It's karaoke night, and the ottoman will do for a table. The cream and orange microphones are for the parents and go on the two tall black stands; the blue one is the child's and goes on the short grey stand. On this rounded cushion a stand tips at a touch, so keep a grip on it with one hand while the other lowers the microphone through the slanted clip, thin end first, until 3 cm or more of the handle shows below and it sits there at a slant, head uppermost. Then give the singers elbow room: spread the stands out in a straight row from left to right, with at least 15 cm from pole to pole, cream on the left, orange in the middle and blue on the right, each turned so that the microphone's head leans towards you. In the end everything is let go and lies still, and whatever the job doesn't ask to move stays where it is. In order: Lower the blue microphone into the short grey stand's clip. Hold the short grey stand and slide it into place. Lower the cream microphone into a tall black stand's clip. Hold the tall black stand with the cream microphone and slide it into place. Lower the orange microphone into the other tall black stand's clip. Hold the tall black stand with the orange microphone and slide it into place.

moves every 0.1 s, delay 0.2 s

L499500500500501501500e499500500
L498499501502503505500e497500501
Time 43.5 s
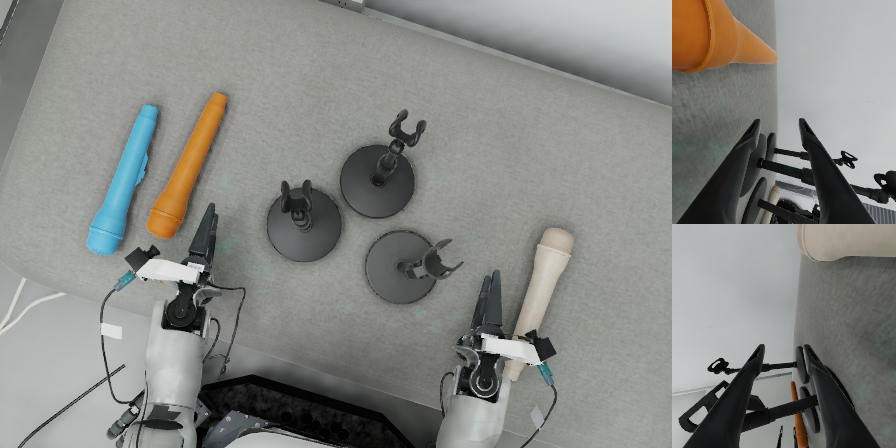C584 R558757257518518597494598483042e536731179 L458757279519524595506403523042e448730200

L494497503503505511500e495499502
L492497503504507516500e493499503
L490496504505509520500e490499504
L489497504504512524500e488498505
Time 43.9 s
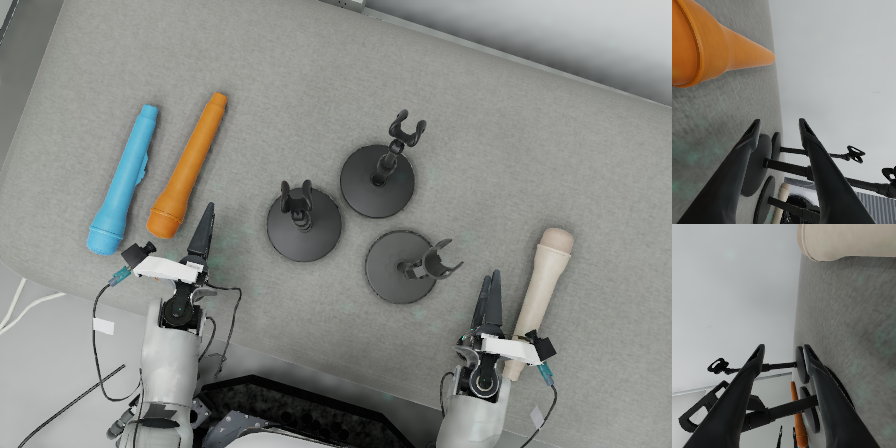C584 R558757257518518597494598483042e536731179 L456757280522523595522404519042e446729200

L487499503504513527500e487497505
L484501503503514529500e487497506
L482503502501514531500e486496506
L479504501500514532500e486496506
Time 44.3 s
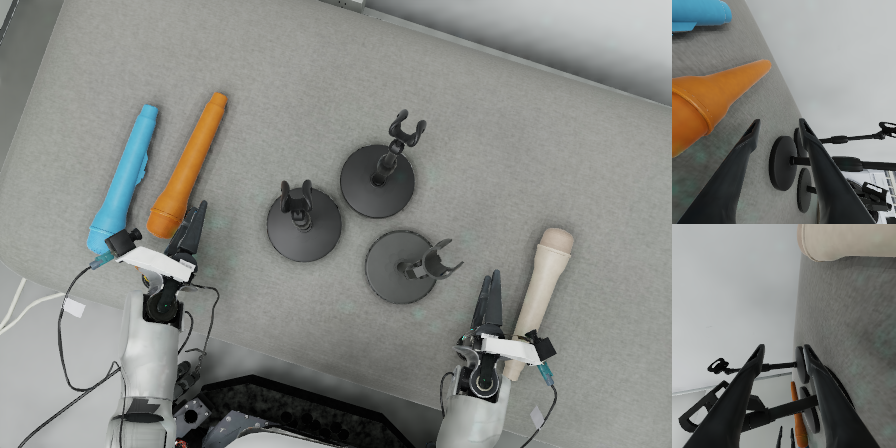C584 R558757257518518597494598483042e536731179 L452756281531529591560420505042e441728202

L477506500498513532500e486495506
L475507500497511531500e486495506
L473506500496511529500e487495506
L473505499495509527500e489495505
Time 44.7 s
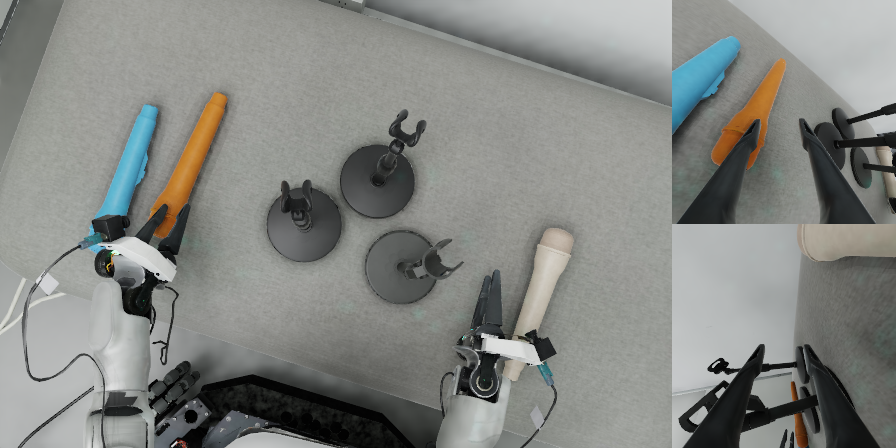C584 R558757257518518597494598483042e536731179 L443759281530546583589456492042e436727204

L474504499495507524500e490495504
L478503499496505519500e492496503
L482502499497503514500e494497503
L489501499498502508500e496498501
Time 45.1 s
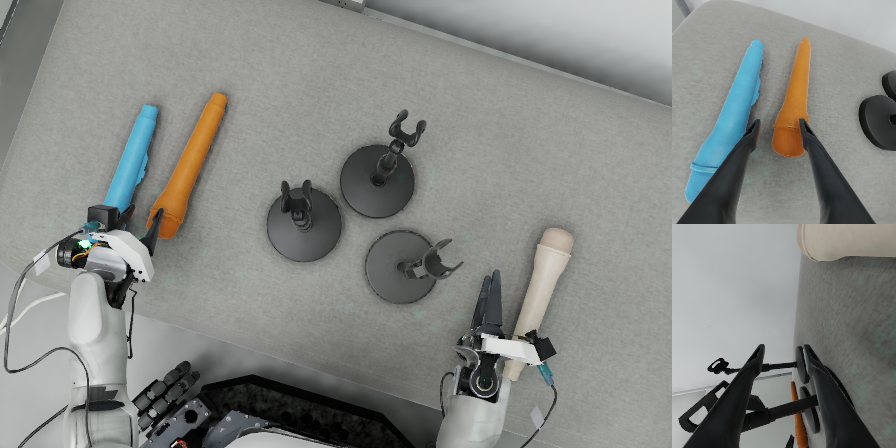C584 R558757257518518597494598483042e536731179 L433761280520561577598489483042e432725206

L495500500499501503500e498499501
L498500500
hold
hold
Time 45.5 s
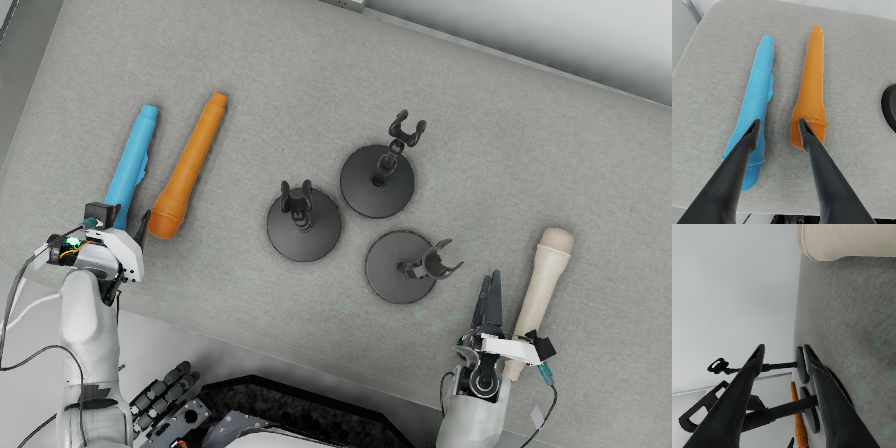C584 R558757257518518597494598483042e536731179 L430761280518564575598495481042e431724207

hold
L496502499498500503500e499500501
L490507497494503511500e499499503
L483511494490505518500e498498505
L478512492488505522500e497497505
L478509492489505521500e497497505
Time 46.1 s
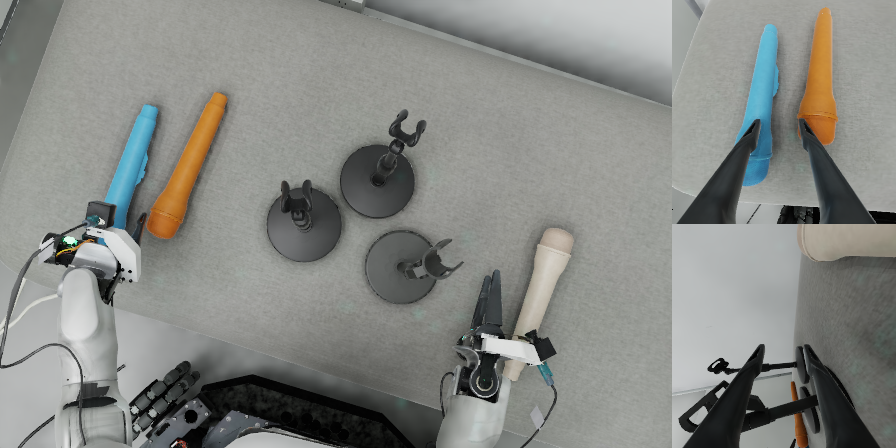C584 R558757257518518597494598483042e536731179 L426764278510572569597508477041e430724208

L485505495492503514500e498498504
L494502498497501505500e499499502
hold
hold
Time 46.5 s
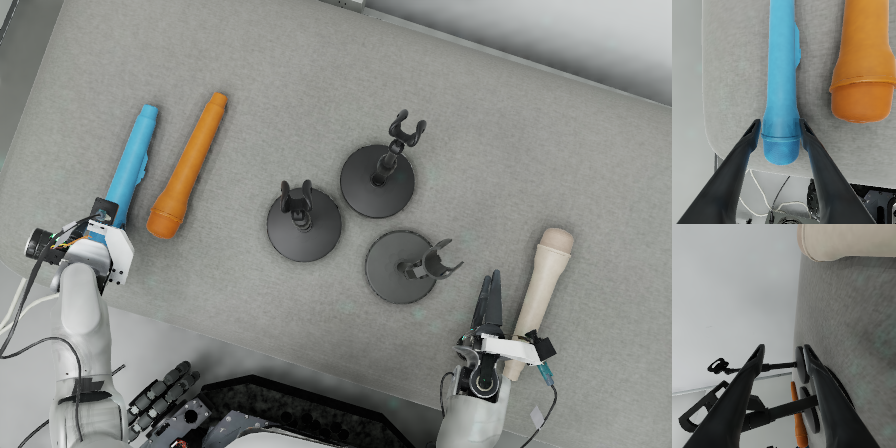C584 R558757257518518597494598483042e536731179 L419767276497580560592525471041e429723209

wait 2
R498500501499499499500e500500500
R492500502497495494500e502500499
R485499503494489488500e503500497
R480500502492485483500e504500496
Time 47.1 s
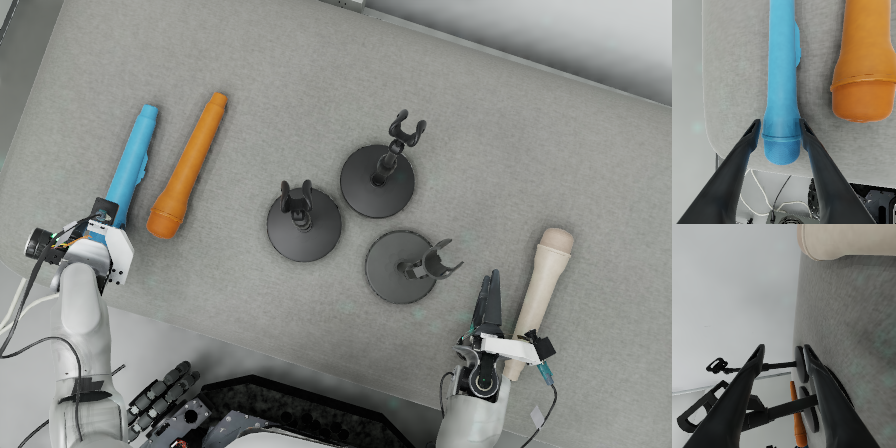C584 R556757258516519597499598481042e537731179 L420767276497580560592525471041e429723209

R476500501490483479500e506499495
R474502499489482475500e507499494
R474502496490482473500e507499494
R476502493490483472500e507499493
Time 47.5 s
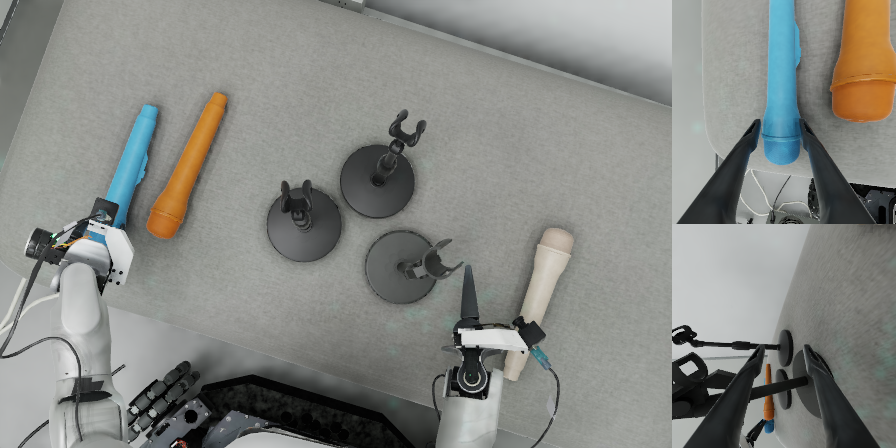C584 R547757258500531595534590471042e539731177 L420767276497580560592525471041e429723209

R479501492491485471500e507499493
R482499491494487472500e507498493
R485497491496489474500e507498493
R488496491498492477500e506498494
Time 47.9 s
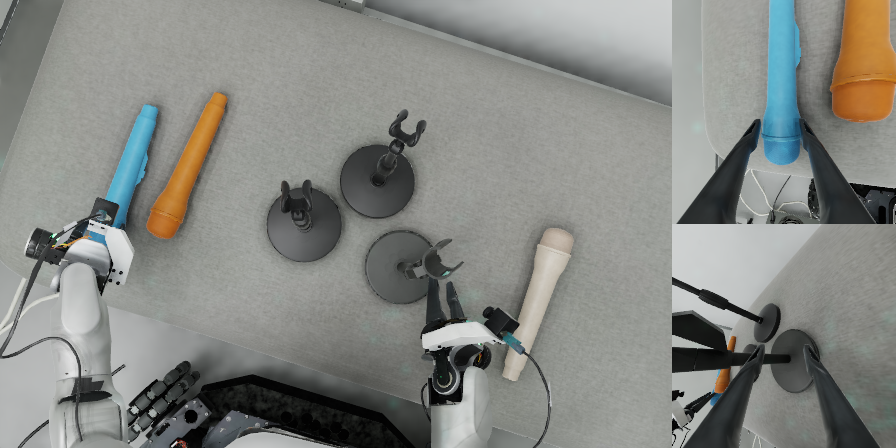C584 R538758255495543590573563473042e542730175 L420767276497580560592525471041e429723209

R491495493499494481500e505498495
R494496494500495487500e504499496
R496497496500497493500e503499498
R499499498500499497500e501500499
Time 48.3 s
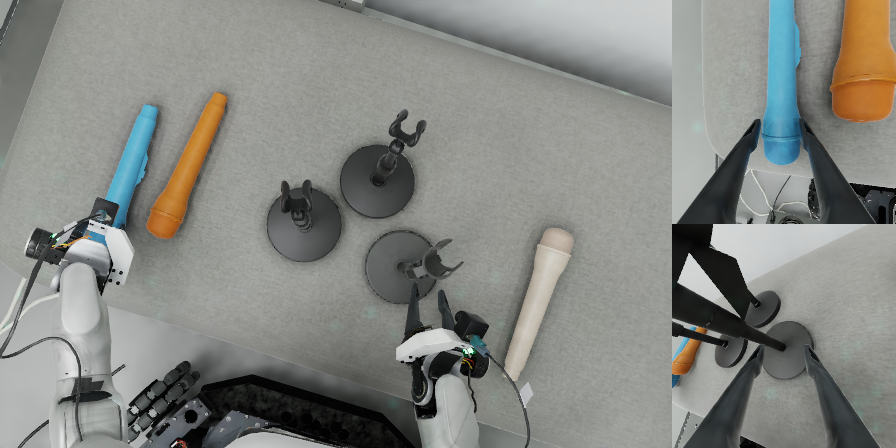C584 R534756252499546589590540480042e544730173 L420767276497580560592525471041e429723209

hold
hold
hold
hold
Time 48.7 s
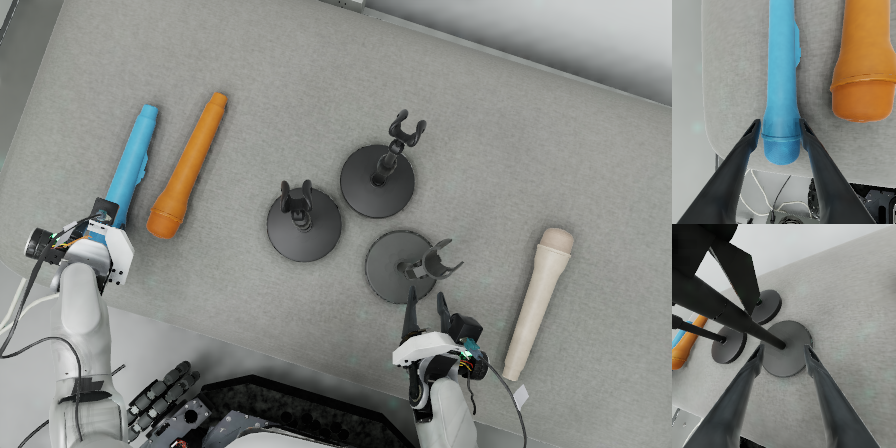C584 R534755252500546589591537481042e544730173 L420767276497580560592525471041e429723209

R497500500499500497500e499500501
R492499500499498490500e499501503
R486495501500496484500e499501505
R484491500502496480500e499501506
R483488500504496479500e499501506
R486487500505497483500e500501505
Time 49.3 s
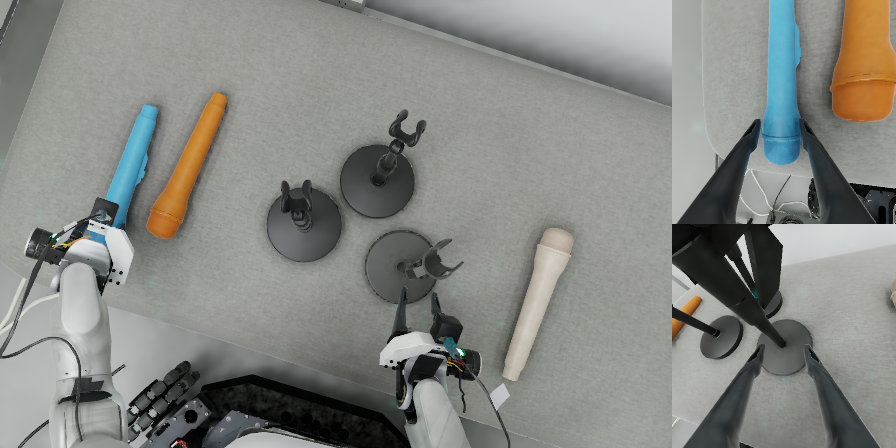C584 R530754251507545589597516485042e544730174 L420767276497580560592525471041e429723209

R491490500505499490500e500500504
R496496500502500496500e500500502
hold
hold
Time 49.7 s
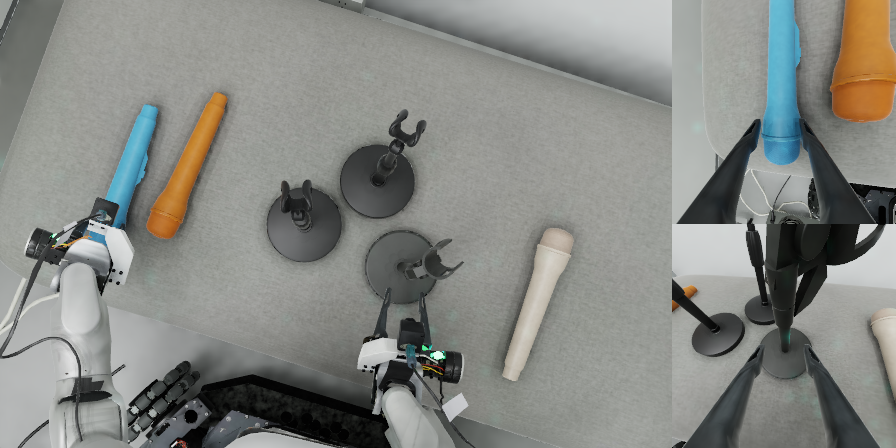C584 R526750251512538592599500487042e543730175 L420767276497580560592525471041e429723209

hold
hold
R501502505 L500504504
R502504510 L501509507
R502504512 L502509510
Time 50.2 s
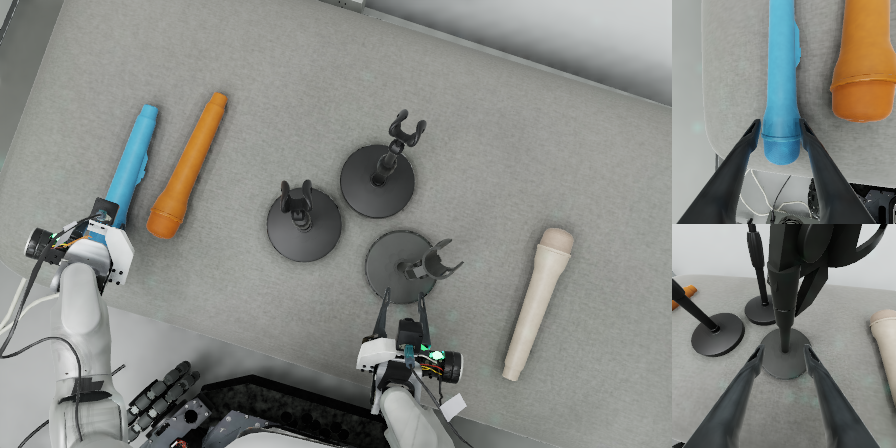C584 R526751252512539591599500487042e543730176 L420768276498580560592525471041e430723210

R501504512e485502504 L502509510
R501503511e483503502 L501508509
R501505508 L500507508
R501504508 L500506506
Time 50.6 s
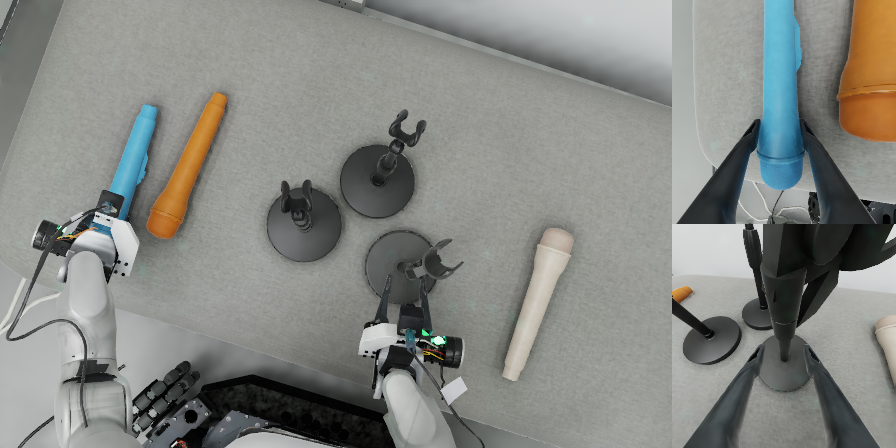C584 R526752257512539592599500487042e540731179 L420772280498580560592525471041e431721215

R501503508 L500505505
R501502508 L500503505
R501503509 L500502504
R501501506500500500460 L500501503500499500460
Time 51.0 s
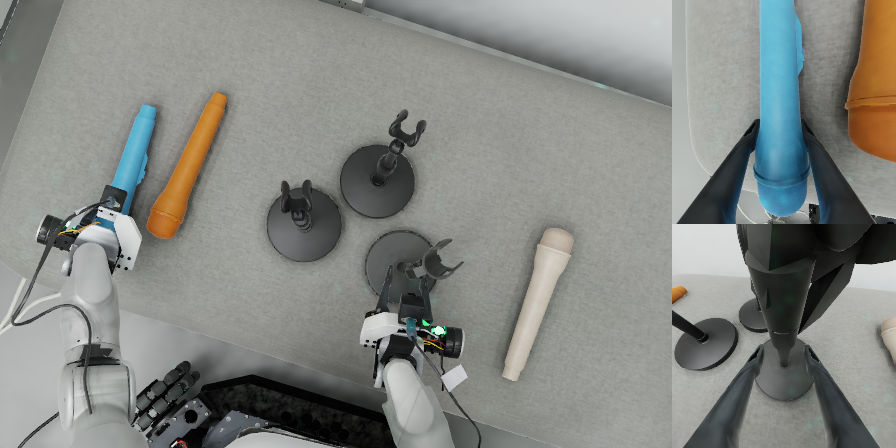C584 R527754260512539591599500487042e538731181 L420775282498580560592525471041e433720220

R500500502500500500460 L500500502500499500460
R500500500500500500473e495501498 L500499501500500500460
R500499500500500500486 L500499500500500500460
R500500500500500501486 L500499501500500501460
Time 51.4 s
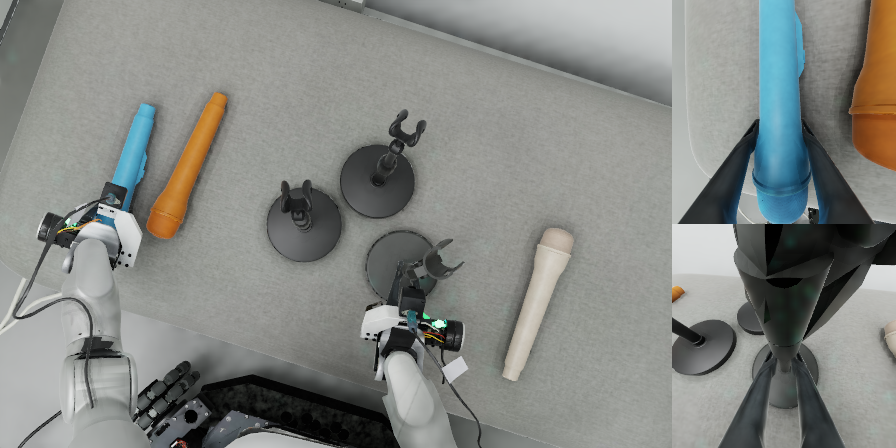C584 R527754261512539591599499487015e537731183 L420775282497580559593524471041e433719222

R500500500500500501486
hold
hold
L500495499
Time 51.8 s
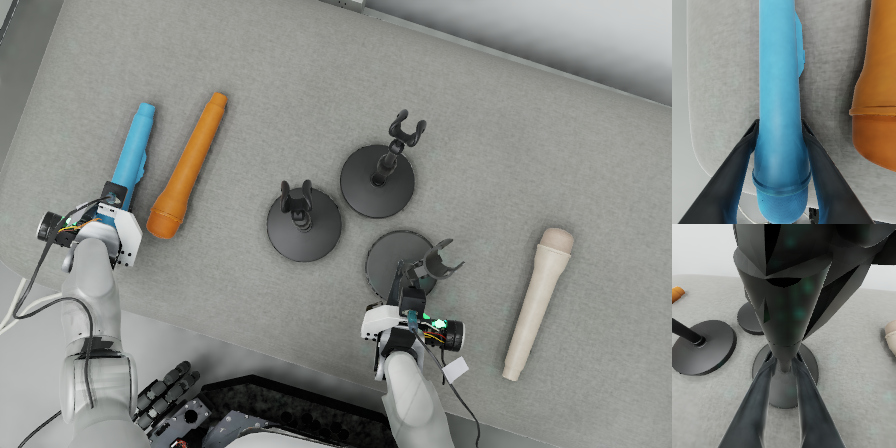C584 R527754261512539591599500487015e537731182 L420775282497580560592525471041e433719221

L500489498
L500486498
L500486498
R500496500 L500487498
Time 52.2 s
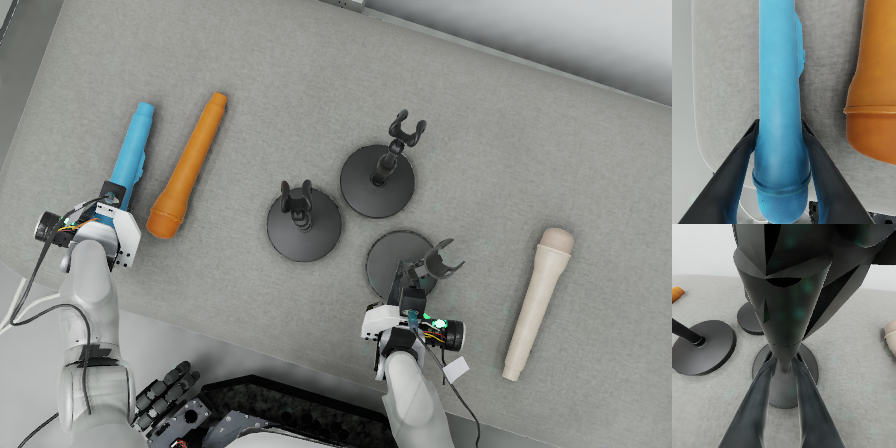C584 R527754261512539591599500487015e537731182 L420771282497581559592525471041e432720218

R501492501 L500487498
R505492504501498499490 L500488498
R508495505501497499490 L500489499
R508496506500497500490 L499491499
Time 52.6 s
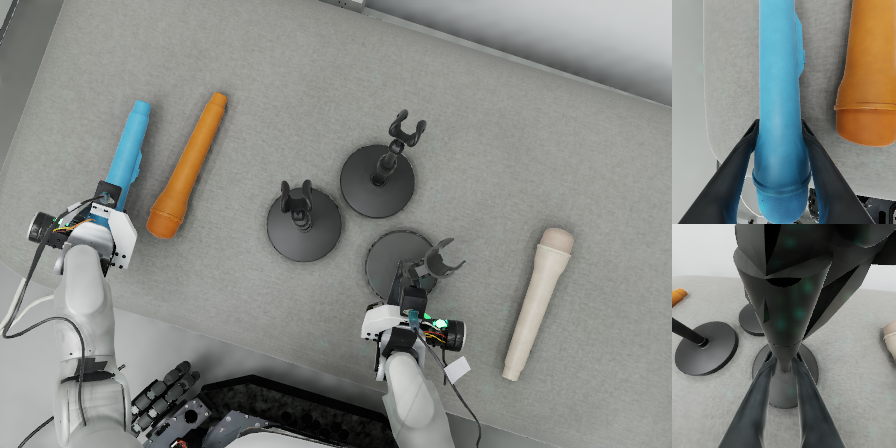C584 R528752262511539591599500488015e537731182 L420766281497580559592525471040e430721214

R507497506500497500490 L499491499
R507498505501497499490 L499492499
R507500504 L499493499
R506500504500498500490 L499493499
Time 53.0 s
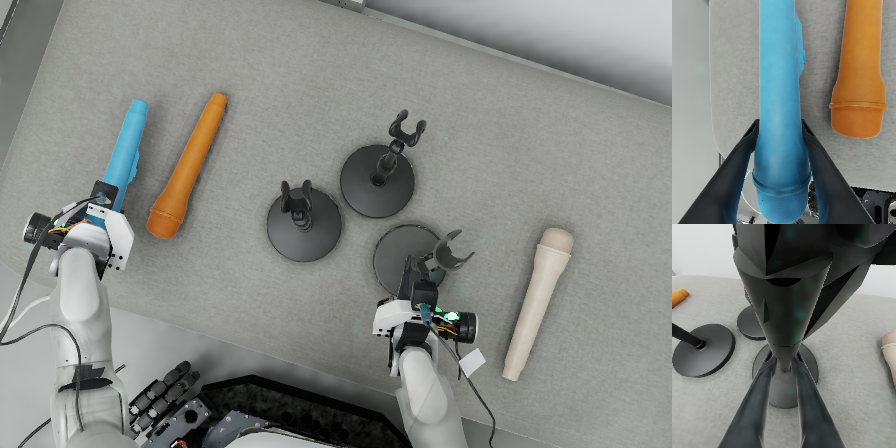C584 R530752264506539592600500493015e540731184 L420762281497580559592525471041e430722213

R504499504 L499495500
R504499503 L499497500
R504500503500499500490
R504501503500498500490
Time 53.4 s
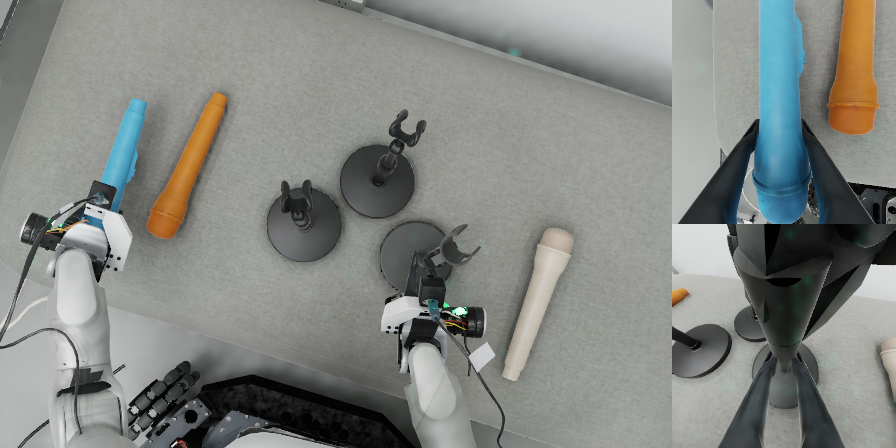C584 R532752265505539592600500495015e542730185 L420761280497580559592525471040e429722212

R504501503
R504500503500499500490
R504500502
R504500502500499499490 Le495497500
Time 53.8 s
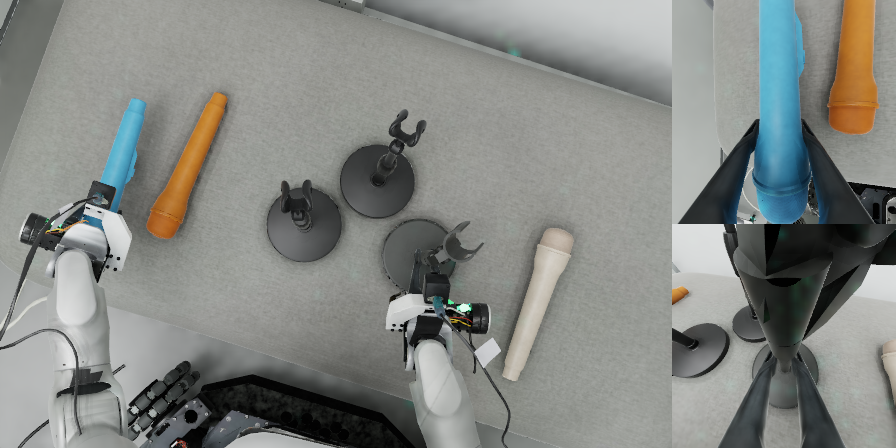C584 R533752266502540592600500497015e542730185 L420760280497580559592525471040e429722212

R503500502 Le495497500
R502501502
R501502501
R501502501
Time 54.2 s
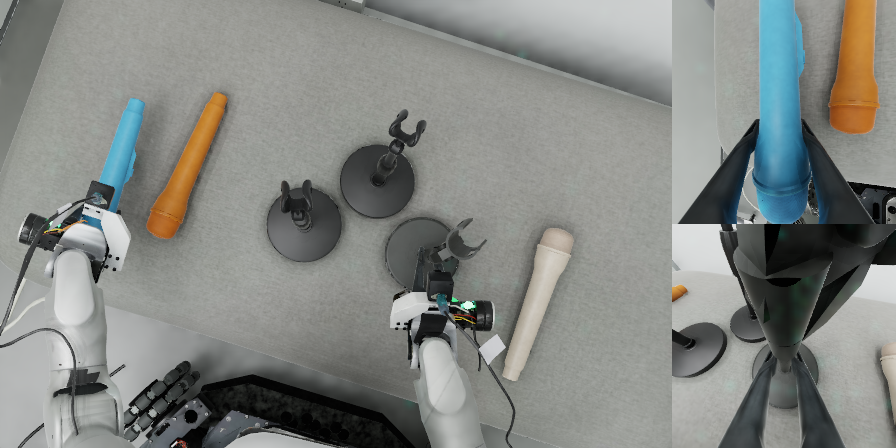C584 R534753266502540592600499498015e543730186 L420760280496581559592525471040e428721212

hold
R500501501
R500502501
R501503501
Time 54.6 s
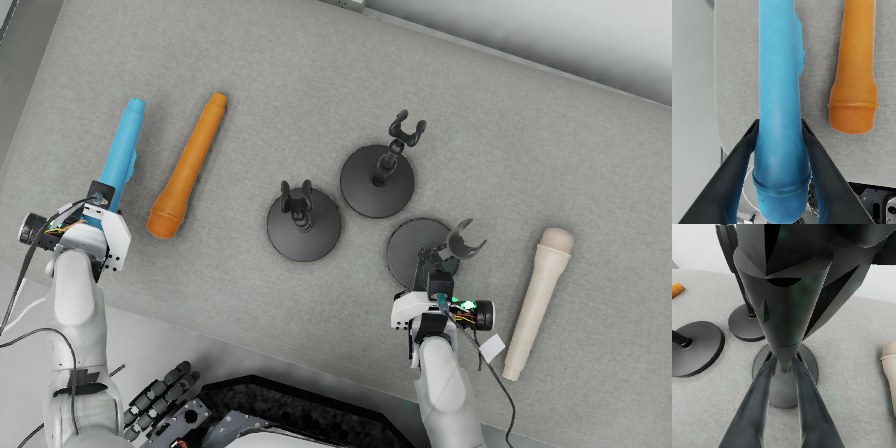C584 R534754266502540592600499498015e543730186 L420760280497580559592525471040e428721212

R501501501
R500501501
R500501500
hold
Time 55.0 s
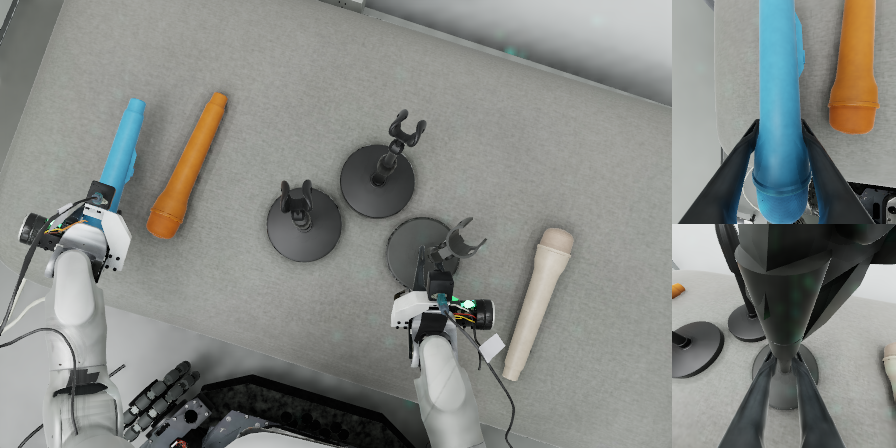C584 R534754267502539592600499498015e543730186 L420760280497580559592525471040e428721212

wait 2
R501501500500500501527
R501501500500500501527
R500501500500500500521
hold
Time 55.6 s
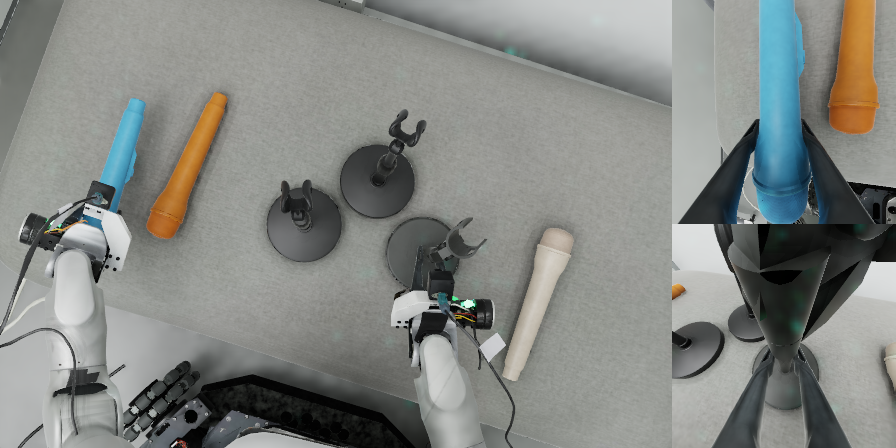C584 R534754267502540592600500498037e543730186 L420760280497580559592525471040e428721212

hold
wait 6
R500499497e501500497
R500496490e503501489
R501494482e504501481
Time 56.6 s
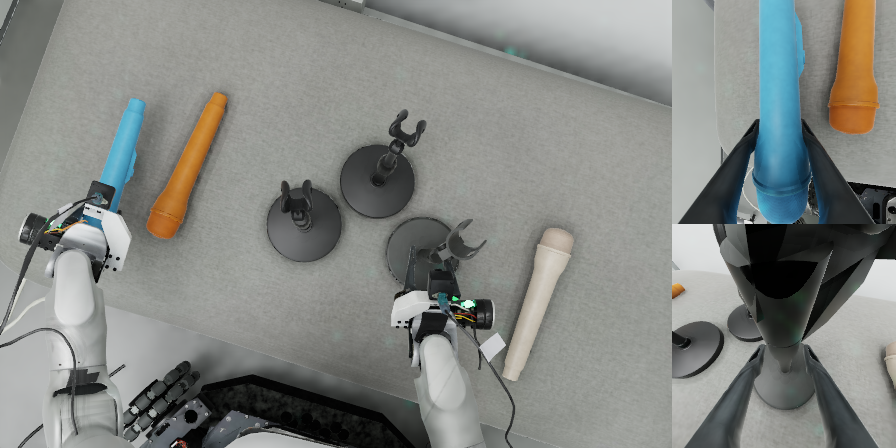C584 R534754266501539592600500498041e543730185 L420760280497580559592525471040e428721212

R501492477e504501477
R501492478e504500478
R501494485e503499485
R501497494e501499494
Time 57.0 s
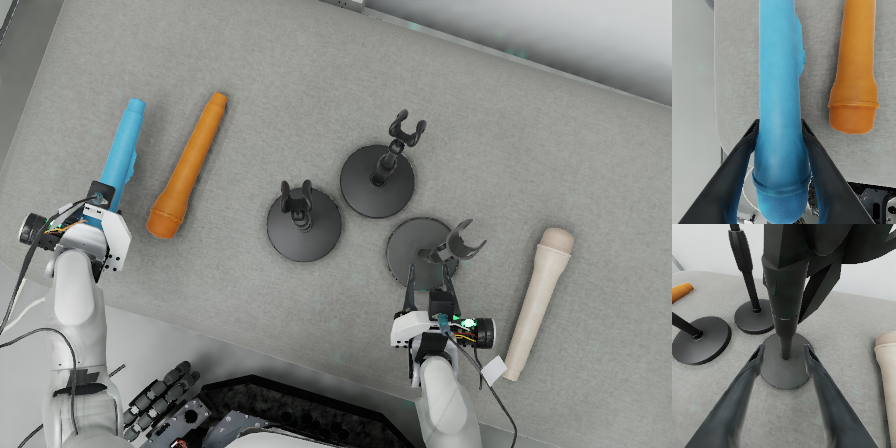C584 R534751258501539592600500499041e544730179 L420760280497580559592525471040e428721212

R501499499
hold
hold
hold
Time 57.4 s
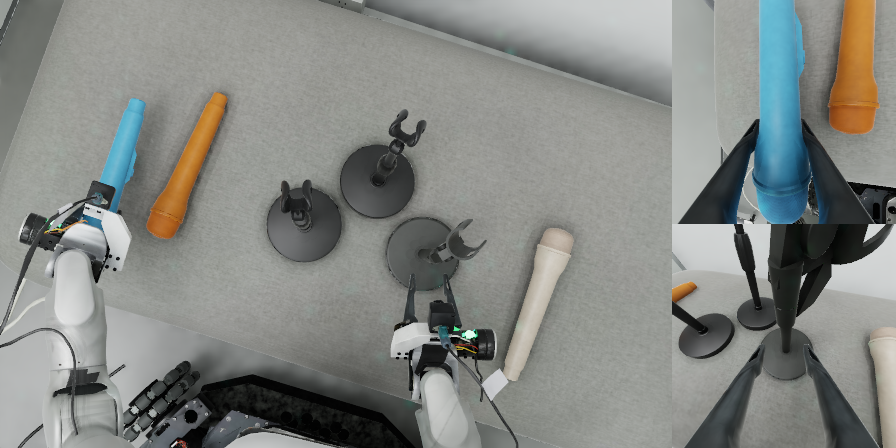C584 R534750257501539592600500499041e545730177 L420760280497580559592525471040e428721212

R501499501501499497500e502499501
R502498504503494490500e508498503
R502496507506488480500e516496507
R502495509509482471500e522493511
R503496509510477464500e527489513
R507500507509474458500e531485514
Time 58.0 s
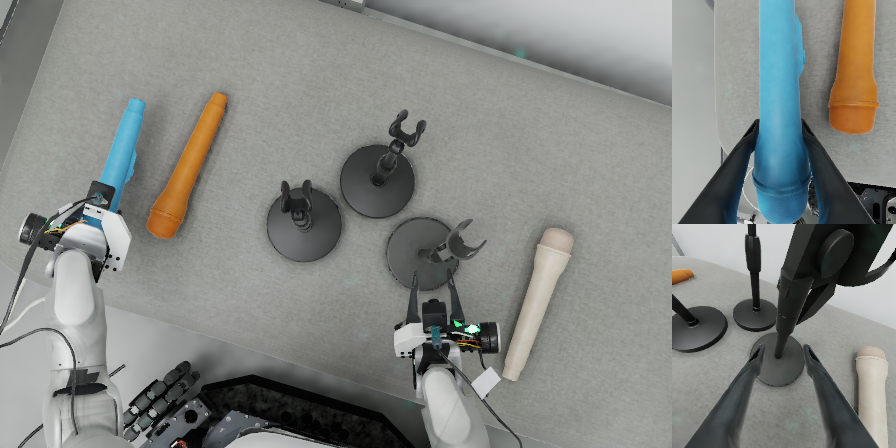C584 R535749259496532595595472513041e551728179 L420760280497580559592525471040e428721212

R513506503507471454500e533480514
R522512498503470452500e534476513
R534517493499471450500e532472510
R546520488494473451500e530470507
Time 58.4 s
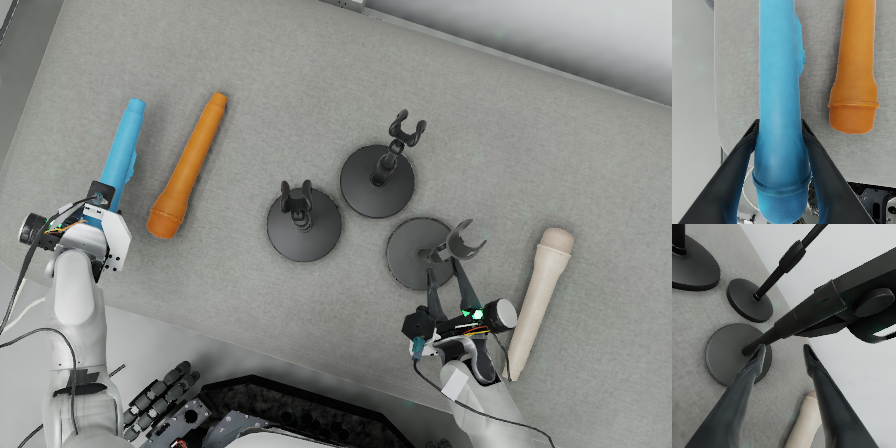C584 R540751261476531592547420539041e563720184 L420760280497580559592525471040e428721212

R557519483490477454500e526469504
R565515480487482457500e522470501
R567510478486488462500e518473499
R561505478487492470500e513477497
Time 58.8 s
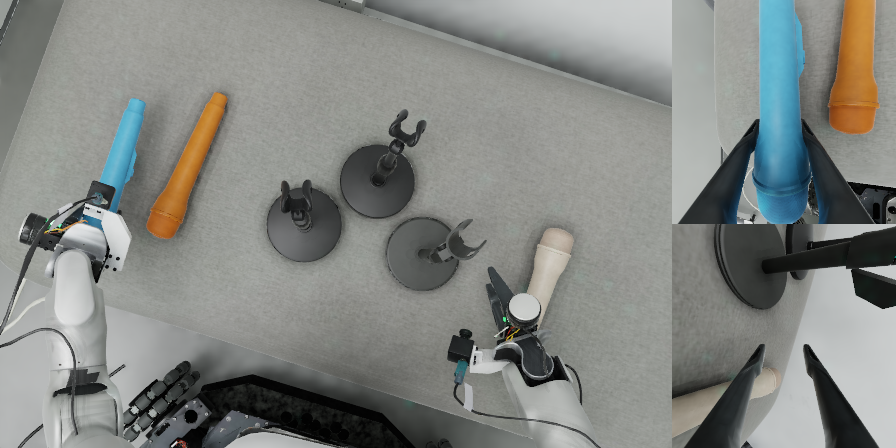C584 R561759254476560576472420553041e574709186 L420760280497580559592525471040e428721212

R548501481489495478500e509483497
R530499488493498487500e505490498
R512499495497500495500e502496499
R503500499
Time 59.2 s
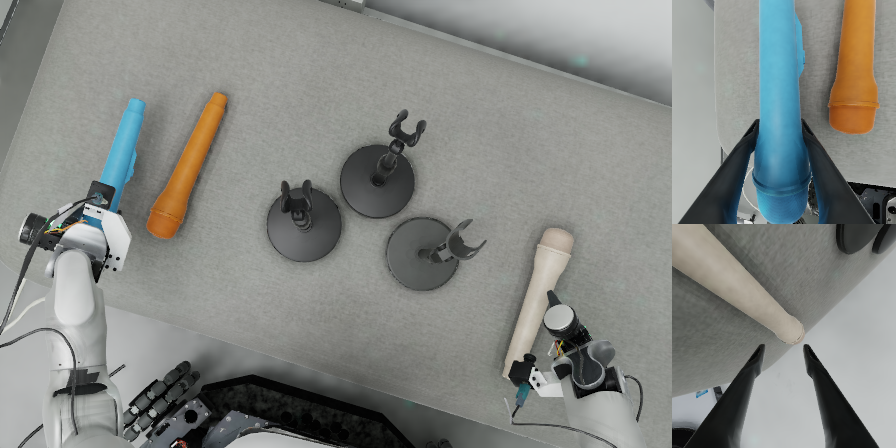C584 R581760247493576565444443560041e578702186 L420760280497580559592525471040e428721212

hold
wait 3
R498502500498498499500e499500502
R491507501494491496500e498502508
R485512503489483493500e495503516
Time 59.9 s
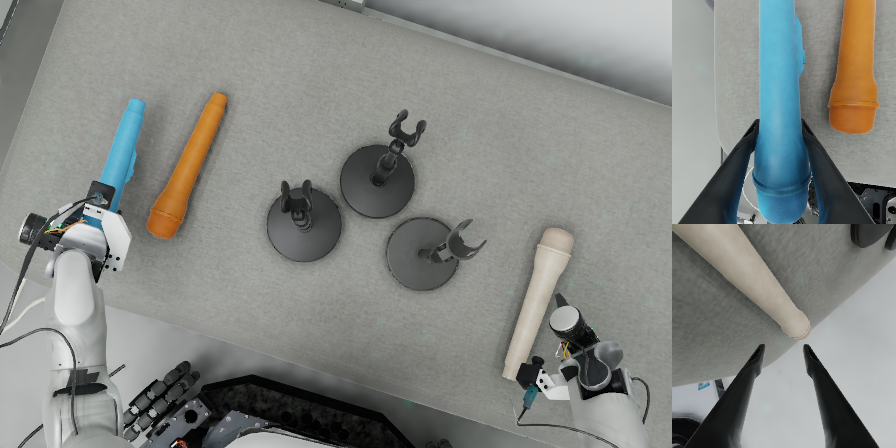C584 R581760246494577563442445561041e578701187 L420760280497580559592525471040e428721212

R484514504485478489500e493503523
R488511506484476484500e492500526
R495506508484477481500e491498527
R502500509485481480500e491495526
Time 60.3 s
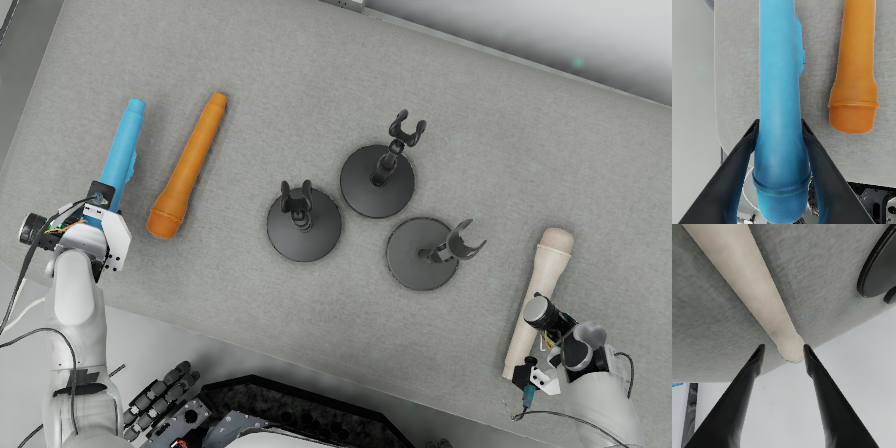C584 R576765247492590543418469549041e576701194 L420760280497580559592525471040e428721212

R506496508489486482500e492494521
R505495506494491488500e495496513
R502498503498496495500e498499505
hold
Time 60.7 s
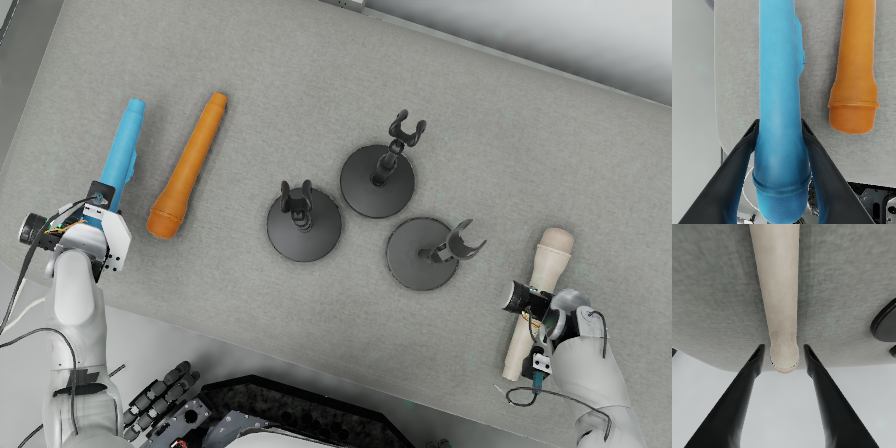C584 R577765250507596527405498532041e573700202 L420760280497580559592525471040e428721212

hold
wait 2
L507499503503502499490e501500500
L526494508509507497490e502502497
L553487511517513494490e504505493
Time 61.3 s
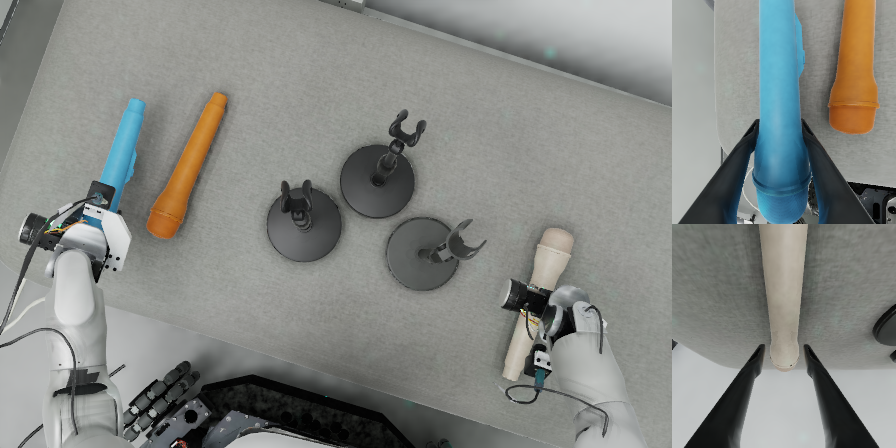C584 R577765250508596527405499531041e573700203 L421760281498579561592525471040e428722211

L577480508522518489490e506506490
L593473497525521483490e507507488
L599466483525522477490e507507486
L593462469521520474490e507506485
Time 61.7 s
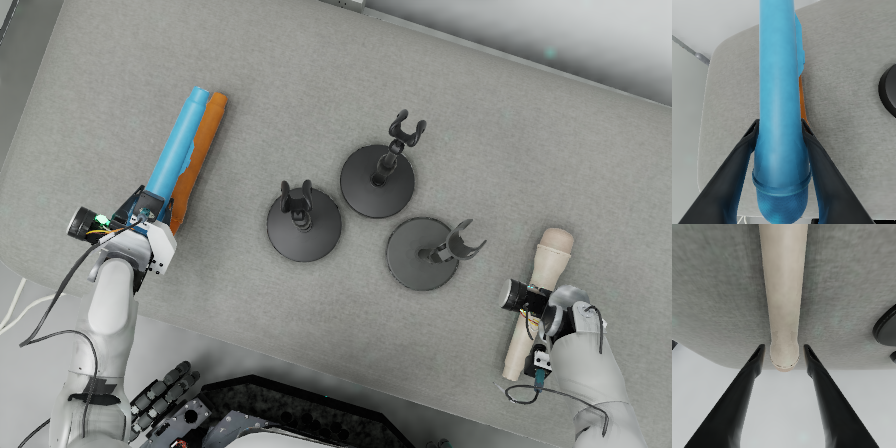C584 R577765250508596527405499531041e573700203 L450751284525554580587523457040e430723208

L577461463517516474490e506505486
L556466465512512477490e505504489
L532478477506507485490e503502493
L512491491502503494490e502501497
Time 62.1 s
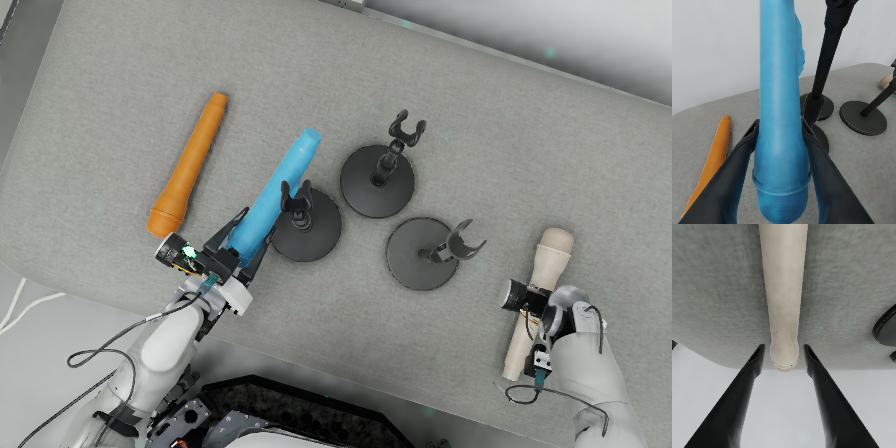C584 R577765250508596527405499531041e573700203 L483735271558517580580505441040e432725203

L503498498
hold
hold
hold
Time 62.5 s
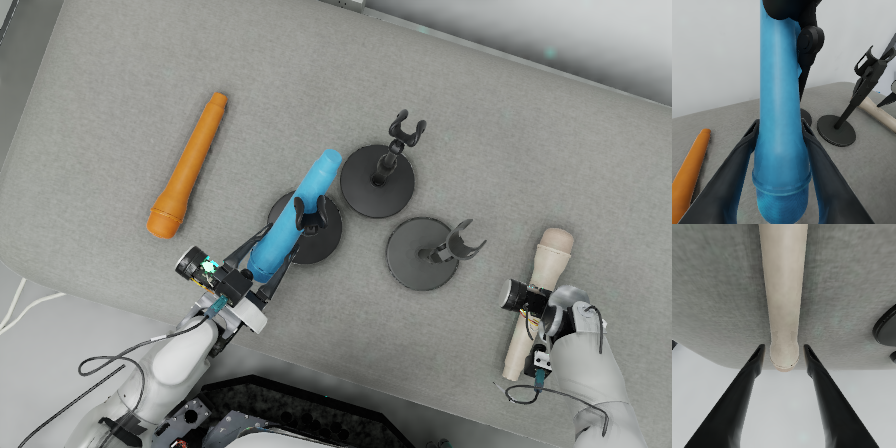C584 R577765250508596527405499531041e573700203 L486733268561512578579502438040e433726202

L498502502
L496503503
L495504504
L494504504
L494505505
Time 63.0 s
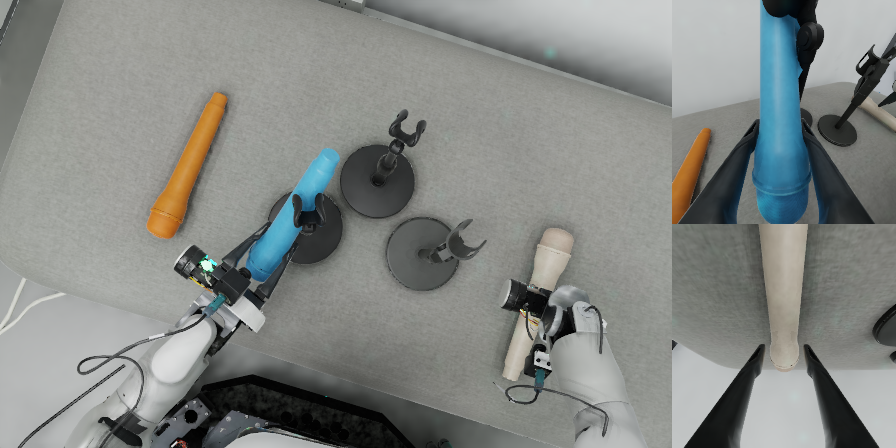C584 R577765250508596527405499531041e573700203 L485734269561512578579502438040e433726202

L495505505
L495504504
L495504504
L495504505
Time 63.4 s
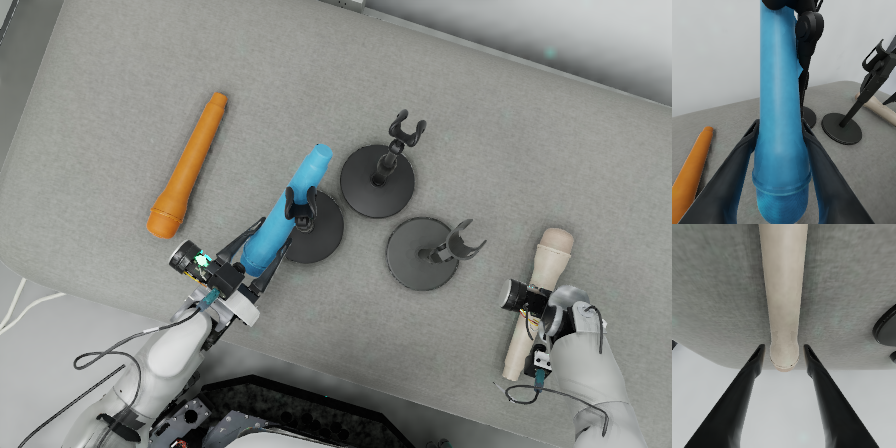C584 R577765250508596527405499531041e573700203 L483736270561512578579502438040e432726203

L494504505
L496502503
L497502503
L496503504
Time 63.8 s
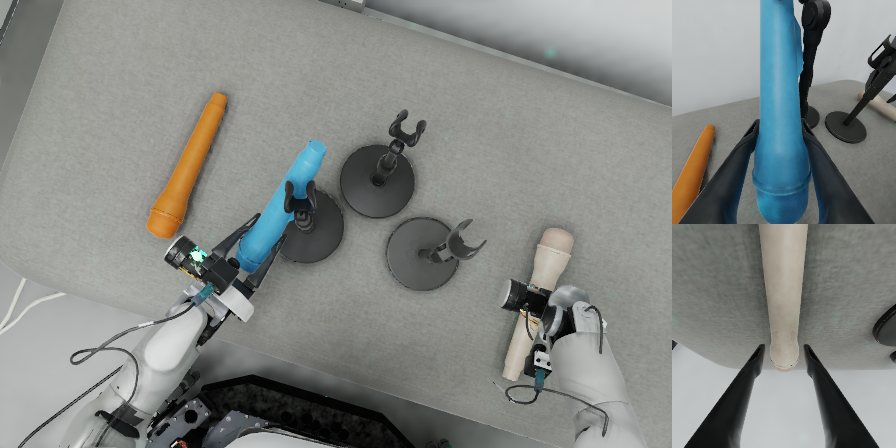C584 R577765250508596527405499531041e573700203 L481738272561512578579502438040e432725203

L495503504
L496502503
L496502503
L496502503
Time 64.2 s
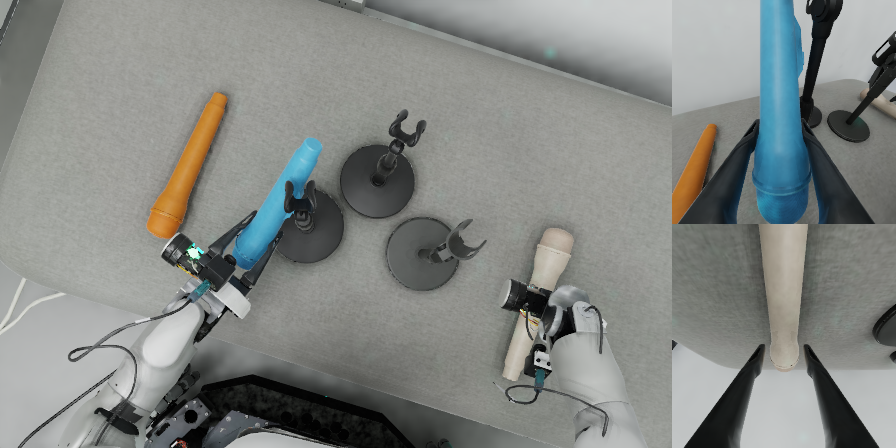C584 R577765250508596527405499531041e573700203 L480739273561512578579502438040e432725204

L497502503
L497502503
L497502503
L497502503
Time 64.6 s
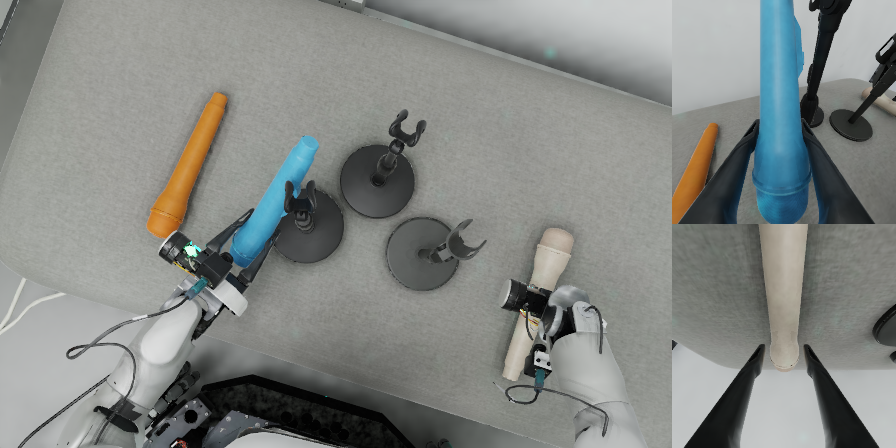C584 R577765250508596527405499531041e573700203 L479740274561512578579502438040e432725205

L498501502
L498500502
L497501502
L497502502
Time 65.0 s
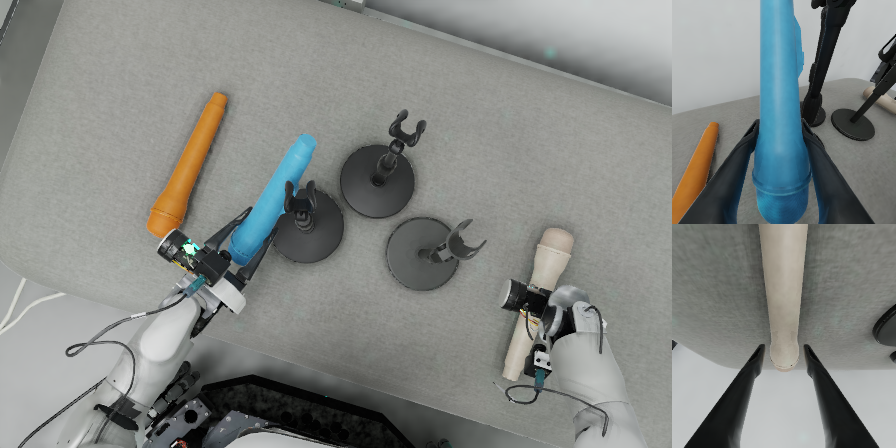C584 R577765250508596527405499531041e573700203 L478740274561512578579502438040e432725205

L497502503
L497501503
L497501503
L497501502
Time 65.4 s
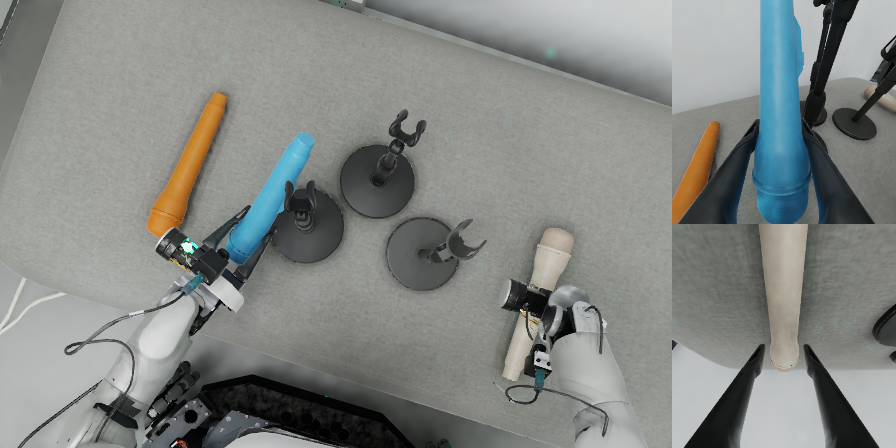C584 R577765250508596527405499531041e573700203 L478741275561512578579502438040e432725205

L498501502
hold
hold
hold
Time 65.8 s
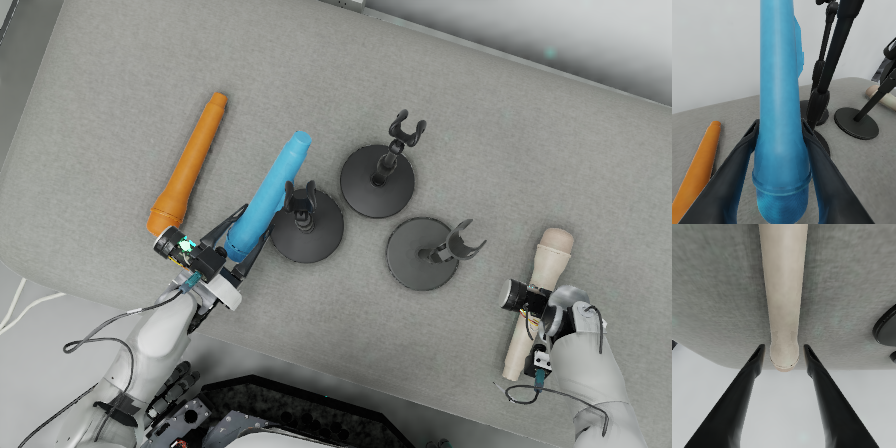C584 R577765250508596527405499531041e573700202 L477741275561512578579502438040e432725206

hold
R501501498499503502500e500500499
R504502491497508507500e502501496
R506503483496515513500e504503490
R510503477495521518500e506503485
R511501475496525522500e507503483
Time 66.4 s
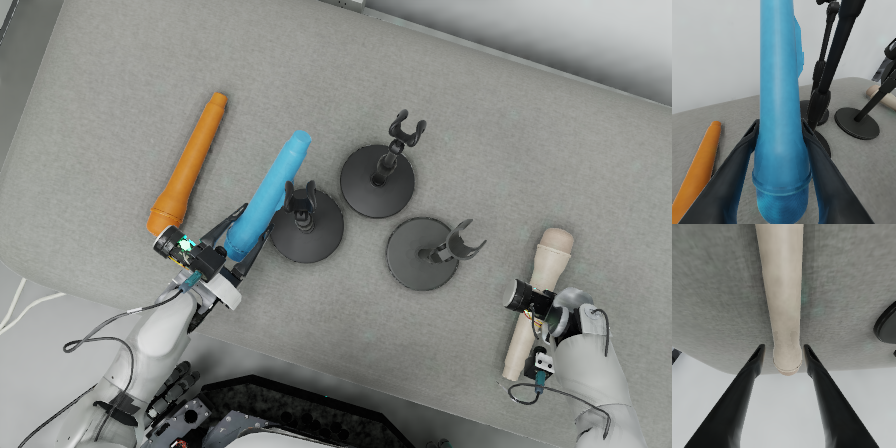C584 R578766247501597524410491542041e574700200 L477741275561512578579502438040e432725206

R513496476498527523500e508501481
R515491478501527523500e508500480
R517487482504526522500e507498480
R519484486505523519500e506497483
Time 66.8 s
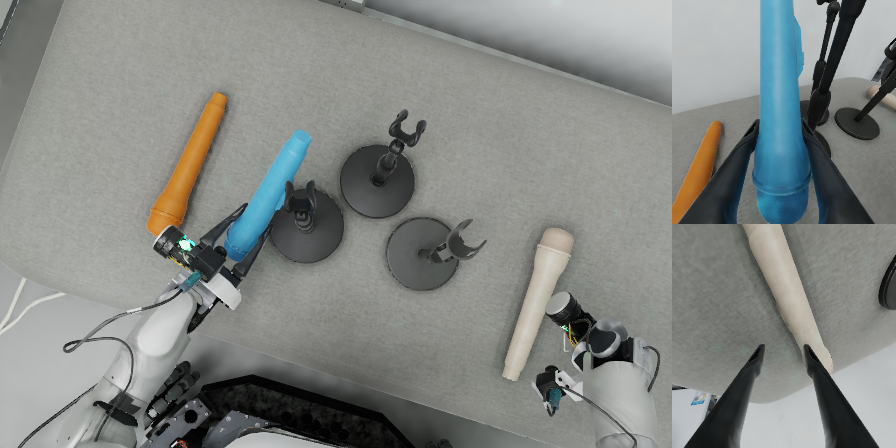C584 R583764237477594525439466572041e576701193 L477741275561512578579502438040e432725206

R518483489506519515500e505497485
R515485493506515510500e504497488
R510491495504509506500e502497493
R504496498502503502500e501499498
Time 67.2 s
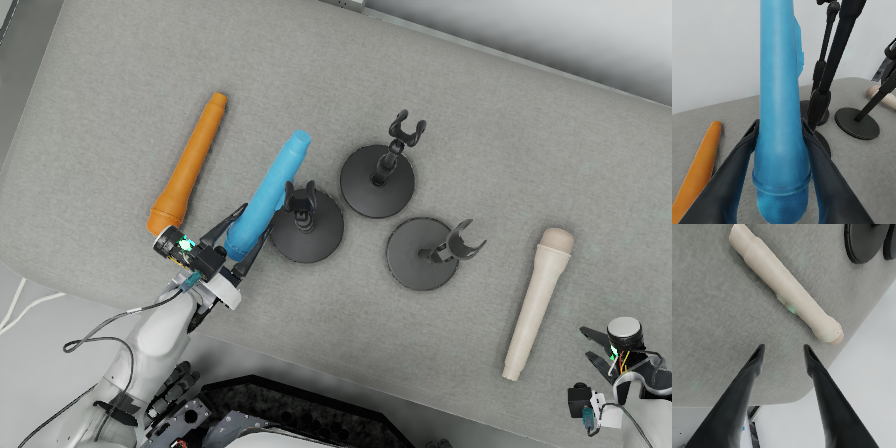C584 R590758233466584541471449581041e578700188 L477741275561512578579502438040e432725206

hold
hold
hold
hold
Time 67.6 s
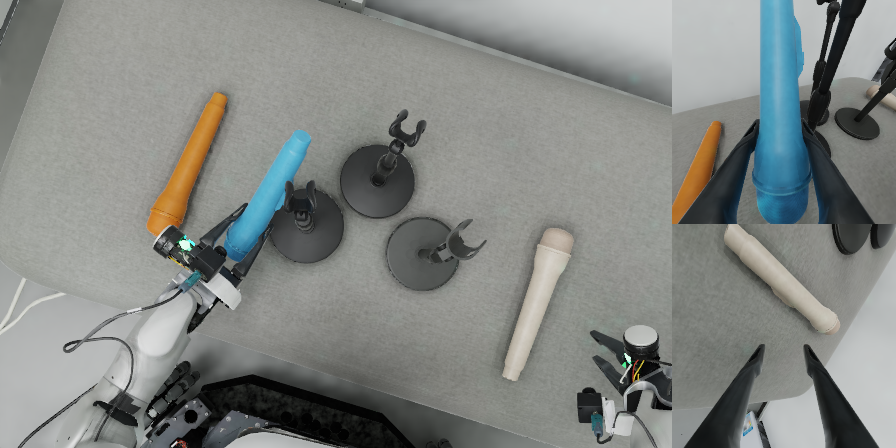C584 R591757232465583544474447581041e579700186 L477741275561512578579502438040e432725206

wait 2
R495501504502500502500e499502501
R479505513507499507500e496508503
R457508525514498514500e492516505
R438507533519500521500e487523505
R425502537523505528500e482528505
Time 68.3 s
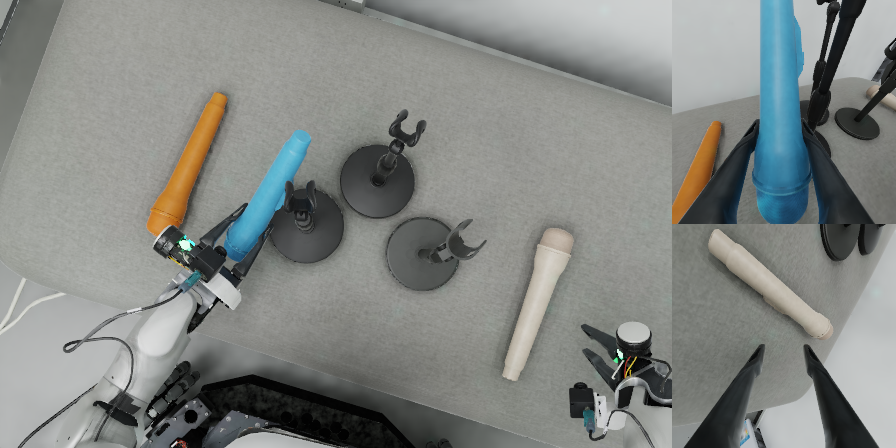C584 R582758238457574552479436574041e577704187 L477741275561512578579502438040e432725206

R419495537524511534500e477532503
R422486533522518538500e472533500
R433480528518525542500e467533496
R449479521512531546500e463531493
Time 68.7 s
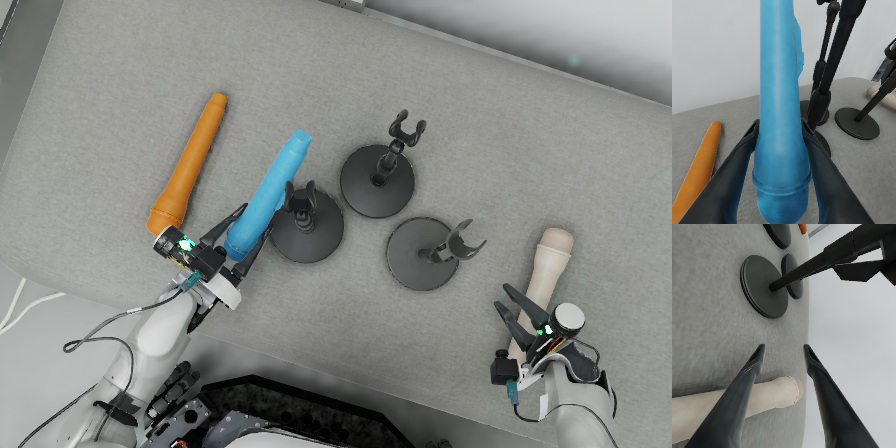C584 R551756253444527579525415547041e568715188 L477741275561512578579502438040e432725206

R465483513505535547500e461527491
R478492506498536545500e461522488
R488501499493534543500e462517488
R493508494490530539500e466512488
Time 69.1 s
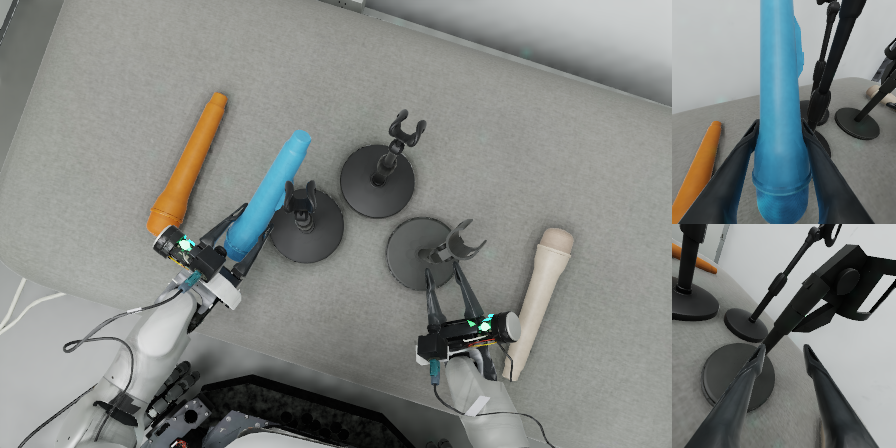C584 R535749260486493599587451509041e553726185 L477741275561512578579502438040e432725206

R494511491489525533500e471508490
R495511492490518525500e478505492
R496508494494510515500e486502495
R499503497498504506500e494501498
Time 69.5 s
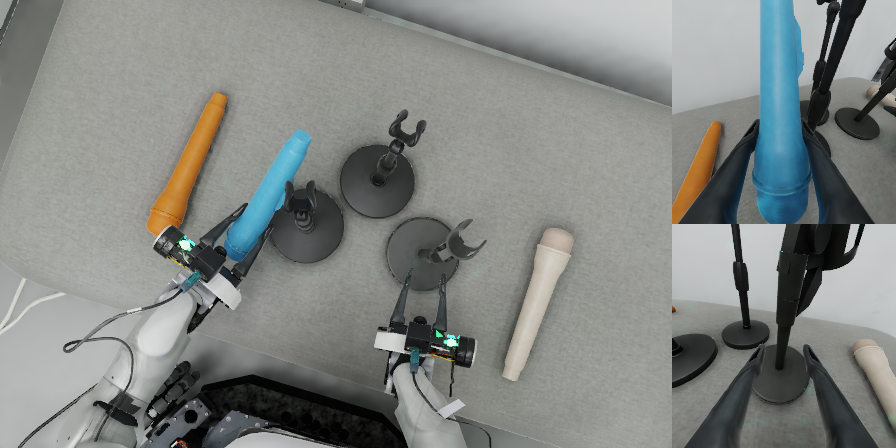C584 R533753257523511597597496478041e542730181 L477741275561512578579502438040e432725206

hold
hold
hold
hold
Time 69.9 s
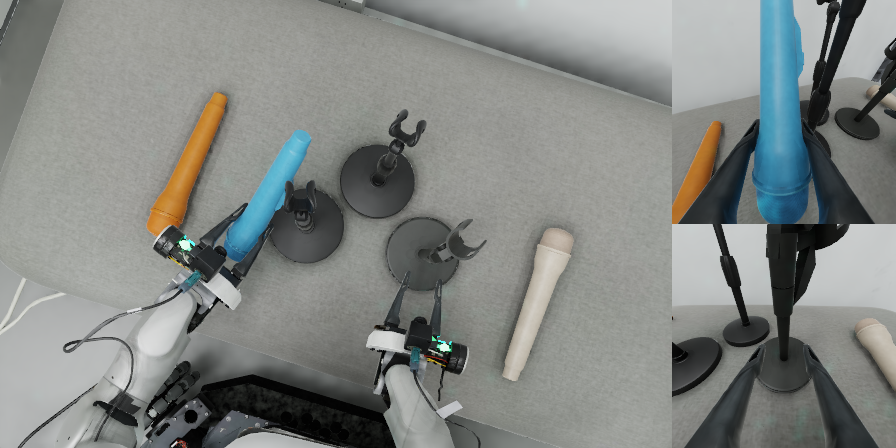C584 R533754256525513596597501474041e539731180 L477741275561512578579502438040e432725206

R500501504
R501501508
R502500509
R502500508
R502500508e490501503
R502500507e489501503
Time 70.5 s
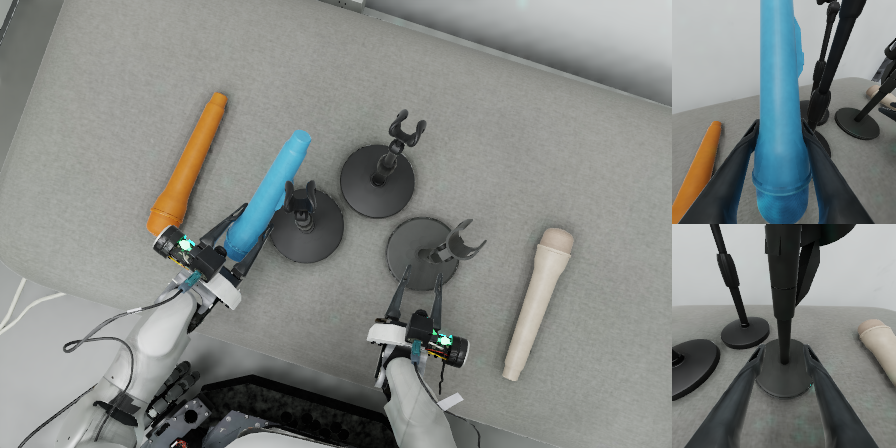C584 R533755259525514596597501474041e538731182 L477741275561512578579502438040e432725206

R502502504
R502501505
R501500506
R501500505
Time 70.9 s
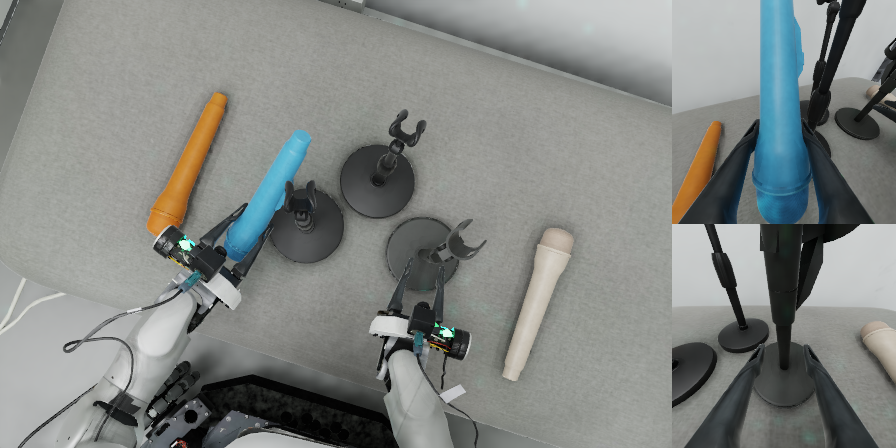C584 R534755262525514596597501474041e536731184 L477741275561512578579502438040e432725206

R501500504
R501500504
R501500504
R501500504
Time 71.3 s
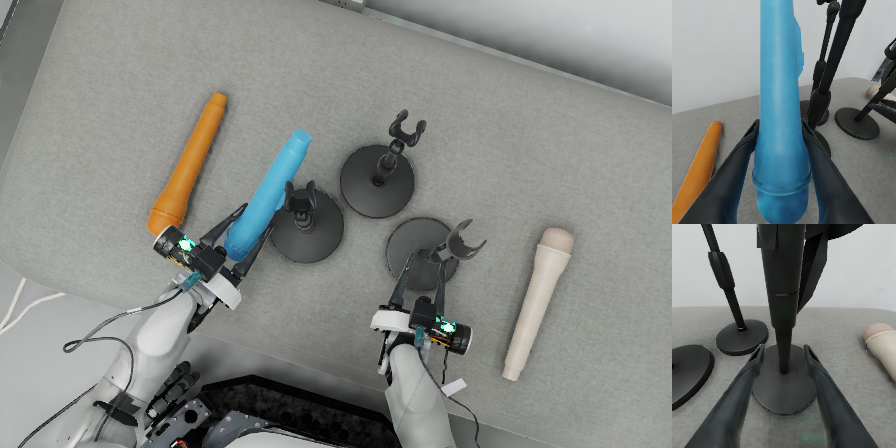C584 R534755263525514596597501474041e536731185 L477741275561512578579502438040e432725206

R501499504
R501499504
R501500503
R501500503
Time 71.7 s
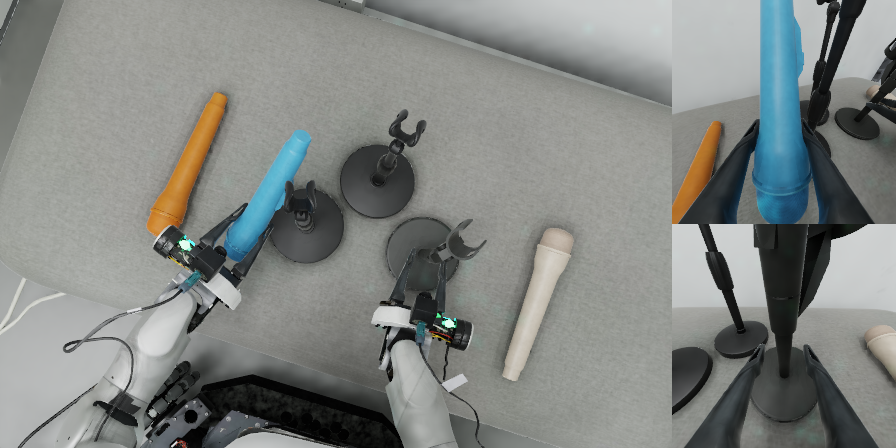C584 R535755265525514596597501474041e536731187 L477741275561512578579502438040e432725206

R501500503
R501500504
R501500504
R500499504
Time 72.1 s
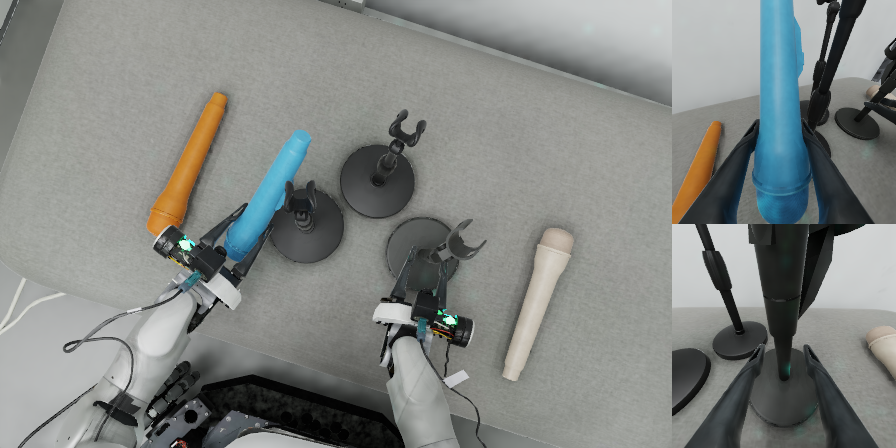C584 R535755266525514596597501474041e536730188 L477741275561512578579502438040e432725206

R500500503
R500500502500500500460
R501499501500500500460
R500499500500500500474
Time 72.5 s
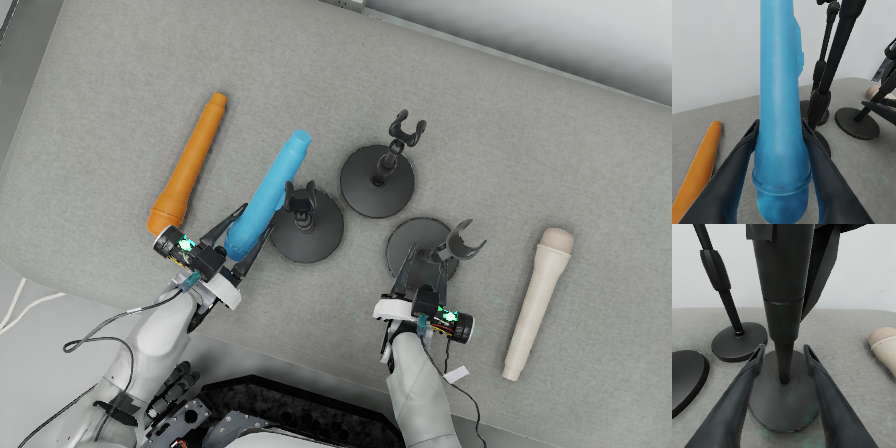C584 R535756267525514596597501474027e535730189 L477741275561512578579502438040e432725206

R500499500500500500486
R501500500500500500486
R501499500501500500486
hold
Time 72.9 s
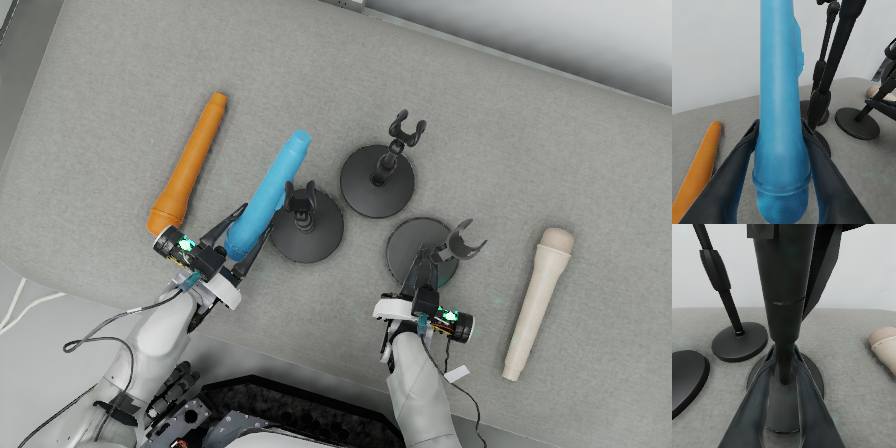C584 R535756267525514596597501474015e535730189 L477741275561512578579502438040e432725206

hold
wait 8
L499498503502500504490e498498503
L494492514507502515490e493493513
L487482528514502529490e487485526
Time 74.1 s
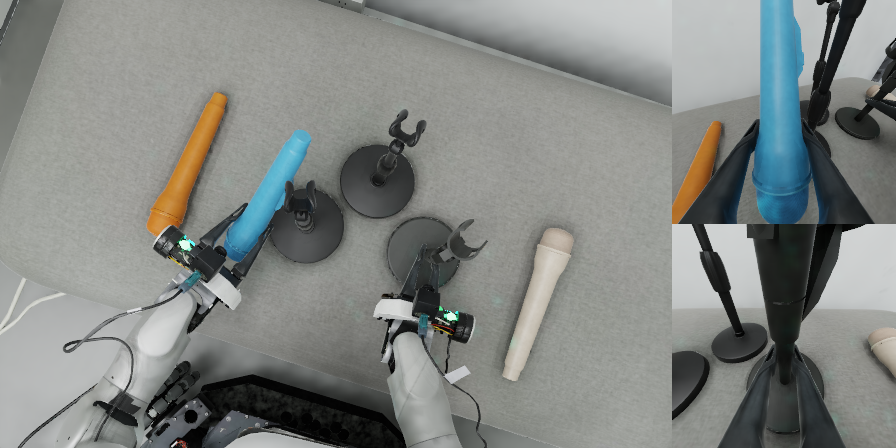C584 R535755267525514596597501474015e536730189 L476741276560513579579504439040e430723208

L477470541521499539490e482477534
L466457547525495544490e481470535
L457445548527489543490e481465531
L456439541527486537490e483465524
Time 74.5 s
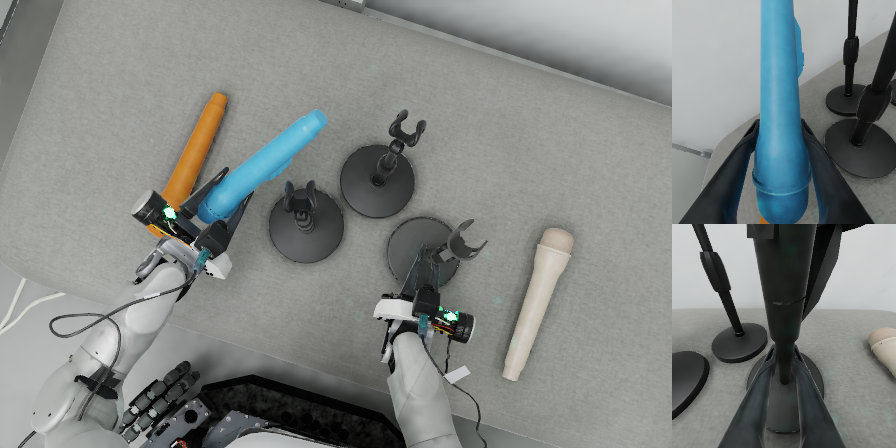C584 R535755267525514596597501474015e536730189 L467730291549521584563559449040e425716218

L461444530522487529490e486470516
L475462517514491517490e492481508
L490484506506496506490e497492503
L498498501
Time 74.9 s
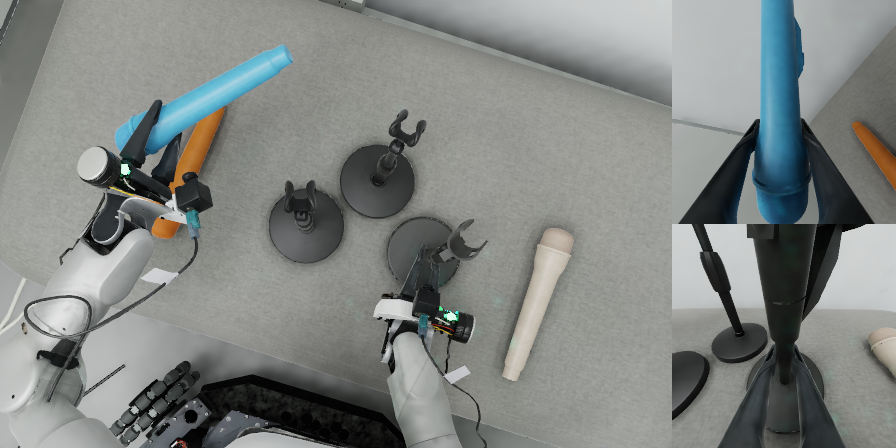C584 R535755267525514596597501474015e536730189 L452709304527508596537591482040e420705225

hold
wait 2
L504500499500501502490e500500501
L515495498502505504490e502499504
L532489496506511508490e506497508
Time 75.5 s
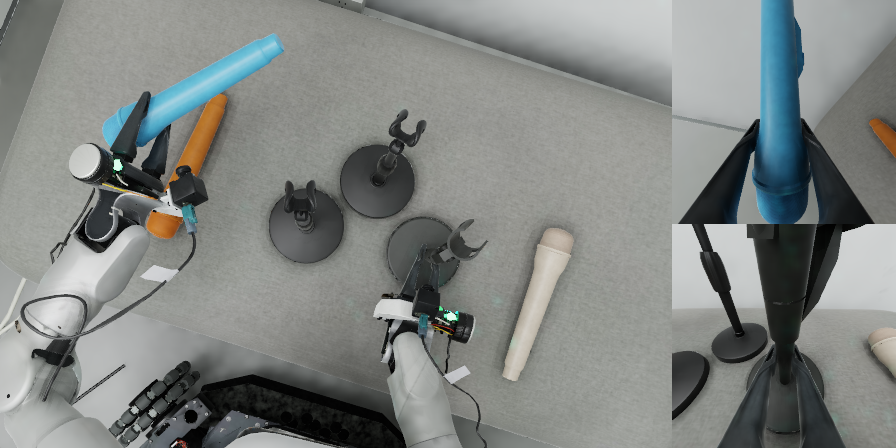C584 R535755267525514596597501474015e536730189 L451708304526508596535592483040e419703227

L547484493509516512490e509496512
L559479488512520516490e512494515
L567475481516523520490e514490518
L571473474520525523490e516487519
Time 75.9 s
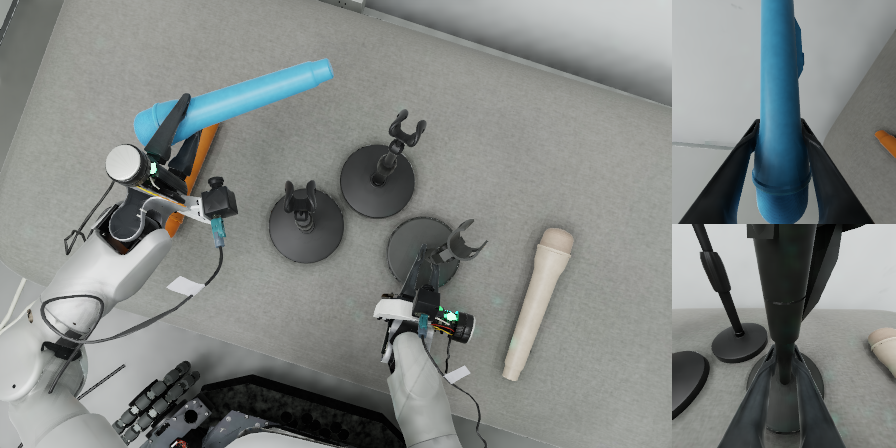C584 R535755267525514596597501474015e536730189 L469702302545503589515598489040e423701231

L571473466524525525490e518484520
L568474460527524527490e519480519
L563477455531523528490e519476518
L555481451534522528490e519472516
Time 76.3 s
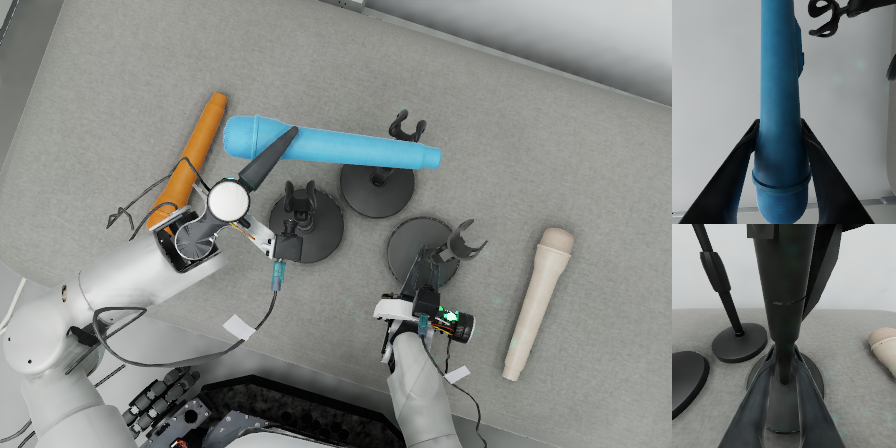C584 R535755267525514596597501474015e536730189 L498692288573499569479595523040e429695238

L546487451536519528490e519470513
L537491453538517526490e518468510
L529494457538515524490e517467507
L521497462537513522490e516468504
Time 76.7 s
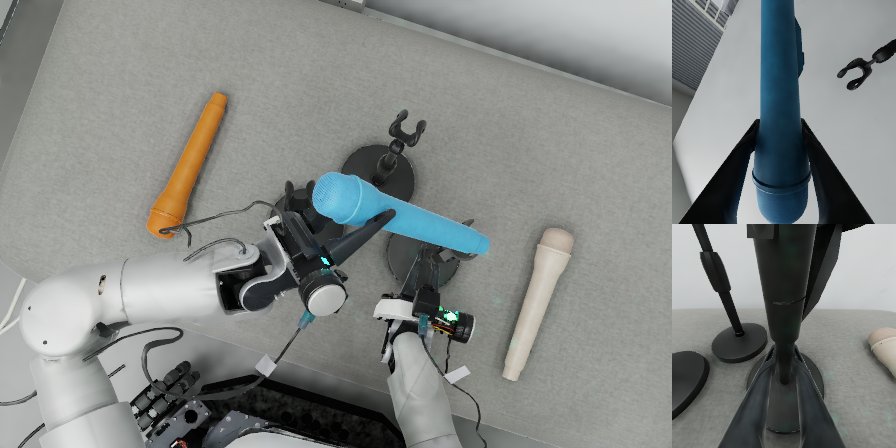C584 R535755267525514596597501474015e536730189 L517686269589503546460555573040e437683244

L514499467535511519490e514470501
L509501473532509515490e512472499
L505501479527508512490e510476497
L502501484522506510490e507480497
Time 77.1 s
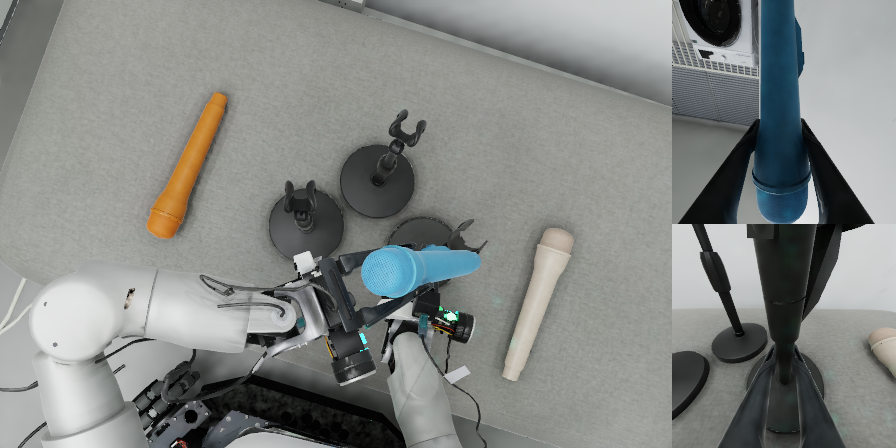C584 R535755267525514596597501474015e536730189 L524686256593508535465500594040e442672245

L501501489516504507490e505486497
L500501493509503504490e503492498
L500501497504501502490e501497499
hold
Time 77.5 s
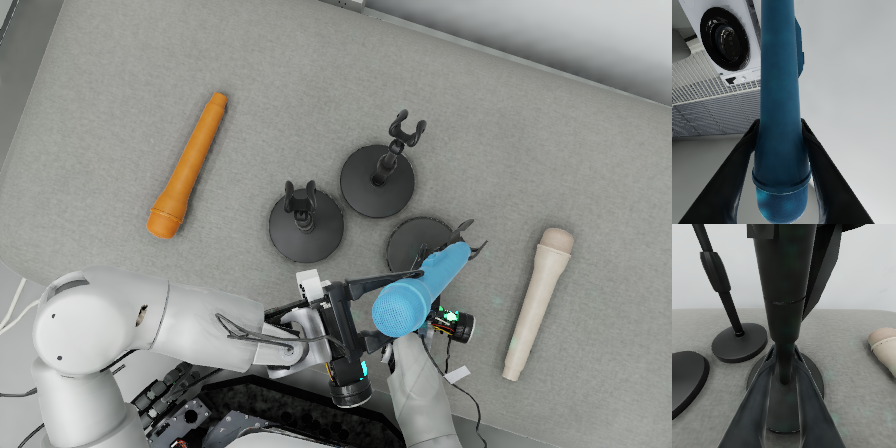C584 R535755267525514596597501474015e536730189 L524686251595510531472474593040e445665244

hold
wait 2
L501502500
L502505502
L502506504499500500490
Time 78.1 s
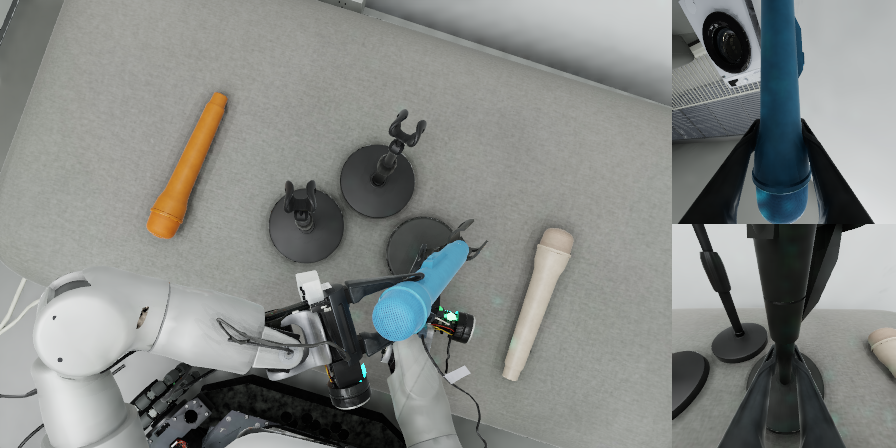C584 R535755267525514596597501474015e536730189 L524686251595511531473472592040e445665244

L502506503
L503507504
L504509504
L505510504
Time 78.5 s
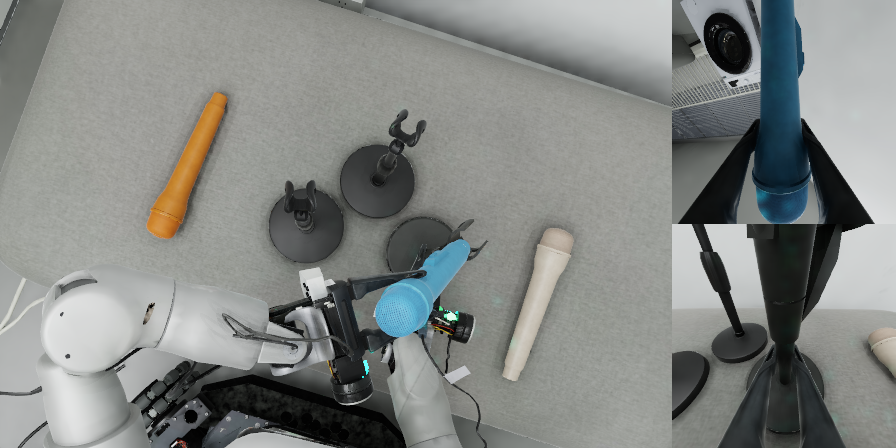C584 R535755267525514596597501474015e536730189 L525689252595511531473473592040e447666245

L505510504
L505510505
L505510505
L505510504
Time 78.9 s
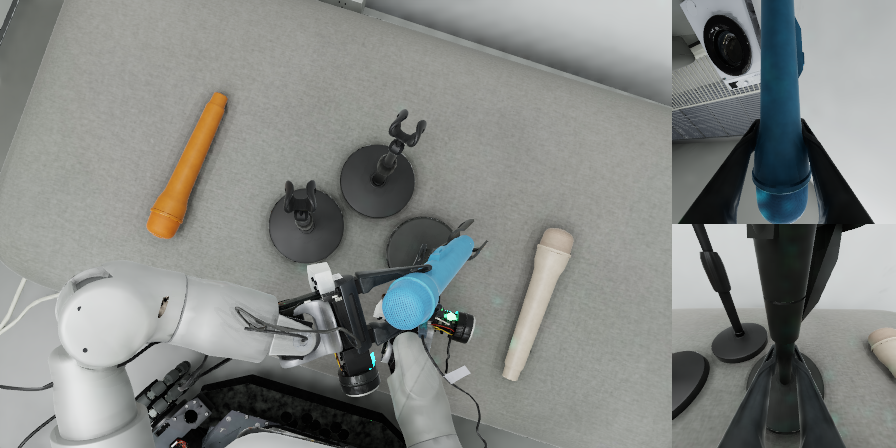C584 R535755267525514596597501474015e536730189 L528693254595511531473473592040e449669245

L505510504
L505511504
L505512505
L506512505
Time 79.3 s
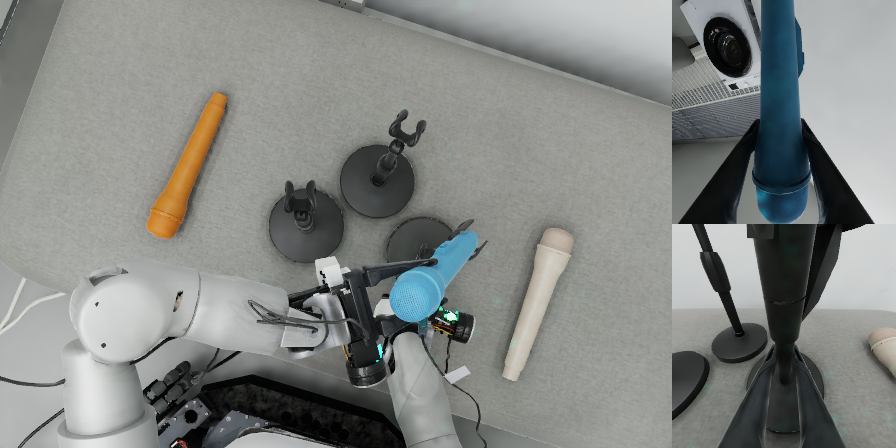C584 R535755267525514596597501474015e536730189 L530697255595511531473473592040e452672246

L506512505
L506512504
L505512505
L505511505
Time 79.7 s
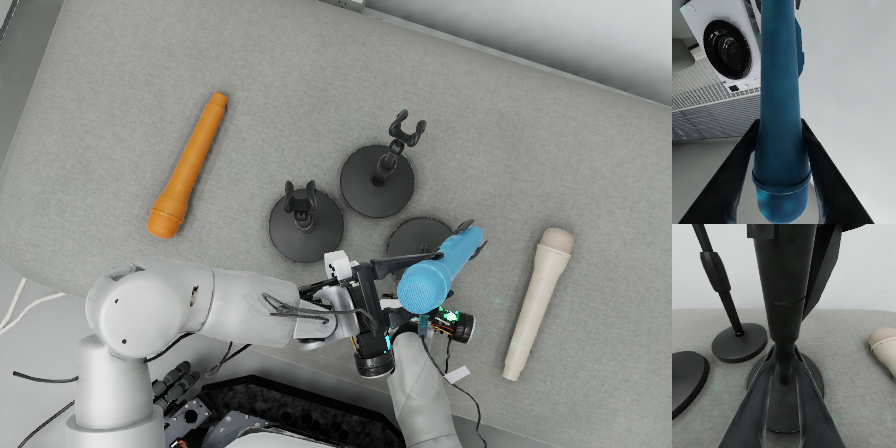C584 R535755267525514596597501474015e536730189 L532702257595511531473473592040e455675246

L505511505
L504507503
L503507502
L504508503
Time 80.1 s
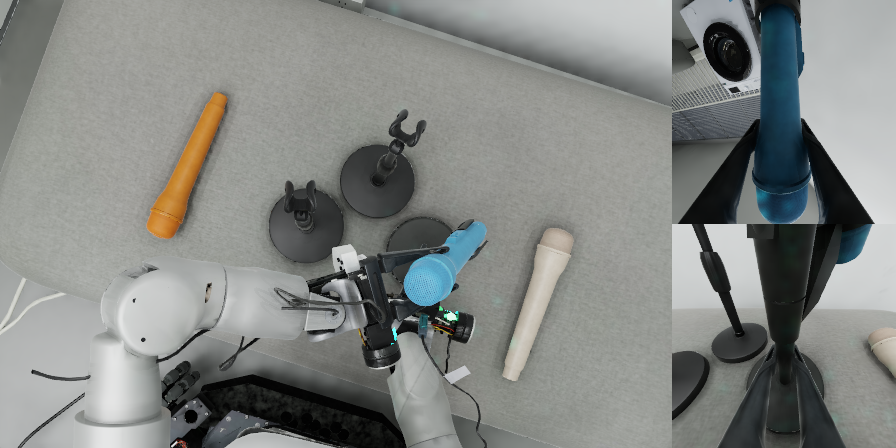C584 R535755267525514596597501474015e536730189 L534706259594511531473473592040e457678246

L504508503
L503506503
L503506503
L503506503
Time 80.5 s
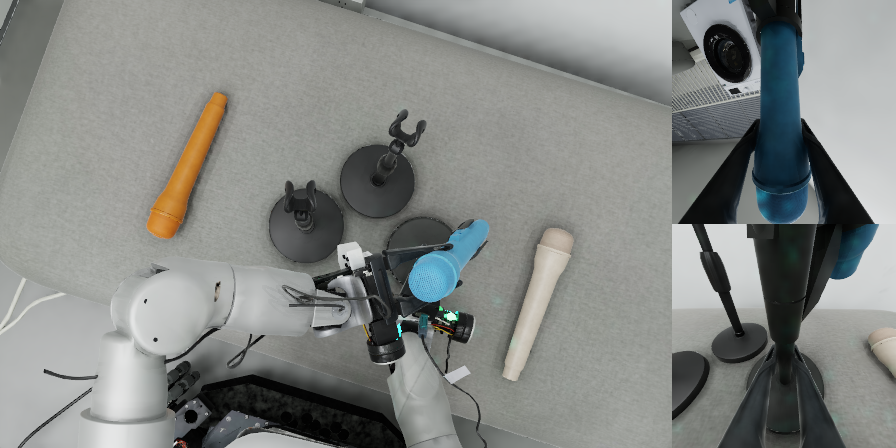C584 R535755267525514596597501474015e536730189 L535708260595511531473473592040e459680246

L502506502
L502505502
L502505502
L502504502
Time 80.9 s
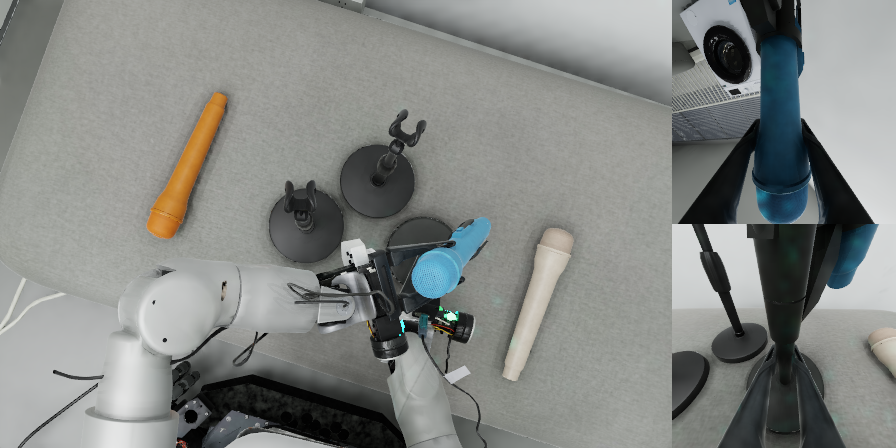C584 R535755267525514596597501474015e536730189 L537710261594511531473473592040e460682246

L502504501
L502504501
L502504501
L501503501
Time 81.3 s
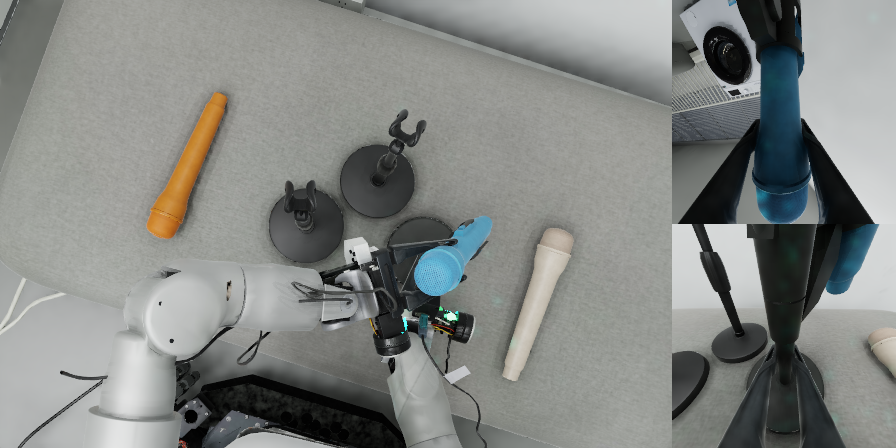C584 R535755267525514596597501474015e536730189 L537712261594511531473473592040e461683246

L501502501
L501503501
L501503501
L501503501
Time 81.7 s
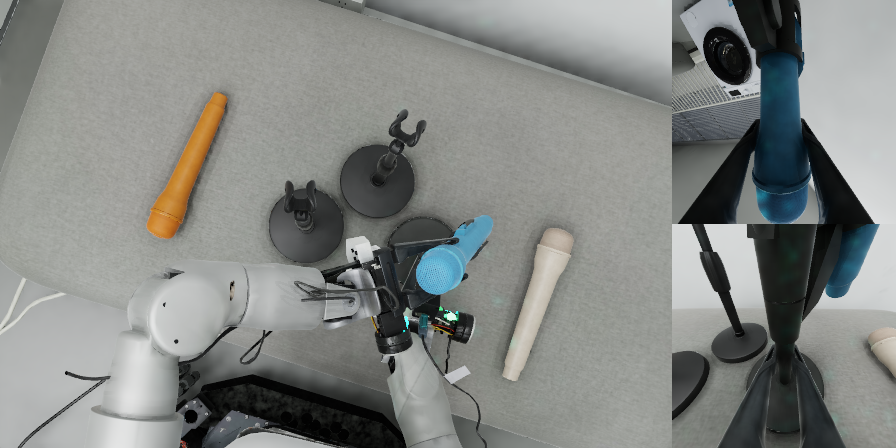C584 R535755267525514596597501474015e536730189 L538713262594511531473473592040e462684245

L501503501
L502504502
L502504502
L501503501
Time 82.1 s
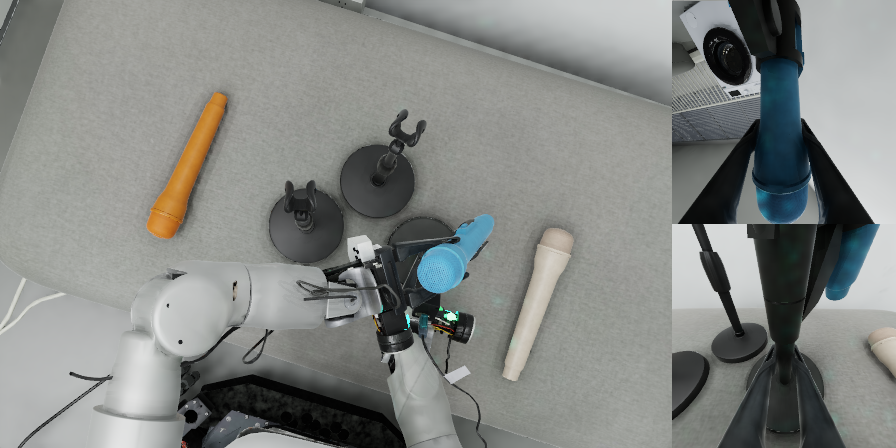C584 R535755267525514596597501474015e536730189 L538714262595511531473473592040e463685245

L501503500
L500502500
hold
hold
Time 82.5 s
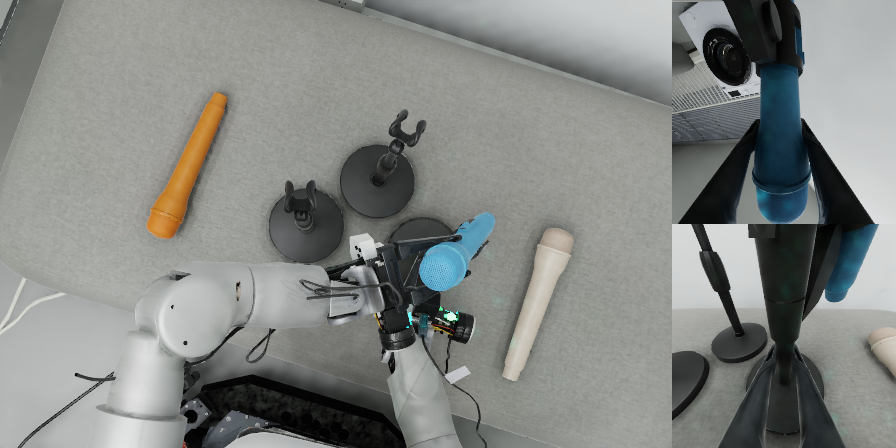C584 R535755267525514596597501474015e536730189 L539715263594510531473473592040e463686245

hold
L500501500500500500514
L500500500
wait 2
L495500499
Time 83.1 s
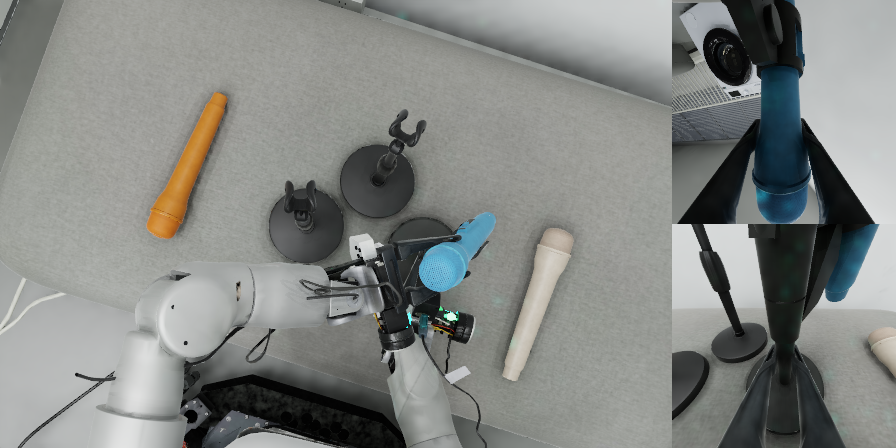C584 R535755267525514596597501474015e536730189 L539715263595511531473473592041e463686245

L490502498
L488503498
L488503498
L488503498
L488503498
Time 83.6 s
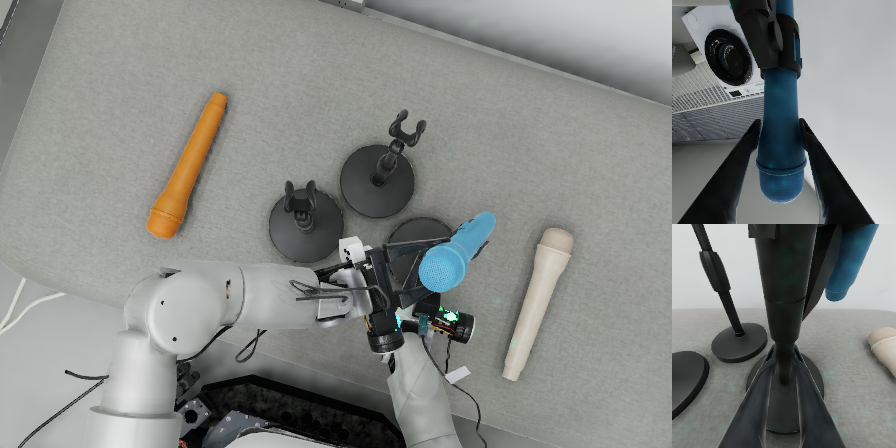C584 R535755267525514596597501474015e536730189 L534716262595511531473473592041e460685246

R501496501 L488504498
R502492501 L487504498
R507495501499497500490 L492502499
R510499502498494500490 L498500500
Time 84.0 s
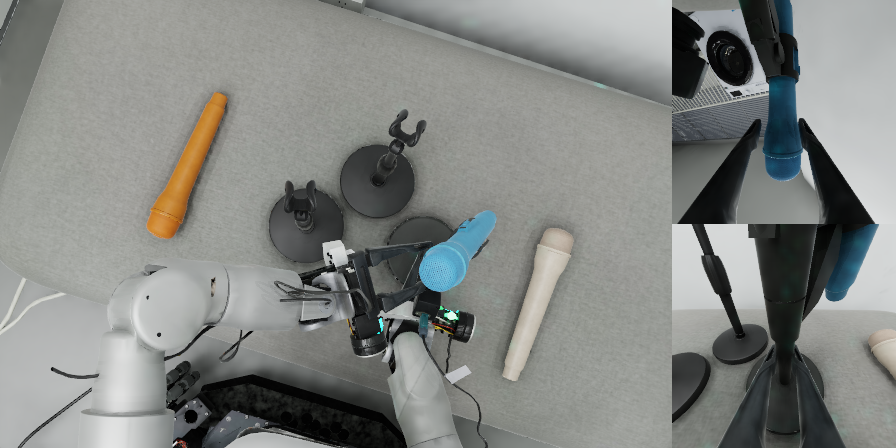C584 R536753267525513596597501475015e537730189 L529718260595511531473473592041e456685246

R513500503498493500490
R513498504499492500490
R513499503499492500490
R513499503499493501490
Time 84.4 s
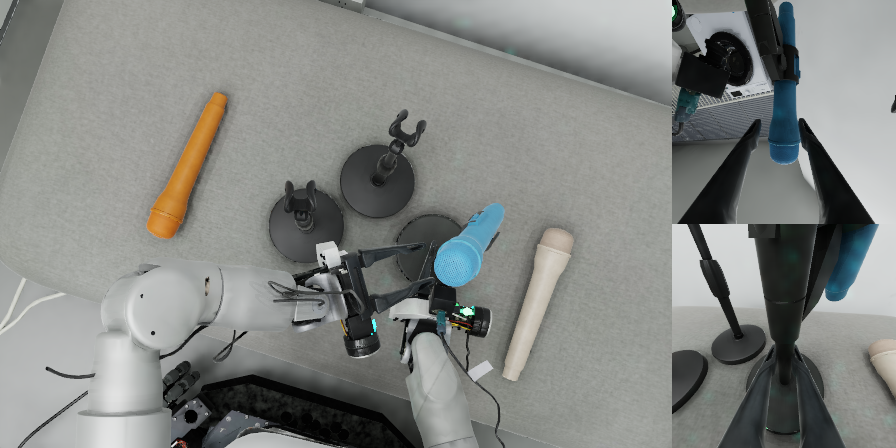C584 R540753268514515598599501485015e542729188 L529718260594511531473473592041e455685246

R514500503499493501490
R514500504499493500490
R514500504499493500490
R513500504499493500490
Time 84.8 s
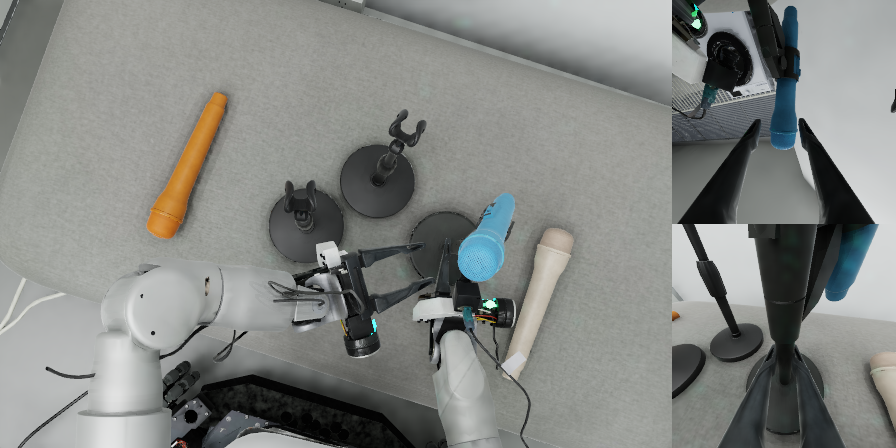C584 R545753270503517599600501497015e547728189 L529718261594511531473473592041e455685246

R514500503499493500490
R513500503500493501490
R509500502500496501490
R508500502499497500490
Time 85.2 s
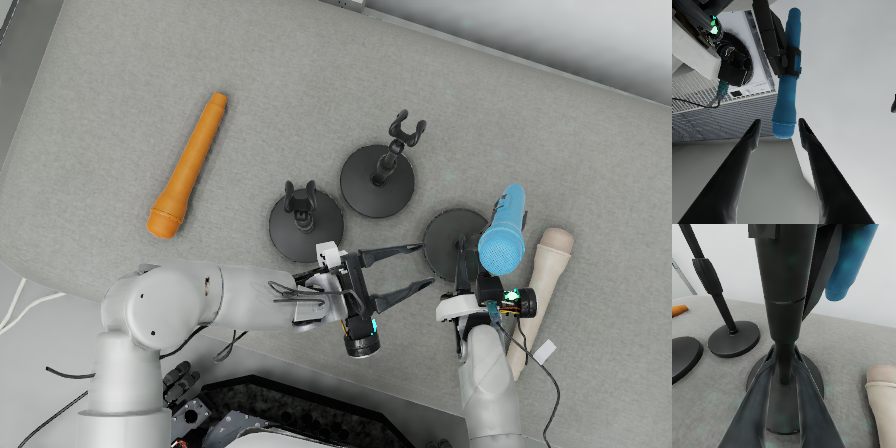C584 R549753271491517598600502509015e552726191 L529718261594511531473473592041e455685246

R509501502499495500490
R509501502499495500490
R508501502499496501490
R508500502500497501490
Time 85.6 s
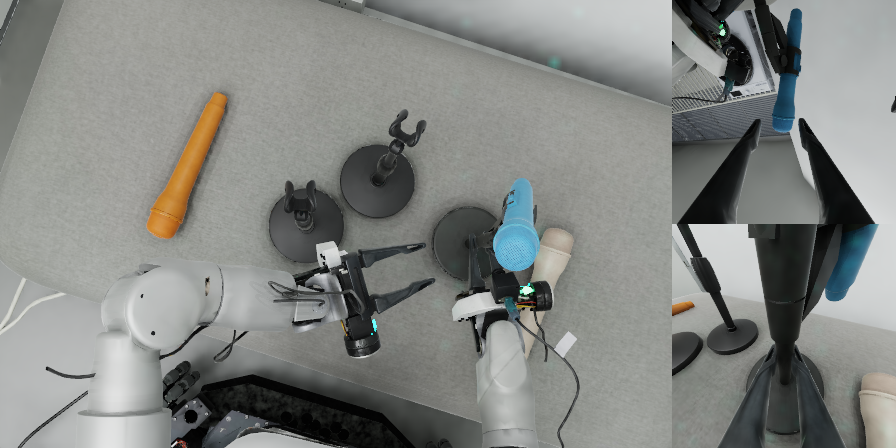C584 R552753272485519597599502515015e554724193 L529718261594511531473473592041e455685246

R507500502500497500490
R506501502500497500490
R505501501
R504500501499498500490
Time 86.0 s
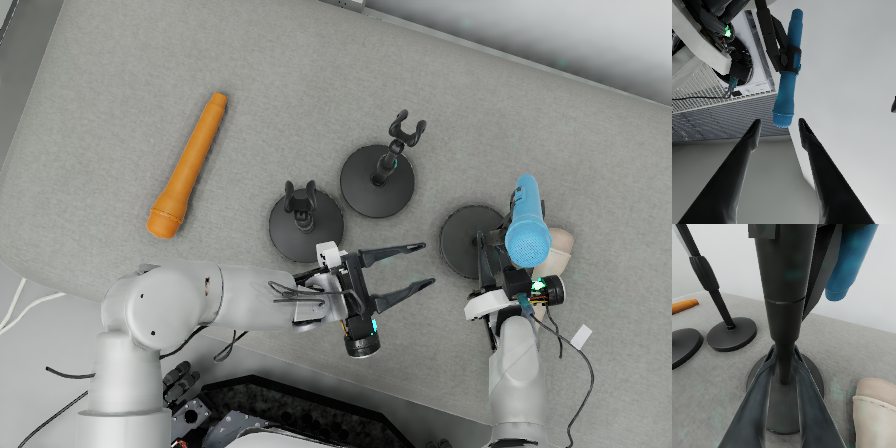C584 R555753272480518596598503520015e555723196 L529718261594511531473473592041e455685246

R504500501
R505500501500498500490
R504501501500497500490
R504501501
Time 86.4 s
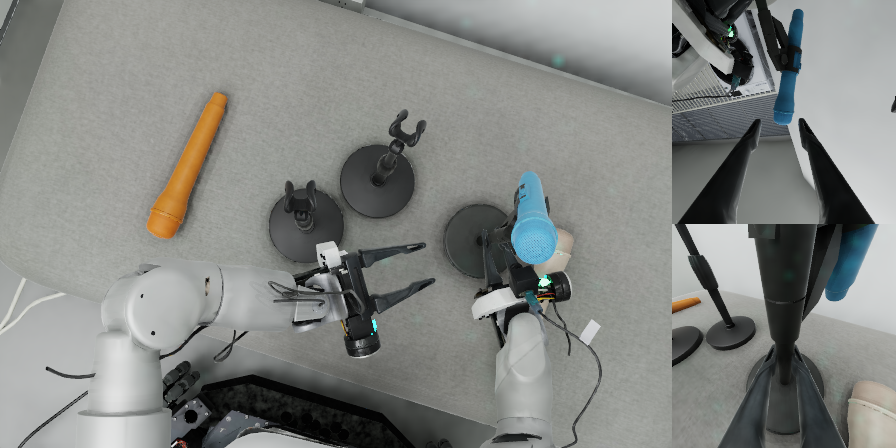C584 R556754273477519595597503523015e556722198 L529718260594511531473473592041e455686246

R504500501500499500490 Le497504500
R503501501499498501490 Le497505500
R502500501
R501501501
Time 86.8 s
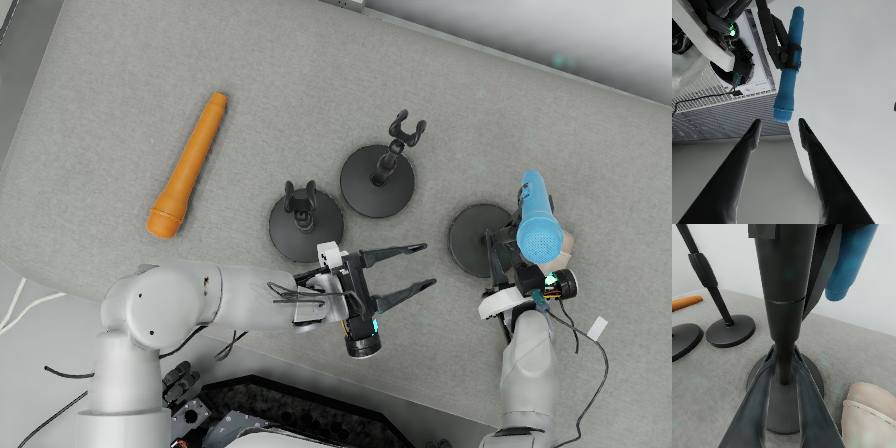C584 R558754273474520594596503526015e556720200 L529718260595510531473473592041e455686246

R501503500
R500503500
R500502500
R500502500
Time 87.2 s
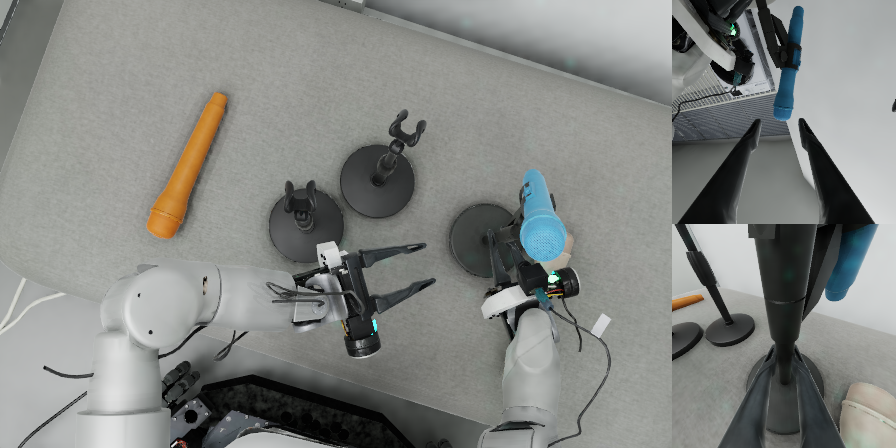C584 R558755273473520594596504526015e555720201 L529718260595511531473473592041e454686246

R500503500
R500503501
R500502501
hold
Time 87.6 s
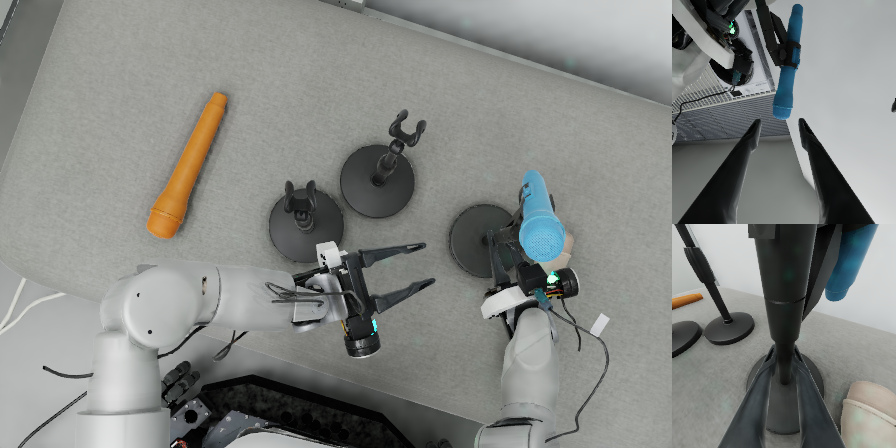C584 R558756273473520594596504527015e555719203 L529718260594511531473473592041e454687246

hold
hold
hold
R500501499500500500527
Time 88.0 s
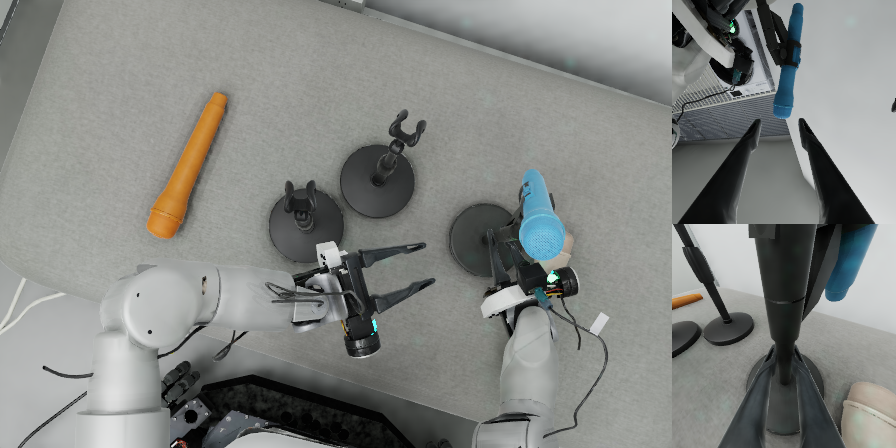C584 R558756274473519594596504526015e554719204 L529718260594511531473473592041e454687246

R500501499500500500527
R500501500500500500521
hold
hold
hold
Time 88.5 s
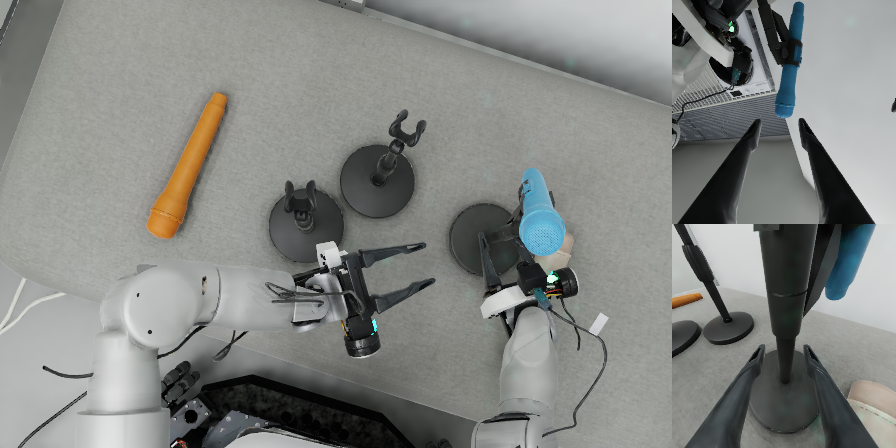C584 R558756273473519594596504526041e554719204 L529718260594511531473473592041e454687246

hold
hold
hold
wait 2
R500500498e502502495
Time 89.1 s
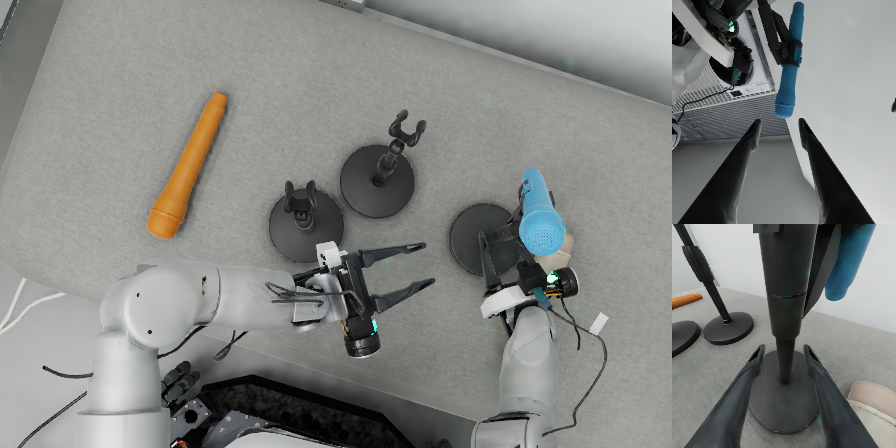C584 R558756273473519594596504526041e554719203 L529718260594511531473473592041e454687246

R501501492500500501500e505506486
R505502485e509509476
R508500480e511509470
R509496479e511507468
R508494481e509505472
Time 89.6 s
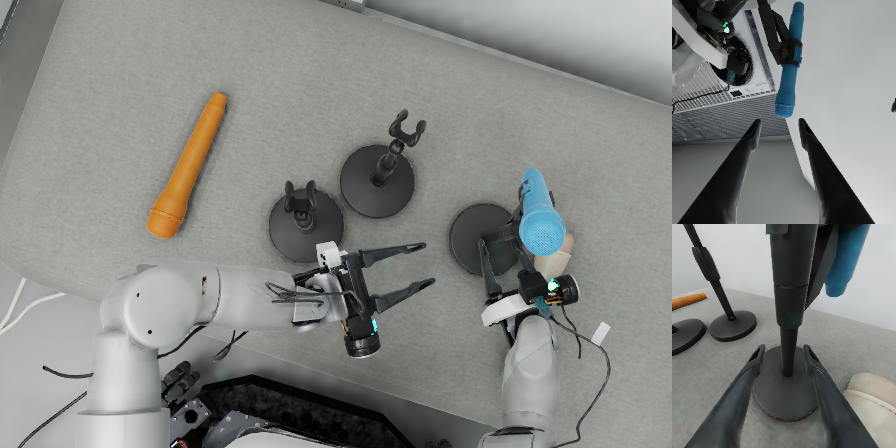C584 R559756269472519594596504527041e556721197 L529718260594511531473473592041e454687246

R505495487e505502481
R503498494e502501492
R502500499
hold
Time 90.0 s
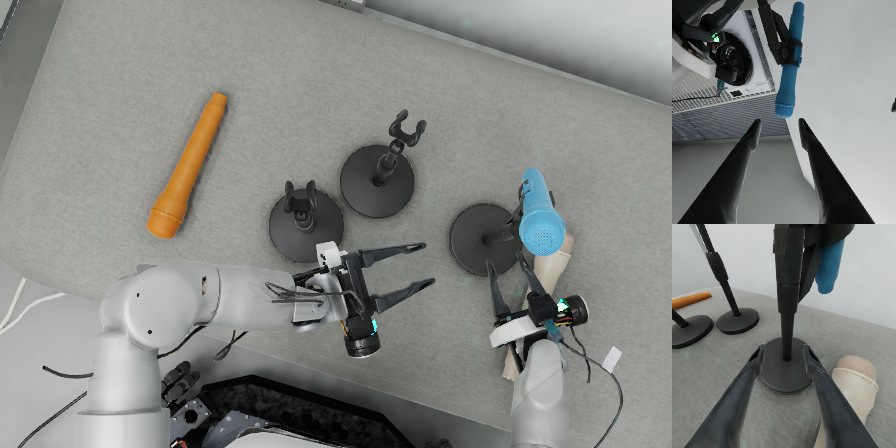C584 R561754263473519594596504527041e559723189 L529718260594511531473473592041e454687246

hold
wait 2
R501500501499501499500e501499500
R504500504497502498500e503498502
R507501507494504498500e506495504
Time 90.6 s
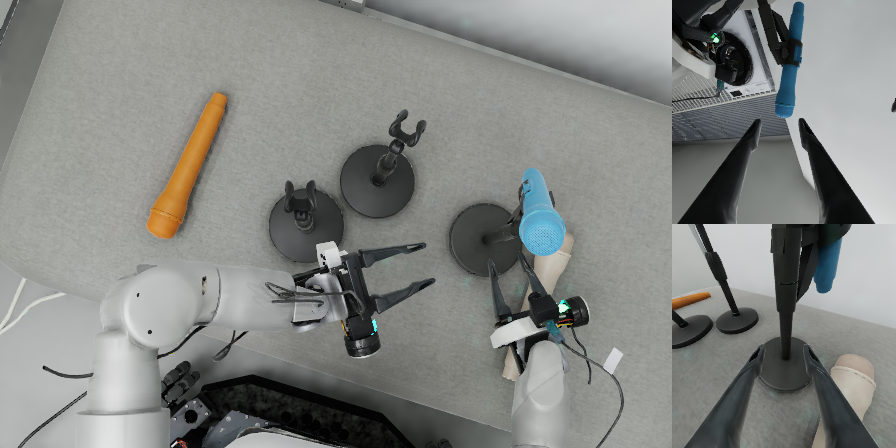C584 R561754263474520594596504526041e559722189 L529718260594511531473473592041e454687246

R511502509490506497500e508493506
R513504509486507497500e510491507
R515505507483509498500e512488508
R516508503480510499500e513487508
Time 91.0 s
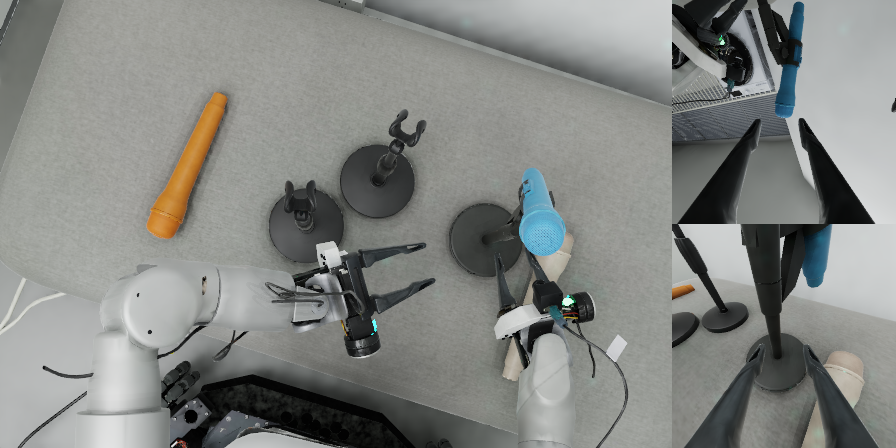C584 R565755267482534592598504518041e562720191 L529718260594511531473473592041e454687246

R517510497477511500500e513486507
R517511491474511501500e513485506
R517512484473512502500e512484505
R515511479473513504500e512485504
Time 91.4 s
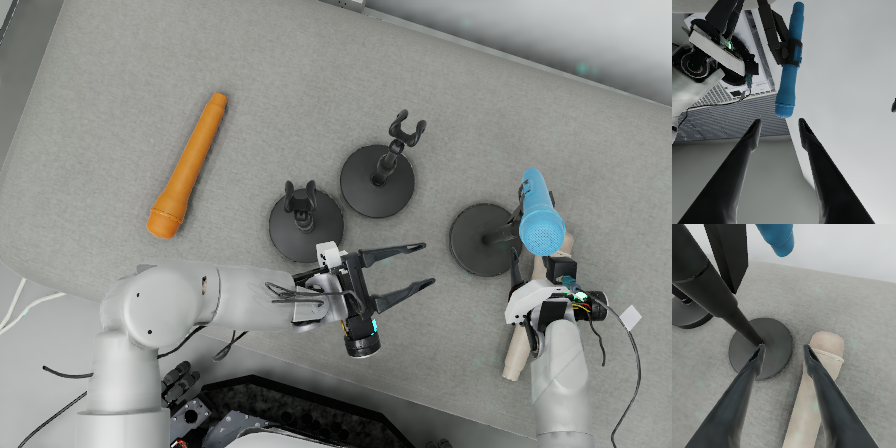C584 R572760266495563577600508500041e567715194 L529718260594511531473473592041e454687246

R512510475474512505500e510486503
R509508474476511505500e509487502
R507505475479510504500e507489501
R505503480484507504500e506492500
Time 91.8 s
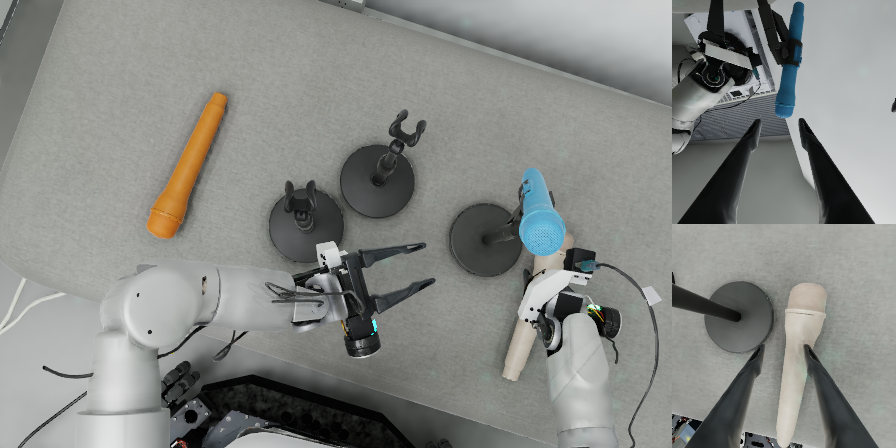C584 R577764256501588548597511478041e571709195 L529718260594511531473473592041e454687246

R502502488491504503500e503495500
R501501495496502501500e502498500
R500500498
hold
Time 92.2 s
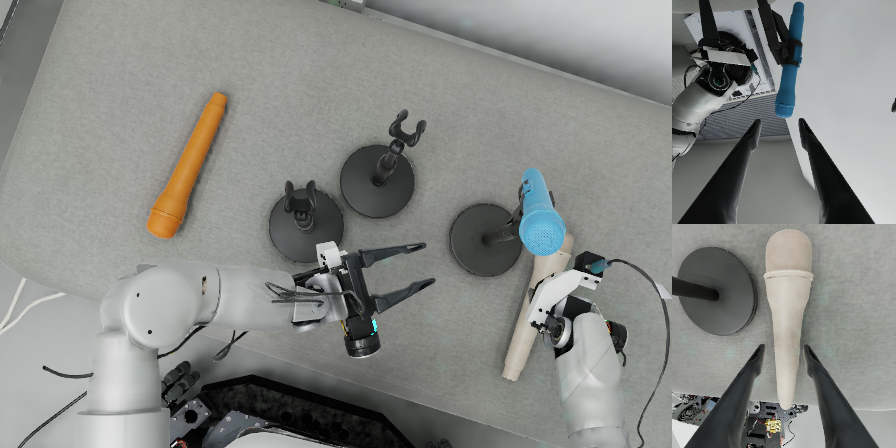C584 R578765251501594535595510470041e573707196 L529718260594511531473473592041e454687246

hold
hold
hold
hold
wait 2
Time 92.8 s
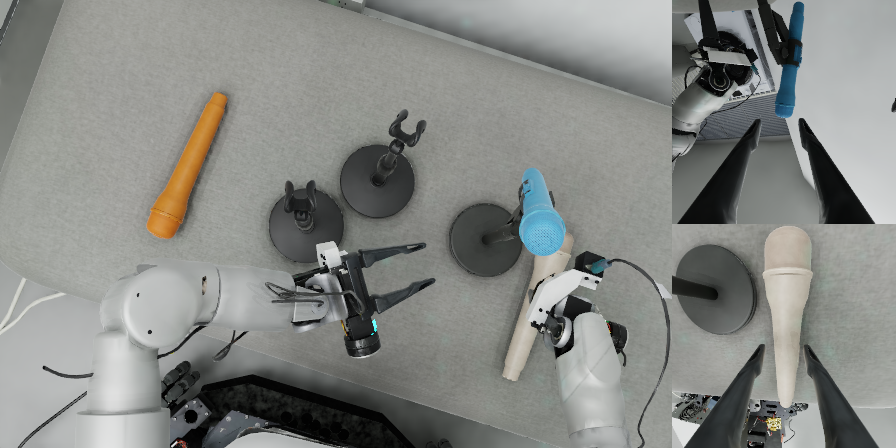C584 R578765250501594534595510470041e573706196 L529718260594511531473473592041e454687246

L500501499498499500500e500501500
L501503497493498498500e500505499
L503505495487497496500e499510498
L505508492480495495500e499516497
L505510489473494494500e499520495
L505511487467493492500e498524493
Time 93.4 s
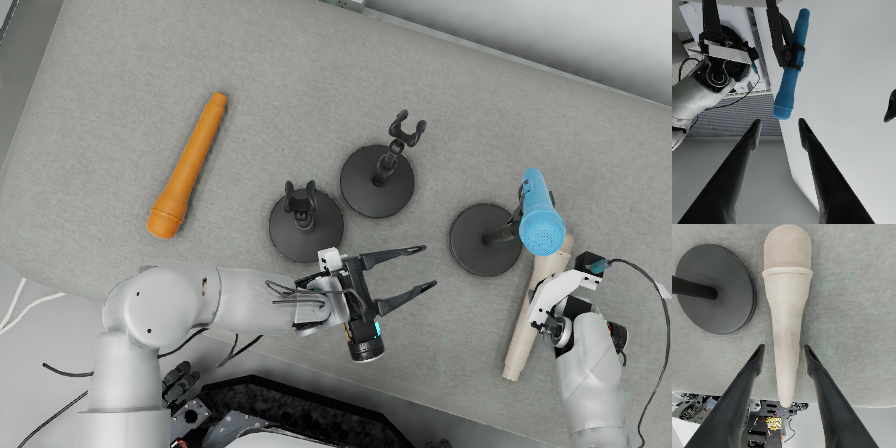C584 R578765250501594534595510470041e573706196 L530720259593512534467491594041e454691245

L505512486462492491500e497527491
L504512485458491489500e496529488
L503511485455491488500e496530485
L501510486453491486500e494531482
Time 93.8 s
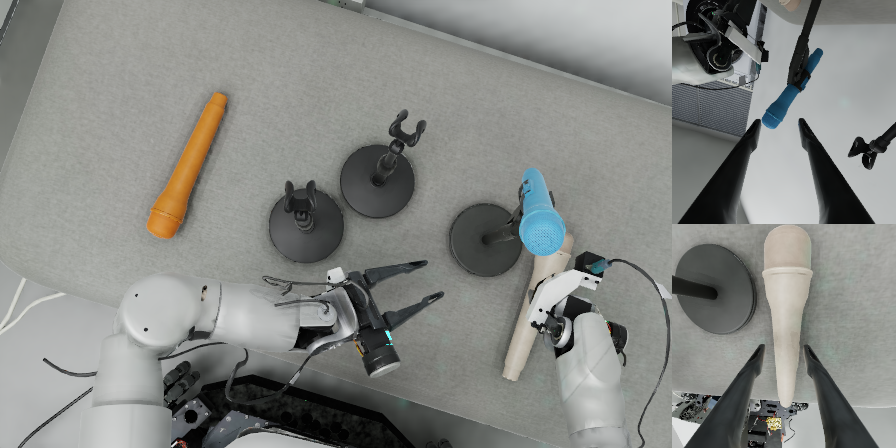C584 R578765250501594534595510470041e573706196 L532724254591519537459545579041e452701241

L499508488452490485500e493531479
L496507491451489483500e492530475
L492505494451488481500e491528473
L488505498452488480500e490526470
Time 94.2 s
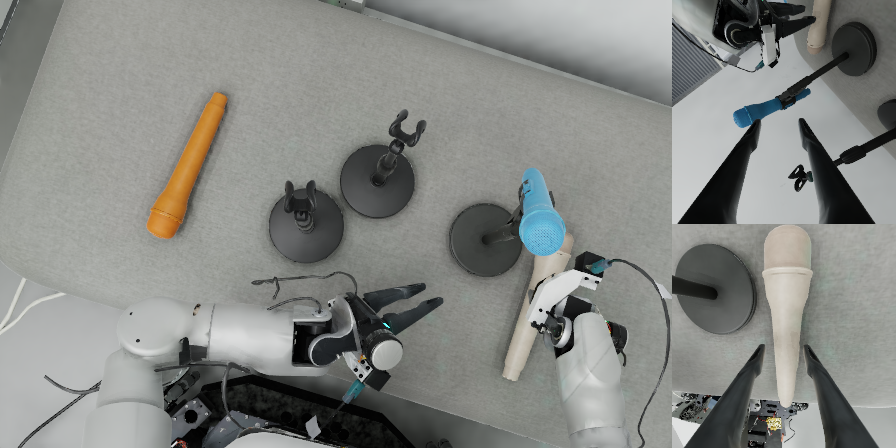C584 R578765250501594534595510470041e573706196 L531728249591524535467592523041e450713233

L484504503454487479500e490523469
L479505507457485479500e490519468
L475507509461484479500e490516467
L471509511465483480500e490513467
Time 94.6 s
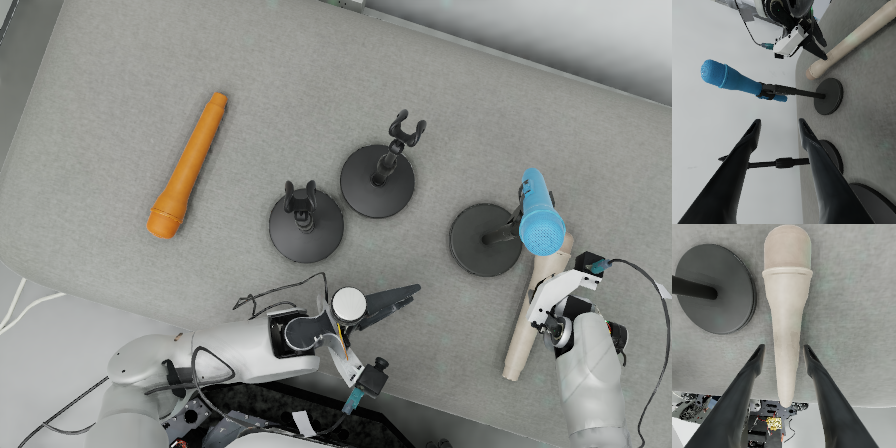C584 R578765250501594534595510470041e573706196 L524729251590520538499590455041e446723221

L468510511469483481500e490510469
L467511510473483483500e491507471
L468512509477484485500e493505474
L471511508481486487500e494503478
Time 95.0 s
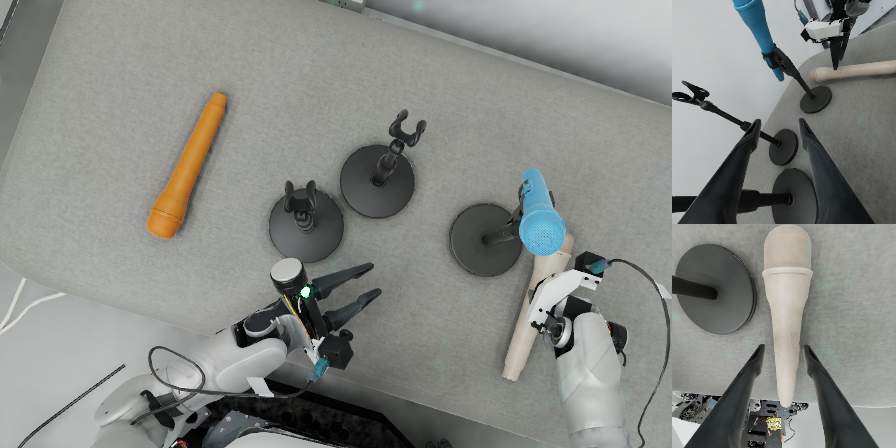C584 R578765250501594534595510470041e573706196 L512733255584516551535556425041e442727209

L475509506486488490500e495501482
L481506503490491493500e496501486
L489503501494495496500e498500492
L496501500498498498500e499500497
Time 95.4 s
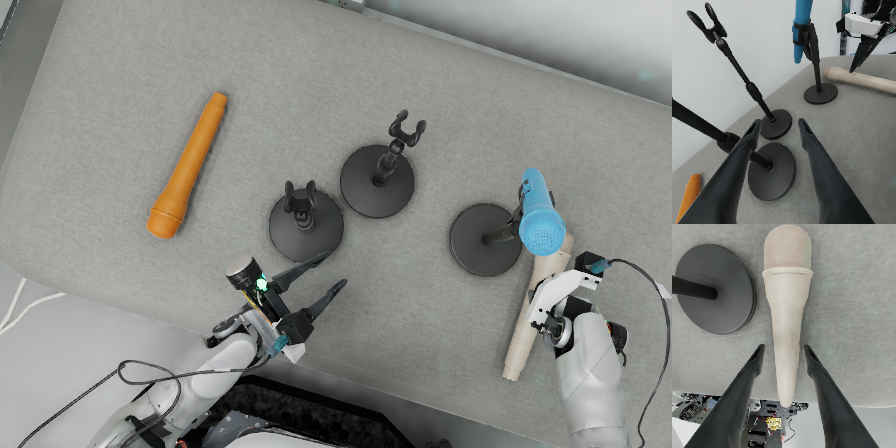C584 R578765250501594534595510470041e573706196 L501737258577516562555533423041e439728201

hold
hold
hold
hold
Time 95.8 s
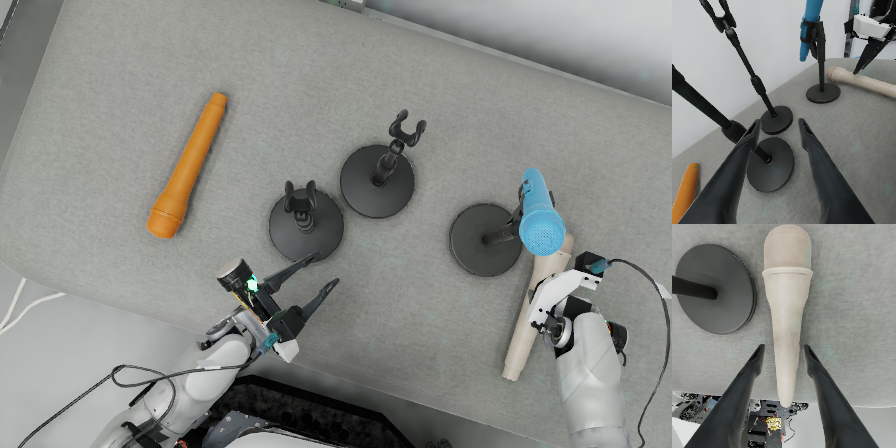C584 R578765250501594534595510470041e573706196 L500737258576516563557531424041e439728199

L494497507497495495500e502501498
L477491521492483484500e506502493
L461489531488473477500e509502489
L464494524490477481500e508502490
L483498510496490492500e504501495
L496499502
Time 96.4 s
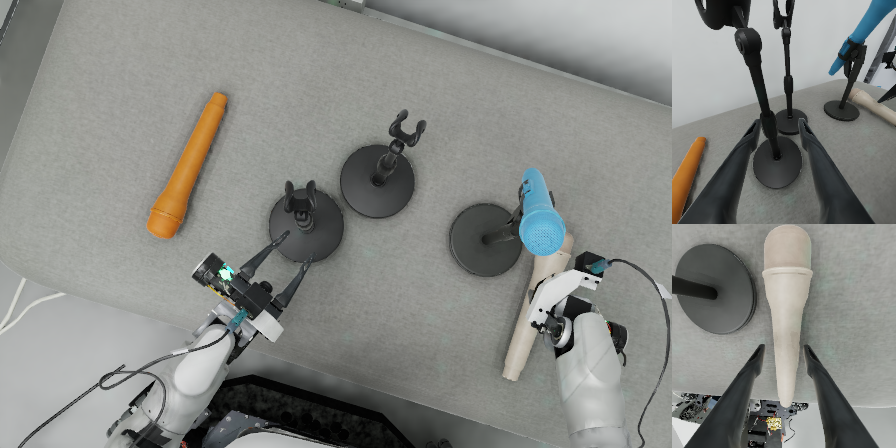C584 R578765250501594534595510470041e573706196 L488734268558509581581503442041e441729197

hold
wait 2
R501506501 L503500504500500500492
R501511503 L506501507500500500492
R500509503 L505501506500500500495
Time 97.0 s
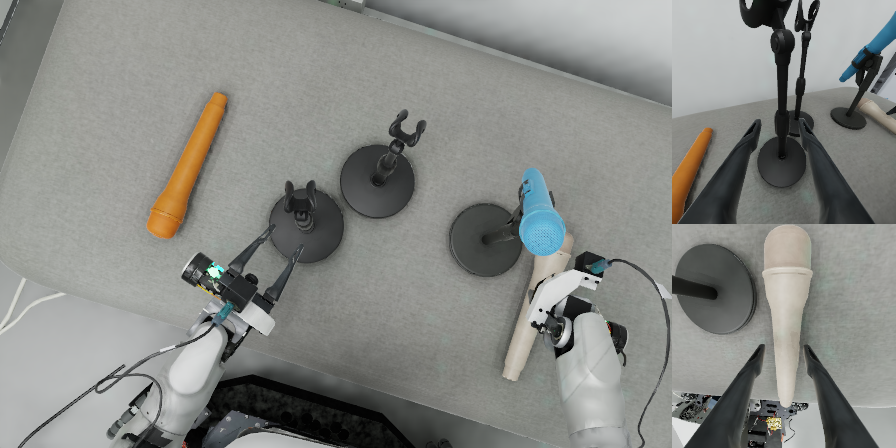C584 R578766250501594534595510469041e572707196 L487734269556508582582502443038e442729197

R500510504501500499500 L505500506
R500513504 L507501508
R499510503 L506501506
R500507503 L505500505
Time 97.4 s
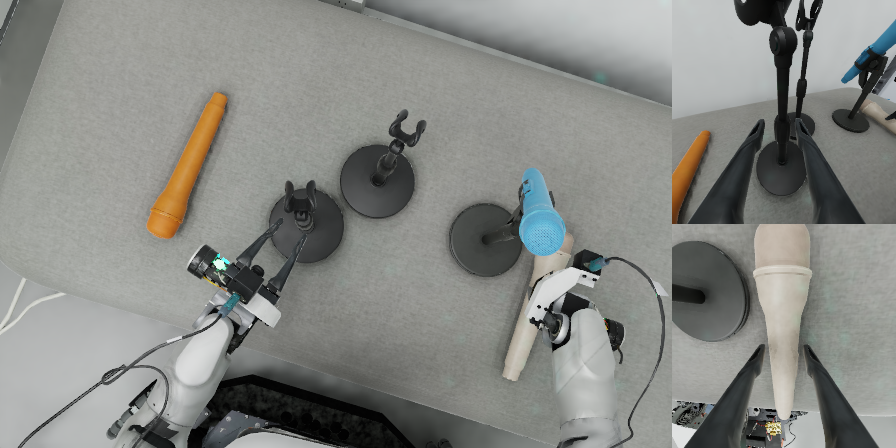C584 R579770251501594534595510469041e569709199 L489734272556509582582502443034e444729199

R500509504 L505500506
R499509504 L506500507
R499507503 L506500508
R499505503 L506500508e500498511
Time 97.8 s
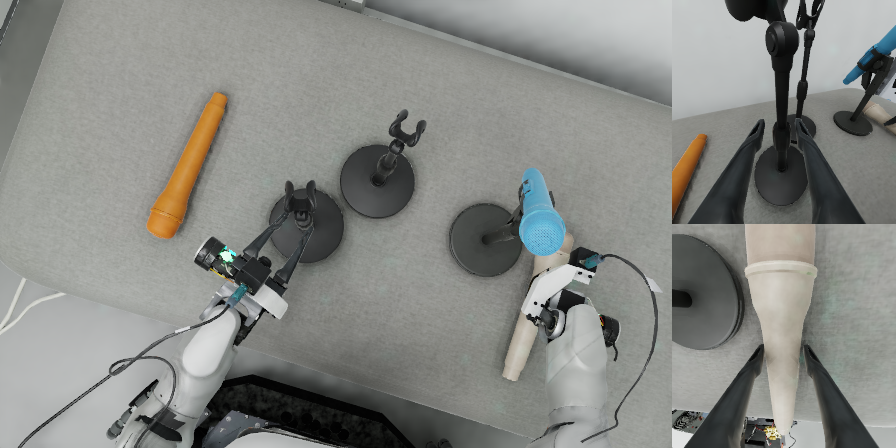C584 R579774253501594534595510469041e565711202 L491735274556509582582502443034e446729202

R499504502 L506500507e499498511
R499502502500500500460 L503501504500500500466
R499501501500500500460 L501500501500500500466
R499500500500500500466 L501500500500500500480
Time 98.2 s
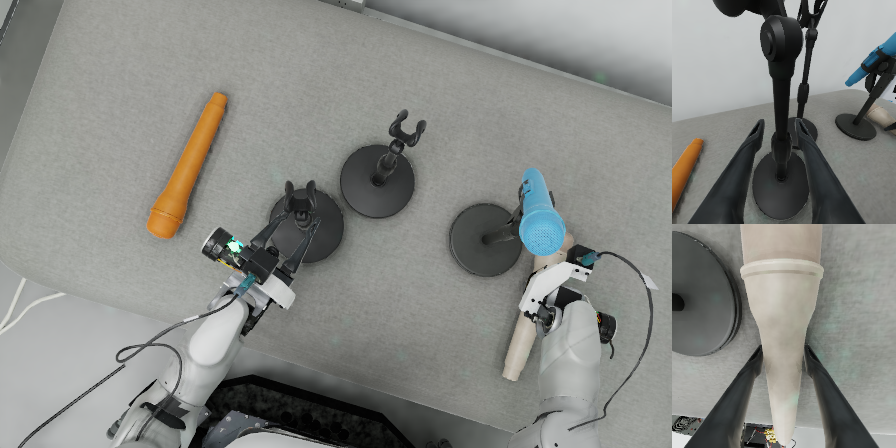C584 R579775253502594534595510469035e563712205 L493735277556508582582502443020e446729205

R500500500500500500467 L501500500500500500489
R501501499500500500467 L501500500500500500489
L501500500500500500489
hold
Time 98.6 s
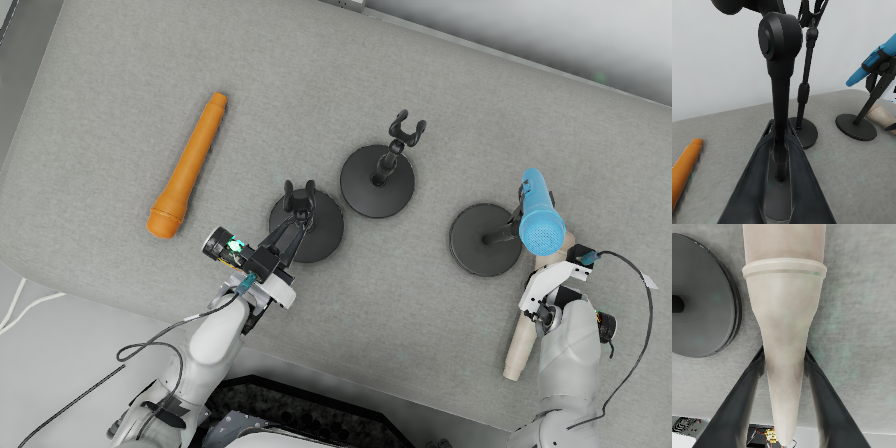C584 R579775253502594534594510469035e563712205 L493735277556508582583502444011e446729205

hold
R499495500
R499489499
R502491498
R502493498
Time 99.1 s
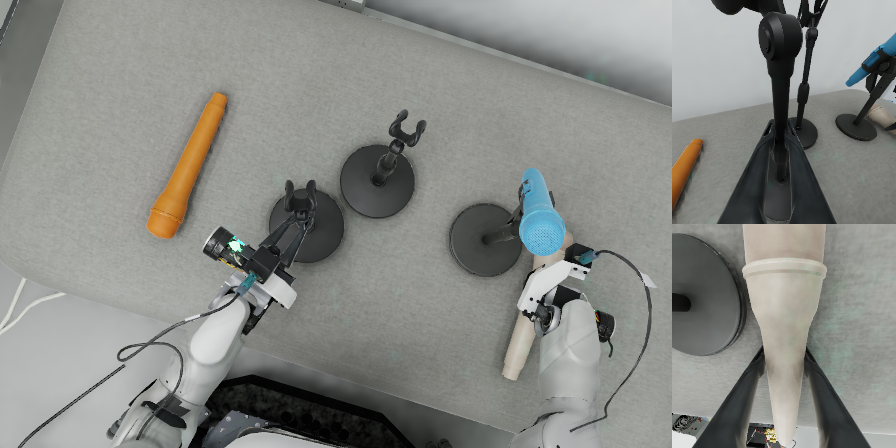C584 R578773254501594535595510470035e564711204 L493735277556509582583502444011e447729205

R501491499
R502491499
R502492499
R502492498
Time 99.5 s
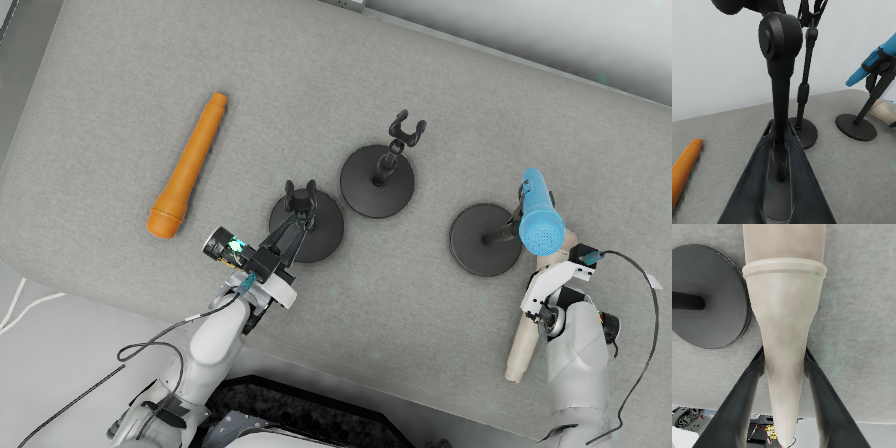C584 R578770253501594535595510470035e568709201 L493735277556509582583502444011e447729205

R501493498
R501494499 Le495499503
R502494499 Le495499503
R502494499
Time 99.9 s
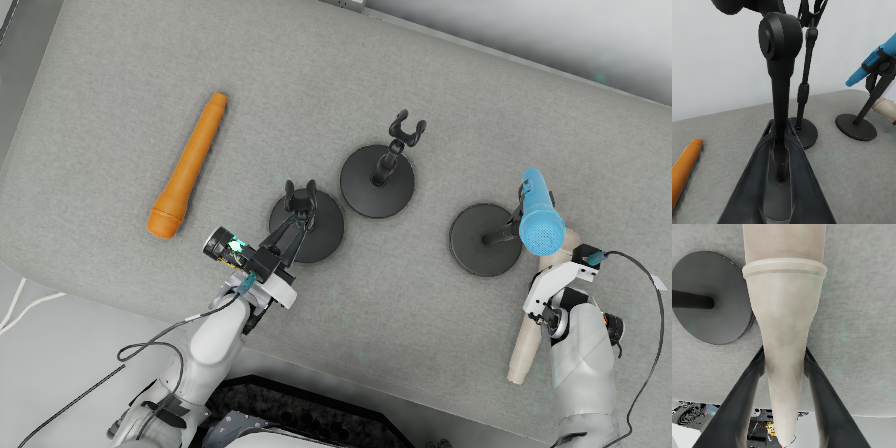C584 R578767253501594535595510470035e570708199 L493735277556509582583501444011e446729206

R502494500
R501495500
R501495500
R501496499
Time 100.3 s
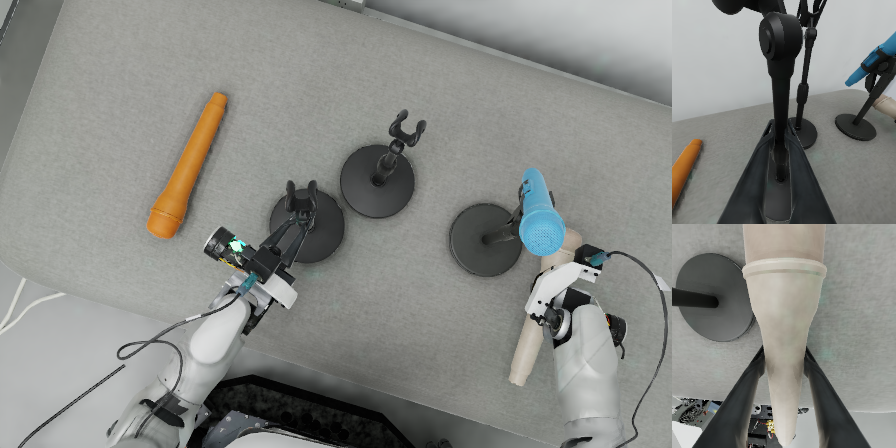C584 R578765253501594535595510470035e571707198 L493735276556509582582502443011e446728206

R502497499
R502497499
R501497499
R501496500
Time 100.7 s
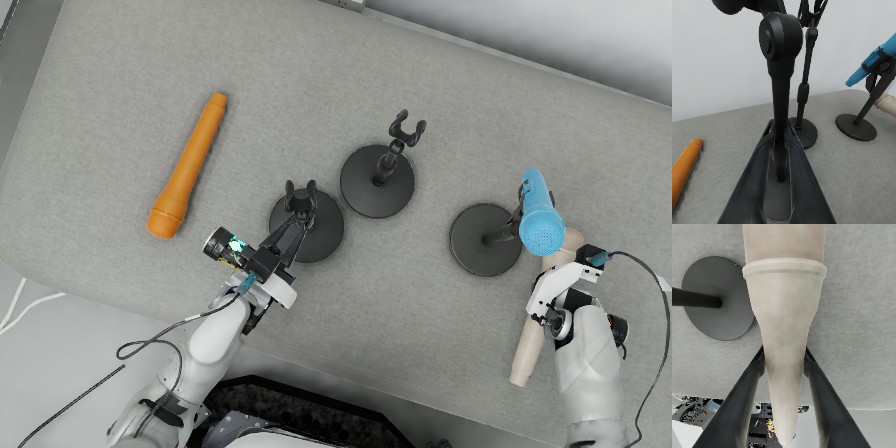C584 R578764253501594535595510470035e572706198 L493735277556509582583502444011e445728206

R502496500
R502496500
R501496499
R501496499
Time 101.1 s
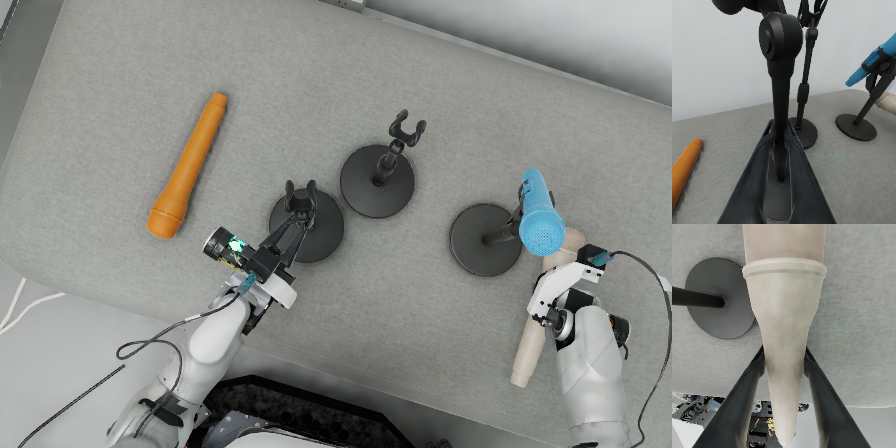C584 R578763253501594535595510470035e572706197 L493735277556509582583502444011e445728206

R502496499
R502497500
R501498500
hold
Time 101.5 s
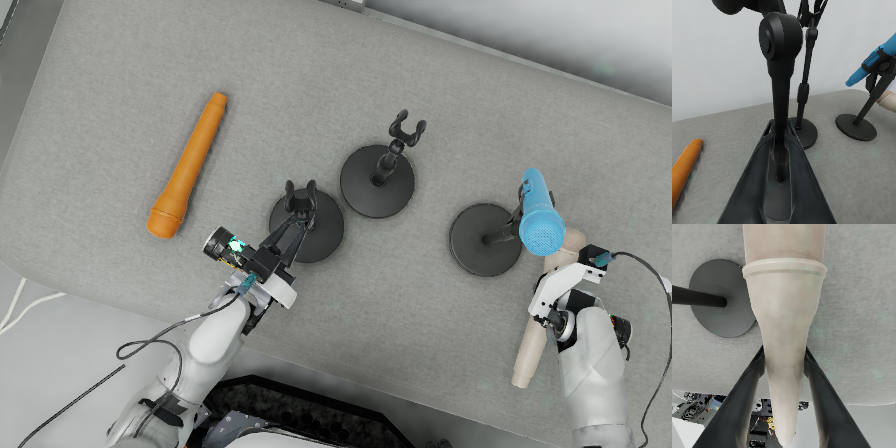C584 R578761252501594535595510470035e573705197 L493735277556509582583502444011e445728206

hold
R502499500
R502499500
hold
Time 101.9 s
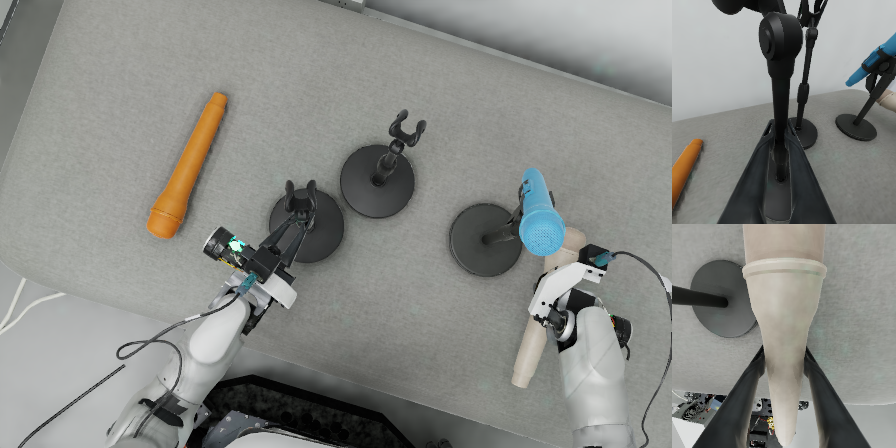C584 R578761253501594535595510469035e573705197 L493735277556509582583502444011e445728206

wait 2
R501497503502499499490e501499499
R504489510508498495490e502498497
R508475522518496489490e504497495
R510460530526494484490e506495492
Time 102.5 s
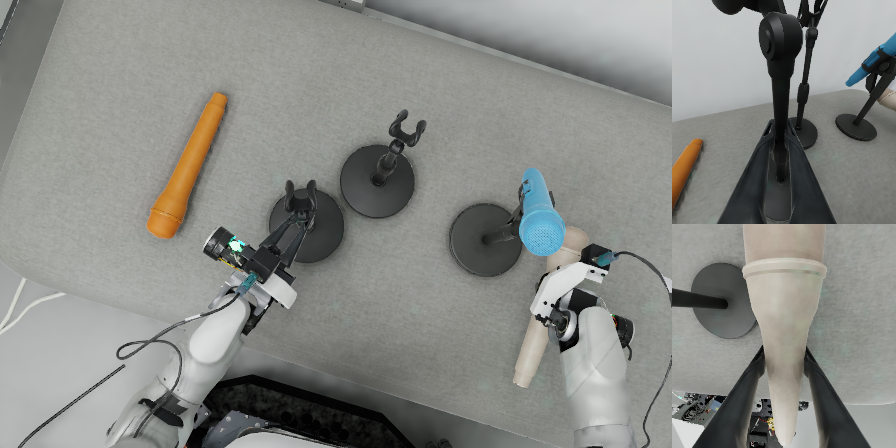C584 R579759255504592540595509471035e574704196 L493735277556509582583502444011e445728206

R509442534533492480490e507493491
R505423535539490476490e508492489
R498405530545489473490e508491488
R488391518550488471490e508489488
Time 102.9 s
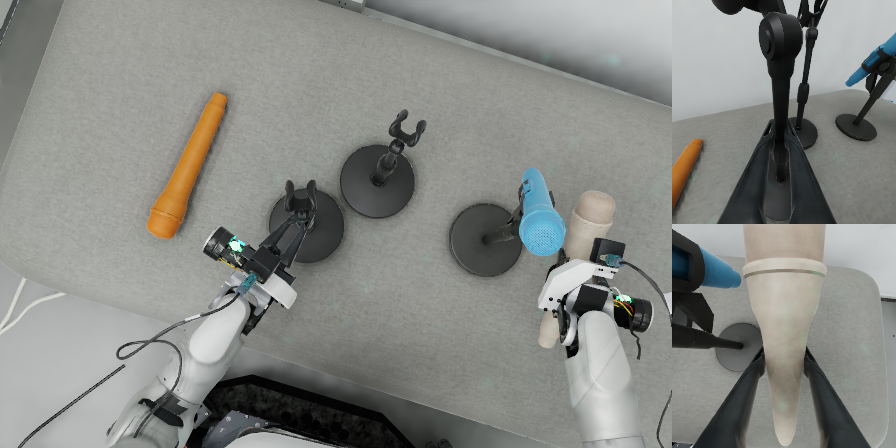C584 R583735269520559578598491482035e576702193 L493735277556509582583502444011e445728206

R476383502552486469490e508488487
R464384484552485468490e507488487
R454393466551484469490e506489488
R447410453548484471490e505489489
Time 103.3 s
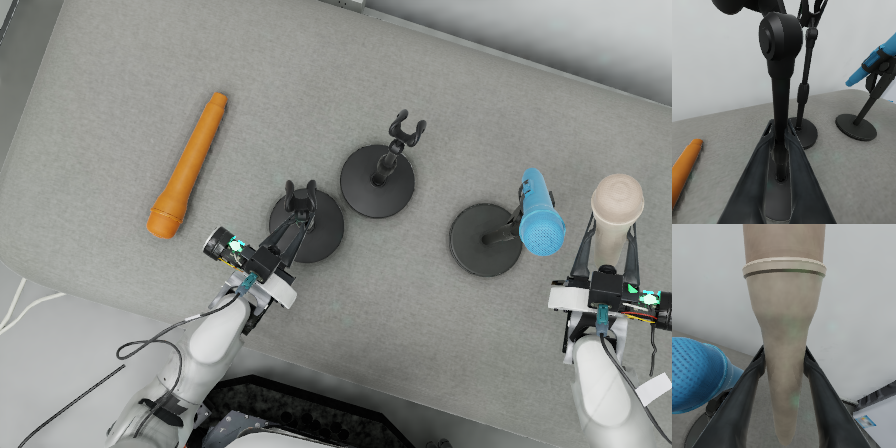C584 R573686271510479597590460482035e580697188 L493735277556509582583502444011e445728206

R447431447542485473490e504489491
R453451449534487477490e503491492
R464470458525490482490e502494494
R479485474515493489490e501496496
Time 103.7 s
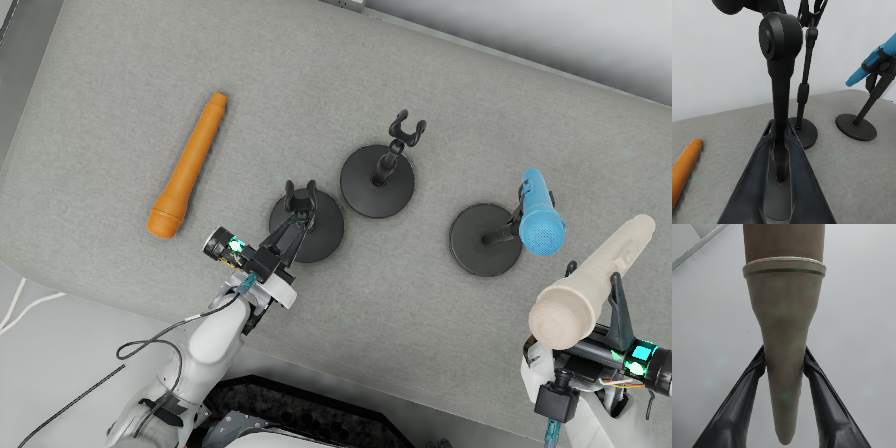C584 R552655250472429565575442469035e581693184 L493735277556509582583502444011e445728206

R492495490506497496490e500498499
R498499498
hold
hold
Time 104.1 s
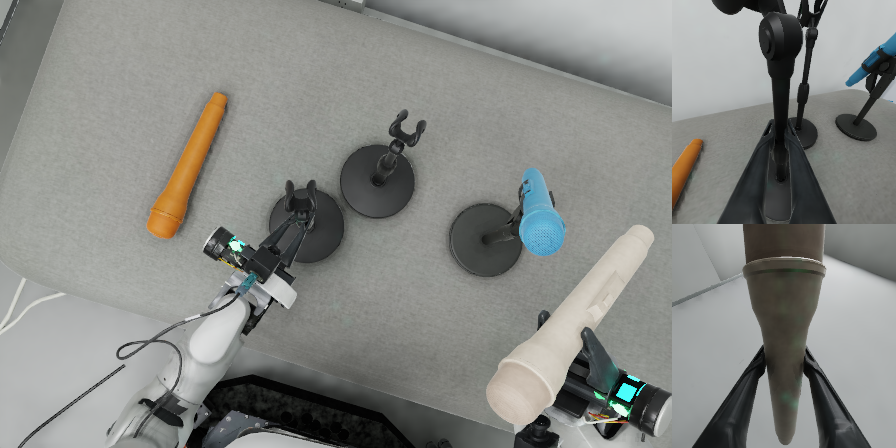C584 R547651244462425554571439465035e582692183 L493735277556509582583502444011e445728206

hold
R498503502499499501490e499502502
R493510507496495502490e497508507
R486519513493490503490e494515514
R476526518490485504490e490521520
R463531519489481504490e485524526
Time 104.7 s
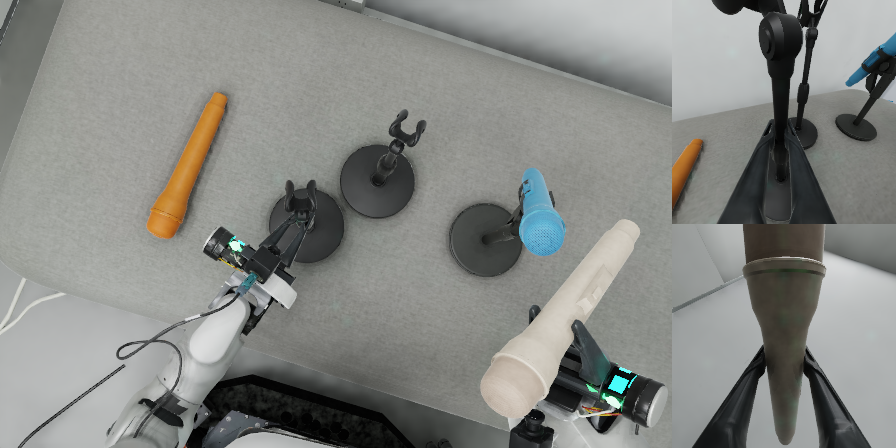C584 R544655247460427555575439474035e580695187 L493735277556509582583502444011e445728206

R449532516489476503490e480525531
R437531510489471501490e475523533
R429528501490469499490e472519533
R426524491492469497490e470515531
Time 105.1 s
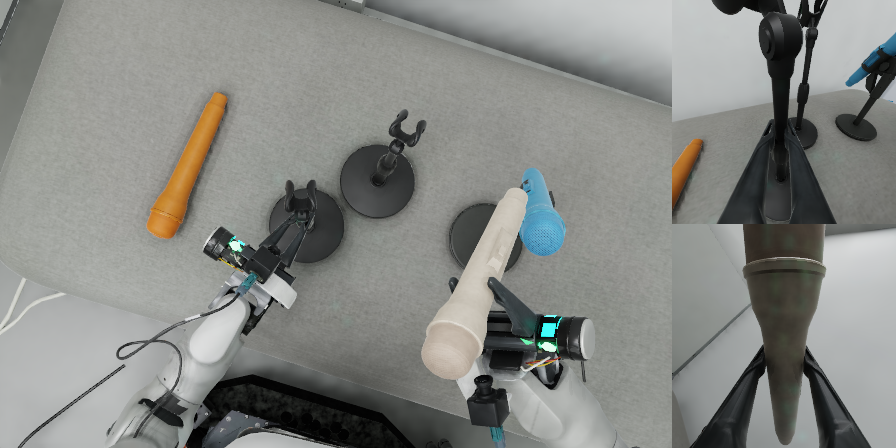C584 R524669253444434550580441511035e572704197 L493735277556509582583502444011e445728206

R430519483494470496490e470511527
R440515479497474496490e473507522
R454511480499480496490e478503516
R472506487499488497490e487501510
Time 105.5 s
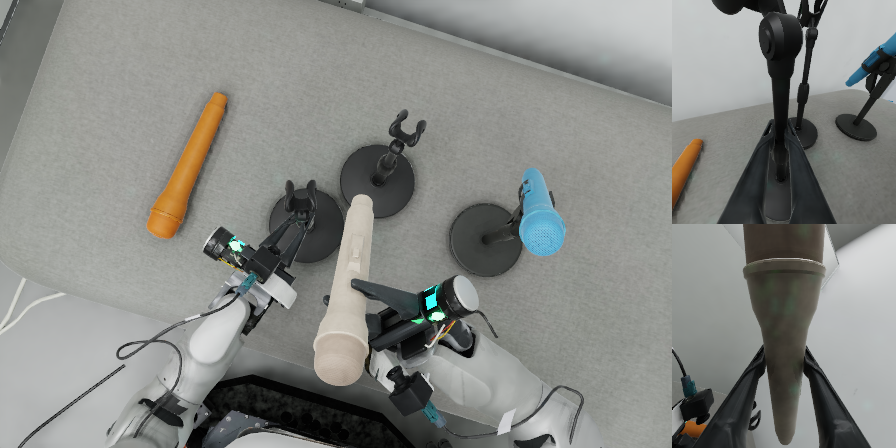C584 R495678248424442528564439547035e562709208 L493735277556509582583502444011e445728206

R489502494500495499490e495500504
R498501499
hold
hold
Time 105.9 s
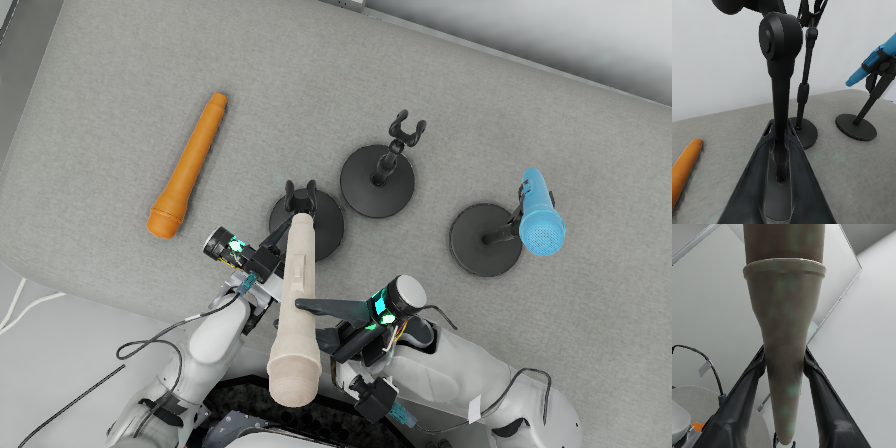C584 R489679244420444520557438554035e557710211 L493735277556509582583502444011e445728206

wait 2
R498502503
R496505506
R497507508
R499508508
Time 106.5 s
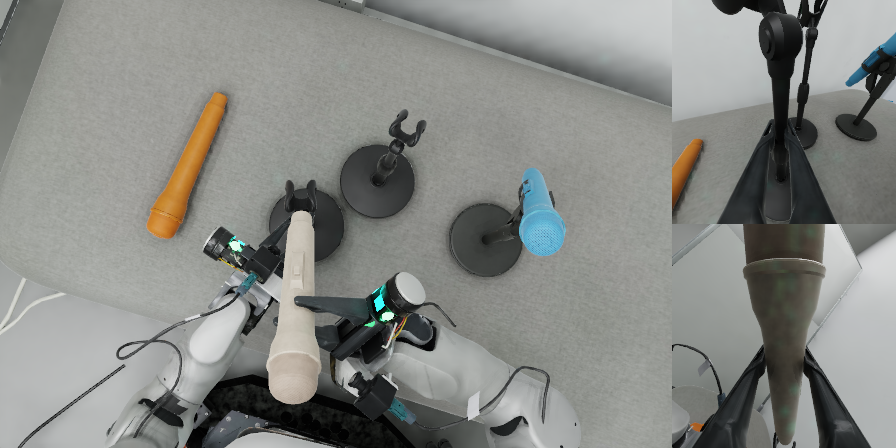C584 R488680246420444520557438554035e557710212 L493735277556509582583502444011e445728206

R500508508
R500507508
R500507508
R500508509
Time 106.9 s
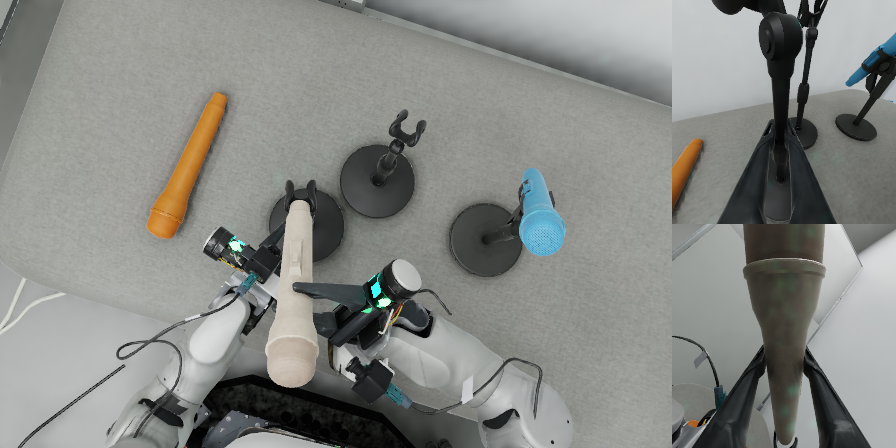C584 R488683249420444520557438554035e555710213 L493735277556509582583502444011e445728206

R499508509
R499507508
R500508509
R500509510
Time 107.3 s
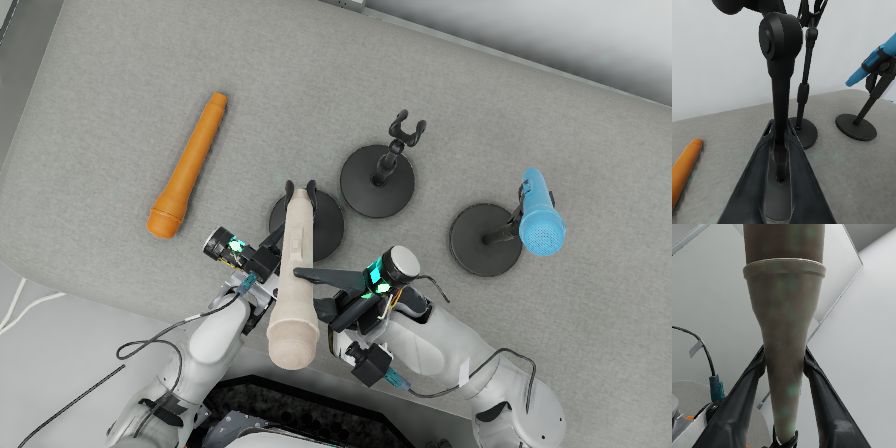C584 R488686253420444520557438554035e553711214 L493735277556509582583502444011e445728206

R500506506
R500506506
R500508509
R499505506
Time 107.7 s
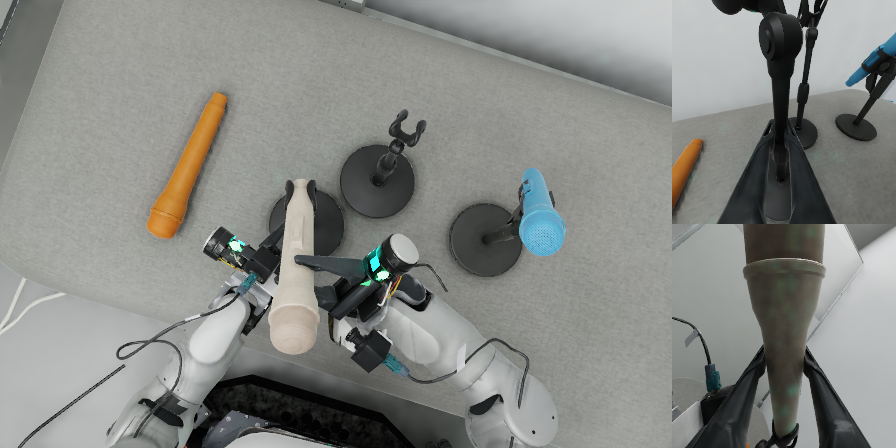C584 R488689256420444520557438554035e551711215 L493735277556509582583502444011e445728206

R499504505
R500506507
R500506507
R499506506
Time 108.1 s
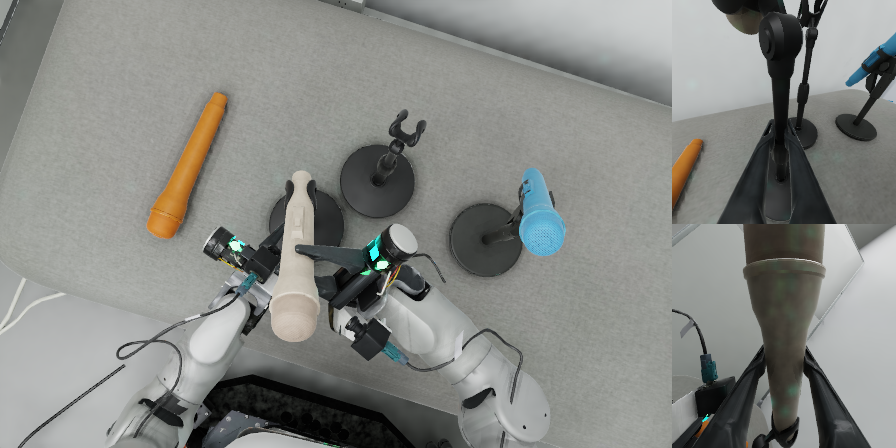C584 R488692259420444520557438554035e548711216 L493735277556509582583502444011e445728206

R499505506
R500505505
R500504504
R500504504
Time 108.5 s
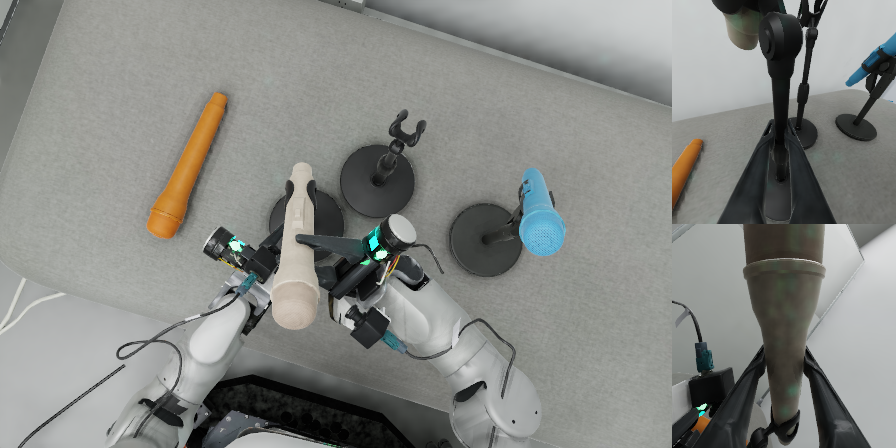C584 R488694262420444520557438554035e546710217 L493735277556509582583502444011e445728206

R499504504
R499504504
R500503503
R500503503
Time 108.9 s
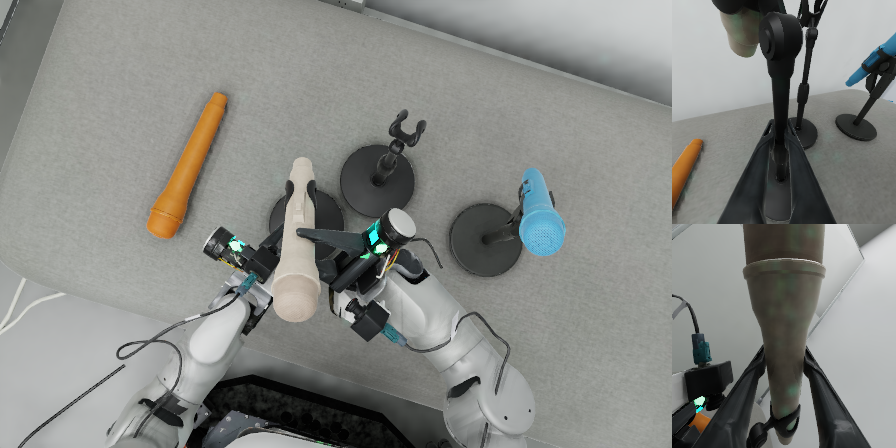C584 R488696263420444520557438554035e544710218 L493735277556509582583502444011e445728206

R500503503
R499503502
R500503503
R500504503
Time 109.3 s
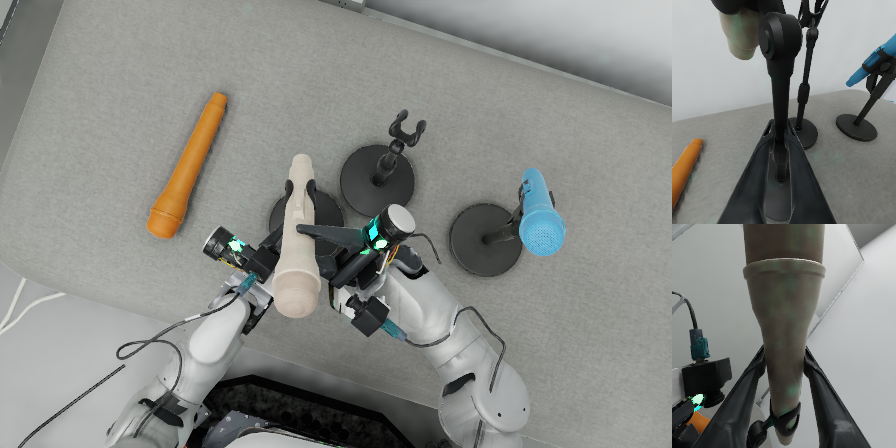C584 R488696264420443519557438554035e543710218 L493735277556508582583502444011e445728206

R500504504
R500505504
R500505504
R501506504
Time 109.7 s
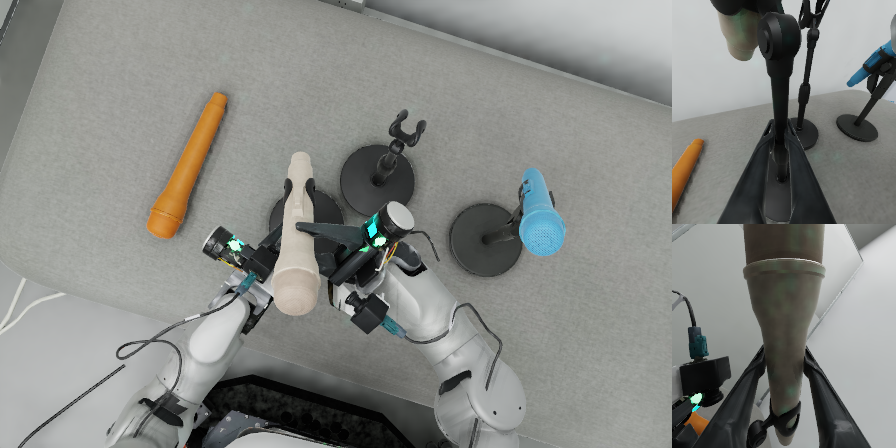C584 R488696265420442518557438554035e542710219 L493735277556508583583502444011e445728206

R501507504
R501507505
R501507505498502498490
R501507504498502498490
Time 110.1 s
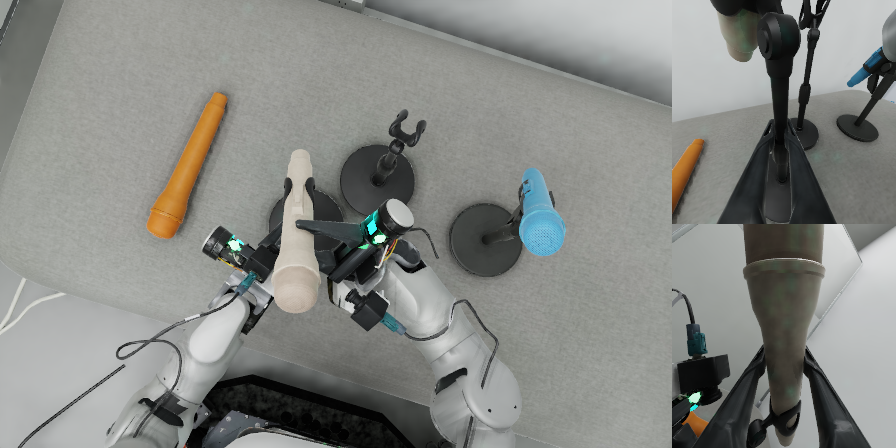C584 R488697265421442518557438554035e540709219 L493735277555508583583502444011e445728206

R501506504498502498490
R501506503498501498490
R501506503
R501505502
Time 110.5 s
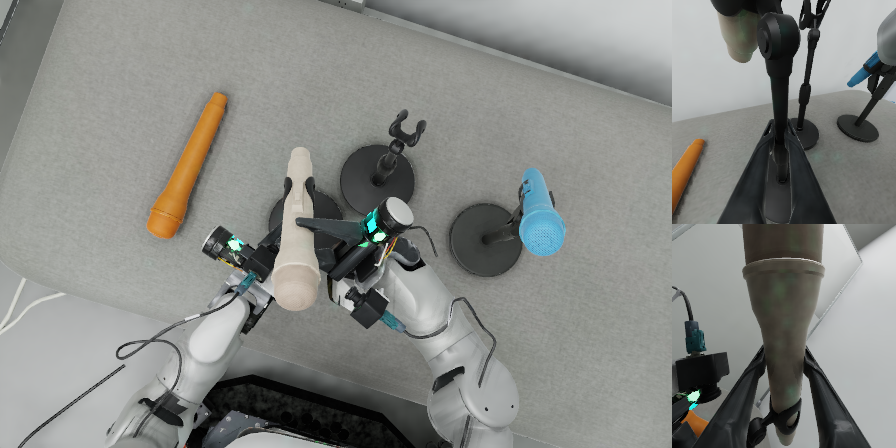C584 R488697266421442518557438554035e540709219 L493735277555508583583502444011e445728206

R500505502
R501505502
R501505502
R501505502
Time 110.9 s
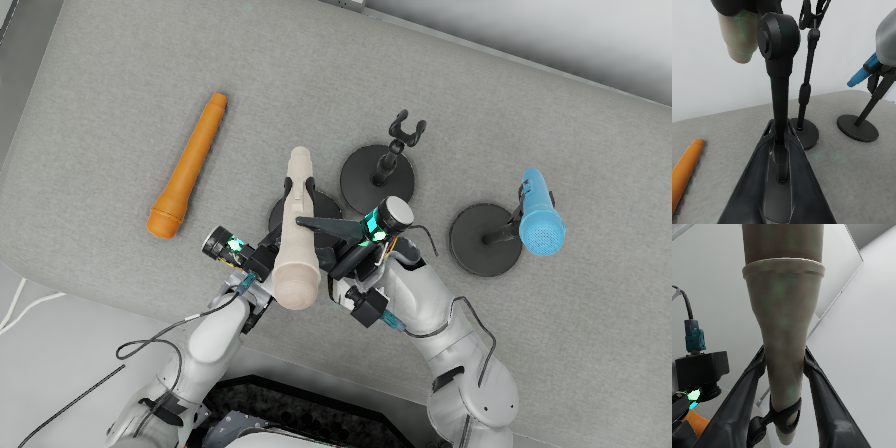C584 R488697266420442518557438554035e540709220 L493735277555508583583502444011e445728206

R500505502
R500505502
R500504501
R500504501
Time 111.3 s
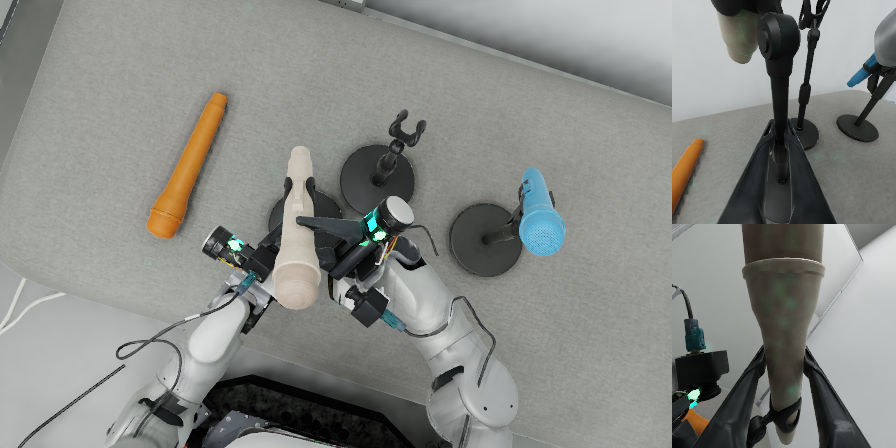C584 R488697266420442518557438554035e540709220 L493735277556508583583502444011e445728206

R501504501
R501504501
R501504501
R501504501
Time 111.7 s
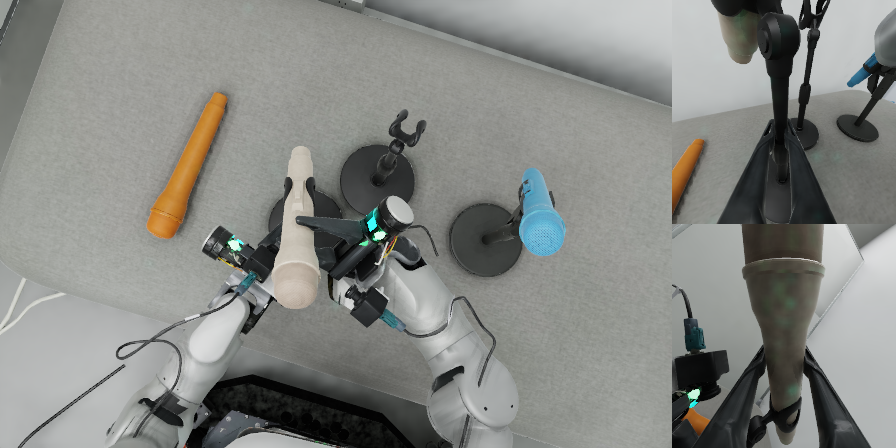C584 R488697266420443519557438554035e540709219 L493735277556508583583502444011e445728206

R500502501499501500514
R500500500500500500508
R500500500500500500507
hold
R504503499
R509506498
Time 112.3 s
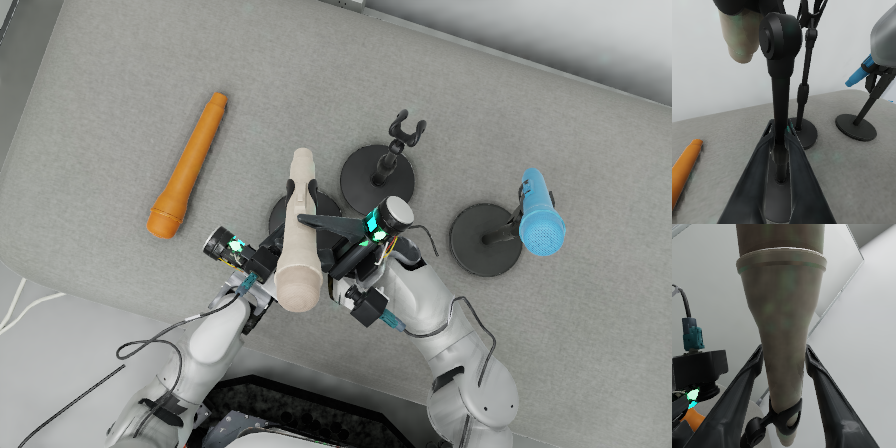C584 R488698266420443519557438554041e540709219 L493735277556508582582502443011e445728206

R511509498
R511509497
R511509498
R510509498
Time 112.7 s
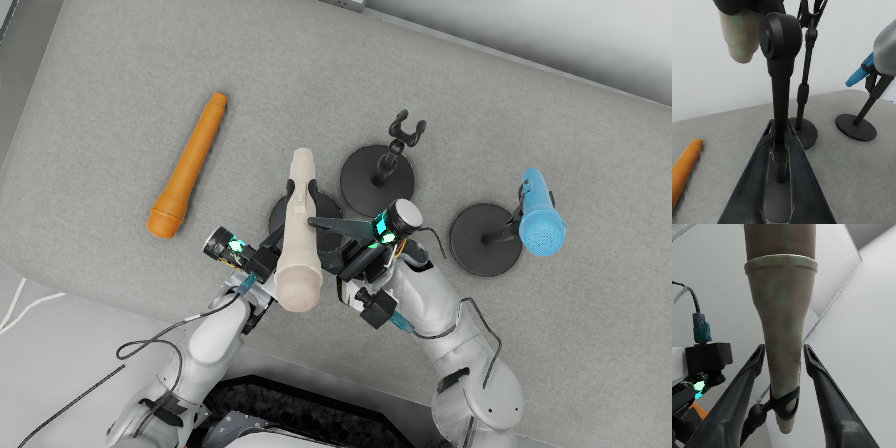C584 R492700266420443519557438554041e542710218 L493735277556508582582502443011e445728206

R510509498 L499496501
R511509497 L498492502
R507506498 L496492507
R502502499 L494493512501501500490
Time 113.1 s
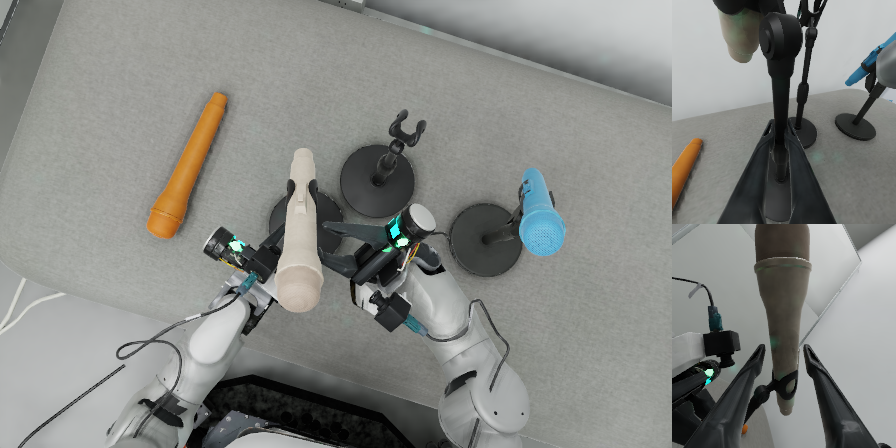C584 R496703265420442519557438554041e543711217 L493734276556510582582501443011e445728207

L493495514500502500490
L492495514
L492496513501501500490
L493496513501501500490
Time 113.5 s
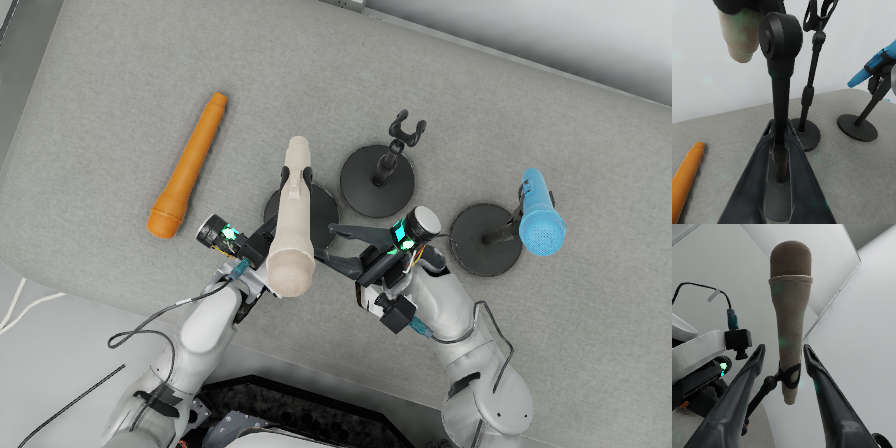C584 R496703264420442518557438554041e544711217 L491733281558511581581501441011e444727210

L493496514500501500490
L493495514
L492496514500501500490
L492496513500502499490
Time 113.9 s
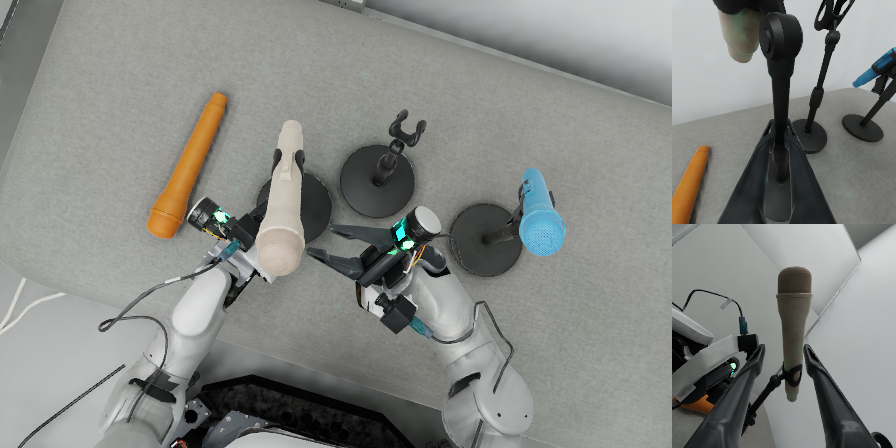C584 R496704264420443519557438554041e544711217 L488733286560513579580501440011e443726214

L492496514
L493496514501501500490
L493496513
L493495513501501500490
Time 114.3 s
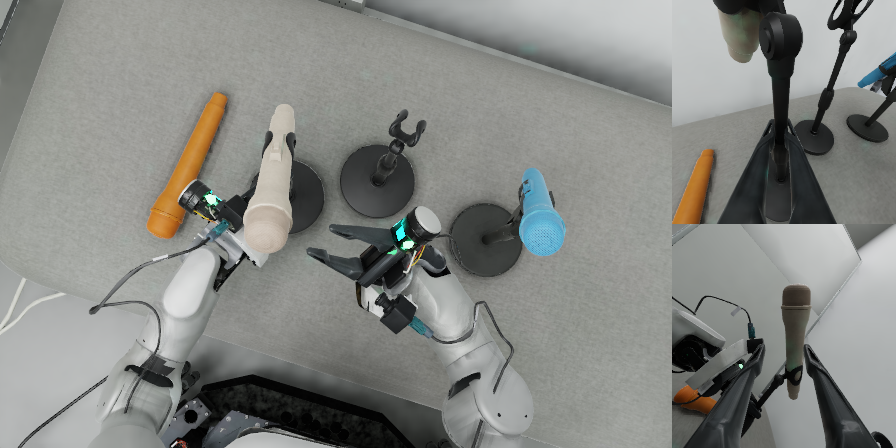C584 R496704264420443519557438554041e544711217 L486734290562514577578500438011e443724218

L495496509
L495496509501501499490
L495497509
L495495510
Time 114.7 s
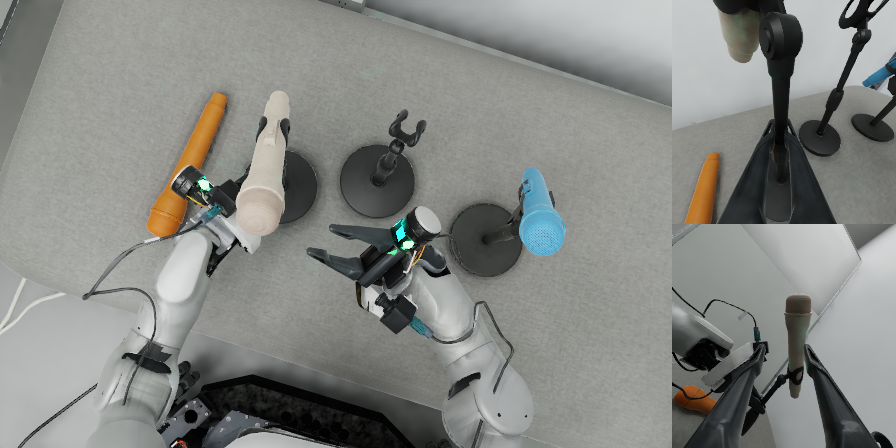C584 R496704264420443519557438554041e544711217 L484734294563515576577499436011e443722221

L496496509500500499490
L496496508
L495496508501501500490
L496496507
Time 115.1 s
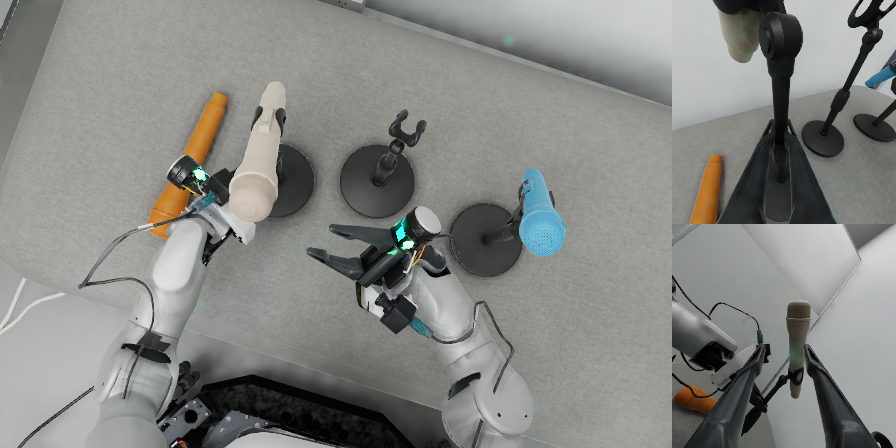C584 R496704264420443519557438554041e544711217 L482734297564516575576498436011e443721224

L497496505
L498497504
L498497505
L498496505
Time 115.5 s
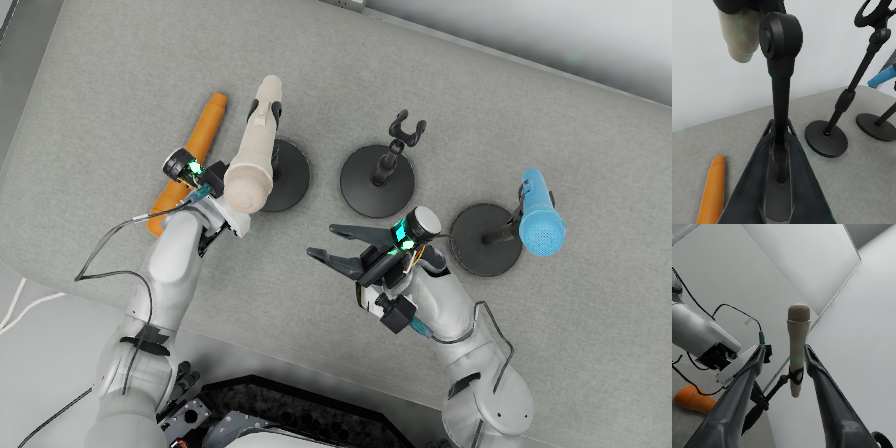C584 R496704264420443519557438554041e544711217 L481734298564516575576499435011e443719226

L498496505501501499490
L498497505
L498497505
L498496504
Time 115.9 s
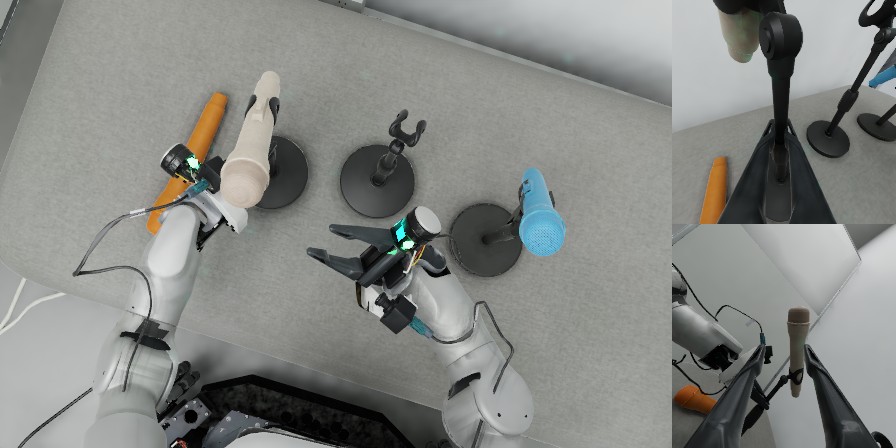C584 R496704264420443519557438554041e544711217 L480734300565516574575498434011e444718227

L499496503501500500490
L499498503
L499499502
L500499502
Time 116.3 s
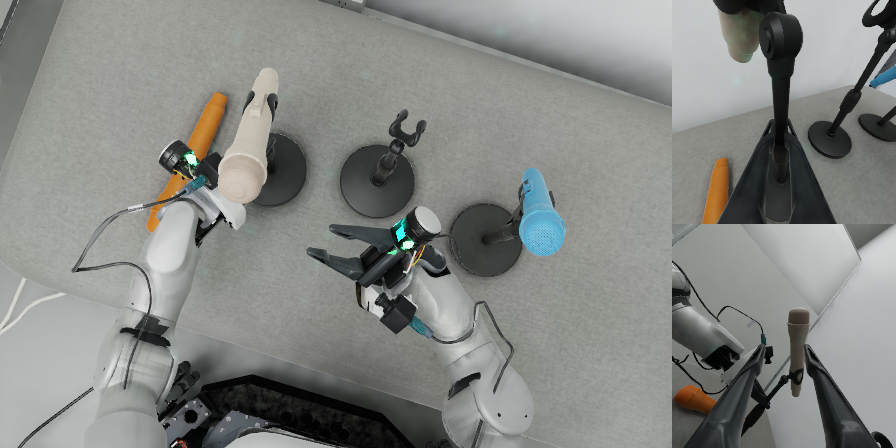C584 R496704264420443519557438554041e544711217 L480734301565516574575498434011e444718228

hold
L500500501
L500501501
L500502501
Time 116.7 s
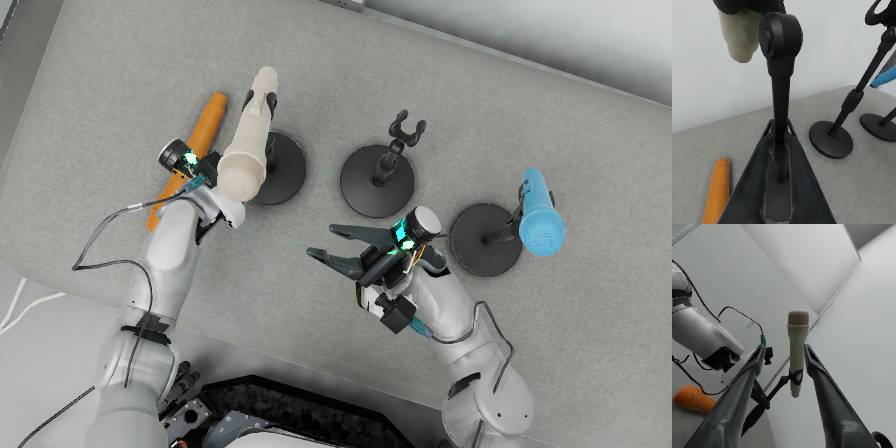C584 R496704264420443519557438554041e544711217 L480735301565515574575498434011e444717229

L500503500
L500503500
L500503500
L500503499
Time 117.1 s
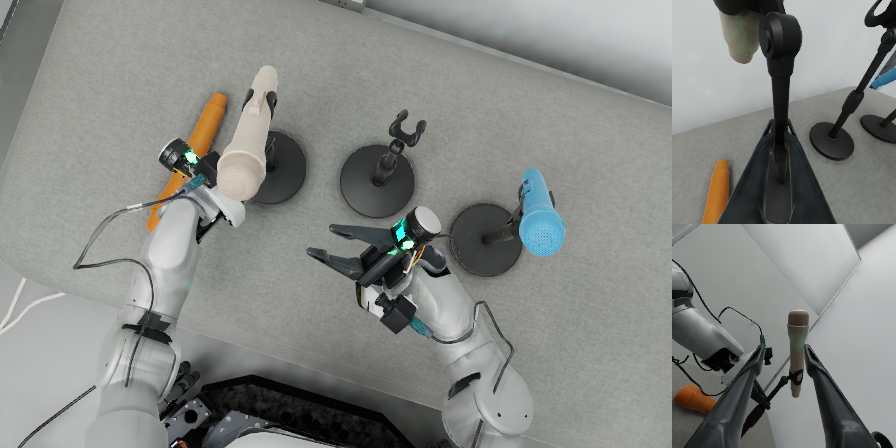C584 R496704264420443519557438554041e544711217 L480735301565514575575499434011e444717229

L499503499
L499503499
L500503499
L500503499
L499503499
L499503499
L500503499
L500503499
L499503499e496498501
L499503499
L500502500
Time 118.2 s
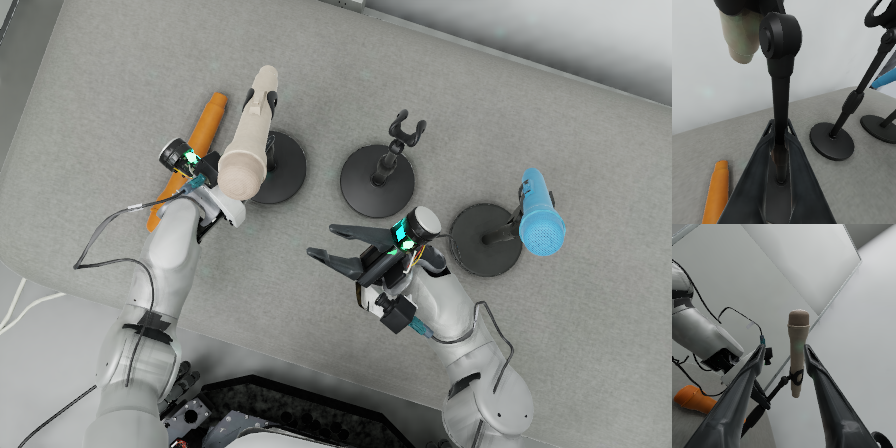C584 R496704264420443519557438554041e544711217 L480735301565514575576498435011e444717229

L500502500
L500502500
L499503499
L499502499499500501530
L500502500499500501530
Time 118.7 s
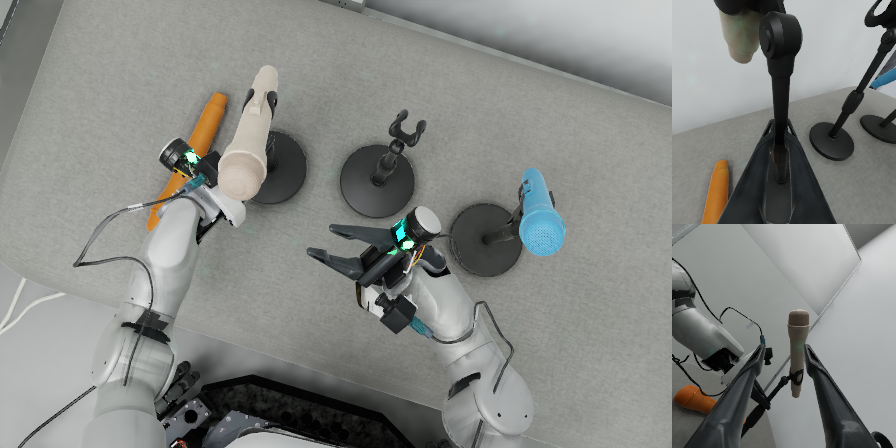C584 R496704264420443519557438554041e544711217 L480735301565514574575498434011e444717229

L500499501500500500524
L500498501501500499505
hold
hold
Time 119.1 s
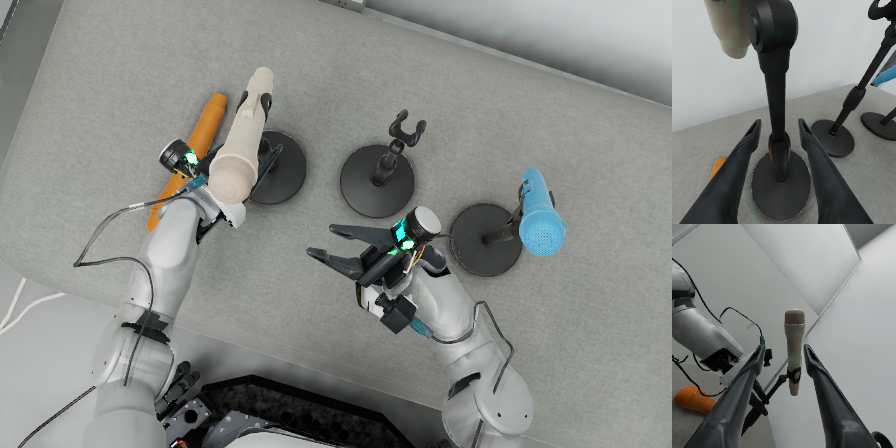C584 R496704264420443519557438554041e544711217 L480736301565516574575498434040e444717229

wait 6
L498500498e497502497
L493500492e492506491
L486499486e486510483
L482498483e483511479
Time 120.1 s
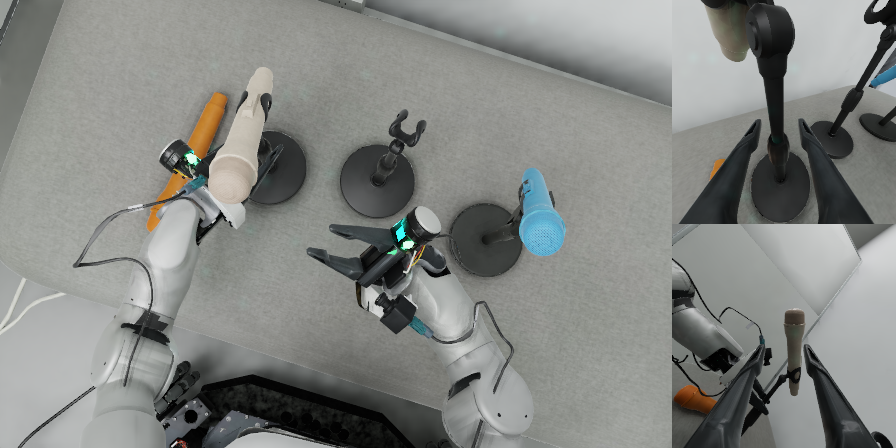C584 R496704264420443519557438554041e544711217 L479735300566515574575499434040e442718227

L483497483e484508480
L488498487e489505486
L494500494e495502494
L498501499
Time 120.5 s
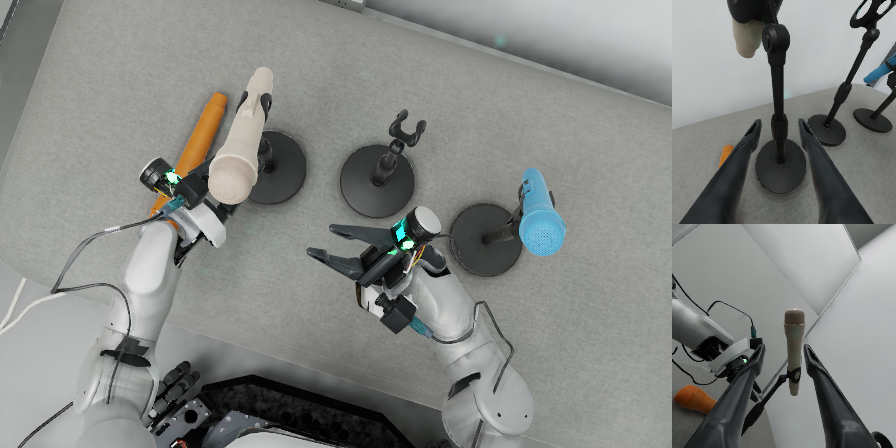C584 R496704264420443519557438554041e544711217 L473734293565515574575498434040e437721221

hold
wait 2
L498502501499499502500e500500500
L494508502497497506500e503501499
L488516504494494512500e506503498
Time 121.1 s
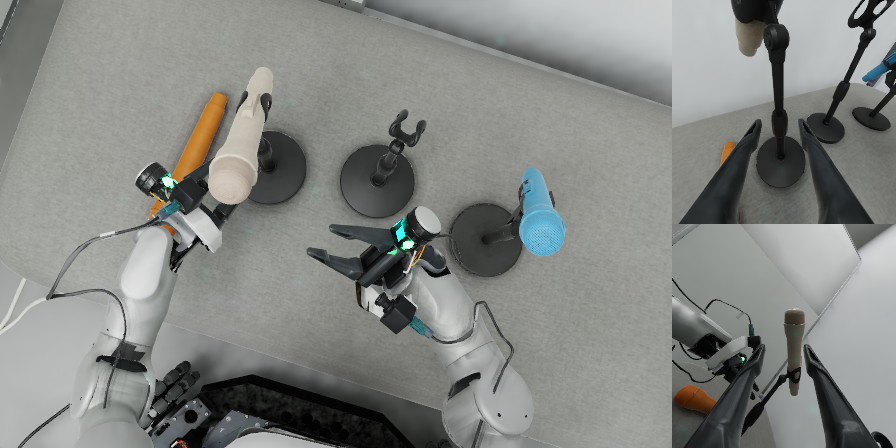C584 R496704264420443519557438554041e544711217 L473734293565516574575499434040e437721220

L483524504491492516500e509504497
L476530502487489518500e510505496
L469536498484486520500e511506495
L464538492481485520500e512506494
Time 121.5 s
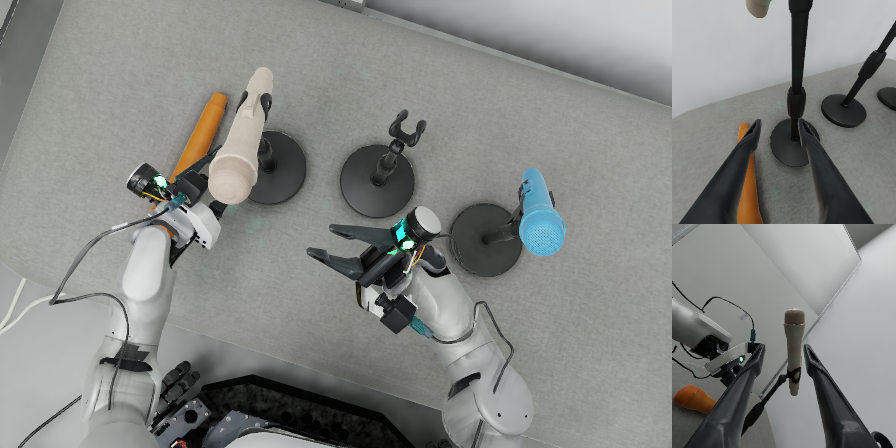C584 R496704264420443519557438554041e544711217 L466744295550539577582509443040e440723219

L462538486479485519500e512505494
L464536481479485517500e511505495
L469531479481487514500e510504495
L477523481485490511500e508503496
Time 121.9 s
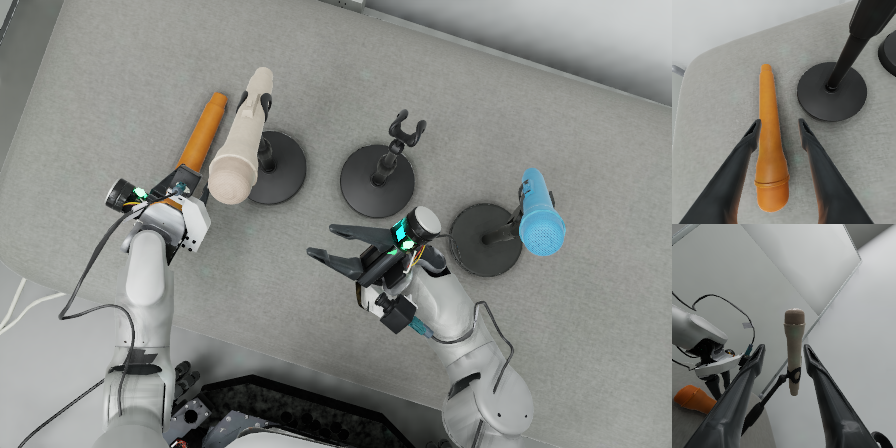C584 R496704264420443519557438554041e544711217 L450759290517571568588520457040e444725217

L486514487490494506500e504502497
L495506494496497502500e501501498
L499501498
hold
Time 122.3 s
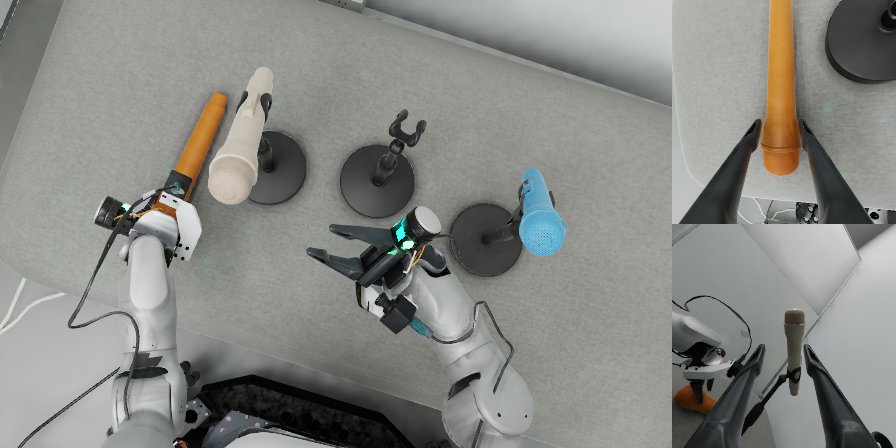C584 R496704264420443519557438554041e544711217 L443765285503581558590523463040e446725216

hold
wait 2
R502501503498502500500e500500500
R506501510494506501500e502500499
R512503520488511503500e505500498
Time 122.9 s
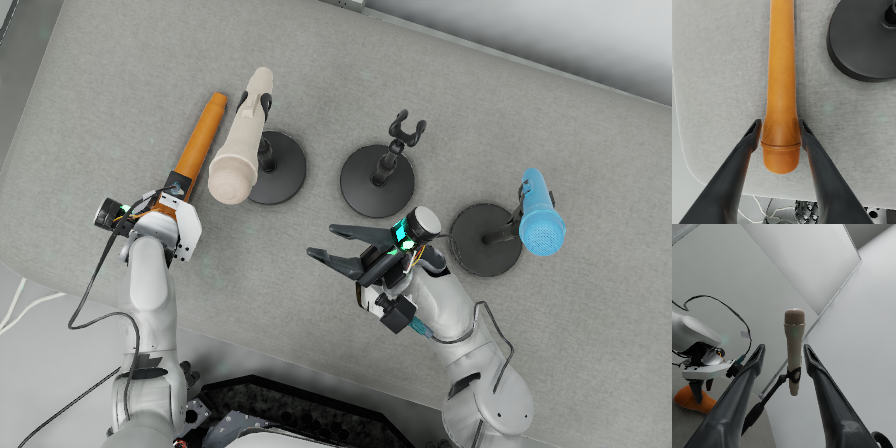C584 R496704265420443520557439554041e545711217 L444765284503582558590523463040e446725216

R518506527482515504500e507500498
R523511531476518504500e510500496
R528517531472519504500e511500495
R530523529470518505500e511500495
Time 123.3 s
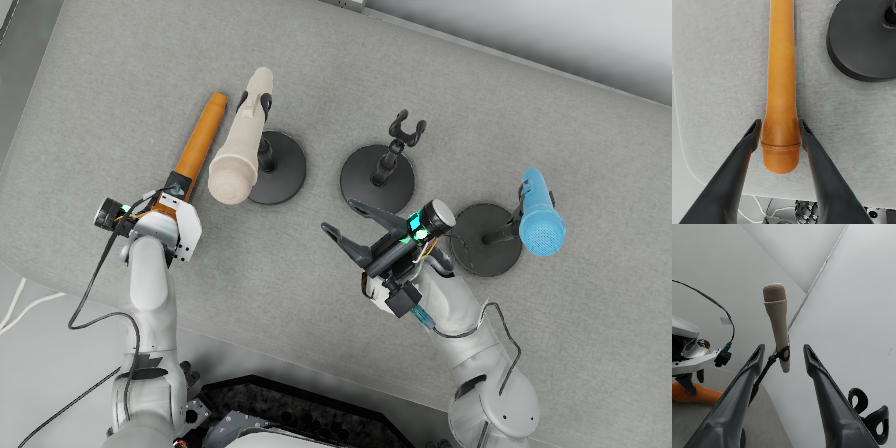C584 R503706276431449551572457554041e547711216 L444765284503582558590523463040e446726216

R531529525468516505500e511500495
R528532518468514505500e510500495
R525532511470511505500e510500495
R520529506474508505500e508499496
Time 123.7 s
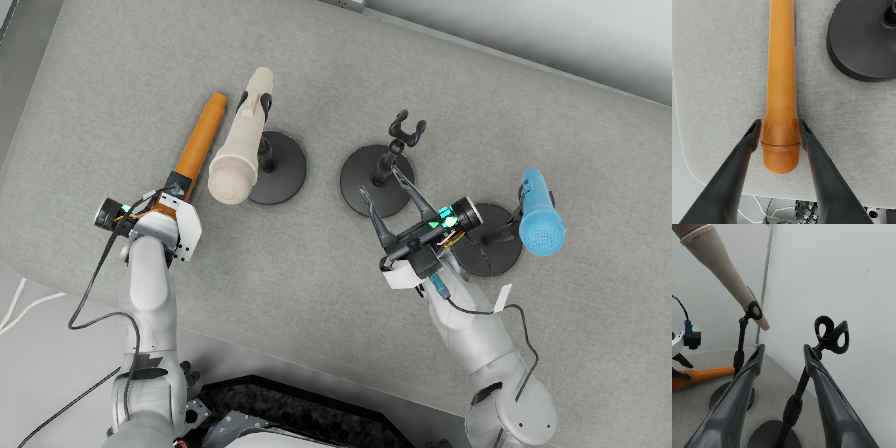C584 R516718286450477583587487548041e552711214 L444765284503582558590523463040e446726216

R514523502481506504500e506499497
R508514500489503502500e503500498
R503505500496501500500e501500499
hold
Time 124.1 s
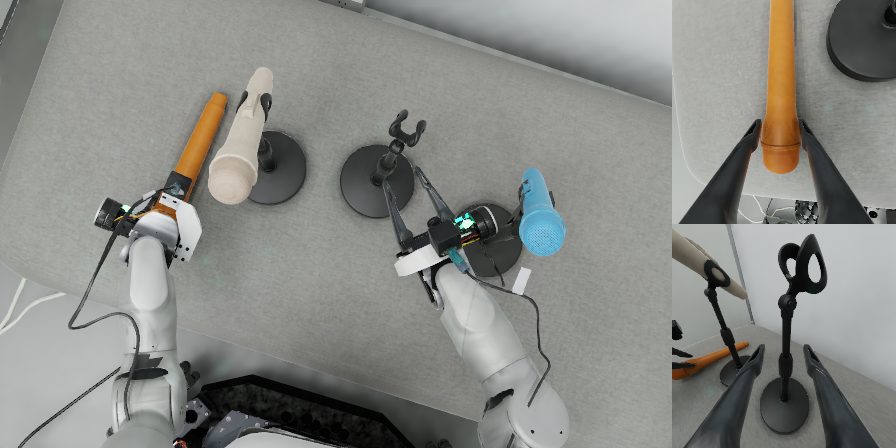C584 R522728287458500591591505542041e555711212 L444765284503582558590523463040e446726216

hold
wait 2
R498499505500500500492 L500505503
R496499510500500500492 L500510507
R496499507500500501495 L499506506
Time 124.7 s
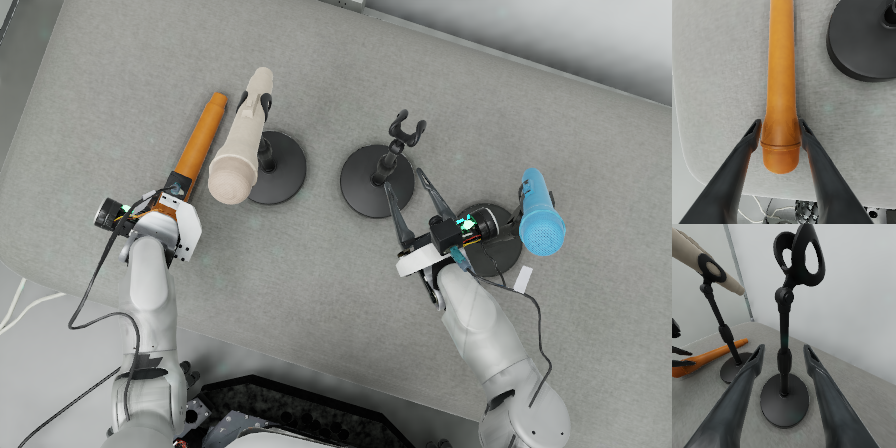C584 R522728288459501591591505541038e554711213 L444766285503582558590523463040e446725217

R496499507 L500506506
R495499509 L500510508
R495498507 L499506506
R496498506 L499504505
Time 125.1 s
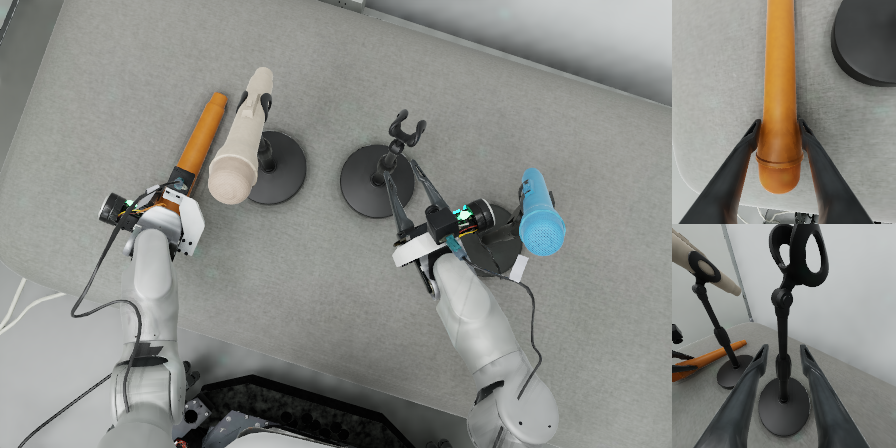C584 R521728292459501591591505541034e550711215 L444770287503582558590523463040e446723221

R496499507 L500507506
R496499508 L500507506
R496499508 L499505505
R495499508 L499503504
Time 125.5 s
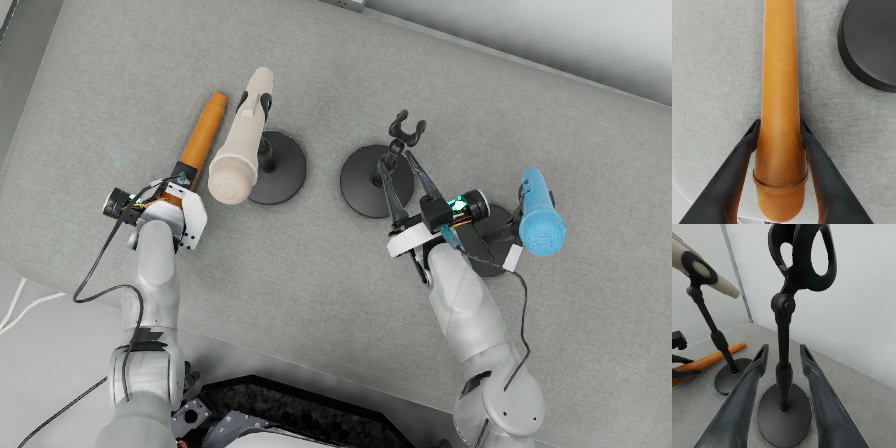C584 R519728294459501591591505541034e545709218 L444773289503582558590523463040e446720225

R495499508 L499502503
R497499505500500500467 L499501502500500500460
R498498501501500500467 L499500501500500500460
R499499500500500500481 L499499501500500500462
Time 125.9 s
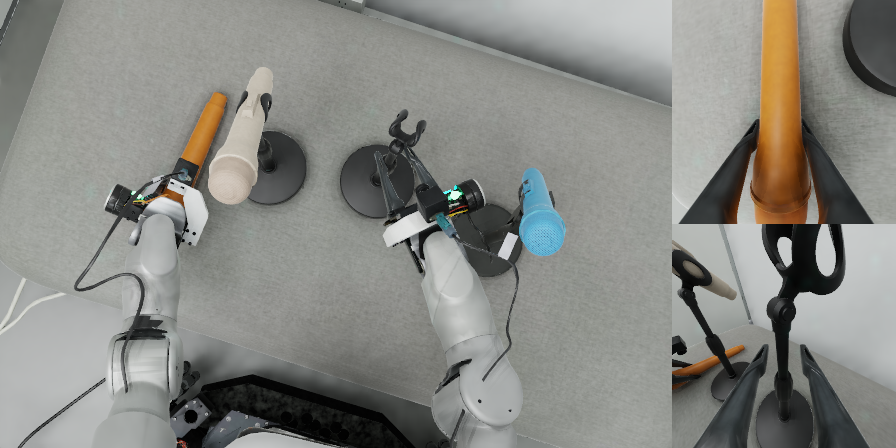C584 R518728297459501591591506541020e540708220 L444774290503582558590523463038e446718228

R500500500500500500490 L499500501501500500462
R500500500500500500490 L499500501501500500462
R500499500500500500490
hold
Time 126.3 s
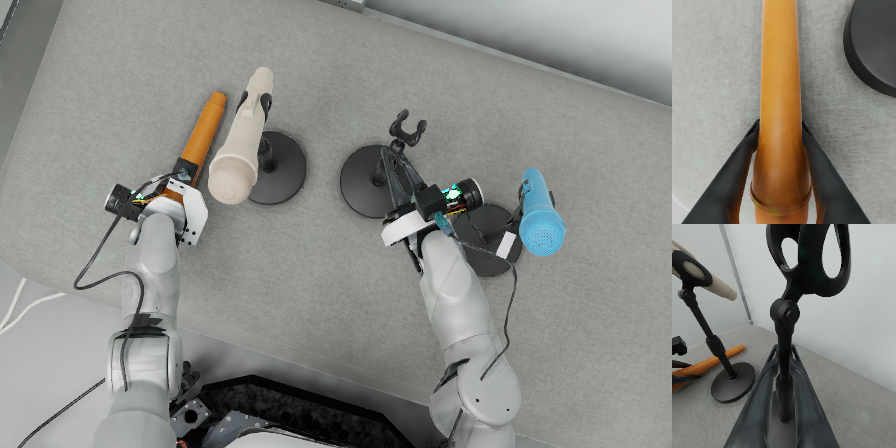C584 R518728297459501591591506541011e540708220 L444774290503581558590523463038e446718229

hold
L500494499
L500488499
L501487497
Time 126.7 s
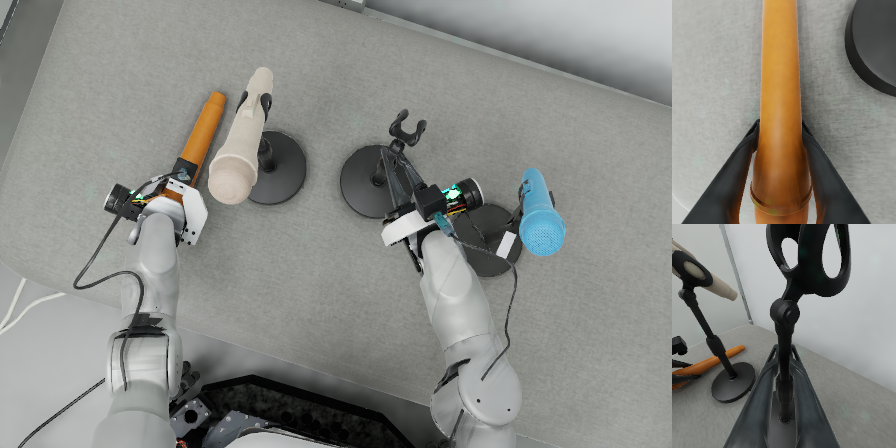C584 R518728297459501591591506541011e540708220 L444773291503581558590523463038e446719227

L501487497
R500496499 L500487498
R500492499 L500487498
R500493495501497500490 L500489498
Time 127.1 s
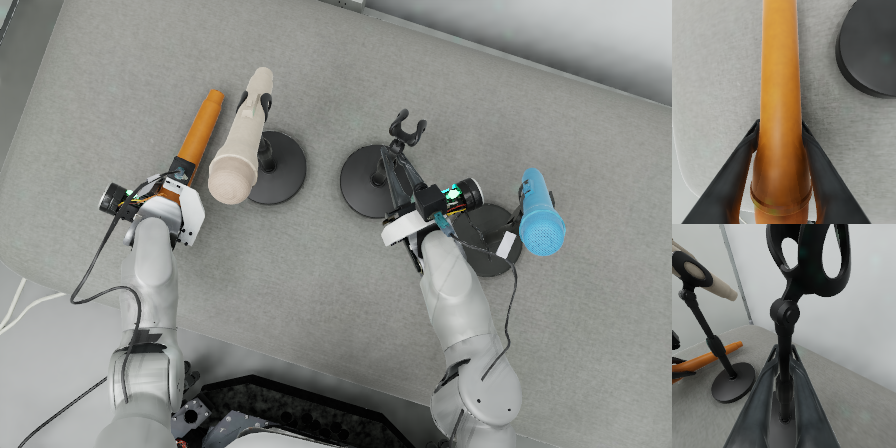C584 R517727297459501591591505541011e542708220 L444767290503581558590523463038e446722223

R500496492501494500490 L500491498
R500499491500494500490 L500491499
R499499492500494500490 L501492499
R499500492501495500490 L501493499
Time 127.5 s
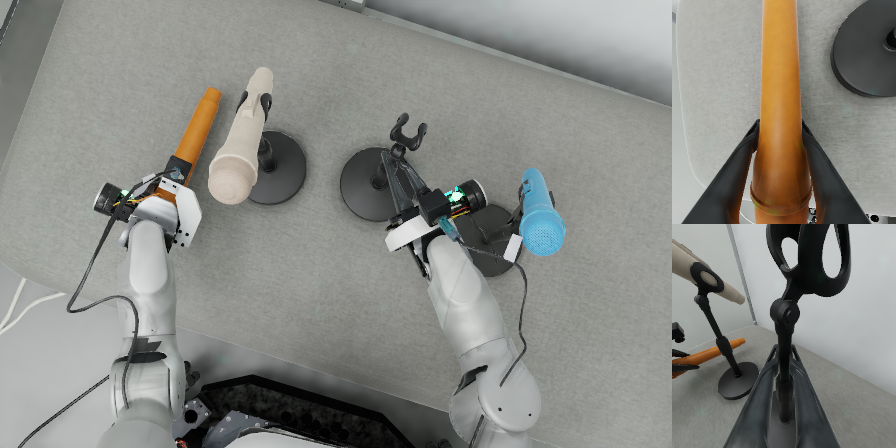C584 R518725294454500589588506546011e546708218 L444763289503581558590523463038e446723221

R499500493501496499490 L500494499e494500498
R499500493500496500490 L500494499e493500498
R499500495500497500490 L499496499
R499501496500497500490
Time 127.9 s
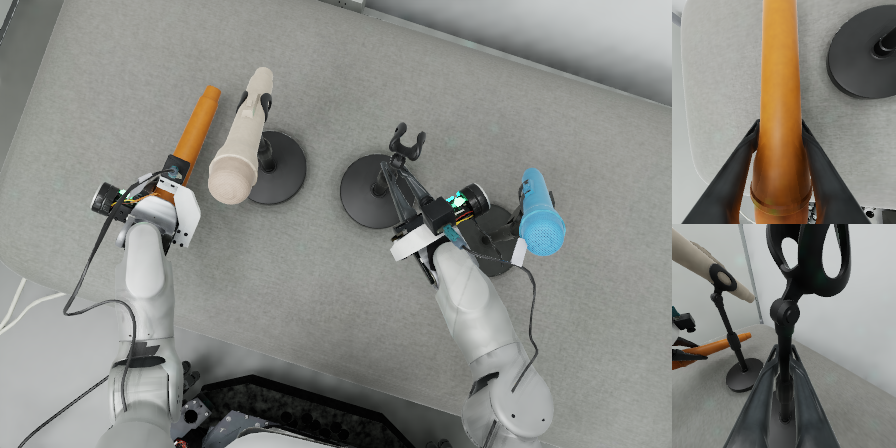C584 R517725291448499585585505552011e550709217 L444760289503581558590523463038e445724220

R499501496500496500490
R500501496500497500490
R499501496501497500490
R499501496
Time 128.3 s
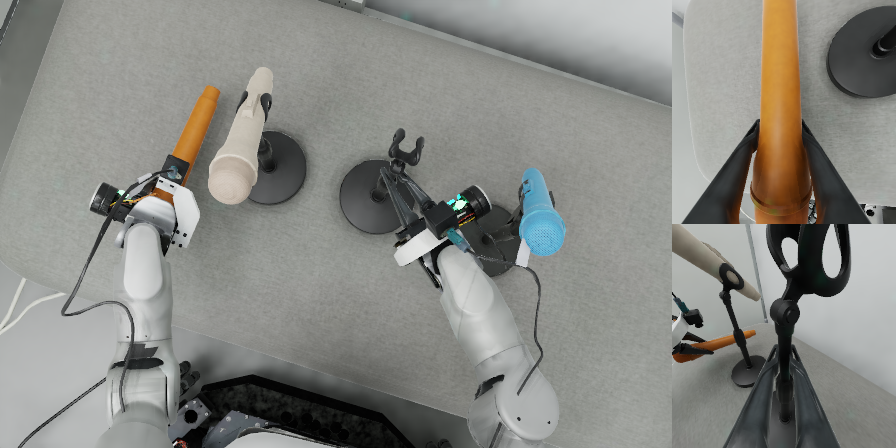C584 R517725290445499583583506555011e551709216 L444760289503581558590523463038e445724220

R500502497500498499490
R500501497500498499490
R499501497500498500490
R499502498
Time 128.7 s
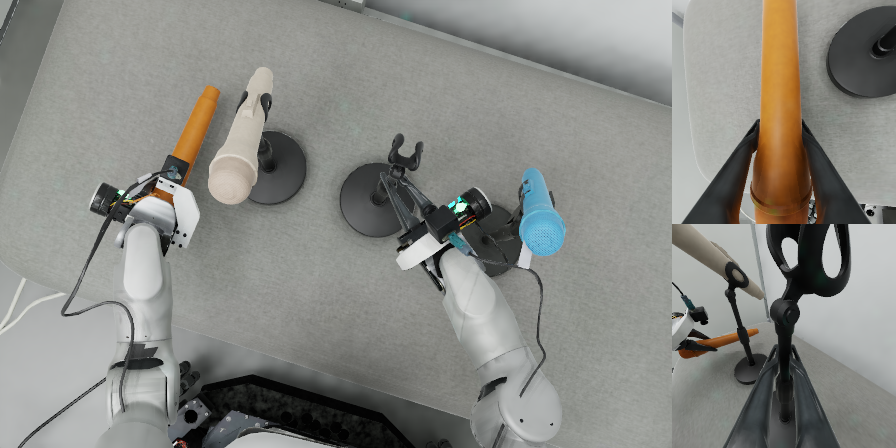C584 R517726289442499582582505557011e552709216 L444760289503581558590523463038e445724220

R499503499
R499503499
R499502499
R499502500 Le495499501
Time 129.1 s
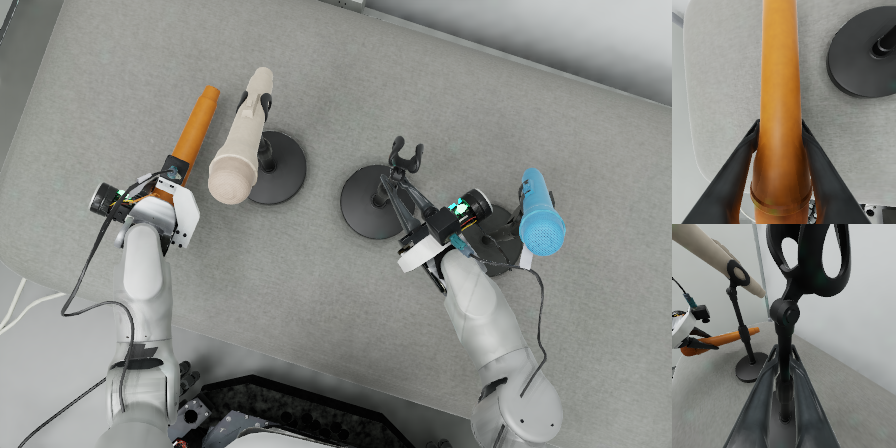C584 R517727288442499581581505558011e552709215 L444760289503581558590523463038e444724220

R499503500 Le494499501
R498503499
R499502499
hold
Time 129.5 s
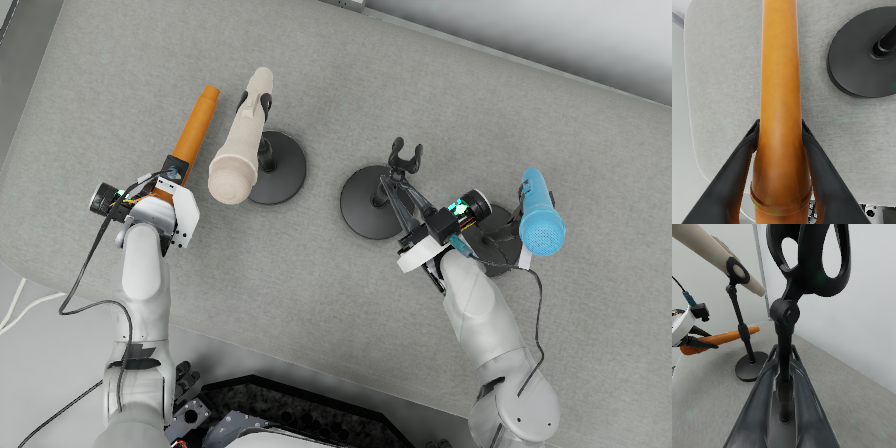C584 R517728288442499581581505558011e551709215 L444760289503581558590523463038e444723220

hold
hold
hold
hold
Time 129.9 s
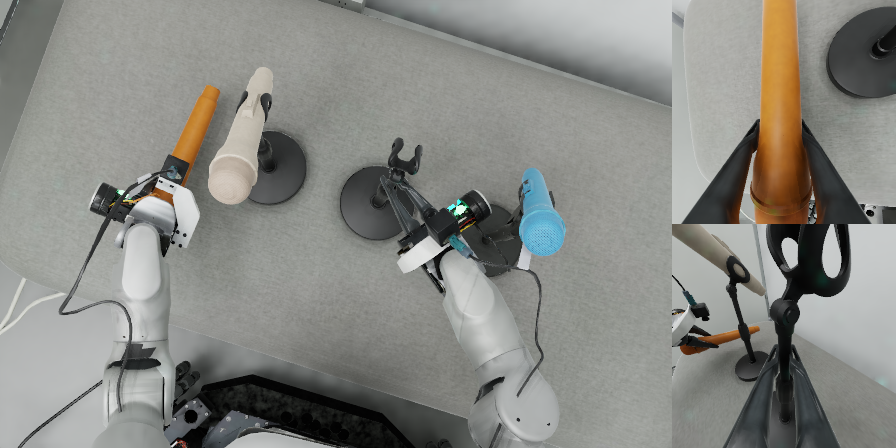C584 R517728288442499581581505558011e551710215 L444760289503581558590523463038e443723220

hold
L497492506503502502490e497498502
L490469520513506509490e491495506
L484437536527512517490e483490509
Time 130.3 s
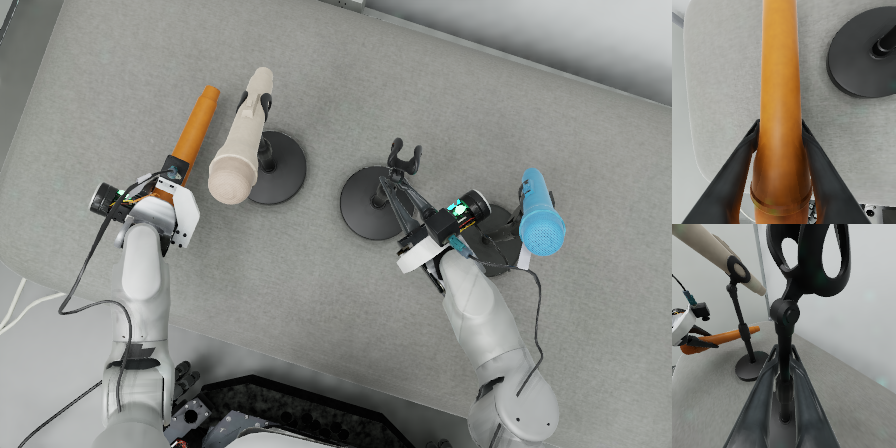C584 R517728288442499581581505558011e551710215 L443759289503581559590524463038e442722220

L484409541536518524490e477485512
L492389535541522530490e472480514
L506381521542526534490e469475513
L520387503538528538490e469471511
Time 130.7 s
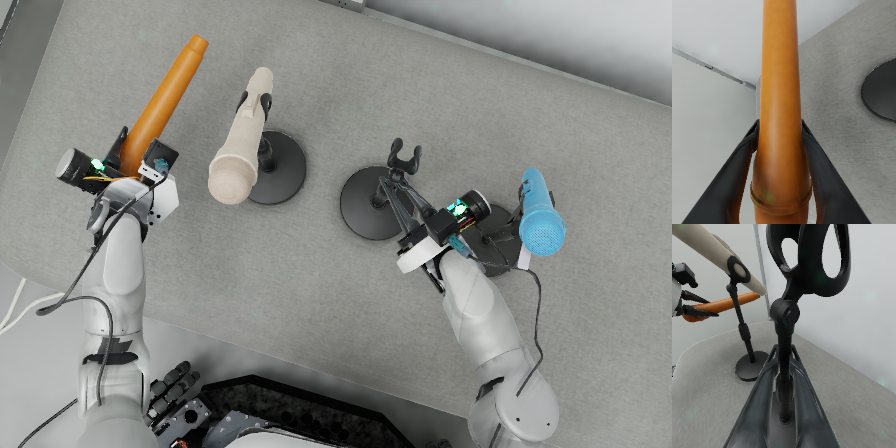C584 R517728288442499581581505558011e551710215 L438724304500543590565569467038e434717224

L529404488533527540490e471470508
L533426477527525538490e474470504
L530448473520520533490e479474501
L523468477513514526490e485479500
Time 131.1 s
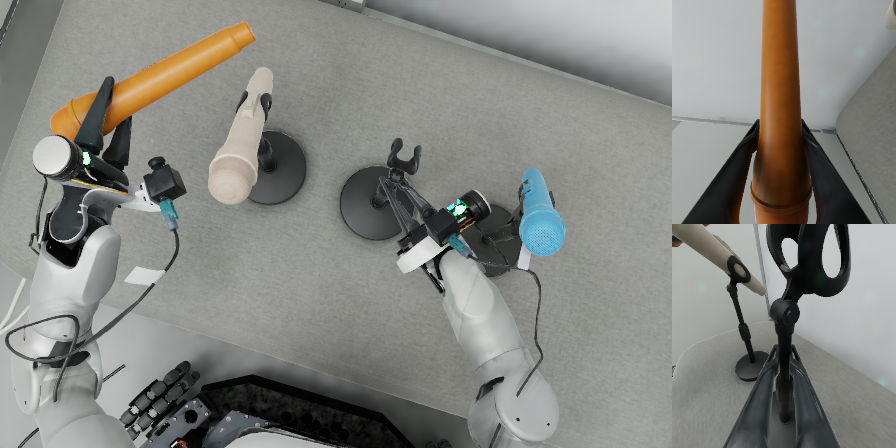C584 R517728288442499581581505558011e551710215 L449684301527503596506600495038e423706227

L514484486507508516490e491487500
L505494494503503506490e496495500
L501498499
hold
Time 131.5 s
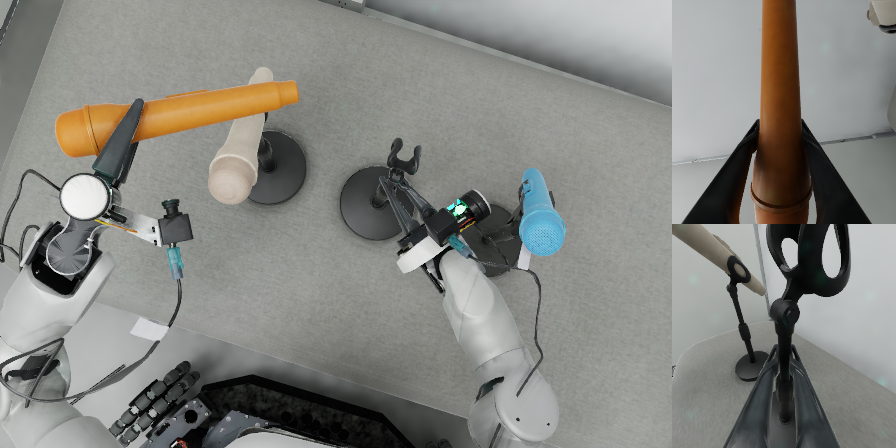C584 R517728288442499581581505558011e551710215 L455675294540500592481598508038e417700227

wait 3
L502500500501501501490e500499501
L509498499503503504490e502499503
L518495497505505507490e504497506
L528492494508507510490e506495509
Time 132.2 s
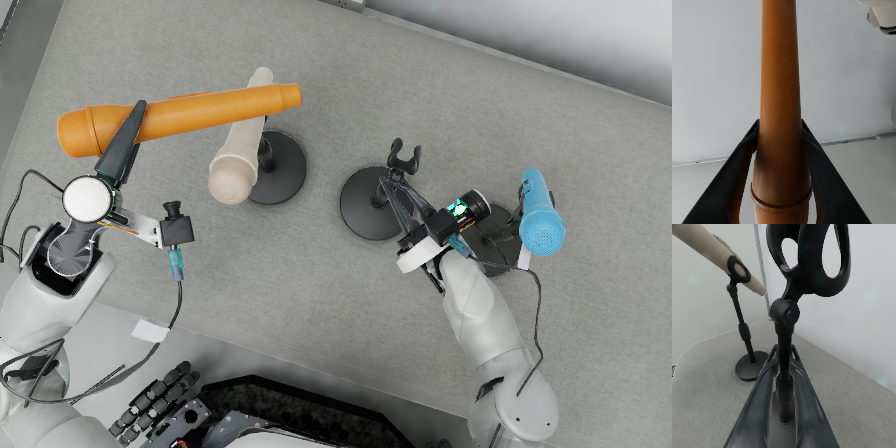C584 R517728288442499581581505558011e551710215 L457675294541499591479597511038e418699228

L536490491511510514490e508494511
L543489487514512516490e510492513
L547489483516513519490e511490514
L550490479519514521490e512487515
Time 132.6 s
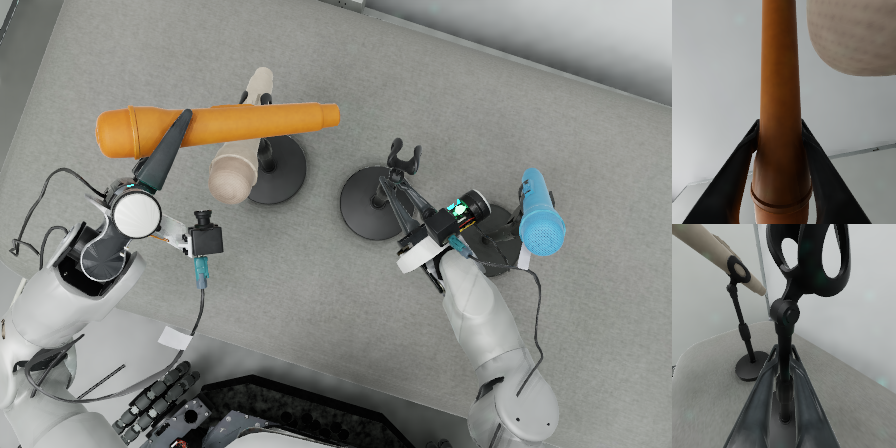C584 R517728288442499581581505558011e551710215 L471671291553495584463588529038e421697232

L550491476521514523490e513485515
L550494472523514525490e514482514
L547496469524513526490e514480513
L543500468525512527490e513478512
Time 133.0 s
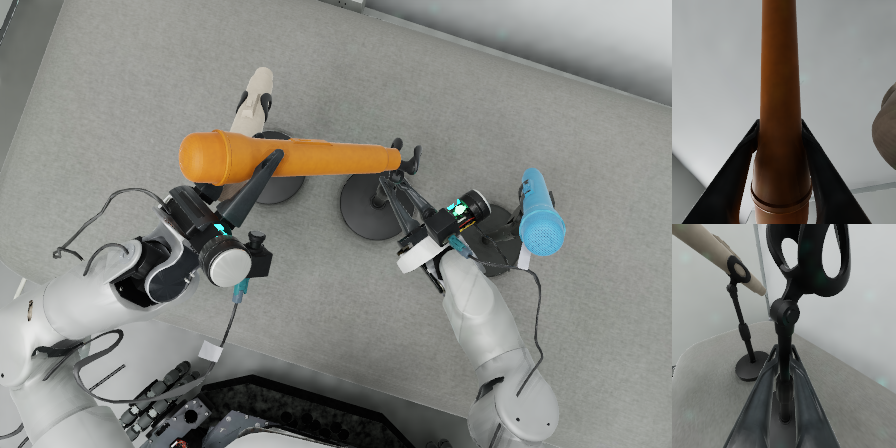C584 R517728288442499581581505558011e551710215 L491668282571494570446558560038e426691238

L537503470527511527490e513477510
L531506472527510526490e512477508
L526509474526509525490e511477506
L520510477526507524490e510477504
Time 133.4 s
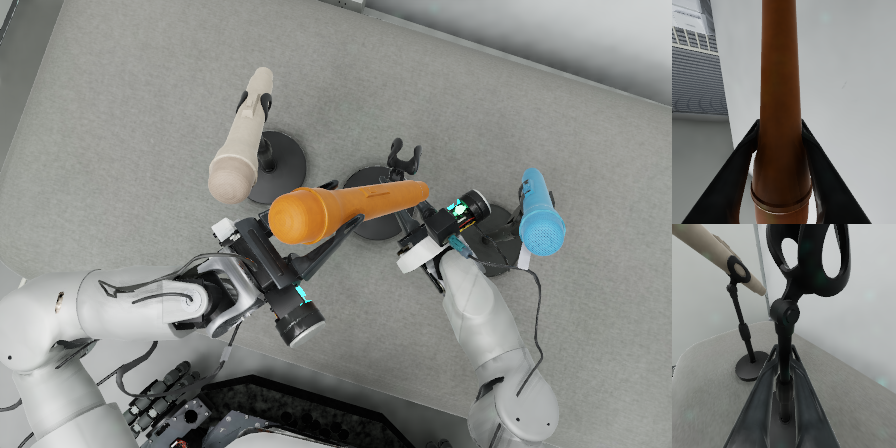C584 R517728288442499581581505558011e551710215 L507670270582501557443507582038e431682242

L514509482524505522490e509478502
L510508486522504519490e507480501
L507508490519503516490e506483500
L504507492516502513490e505486499
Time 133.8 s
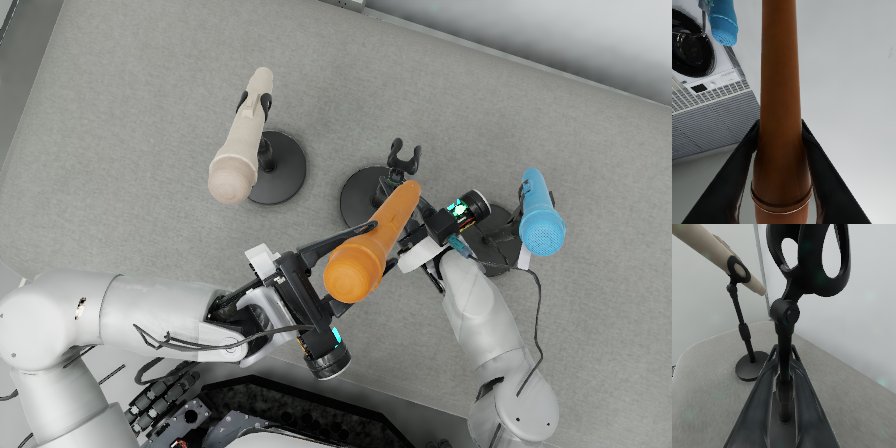C584 R517728288442499581581505558011e551710215 L513674262585509552455461580038e434673243

L503504494512502509490e503490499
L502502497506501505490e502494499
Le501497500
hold
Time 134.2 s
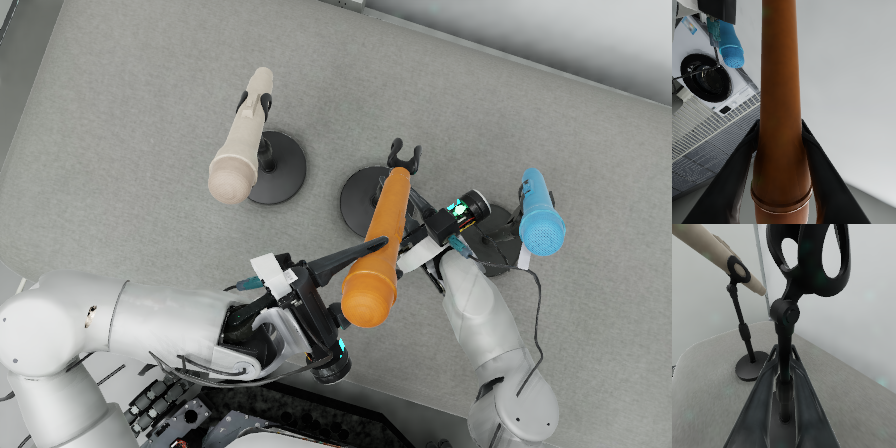C584 R517728288442499581581505558011e551710215 L515676260584512552463442573038e436669243

hold
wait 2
L502503502501500501490
L504506506
L504507508
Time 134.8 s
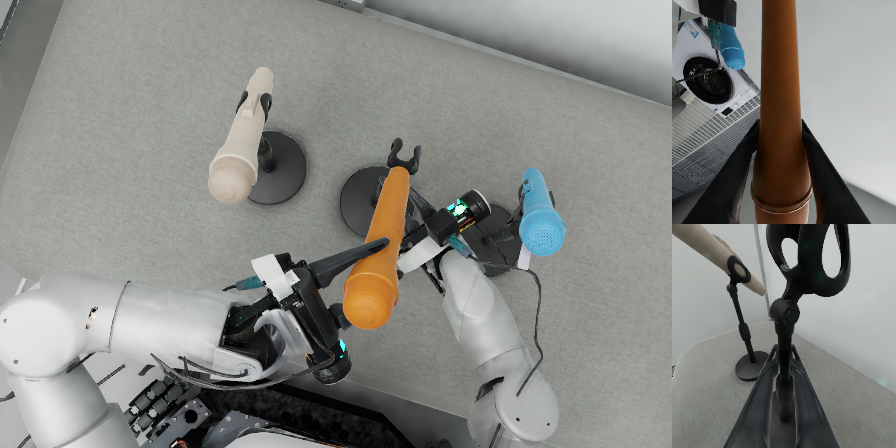C584 R517728288442499581581505558011e551710215 L515677260584512552464441572038e437669243

L503508508
L502509508
L502509508
L502509508e502513503
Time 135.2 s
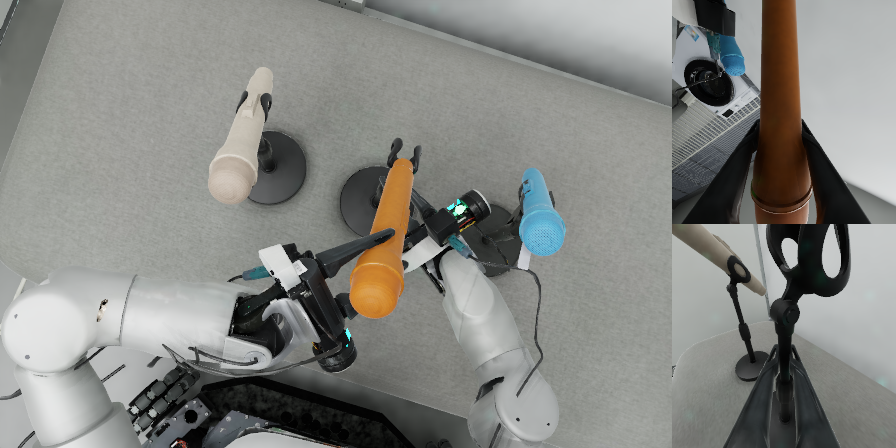C584 R517728288442499581581505558011e551710215 L516680263584512552464441572038e438671244

L502509509e502514503
L502509509
L502507508
L502509508
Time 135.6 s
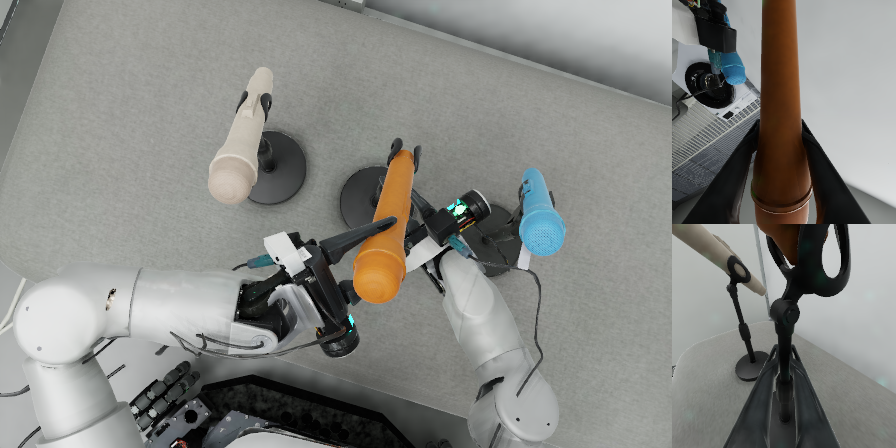C584 R517728288442499581581505558011e551710215 L517683267584512552464441572038e439674245

L503510509
L503511510
L502510510
L502510510
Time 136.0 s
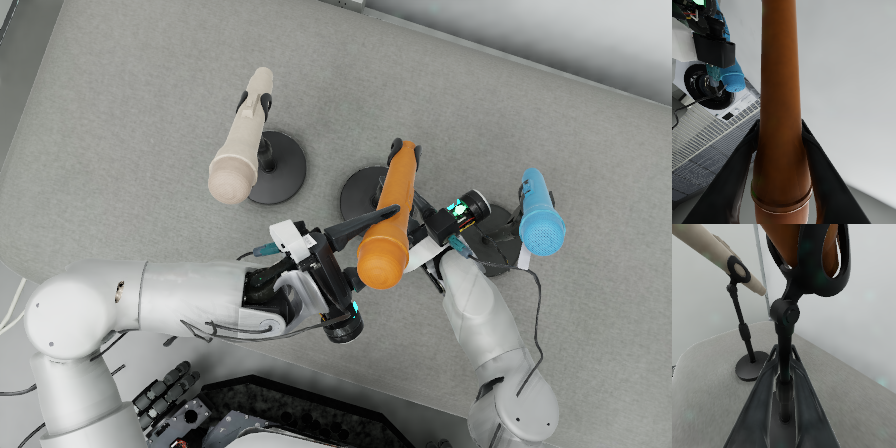C584 R517728288442499581581505558011e551710215 L518687270584512552464441572038e440677245

L502511509
L502511509
L503510509
L502506506
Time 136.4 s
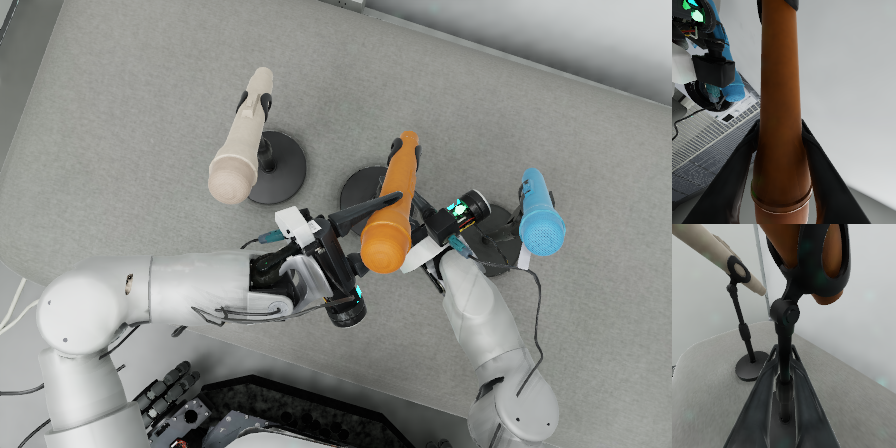C584 R517728288442499581581505558011e551710215 L519691274584512552464441572038e442679246

L501506505
L501507507
L501507506
L501506505
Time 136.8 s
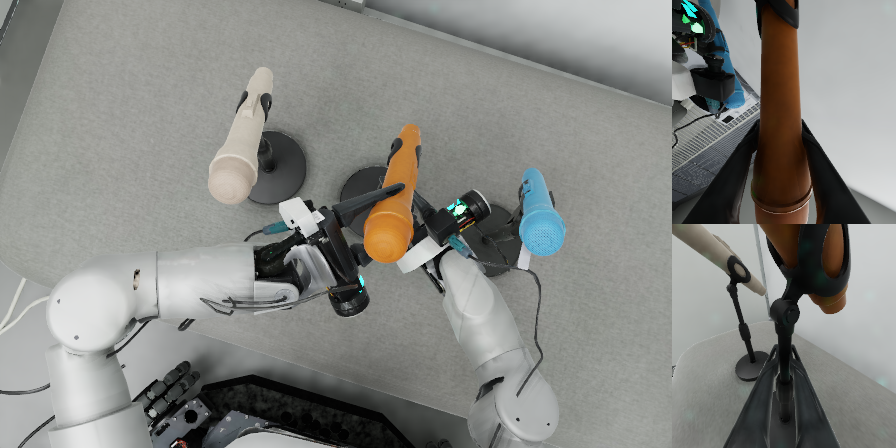C584 R517728288442499581581505558011e551710215 L520694277584512552464441572038e443681246

L502506505
L502506506
L501505505
L501505504
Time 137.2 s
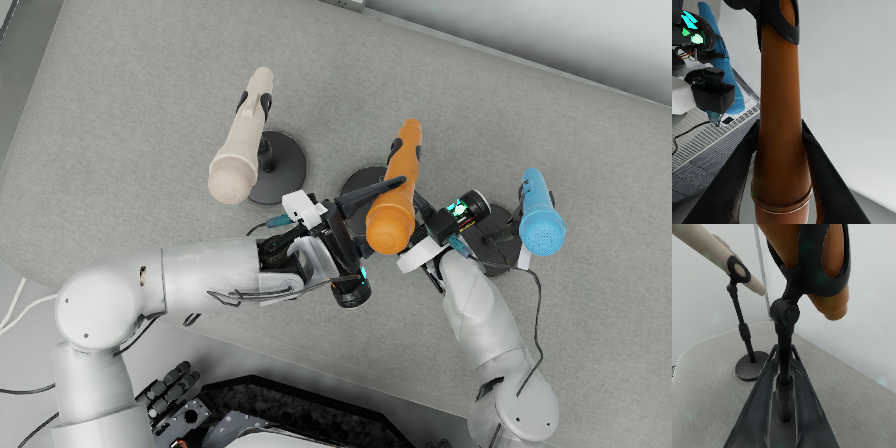C584 R517728288442499581581505558011e551710215 L521696279584512552464441572038e444682246

L501505504
L500504503
L500504503
L501504503
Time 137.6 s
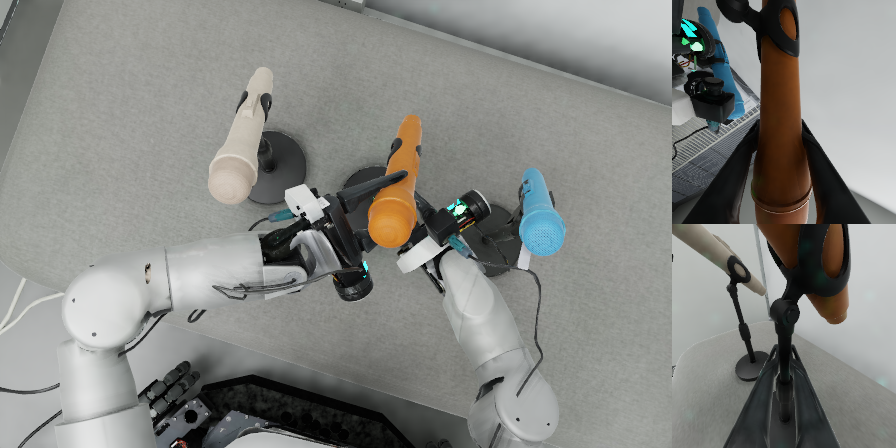C584 R517728288442499581581505558011e551710215 L521697280584512552464441572038e445683246

L501503503
L500502502
L500503502
L500503503
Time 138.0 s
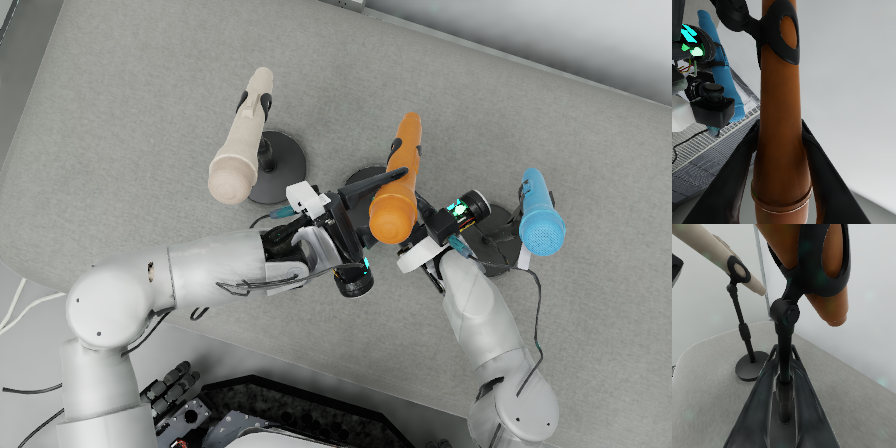C584 R517728288442499581581505558011e551710215 L521698281584512552464441572038e446684246

L500503503
L501503502
L500504503
L500504503
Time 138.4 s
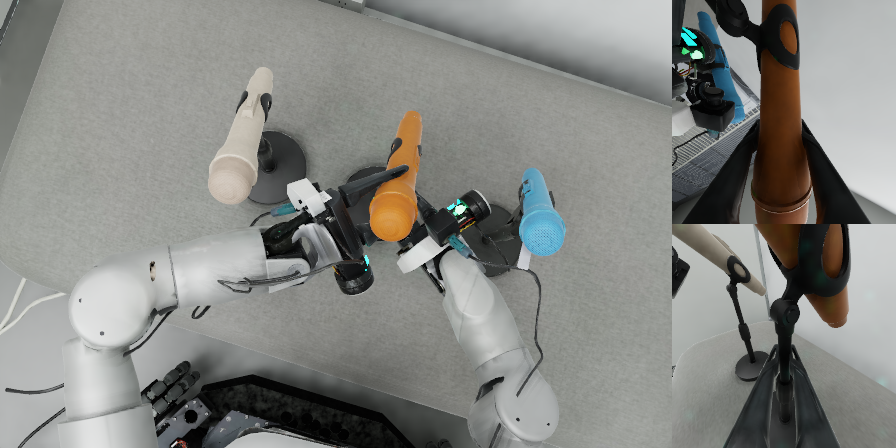C584 R517728288442499581581505558011e551710215 L522699282584512552464441572038e447684246

L500503503
L500504503
L499504503
L499504503
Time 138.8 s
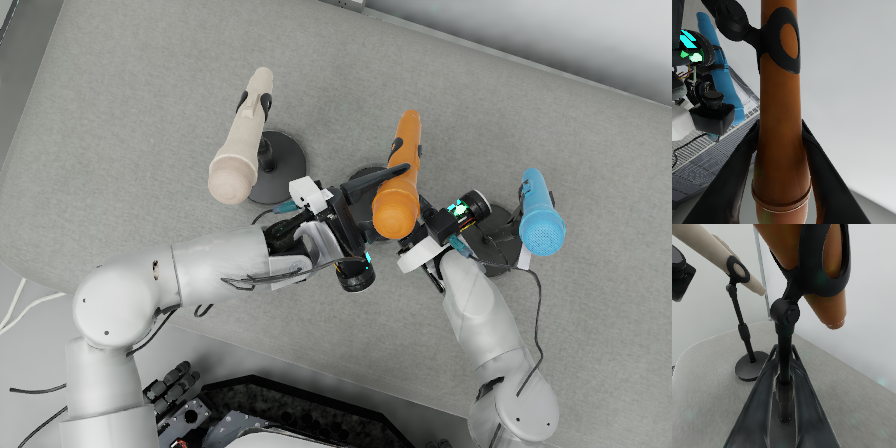C584 R517728288442499581581505558011e551710215 L522700282585512552464441572038e447685246

L499503502
L498503502e501496500
L498503501
L499503501
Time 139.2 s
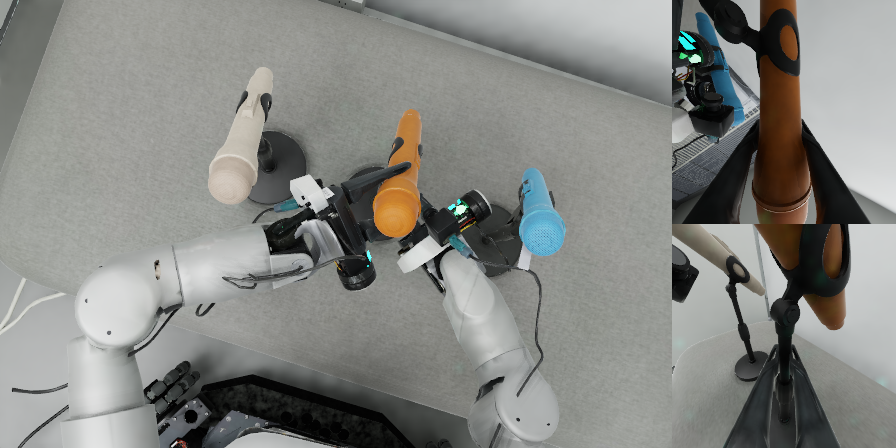C584 R517728288442499581581505558011e551710215 L522700283585512552464441572038e448685246

L499502501
L499502501
L499502501
hold
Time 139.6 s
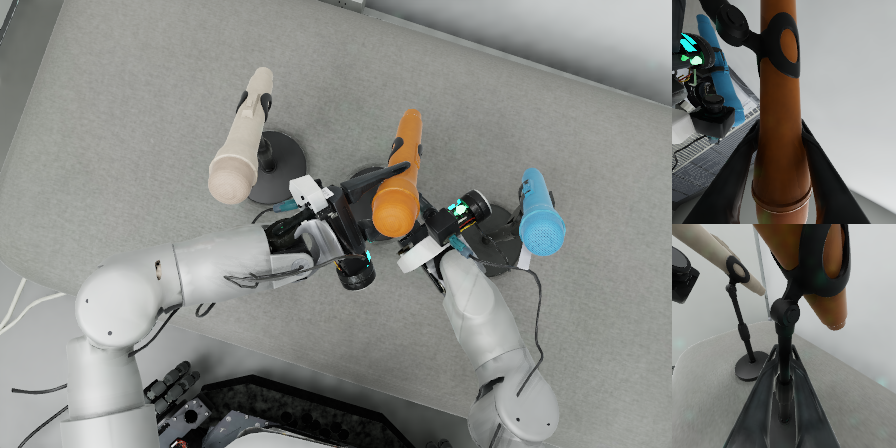C584 R517728288442499581581505558011e551710215 L522700283584512552464441572038e448684246

L500501500500500500514
L500500500
hold
L501498500
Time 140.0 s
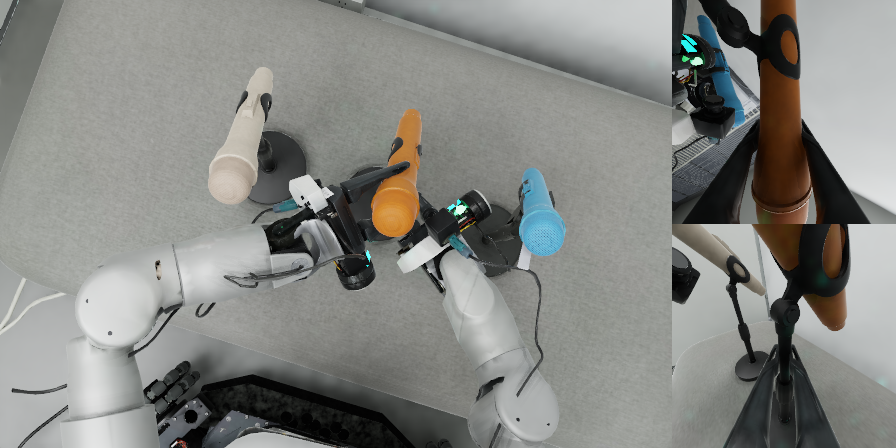C584 R517728288441499581581505559011e551710215 L522701283584513552464441572040e447684246

L496497496
L490497493
L492498496
R500500500500500500531 L493498496
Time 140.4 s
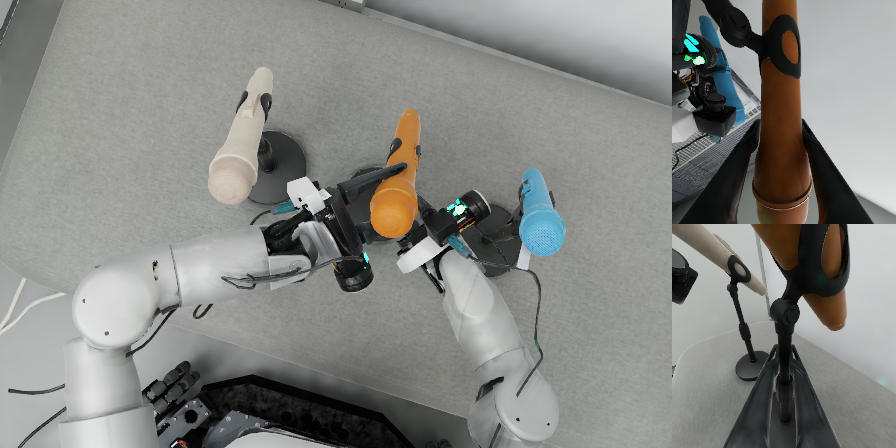C584 R517728288441499581581505559011e551710215 L520700282584512552464441572040e446683246

R500500500500500500531 L490498493
R500500500500500500524 L493499495
R500500500500500500506 L493498496
L490498493
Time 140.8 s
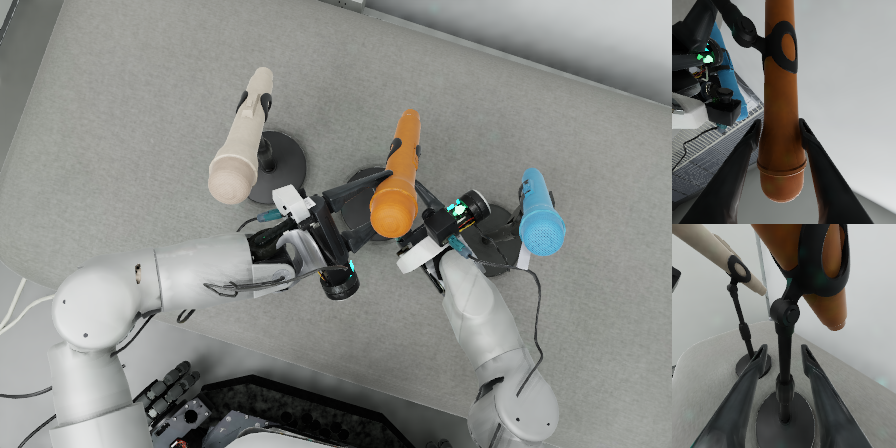C584 R517728288441499581581505559041e551710215 L517700280584512552464441572040e442683246

L493498495
L494499495
L492499493
L494499495
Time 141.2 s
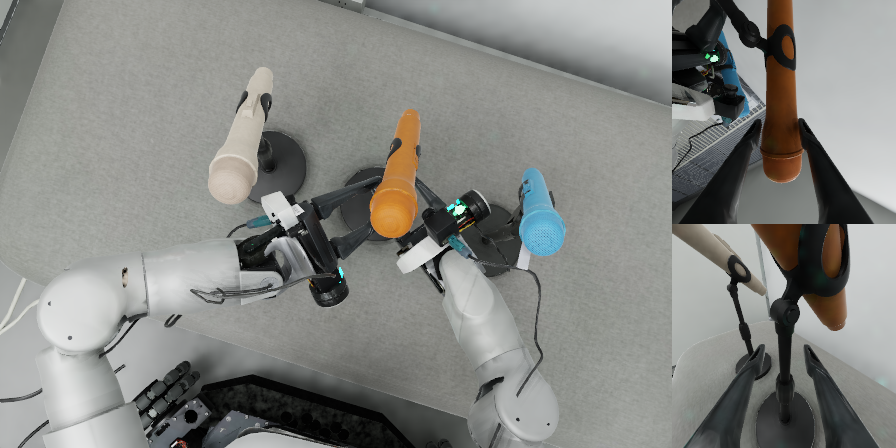C584 R517728288441499581581505559041e551710215 L514699278584512552464441572040e439682245

R503500496 L495499496
R506500493 L494499495
R508501493 L494500494
R506500494 L494500495
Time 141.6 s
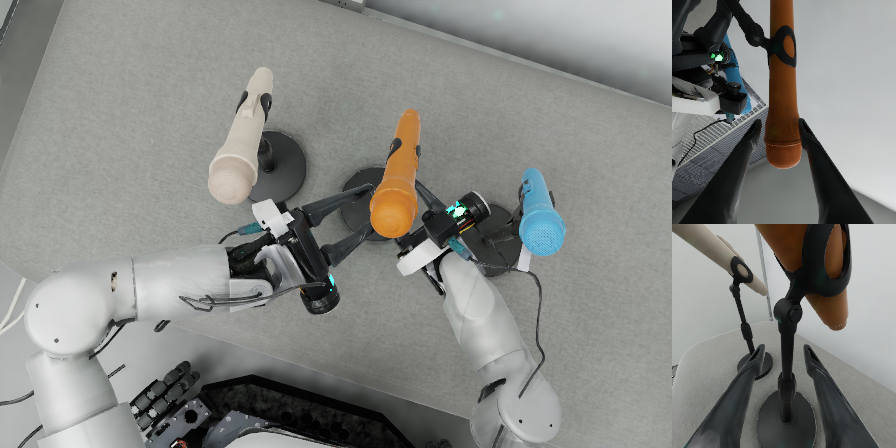C584 R518728286441499581580505559041e553710214 L511699276584512552464441572040e436682244

R506500494 L494500495
R506500495 L495499495
R505500495 L496500496
R503500495 L496500496
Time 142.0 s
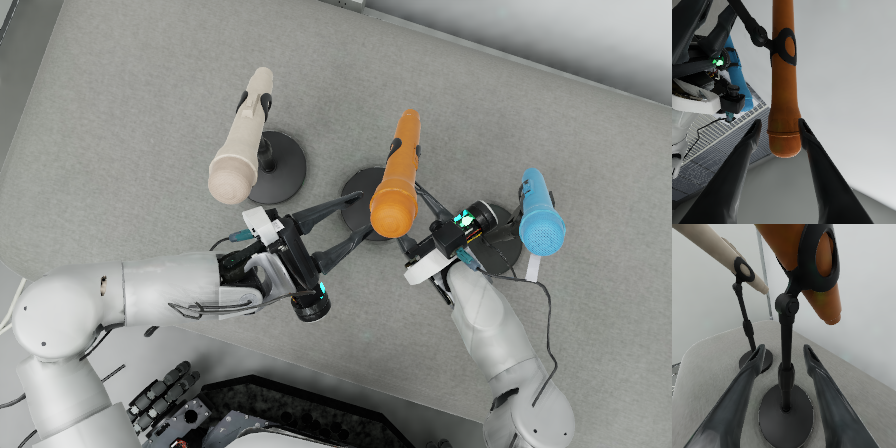C584 R519728284441499581580505559041e556710212 L509699273584512552464441572040e433681243

R502500495 L496499496
R502500496 L496500497
R502500496 L497500497
R502500496 L497499497
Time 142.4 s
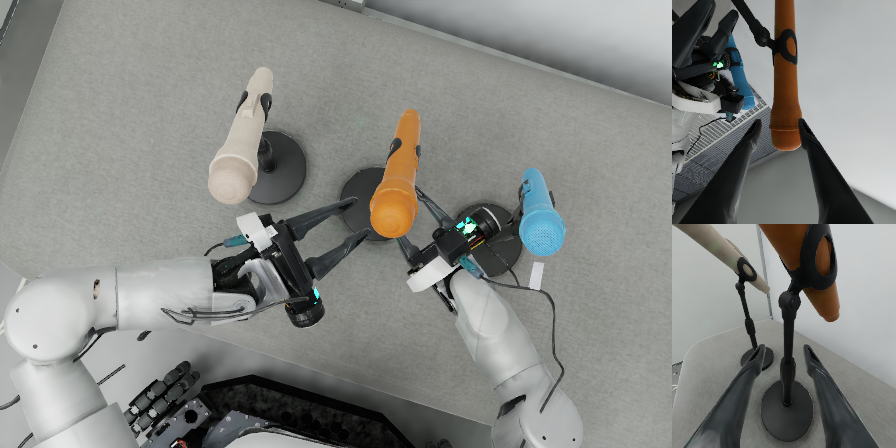C584 R520728282441499581580505559041e558710210 L507699272584512552464441572040e432681242

R501500497 L497500497
R501500498 L498500498
R501499498
R502499497
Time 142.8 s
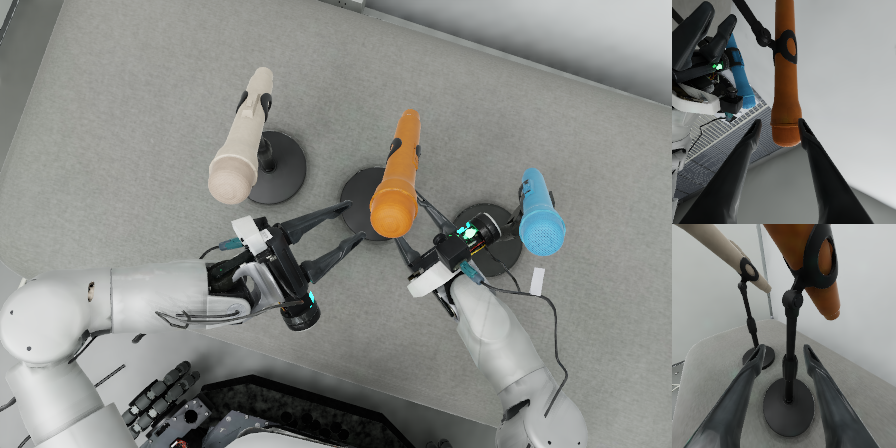C584 R520728280441499581581505559041e560710209 L506699271584512552464441572040e431681242

R502500497
R501500497
R501500497
R501500497
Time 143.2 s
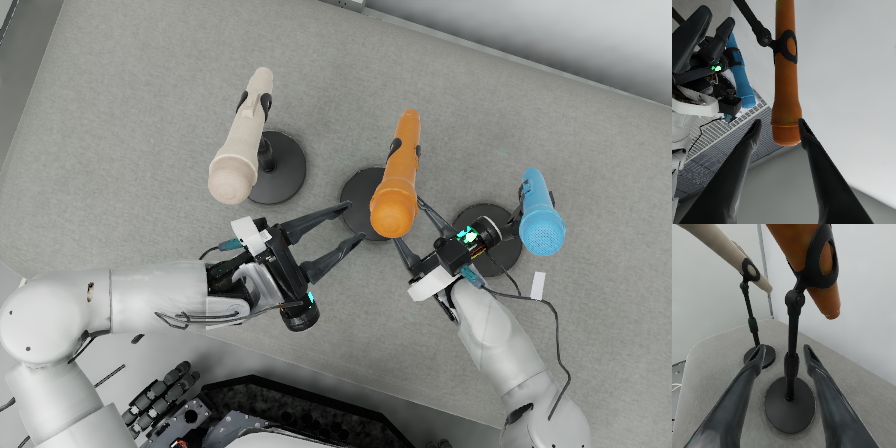C584 R520727279441499581581505559041e561710208 L506699271584512552464441572040e431681242

R501500497
R501500497
R501500497
hold
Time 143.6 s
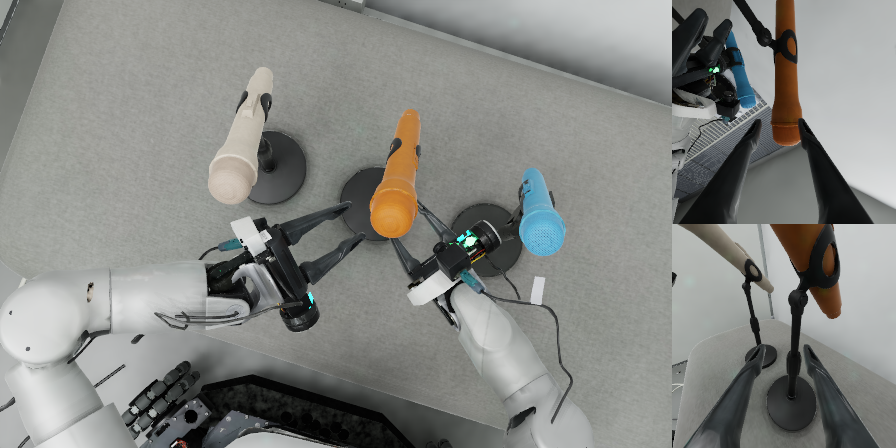C584 R520727278441499581581506559041e561711208 L506699271584512552464441572040e430681242

hold
hold
hold
hold
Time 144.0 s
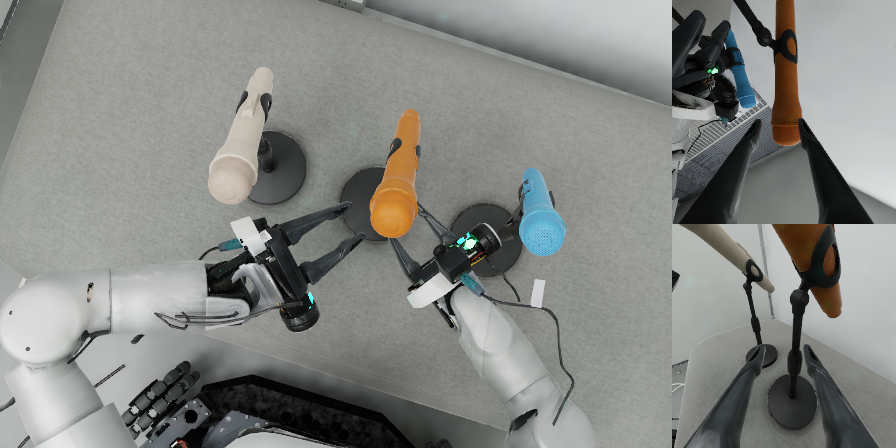C584 R520727277441499581581505559041e562711207 L506699271584512552464441572040e430681242

hold
hold
hold
hold
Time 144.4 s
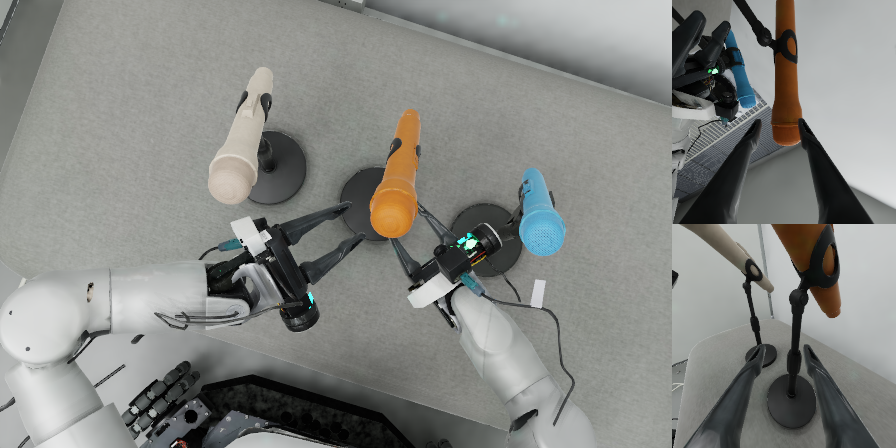C584 R520727277441499581581505559041e562711207 L506699271584512552464441572040e430681242

hold
hold
hold
hold
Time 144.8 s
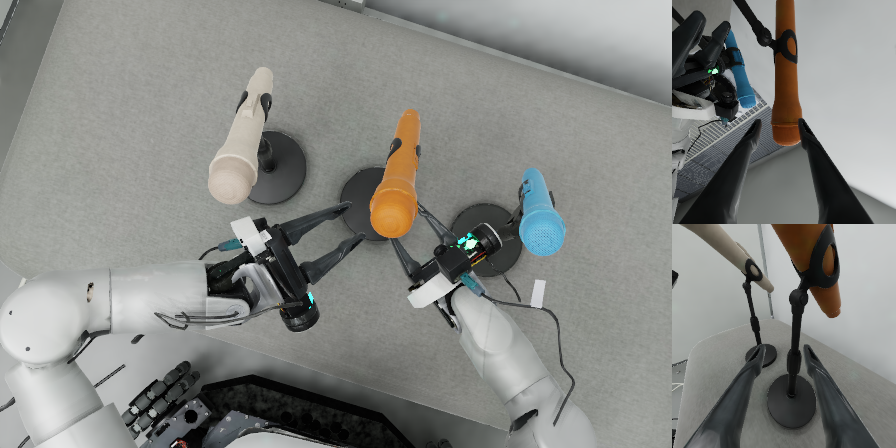C584 R520727277441499581581505559041e562711207 L506699271584512552464441572040e430681242

hold
hold
hold
hold
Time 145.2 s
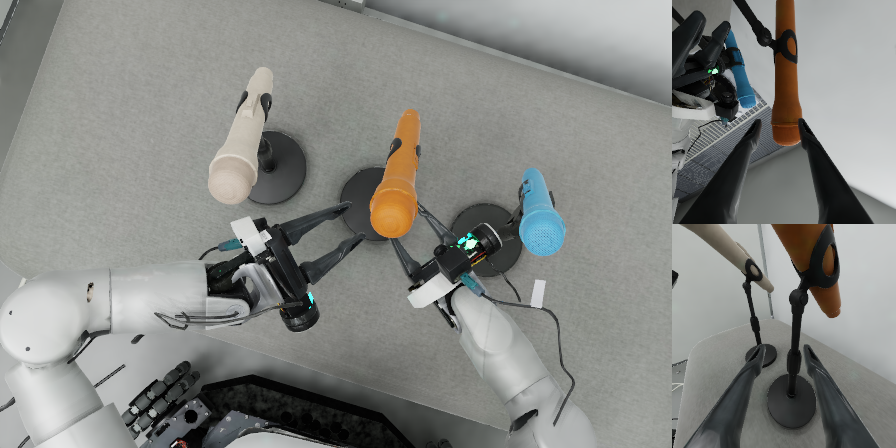C584 R520727277441499581581505559041e562711207 L506699271584512552464441572040e430681242

done
